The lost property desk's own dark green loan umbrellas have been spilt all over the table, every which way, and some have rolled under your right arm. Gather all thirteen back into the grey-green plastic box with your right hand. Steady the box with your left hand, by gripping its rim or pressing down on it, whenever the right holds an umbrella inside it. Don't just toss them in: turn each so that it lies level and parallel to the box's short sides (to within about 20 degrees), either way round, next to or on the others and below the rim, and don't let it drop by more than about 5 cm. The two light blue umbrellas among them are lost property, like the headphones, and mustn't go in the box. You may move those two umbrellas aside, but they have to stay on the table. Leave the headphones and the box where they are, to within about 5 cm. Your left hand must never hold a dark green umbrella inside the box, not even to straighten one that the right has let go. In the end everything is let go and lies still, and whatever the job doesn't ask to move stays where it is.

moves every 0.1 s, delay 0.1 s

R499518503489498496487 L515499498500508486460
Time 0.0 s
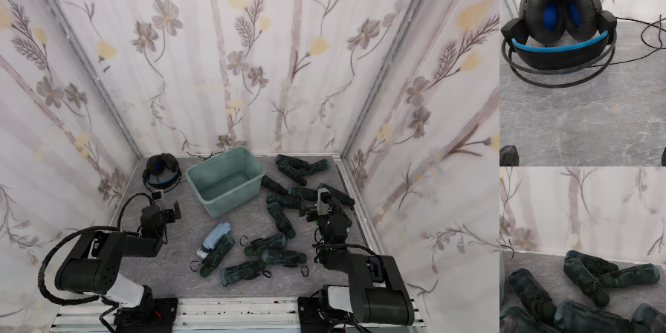C549 R567675366484506599599496516097 L412700369484539591599503516096

R497537506478496492487 L531497496500516472460
R497538513470493486493 L541485491501523457464
R498528520468490483500 L543474486501526447483
R500517525466487481500 L542466482499527441491
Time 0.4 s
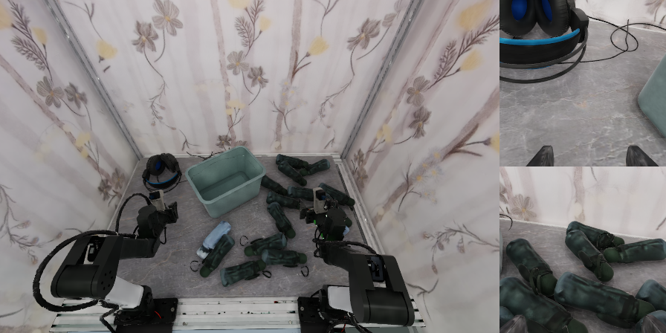C549 R566684369482527594598492521084 L418698368506539592597478504046

R501515526463485481500 L544462480497530438500
R501520524458484482500 L544462477491531438500
R500526519454484484500 L542458477488532438500
R500524516453485486500 L538456479484532442500
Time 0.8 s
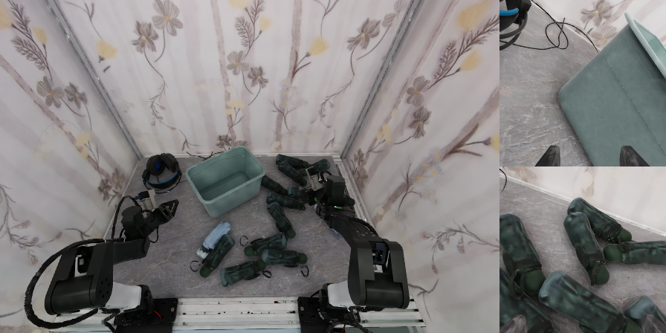C549 R566682384479556580592482536084 L427689363545526585567426488041

R500518515455485488500 L534455483482532446500
R501514513458487489500 L528459487482529457500
R501513510461488490500 L524465488483525466500
R499512508467490491500 L517474491488519477500
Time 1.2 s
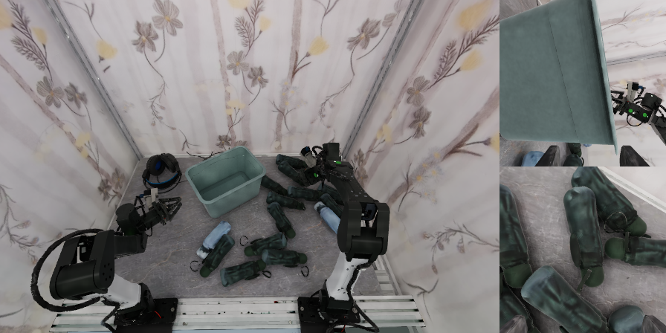C549 R568682400480582553584487552084 L436680360574509567517402494041

R498511508472491492500 L511482495491514485500
R497509505480493494500 L507488498495509492500
R498507504485495495500 L504490499499506496500
R497506499489496496500 L502493500500503498500
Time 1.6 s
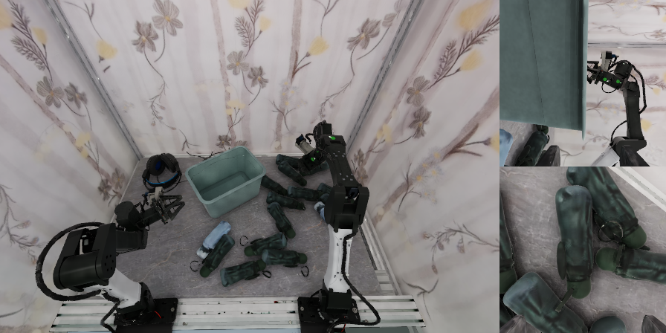C549 R568683412483591537579490560084 L439676358582502557501400503041

R497504500493497497500 L501495500
R496506492493498498500 L501496501
R497507488493498499500 L500497501
R497507487494498499500 L500497501
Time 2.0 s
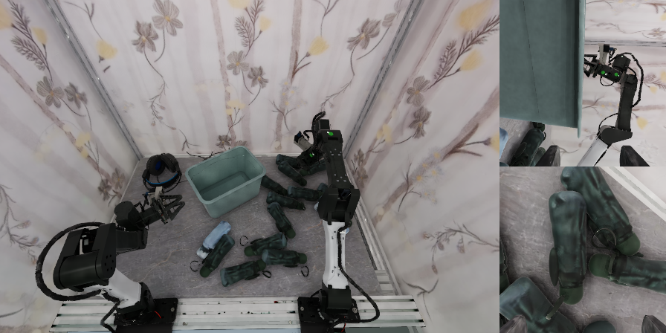C549 R568683415485592535578489561084 L440675358583501556499400504041

R497505490495498499500 L500498501
R497505491496499499500
R497500493497499500500
R497500494
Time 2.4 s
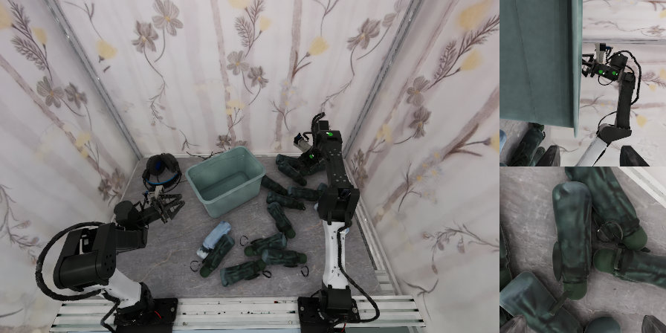C549 R568685414486594532578491562084 L440674358583501555499400502041

R498498495
R499499498
hold
hold
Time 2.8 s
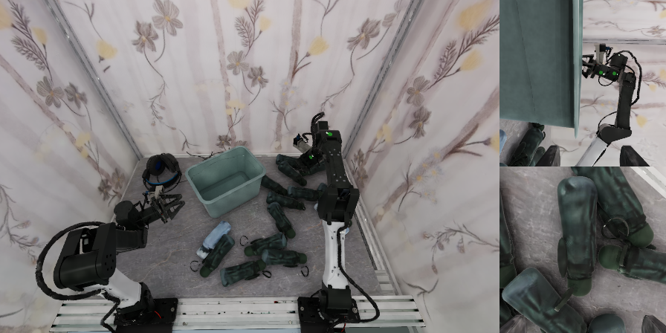C549 R567685412485594530578492563084 L440674358583501555499400502041

hold
R499498501
hold
hold
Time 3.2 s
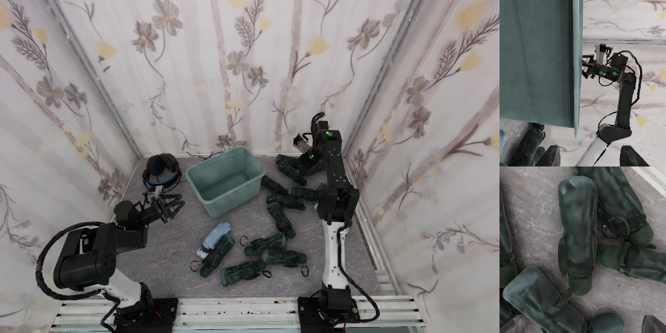C549 R567684412485594530577492563084 L440674358583501555499400502041

hold
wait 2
R496508513505499501500 L505503504500500500494
R493514527509499502500 L510506507500500500494
R488532533509498503500 L516509511
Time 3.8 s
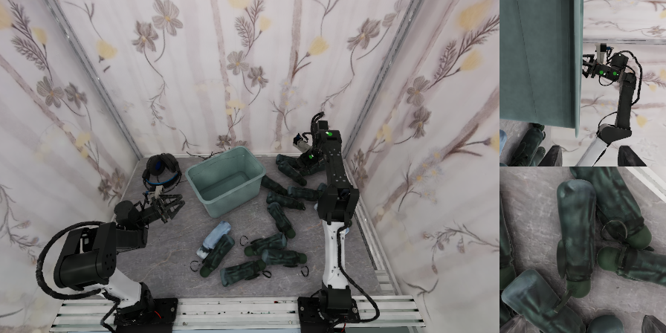C549 R567686414485594531577491563084 L440675359584501555499400503037

R484540536510498504500 L520510514
R484555529506498504500 L520507516502498501500
R486564523502499504500 L518503516503497501500
R489557519501500503500 L514499514504497501500
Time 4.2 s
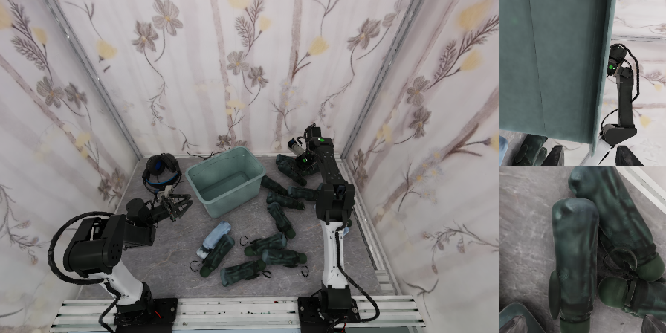C549 R563695420483592536576489565084 L446679361585502552499400505036

R492549517501501503500 L511498513503497501500
R494538514501502502500 L508498511503497501500
R494532512 L506498508502497501500
R495528509 L504500506
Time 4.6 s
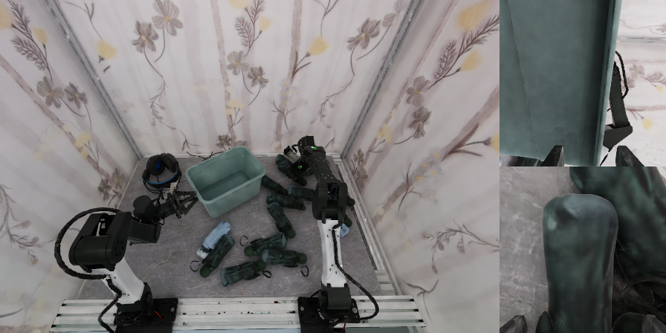C549 R560712424481592534575491566084 L451679365585502553500400503036

R496525508500502502500 L502501504
R498518506500502501494 L500501503
R500513504500502501494 L500501502
R501509502
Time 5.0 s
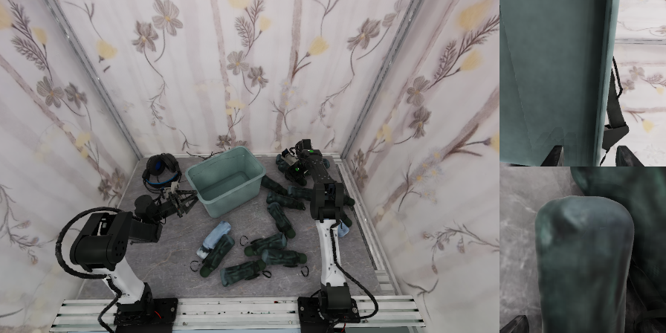C549 R558718426480592535575491566080 L452679366584501554500400503036

R502507501
R502507501
R502507501
R502507501499502501493
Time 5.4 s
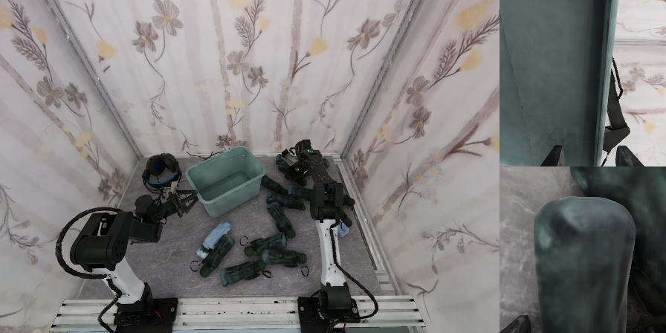C549 R558718426480592535575491566079 L452679367584502555500400502036

R502507500499501501493
R501506499
R500502499
hold
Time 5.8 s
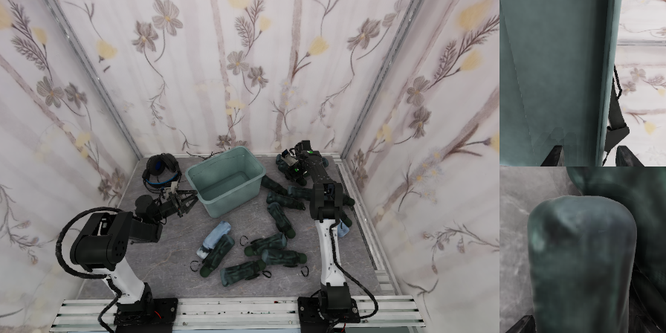C549 R558720426480592535576491565072 L452679367583502555500400503036

hold
R500501499500500500494
R499501499500500500494
hold
hold
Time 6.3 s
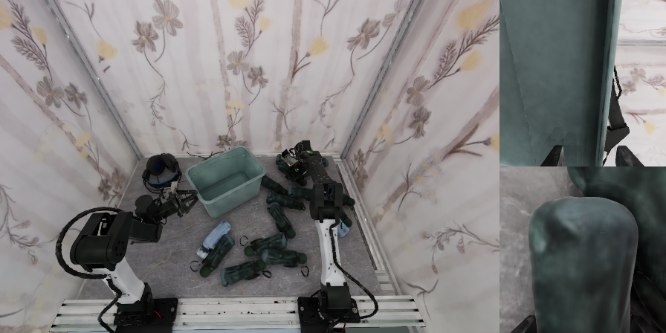C549 R558720427480591535576492565067 L452679367583502555500400503036

R502501498
R502501498
R502501498499500499460 L500500499500500499465
R502500498499500499460 L500500500500500499465
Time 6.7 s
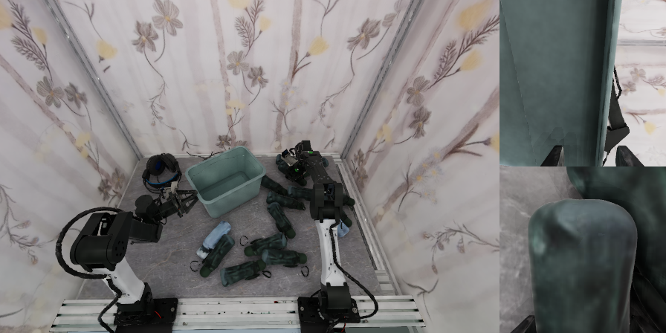C549 R558720427479591535576492565057 L452679367583502555500400502025

R502500498499500498460 L500500499500500500487
R502500498499500498460 L500506499
R502500499499500499460 L500506498
R503500499499500499460 L500506498
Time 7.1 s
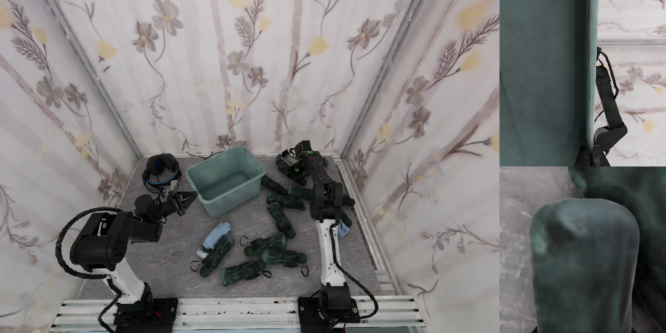C549 R558720427479591535576493565044 L452677367583500555500400500004

R502500499 L500506498
L500506498
L500506499
L500506499
L500506499
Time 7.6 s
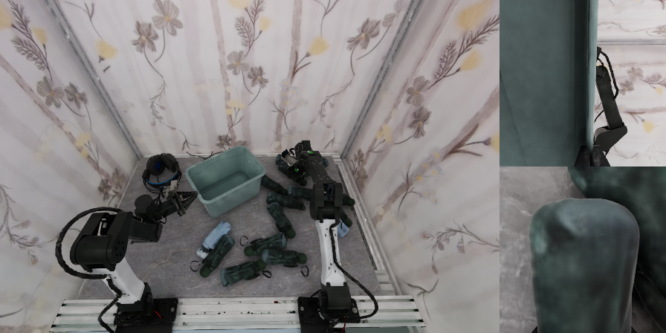C549 R558720426479591535576493565044 L452677367583500555500400500004

L500506499
L500506499
L500506499
R500490497 L499505499
R501481493499500500490 L499504499
R501468492500500499490 L499504499
R502454492 L499504499
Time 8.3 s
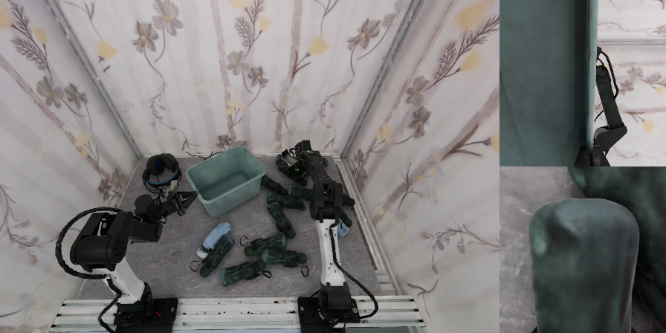C549 R558720426480592534576493565044 L452677367583500555500400500004

R499432491502503503490 L499504499
R496412493506506507490 L499504499
R483391497509515518490 L499504499
R473371498511524527490 L499504499
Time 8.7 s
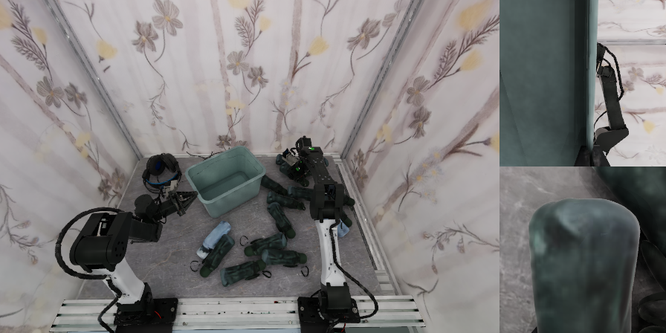C549 R559714420481595526578498563044 L452677367583500555500400500004

R459359498510530538490 L500504499
R449358493508532545490 L500504499
R440366487502529551490 L500504499
R431376481498525554490 L500504499
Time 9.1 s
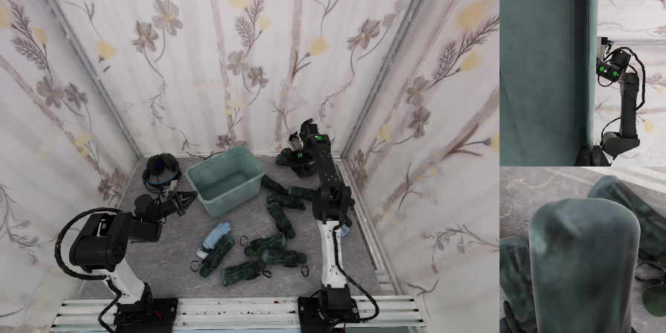C549 R552686419467587536591520537044 L452677367583501555501400500004

R423386480495516554490 L500504499
R419391478495509553490 L500504499
R414399479499498549490 L500504499
R410408478501490545490 L501504499
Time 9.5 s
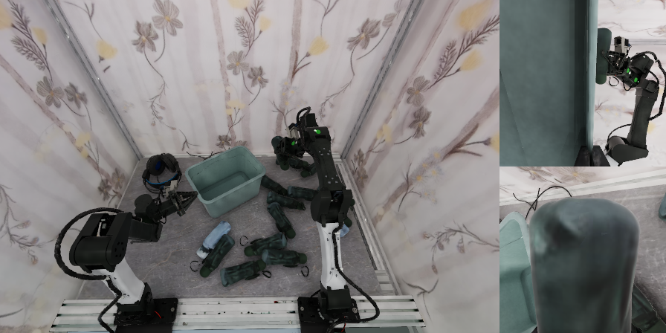C549 R533666414441572536579559512044 L452677367583501555501400500004

R407421476504483540490 L500504499
R406432474506479536490 L500504499
R408450470505476531490 L500504499
R413459469506476527490 L500504499
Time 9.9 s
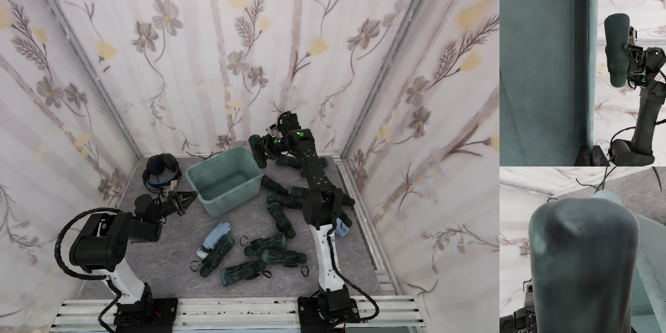C549 R506660408419554523557581510044 L452677367583501555501400500004

R419473472506477523490 L500504499
R425494476503478520490 L500504499
R435509481501480516490 L500504499
R443515484500483513490 L500504499
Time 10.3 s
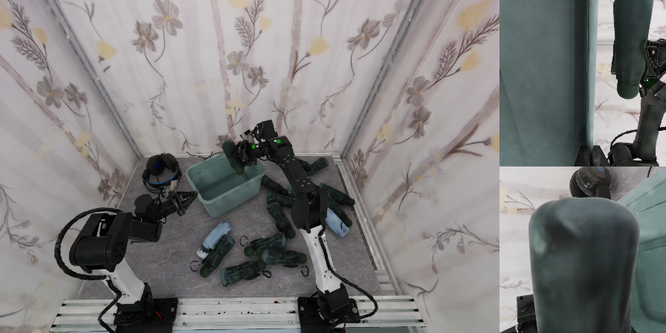C549 R481663399410542505542589516044 L452677367583501555501400500004

R456499486503486513490 L500504499
R465478486507488514490 L500504499
R477457490510491515490 L501504499
R485448495512492515490 L501504499
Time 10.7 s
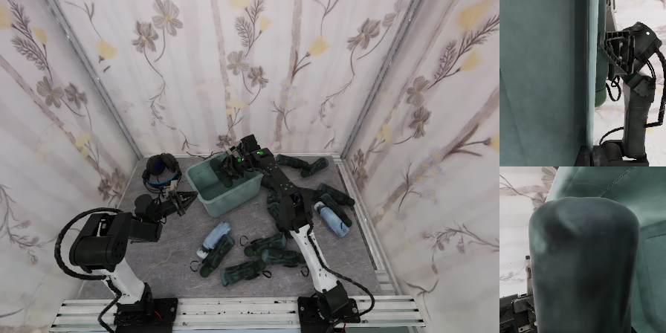C549 R468679395410543492542590511044 L452677367583501555501400500004

R491450498511494514490 L500504499
R493454497510494513490 L500504500
R494462495508494511490 L500504499
R495463495507494511490 L500504499
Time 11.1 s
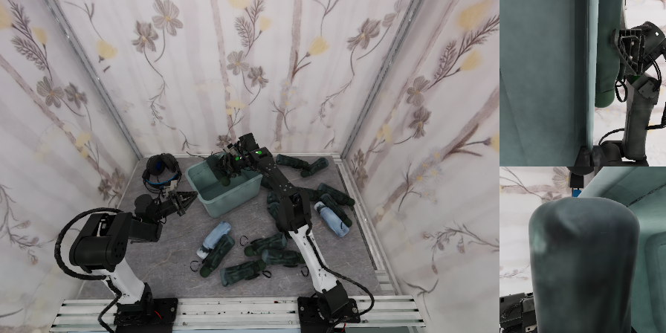C549 R466676395409540493539591515044 L452677367583501555501400500004

R496465495507494510490 L500504499
R496467496507495509490 L500504499
R497471497507497507490 L500504499
R498479499506498505490 L500504499
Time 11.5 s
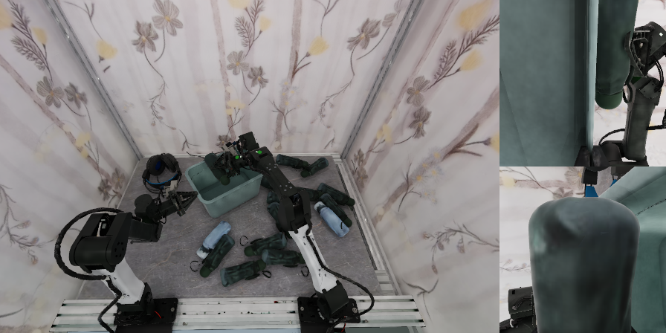C549 R465671394407534490532593518044 L452677367583501555501400500004

R500486499504500502490 L500504499
R501490499 L500504499
R501494499 L500504499
R501498500 L500504499
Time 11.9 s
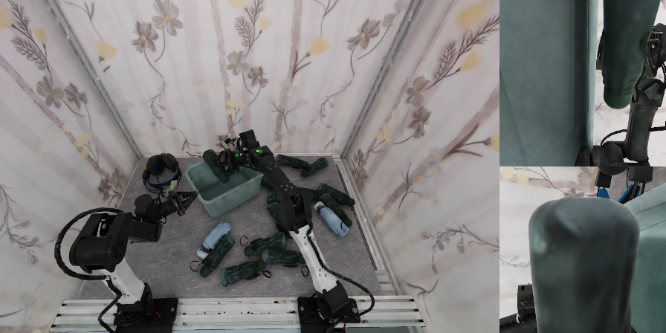C549 R465667394406531490528593522044 L452677367583501555501400500004

R501504500 L500504499
R501507501 L500504499
R501506501 L500504499
R500503501 L500504499
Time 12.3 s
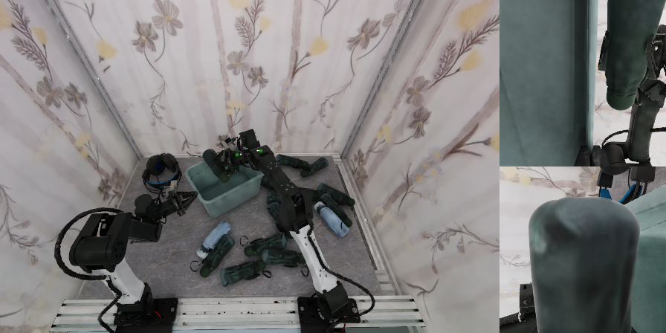C549 R465666393406531490528593522044 L452677367583501555501400500004

R500502501 L500504499
R500502502 L500504499
R500502502 L500504499
R500502501 L500504499
L500504499
L500504499
L500504499
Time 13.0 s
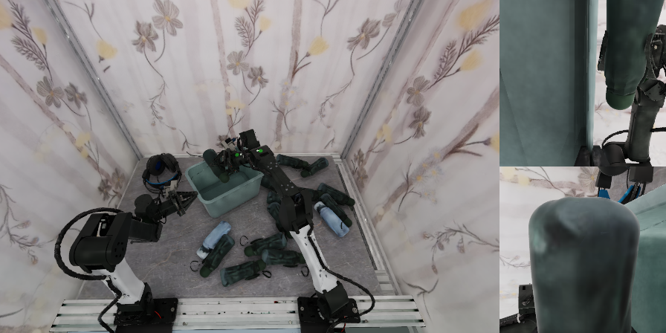C549 R465666394406532490529593522044 L452677367583501555501400500004

L500504499
R499510507513501495490 L500504499
R498518514527502490490 L500504499
R498532511530502481490 L500504499
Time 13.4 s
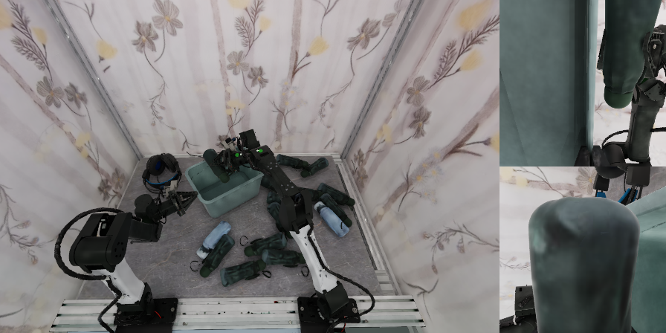C549 R465668395406534493531591527044 L452677367583501555501400500004

R496543504529502474490 L500504499
R496551495519502470490 L500504499
R497555491512503470490 L500504499
R500556491506503472490 L500504499
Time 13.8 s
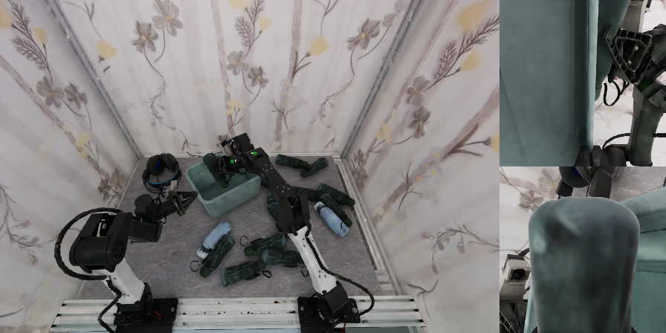C549 R463678395416554505550573546044 L452677367583501555501400500004

R502561494503504474490 L500504499
R502567497501504477490 L500504499
R500574499500503480490 L501504499
R498580499498502483490 L501504499
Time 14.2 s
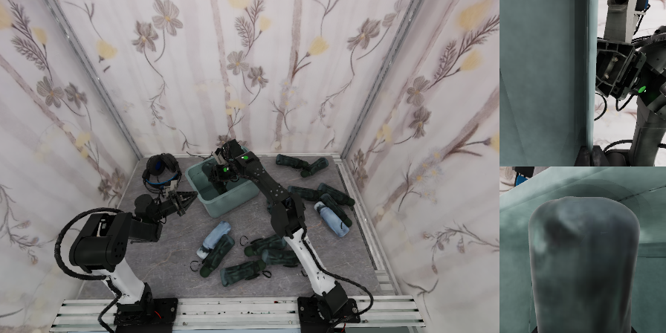C549 R462688392430570511566558548044 L452677367583501555501400500004

R498583498496500485490 L500504499
R499576497496499487490 L500504500
R500568497496499490490 L500504500
R501546497497499493490 L500504499
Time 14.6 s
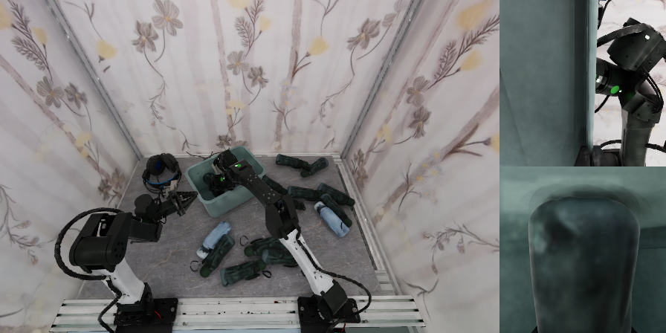C549 R461703391438578510572551547044 L452677367583501555501400500004

R500528499499499496490 L500504500
R500523499499499497514 L500504500
R500523499499499497512 L500504499
R499523499499499497511 L500504500
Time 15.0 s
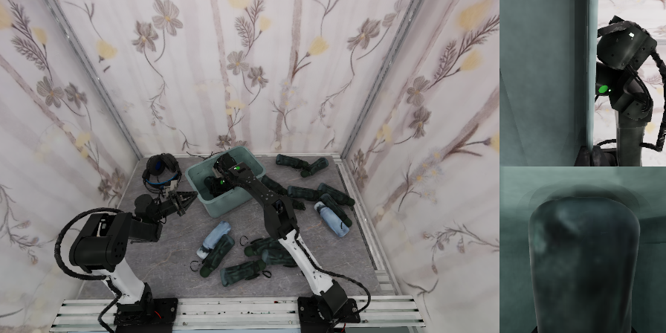C549 R461709391441580509574549546050 L452677367583501555501400500004

R499523498498499497500 L500504500
R500524497498499497500 L500504500
R503528494496499496500 L499504500
R508514494499498494500 L499504500
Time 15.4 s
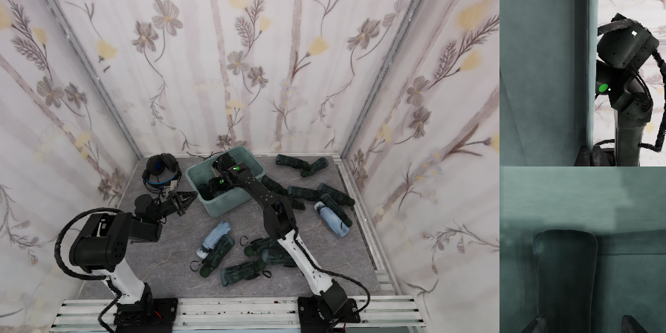C549 R460709392440579511573549548055 L452677367583501555501400500004

R510496496503496494500 L500504499
R511474498507495495500 L501504499
R513458497509495495500 L500504499
R517437494513493494500 L500504500
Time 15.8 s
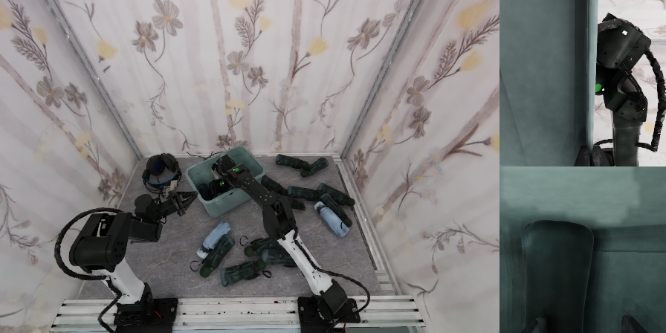C549 R461712391442581510572545552055 L452677367583501555501400500004

R518416492517491496500 L500504500
R520397486521487497500 L500504499
R521390480523484497500 L500504500
R525393469525480495529 L500504500
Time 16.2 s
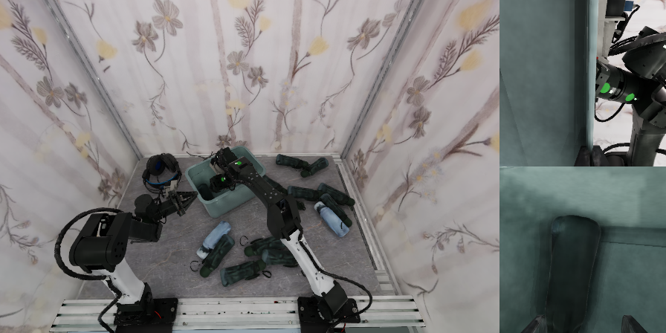C549 R465694389445582515568534565055 L452677367583501555501400500004

R529403460525477493529 L500504499
R535423445524473489515 L500504500
R537435437525470487500 L500504499
R541464427521470486500 L500504499
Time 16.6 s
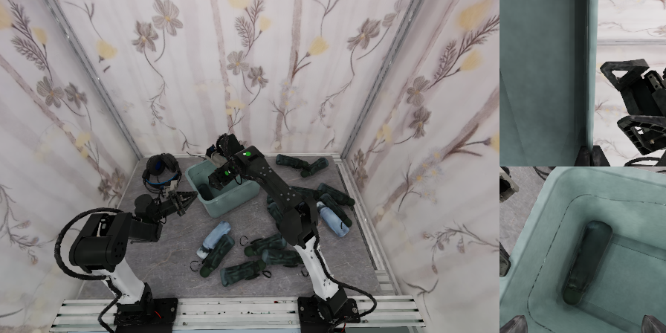C549 R472668377445581521551512585084 L452677367583501555501400500004

R541484422517470486500 L500504499
R541508424512471486500 L500504499
R538519430509473488500 L500504499
R537526433507474489500 L500504500
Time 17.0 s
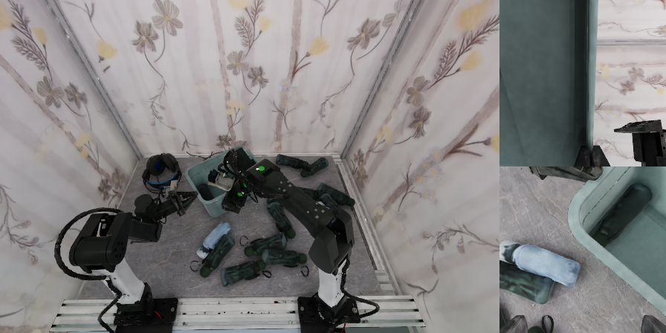C549 R485667350453587514522496597084 L452677367583501555501400500004

R538528432506474490500 L500504500
R538525431506475492500 L500504500
R538524430506475493500 L500504499
R535521437505478495500 L500504499
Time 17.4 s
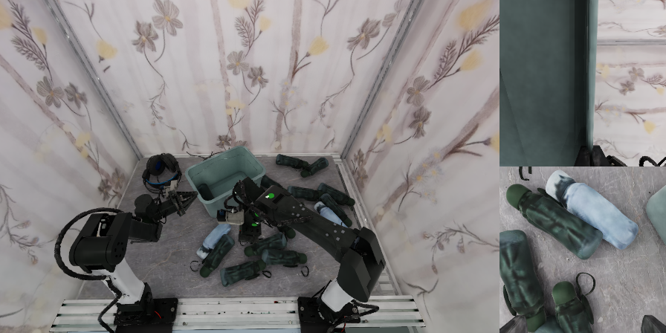C549 R497679326462592503494494600084 L452677367583501555501400500004

R532520444503481496500 L500504500
R526516458502487497500 L500504500
R521513468501490497500 L500504499
R514506482501495498500 L500504500
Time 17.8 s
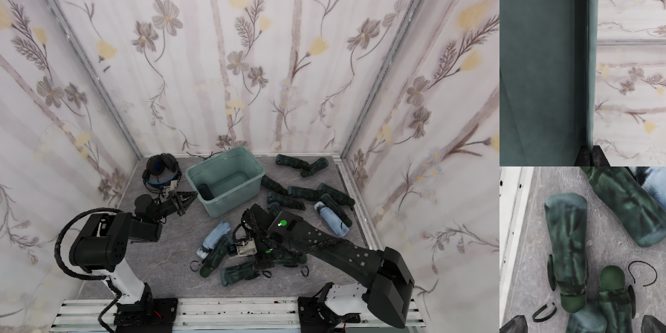C549 R506686308466594497473493596084 L452677367583501555501400500004

R510502491 L500504500
R508500496 L500504499
R508500497 L500504500
R508500496 L500504499
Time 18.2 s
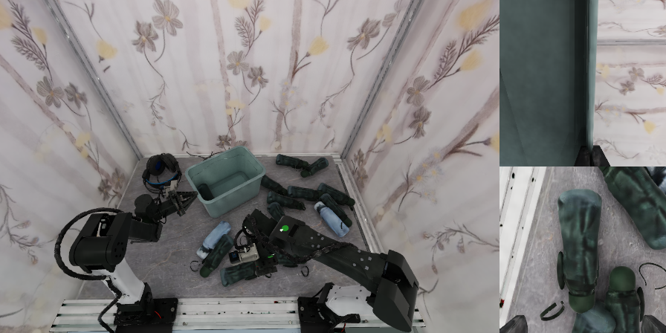C549 R507687306466594497469492595084 L452677367583501555501400500004

R508500496 L500504500
R507500496 L500504500
R505500497 L500504499
R504501498 L500504500
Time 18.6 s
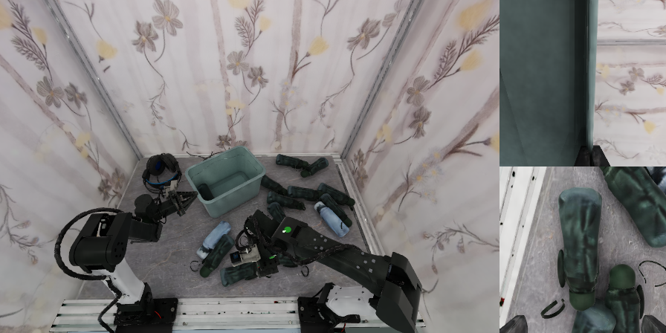C549 R508687305466594498469491595084 L452677367583501555501400500004

R503502498 L500504500
R502501499 L500504500
L500504500
L500504500
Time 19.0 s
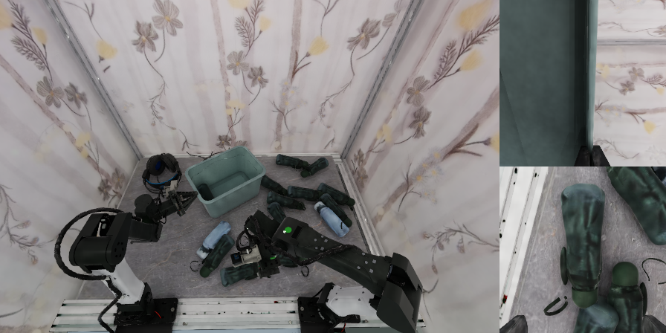C549 R509687305467594497469492595084 L452677367583501555501400500004

L500504500
L500504500
R487505505502500506500 L499504500
R474510509503500511500 L499504500
R465525510503499514500 L500504500
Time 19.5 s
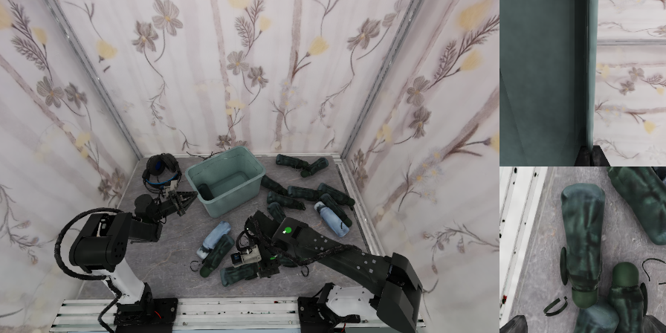C549 R508688305466594498469491595084 L452677367583501555501400500004

R458536510503498516500 L500504499
R463549506500498512500 L500504499
R468554502499499509500 L500504499
R471546501499499507500 L501504499
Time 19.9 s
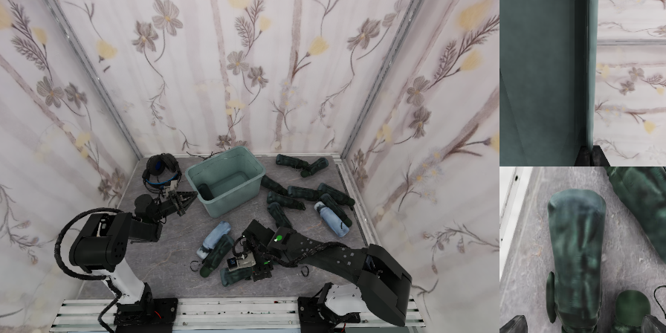C549 R502703306462592497469490594084 L452677367583501555501400500004

R473537500500499506500 L500504499
R477526500500499505500 L500504500
R483522498499500504500 L500504500
R489513499499500503460 L500504499
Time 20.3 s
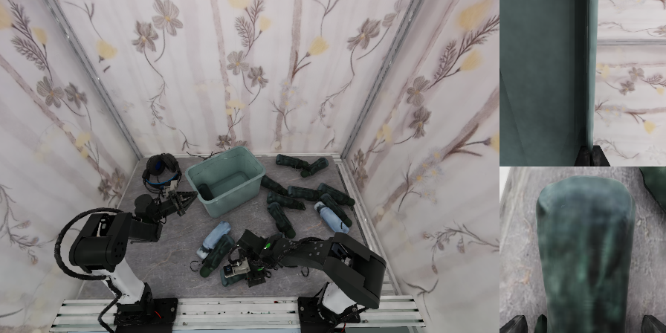C549 R498717304462592495468492594084 L452677367583501555501400500004

R492507500499500503460 L500504499
R492502501499500503460 L500504499
R494502500499500502460 L500504499
R494502500499500502460 L500504499
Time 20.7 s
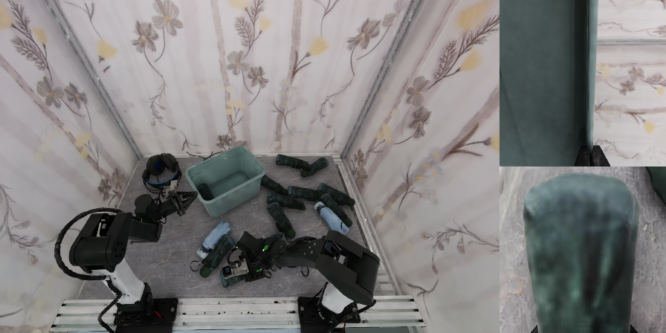C549 R497719304462592495468492594044 L452677367583501555501400500004

R494501500499500502460 L500504500
R494501500499500502460 L500504499
R503492496497499499490 L500504499
R512483491496499496490 L500504499
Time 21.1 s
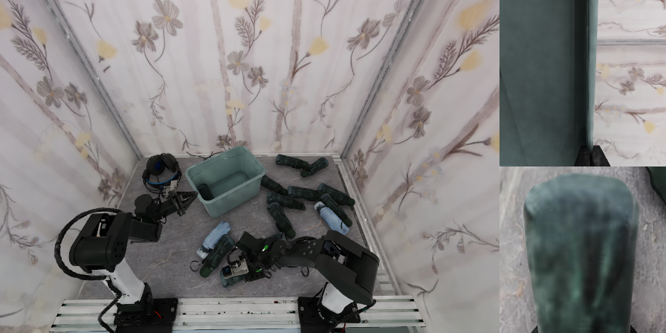C549 R497719304462592495468492594044 L452677367583501555501400500004

R517463491495499495490 L500504499
R522445492495500494490 L500504499
R505422512497505499490 L500504499
R491410531499510503490 L500504499
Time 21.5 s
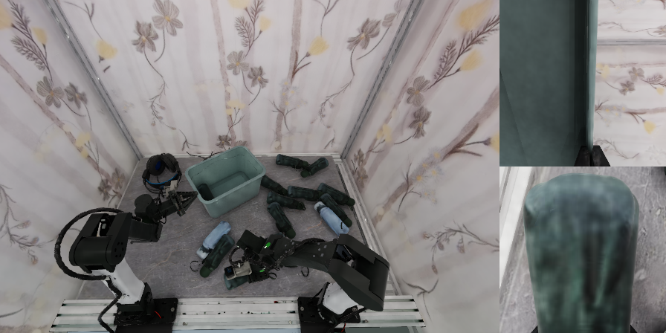C549 R502715301468594491468498595044 L452677367583501555501400500004

R483413547499516504490 L500504499
R483420552497521504490 L500504499
R482431554494525505490 L500504499
R482437556492529507490 L500504499
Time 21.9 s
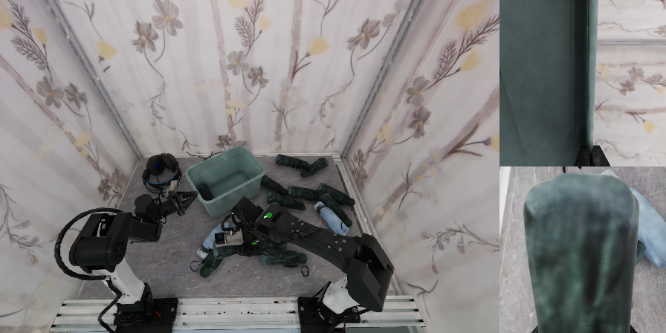C549 R493684319459591500485494599044 L452677367583501555501400500004

R480438558491532512490 L500504499
R477436561491535516490 L500504499
R475438564489537520490 L500504499
R473440566487539523490 L501504499
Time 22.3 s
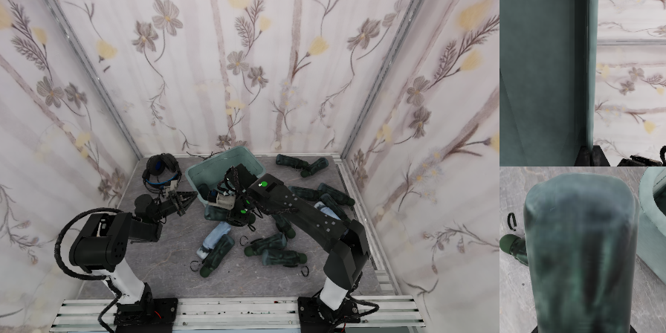C549 R485667340451587509518501598044 L452677367583501555501400500004

R471447570484539526490 L501504499
R469451573482539528490 L500504499
R467468575482535527490 L500504500
R466483576482532527490 L500504499
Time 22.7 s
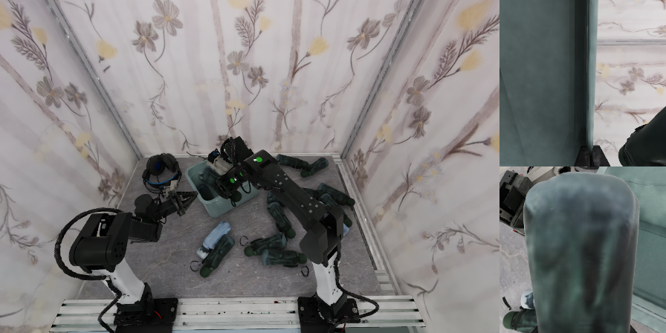C549 R475657364439577519553522582044 L452677367583501555501400500004

R471498567486523523490 L500504499
R475504560492517520490 L500504500
R483499545498511516490 L500504500
R487489534503507514490 L500504499
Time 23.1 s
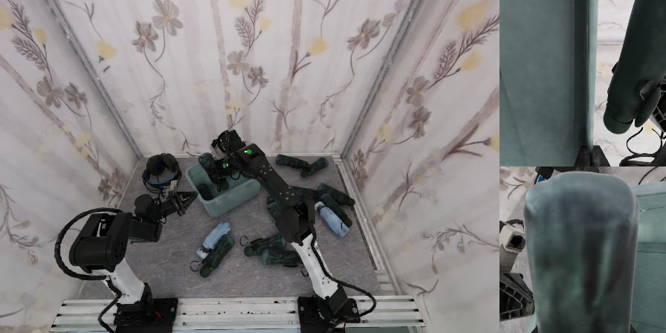C549 R466668385434573521567544559044 L452677367583501555501400500004

R491472521506503512490 L500504500
R493460516509501512490 L500504500
R495457512510500510490 L500504500
R499462508509500508490 L500504500
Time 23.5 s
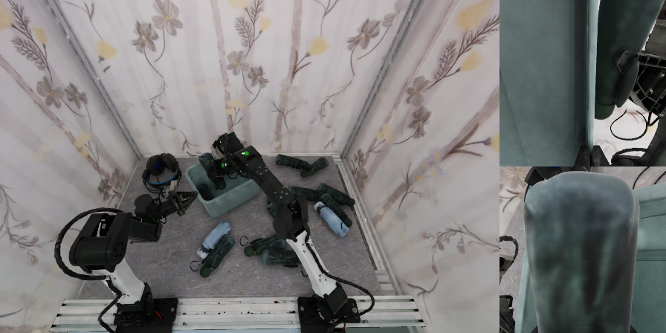C549 R464672390433571521568549554044 L452677367583501555501400500004

R499464509509500508490 L500504499
R500467508508500507490 L500504500
R500468507508500507490 L500504500
R500470505507500505490 L500504499
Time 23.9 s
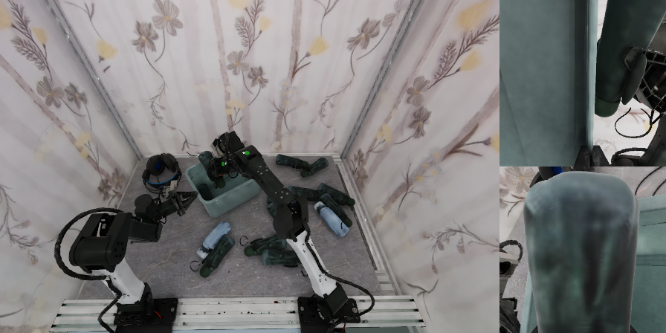C549 R463670391431569522567550555044 L452677367583501555501400500004

R499473503507500504490 L500504499
R499476499505499503490 L500504500
R500488498 L500504500
R501494497 L500504500
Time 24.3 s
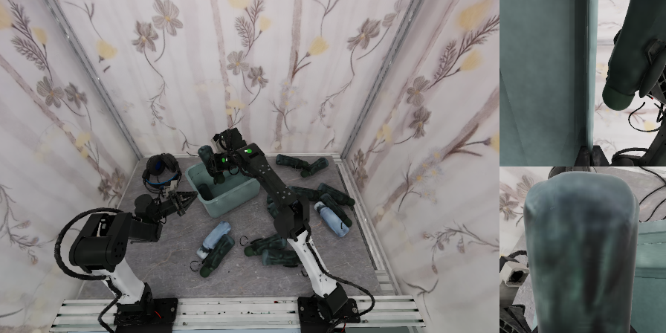C549 R463664393428564526565550557044 L452677367583501555501400500004

R501498497 L500504500
R501501497 L500504500
R501500498 L500504500
R501500498 L500504500
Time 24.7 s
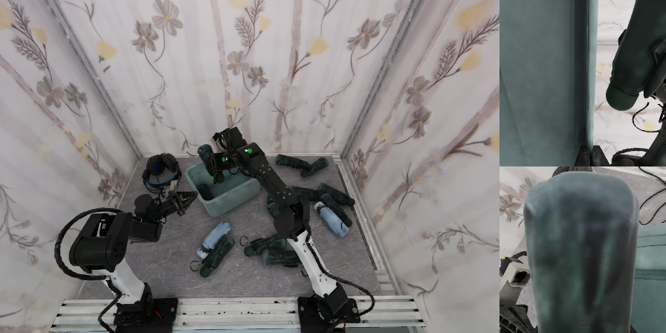C549 R463663392428564526565550557044 L452677367583501555501400500004

L500504500
R500504500 L500504500
R500505500 L499504500
R500505500 L499504500
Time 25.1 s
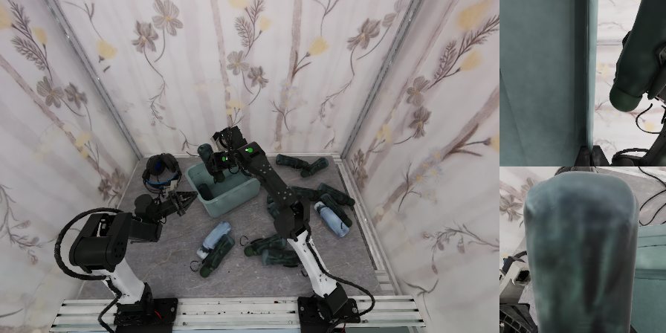C549 R463662392428564526565549558044 L452677367583501555501400500004

R500504500 L500504499
R500504500 L500504499
R499504500 L500504499
R499503500 L500504499
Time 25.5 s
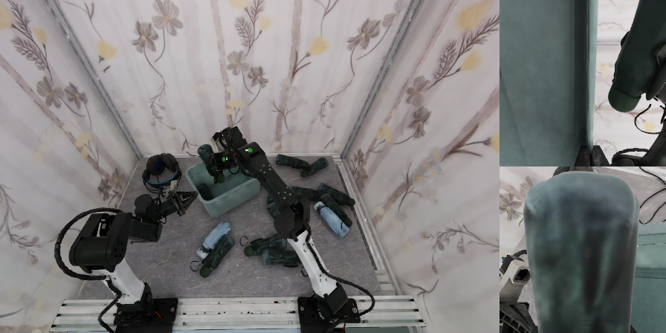C549 R464663392428564526565549558044 L452677367583501555501400500004

R499501501 L500504499
L500504499
L500504499
L501504499
R502515504501501495490 L501504499
R505530507502501490490 L500504499
R506550507500501485490 L500504500
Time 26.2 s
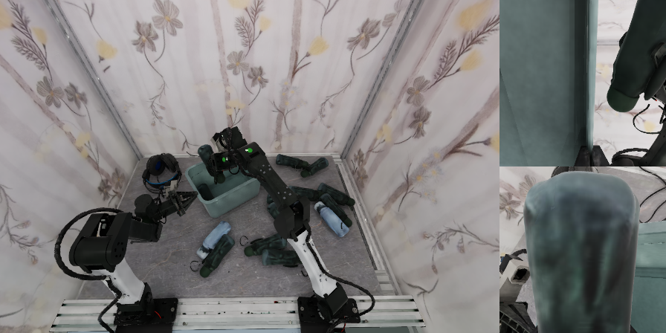C549 R464663392429565526565548558044 L452677367583501555501400500004

R507570507497502481490 L500504500
R508585505494502479490 L500504499
R507597503492502478490 L500504500
R507599501491502478490 L500504500
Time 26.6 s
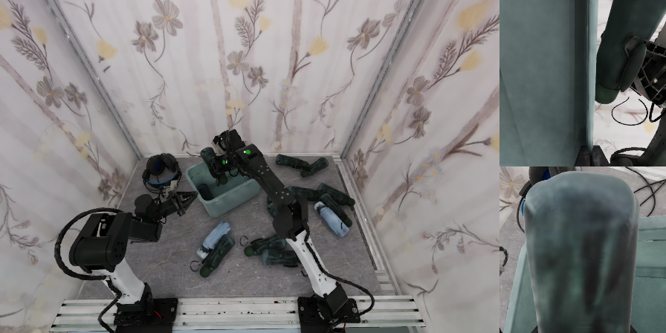C549 R466672394436571529571539559044 L452677367583501555501400500004

R506594502492503479490 L500504499
R505587503494503482490 L500504500
R506580502496503483490 L500504500
R506567500496502486490 L500504499
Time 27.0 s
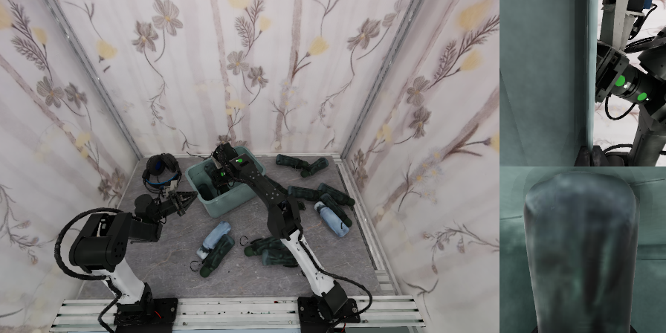C549 R466695395450582526577530556044 L452677367583501555501400500004

R504560499497501489490 L500504500
R503549499497501492490 L500504500
R503539499497501493490 L500504500
R503532499497501494490 L500504500
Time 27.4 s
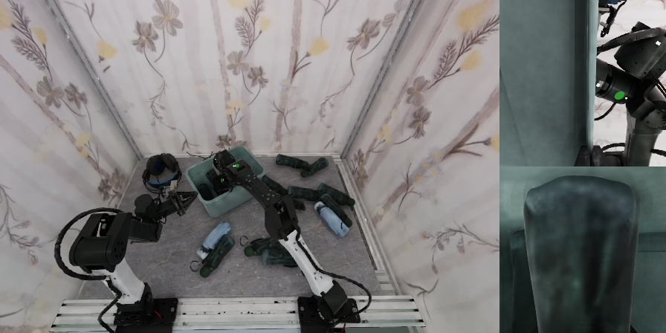C549 R467704395455586525580525555044 L452677367583501555501400500004

R503529498497500495490 L500504500
R503529498497500495514 L500504499
R503529498497500495512 L500504500
R503527498497501495510 L500504500
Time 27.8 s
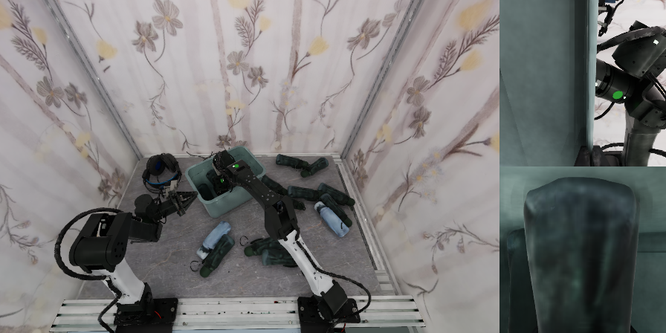C549 R466705395456586526580525555050 L452677367583501555501400500004

R504524496496501495500 L500504500
R505517494496500496500 L500504500
R505508494497500497500 L500504499
R509492495499498498500 L500504500
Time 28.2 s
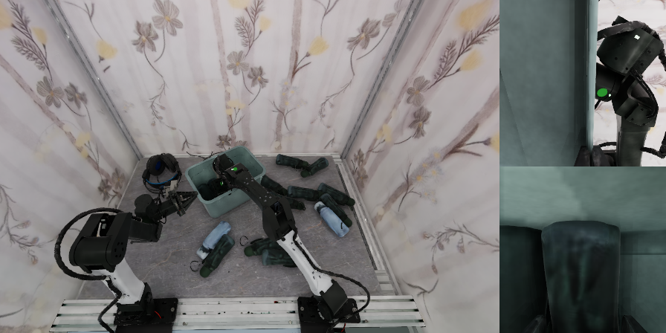C549 R466711396458587525580523555055 L452677367583501555501400500004

R514483494499495497500 L500504500
R518463497502493499500 L500504500
R519438501506492502500 L499504500
R524420502508491503500 L500504500
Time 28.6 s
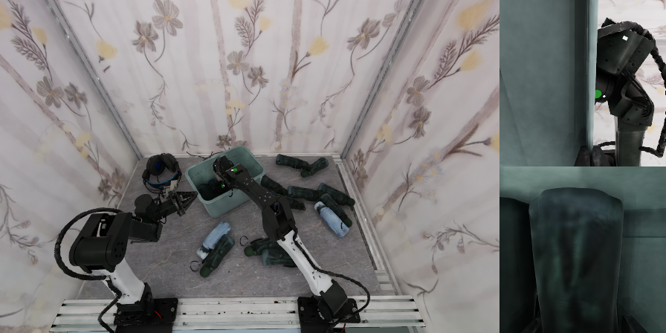C549 R468715393462590520579521557055 L452677367583501555501400500004

R531412503509490504500 L500504499
R539415499509487502500 L500504499
R544422494508485501500 L500504500
R551426489507483499529 L500504499
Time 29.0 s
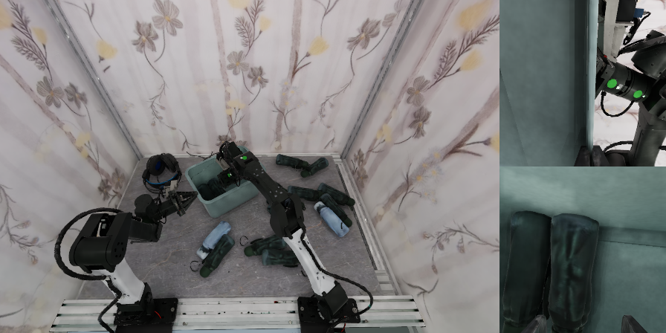C549 R477692395458587525572516567055 L452677367583501555501400500004

R557428486507482499529 L500504499
R562430484508481499515 L500504500
R566429483510479500500 L500504499
R571441483509479500500 L500504499
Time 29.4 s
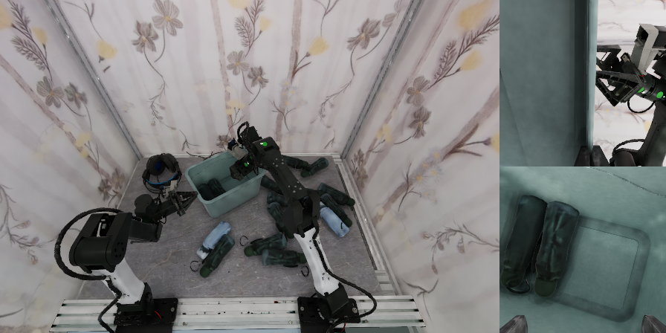C549 R494674395456586526562508578084 L452677367583501555501400500004

R575456484507480500500 L500504499
R577487489502485499500 L500504499
R577510494497491498500 L500504499
R566534501493499498500 L500504499
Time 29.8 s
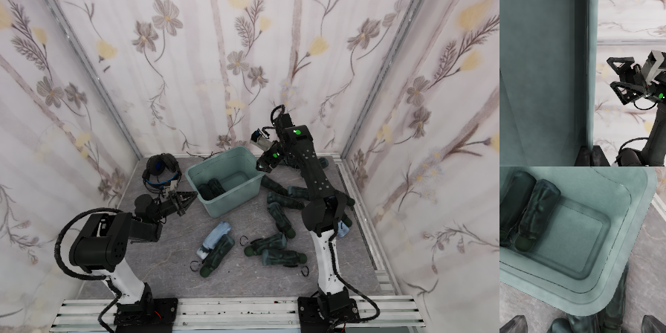C549 R520663396455585526552501586084 L452677367583501555501400500004

R556545509491505499500 L500504499
R537547509491508499500 L500504499
R525545511493510499500 L500504499
R515544507492508499500 L501504499
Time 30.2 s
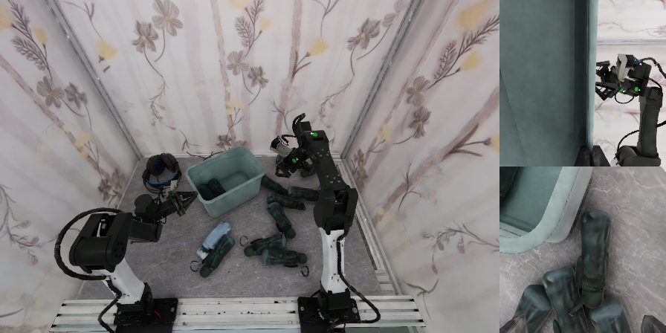C549 R538676398459589521557507582084 L452677367583501555501400500004

R512542503491507499500 L501504499
R509527502493506500500 L500504499
R508515500495505501500 L500504500
R507507498496504501500 L500504500
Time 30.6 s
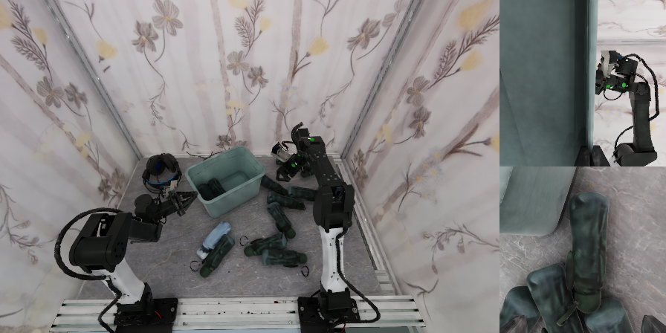C549 R540687400462591517559510580084 L452677367583501555501400500004

R507506497496504501500 L500504499
R506506497496504501500 L500504500
R506506497496504501500 L500504499
R505506496496503501500 L500504499
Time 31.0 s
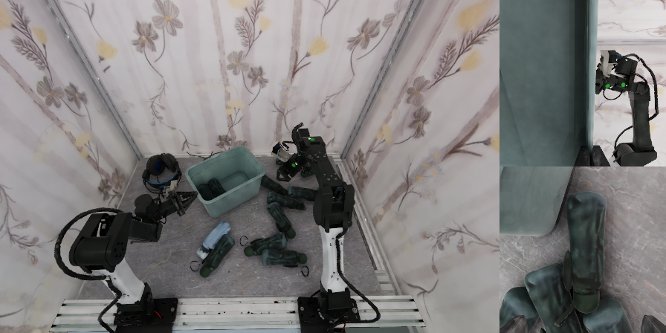C549 R541687400462591518560510579084 L452677367583501555501400500004

R503506496497502501500 L500504500
R500505496497501501500 L500504500
R499503497 L500504500
R498499499 L500504499
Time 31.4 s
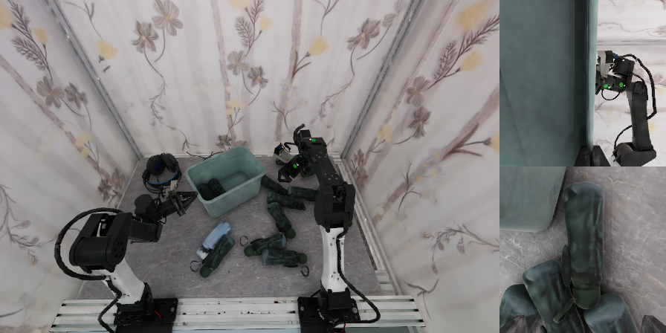C549 R542689400463591516563512577084 L452677367583501555501400500004

R498499499 L500504500
R498499499 L500504500
R493504510503500504490 L500504500
R488509520507500508490 L500504500
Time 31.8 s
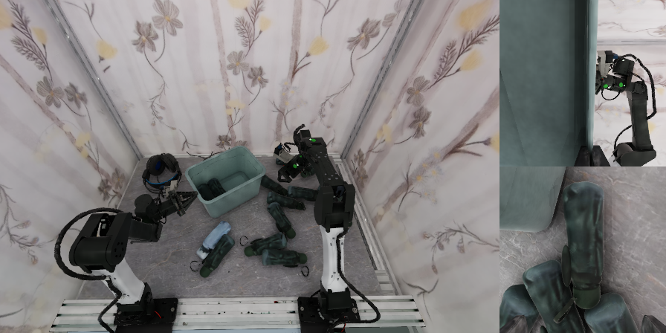C549 R542689400463591516563512577084 L452677367583501555501400500004

R483526528509500508495 L500504500
R481541532510499507500 L500504499
R476551526507498504500 L500504500
R472554519506496502500 L500504500
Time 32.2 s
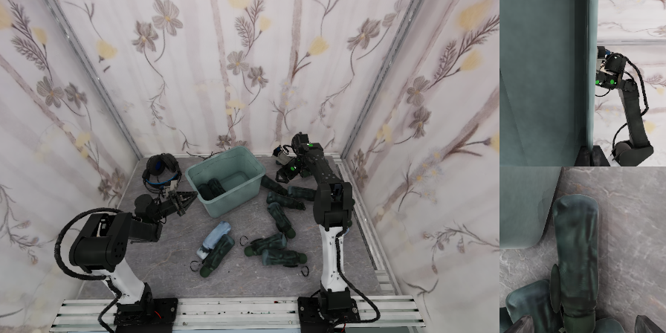C549 R540698405457588520563513576074 L452677367583501555501400500004

R470544514505496501500 L500504500
R472535512504497501500 L500504500
R479524512504498501500 L500504500
R486520509503499501500 L500504499
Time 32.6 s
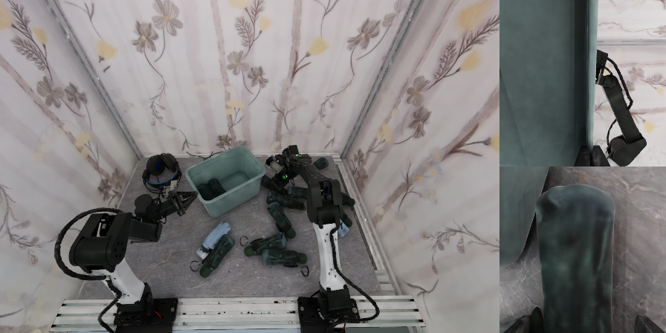C549 R532715406456588518560514578074 L452677367583501555501400500004

R491511507503499500500 L500504500
R494504505 L500504500
R494500504 L500504500
R494500503 L500504500
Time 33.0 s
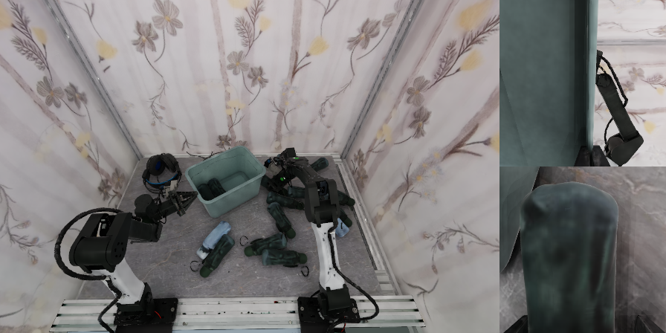C549 R531719408456588518561514578074 L452677367583501555501400500004

R495500502 L500504500
R495500502502499500494 L500504500
R495500501501499500494 L500504500
R497500501 L499504500
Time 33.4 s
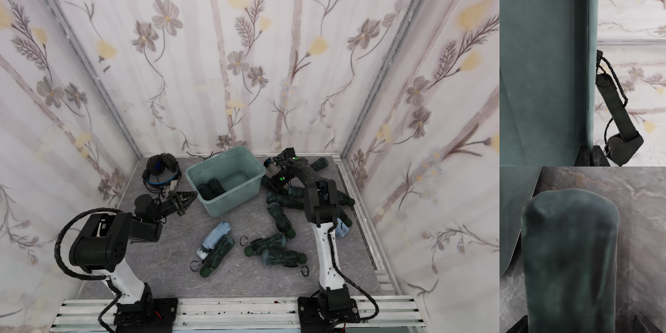C549 R531719408455587519560513579072 L452677367583501555501400500004

L500504500
L500504500
L500504499
L500504500
R501499502 L500504500
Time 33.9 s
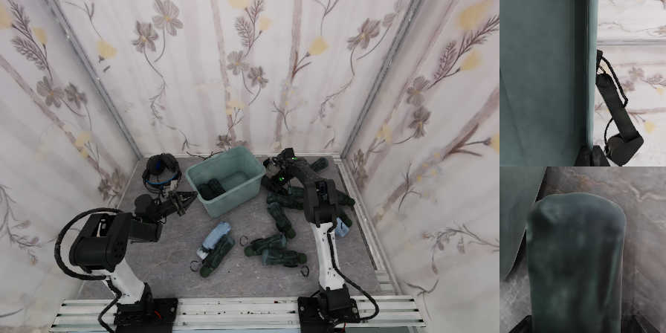C549 R530719408455587519560513579069 L452677367583501555501400500004

R501498502 L500504499
R501498502 L500504500
R501498502 L500504500
R500498502501500500460 L500504500
R500498502501500500460 L500504500
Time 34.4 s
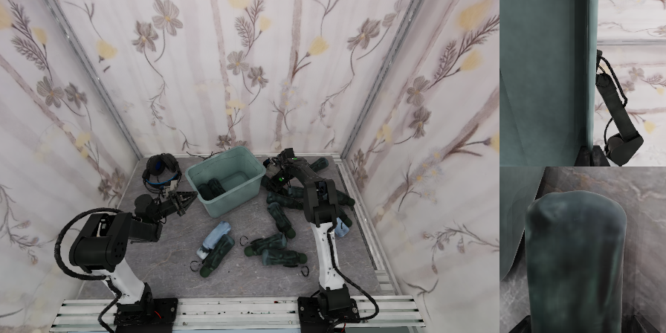C549 R529719408455587518560514579059 L452677367583501555501400500004

R501498502501500500460 L500504500
R501498502501500500460 L500504500
R500498502501500500460 L499504500
R500498501501500500460 L500504500
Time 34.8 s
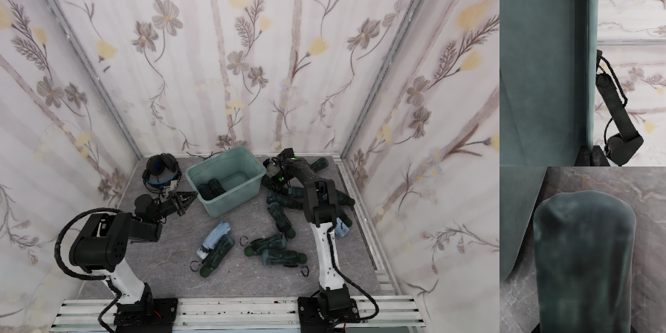C549 R529719408455587518559514579044 L452677367583501555501400500004

R502488497500500499490 L500504499
R505478493498500499490 L500504499
R504458492500499500490 L500504500
R502439492502499502490 L500504499
R506420495503502507490 L500504499
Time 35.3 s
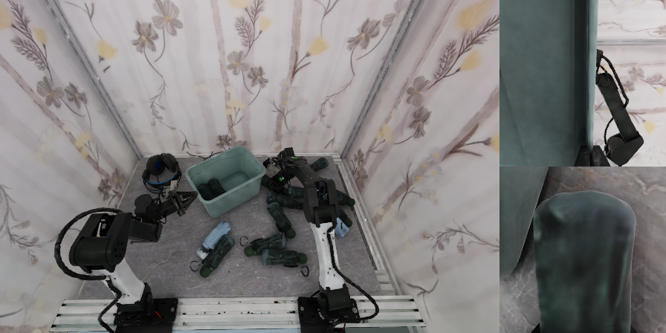C549 R530718406456589515560516578044 L452677367583501555501400500004

R511401497504505511490 L500504499
R517383505507511514490 L500504499
R519375508508517516490 L500504499
R510375508509521515490 L500504499
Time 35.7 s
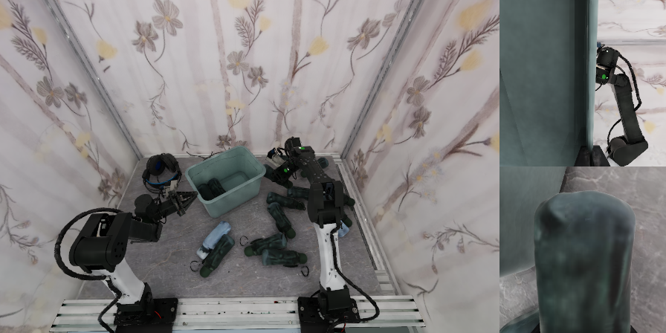C549 R534699408453586520564518575044 L452677367583501555501400500004

R498379505510522513490 L500504499
R473389500512521510490 L500504499
R455397495514520507490 L500504499
R432415489514515505490 L500504499
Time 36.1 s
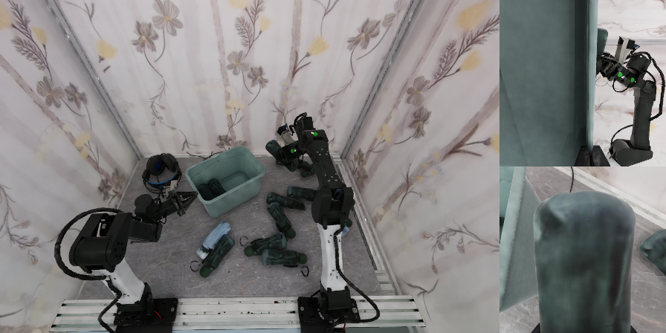C549 R535671414453579539578516560044 L452677367583501555501400500004

R419425488516512504490 L501504499
R419454489514509503490 L501504499
R424478494512508501490 L500504499
R439503499508506500490 L500504500
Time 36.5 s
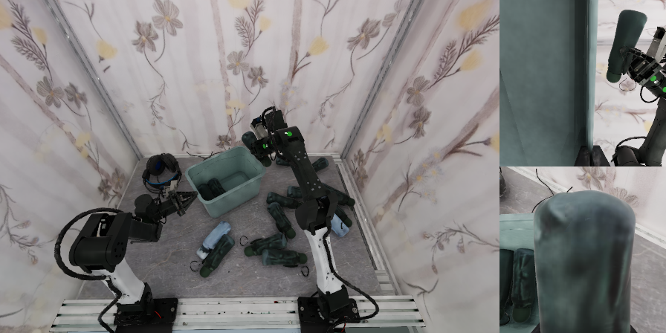C549 R506658408455575548581511558044 L452677367583501555501400500004

R448511504507505500490 L500504500
R462512508507504500490 L500504499
R471510509506503501490 L500504500
R483496509507503502490 L500504499
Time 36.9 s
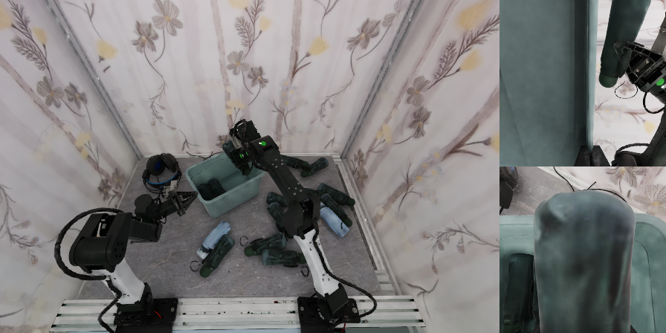C549 R488666404458577547581508558044 L452677367583501555501400500004

R491484510508503504490 L500504499
R496477511509503505490 L500504499
R496475511509502505490 L500504499
R496476510508502505490 L500504499
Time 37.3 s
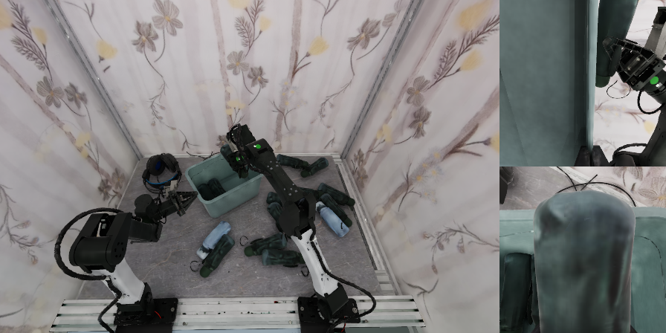C549 R486670404460578548582507557044 L452677367583501555501400500004

R497477509508502505490 L500504499
R497479508507501505490 L500504499
R498483506506501503490 L500504499
R499485502504500502490 L500504500
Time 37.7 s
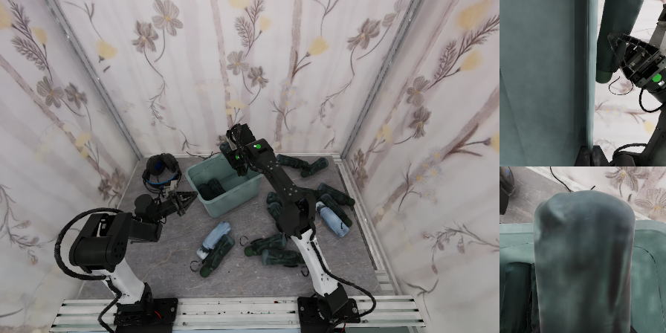C549 R485668406459575551582507557044 L452677367583501555501400500004

R500487500503500502490 L500504499
R501488499 L500504499
R500489498 L500504499
R501489497 L500504499
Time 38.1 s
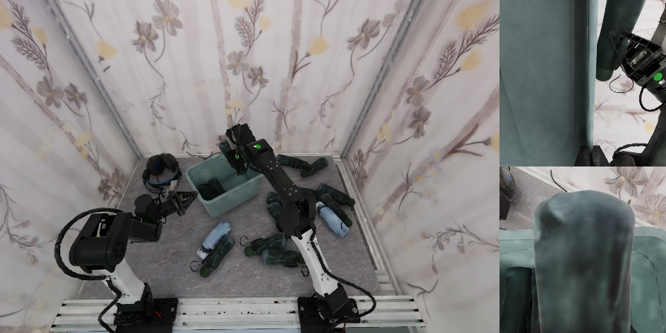C549 R485667407458574552582507557044 L452677367583501555501400500004

R501490498 L500504499
R501494499 L500504499
L500504499
R500504500 L501504499
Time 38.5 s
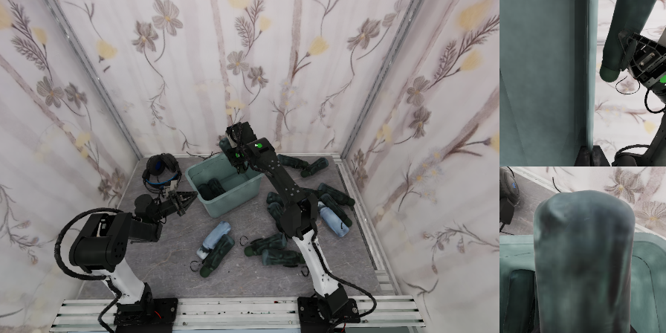C549 R485664407457572554582507557044 L452677367583501555501400500004

R500505500 L501504499
R500505500 L500504499
R500504500 L500504500
R500504500 L500504500
R500504500 L500504499
R500504500 L500504500
R500504500 L500504499
R500504500 L500504500
R497516502498500498490 L500504500
R493528505497501497490 L500504499
R491548503493500495490 L500504499
R489567501489500493490 L500504500
R488578498487500492490 L500504499
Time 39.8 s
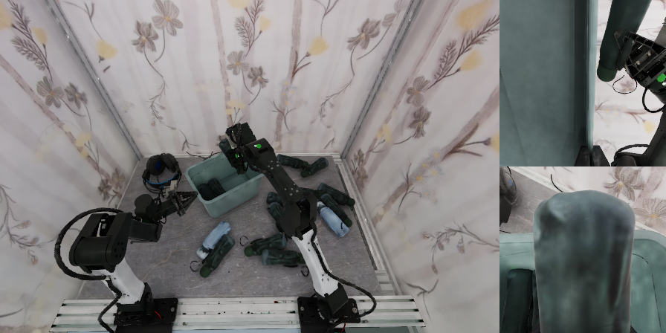C549 R485667407458574553582506556044 L452677367583501555501400500004

R489580495486500491490 L500504499
R491576494487500492490 L500504500
R493573494488500492490 L500504499
R494571494489500493490 L500504499
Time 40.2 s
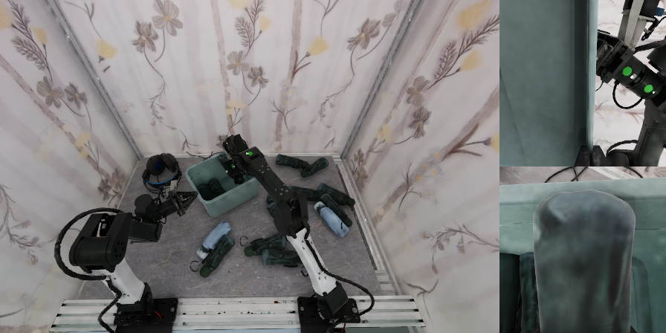C549 R481687406464582544583507556044 L452677367583501555501400500004

R494571494490500493490 L500504499
R494564494491500494490 L500504499
R495559493492500494490 L500504499
R497543494494500496490 L500504499
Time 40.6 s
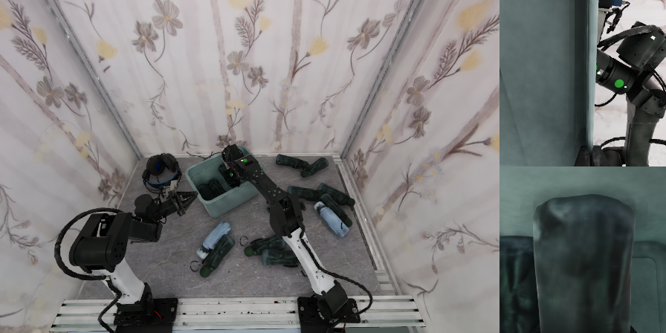C549 R480704405468588537583507555044 L452677367583501555501400500004

R498525497497500498490 L500504499
R498514499 L500504499
R500514498 L501504499
R501515495497500498514 L501504499
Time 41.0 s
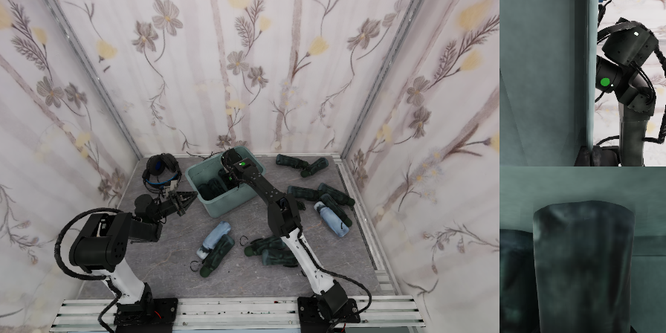C549 R479709405469588536583507555044 L452677367583501555501400500004

R501515495497500497512 L500504499
R501513495497500498511 L500504500
R502512495497500497500 L500504500
R502512495496499498500 L500504499
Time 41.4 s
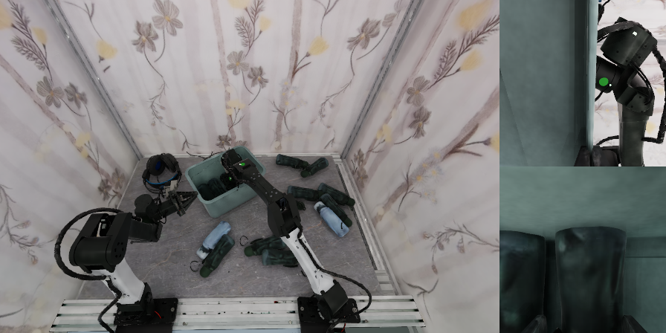C549 R479709405469588536583507555055 L452677367583501555501400500004

R502512495496499498500 L500504500
R506501492496499497500 L500504500
R511490490496499496500 L500504499
R513468490499499498500 L500504500
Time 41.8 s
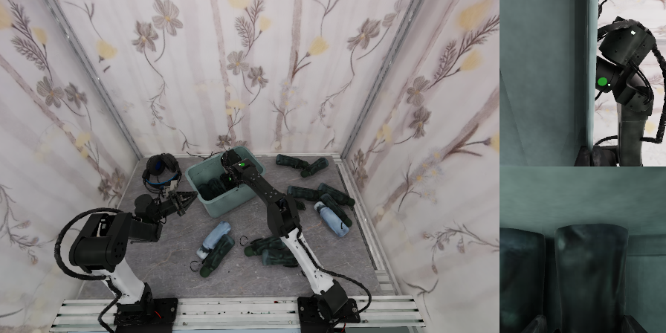C549 R479710404470589534583507555055 L452677367583501555501400500004

R513447492503499500500 L500504500
R517428491505499501500 L500504499
R519409490508498502500 L500504500
R525401485509498502500 L500504500
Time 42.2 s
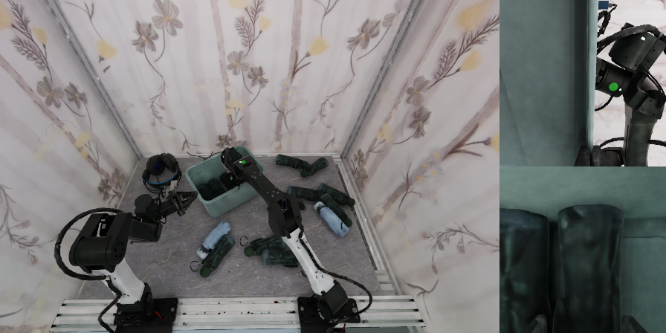C549 R481703401472590533583506555055 L452677367583501555501400500004

R533403481509498501500 L500504499
R542410475508499500529 L500504500
R548414473509500501529 L500504500
R556432464507501501515 L500504499
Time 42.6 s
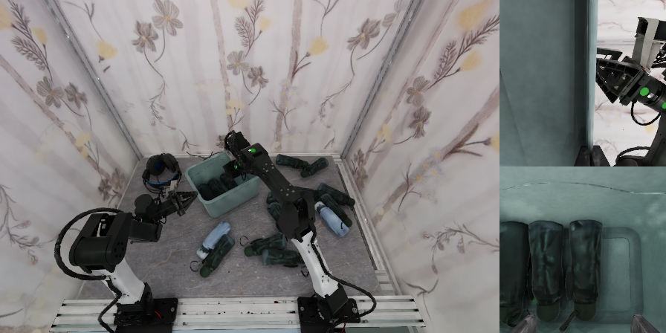C549 R488675395468586540582504557076 L452677367583501555501400500004

R560446458506502501500 L500504499
R563476453504502500500 L500504499
R561498454502502499500 L500504500
R558521454500502498500 L500504499
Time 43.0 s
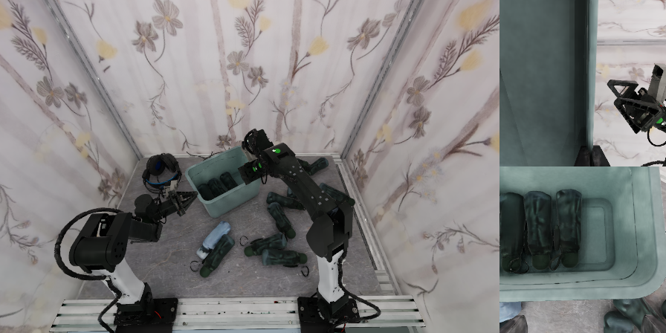C549 R508664379472587541584502554084 L452677367583501555501400500004

R554532458499502498500 L500504499
R552536458499502499500 L500504500
R551534457500502499500 L500504499
R546528460501502500500 L500504499
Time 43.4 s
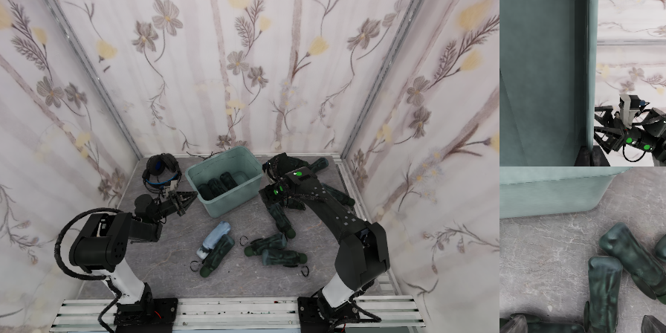C549 R528678362479591535587501549084 L452677367583501555501400500004

R541524463502501500500 L500504499
R530517472502501501500 L500504499
R523514478501501501500 L500504499
R512506489 L500504499
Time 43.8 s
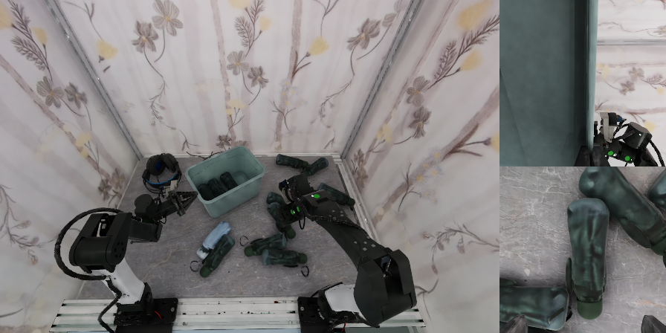C549 R542687349483593533590501545084 L452677367583501555501400500004

R505502495 L500504499
R501499499502498502500 L500504499
R501499498502498502500 L500504499
R502500497 L501504499
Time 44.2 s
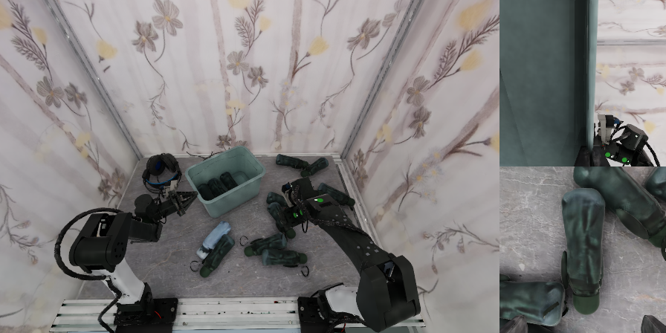C549 R544688348483592534590501544084 L452677367583501555501400500004

R502500496 L501504499
R501499497 L500504499
R500498499 L500504500
L500504500
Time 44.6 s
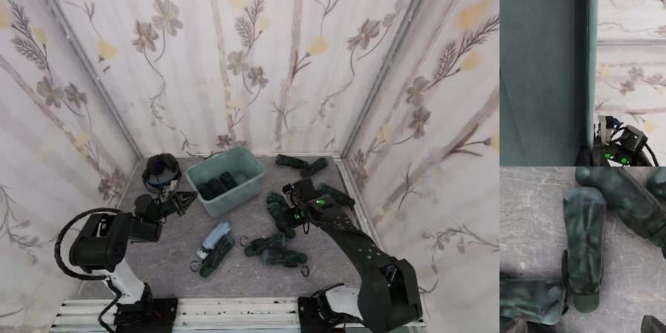C549 R544688348481592535589501545084 L452677367583501555501400500004

L500504499
L500504500
L500504499
L500504499
L500504499
R495506516505500501500 L500504499
R489512533510500503500 L500504499
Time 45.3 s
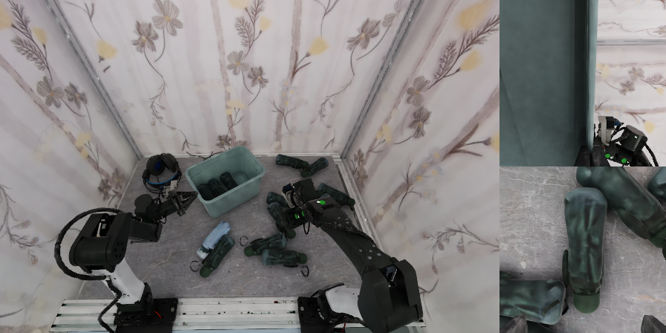C549 R544688348480592535589502545084 L452677367583501555501400500004

R486535541509500502500 L500504499
R485556543505500501500 L501504499
R487564533501500500500 L501504499
R489560525500500500500 L500504499
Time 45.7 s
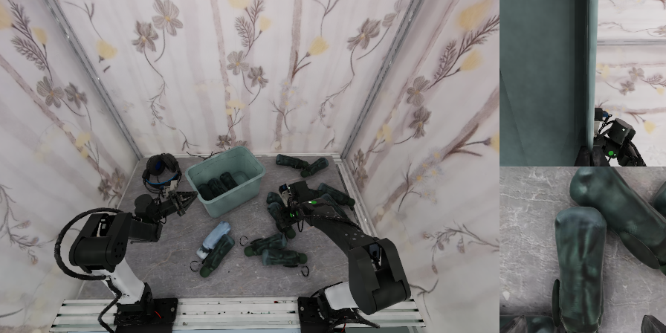C549 R542701356480590538589501545084 L452677367583501555501400500004

R491544517500500500500 L500504500
R493535511499500499500 L500504500
R494521507500500499460 L500504499
R495512504500500500460 L500504500
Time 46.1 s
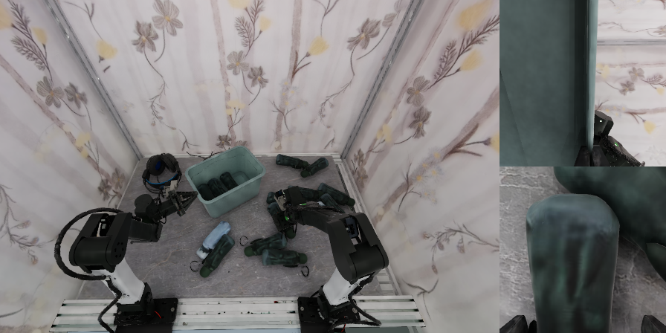C549 R540716360481592535589502545074 L452677367583501555501400500004

R496506502500500500460 L500504499
R498506502500500499460 L500504499
R498506502500501499460 L500504500
R498506501500501499460 L500504499
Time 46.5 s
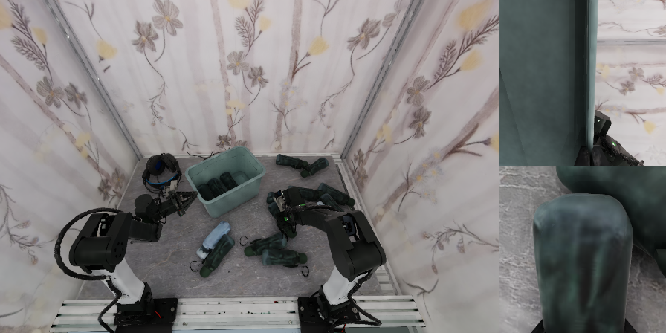C549 R540717360480592535589502546044 L452677367583501555501400500004

R499505501500501499460 L500504500
R502496493496500498490 L500504500
R505487483493500497490 L500504499
R507465480493501497490 L500504500
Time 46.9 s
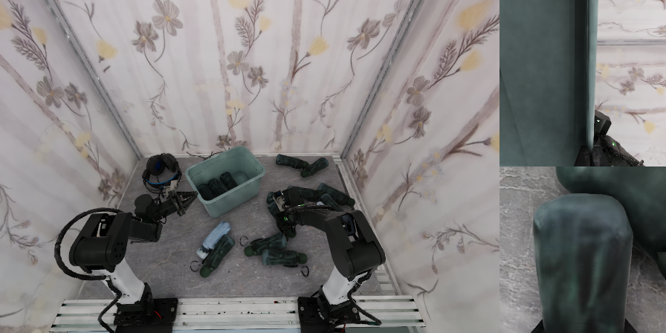C549 R540717360480592535589501546044 L452677367583501555501400500004

R508444478494501498490 L500504500
R503418490501502500490 L500504499
R495398507509502502490 L500504499
R488393519514502502490 L500504500
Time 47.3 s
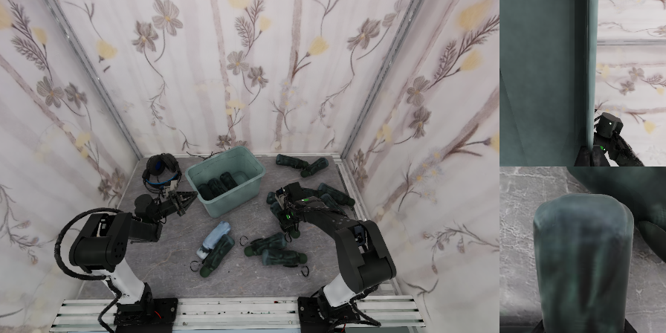C549 R541704356483593531589501545044 L452677367583501555501400500004

R485396520514501501490 L500504499
R480407523513499500490 L500504499
R477413527512498498490 L500504499
R469426539511496496490 L500504499
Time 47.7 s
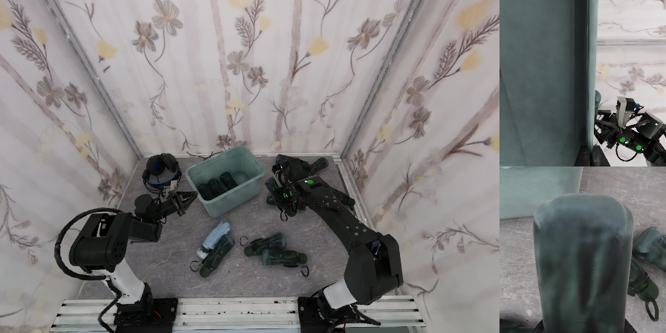C549 R533673366479586546588496547044 L452677367583501555501400500004

R463439548510495494490 L500504500
R457452555511495494490 L500504499
R454458559513495494490 L500504499
R452473561514496496490 L500504499
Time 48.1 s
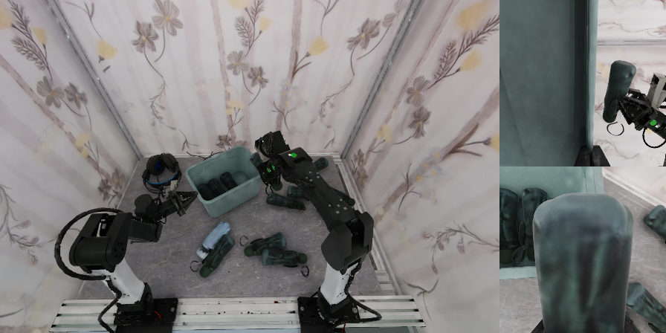C549 R517658385480582553585488551044 L452677367583501555501400500004

R451484563515498499490 L500504499
R459498554513500501490 L500504499
R465504547512502502490 L500504499
R476501533511502502490 L500504499
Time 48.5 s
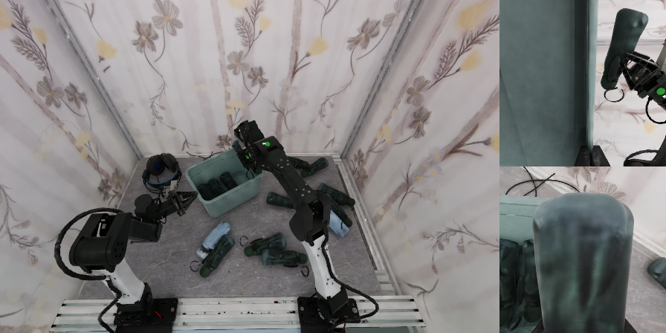C549 R501660403479577560583482553044 L452677367583501555501400500004

R483491525511502504490 L500504499
R492476514510502504490 L501504499
R496463511511502506490 L501504499
R499458509512503506490 L500504499
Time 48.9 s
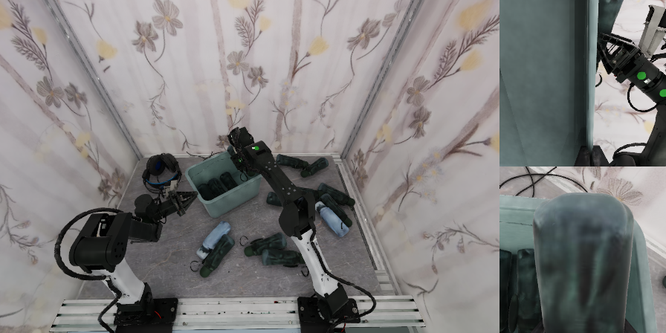C549 R494672410480578560582480553044 L452677367583501555501400500004

R501462505510502505490 L500504500
R501464505509502505490 L500504499
R501462504509502505490 L500504499
R501462503509502505490 L500504499
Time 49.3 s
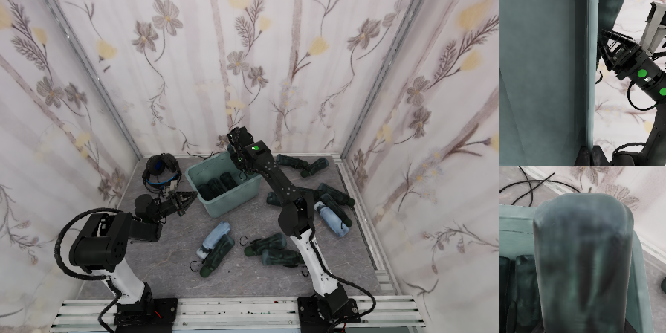C549 R494672412480577561583479552044 L452677367583501555501400500004

R500464503508501504490 L500504499
R500468501507501504490 L500504499
R500475500505500503490 L500504499
R501492498 L500504499
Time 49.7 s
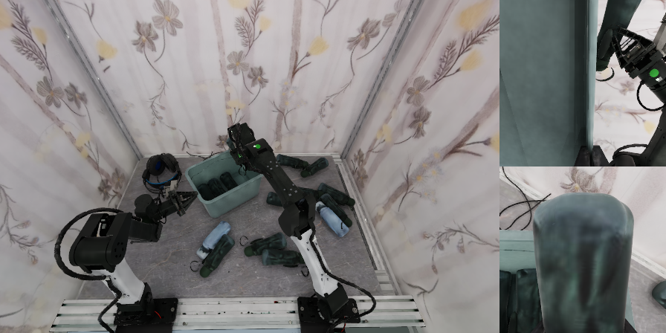C549 R493663413478571567584479550044 L452677367583501555501400500004

R500505499 L500504499
R500513500497500498490 L500504499
R500513500497500498490 L501504499
R500513500497500498490 L501504499
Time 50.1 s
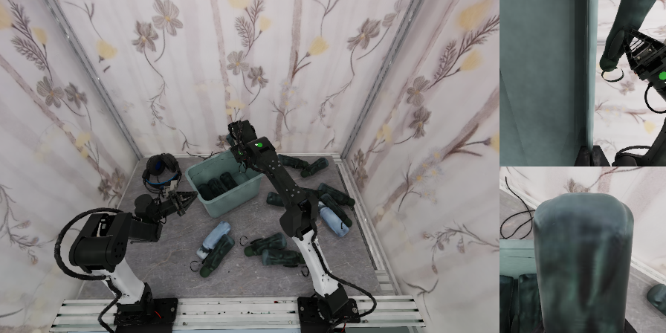C549 R494659412477569569585479549044 L452677367583501555501400500004

R500513500497500498490 L500504499
R500512500 L500504500
R499511501 L500504500
R499510501 L500504499
R499509501 L500504500
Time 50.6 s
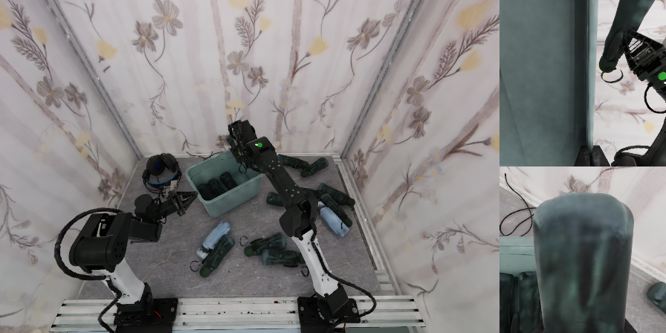C549 R494660412478570568585479549044 L452677367583501555501400500004

R500507500 L500504499
R500504500 L500504499
L500504500
L500504499
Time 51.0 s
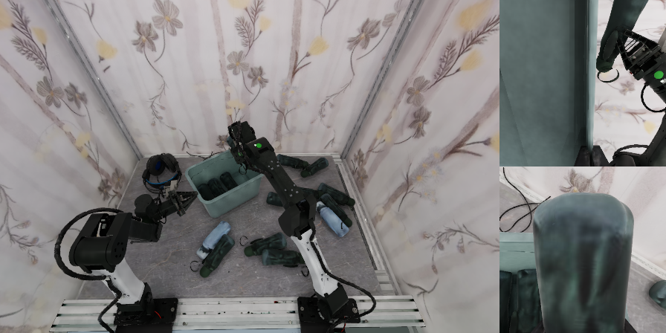C549 R494662412479571567584479549044 L452677367583501555501400500004

L500504499
L500504499
R496511503499500502490 L500504499
R492523507497501504490 L500504499
R493544504492501502490 L500504499
R494556500488500501490 L500504499
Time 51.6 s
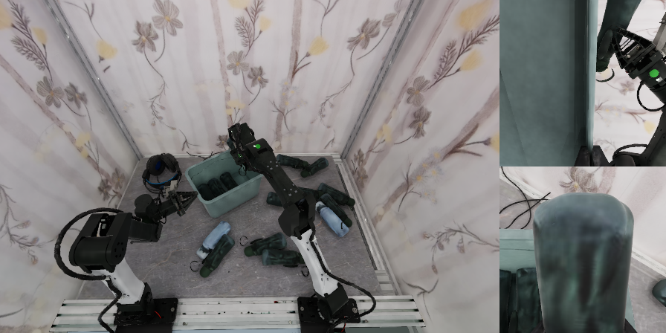C549 R493666413479573566585480549044 L452677367583501555501400500004

R496564497485499499490 L500504499
R497566496485498498490 L500504499
R498565496485498499490 L501504499
R499561494486497499490 L501504499
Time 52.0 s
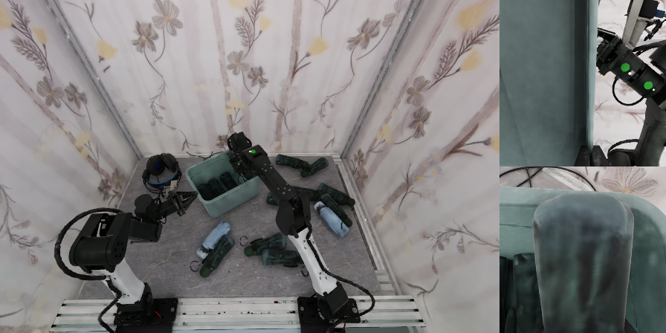C549 R492684413481581556584484552044 L452677367583501555501400500004

R499559495487498500490 L500504499
R498560497487498500490 L500504500
R499554499490499500490 L500504499
R501545500492500501490 L500504499
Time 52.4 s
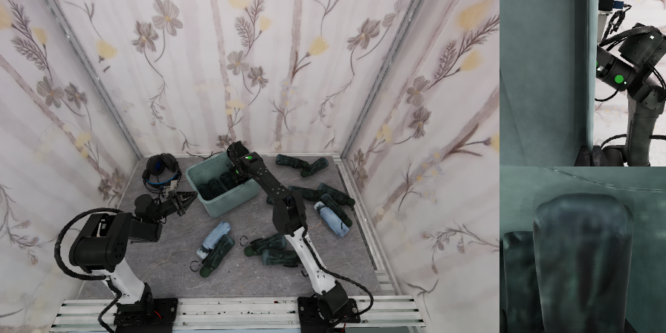C549 R490702411482587546582488555044 L452677367583501555501400500004

R504523499494500501490 L500504500
R503507501497500502490 L500504499
R503501502 L500504499
R504500501 L500504500
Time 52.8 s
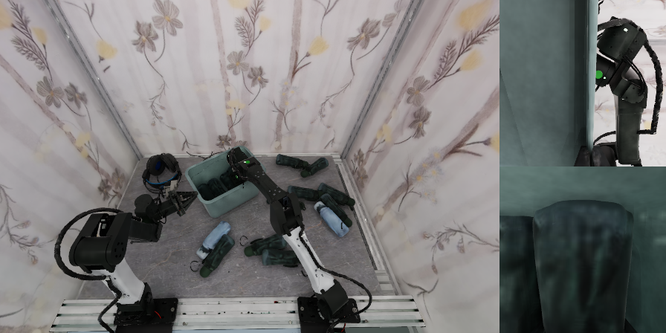C549 R490711411483589542582490556044 L452677367583501555501400500004

R505501500498501502514 L500504499
R505501500498501502512 L500504499
R505501500498501501511 L500504499
R503499496 L500504499
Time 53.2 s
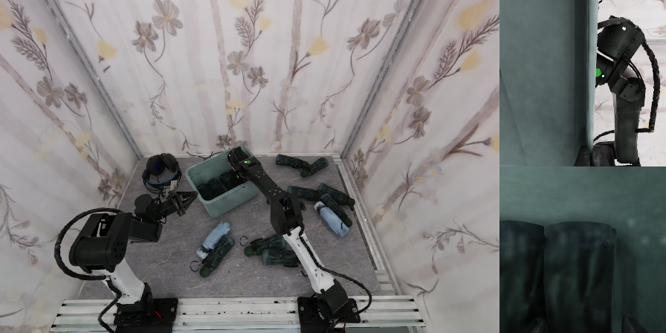C549 R491711413482589543583490555056 L452677367583501555501400500004

R500498495 L500504499
R501501494 L500504499
R504493490497500499500 L501504499
R507486487496500498500 L501504499
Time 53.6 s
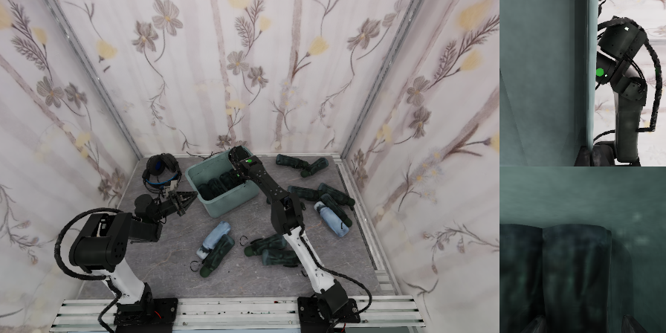C549 R491710413481589542583492555056 L452677367583501555501400500004

R509465485498500499500 L500504499
R508442487502500501500 L500504500
R508427486504500503500 L500504499
R510424483504499504500 L500504499
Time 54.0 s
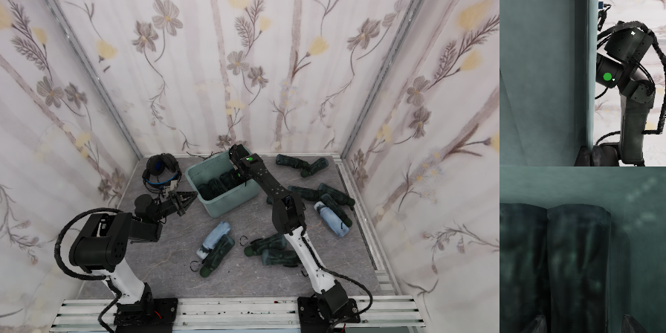C549 R493704409482590539583492556056 L452677367583501555501400500004

R513431476501497504500 L500504500
R516440471498495504500 L500504499
R521441465497492505529 L500504499
R524437460497489506529 L500504499
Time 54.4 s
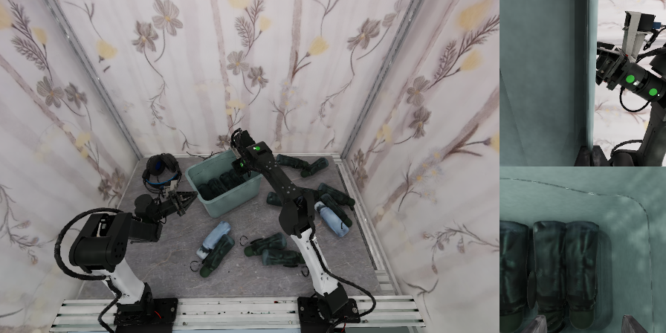C549 R495679403475587542582496557062 L452677367583501555501400500004

R531440453499482504515 L500504499
R534443449502476502500 L500504499
R540472438500471498500 L500504499
R542495433499467495500 L500504499
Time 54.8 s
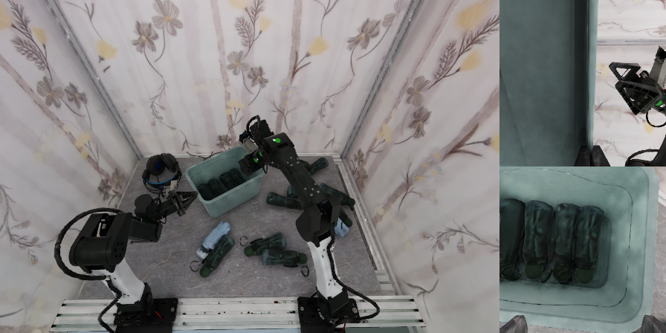C549 R506660389465586537574501567084 L452677367583501555501400500004

R541522431496466494500 L500504499
R537534436495465495500 L500504499
R535538438496465496500 L501504499
R535538438497466498500 L501504499
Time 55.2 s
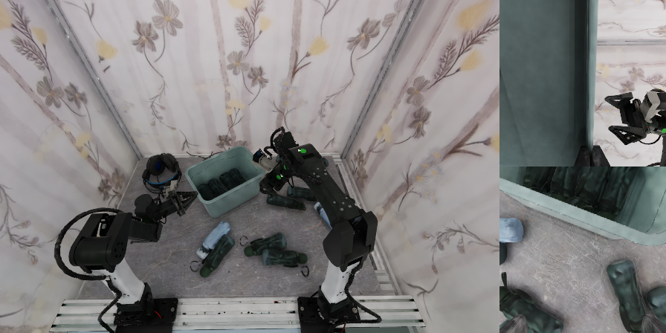C549 R522665366462590520553503585084 L452677367583501555501400500004

R535535435498467500500 L500504499
R536532433499468501500 L500504500
R535531432498470502500 L500504500
R535533431497472502500 L500504499
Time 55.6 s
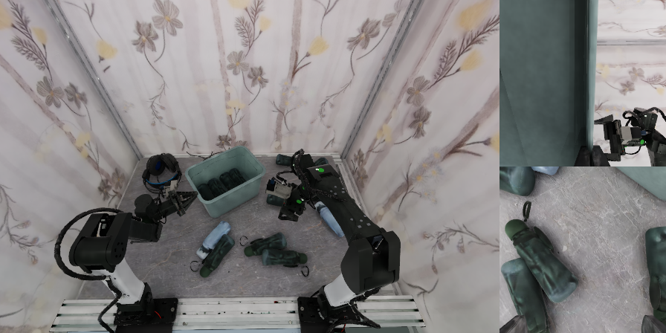C549 R534675349461592507532506595084 L452677367583501555501400500004

R531532436495476502500 L500504500
R526530440494480502500 L500504499
R518522453494486502500 L500504499
R512518461493490502500 L500504499
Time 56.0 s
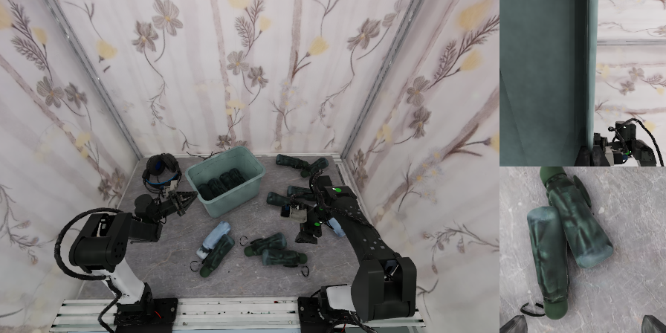C549 R547685330460592499512507599084 L452677367583501555501400500004

R505511473494493502500 L500504499
R501508479493495502500 L500504499
R499506483493496502500 L500504499
R499505484493497502500 L500504499
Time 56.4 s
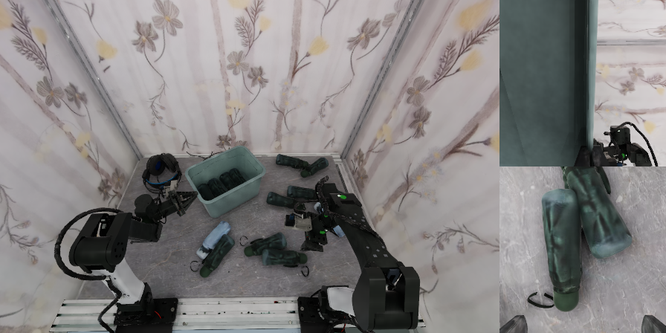C549 R550687325460592497507506600084 L452677367583501555501400500004

R498505484493498502500 L500504499
R498505484493498502500 L500504499
R498504486493498502500 L501504499
R499502491495499502500 L501504499
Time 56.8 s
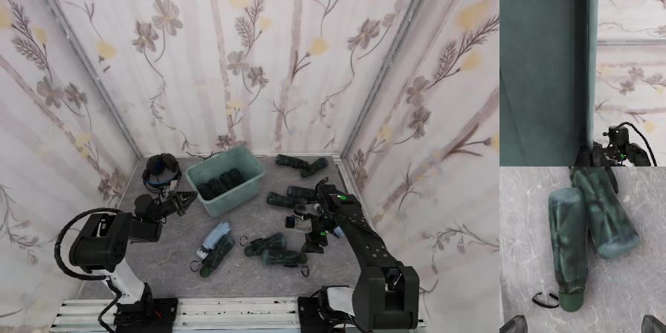C549 R550688323460591494506509599084 L452677367583501555501400500004

R499501495497499501500 L500504499
R500502497 L500504500
R500502499 L500504499
R500502500 L500504499
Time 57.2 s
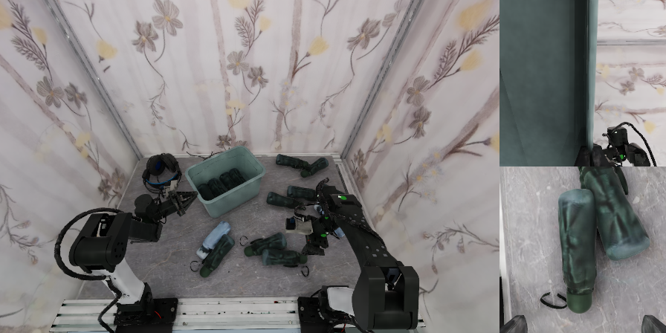C549 R550688321459591491504511599084 L452677367583501555501400500004

L500504499
L500504499
L500504499
L500504499
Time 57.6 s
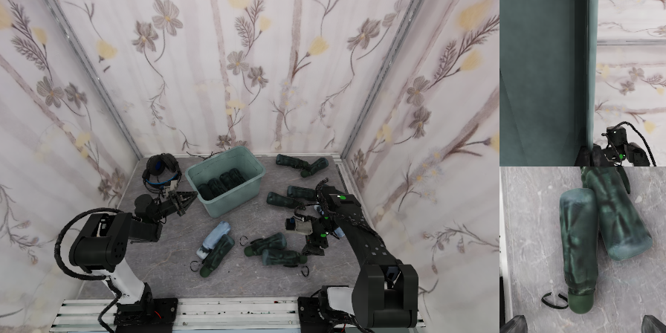C549 R550688321459591490504512599084 L452677367583501555501400500004

R494512510505502500500 L501504499
R489524520510504501500 L501504499
R482541515509503501500 L500504499
R477548509507501501500 L500504500
R477547505505501501500 L500504500
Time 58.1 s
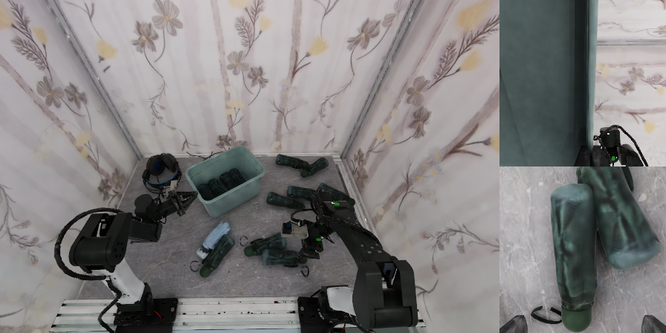C549 R547698321459591492504511599084 L452677367583501555501400500004

R479543506504502501500 L500504499
R483534509505502501500 L500504500
R484528511505502501500 L500504500
R488522508504502501500 L500504500
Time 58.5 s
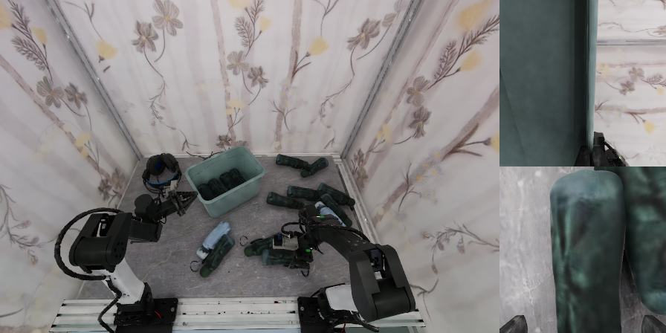C549 R541713317459591488502514599084 L452677367583501555501400500004

R490519503502501500500 L500504500
R493511504502501500460 L500504500
R495505506503501501460 L500504499
R497501508503502501460 L500504500
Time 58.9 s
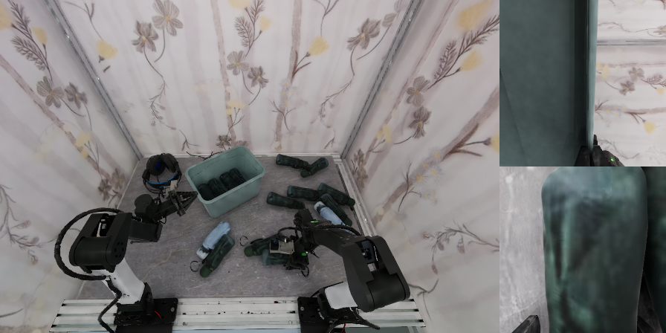C549 R539718315460591487502515599065 L452677367583501555501400500004

R497500506502502501460 L500504500
R497500506502502500460 L500504500
R497500506502501500460 L500504499
R498500505502501500460 L500504500
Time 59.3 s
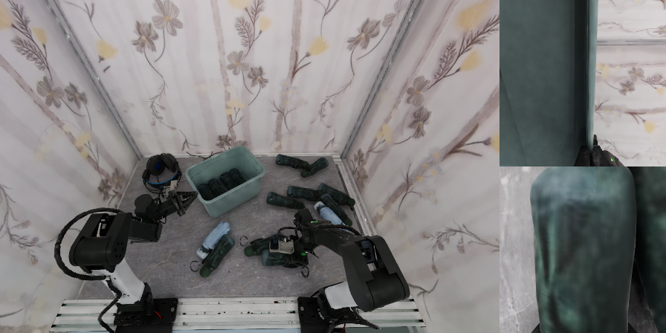C549 R539719316459591488503514599044 L452677367583501555501400500004

R503487492497500499490 L500504500
R508475480491499498490 L500504499
R508450490494499498490 L500504499
R507430504499499499490 L500504500
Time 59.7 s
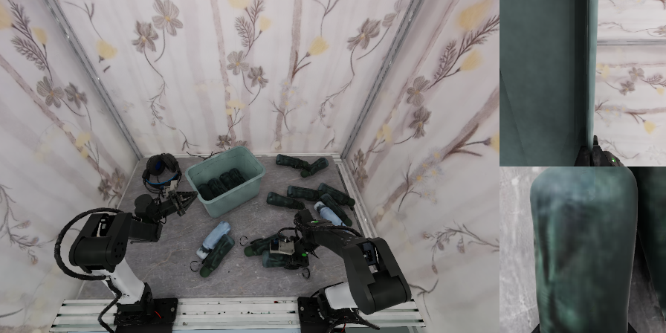C549 R539718314460591486503517599044 L452677367583501555501400500004

R498418530505500498490 L500504499
R493418542507500497490 L500504499
R487426549506502495490 L500504499
R484435552505505494490 L500504499
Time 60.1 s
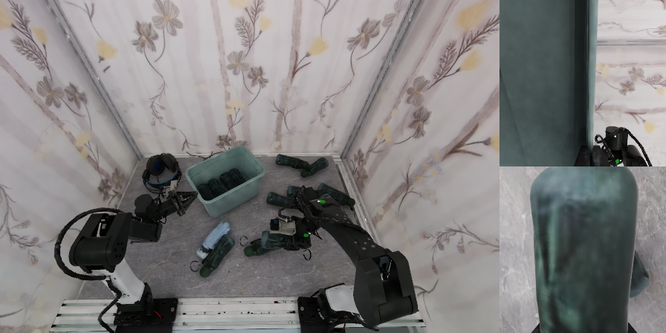C549 R537692327460591494504509600044 L452677367583501555501400500004

R480441555508510493490 L500504499
R479441560511513493490 L500504499
R478442566516518493490 L500504499
R478442572520523494490 L500504499
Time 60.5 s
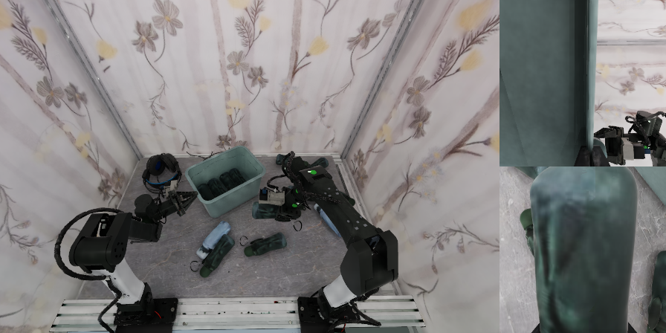C549 R528673347464593505511499599044 L452677367583501555501400500004

R478447576523528494490 L500504499
R477450580526532494490 L500504499
R475455585529536496490 L500504499
R472458590531539498490 L500504499
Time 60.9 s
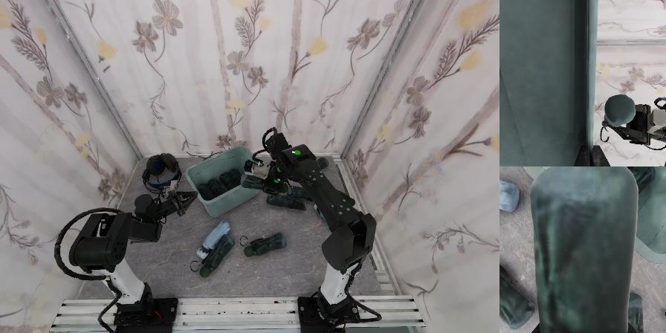C549 R517661369474592529531479593044 L452677367583501555501400500004

R470471592532541501490 L501504499
R468481593533541504490 L501504499
R472492581531538508490 L500504499
R476496572529536510490 L500504499
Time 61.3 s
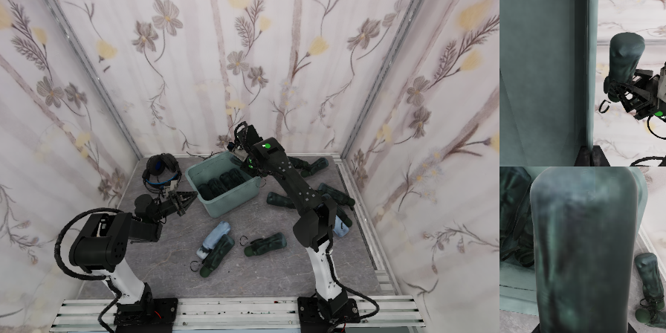C549 R503663393490584553557461573044 L452677367583501555501400500004

R484490555526528510490 L500504500
R487480545524522510490 L500504499
R495467530521515508490 L500504500
R500457523519511507490 L500504499
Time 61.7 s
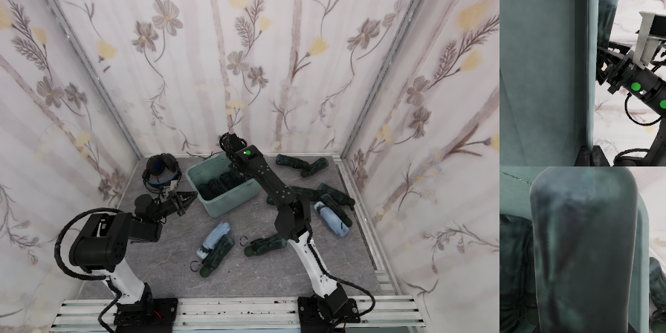C549 R496675405500579561571456556044 L452677367583501555501400500004

R504456516517508506490 L500504499
R505457514516506505490 L500504499
R505461513514506504490 L500504499
R505455512515505504490 L500504499
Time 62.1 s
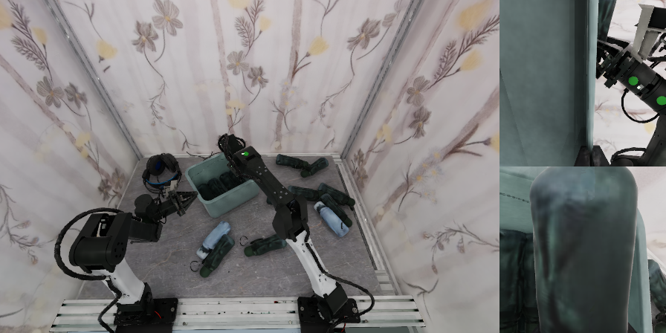C549 R495677408502577564574456551044 L452677367583501555501400500004

R504450512515505505490 L500504499
R504461508512503504490 L501504499
R503471504508502503490 L501504499
R502484502504501501490 L500504499
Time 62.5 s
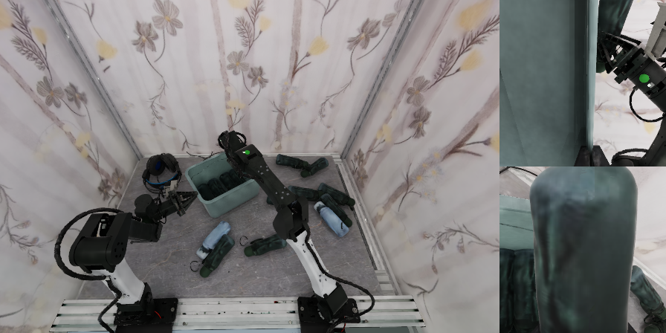C549 R495668411502570572577453543044 L452677367583501555501400500004

R501496501 L500504500
R500506500 L500504500
R500515499497499498490 L500504499
R499516499496499498490 L500504500
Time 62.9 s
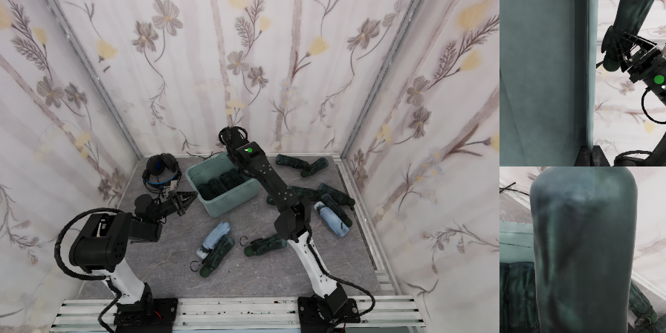C549 R496661411501566576579453540044 L452677367583501555501400500004

R499513499497499498490 L500504499
R498502500 L500504499
R498502501 L500504499
R498502501 L500504499
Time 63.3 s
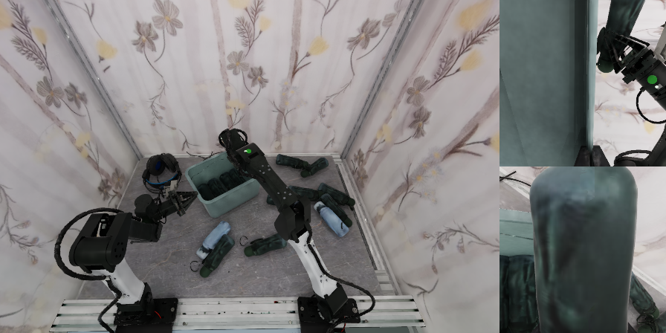C549 R496664411502568574578452541044 L452677367583501555501400500004

R498502501 L500504499
R498502501 L500504499
R498502501 L500504499
R498502501 L500504499
R498502501 L500504499
L501504499
R499502501 L501504499
R500503501 L500504499
R500503501 L500504500
R499503500 L500504499
R496514502497500502490 L500504499
R494524504495499504490 L500504499
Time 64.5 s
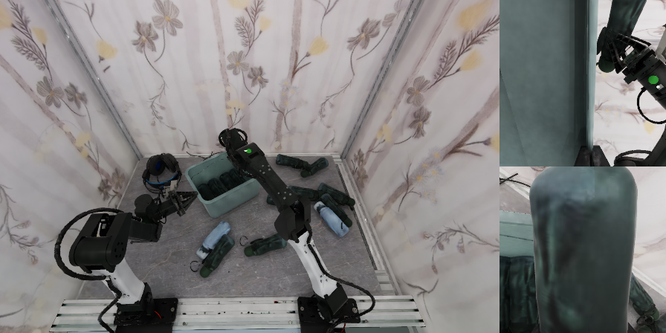C549 R496664411502567574578453541044 L452677367583501555501400500004

R496542505490499504490 L500504499
R498555503487500503490 L500504499
R503562502485501502490 L500504499
R508562501484502501490 L500504499
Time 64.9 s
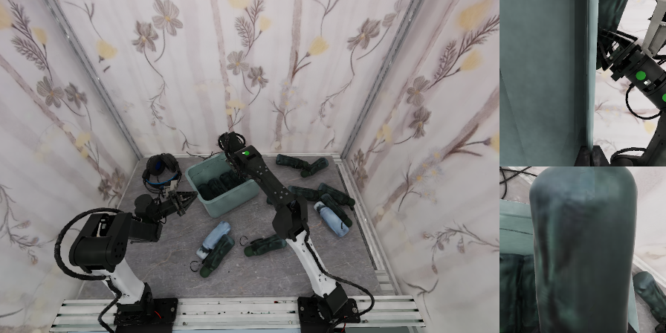C549 R493674412498573569577458547044 L452677367583501555501400500004

R509559499484503501490 L500504499
R509557497485503501490 L500504499
R508554496486502501490 L501504499
R507553496487502501490 L501504499
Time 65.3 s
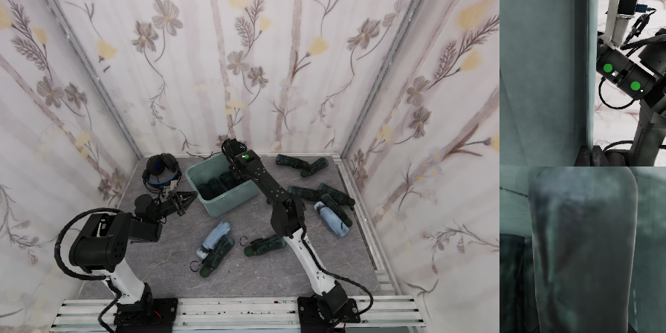C549 R494690413499581559578464551044 L452677367583501556501400500004

R507549497488502500490 L501504499
R508547497489502500490 L500504499
R507533497492502500490 L500504499
R506518496495502501490 L500504499
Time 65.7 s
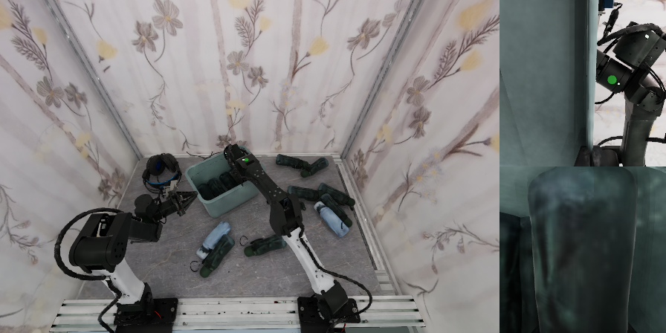C549 R496703413499586551578468554044 L452677367583501556501400500004

R505508497497502501490 L500504499
R505505497497502501490 L501504499
R505499497498502501514 L501504499
R505499497498502501512 L501504499
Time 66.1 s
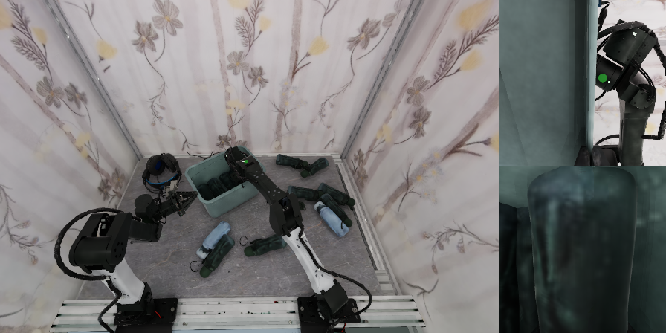C549 R496707413499587550578469554044 L452677367583501556501400500004

R505499497498502500511 L500504499
R505502493496501499500 L500504499
R504502492496500499500 L501504499
R503502492497500499500 L501504499
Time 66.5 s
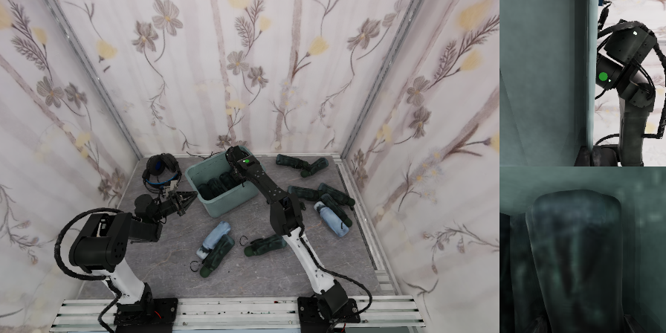C549 R496706414499586551580470553055 L452677367583501556501400500004

R503491490496501501500 L501504499
R501482487496501503500 L500504499
R499469486496501507500 L500504499
R497457485498501510500 L500504499
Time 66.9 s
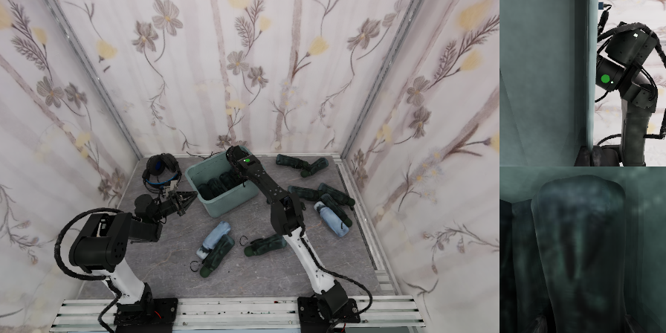C549 R497705411499588547581473553055 L452677367583501556501400500004

R495445481497500514500 L501504499
R495440479496499517500 L501504499
R496440471491496522500 L501504499
R497442463486494526500 L500504499
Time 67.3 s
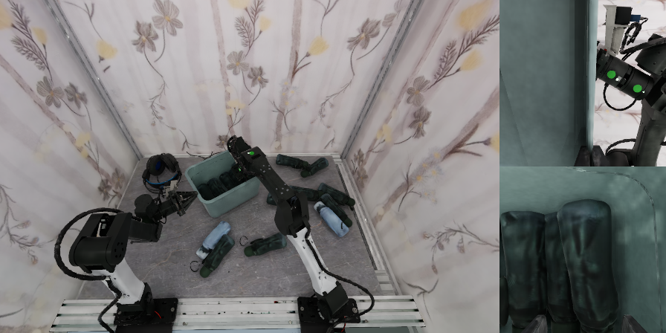C549 R496688406486588545583486553055 L452677367583501556501400500004

R504439453484486527529 L500504499
R508435446484478528529 L501504499
R519453437490466520515 L501504499
R527470433496457512500 L501504499
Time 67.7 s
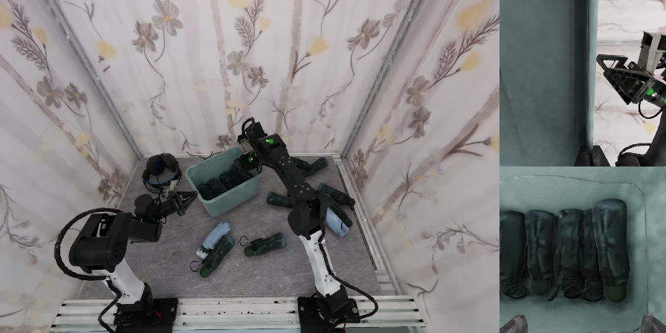C549 R500667394460586532578514561083 L452677367583501556501400500004

R531505426500450503500 L500504499
R527523431505446500500 L500504499
R526544431506444497500 L500504499
R525551435508443497500 L501504499
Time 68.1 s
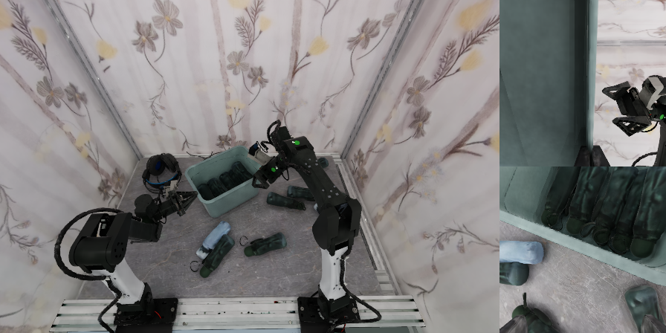C549 R514666372449585509548520586084 L452677367583501556501400500004

R527550436509444499500 L501504499
R528547437509445501500 L501504499
R525539443508452502500 L500504499
R522534448506458503500 L500504499
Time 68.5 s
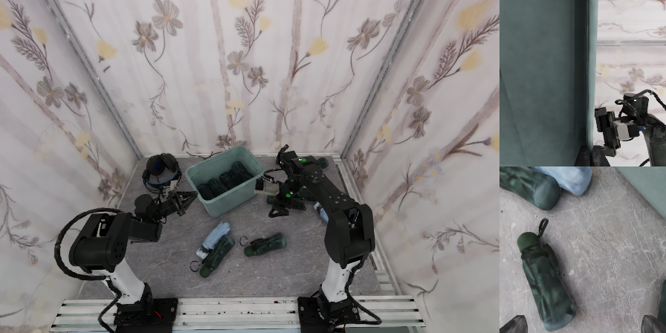C549 R524682351454588487502515599084 L452677367583501556501400500004

R516526459503469503500 L501504499
R513521467499478502500 L501504499
R507514480498486502500 L501504499
R504509487498491501500 L500504499
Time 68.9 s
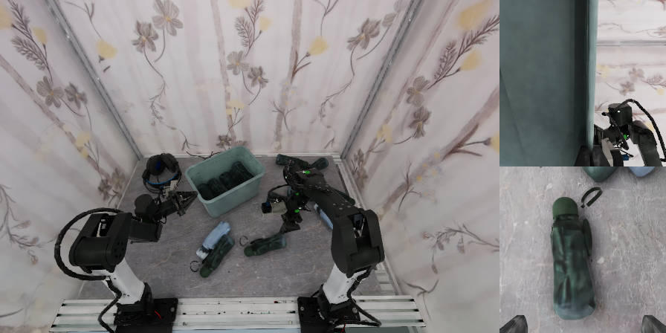C549 R529689339457588479474511596084 L452677367583501556501400500004

R502506491497495501500 L500504499
R502505491496496500500 L500504499
R502505490496497500500 L501504499
R502505490495497500500 L501504499
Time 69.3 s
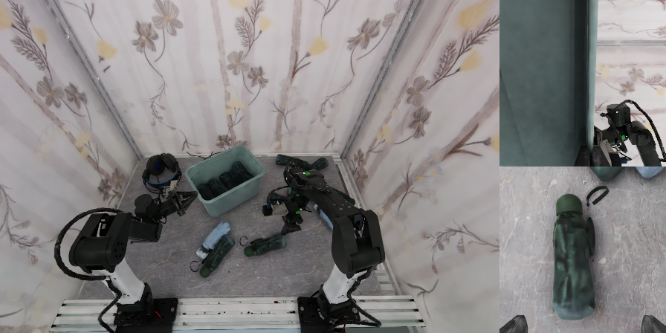C549 R530690339457588479470508595084 L452677367583501556501400500004

R502505491495498500500 L501504499
R502503493496499500500 L500504499
R501503494496500500500 L500504499
R500503495496500500500 L501504499
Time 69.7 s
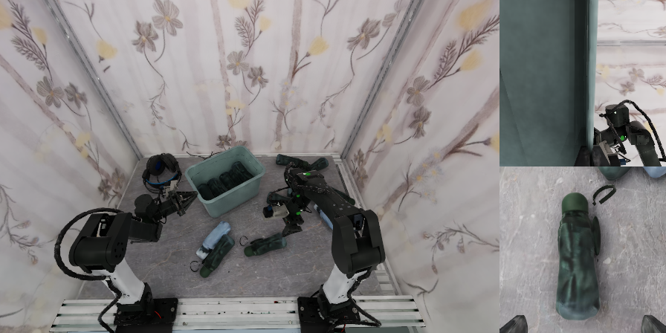C549 R530690337457587477468509594084 L452677367583501556501400500004

R499502497 L501504499
R499502499 L501504499
L500504499
L500504499
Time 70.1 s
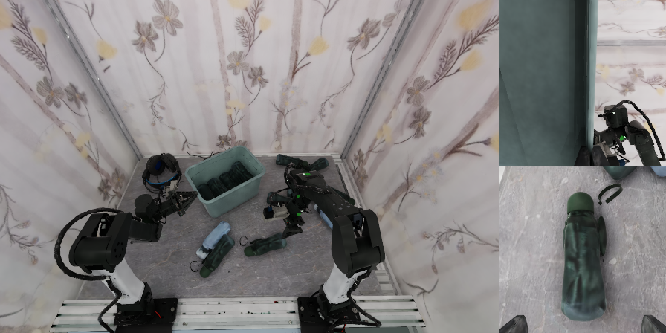C549 R531691336458587474468512594084 L452677367583501556501400500004

L500504499
L501504499
L501504499
L501504499
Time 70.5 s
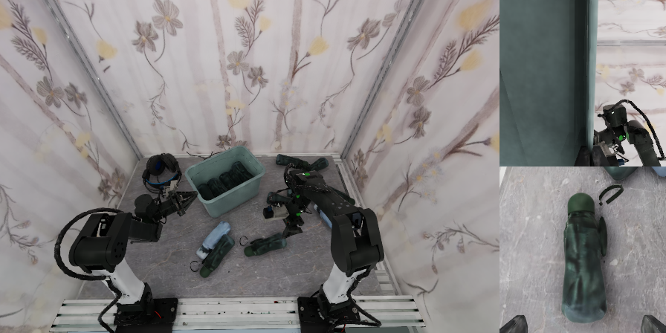C549 R530691336457586474468513594084 L452677367583501556501400500004

R492507505503501500500 L501504499
R484514510506503501500 L501504499
R472528506507502502500 L500504499
R462538500506501502500 L500504499
R461545493504500502500 L500504499
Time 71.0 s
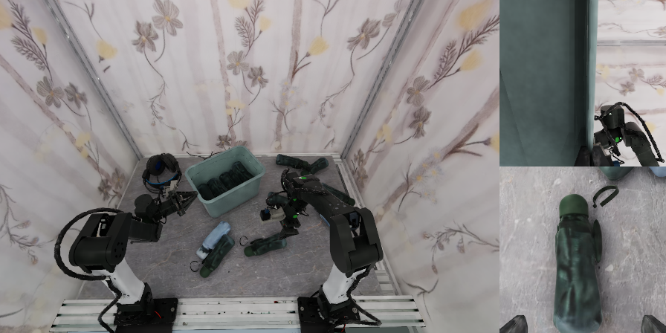C549 R527696336457587476468511594084 L452677367583501556501400500004

R463548491503500502500 L501504499
R472544493503501502500 L501504499
R477538496503501501500 L501504499
R483528498503502501500 L500504499
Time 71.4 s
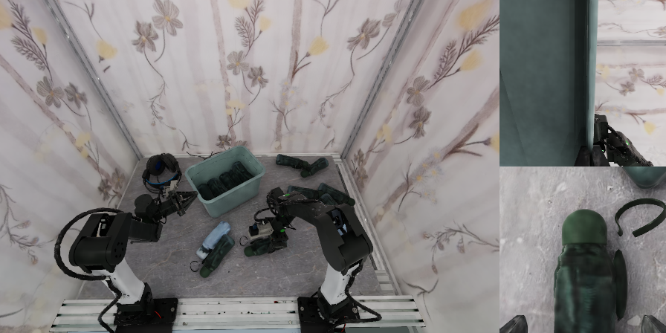C549 R518712328459587472465514593084 L452677367583501556501400500004

R487523497502501501500 L500504499
R492514499502501501460 L500504499
R494507502502501501460 L501504499
R494502504502501501460 L501504499
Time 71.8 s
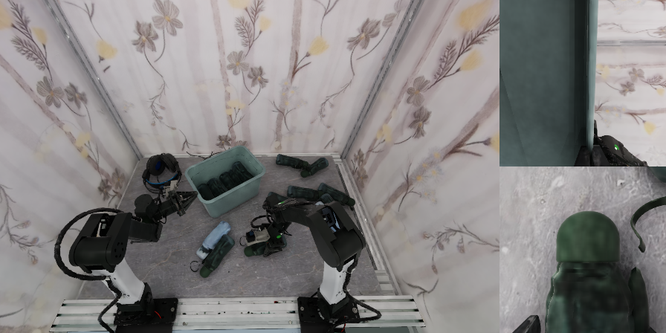C549 R516718326459587472466514593055 L452677367583501556501400500004

R495501502502501501460 L501504499
R495501502502501501460 L500504499
R495501502502500501460 L500504499
R495501502502500501460 L500504499
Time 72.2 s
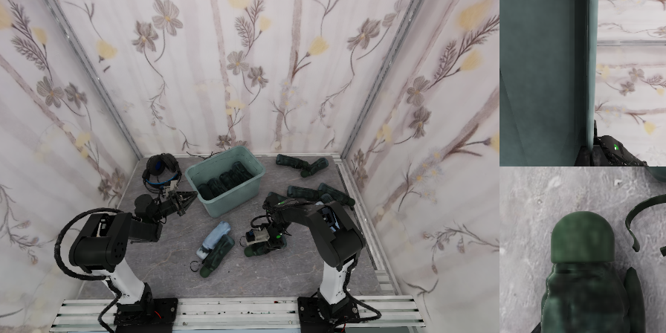C549 R515719327459587472466514593044 L452677367583501556501400500004

R502488495498499499490 L501504499
R509476487494498497490 L501504499
R509450494496500499490 L501504499
R507426502499502502490 L500504499
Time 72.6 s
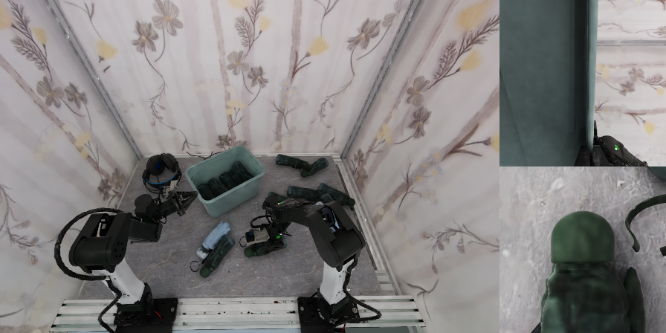C549 R515718326459587471467516593044 L452677367583501556501400500004

R496408526506507507490 L500504499
R490402541509511510490 L500504499
R487409549507515511490 L501504499
R485416550505518510490 L501504499
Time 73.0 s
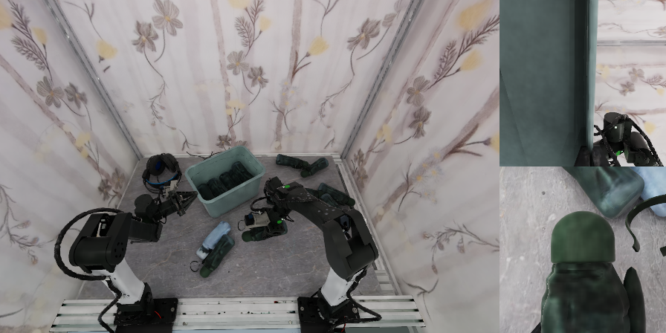C549 R514697333455586477470510595044 L452677367583501556501400500004

R483422554504523510490 L501504499
R481429559503527509490 L501504499
R481437566502534507490 L501504499
R481441572501540505490 L500504499
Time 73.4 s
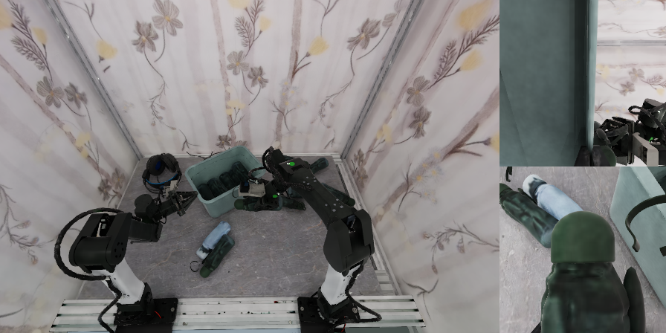C549 R506671353443582497492498600044 L452677367583501556501400500004

R480447580503548504490 L500504499
R479452586504554503490 L500504499
R473468588505556506490 L501504499
R469480591507557509490 L501504499
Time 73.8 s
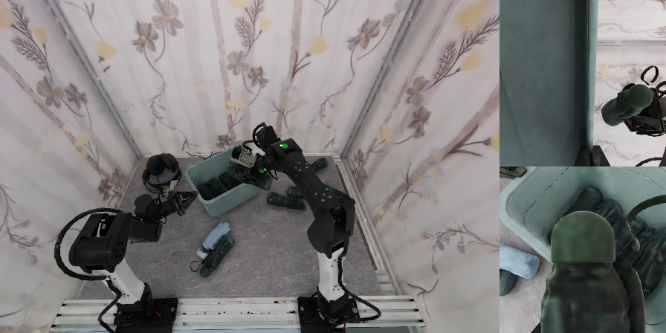C549 R497659377445581522535498594044 L452677367583501556501400500004

R472496581507552511490 L501504499
R475501574509547512490 L500504499
R484498555510535511490 L500504499
R489487543512526510490 L501504499
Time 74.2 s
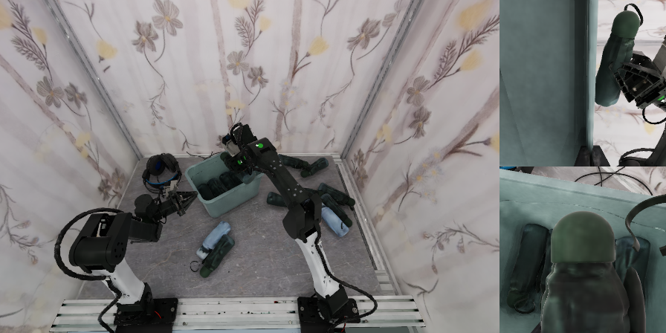C549 R485669397458582540571502570044 L452677367583501556501400500004

R496471531514517508490 L501504499
R498462525515511508490 L501504499
R499461522515507507490 L500504499
R499461520514505506490 L500504499
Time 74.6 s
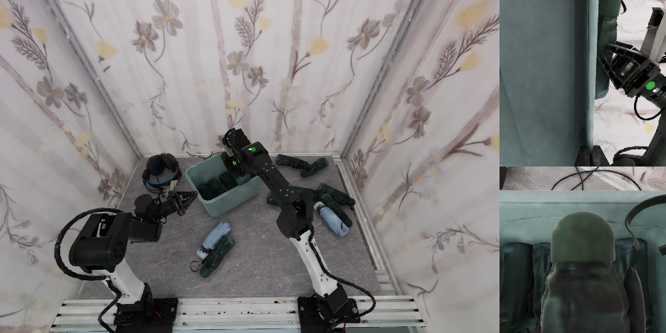C549 R483674401463581545581504559044 L452677367583501556501400500004

R500462518514504505490 L500504499
R500462517514504505490 L501504499
R500468514512503504490 L501504499
R500471511510502504490 L501504499
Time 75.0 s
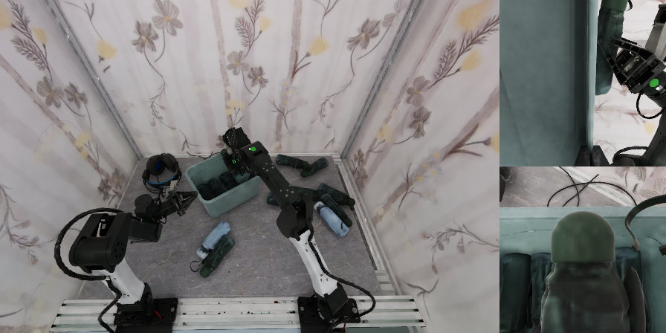C549 R483671404463578550582502557044 L452677367583501556501400500004

R501474507507501504490 L500504499
R501477503505501503490 L500504499
R501479501504500503490 L500504499
R500484500503500502490 L501504499
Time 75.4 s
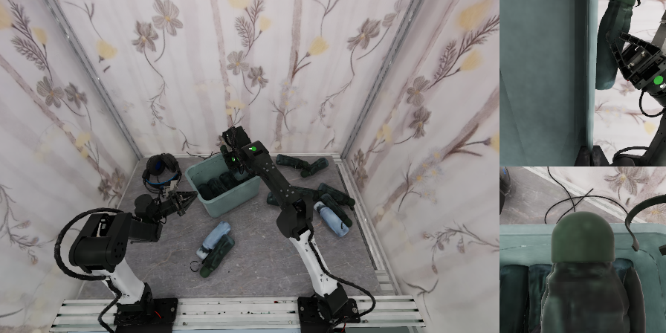C549 R483668406462575555583501556044 L452677367583501556501400500004

R501492499 L501504499
R500496498 L501504499
L500504499
L500504499
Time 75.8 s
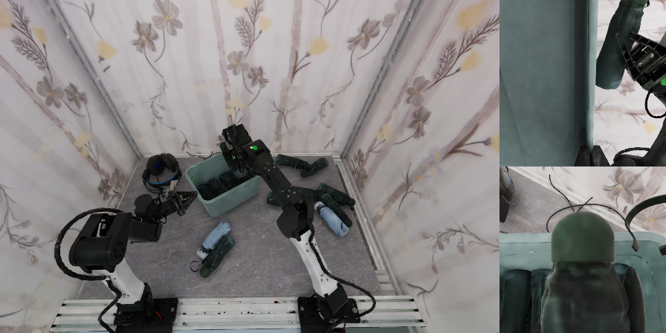C549 R483664406461573556583501556044 L452677367583501556501400500004

R500502500 L500504499
R500504500 L501504499
R500504500 L501504499
R500504500 L501504499
R500504500 L500504499
R500504500 L500504499
R500504500 L501504499
R500504500 L501504499
R500504500 L501504499
R499514501498500498490 L500504499
R499525503496500497490 L500504499
R500542504493500495490 L500504499
R502560504489500493490 L501504499
R502575504487499491490 L501504499
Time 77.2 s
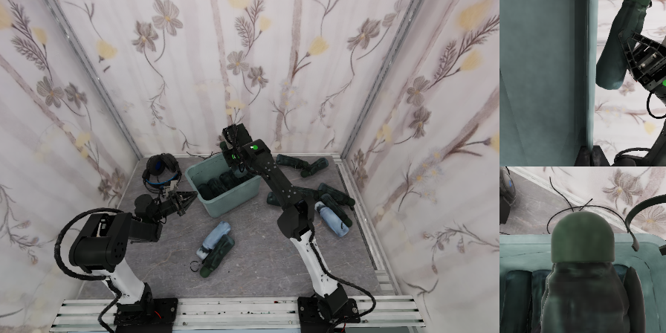C549 R483664406461573556583501556044 L452677367583501556501400500004

R503585503485499490490 L501504499
R506586502485500489490 L500504499
R507582502486500490490 L500504499
R509578501487500490490 L501504499
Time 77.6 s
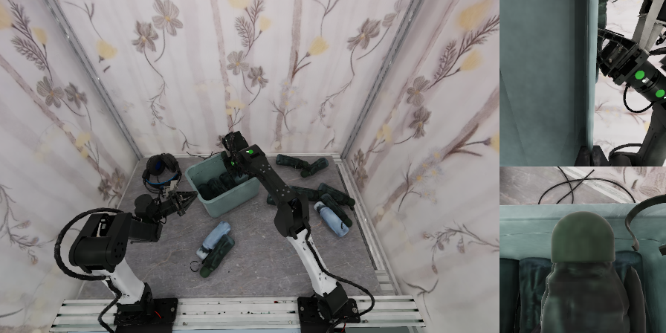C549 R482680407466580549583501556044 L452677367583501556501400500004

R510577500487500491490 L501504499
R511569499488500492490 L501504499
R511562499490500492490 L500504499
R509550499492499494490 L500504499
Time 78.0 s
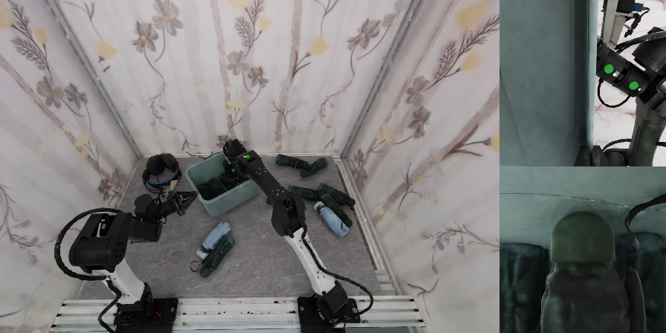C549 R483694407470585543583501556044 L452677367583501556501400500004

R508542498493499495490 L500504499
R507536498494499495514 L501504499
R507535498494499495512 L501504499
R507533498494499495511 L501504499
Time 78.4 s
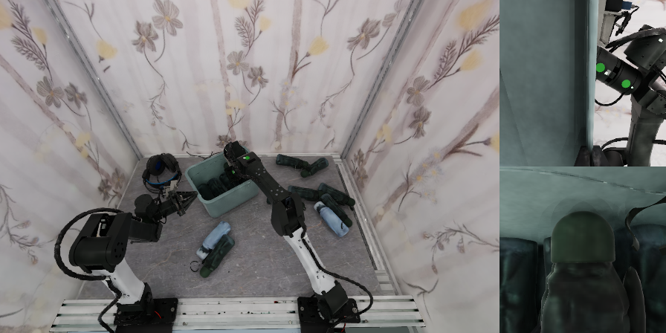C549 R483697408471586542583501555050 L452677367583501556501400500004

R508535497493499495500 L500504499
R508534495493499495500 L501504499
R508528493493500495500 L501504499
R509507490495503497500 L501504499
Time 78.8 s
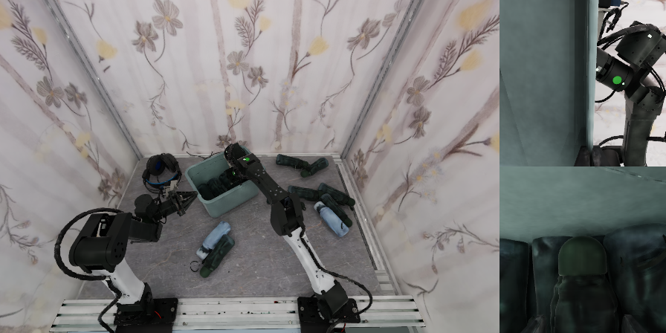C549 R484703409472587541583500556056 L452677367583501556501400500004

R510489489496506498500 L500504499
R512466489499508499500 L500504499
R513438492504510502500 L500504499
R520417493509514501500 L501504499
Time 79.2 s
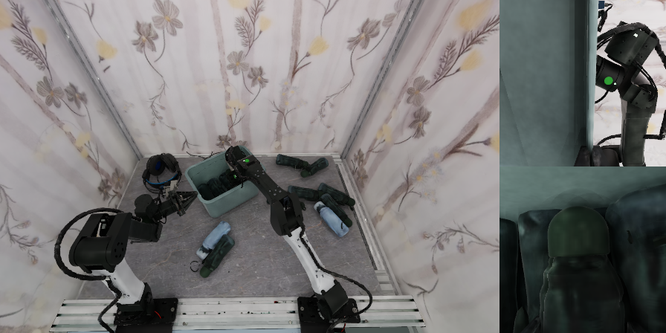C549 R487707406476591535584501554056 L452677367583501556501400500004

R526399494513517501500 L501504499
R535391494516521501529 L501504499
R542395494516524500528 L500504499
R552410496514529504515 L500504499
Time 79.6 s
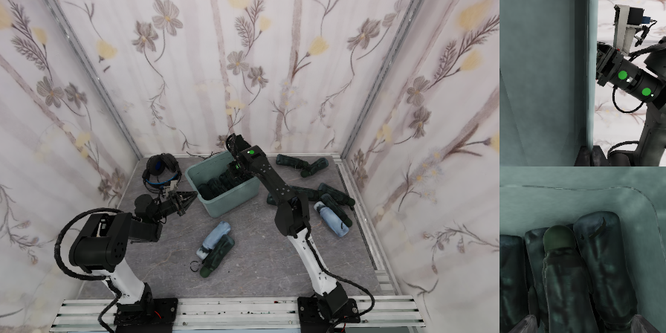C549 R493683405481586548591496542076 L452677367583501556501400500004

R560422500512534509500 L500504499
R574442505508539514500 L501504499
R582453511507542517500 L501504499
R585477514505543517500 L501504499
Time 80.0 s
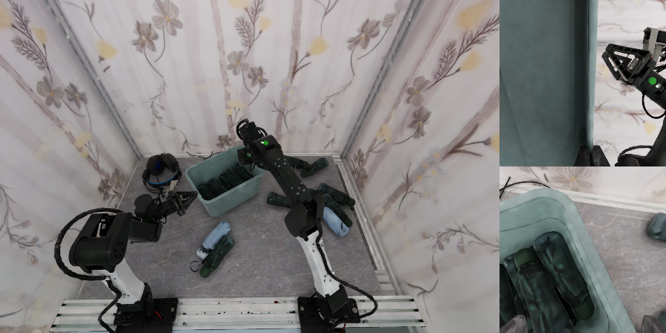C549 R511665407493581558599500513084 L452677367583501556501400500004

R582494517504542517500 L501504499
R575511516503539516500 L501504499
R568516517504537515500 L500504499
R566516517506536514500 L500504499
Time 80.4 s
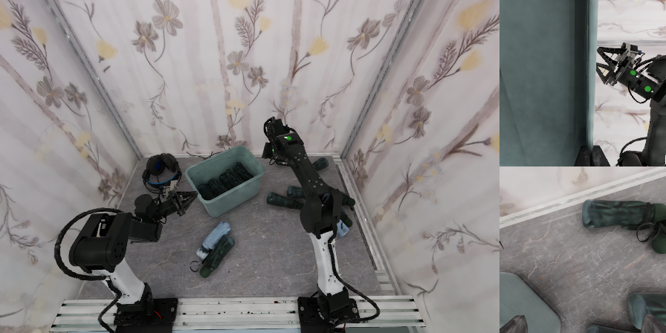C549 R539672412507584554595511471084 L452677367583501556501400500004

R566512518508536514500 L501504499
R567515518509535513500 L501504499
R569520517508534512500 L501504499
R562525514506530509500 L500504499
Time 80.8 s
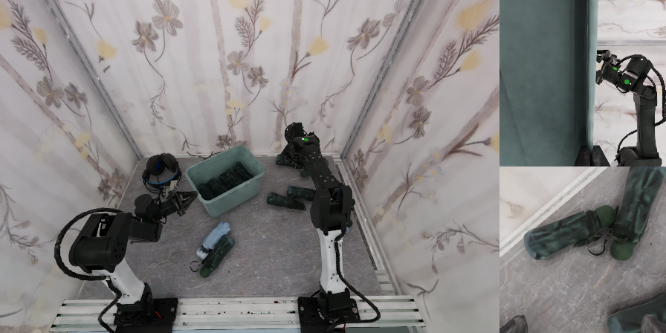C549 R562680416516584552577522441084 L452677367583501556501400500004

R553528512505526508500 L501504499
R538526508503519505500 L500504499
R527522505502514504500 L501504499
R514511503502509502500 L500504499
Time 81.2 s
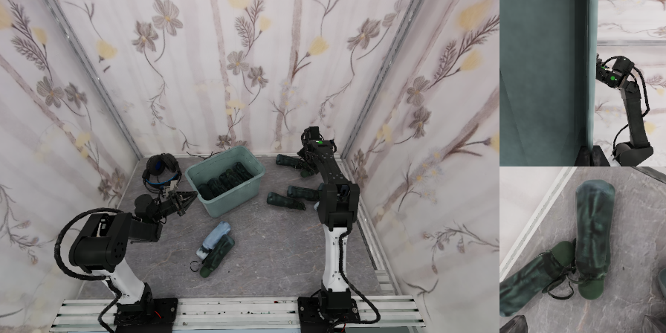C549 R580688419522584549559528424084 L452677367583501556501400500004

R506504502502506501500 L501504499
R501501501502504500500 L500504499
R501501501501503500500 L501504499
L500504499
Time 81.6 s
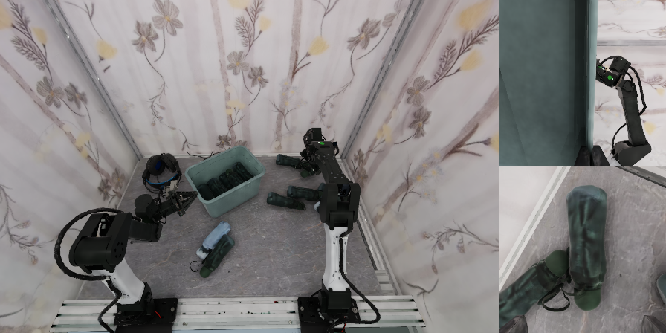C549 R582690420523584549555530422084 L452677367583501556501400500004

L501504499
L500504499
L501504499
L501504499
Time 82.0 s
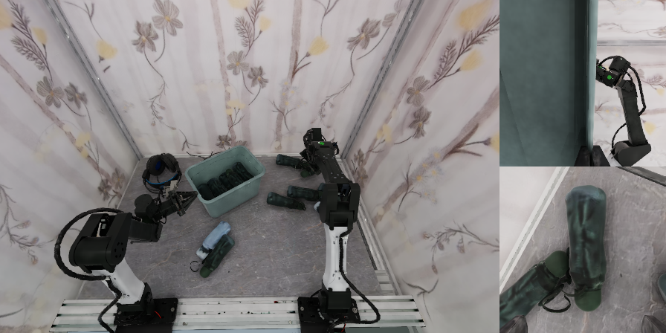C549 R582690420523584548554530421084 L452677367583501556501400500004

L501504499
L500504499
L500504499
L500504499
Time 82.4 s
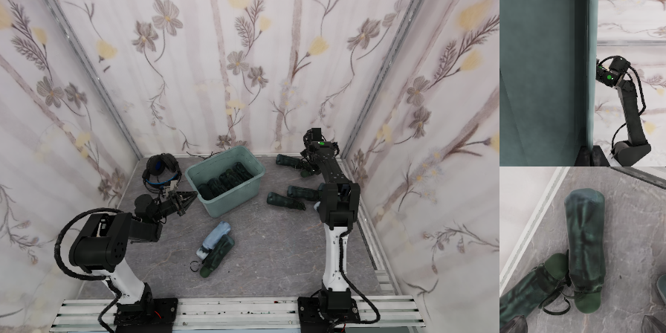C549 R583690420524584549553530421084 L452677367583501556501400500004

L501504499
R505505510503499498500 L501504499
R512509520506499495500 L501504499
R519523528505499494500 L500504499
R526535531504499494500 L500504499
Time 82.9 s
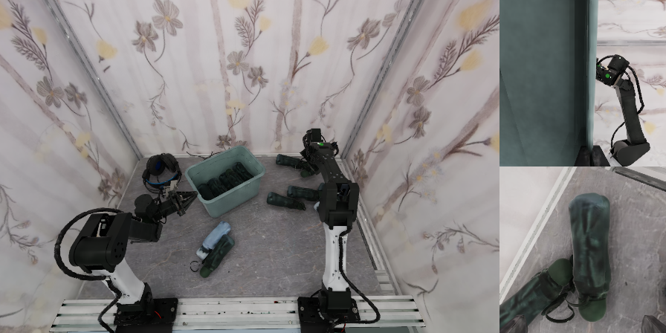C549 R583692423526582551554532422084 L452677367583501556501400500004

R528537529502500495500 L501504499
R527529527503500496500 L501504499
R520515525505499497500 L501504499
R514507523505498498500 L500504499
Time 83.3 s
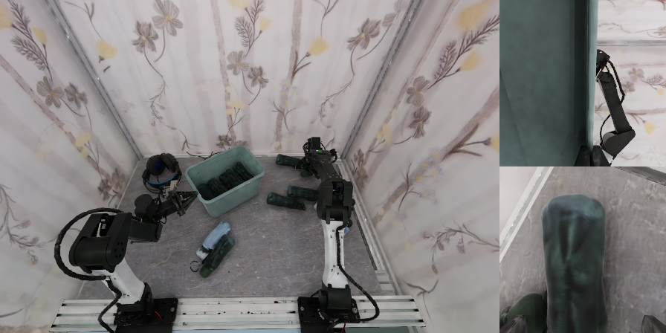C549 R590709429529583548553528420084 L452677367583501556501400500004

R511503520505498498500 L501504499
R510503518504498498500 L501504499
R510504514503499499500 L501504499
R509502513503499499500 L500504499
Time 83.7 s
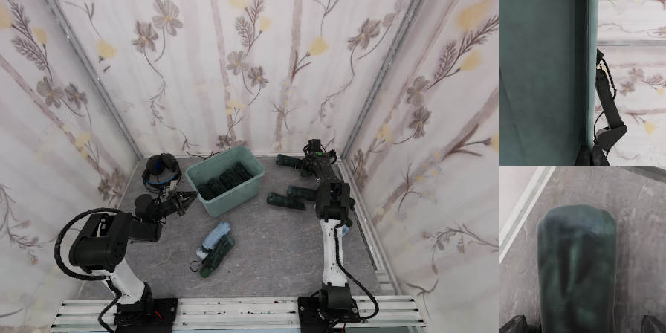C549 R593716434530581550554529421084 L452677367583501556501400500004

R508501510 L500504499
R505502506 L500504499
R504504504 L501504499
R504506503 L501504499
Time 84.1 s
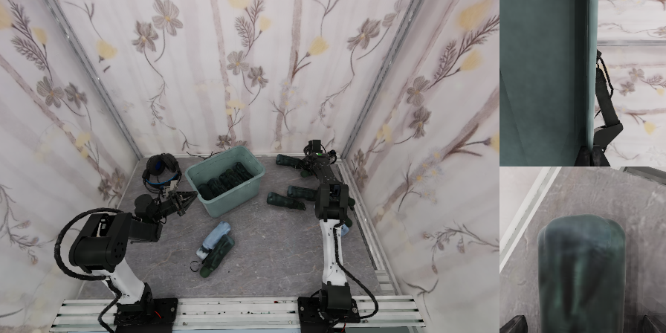C549 R594717437531580552554530421084 L452677367583501556501400500004

R503509502 L501504499
R503511501 L500504499
R502511500499499500486 L500504499
R502511499498499500486 L500504499
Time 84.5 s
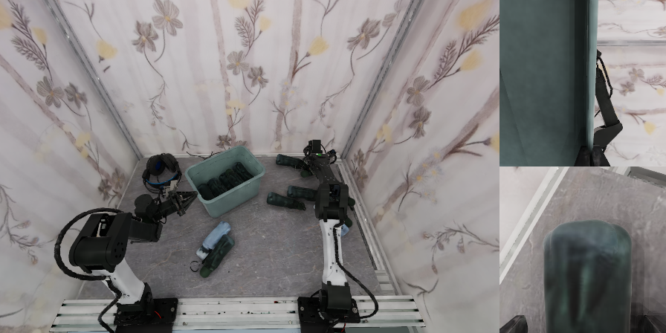C549 R594717438531579554554532422081 L452677367583501556501400500004

R502511498498499501493 L501504499
R501509498 L501504499
R501509499 L501504499
R501509498 L500504499
R501509498498498501489 L500504499
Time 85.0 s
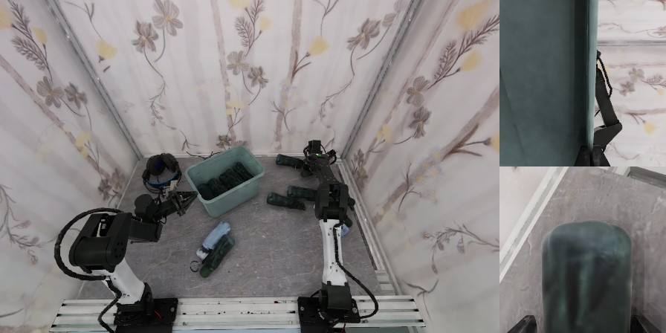C549 R594717438532578554554531422070 L452677367583501556501400500004

R501509498498498501489 L501504499
R500508498498499501494 L501504499
R499507498 L501504499
R499507498 L500504499
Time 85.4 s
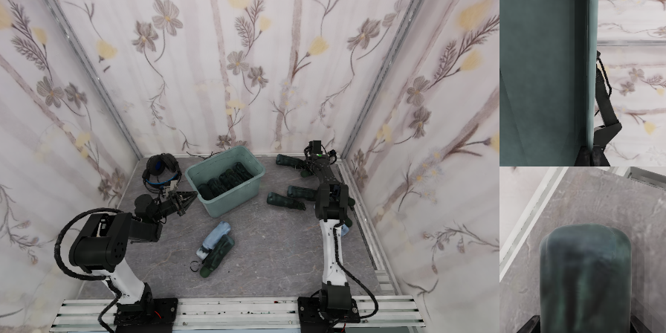C549 R595718438531578554554532422060 L452677367583501556501400500004

R499507498 L500504499
R499507498498499501490 L500504499
R499507498498499501490 L501504499
R499506498498499501495 L501504499
R498505498 L501504499
R498505498 L501504499
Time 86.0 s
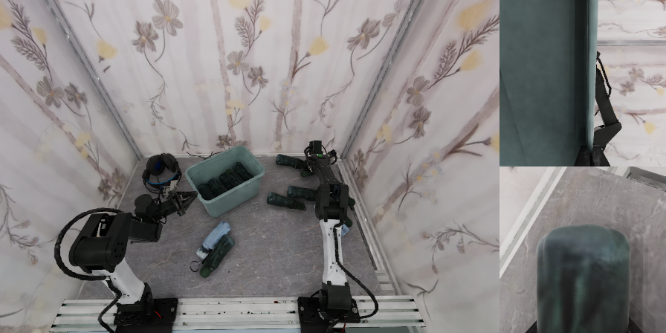C549 R595718438531578554555531422050 L452677367583501556501400500004

R498505498 L501504499
R498505498498500501460 L500504499
R498505498498500501460 L500504499
R498504497498500501460 L500504499
R498504497498500501460 L501504499
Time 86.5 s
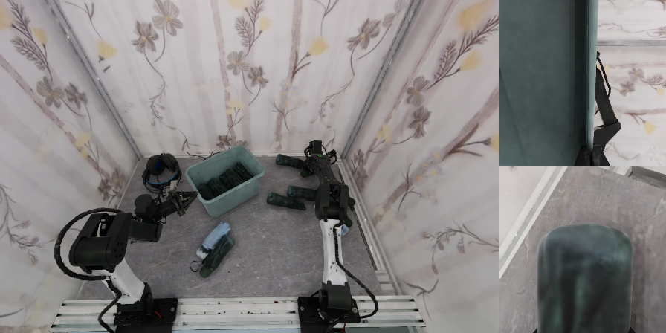C549 R595719438531579554555531423042 L452677367583501556501400500004

R498504497498500501460 L501504499
R498504497 L501504499
R498504497 L500504499
R498504497 L500504499
R498504497 L500504499
R498504497 L501504499
R498504497 L501504499
R498504497 L501504499
R498504497 L500504499
R498489494 L500504499
R497474491 L501504499
R497459491500500500490 L501504499
R496444490501500500490 L501504499
R495423489504500500490 L500504499
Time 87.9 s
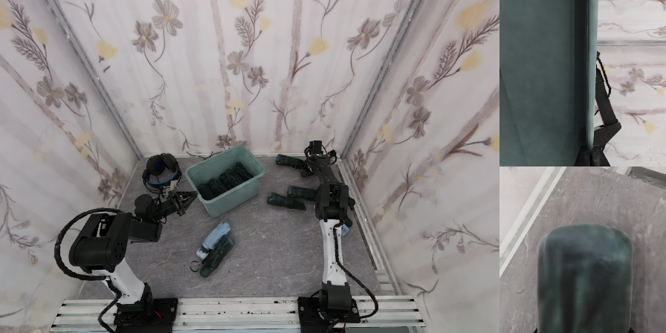C549 R595718438530579553555531422042 L452677367583501556501400500004

R495402491508500499490 L501504499
R487378494513497498490 L500504499
R481354498519494497490 L501504499
R462345498522486496490 L500504499
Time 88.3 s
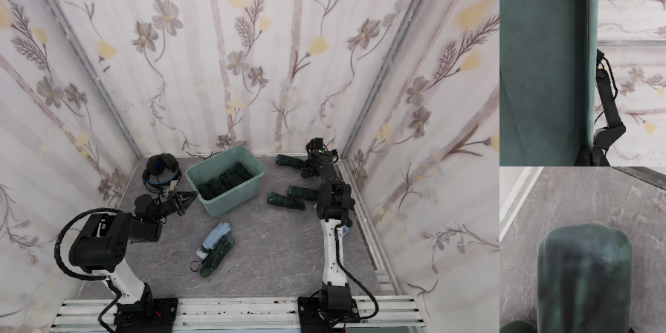C549 R594712431528584546555525421042 L452677367583501556501400500004

R445346495522480495490 L501504499
R428360491521474494490 L500504499
R419377487518470495490 L501504499
R417392483516467495490 L501504499
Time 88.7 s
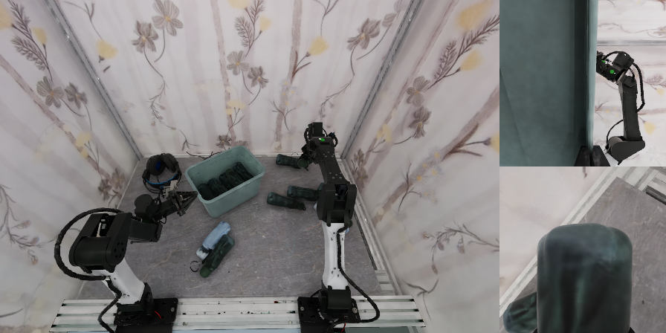C549 R578683429519579558570531435042 L452677367583501556501400500004

R421398481516466496490 L501504499
R422398479517465497490 L500504499
R421393478520465499490 L500504499
R419386480525465501490 L501504499
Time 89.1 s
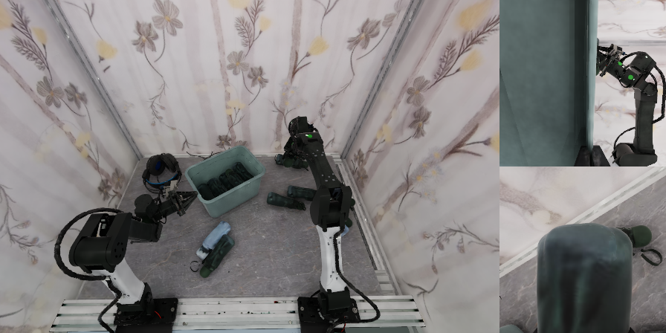C549 R553673424499580560588530463042 L452677367583501556501400500004

R417381481529465502490 L501504499
R415386480531465500490 L501504499
R414392480532465498490 L500504499
R414415477529467495490 L500504499
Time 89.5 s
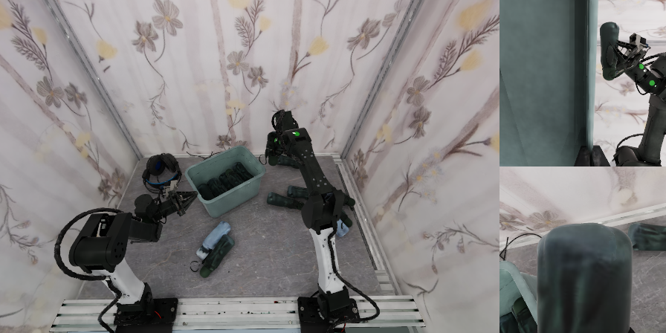C549 R527660419477574563595531498042 L452677367583501556501400500004

R415437477526468493490 L500504499
R421476480519472490490 L501504499
R427497485516474488490 L501504499
R437501488515478490490 L501504499
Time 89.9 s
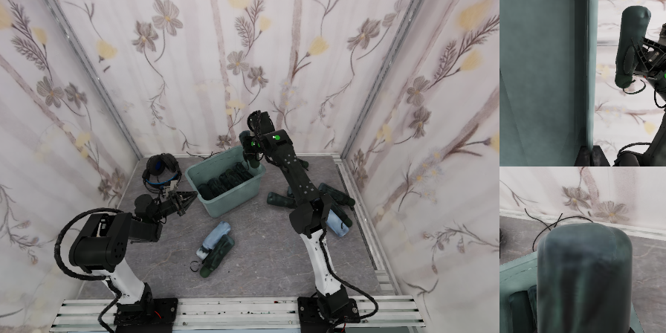C549 R499656411462571559592522534042 L452677367583501556501400500004

R444498491515481492490 L500504499
R456482493516486496490 L500504499
R464467495517490500490 L500504499
R477450501518494504490 L501504499
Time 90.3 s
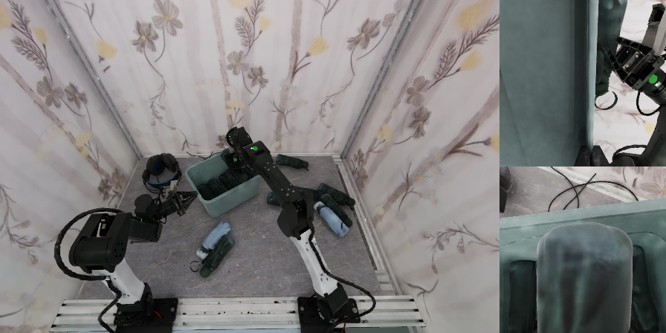C549 R483673404460578548584511552042 L452677367583501556501400500004

R487442505518498507490 L501504499
R492442508517499508490 L501504499
R493444508516500508490 L501504499
R494443507516500508490 L501504499
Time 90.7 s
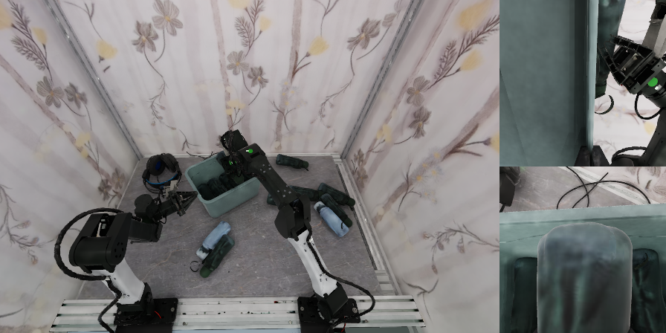C549 R479674403459578547582509556042 L452677367583501556501400500004

R494443507516500508490 L500504499
R495445507515500508490 L500504499
R497447504513500507490 L500504499
R498452501511500506490 L501504499
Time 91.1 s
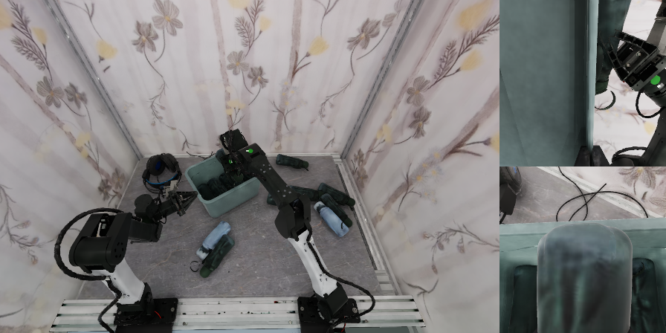C549 R478672404458576550582508556042 L452677367583501556501400500004

R499462500508500505490 L501504499
R498475499505500503490 L501504499
R498491500 L500504499
R498503500 L500504499
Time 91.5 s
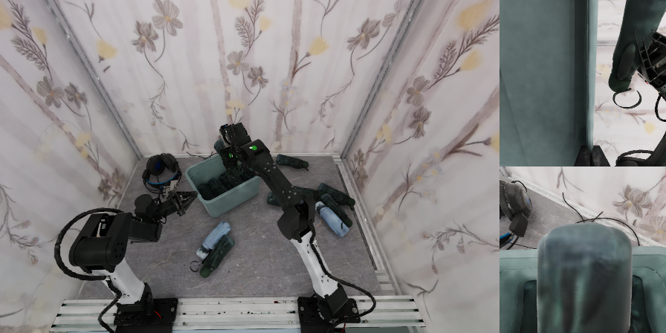C549 R478658405454567558582507557042 L452677367583501556501400500004

R499512499497500499490 L501504499
R500517500496500498490 L501504499
R500517500496500498490 L501504499
R500516500496500498490 L500504499
R500515500497500498490 L501504499
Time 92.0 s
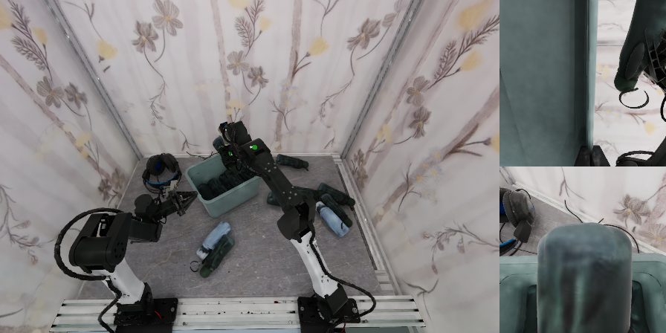C549 R478656405453566559582507557042 L452677367583501556501400500004

R500514501497500498490 L500504499
R499512501 L501504499
R499510501 L500504499
R500504501 L501504499
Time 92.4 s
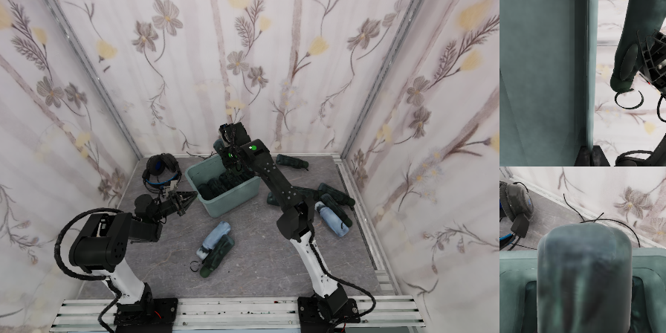C549 R478660405455568557582507557042 L452677367583501556501400500004

R500496500 L500504499
R500491500 L501504499
R500491501 L501504499
R495499505502502502490 L501504499
R491508508503503501490 L500504499
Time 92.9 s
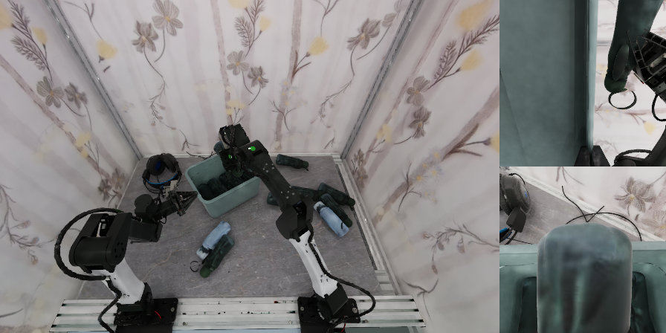C549 R478661405455570556582507557042 L452677367583501556501400500004

R485534508499504498490 L500504499
R480560506495504496490 L500504499
R482578502490504493490 L501504499
R487583498488504491490 L501504499
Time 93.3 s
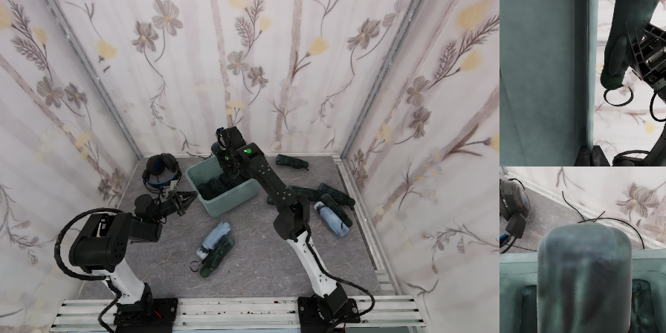C549 R474667406457569558583505556042 L452677367583501556501400500004

R493576496489503490490 L501504499
R497568494490502490490 L500504499
R501563493491501490490 L500504499
R503563491491500490490 L501504499
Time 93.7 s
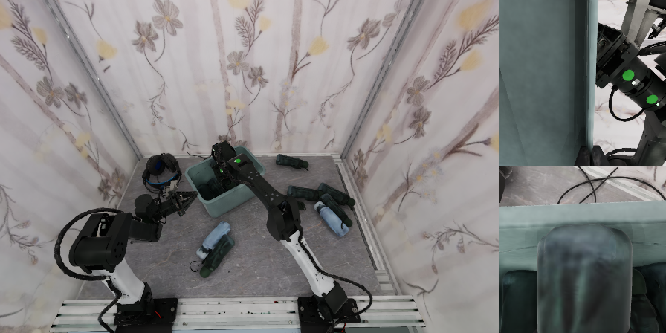C549 R470688404463578550583503555042 L452677367583501556501400500004

R505558491491499491490 L501504499
R506553493492499491490 L501504499
R505540495495500494490 L500504499
R505527496496500495490 L500504499
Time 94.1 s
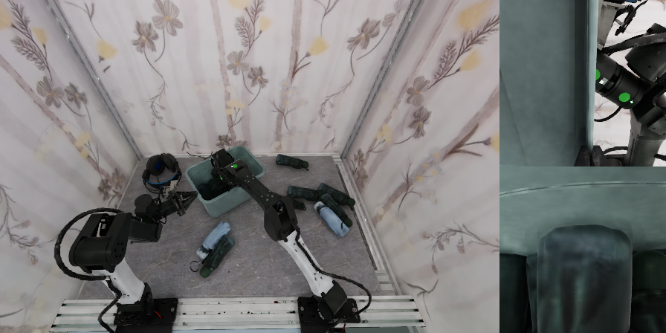C549 R470702403468584545583502556042 L452677367583501556501400500004

R504515497498500497514 L500504499
R503508498499500497514 L501504499
R503508498499500497513 L501504499
R505510496498500497500 L501504499
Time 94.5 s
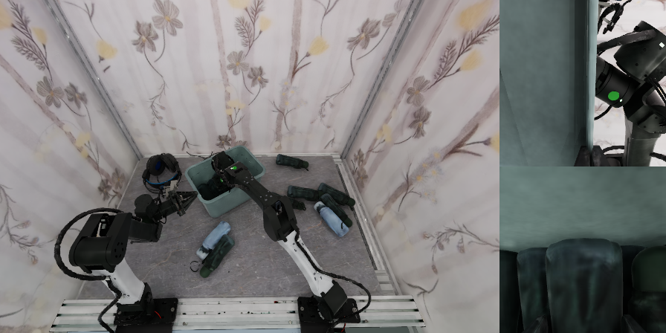C549 R470704403469584544583501555054 L452677367583501556501400500004

R505512495497500497500 L501504499
R504512495497499497500 L501504499
R507498490497497496500 L500504499
R511487486496496496500 L500504499
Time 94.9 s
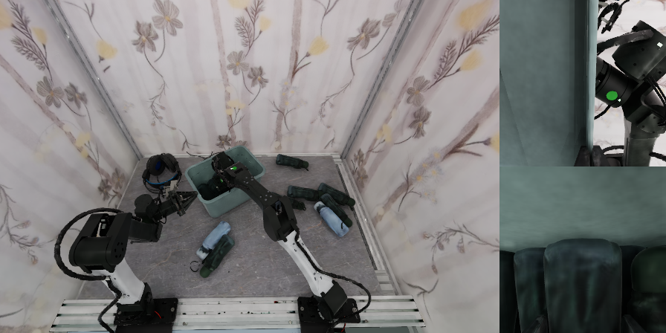C549 R470705403470584544583501556054 L452677367583501556501400500004

R515465482496493497500 L500504499
R518438480498492499500 L501504499
R526417479500489502500 L501504499
R534407478500486504500 L501504499
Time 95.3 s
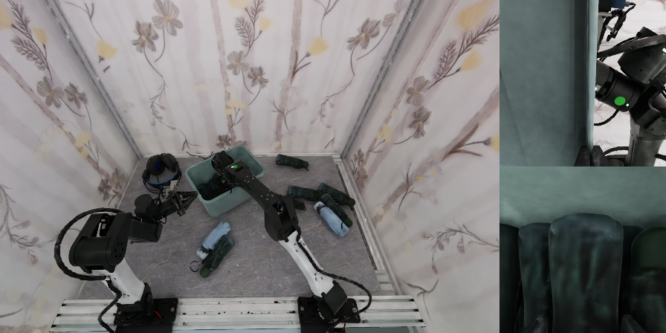C549 R473700398472587539579498561054 L452677367583501556501400500004

R550411481499485504520 L500504499
R562423484498484503520 L500504499
R573442484497481501510 L501504499
R576454482497478500500 L501504499
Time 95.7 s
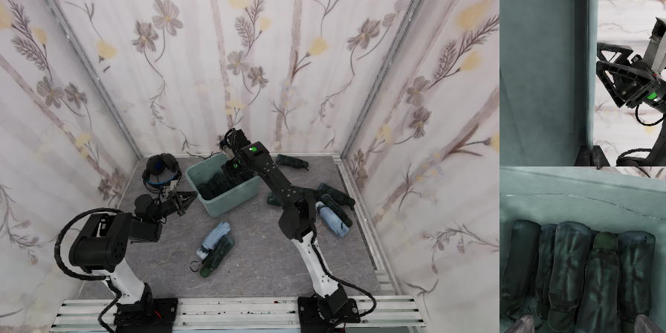C549 R487671396462584539571499570074 L452677367583501556501400500004

R580470480497476498500 L501504499
R581481480498474498500 L500504499
R582500479496474497500 L500504499
R581513481495474498500 L500504499
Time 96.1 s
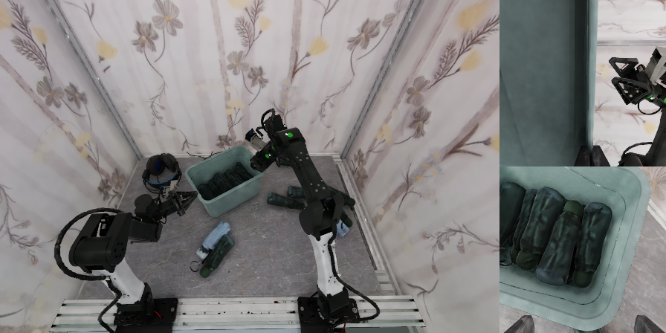C549 R515661396459585533558497581074 L452677367583501556501400500004

R577527481494475498500 L501504499
R573534481493476499500 L501504499
R570537480494476501500 L501504499
R569538481494477502500 L501504499
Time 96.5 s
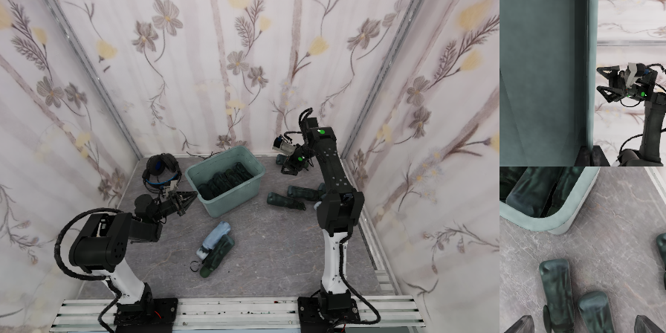C549 R544668395459588523542496590074 L452677367583501556501400500004

R570546482493479503500 L501504499
R571552481492480503500 L500504499
R564546482494484504500 L500504499
R556535484497487505500 L500504499
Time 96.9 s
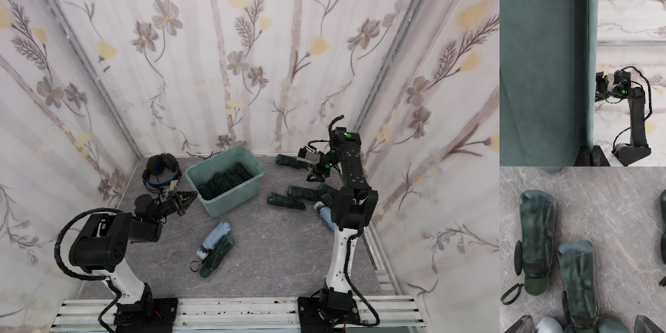C549 R571681394459590515527496596074 L452677367583501556501400500004

R539522487498492506500 L501504499
R526516489497495507500 L501504499
R508511489495497508500 L501504499
R498508488494498508500 L500504499
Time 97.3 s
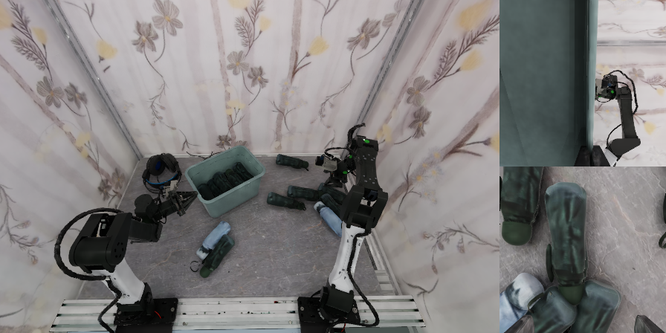C549 R587688394459590515521493598074 L452677367583501556501400500004

R492506487493499508500 L500504499
R492505488493500508500 L500504499
R492504488493500508500 L501504499
R492505488493501508500 L501504499
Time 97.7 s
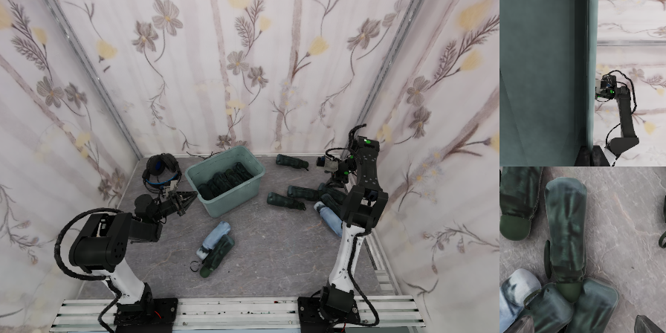C549 R588688393458590515519492598074 L452677367583501556501400500004

R493504489493501507500 L501504499
R496504491494501505500 L501504499
R498503493496501503500 L500504499
R500501496 L500504499
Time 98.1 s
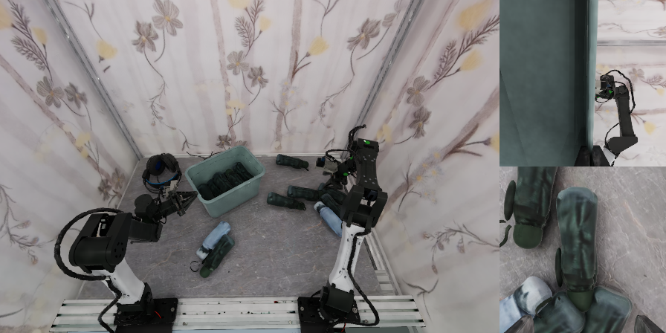C549 R586689391453588511519498598074 L452677367583501556501400500004

R500499498 L500504499
L501504499
L501504499
R500497500 L501504499
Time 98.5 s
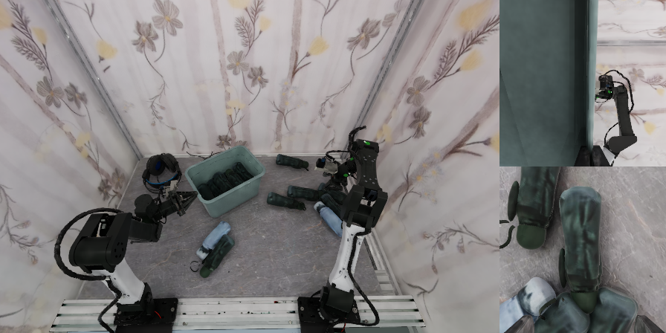C549 R586690390452587509520500598074 L452677367583501556501400500004

R501496501 L501504499
R501496501 L500504499
R501496501 L500504499
R501496501 L500504499
R501496501 L501504499
R501496501 L501504499
R501496501 L501504499
R501496501 L501504499
R501496501 L501504499
R501496501 L500504499
R501497501 L500504499
R501498501 L500504499
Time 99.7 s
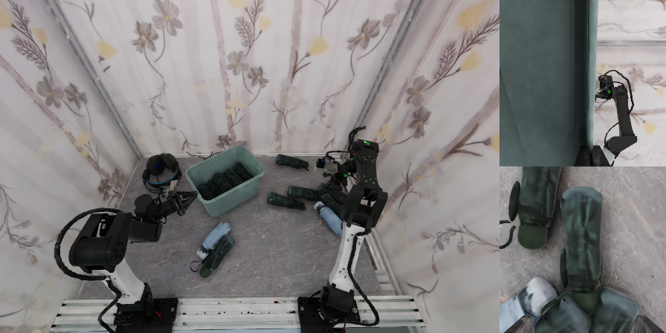C549 R586690390452587509520500598074 L452677367583501556501400500004

L501504499
L501504499
L501504499
R497507507500502498510 L501504499
R493514514500505496510 L500504499
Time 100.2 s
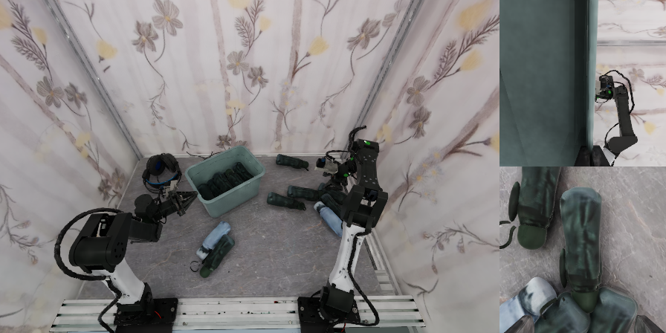C549 R586690391453587510520500598076 L452677367583501556501400500004

R481529520500503493506 L500504499
R471542521500500492500 L500504499
R464552516499496493500 L501504499
R466557510499495495500 L501504499
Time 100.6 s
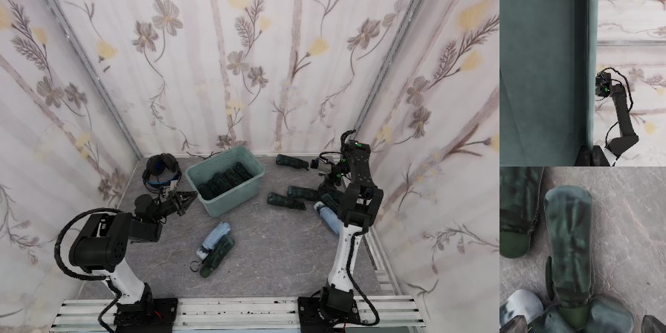C549 R581697395457590510521499598084 L452677367583501556501400500004

R477552505499497497500 L501504499
R484546503499499498500 L501504499
R491537501499500498500 L500504499
R491534497497500499500 L500504499
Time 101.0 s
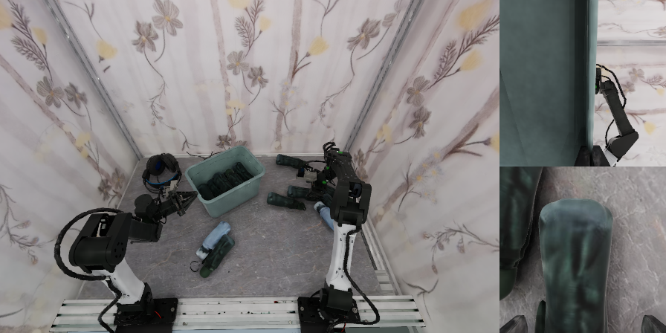C549 R572711395458591507516500599084 L452677367583501556501400500004

R493527495496500499482 L500504499
R493521496496500499482 L501504499
R494518496496500499490 L501504499
R495517494496500500500 L501504499
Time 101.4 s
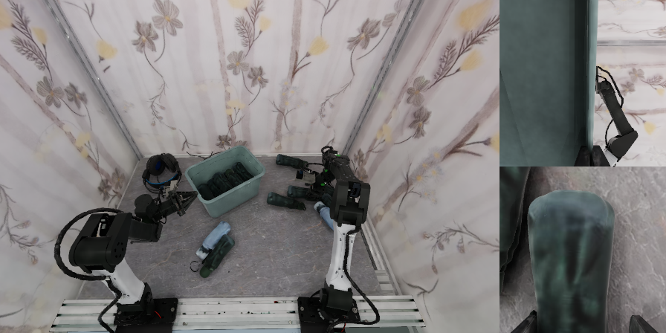C549 R572714396459591508516499599066 L452677367583501556501400500004

R495517494495500500500 L501504499
R495517493495500500500 L501504499
R495515494495500500460 L500504499
R496514494496500500460 L500504499
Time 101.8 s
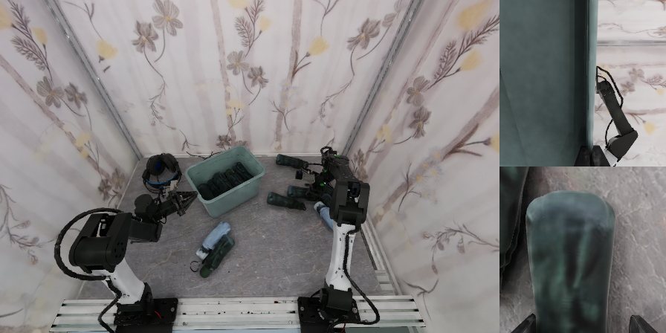C549 R571715395459591507516500599057 L452677367583501556501400500004

R498512497497500500460 L500504499
R500512498498500500460 L501504499
R499511498498500500460 L501504499
R500511498498500500460 L501504499
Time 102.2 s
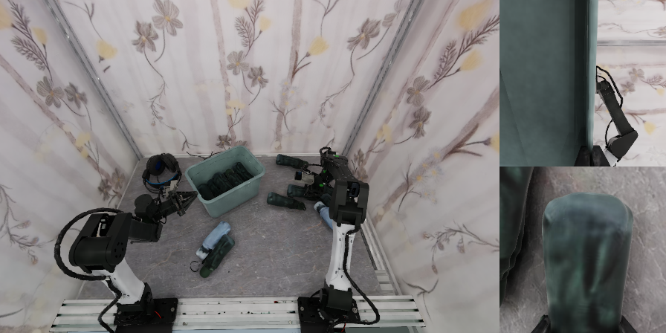C549 R570715395459591506516500599044 L452677367583501556501400500004

R499511497 L500504499
R499511497 L501504499
R499511497 L501504499
R499511497 L501504499
R499511497 L500504499
R499511497 L500504499
R499511497 L500504499
R499511497 L501504499
R500500494497499500490 L501504499
R501489492496499500490 L501504499
R502476493498499500490 L500504499
R503463494500499500490 L500504499
R503447495502501500490 L501504499
R502431498505503501490 L501504499
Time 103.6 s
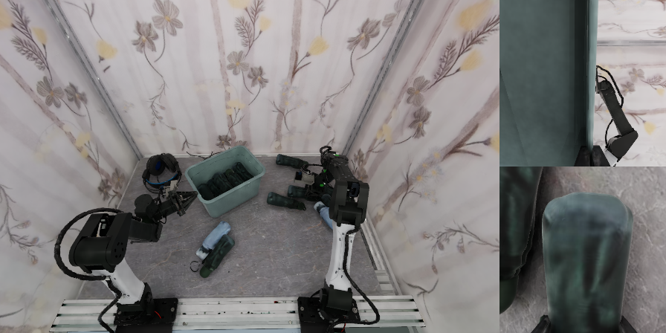C549 R571714393460591503517504599044 L452677367583501556501400500004

R493411498503512504490 L501504499
R483393498501522508490 L500504499
R468382500500531512490 L500504499
R453380499499536516490 L500504499
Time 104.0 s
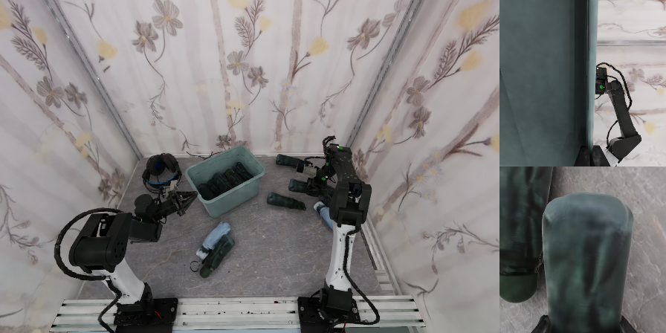C549 R570700394460591505529508595044 L452677367583501556501400500004

R438387496496537521490 L501504499
R431394495493538524490 L501504499
R428401495492538527490 L501504499
R428405495491537528490 L501504499
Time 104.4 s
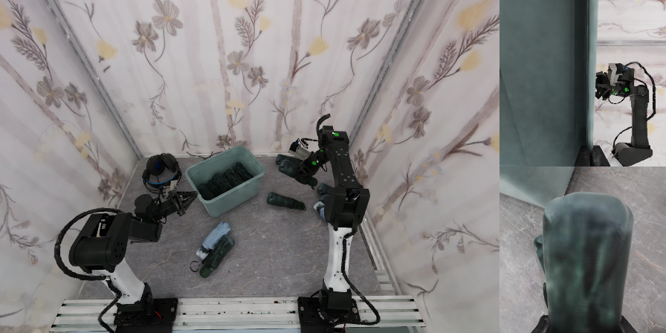C549 R553676395453587514558519579044 L452677367583501556501400500004

R423410494492533529490 L501504499
R419411496494528529490 L500504499
R413420496496520531490 L500504499
R409424498499514532490 L500504499
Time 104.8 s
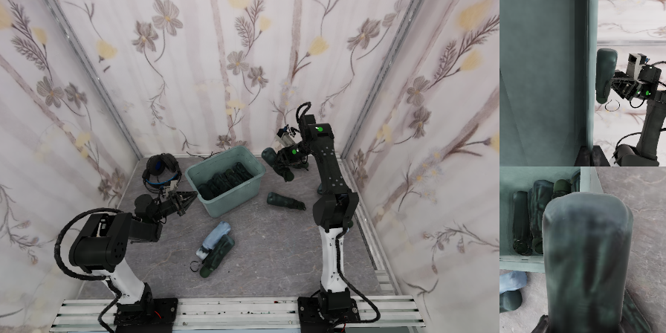C549 R529660394442579519574540554044 L452677367583501556501400500004

R409441498498507532490 L501504499
R409444499499503532490 L501504499
R410453501500499532490 L501504499
R410463503500496531490 L500504499
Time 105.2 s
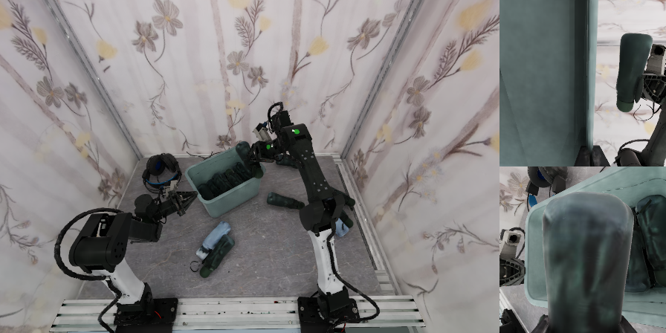C549 R501652391428567518567561542044 L452677367583501556501400500004

R416482505499494527490 L500504499
R421498507498492524490 L501504499
R432506506500492520490 L501504499
R442505505502492518490 L501504499
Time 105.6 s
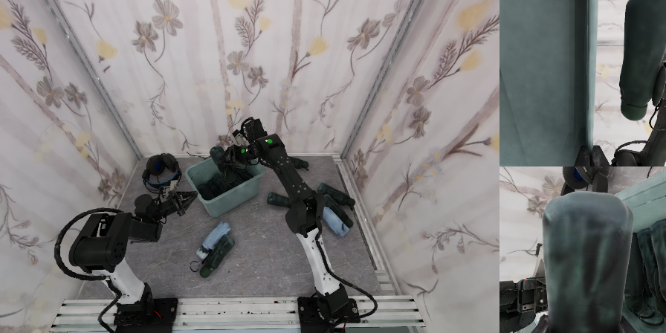C549 R475660390418557507555576535044 L452677367583501556501400500004

R456488501506492516490 L500504499
R465474500510492516490 L500504499
R478460501512493515490 L500504499
R487450503513495515490 L501504499
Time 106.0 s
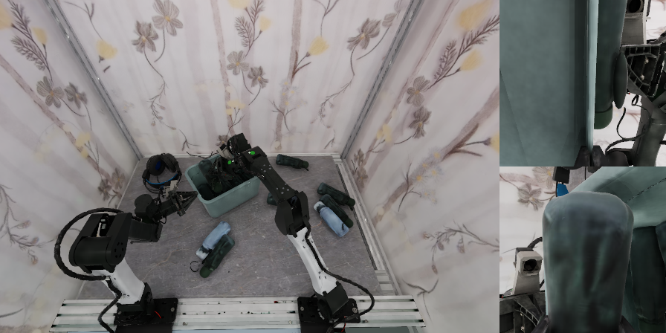C549 R462676389416555499552580529044 L452677367583501556501400500004

R492446504514495515490 L501504499
R493447504514496514490 L501504499
R494449503513496513490 L501504499
R495450502512496512490 L501504499
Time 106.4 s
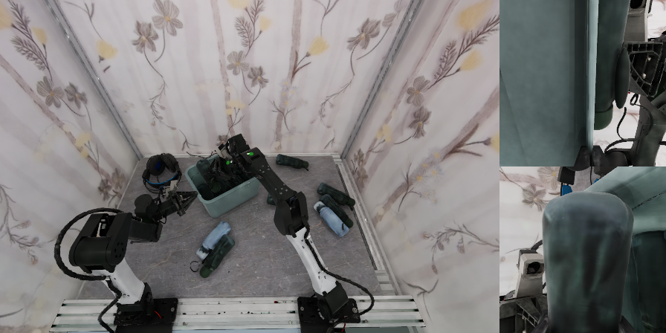C549 R461675389415553499550581530044 L452677367583501556501400500004

R496451501512496511490 L501504499
R497455501511497510490 L500504499
R498463501509498507490 L500504499
R499473500507499505490 L500504499
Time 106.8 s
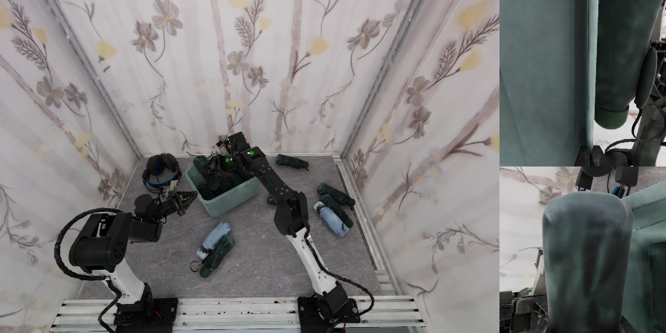C549 R459668389411546499543583536044 L452677367583501556501400500004

R501484500504500502490 L501504499
R502497500 L501504499
R501508501 L501504499
R501514502498501497490 L501504499
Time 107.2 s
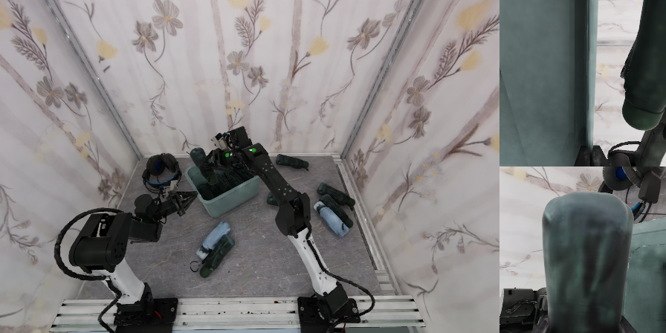C549 R458659389409541501538582542044 L452677367583501556501400500004

R501514502498501497490 L500504499
R501514502498501497490 L500504499
R501514502498501497490 L500504499
R501513502498501498490 L501504499
R501511502 L501504499
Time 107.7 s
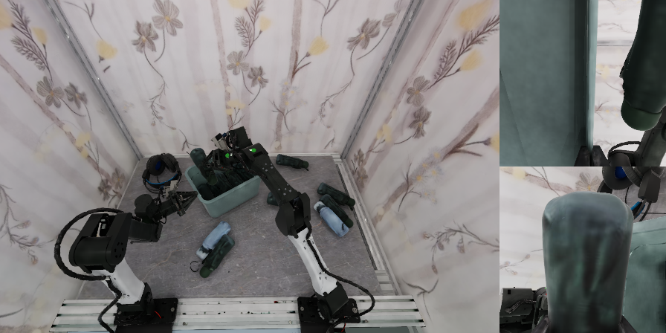C549 R459660389409542500538582542044 L452677367583501556501400500004

R501508502 L501504499
R500496502 L500504499
R499492502 L500504499
R500492502 L500504499
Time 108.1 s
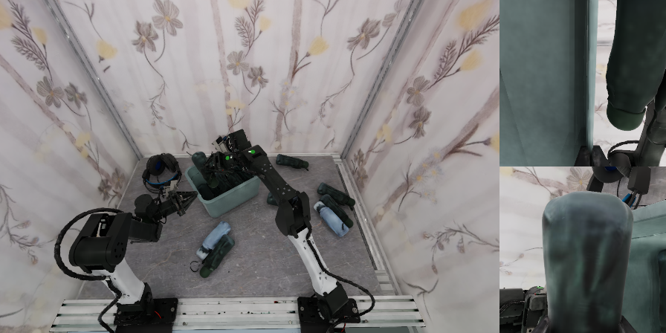C549 R459665389410544500541583539044 L452677367583501556501400500004

R500493501 L501504499
R500493501 L501504499
R500494500 L501504499
R500495500 L501504499
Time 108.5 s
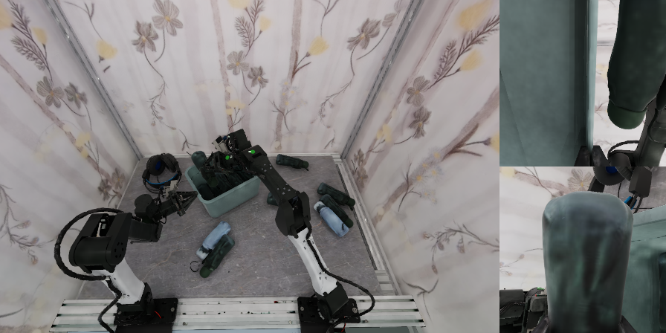C549 R459664389410544500540582540044 L452677367583501556501400500004

R500495499 L501504499
R501496499 L500504499
R501496499 L500504499
R502515504507503489490 L501504499
R504534508515506479490 L501504499
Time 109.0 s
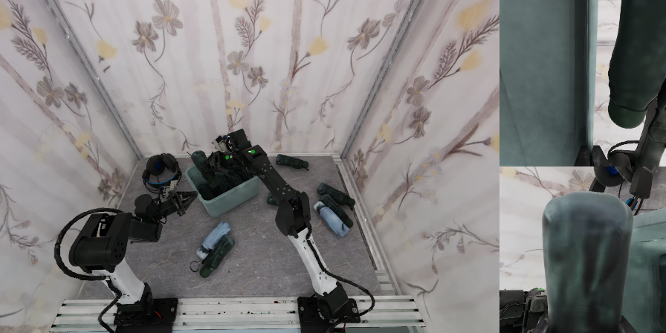C549 R459664390410544501541582541044 L452677367583501556501400500004

R501550503517506471490 L501504499
R498572495512505466490 L500504499
R494580489509503465490 L500504499
R494583490508503466490 L500504499
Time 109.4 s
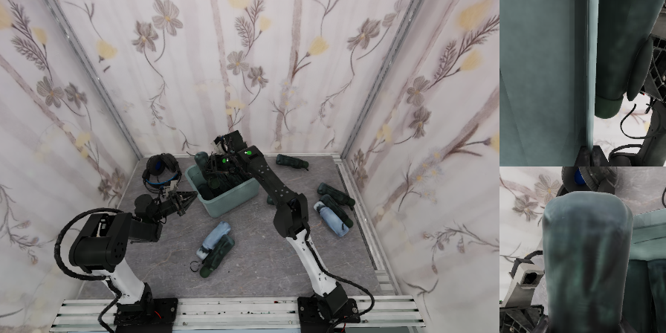C549 R459670391422560516559563550044 L452677367583501556501400500004

R496588495506503469490 L501504499
R498596499504504470490 L501504499
R499595497500503474490 L501504499
R500588494497501478490 L501504499
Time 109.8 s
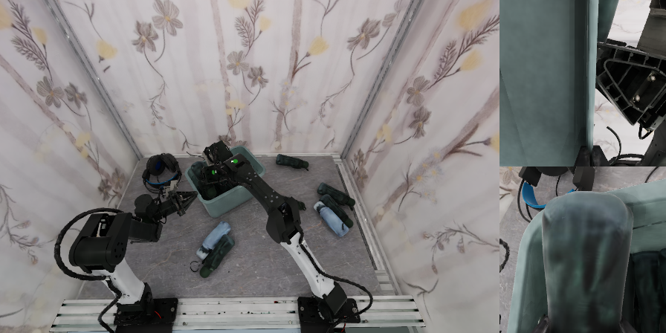C549 R455683388437574525572542556044 L452677367583501556501400500004

R502566494497500484490 L500504499
R503546496497500489490 L500504499
R504534498498500492514 L500504499
R503531498498500493512 L501504499
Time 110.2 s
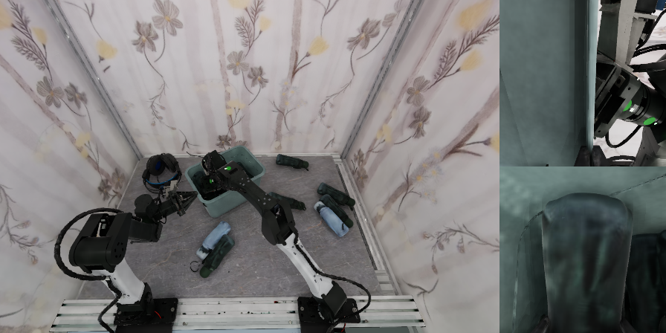C549 R454694387446580525576534555044 L452677367583501556501400500004

R503531497497500493511 L501504499
R504533496496500493500 L501504499
R504532495496500493500 L500504499
R504533493495500493500 L500504499
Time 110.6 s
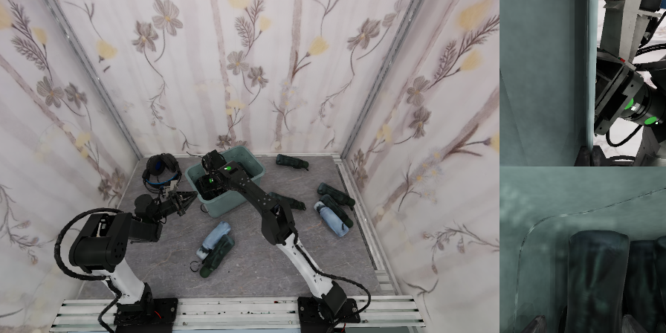C549 R454694388446580527576533556056 L452677367583501556501400500004

R510518492496497493500 L501504499
R516499491498494494500 L501504499
R524471493503492495500 L501504499
R528449495507491497500 L500504499
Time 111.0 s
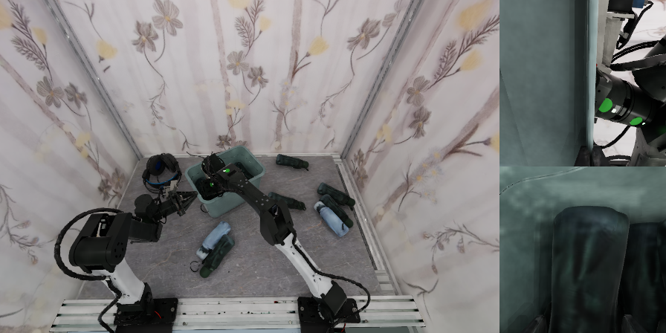C549 R456701386451584522576529558056 L452677367583501556501400500004

R539427496512488496500 L501504499
R550411501518485495500 L501504499
R564409503522481492529 L501504499
R573415502524478489529 L500504499
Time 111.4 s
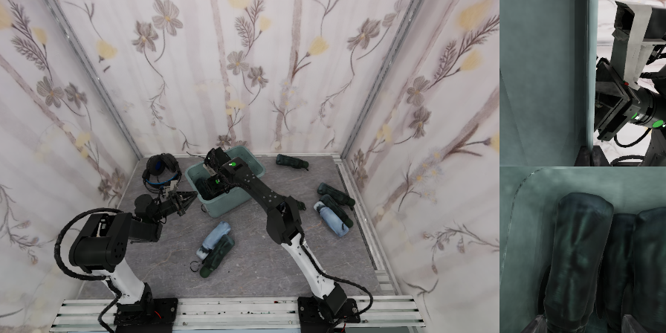C549 R465688384454585524569519569062 L452677367583501556501400500004

R580429498524476486515 L500504499
R582440495523475484500 L500504499
R585457490518476486500 L500504499
R585468488515477488500 L500504499
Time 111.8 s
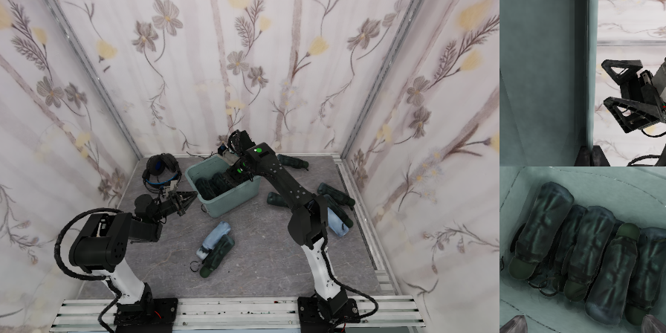C549 R489668385458585532553494584084 L452677367583501556501400500004

R587488484508479492500 L501504499
R584500484503480496500 L501504499
R578517484497482500500 L501504499
R572527484494483502500 L501504499
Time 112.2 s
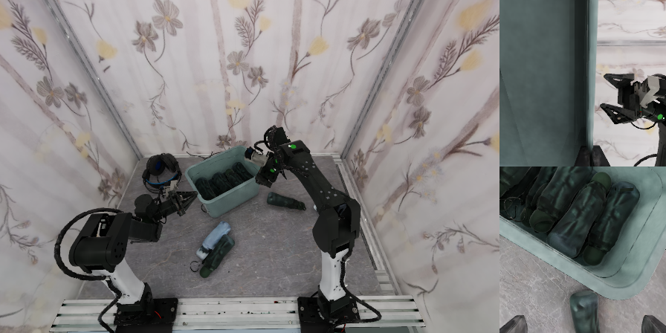C549 R519667384462587531538484591084 L452677367583501556501400500004

R569535481492484505500 L501504499
R567536479491486506500 L500504499
R561533481491489508500 L500504499
R554532483491492508500 L500504499
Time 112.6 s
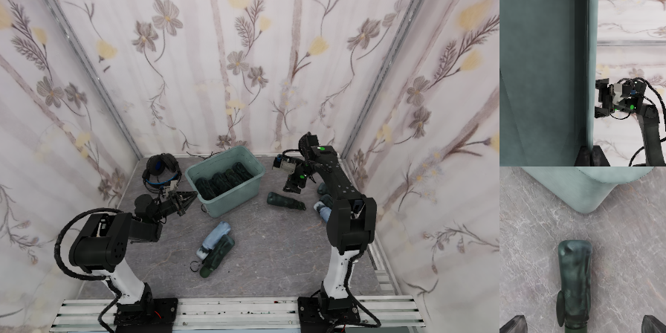C549 R545679382460589521530491595084 L452677367583501556501400500004

R538530484491495508500 L501504499
R527526483491497507500 L501504499
R511514484493498507500 L501504499
R501505486494499506500 L501504499
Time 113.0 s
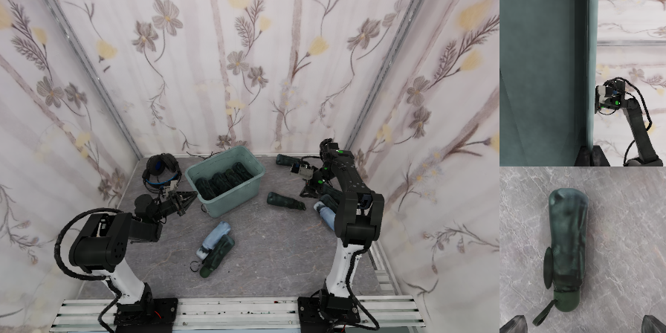C549 R561688382458589515527497596084 L452677367583501556501400500004

R496502486494499506500 L501504499
R495501487494500506500 L500504499
R495501487494500506500 L500504499
R496501488494501505500 L500504499
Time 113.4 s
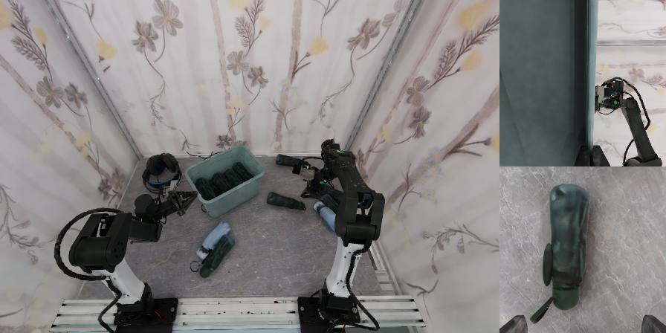C549 R561689382456589514525497597084 L452677367583501556501400500004

R497501489495501504500 L501504499
R499501492496501503500 L501504499
R499501494497501502500 L501504499
R500500497 L500504499
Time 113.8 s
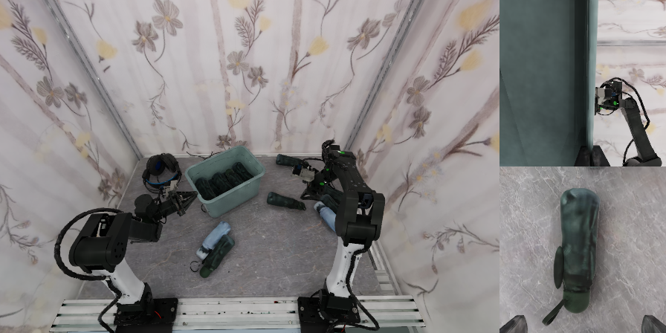C549 R560689379453588511526502597084 L452677367583501556501400500004

L500504499
L501504499
L501504499
L501504499
R496507510504502499500 L500504499
R492514518506504499500 L500504499
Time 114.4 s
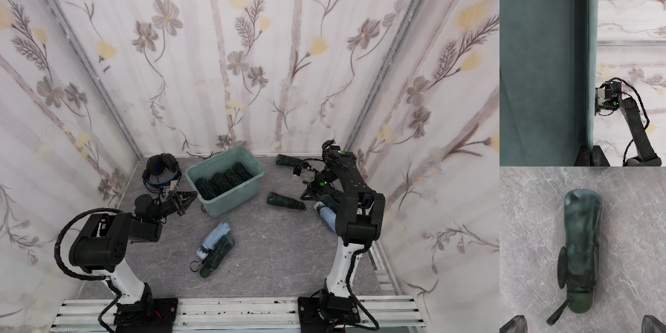C549 R560689379453587510526503597084 L452677367583501556501400500004

R481528522507505499500 L501504499
R472536525508505499500 L501504499
R465546520506502499500 L501504499
R465551516504501499500 L500504499
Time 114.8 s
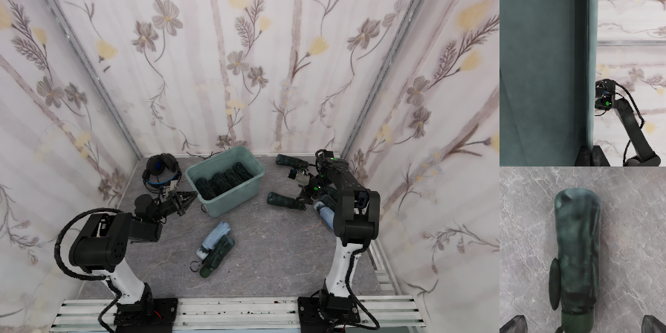C549 R555699380452587512529502596084 L452677367583501556501400500004

R475547515503501499500 L500504499
R482541514503501498500 L500504499
R487529513503501498500 L501504499
R489522510503501498500 L501504499
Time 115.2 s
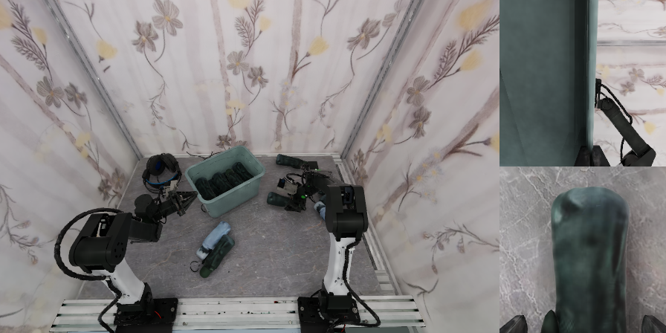C549 R546715380451587509528506596084 L452677367583501556501400500004

R492513508503500497482 L501504499
R496507507503500497482 L501504499
R498503507503500497490 L501504499
R499502507503501497500 L501504499
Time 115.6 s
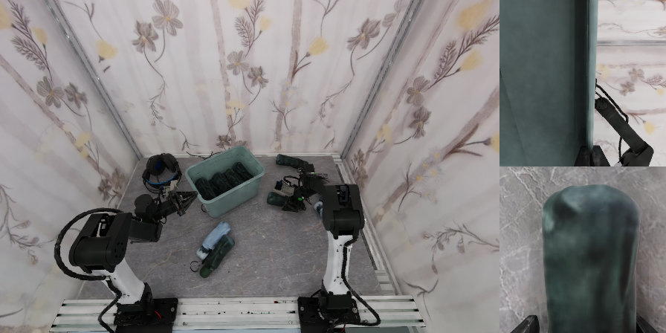C549 R544719381451587510528505596067 L452677367583501556501400500004

R499502506502501497500 L500504499
R499502505502500497500 L500504499
R499502504502500498460 L500504499
R499502503501500498460 L501504499
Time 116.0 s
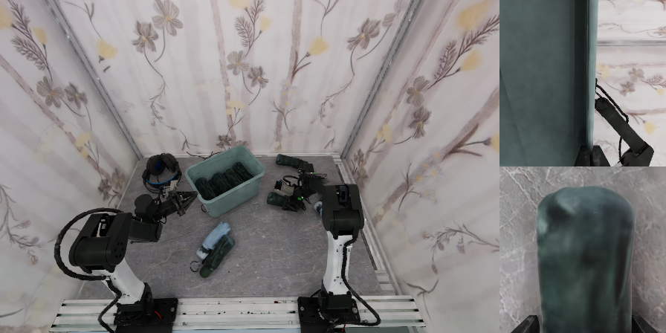C549 R544719381452587511529504596057 L452677367583501556501400500004

R500501503501500499460 L501504499
R500501502501500499460 L501504499
R500501502501500499460 L500504499
R500501502501500499460 L500504499
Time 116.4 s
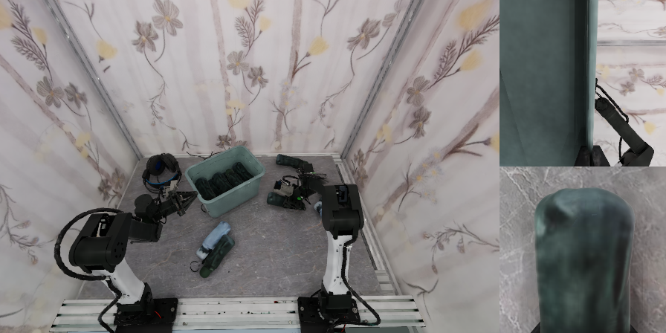C549 R544719382453587511529503596044 L452677367583501556501400500004

R502490496498500499490 L500504499
R504479489496499499490 L501504499
R504453484495500502490 L501504499
R504427480494501505490 L501504499
R501399480494504511490 L500504499
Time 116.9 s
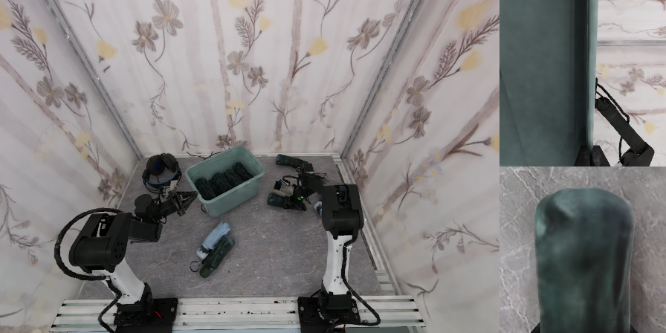C549 R544719380454588508529506596044 L452677367583501556501400500004

R497377485497507516490 L500504499
R492370489496514521490 L501504499
R486374485491518524490 L501504499
R469389488486522524490 L501504499
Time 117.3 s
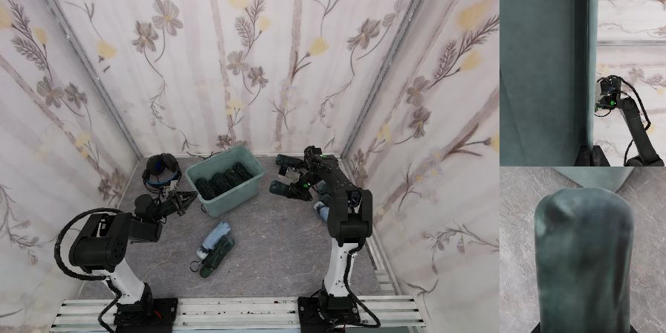C549 R545690379448585508536513592044 L452677367583501556501400500004

R456400494483525523490 L500504499
R438415504483527520490 L500504499
R420428510483526519490 L501504499
R411449515482525519490 L501504499
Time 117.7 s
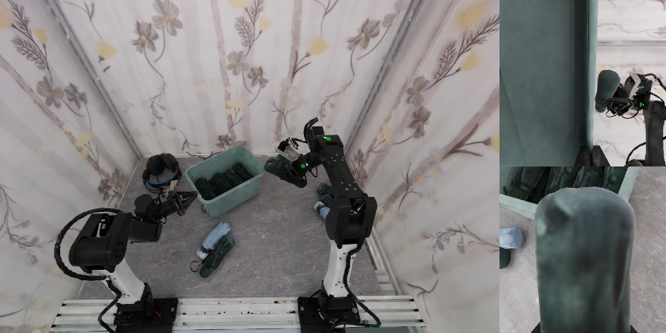C549 R533663383440578515554527580044 L452677367583501556501400500004

R411462518483525519490 L501504499
R415470522487524519490 L500504499
R417468527494523518490 L500504499
R419477530500519517490 L500504499
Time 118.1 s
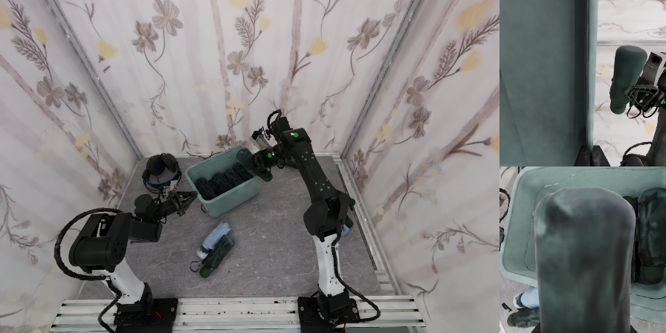C549 R503658387434574514565546561044 L452677367583501556501400500004

R421486531504516516490 L501504499
R432498527506510513490 L501504499
R441502526508506512490 L501504499
R456495520510503510490 L501504499
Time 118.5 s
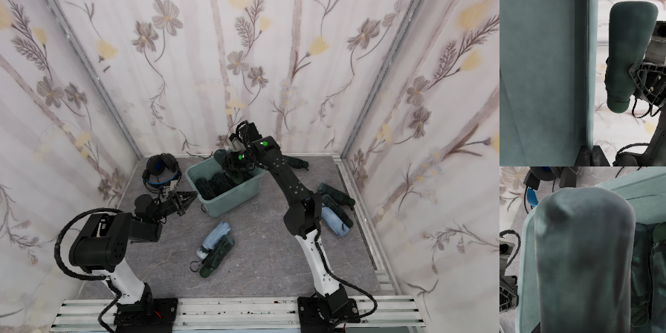C549 R480665391432571518569553550044 L452677367583501556501400500004

R467485514511501510490 L501504499
R481468512512500510490 L500504499
R490459513513500510490 L500504499
R495460512511500509490 L500504499
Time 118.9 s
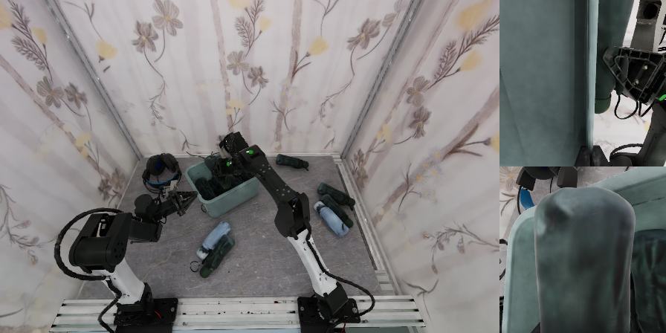C549 R468676392432571518569554547044 L452677367583501556501400500004

R496461511511499509490 L501504499
R496461510511499509490 L501504499
R496463509510498508490 L501504499
R497465508509498508490 L501504499
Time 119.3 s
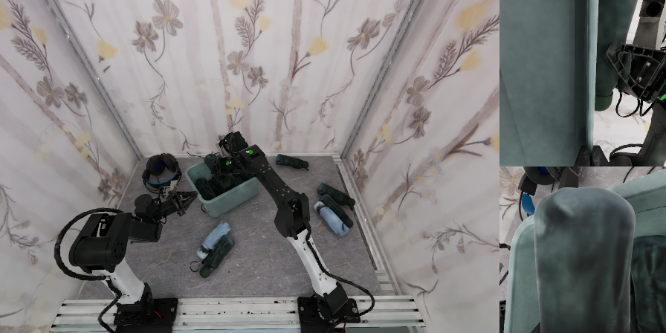C549 R467674394431570521569554548044 L452677367583501556501400500004

R498469505508498507490 L501504499
R501484502504499504490 L500504499
R503493499 L500504499
R503488497 L500504499
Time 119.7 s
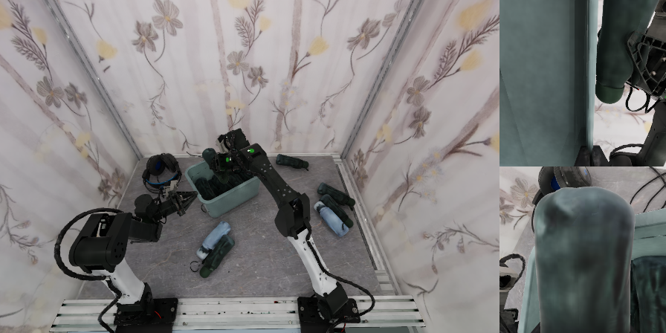C549 R466670396428565524566555551044 L452677367583501556501400500004

R501482497503499502490 L501504499
R500482497503499502490 L501504499
R500489498 L501504499
R500497500 L500504499
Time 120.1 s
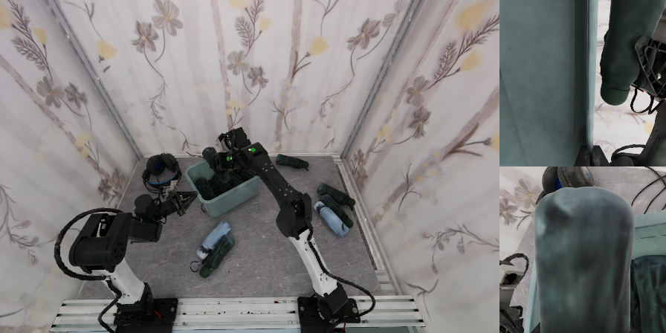C549 R467667395427563524565555552044 L452677367583501556501400500004

R500502501 L500504499
R500504501 L500504499
R500504501 L501504499
R500504501 L501504499
R500504501 L501504499
R500505500 L501504499
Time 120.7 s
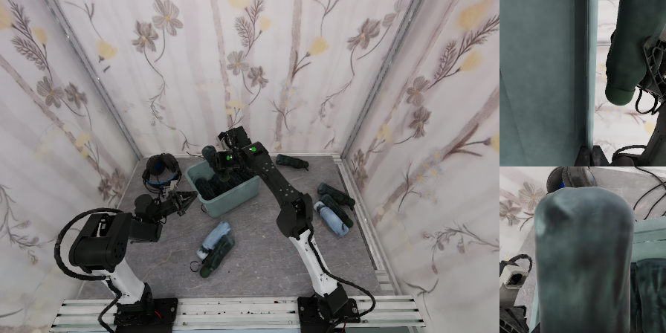C549 R466665395426562525564555554044 L452677367583501556501400500004

R500507500 L501504499
R500508500 L500504499
R500507500 L500504499
R500507500 L500504499
R499520502500501494490 L501504499
R498533504502502489490 L501504499
R494549501501502485490 L501504499
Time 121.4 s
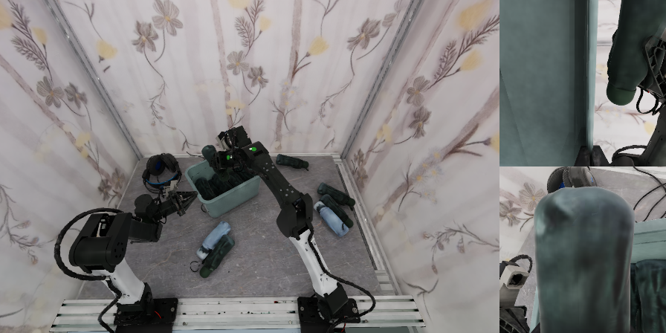C549 R467665396427563526565554554044 L452677367583501556501400500004

R491564498498501482490 L500504499
R488573492495501482490 L500504499
R488576489494501482490 L501504499
R492572488494501483490 L501504499
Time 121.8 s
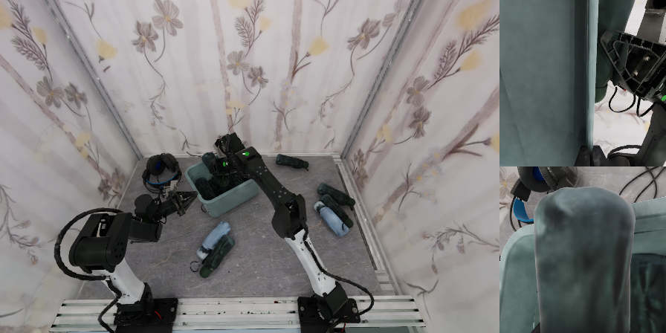C549 R464678395436572526572545553044 L452677367583501556501400500004

R494568490495501484490 L501504499
R496563491495501486490 L500504499
R497557490495501488490 L500504499
R499540492496501491490 L500504499
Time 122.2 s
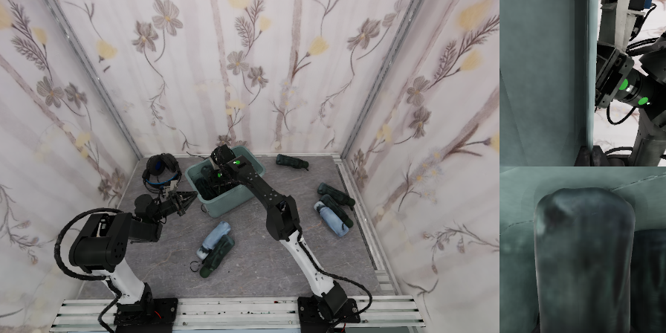C549 R462694393445580523577538552044 L452677367583501556501400500004

R500526494498501494490 L501504499
R501520497498501495490 L501504499
R501519497498501495490 L501504499
R501517497498500496514 L500504499
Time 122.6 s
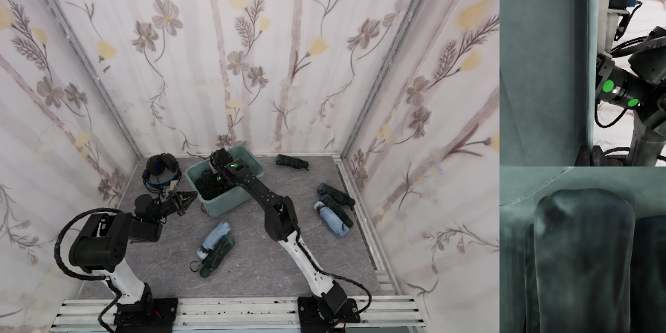C549 R461698392447582523578536552044 L452677367583501556501400500004

R501517496498500496512 L501504499
R501514495498500496510 L501504499
R500513495498500497500 L501504499
R500513495498500497500 L500504499
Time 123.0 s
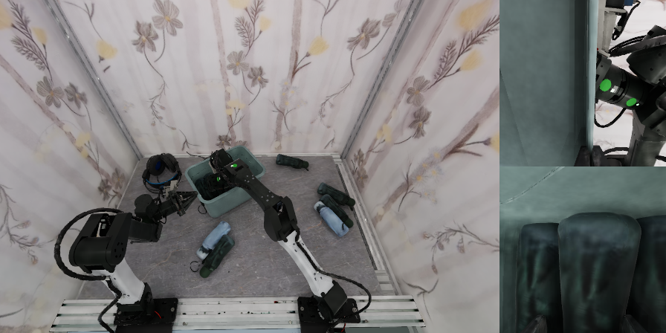C549 R461699392448582523578535551055 L452677367583501556501400500004

R502513497498500497500 L500504499
R504501492499494498500 L500504499
R504489486500487499500 L501504499
R506469479502482501500 L501504499
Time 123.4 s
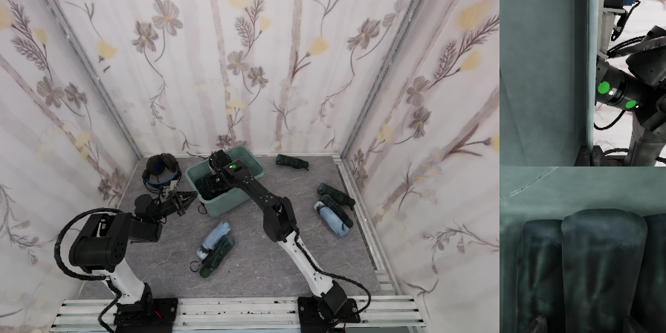C549 R461700391449583523578533554055 L452677367583501556501400500004

R508448474503479504500 L501504499
R511428464506472507500 L500504499
R511411459510467510500 L500504499
R514399453518459513519 L501504499
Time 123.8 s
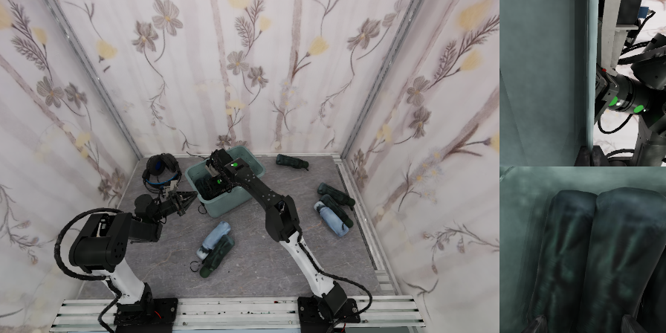C549 R462694384446583513565531569055 L452677367583501556501400500004

R519396452523454515519 L501504499
R526411446530448513510 L501504499
R529425442535444511500 L500504499
R532456433537441508500 L500504499
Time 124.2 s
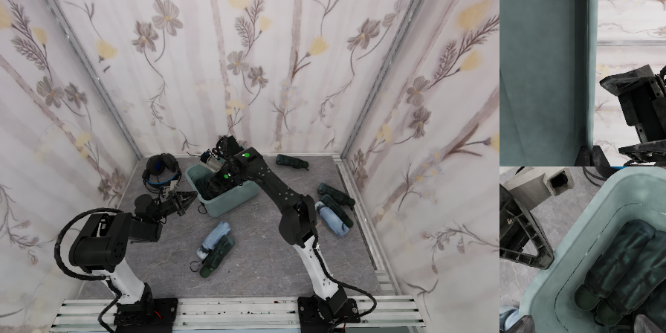C549 R466668371433574504525518595073 L452677367583501556501400500004

R531475430538439508500 L500504499
R530507431532441506500 L501504499
R527526436528443506500 L501504499
R523546443521447506500 L501504499
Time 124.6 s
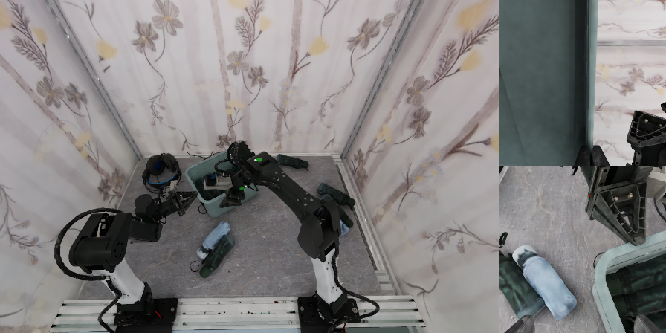C549 R476666351433573487468487594073 L452677367583501556501400500004

R519556449517450506500 L501504499
R514551457512457507500 L501504499
R510545461509463507500 L500504499
R507536468503473505500 L500504499
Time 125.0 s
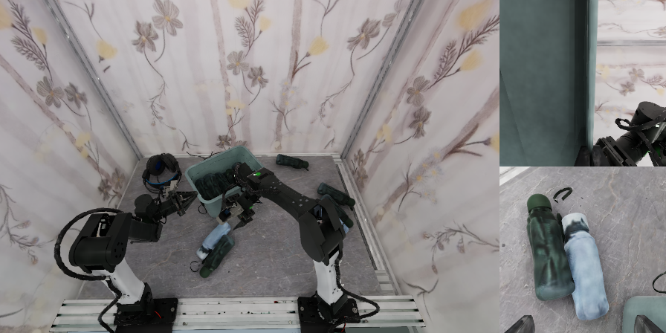C549 R483685337443576470430474567073 L452677367583501556501400500004

R508532472497481502500 L500504499
R506517480495489501500 L501504499
R506506484494494501500 L501504499
R505499485494497501500 L501504499
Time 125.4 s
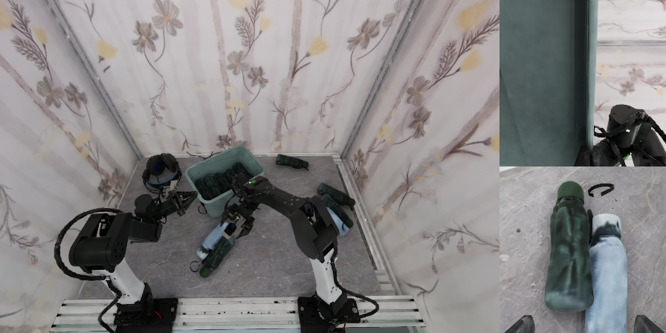C549 R484695333448577463419469550073 L452677367583501556501400500004

R505498485493499500500 L501504499
R505498485493500500500 L500504499
R505498485492500500500 L500504499
R505497487493500500500 L500504499
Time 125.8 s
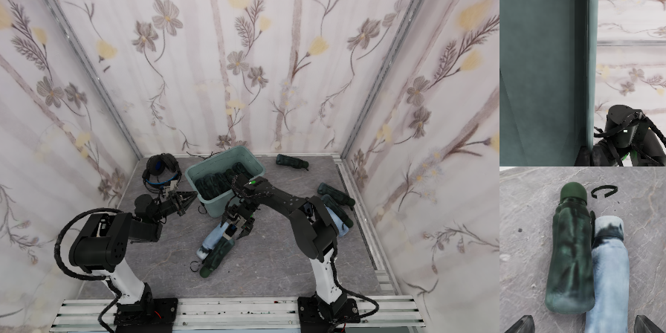C549 R484696332448576462419469549073 L452677367583501556501400500004

R503494492496500500500 L501504499
R502495495 L501504499
R502496497 L501504499
R501497498 L501504499
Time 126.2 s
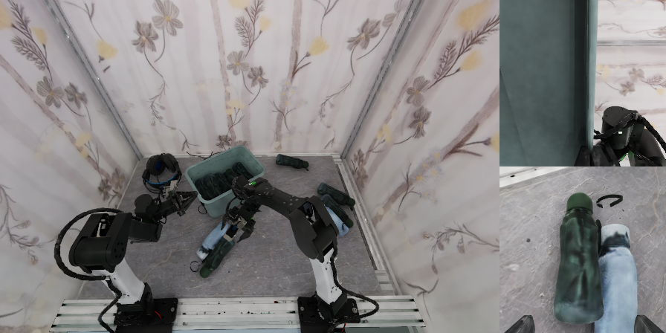C549 R485695330448574458419471551073 L452677367583501556501400500004

R501497499 L501504499
R500496500 L500504499
R500496501 L500504499
R500497501 L500504499
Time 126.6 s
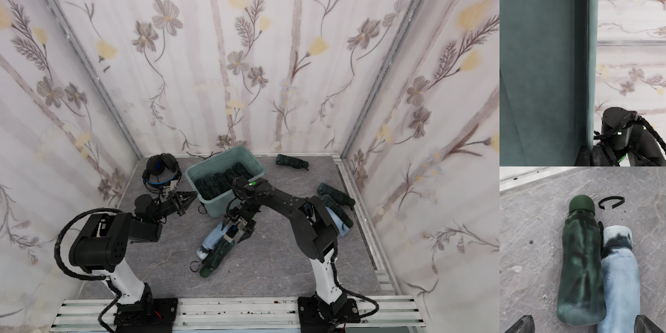C549 R485695329448574458419472551073 L452677367583501556501400500004

L501504499
L501504499
L501504499
L501504499
R489504499501502501500 L500504499
R479507497503505502500 L500504499
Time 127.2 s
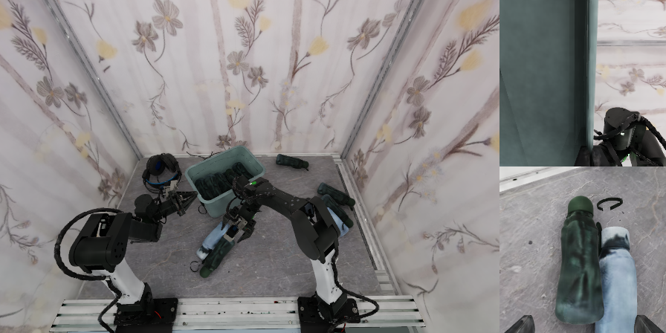C549 R485694329447574458419471550073 L452677367583501556501400500004

R471514484503504502500 L500504499
R467518476502503502500 L501504499
R470521478502502502500 L501504499
R473524484503502501500 L501504499
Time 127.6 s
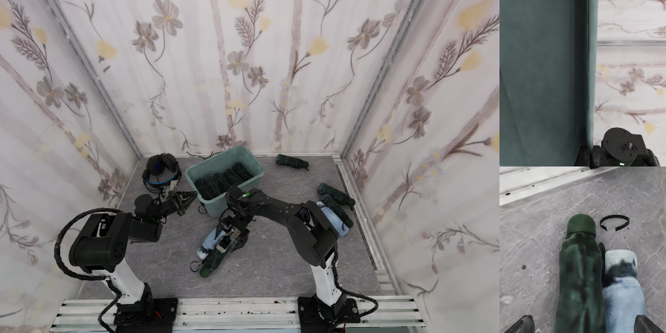C549 R478699320448574457418471550073 L452677367583501556501400500004

R479524493503503501500 L500504499
R482525498503504500500 L500504499
R485527501502504499500 L501504499
R488528502501503498500 L501504499
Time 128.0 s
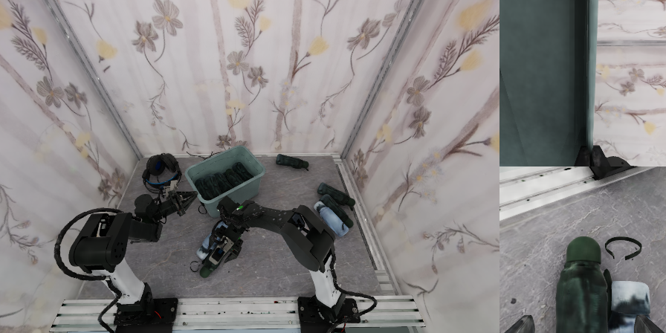C549 R473704313447573457418469549073 L452677367583501556501400500004

R491530501500503497500 L501504499
R494530499499502496500 L500504499
R497529500500502496500 L501504499
R498527503500502497500 L501504499
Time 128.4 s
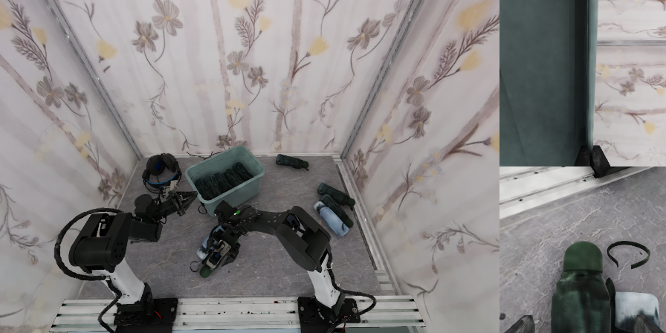C549 R470708312447573456418470549073 L452677367583501556501400500004

R498526506501503497500 L501504499
R497525507501503497500 L500504499
R496523508501503497500 L500504499
R495523508500502497500 L500504499
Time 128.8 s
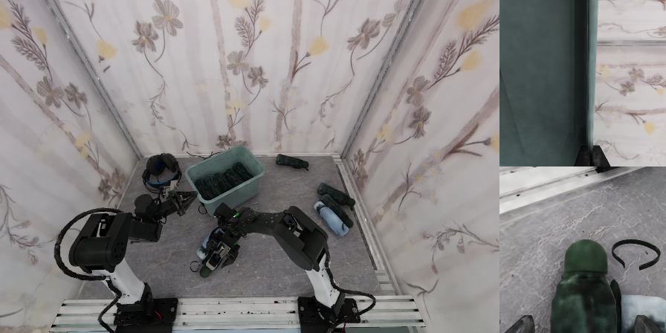C549 R470711312447573457418470549073 L452677367583501556501400500004

R496521507500502497500 L501504499
R496517507501502498500 L501504499
R495512507 L501504499
R495511508 L501504499
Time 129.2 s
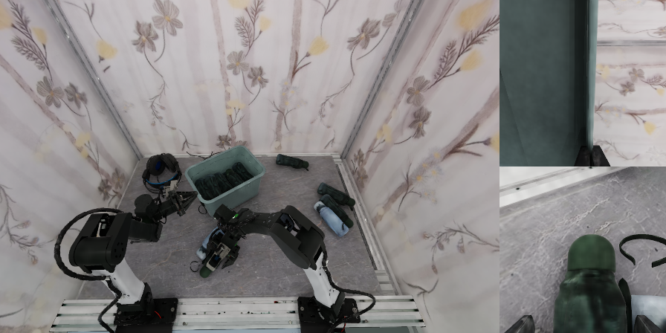C549 R470714311448573456418472549073 L452677367583501556501400500004

R495511507 L501504499
R496511507501502499486 L500504499
R497510507501502498486 L500504499
R498508505501502498492 L500504499
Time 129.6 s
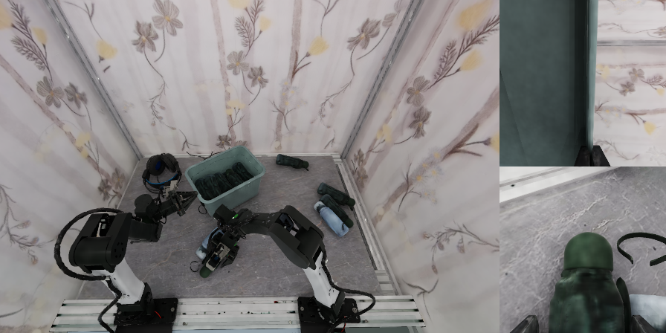C549 R469715312448574457418471550064 L452677367583501556501400500004

R498502504 L501504499
R497499504 L501504499
R498498503 L501504499
R498498502501500501490 L500504499
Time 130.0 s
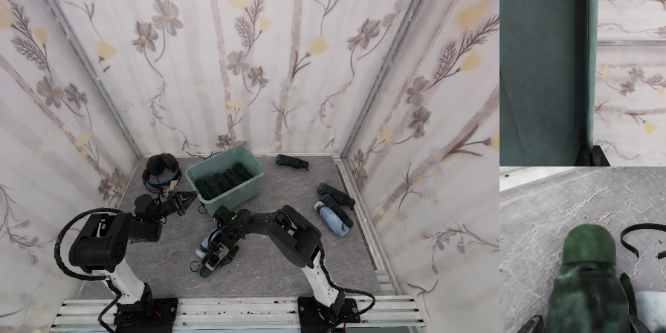C549 R469717313449575458418472551060 L452677367583501556501400500004

R500499500500500501490 L500504499
R501500499500499500495 L501504499
L501504499
R502500498 L501504499
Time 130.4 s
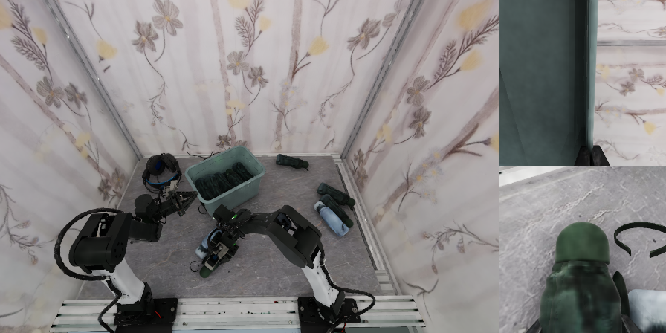C549 R468716314448575459419471550050 L452677367583501556501400500004

R502500498 L500504499
R501500498499500500460 L500504499
R501500499499499500460 L500504499
R501500499499500500460 L501504499
R501500499499500500460 L501504499
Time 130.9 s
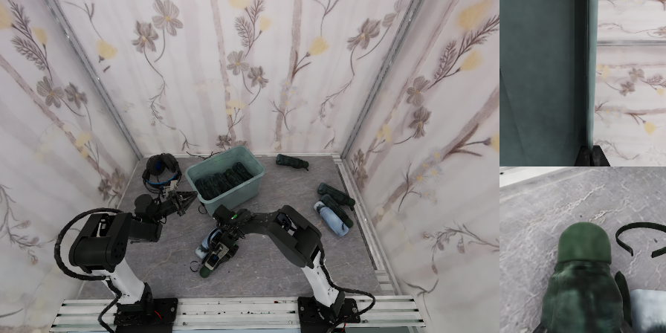C549 R468716313448575458418472551042 L452677367583501556501400500004

R500500499499500500460 L501504499
L500504499
L500504499
L501504499
L501504499
L501504499
L500504499
L501504499
L501504499
R508485496499499499490 L501504499
R517471492497498497490 L500504499
R521447495496502496490 L500504499
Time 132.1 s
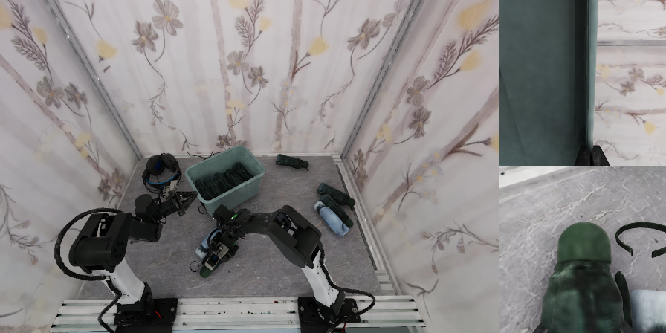C549 R469716313449575458418473550042 L452677367583501556501400500004

R521424500496506497490 L500504499
R511403520498517498490 L501504499
R504394535498526497490 L501504499
R502400545495536494490 L501504499
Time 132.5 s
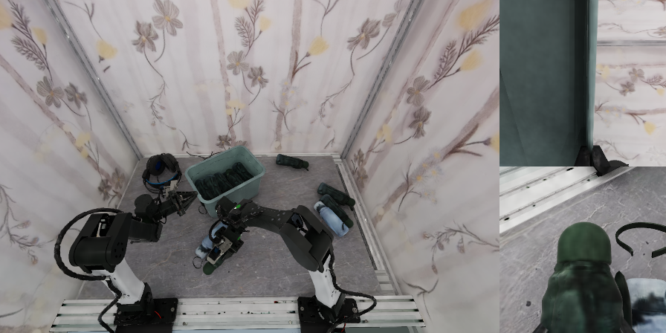C549 R474699314451576457420481557042 L452677367583501556501400500004

R505411549492543491490 L500504499
R507421554489550489490 L500504499
R506424560489554490490 L500504499
R500432573489561494490 L501504499
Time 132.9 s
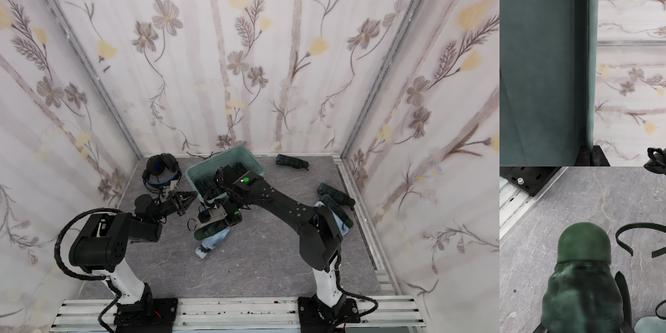C549 R471671332441577475448488585042 L452677367583501556501400500004

R496445584488566497490 L501504499
R491466592486570502490 L501504499
R487476598487572508490 L501504499
R484493594488571513490 L501504499
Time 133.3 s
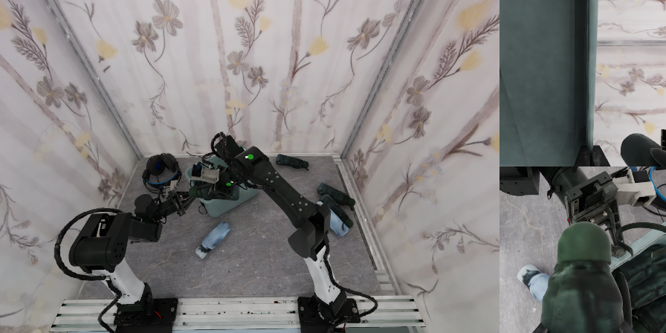C549 R467655356437577504505499600042 L452677367583501556501400500004

R482501592490570517490 L501504499
R483509579493561518490 L500504499
R482508571497554519490 L500504499
R486499552502539517490 L500504499
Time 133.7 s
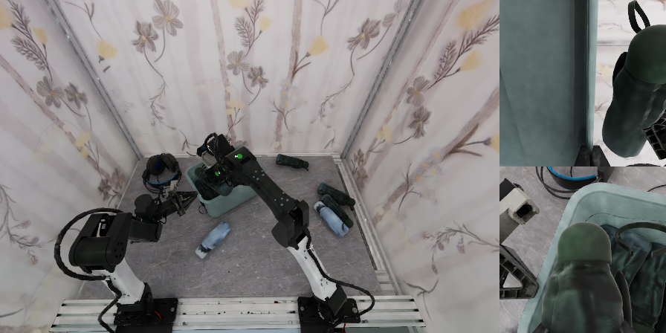C549 R463668379446579527562516577042 L452677367583501556501400500004

R487487541506529515490 L501504499
R490472530510518513490 L501504499
R491469523511512511490 L501504499
R490467519512508510490 L500504499
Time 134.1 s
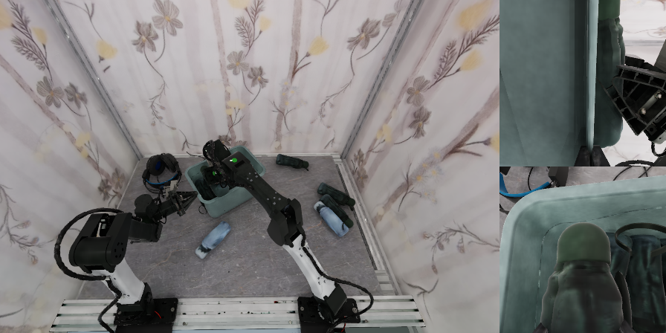C549 R462676387451580536579522558042 L452677367583501556501400500004

R490465518512506509490 L500504499
R491466516512504509490 L500504499
R491466515512504508490 L501504499
R492469513511503507490 L501504499
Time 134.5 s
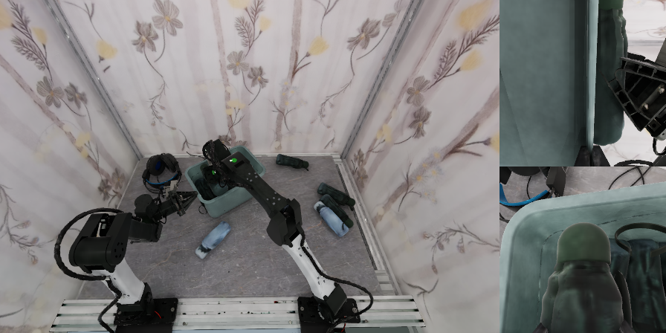C549 R461675388451578538580523555042 L452677367583501556501400500004

R493471510510502507490 L501504499
R494472509508501506490 L501504499
R496475507507500506490 L501504499
R499479504505500504490 L500504499
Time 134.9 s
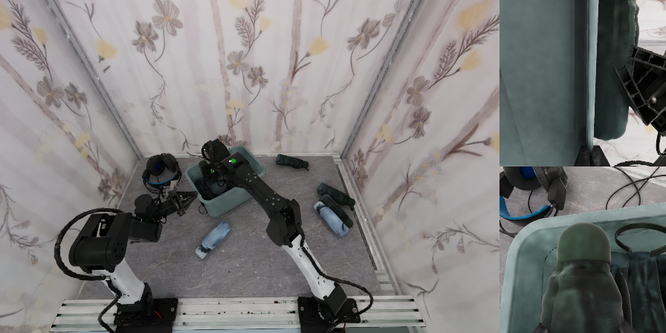C549 R460672390449574544580523555042 L452677367583501556501400500004

R500490501 L500504499
R502495499 L500504499
R502498499 L501504499
R502498499 L501504499
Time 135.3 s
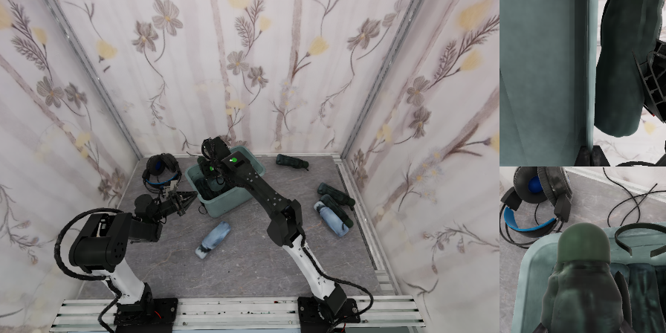C549 R459668391447571546580523556042 L452677367583501556501400500004

R501499499 L501504499
R501499499 L500504499
L500504499
L501504499
R501502499 L501504499
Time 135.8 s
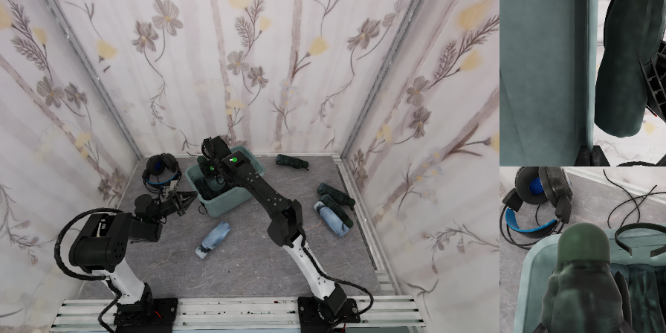C549 R459667391447571546580523556042 L452677367583501556501400500004

R501502499 L501504499
R501502500 L500504499
L500504499
L500504499
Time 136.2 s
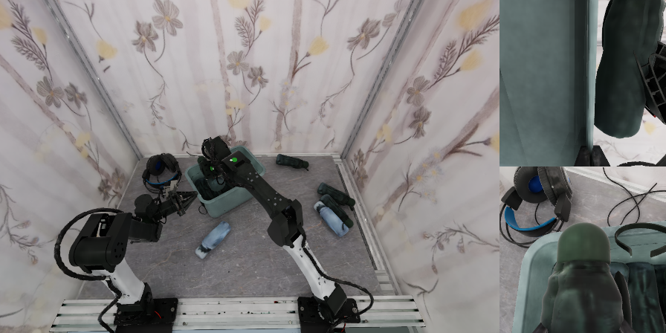C549 R459668391447571546580523556042 L452677367583501556501400500004

R493488505507497504490 L501504499
R487477510514495508490 L501504499
R492499503510495503490 L501504499
R499521496505497498490 L501504499
R500541494499499494490 L501504499
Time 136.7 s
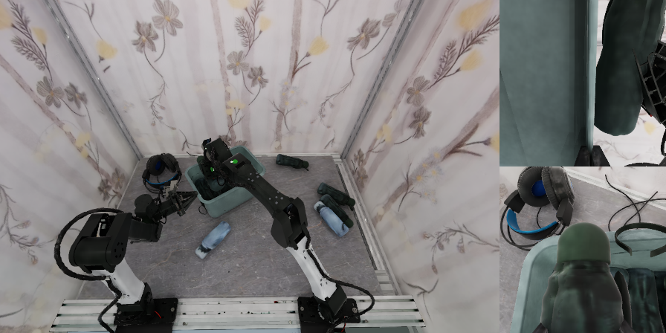C549 R459669391446569548578521558042 L452677367583501556501400500004

R498555495495501492490 L500504499
R492556498494502492490 L500504499
R490561500494503491490 L500504499
R489566501493502491490 L501504499
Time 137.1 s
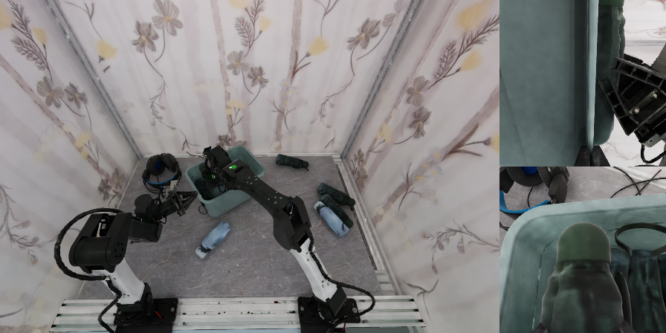C549 R460677388450573546579518558042 L452677367583501556501400500004

R490565501493502492490 L501504499
R494549501494502494490 L501504499
R497531502496502496490 L500504499
R497520503498502498514 L500504499
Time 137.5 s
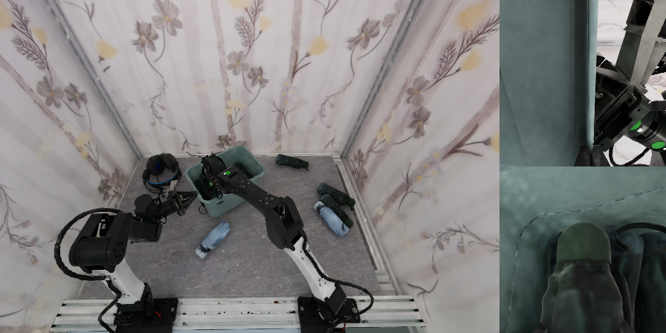C549 R458690387454578542581516557042 L452677367583501556501400500004

R497519503498502498513 L501504499
R498523502497501497512 L501504499
R499525500496501496500 L501504499
R501531498495501495500 L500504499
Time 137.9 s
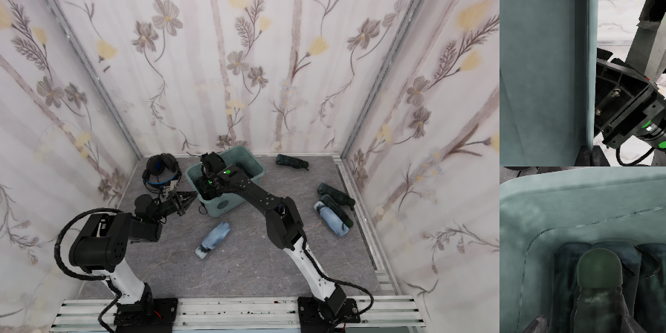C549 R457686389452576545581517557054 L452677367583501556501400500004

R504536495494501494500 L500504499
R506519491493499498500 L500504499
R508504486491498501500 L501504499
R512484483492495504500 L501504499
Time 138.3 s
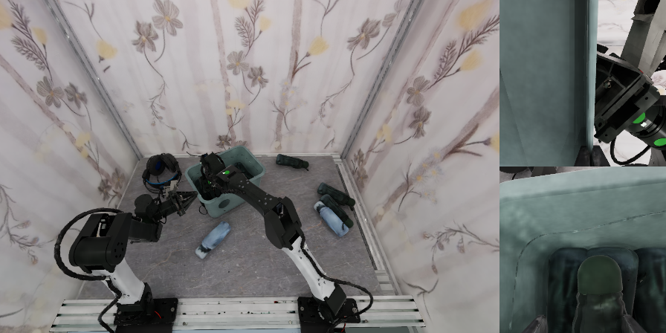C549 R456688390454575546582516556054 L452677367583501556501400500004

R517465480493494507500 L501504499
R528447477496489507512 L501504499
R537429480502486508512 L501504499
R555418486511482505506 L500504499
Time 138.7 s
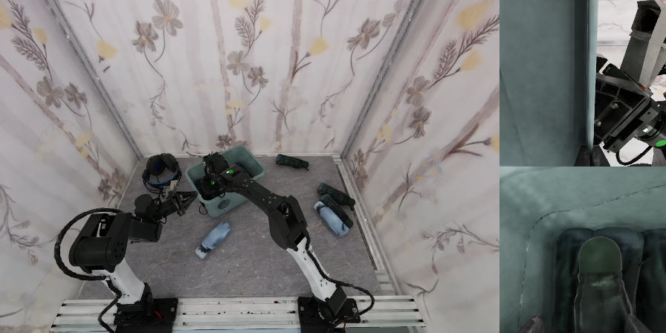C549 R460686385449578538578522558063 L452677367583501556501400500004

R568415490517480502500 L500504499
R578430490520478497500 L501504499
R581446490521477493500 L501504499
R583468487517478489500 L501504499
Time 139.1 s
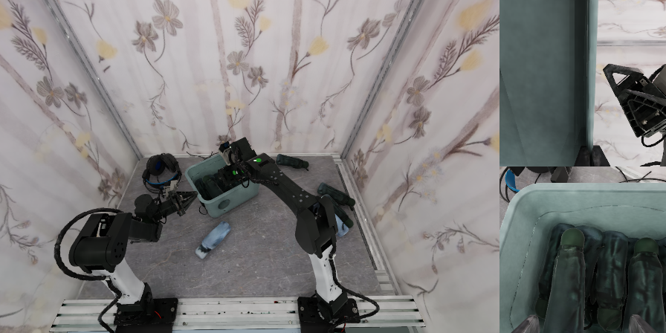C549 R478667384444573539570518569066 L452677367583501556501400500004

R583482486515479488500 L500504499
R583493485511481488500 L500504499
R583499484509483489500 L500504499
R580505485506485489500 L501504499
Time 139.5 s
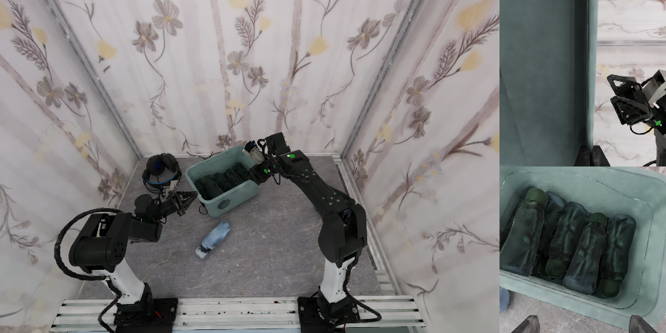C549 R510663385448575540560499580066 L452677367583501556501400500004

R577511484505487490500 L501504499
R575515483503488490500 L501504499
R575517482503489491500 L501504499
R575513483504491491500 L501504499
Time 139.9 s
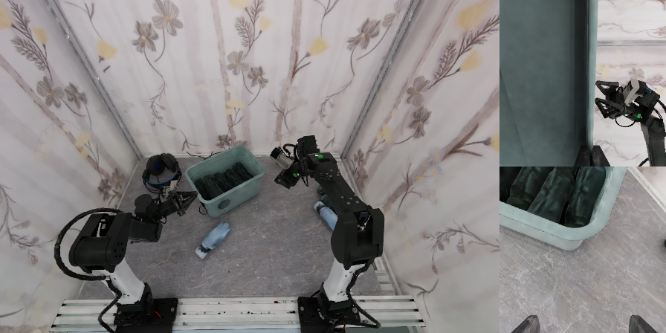C549 R538671384455580539556491583066 L452677367583501556501400500004

R575511483505492491500 L500504499
R575509482506493491500 L500504499
R574509482506493492500 L500504499
R574511482506494492500 L501504499
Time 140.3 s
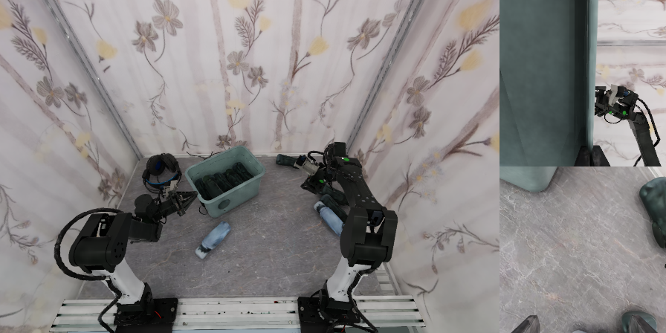C549 R566678383464584540555484582066 L452677367583501556501400500004

R573513484506494492500 L501504499
R571518484505495492500 L501504499
R570523486504496492500 L500504499
R562525487503497494500 L500504499
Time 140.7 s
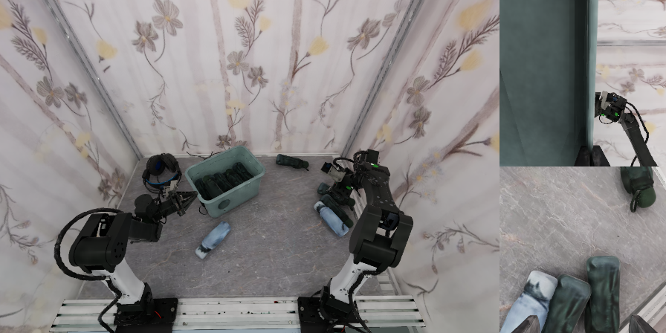C549 R593682380474585546554474580066 L452677367583501556501400500004

R554523487503498496500 L500504499
R538516489502498498500 L501504499
R526511490502499499500 L501504499
R511504493 L501504499
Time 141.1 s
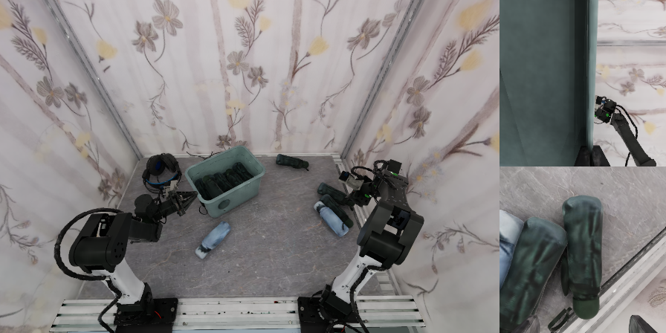C549 R612690378481586547555469578066 L452677367583501556501400500004

R502500495501497502500 L500504499
R497500495501497503500 L500504499
R496500495500497503500 L501504499
R496499495501498503500 L501504499
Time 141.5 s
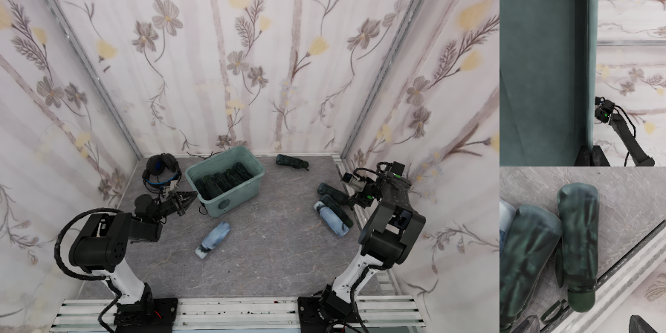C549 R614691378482586548554468578066 L452677367583501556501400500004

R496498495501498503500 L501504499
R496499495500498503500 L500504499
R497499495 L501504499
R496500495 L501504499
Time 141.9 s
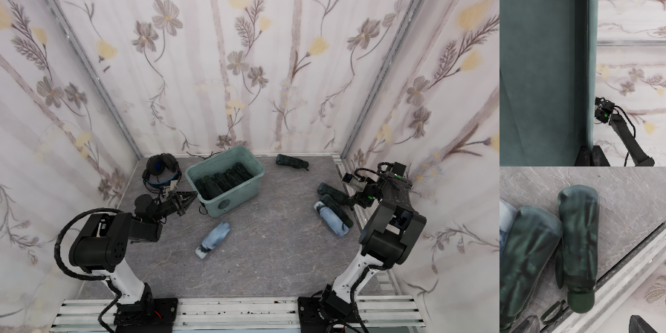C549 R614691377480585549553468578066 L452677367583501556501400500004

R497500497 L501504499
R498500498 L500504499
R499499498 L500504499
L500504499
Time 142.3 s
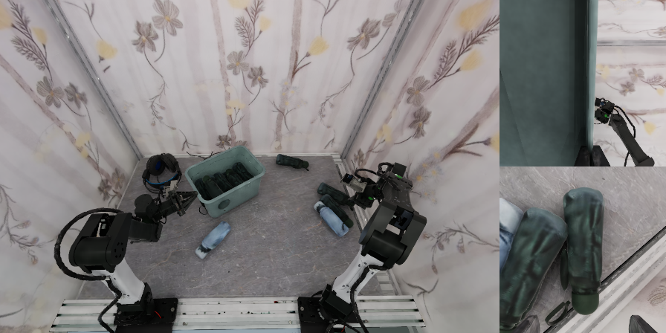C549 R614691376478585548553469579066 L452677367583501556501400500004

L501504499
L501504499
L501504499
R500504511504500502508 L500504499
R500509522507498503508 L500504499
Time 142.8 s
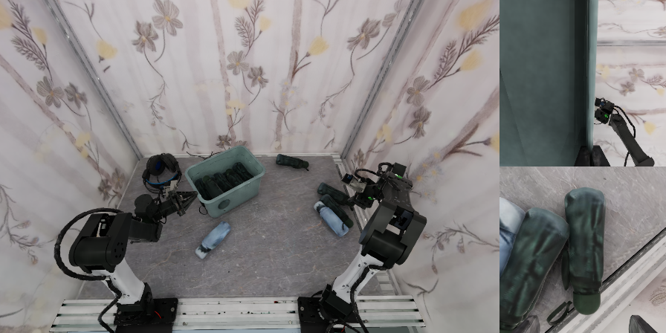C549 R613691376478585548553470579068 L452677367583501556501400500004

R498523532507497506505 L501504499
R496538537505496509500 L501504499
R499543537504497508500 L501504499
R501537537505499505500 L500504499
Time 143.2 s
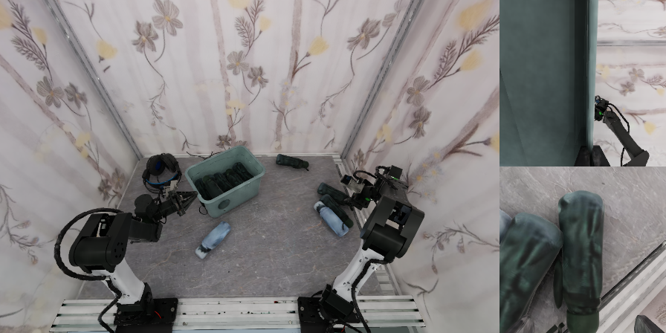C549 R613700381471582549554471579074 L452677367583501556501400500004

R498524533505500502500 L501504499
R494518530505500501500 L501504499
R493514527504500500500 L501504499
R493515523503500500500 L500504499
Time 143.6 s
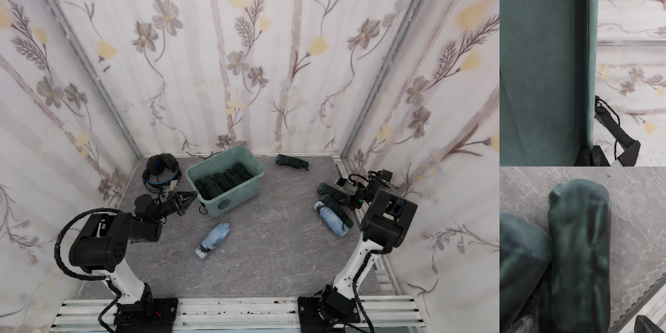C549 R612710387468581549554473580074 L452677367583501556501400500004

R494515519 L500504499
R495515516501500501500 L501504499
R496514513 L501504499
R497515510 L501504499
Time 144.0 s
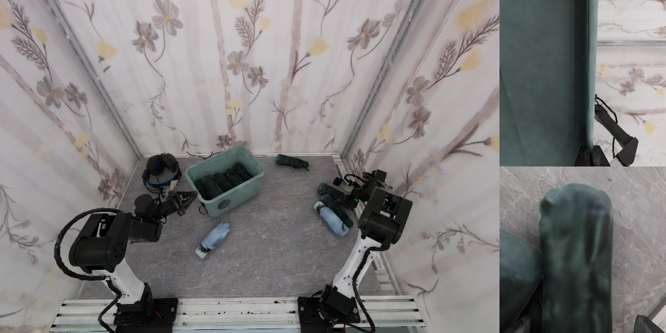C549 R610714390467580550553472580074 L452677367583501556501400500004

R498512509 L500504499
R497511508 L500504499
R496511506 L500504499
R495514504 L501504499
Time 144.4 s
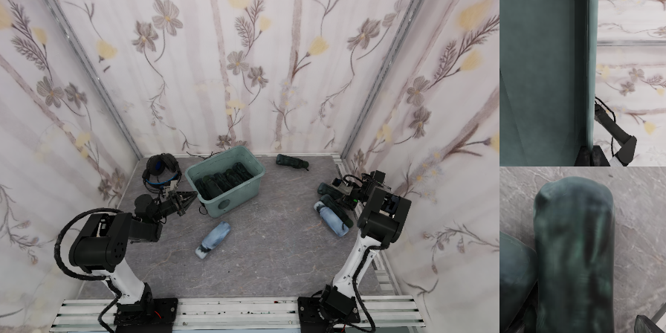C549 R611716391468580551553471580074 L452677367583501556501400500004

R494514503 L501504499
R494513503 L501504499
R495511504 L500504499
R495510504 L500504499
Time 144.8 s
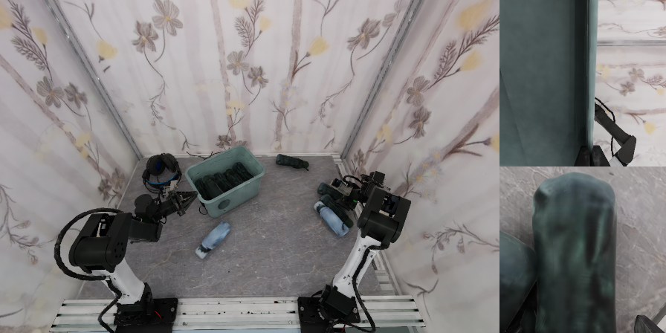C549 R611717391468580551553471579074 L452677367583501556501400500004

R494510503 L501504499
R495510504499500502485 L501504499
R495509503499500501485 L501504499
R497507502499500501492 L500504499
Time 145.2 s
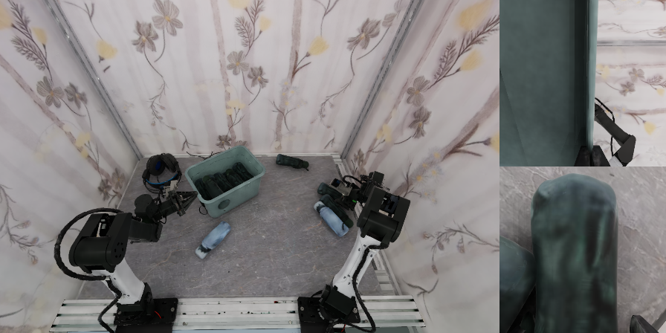C549 R610718392467579551553471579063 L452677367583501556501400500004

R499506501 L501504499
R499506500 L501504499
R499506499 L501504499
R500506499498500499491 L500504499
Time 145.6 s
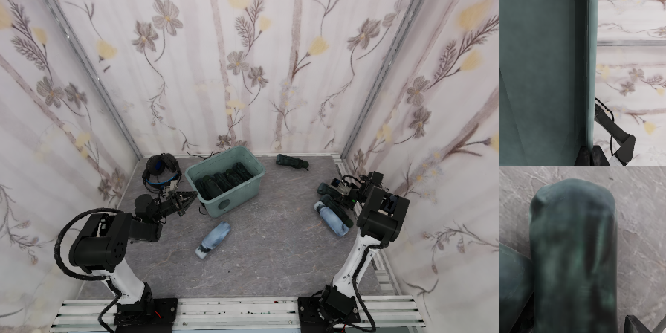C549 R609718392466579552554471579059 L452677367583501556501400500004

R500506499498500499491 L500504499
R501505499499500499495 L501504499
R502504499 L501504499
R502504499 L501504499
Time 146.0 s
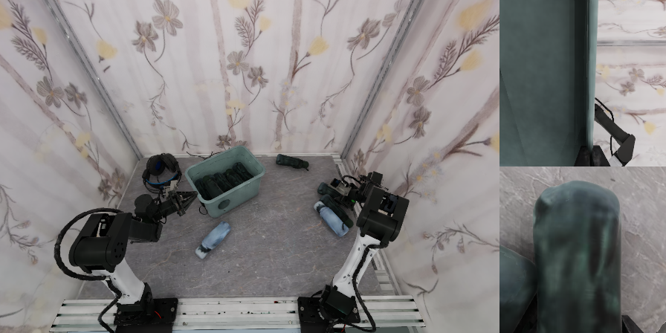C549 R609718392466579551554472579051 L452677367583501556501400500004

R502504499 L500504499
R502504499499500498460 L500504499
R502504499499500498460 L500504499
R502503499499500498460 L501504499
R502503499499500498460 L501504499
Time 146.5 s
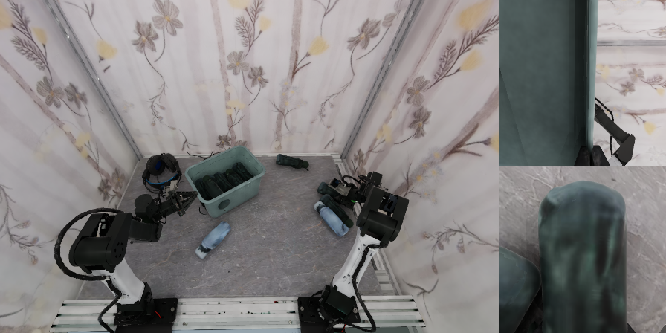C549 R609718392465579551554472579042 L452677367583501556501400500004

R502503499499500498460 L501504499
R502503499 L500504499
R502503499 L500504499
R502503499 L500504499
R502503499 L501504499
R502503499 L501504499
R502503499 L501504499
R502503499 L501504499
R502503499 L500504499
R502488496498500499490 L500504499
R502474493 L500504499
R503451490 L501504499
R506428488501500497490 L501504499
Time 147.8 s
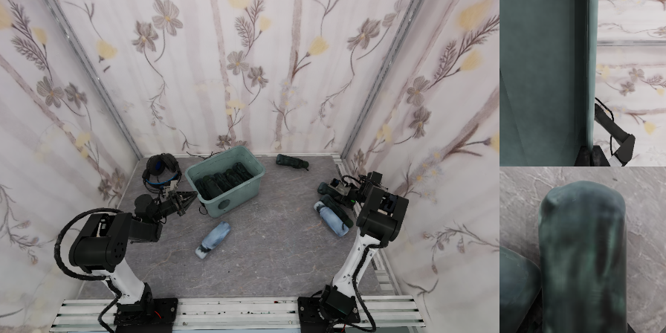C549 R608718392465580550554474580042 L452677367583501556501400500004

R493406483499499500490 L501504499
R481386483500496503490 L501504499
R470378502502496502490 L501504499
R461384515502496501490 L501504499
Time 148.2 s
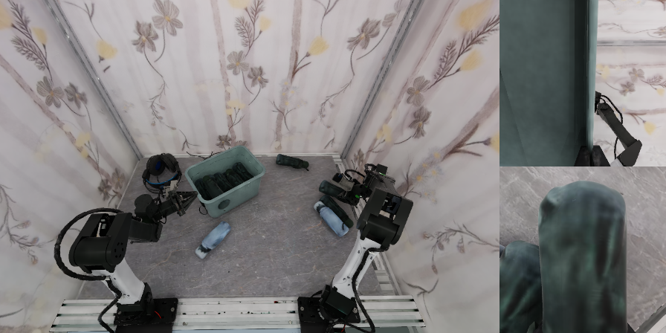C549 R606703387463583541554483582042 L452677367583501556501400500004

R446401521501499497490 L500504499
R438416519499503495490 L500504499
R436431514499509492490 L500504499
R439433514502513488490 L501504499
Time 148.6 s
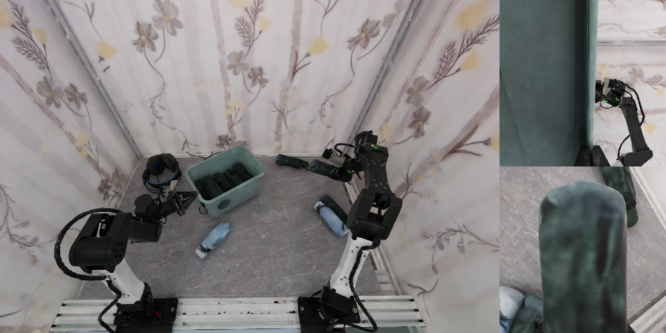C549 R588678397466585540548479585042 L452677367583501556501400500004

R441433515508517485490 L501504499
R443428516514519483490 L501504499
R442427515520521484490 L501504499
R443423515524522485490 L500504499
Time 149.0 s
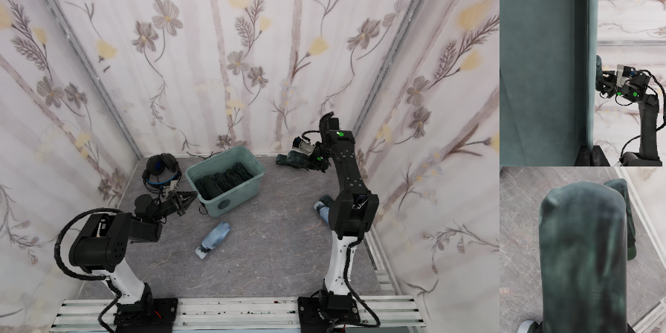C549 R563668403483590541549472582042 L452677367583501556501400500004

R441422516529523489490 L500504499
R439421518533524493490 L500504499
R433439519532524502490 L501504499
R427454521531523509490 L501504499
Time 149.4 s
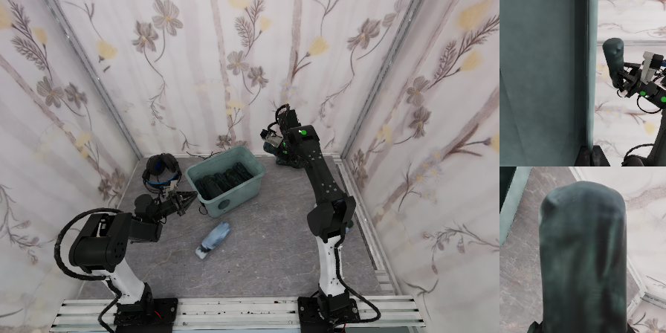C549 R535654405500582558552451570042 L452677367583501556501400500004

R430481521524520515490 L501504499
R433494523520517520490 L501504499
R447499521515515522490 L501504499
R456496520513512523490 L500504499
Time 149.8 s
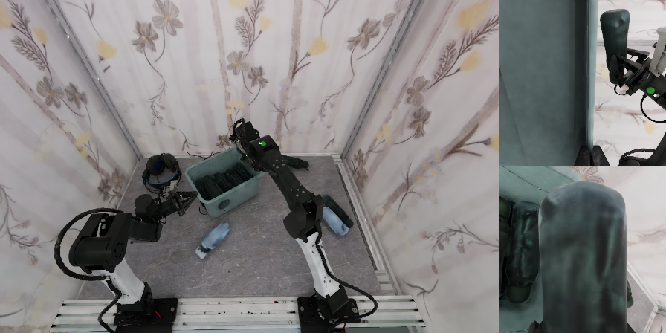C549 R506664406502577564561448560042 L452677367583501556501400500004

R472481518514510520490 L500504499
R481469515514508517490 L500504499
R489459514515506514490 L501504499
R495458514514505512490 L501504499
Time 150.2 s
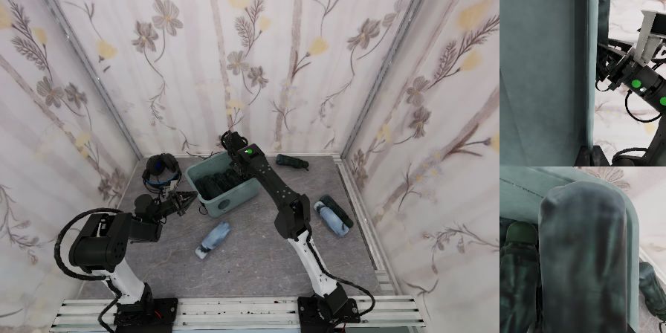C549 R496674408500578563570455556042 L452677367583501556501400500004

R497457513513503510490 L501504499
R499458512513503509490 L501504499
R499458512513503509490 L501504499
R499458512513503509490 L501504499
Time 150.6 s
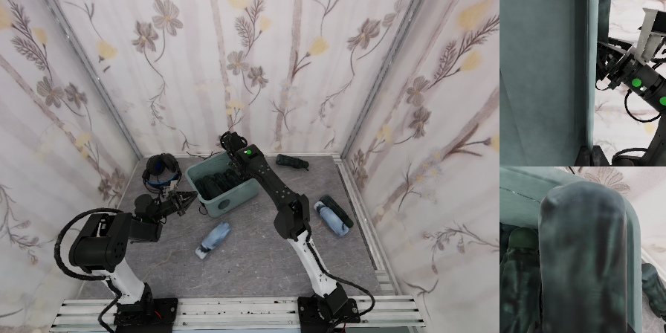C549 R495674408499577564571456555042 L452677367583501556501400500004

R500458510512502508490 L500504499
R502462508510502506490 L500504499
R503465504508501505490 L500504499
R502469501507501504490 L501504499
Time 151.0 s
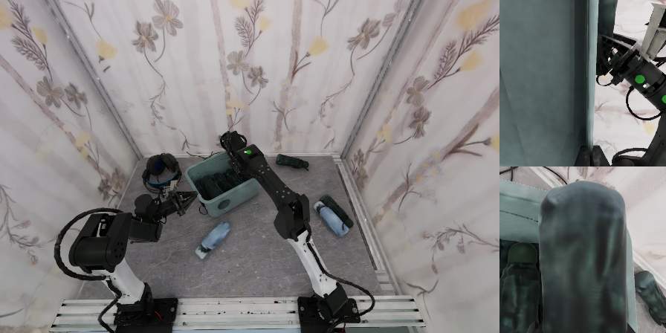C549 R494672410496574567574456552042 L452677367583501556501400500004

R502474501505501503490 L501504499
R502485501503501501490 L501504499
L500504499
R501516499496500497490 L500504499
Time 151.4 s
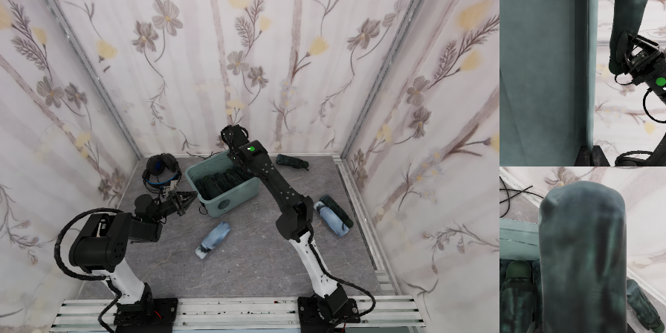C549 R494660411493567574577456547042 L452677367583501556501400500004

R501520499495500497490 L501504499
R501519499496500497490 L501504499
R500517500496499498490 L501504499
R500516500497500498490 L500504499
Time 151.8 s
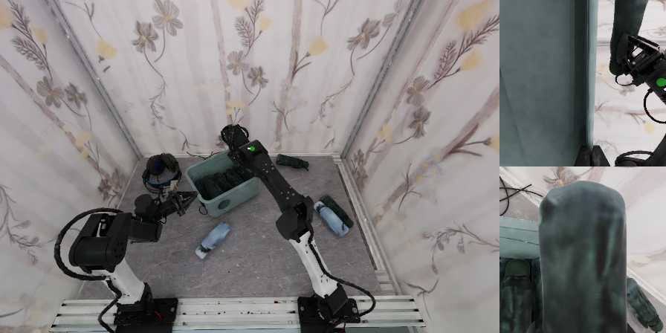C549 R495661410494568573576456548042 L452677367583501556501400500004

R499507501 L501504499
R498506502 L501504499
R498504502 L501504499
R498504502 L500504499
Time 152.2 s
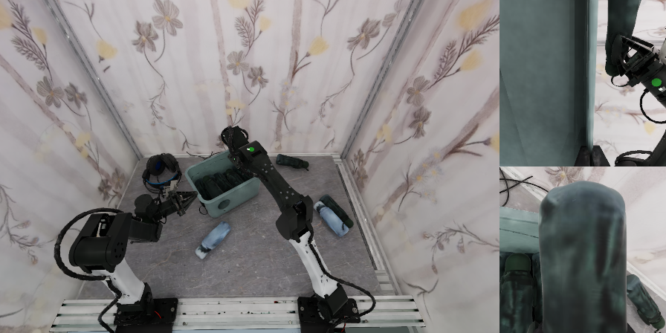C549 R495663410495570572576456548042 L452677367583501556501400500004

R498504502 L500504499
R499502502 L500504499
L501504499
L501504499
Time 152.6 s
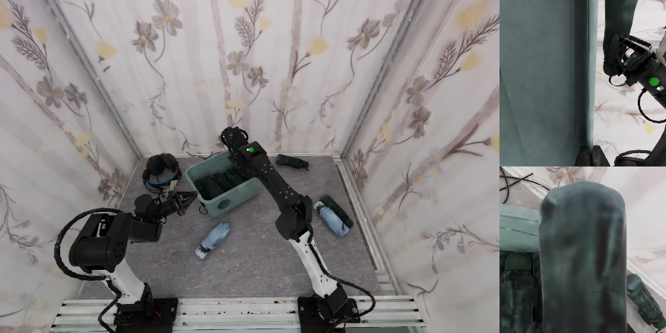C549 R495664410495570571575456549042 L452677367583501556501400500004

R499498501 L501504499
R499498501 L500504499
L500504499
L500504499
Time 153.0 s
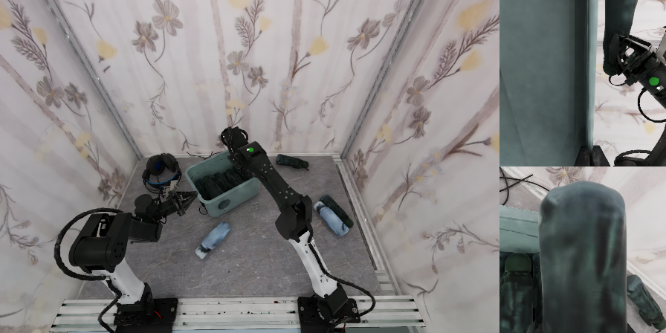C549 R495664410495570571575456548042 L452677367583501556501400500004

L501504499
R498507503499499501490 L501504499
R496514506 L501504499
R496532508496499500490 L500504499
R499548509493499499490 L500504499
R502561507491499498490 L501504499
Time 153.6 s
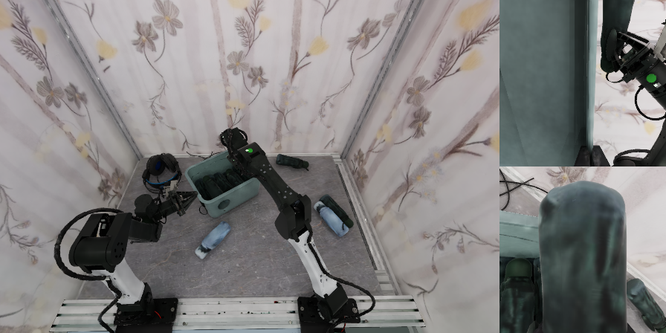C549 R493667412494570572576456549042 L452677367583501556501400500004

R504565504490500498490 L501504499
R505558502491500498490 L501504499
R503549501493500499490 L500504499
R503538499494500500490 L501504499
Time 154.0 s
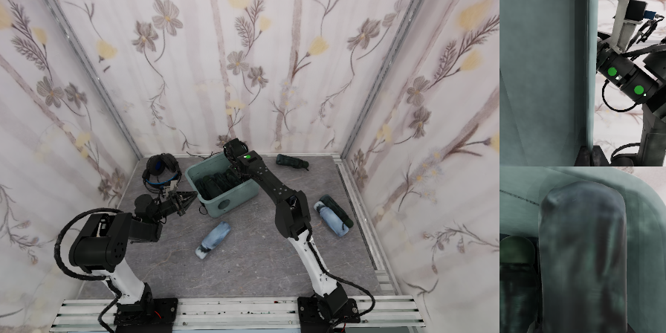C549 R495687413498577564574458553042 L452677367583501556501400500004

R504533497494500499490 L501504499
R504522498495500500490 L501504499
R503515498496500500490 L500504499
R503510497497500500514 L500504499
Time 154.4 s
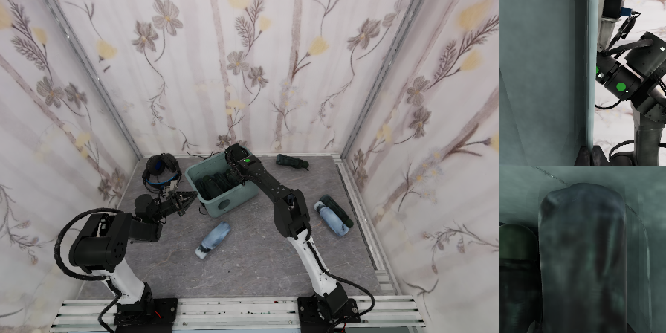C549 R496695413498579561574460554042 L452677367583501556501400500004

R503508496497500500514 L500504499
R503508496497500499513 L501504499
R505510493496500498500 L501504499
R506511492495500498500 L501504499
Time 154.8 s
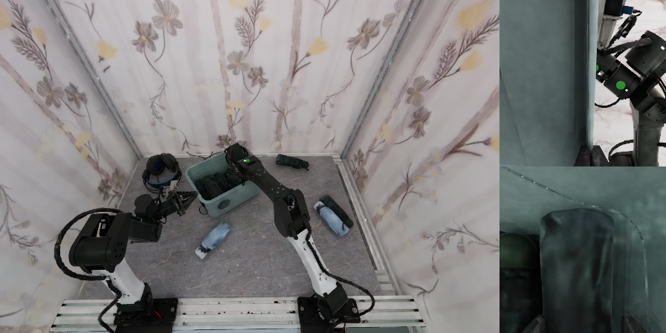C549 R495694415497578563575460553055 L452677367583501556501400500004

R505510492495500498500 L500504499
R502495491495500503500 L500504499
R500483488495501507500 L500504499
R499466487497501510500 L501504499
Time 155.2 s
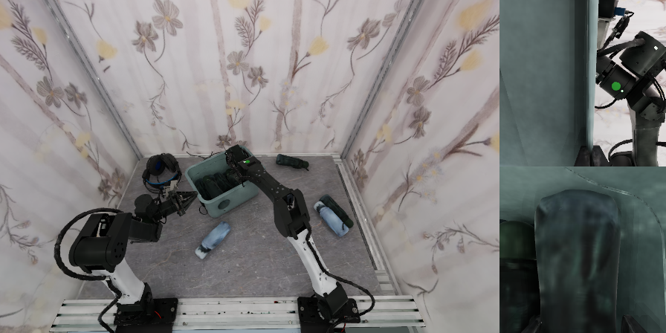C549 R495698413497581559575463555055 L452677367583501556501400500004

R499448488500500513500 L501504499
R500429488504497513500 L501504499
R502418489507495513500 L500504499
R509418491509491509529 L500504499
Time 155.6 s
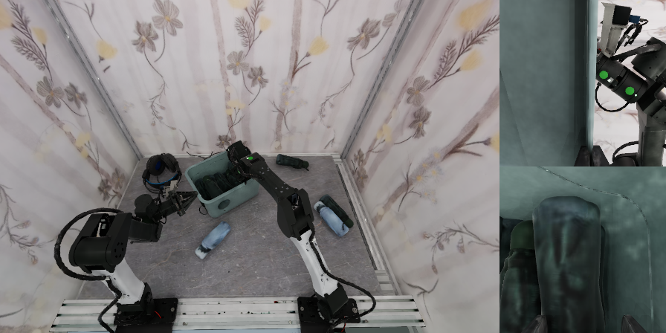C549 R495688410489581557578471556055 L452677367583501556501400500004

R513427491509486504529 L501504499
R527436493511478496515 L501504499
R538440495513473490500 L501504499
R553450503515470486500 L500504499
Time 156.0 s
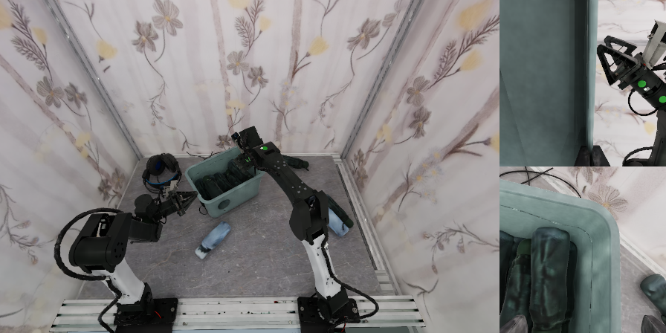C549 R503667409479575563573470561084 L452677367583501556501400500004

R560454512517469484500 L501504499
R561481517514469484500 L501504499
R557505519510470484500 L501504499
R549529517506471486500 L500504499
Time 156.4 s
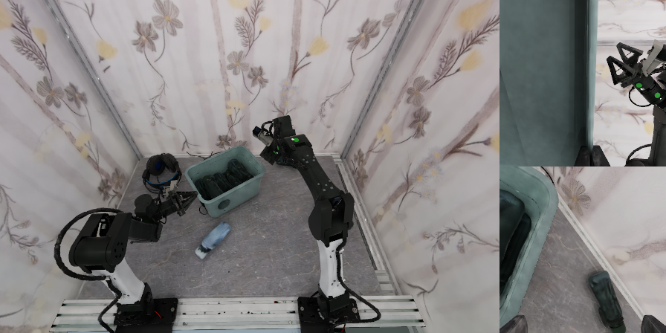C549 R527658414476572566554454570084 L452677367583501556501400500004

R542538518504472489500 L500504499
R540544521505474493500 L500504499
R541550523506475496500 L501504499
R545557521505478498500 L501504499
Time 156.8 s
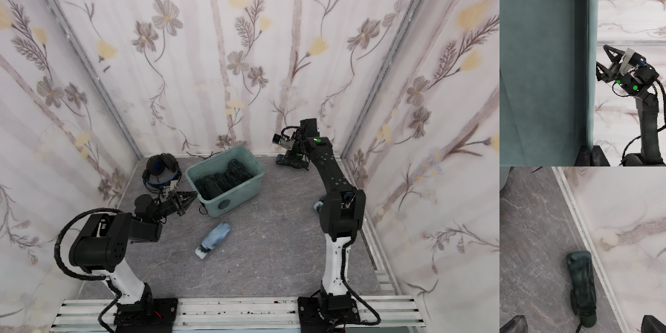C549 R548668419471573562535447577084 L452677367583501556501400500004

R547556519506481500500 L501504499
R541550516507484501500 L500504499
R534545512506487502500 L500504499
R521536508505489502500 L501504499
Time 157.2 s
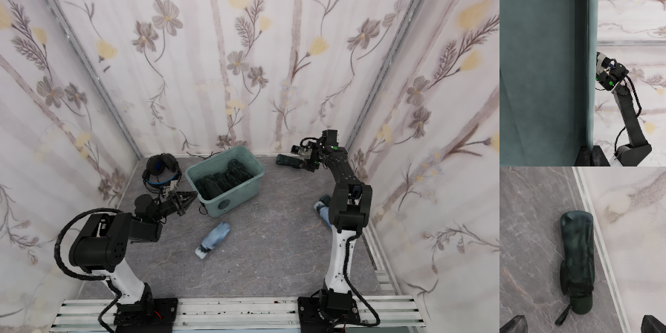C549 R568686424466572561527446579084 L452677367583501556501400500004

R513530506503492503500 L501504499
R501521503502493503500 L501504499
R495514501501493502500 L500504499
R491510500500494502500 L501504499
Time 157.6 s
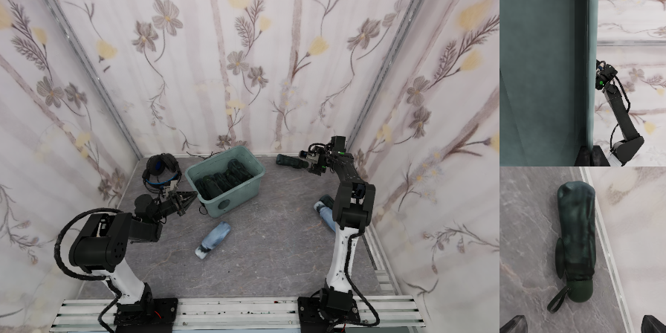C549 R576693426464570562526444579084 L452677367583501556501400500004

R490509499500494502500 L501504499
R491510500500495502500 L501504499
R491510500499495502500 L500504499
R493510499499496502500 L500504499
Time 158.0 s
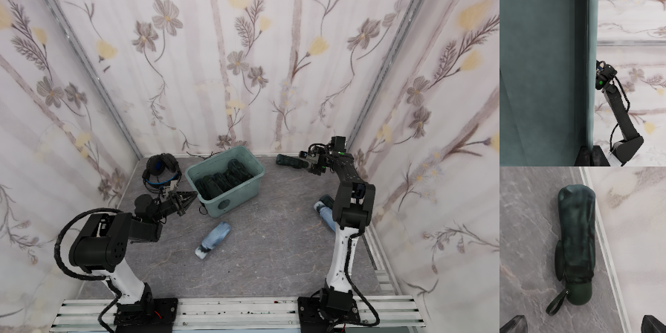C549 R575693426462569562524443579084 L452677367583501556501400500004

R494507499499497501500 L500504499
R496501500 L501504499
R497497500 L501504499
R499497500 L501504499
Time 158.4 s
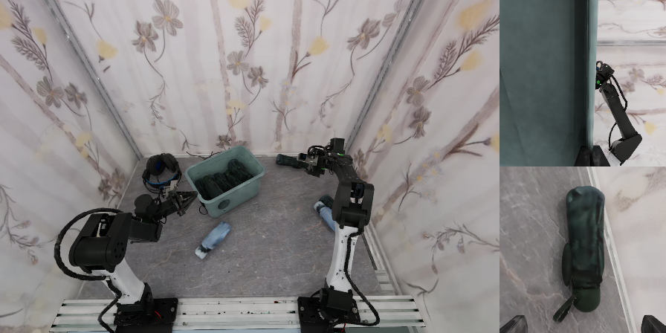C549 R574696426459569560522444580084 L452677367583501556501400500004

R500497500 L500504499
R500498500 L500504499
R500498500 L500504499
R500498500 L501504499
R501498500 L501504499
R501498500 L501504499
R501498500 L501504499
R500498500 L501504499
R500498500 L500504499
R500498500 L500504499
R501498500 L500504499
R501498501 L501504499
R500498501 L501504499
R500498501 L501504499
R495499511503502499500 L501504499
R490501521505503498500 L500504499
R479509531506502498500 L500504499
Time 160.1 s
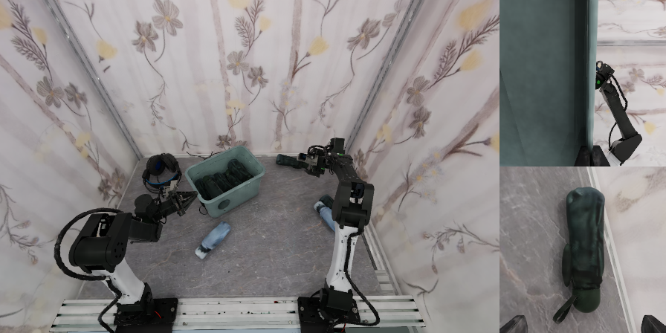C549 R574695426460569560522443579084 L452677367583501556501400500004

R469521537506501498500 L500504499
R470534533 L501504499
R475539528500501500500 L501504499
R486535524 L501504499
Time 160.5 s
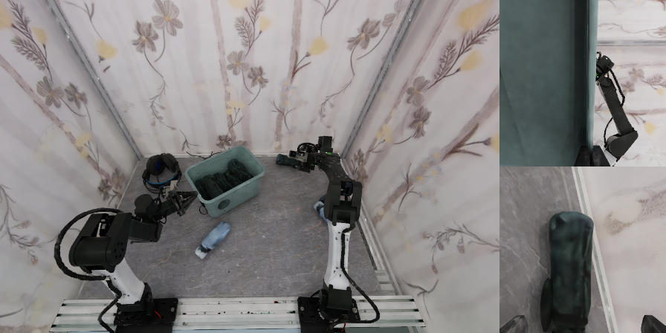C549 R563700436459566563519439577084 L452677367583501556501400500004

R492528522501503500500 L501504499
R496523518501504499500 L501504499
R497521517501503499500 L500504499
R498518515 L500504499
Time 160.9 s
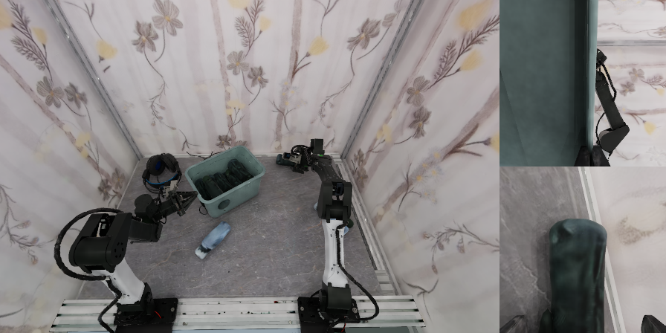C549 R560707441459566563520439577084 L452677367583501556501400500004

R495518513 L500504499
R495520507 L501504499
R497522503 L501504499
R500524503 L501504499
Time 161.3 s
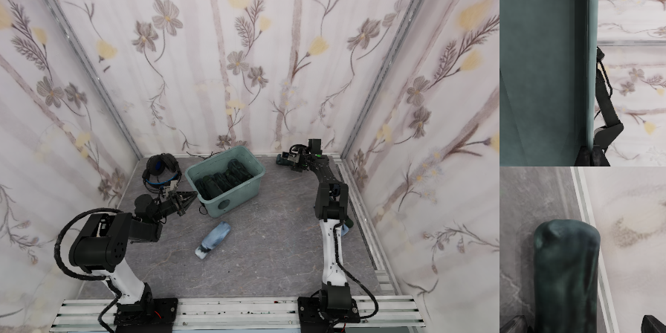C549 R559710445459565565519437575084 L452677367583501556501400500004

R502525506 L501504499
R503526508 L500504499
R503527508 L500504499
R503522504498502500500 L500504499
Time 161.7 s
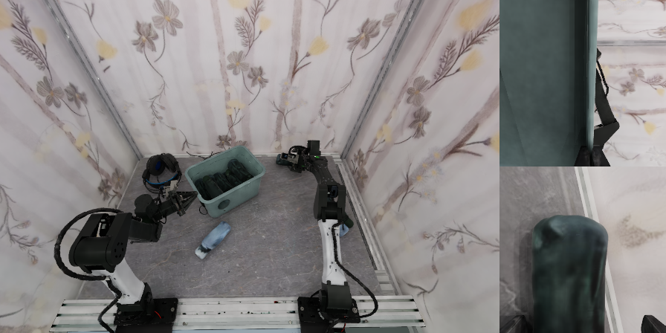C549 R558713447459564565519437575084 L452677367583501556501400500004

R503520500497502500500 L501504499
R502520497496502500500 L501504499
R502520497496502500500 L501504499
R502520497496502500486 L501504499
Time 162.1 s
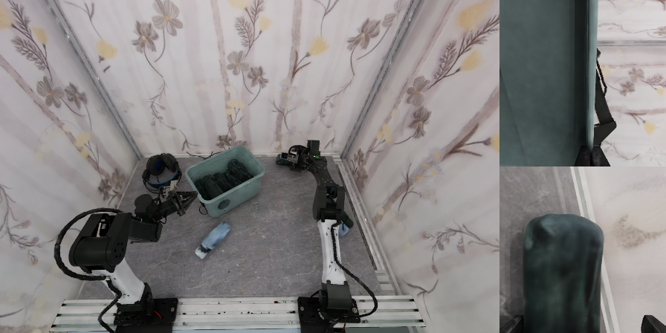C549 R559713448459564566519436574084 L452677367583501556501400500004

R502520497496502500486 L501504499
R502518497496502500493 L500504499
R502515498497502500500 L500504499
R502514498497501500500 L500504499
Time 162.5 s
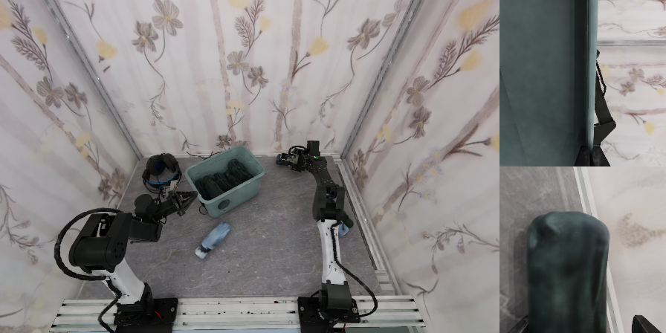C549 R559714448460564565520437575070 L452677367583501556501400500004

R502514498 L501504499
R501514497498501499489 L501504499
R501514497497500499489 L501504499
R501512497498500499494 L501504499
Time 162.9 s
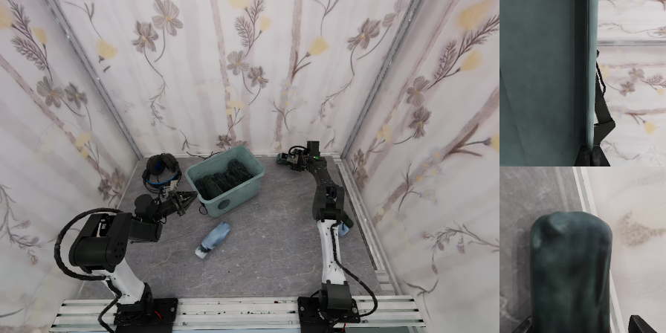C549 R559715449459564565521437575062 L452677367583501556501400500004

R502510497 L501504499
R501510497 L500504499
R501510497497501499500 L500504499
R502510497497501499491 L500504499
R502510497497501499491 L501504499
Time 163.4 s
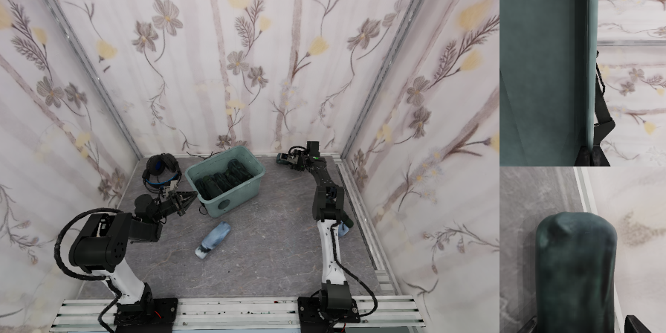C549 R559715449459564565521437575057 L452677367583501556501400500004

R502509497498500499495 L501504499
R502507497 L501504499
R501507497 L501504499
R501507497 L501504499
R501507497498500499460 L501504499
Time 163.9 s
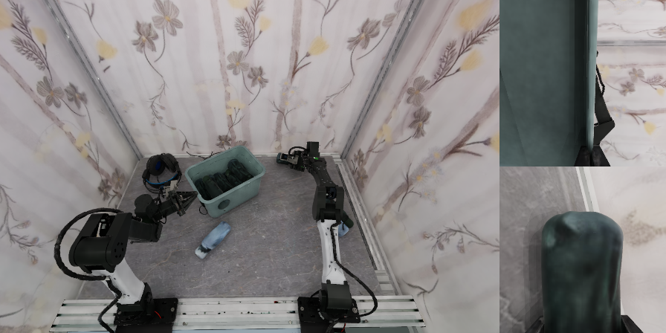C549 R559716448459564565521437575051 L452677367583501556501400500004

R501507497498500499460 L500504499
R500505497498500499460 L500504499
R500505497498500499460 L500504499
R500505497499500499460 L501504499
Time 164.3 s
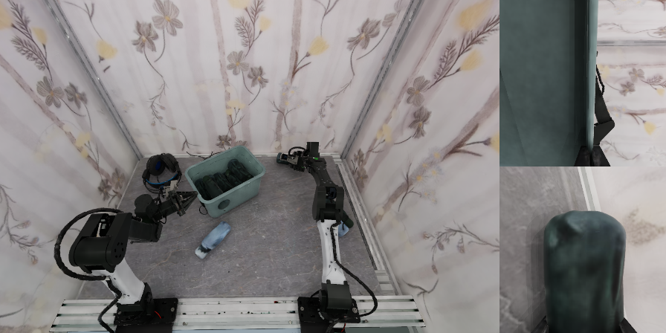C549 R559716448460564565521437575044 L452677367583501556501400500004

R500505497 L501504499
R500504497 L501504499
R501505496497500500490 L500504499
R501505496497500500490 L500504499
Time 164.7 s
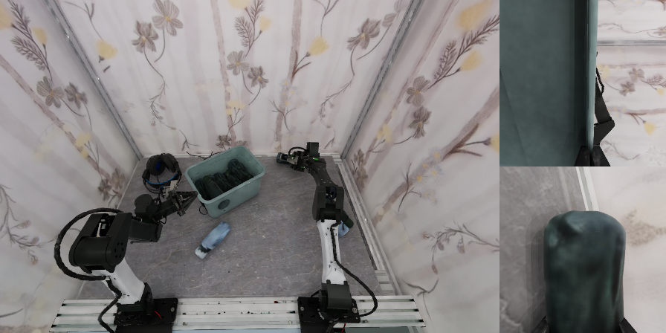C549 R559716449459563566521436574044 L452677367583501556501400500004

R500505495497500500490 L500504499
R500504495497500500490 L501504499
R500505495497500500490 L501504499
R500505495497500500490 L501504499
R499487488497500500490 L501504499
R498469481497500500490 L501504499
R499446480499500500490 L500504499
R501424484502499500490 L500504499
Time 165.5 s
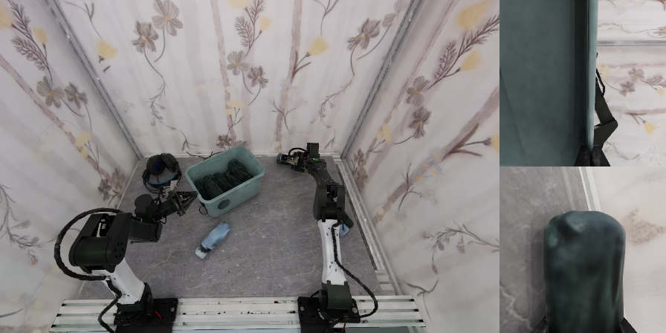C549 R559716446461565565521437575044 L452677367583501556501400500004

R502401489507500500490 L501504499
R500377493513500500490 L501504499
R494357491515503501490 L501504499
R488341490516505502490 L500504499
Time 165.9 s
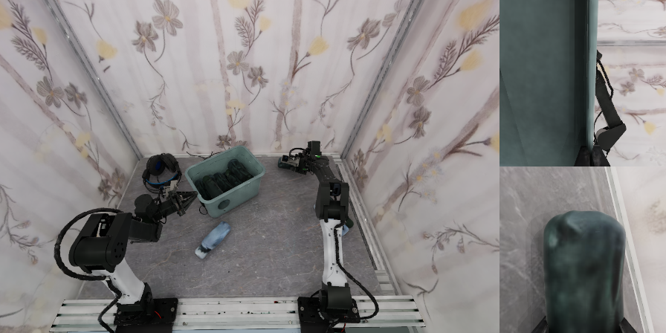C549 R560712438463574557522447582044 L452677367583501556501400500004

R472338486516509505490 L501504499
R458343482514511507490 L501504499
R442353479514513509490 L501504499
R436361477513515511490 L500504499
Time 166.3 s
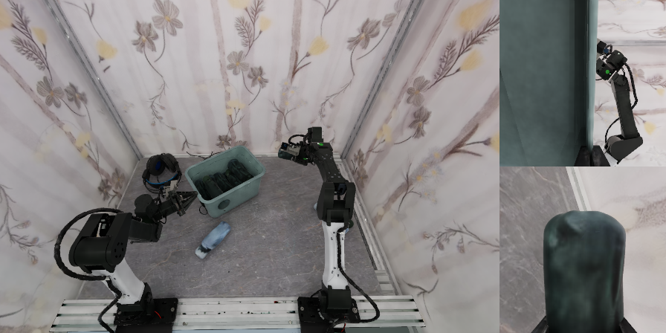C549 R555688433470575559530449581044 L452677367583501556501400500004

R436367472513519514490 L500504499
R441369470514522516490 L500504499
R441373465514524520490 L501504499
R439375462515525524490 L501504499
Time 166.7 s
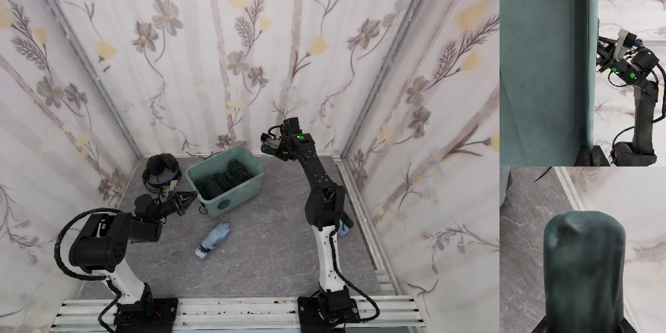C549 R532673424476578558543455578044 L452677367583501556501400500004

R432390464513523529490 L501504499
R426404466510521534490 L501504499
R430431473505519536490 L501504499
R434458482500518536490 L500504499
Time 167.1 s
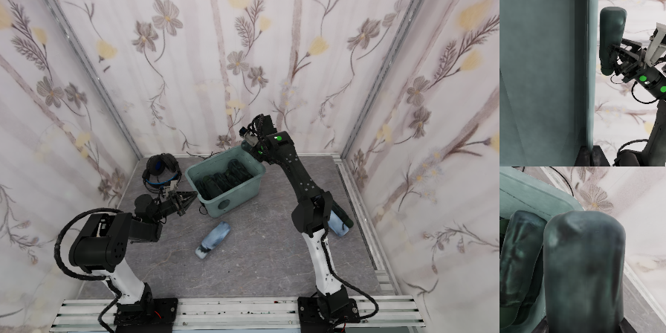C549 R508660412476576560563465569044 L452677367583501556501400500004

R444484489495516533490 L500504499
R451492494494515530490 L500504499
R461481497498511526490 L501504499
R466465497503508523490 L501504499
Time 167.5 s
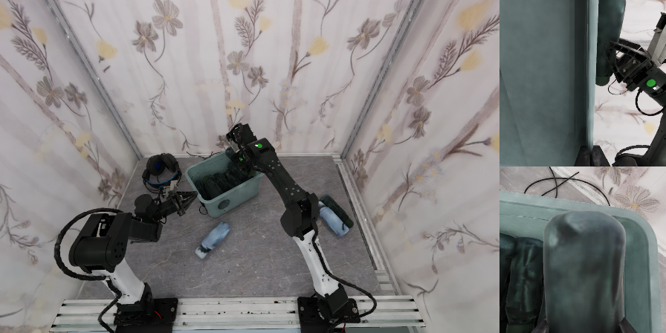C549 R491670406471580553578488561044 L452677367583501556501400500004

R476450501508504520490 L501504499
R480446502510502517490 L501504499
R483447504511500515490 L500504499
R486446505512499514490 L500504499
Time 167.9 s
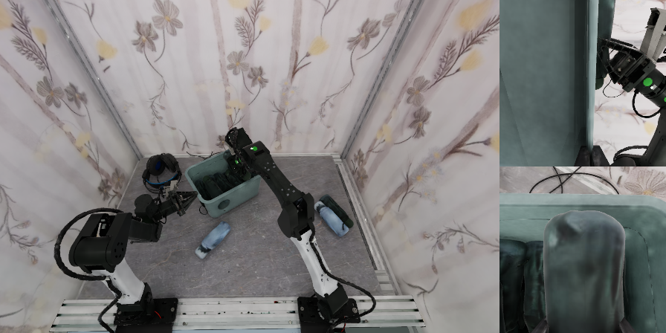C549 R488673405470581551583495556044 L452677367583501556501400500004

R486446505512499514490 L500504499
R486447505512498513490 L501504499
R488448505512498512490 L501504499
R490450505512499511490 L501504499
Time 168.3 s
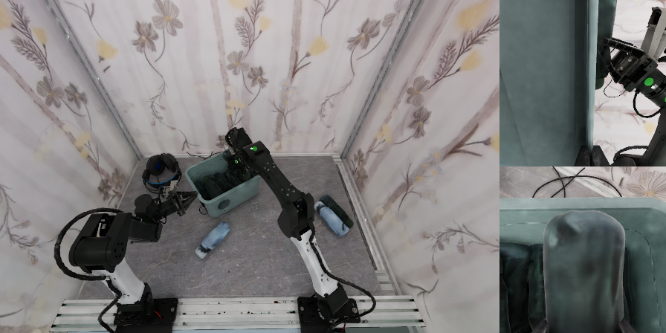C549 R487672405468580551583498555044 L452677367583501556501400500004

R493454504511499509490 L501504499
R496461502509499506490 L501504499
R499472501506500504490 L500504499
R500487501503500501490 L500504499
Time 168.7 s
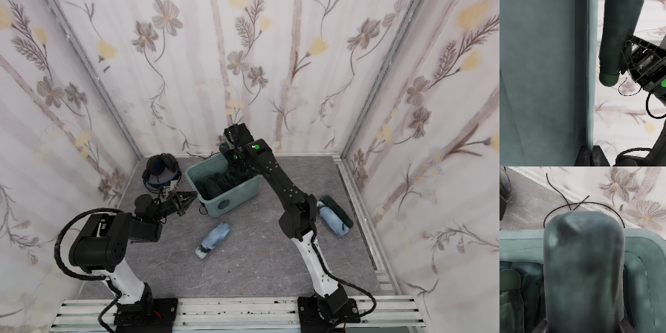C549 R485662406461572557583500556044 L452677367583501556501400500004

L500504499
R501510500 L501504499
R501512500498500498490 L501504499
R501511500498500498490 L501504499
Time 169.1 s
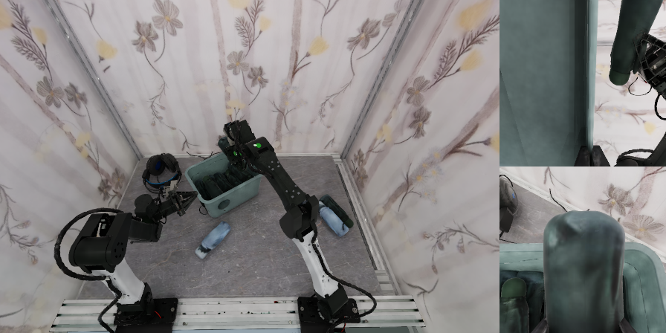C549 R484658406460569560583500556044 L452677367583501556501400500004

R501511500498500498490 L501504499
R501508500 L500504499
R501508500 L500504499
R501507500 L501504499
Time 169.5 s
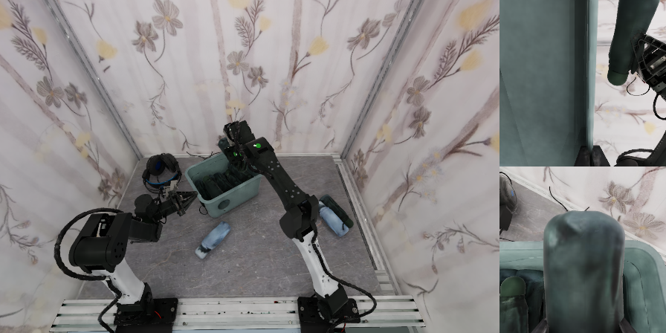C549 R484659406460570559583500556044 L452677367583501556501400500004

R500502501 L501504499
R500497501 L501504499
R500497501 L500504499
R500497501 L500504499
R500497501 L501504499
R492500507504501503490 L501504499
R483504514507501505490 L501504499
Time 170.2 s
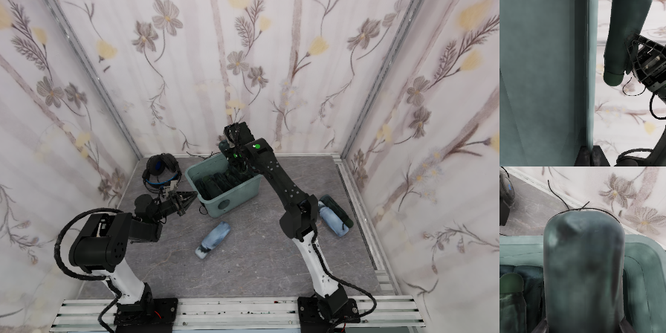C549 R484661406461571558583500556044 L452677367583501556501400500004

R483529505501501502490 L500504499
R486550494494500497490 L501504499
R491562489489501494490 L501504499
R494560490489502494490 L501504499
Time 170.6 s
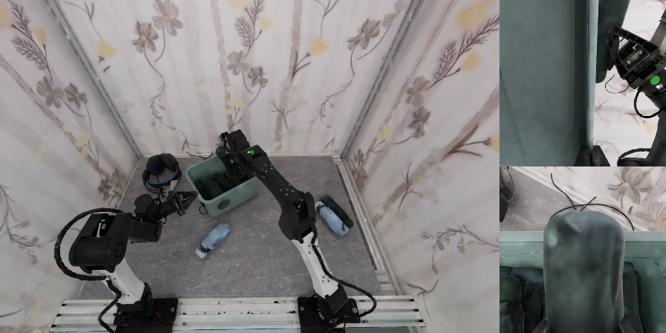C549 R480672406461573556582500557044 L452677367583501556501400500004

R495558495490502495490 L500504499
R496570497488502493490 L500504499
R497572498488502493490 L500504499
R498570497489502493490 L501504499
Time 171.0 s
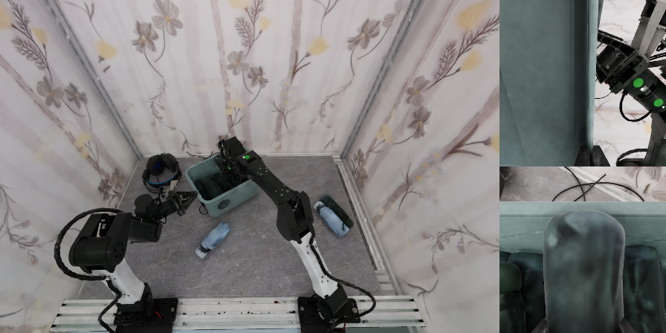C549 R478682404463577551582501558044 L452677367583501556501400500004

R499550497492502495490 L501504499
R501532498494502496490 L501504499
R502524499496502497514 L500504499
R502524499496502497512 L500504499
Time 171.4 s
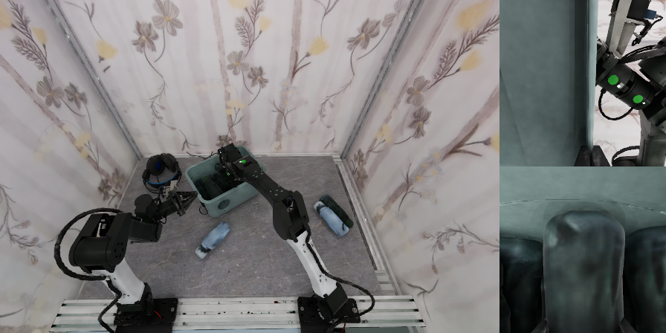C549 R477692403465581547582501558044 L452677367583501556501400500004

R502524499496502497510 L501504499
R504526497494502496500 L501504499
R504527495493502496500 L501504499
R505526494494501496500 L500504499
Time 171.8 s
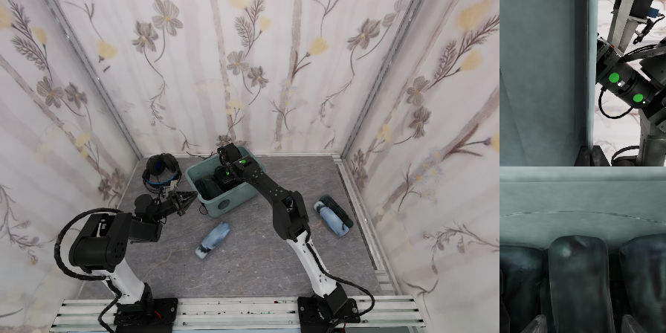C549 R476691405465580549582501557055 L452677367583501556501400500004

R509512487492501497500 L500504499
R512495481491500499500 L500504499
R518469477492499501500 L501504499
R524445474494498502500 L501504499
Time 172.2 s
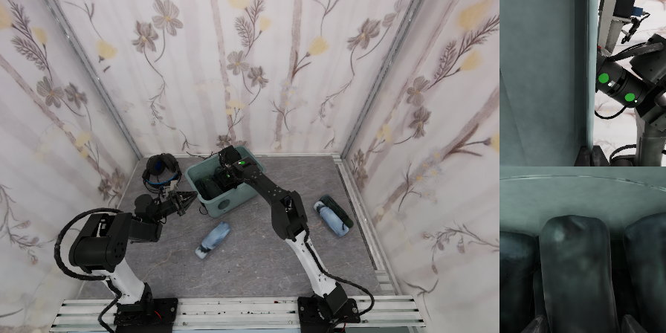C549 R478696402468584544583502556055 L452677367583501556501400500004

R536421472498496502500 L501504499
R548404472501494502500 L501504499
R563407474504492500500 L501504499
R571420474504490497500 L500504499
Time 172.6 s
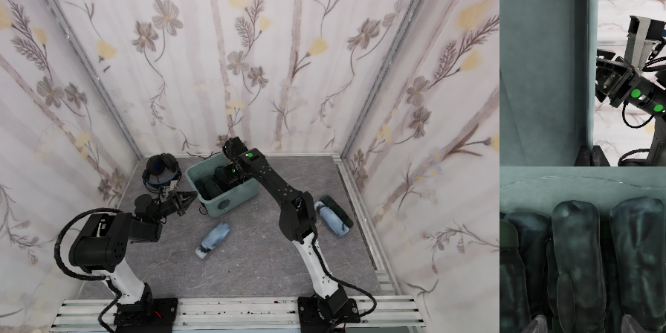C549 R486678396466585541582505557055 L452677367583501556501400500004

R578447471500489495500 L500504499
R579467470498489495500 L500504499
R582491468494490495500 L501504499
R583502468493491497500 L501504499
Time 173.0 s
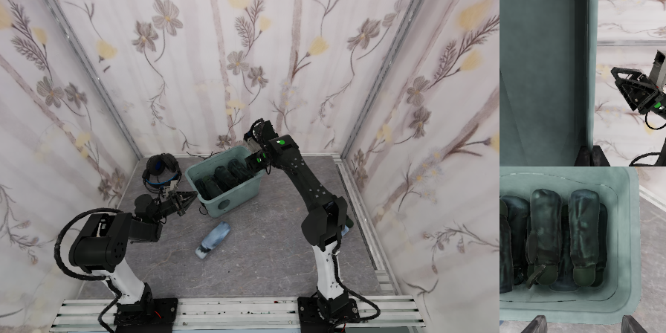C549 R511661391468585542580501561055 L452677367583501556501400500004

R580511469493492499500 L501504499
R577517469493492500500 L501504499
R575519468494493501500 L500504499
R574518468496494502500 L500504499
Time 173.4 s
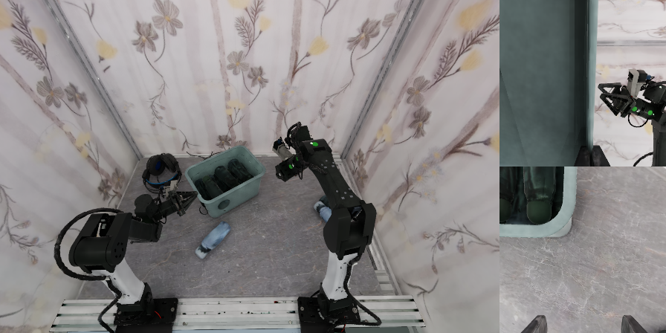C549 R540668384471590532580504560055 L452677367583501556501400500004

R573516467498495503500 L501504499
R572514468500495503500 L501504499
R571514469502496503500 L501504499
R571515470503496503500 L500504499
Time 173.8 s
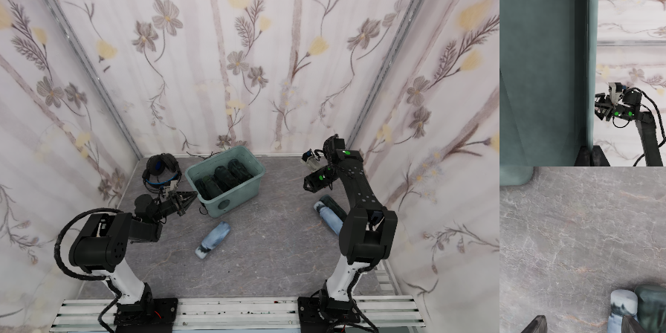C549 R568677376472592527582509556055 L452677367583501556501400500004

R570518469503497503500 L501504499
R569518470503498503500 L501504499
R560519472502499504500 L501504499
R552521474501500504500 L500504499
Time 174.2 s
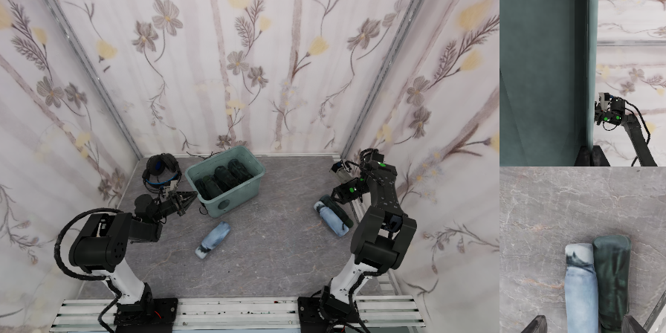C549 R593683369474592529585508551055 L452677367583501556501400500004

R535522478499500506500 L500504499
R523519481499500506500 L500504499
R507511487499498506500 L501504499
R497506491500497506500 L501504499
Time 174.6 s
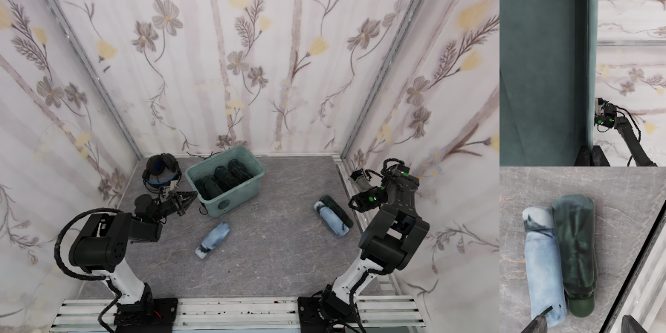C549 R612688363476592531589508546055 L452677367583501556501400500004

R491504493500497506500 L501504499
R490503493500497506500 L500504499
R490503493499497506500 L500504499
R490504492499498506500 L501504499
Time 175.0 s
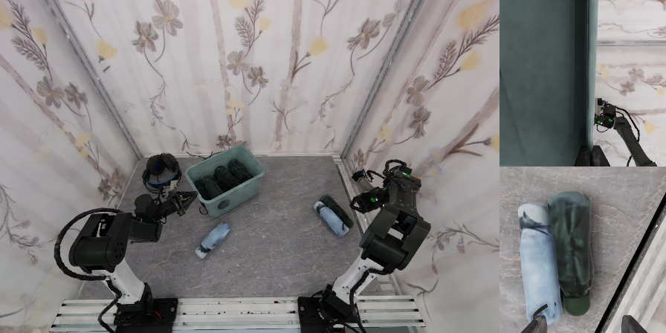C549 R613689363476592532588507547055 L452677367583501556501400500004

R491504492499498506500 L501504499
R493503493498499505500 L501504499
R497500495 L500504499
R498499498 L500504499
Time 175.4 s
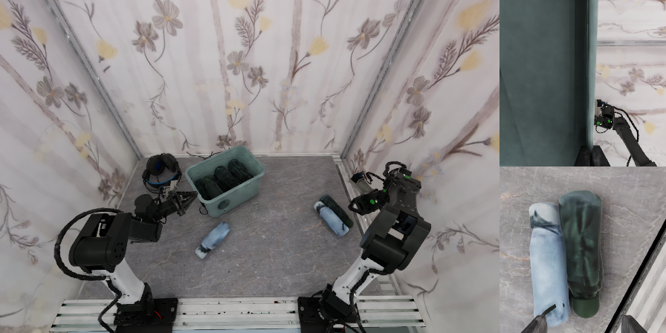C549 R611690362471591531587511548055 L452677367583501556501400500004

L500504499
L501504499
L501504499
R502499501 L501504499
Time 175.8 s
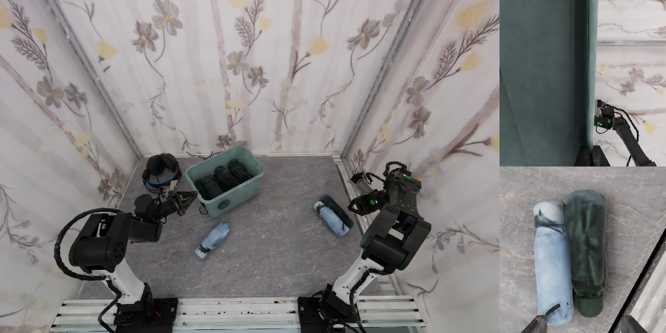C549 R610690361470590530586513549055 L452677367583501556501400500004

R502499501 L501504499
R502499502 L501504499
R502499501 L500504499
R502499502 L500504499
R502498501 L501504499
R502498501 L501504499
L501504499
L500504499
L500504499
L500504499
R500508511508499502500 L501504499
R500517522515497505500 L501504499
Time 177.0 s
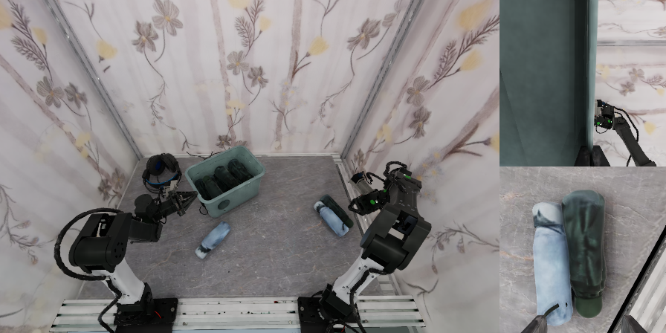C549 R610689361470590530587513549055 L452677367583501556501400500004

R496537521513497511500 L501504499
R491555514509497516500 L501504499
R489557511504498513500 L501504499
R489551511503499509500 L500504499
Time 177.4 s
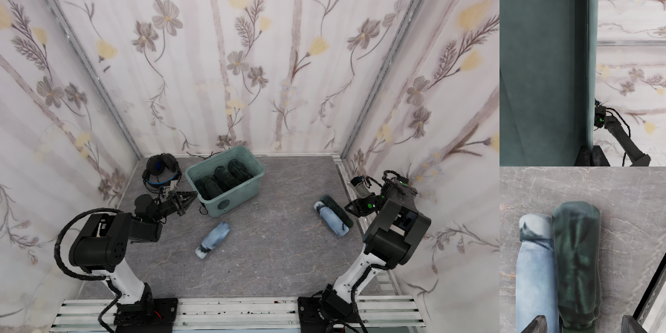C549 R610701366461584537585517550055 L452677367583501556501400500004

R487535513504499504500 L500504499
R485527513504499503500 L501504499
R483524508501499503500 L501504499
R480525505499499503500 L501504499
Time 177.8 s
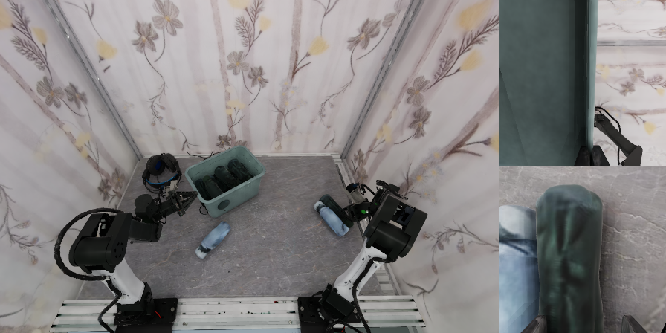C549 R609711368457581539584520551055 L452677367583501556501400500004

R483524502498499502500 L500504499
R486523499497499502500 L500504499
R492522498497499500500 L500504499
R496521498 L501504499
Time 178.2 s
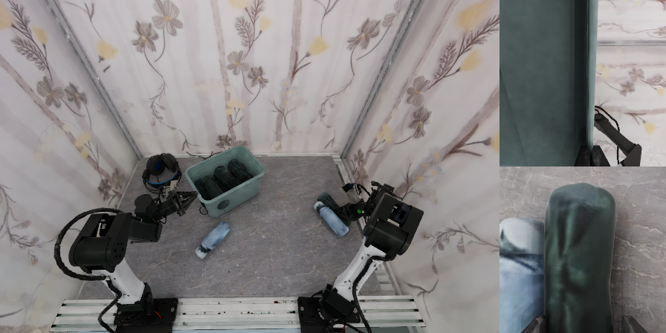C549 R605713369453579539582523552055 L452677367583501556501400500004

R497520497498500498494 L501504499
R496518497498500499494 L501504499
R496515497 L501504499
R496513497 L501504499
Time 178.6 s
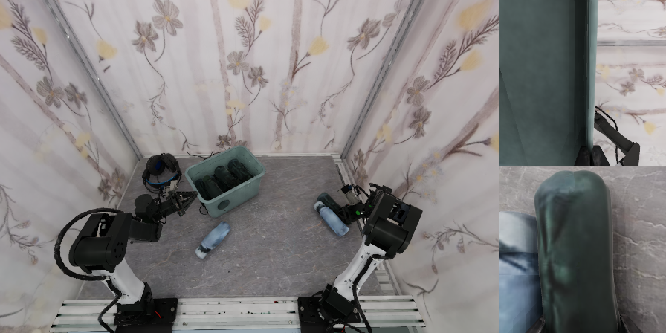C549 R605716369453580539582523552050 L452677367583501556501400500004

R496512497 L500504499
R496511497 L500504499
R496511496 L501504499
R495511496 L501504499
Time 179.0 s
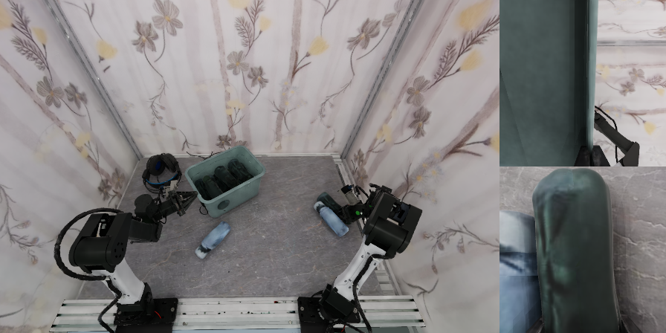C549 R605717370453580539582523552050 L452677367583501556501400500004

R496509496497500499460 L501504499
R496506497498500500460 L500504499
R497503498498500500460 L500504499
R498503498498500500460 L501504499
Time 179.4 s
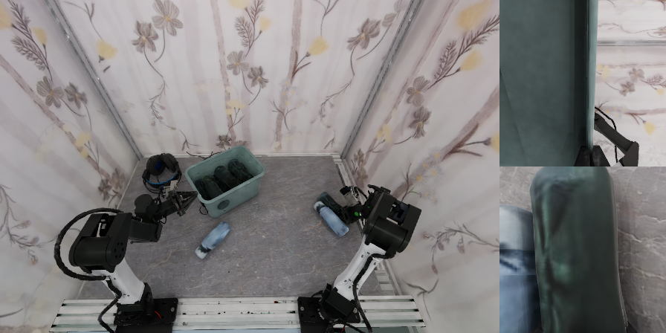C549 R604719369454580538582522552044 L452677367583501556501400500004

R498503498498500500460 L501504499
R498503498 L501504499
R498503498 L500504499
R498503497 L501504499
R498503497 L501504499
R498503497 L501504499
R498503497 L500504499
R498503497 L500504499
R498503497 L500504499
R498492494 L501504499
R497482490497499501490 L501504499
R499468489 L501504499
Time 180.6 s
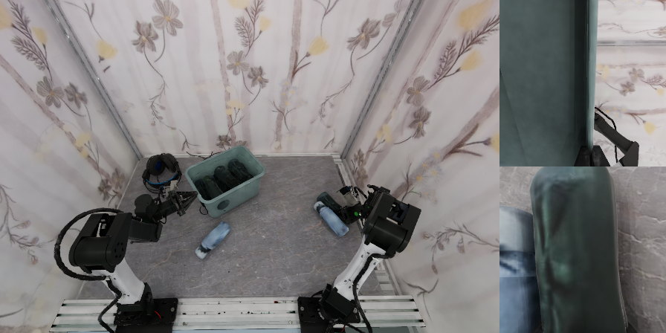C549 R604719369454580538583523552044 L452677367583501556501400500004

R501455488499500500490 L500504499
R497436485497500499490 L500504499
R493417486498500500490 L501504499
R482403504500496499490 L501504499
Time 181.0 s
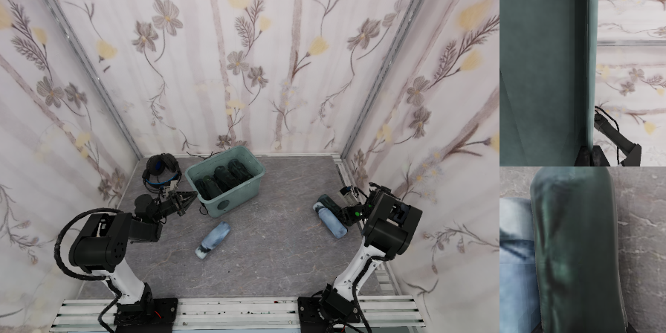C549 R603716365454583532583527550044 L452677367583501556501400500004

R472398520501492499490 L501504499
R457408533501490498490 L500504499
R446419535500491498490 L501504499
R441433532500495497490 L501504499
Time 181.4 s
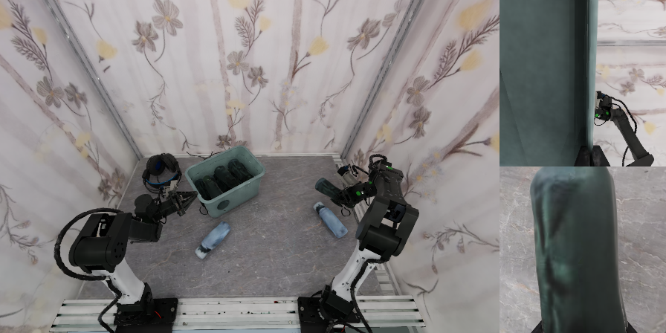C549 R595688374458586527579520558044 L452677367583501556501400500004

R442443532500499496490 L501504499
R442448532504503494490 L500504499
R442447535508506492490 L500504499
R440445534512508492490 L501504499
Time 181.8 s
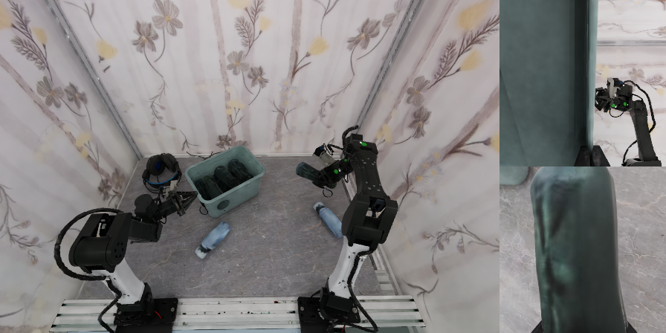C549 R574674385463590524576514564044 L452677367583501556501400500004

R440442535515510493490 L501504499
R438443533518512495490 L501504499
R438444532519514497490 L500504499
R435446530521514500490 L500504499
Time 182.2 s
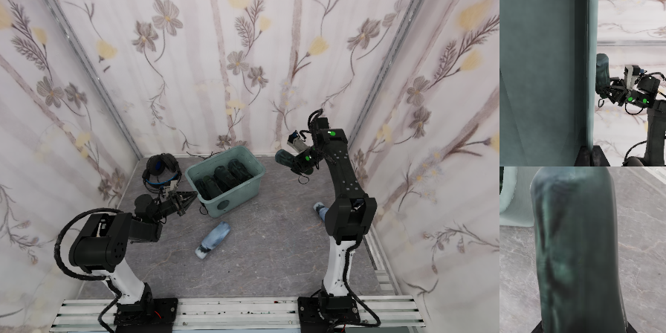C549 R550664393473591533578501562044 L452677367583501556501400500004

R432444532523514504490 L500504499
R428444529525513508490 L501504499
R424441530527511512490 L501504499
R422451522525508513490 L501504499
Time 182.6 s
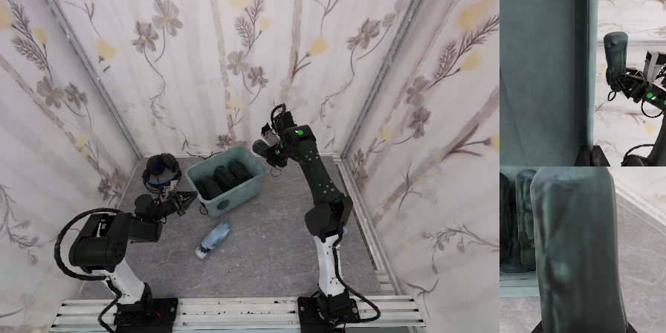C549 R524657399478587545582491557044 L452677367583501556501400500004

R421459517523506514490 L501504499
R426479511517504513490 L501504499
R429492512515503512490 L500504499
R439496513513502511490 L500504499
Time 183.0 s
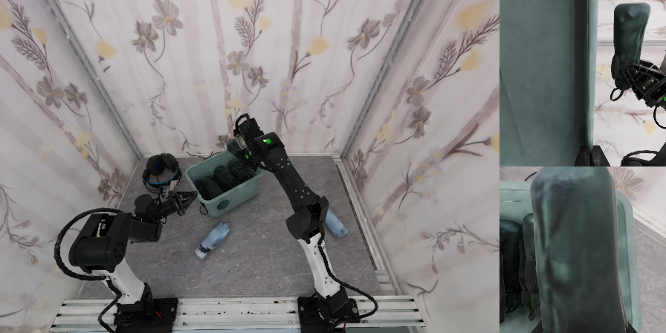C549 R500659398475582551582490556044 L452677367583501556501400500004

R447496513512502511490 L500504499
R460488512512502510490 L501504499
R469477511512501511490 L501504499
R481462514514502511490 L501504499
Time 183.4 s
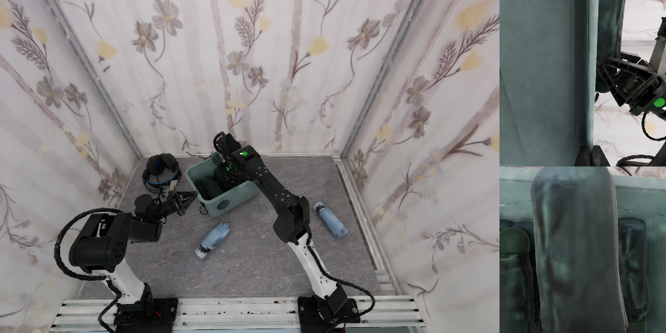C549 R481674394475584548581491558044 L452677367583501556501400500004

R489455517514502512490 L501504499
R494456518514502511490 L501504499
R495457518513502511490 L500504499
R495457517513502510490 L500504499
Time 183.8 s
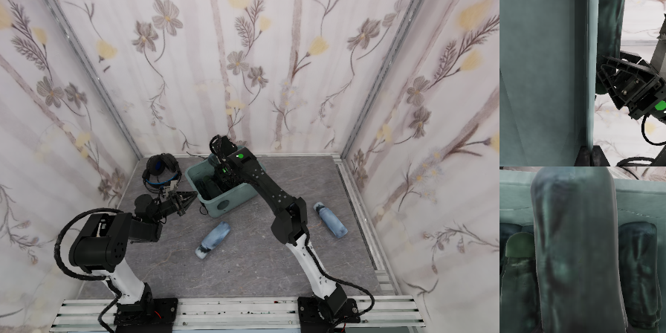C549 R478675394474583549581491558044 L452677367583501556501400500004

R496455516513502510490 L500504499
R495457514512501510490 L501504499
R495461512510501509490 L501504499
R497467508508500507490 L501504499
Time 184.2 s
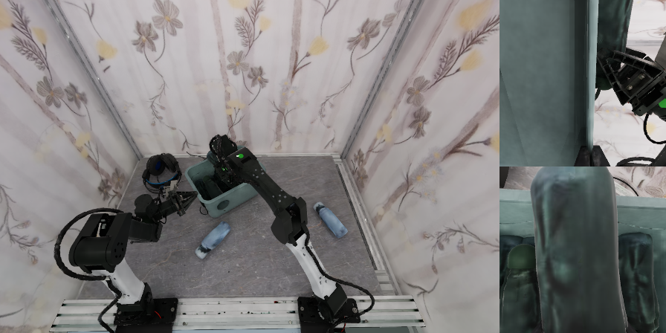C549 R476672396471580553582491557044 L452677367583501556501400500004

R499473505506500505490 L500504499
R502491502 L500504499
R504499499 L501504499
R503499499 L501504499
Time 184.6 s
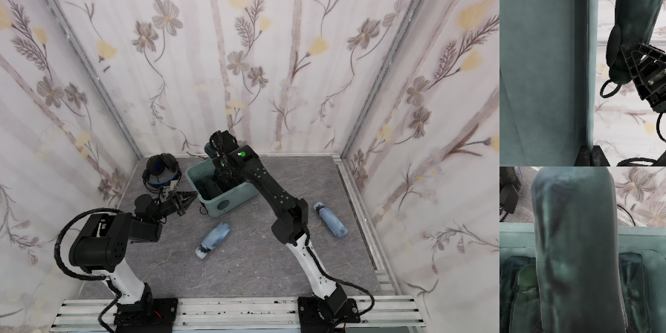C549 R475664398467574559582492556044 L452677367583501556501400500004

R502499498 L501504499
R501499498 L500504499
R500499498 L501504499
R500500498 L501504499
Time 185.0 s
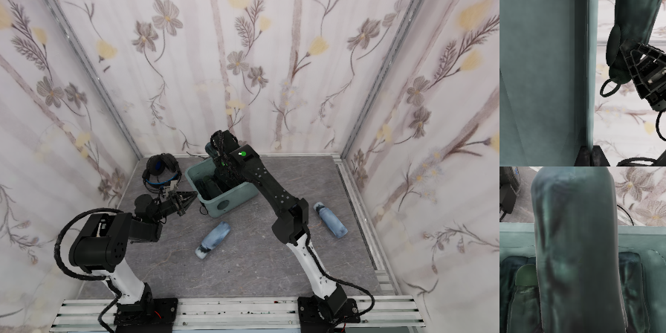C549 R476664398467574559583492556044 L452677367583501556501400500004

R500501498 L501504499
R500501498 L500504499
R500502498 L500504499
R500502498 L500504499
R500502498 L501504499
R500502499 L501504499
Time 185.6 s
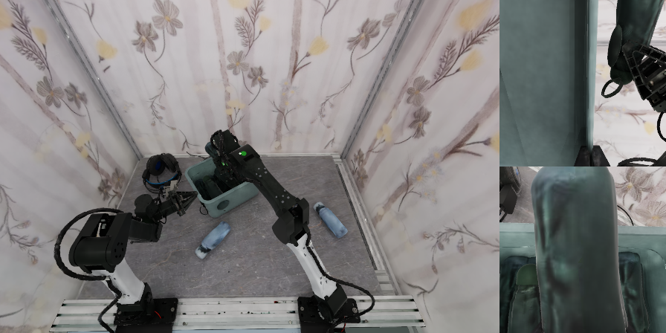C549 R476664398467574559583492556044 L452677367583501556501400500004

R500502499 L501504499
R500502499 L500504499
R497514500498503499490 L500504499
R493527500497506497490 L501504499
R489546497495505494490 L501504499
R486565495492504491490 L501504499
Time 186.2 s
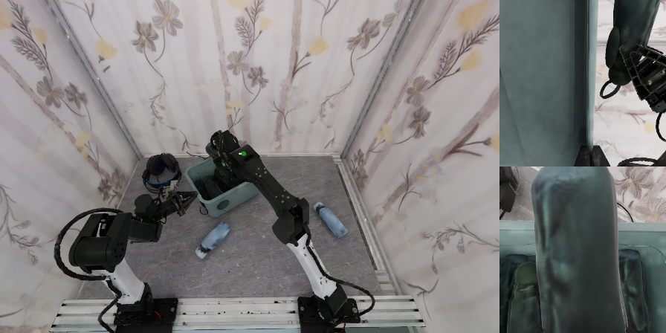C549 R476665398469575559583492555044 L452677367583501556501400500004

R483582493489501488490 L500504499
R482588493489499487490 L500504499
R488584495490499487490 L501504499
R492573497491499489490 L501504499
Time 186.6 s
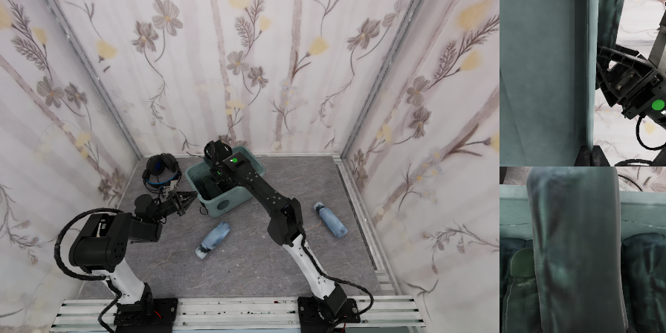C549 R473678395475580554583489555044 L452677367583501556501400500004

R492563497492498491490 L501504499
R492559496492498492490 L500504499
R492554495493498494490 L501504499
R492548495494498494490 L501504499
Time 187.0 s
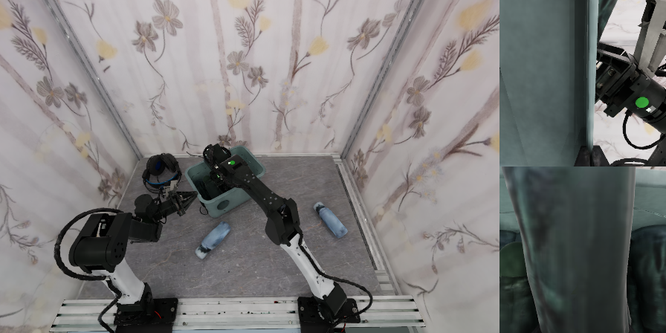C549 R473683396478582553583487555043 L452677367583501556501400500004

R492547495494498494514 L501504499
R493543495494498495513 L500504499
R494541495494498495512 L500504499
R498533495494499495500 L500504499
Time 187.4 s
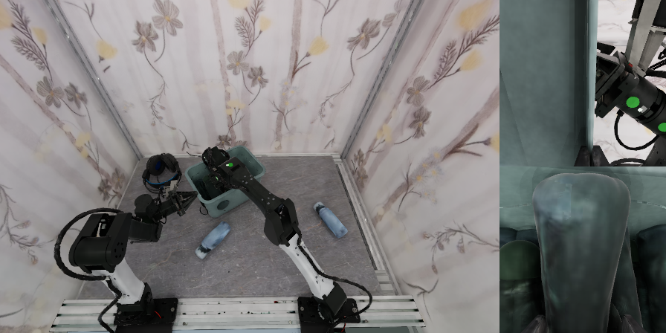C549 R471687396478583552582487556055 L452677367583501556501400500004

R504521498496500496500 L501504499
R504510498497500498500 L501504499
R505496498499501501500 L501504499
R505482500502502504500 L500504499
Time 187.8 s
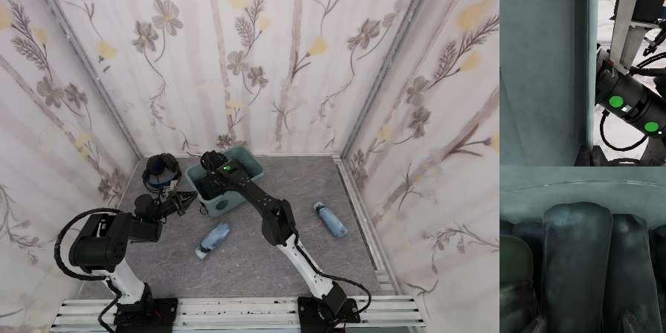C549 R470693396480584550581486556055 L452677367583501556501400500004

R510457500506503507500 L500504499
R515433499510502509500 L501504499
R532417491510504510529 L501501499498501499532
R546404488511505511529 L501498499498501499532
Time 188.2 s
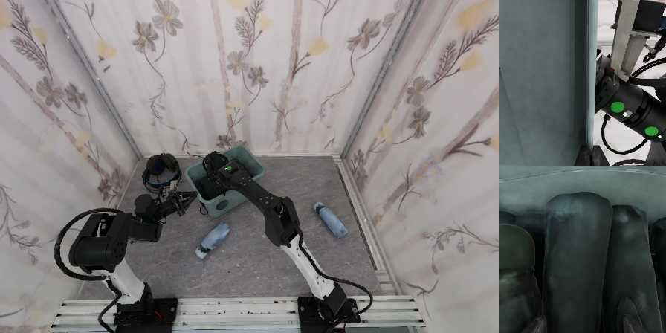C549 R471692394479584550581486557055 L452677367583501556501400500004

R562403486509508512515 L501495499500501499521
R571411485506510512500 L501485502506501499500
R577434478502511509500 L497484500506501499500
R579455470497511506500 L493484498506501499500
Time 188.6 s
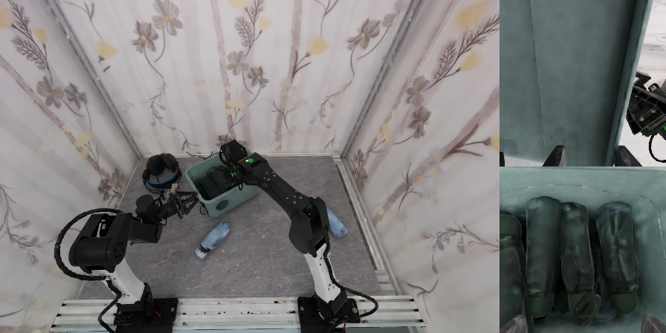C549 R490668387476580555585491551084 L452681366583505556501400508034

R579476460493511503500 L486484491506502499500
R578486455491512502500 L477484485507501499500
R577495450490513501500 L468484480507501499500
R575499448491514501500 L465482477508502500500
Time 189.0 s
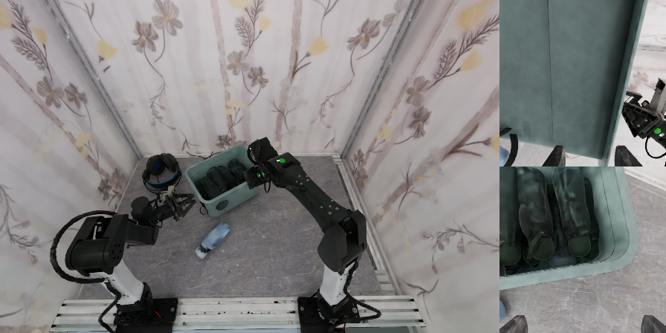C549 R515663377481584550591496542084 L447682363583506556500401511034

R572500445492515502500 L470476479511503500500
R571500444493516502500 L475474480513504501500
R562498448496515503500 L485477484512505502500
R555498452498515502500 L490477489512505502500
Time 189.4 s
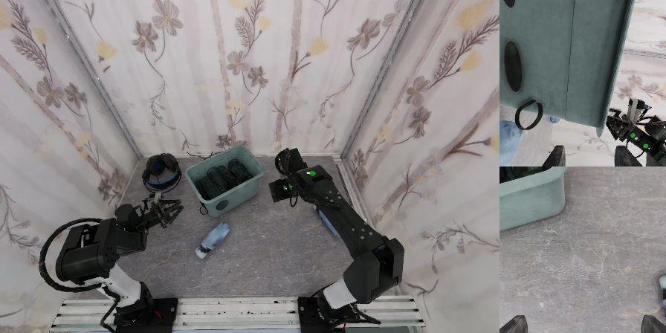C549 R538665361488589544596498529084 L436683357582505558497401513034

R541499462499512502500 L496477494513504503500
R532499471500510502500 L498479497512503503500
R519499483500507501500 L499480499512502503500
R511498489500505501500 L499479500512502503500
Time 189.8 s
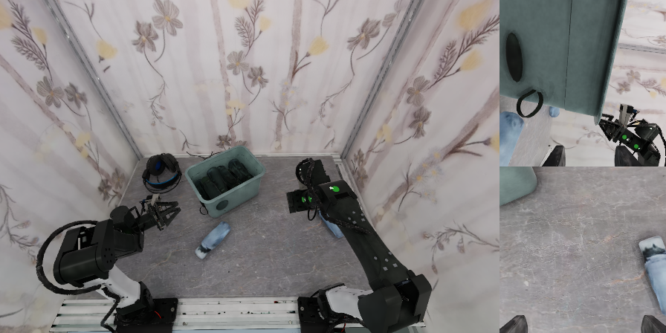C549 R551665351492589544598500518084 L435682355583504556496401512034

R506497493500503501500 L498479501512501503500
R505497494500503501500 L498480501512501503500
R505497494500503501500 L498481501511501503500
R506497494500503500500 L498483502510501503500
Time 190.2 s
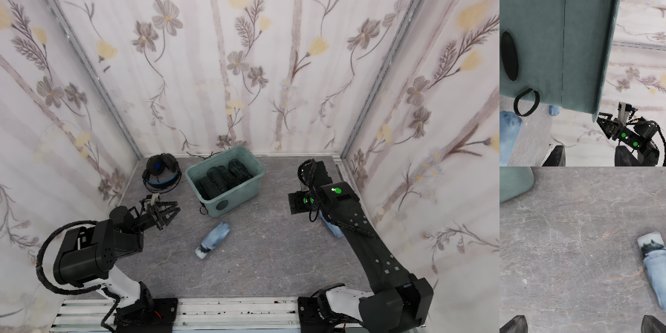C549 R552666350492589544598500517084 L435681354584503555497401510034

R505497495501503500500 L499486502508500503500
R504497496 L499490503506500502500
R502498497 L499494503504500502500
R501500499 L499498502
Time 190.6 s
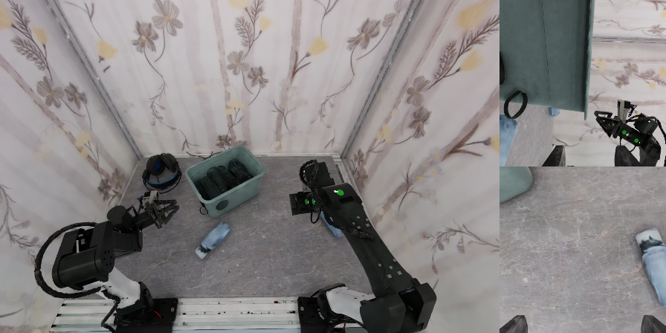C549 R553665349492589545599501515084 L434677354584501554499400503034

hold
hold
hold
hold
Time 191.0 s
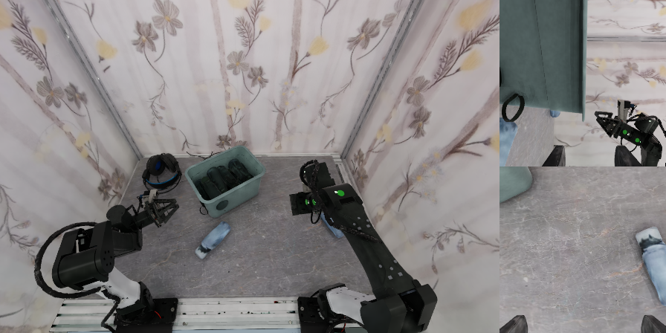C549 R553665348492589545599501515084 L434676355584501554500400502034

hold
hold
hold
hold
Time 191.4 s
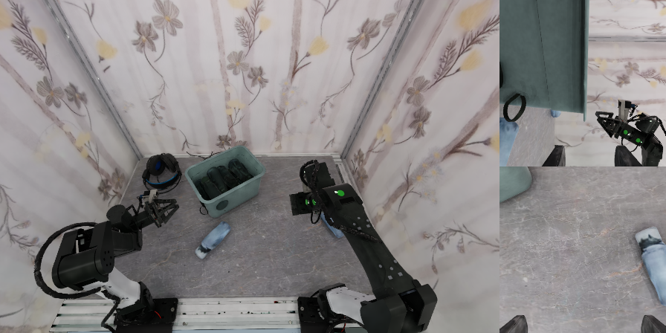C549 R553665348492589545599501515084 L434677355584501554500400502034

hold
hold
hold
hold
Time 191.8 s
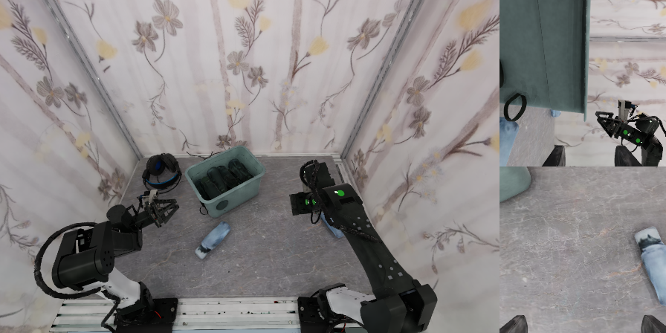C549 R553665348493589545599501515084 L434677355584501554500400502034

hold
hold
hold
hold
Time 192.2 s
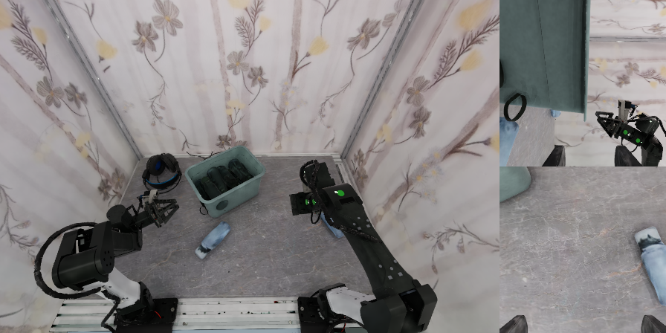C549 R553665348493589545599501515084 L434677355584501554500400502034

hold
hold
hold
hold
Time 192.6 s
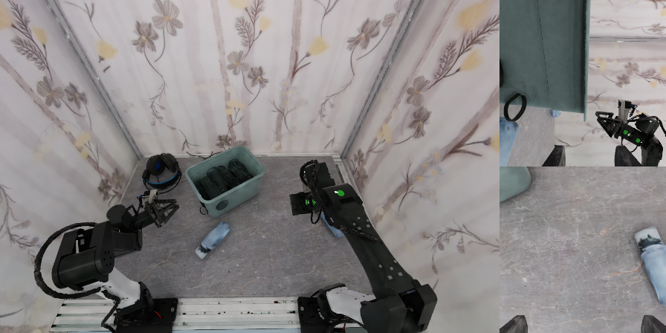C549 R553665348493589545599501515084 L434677355584501554500400502034

done
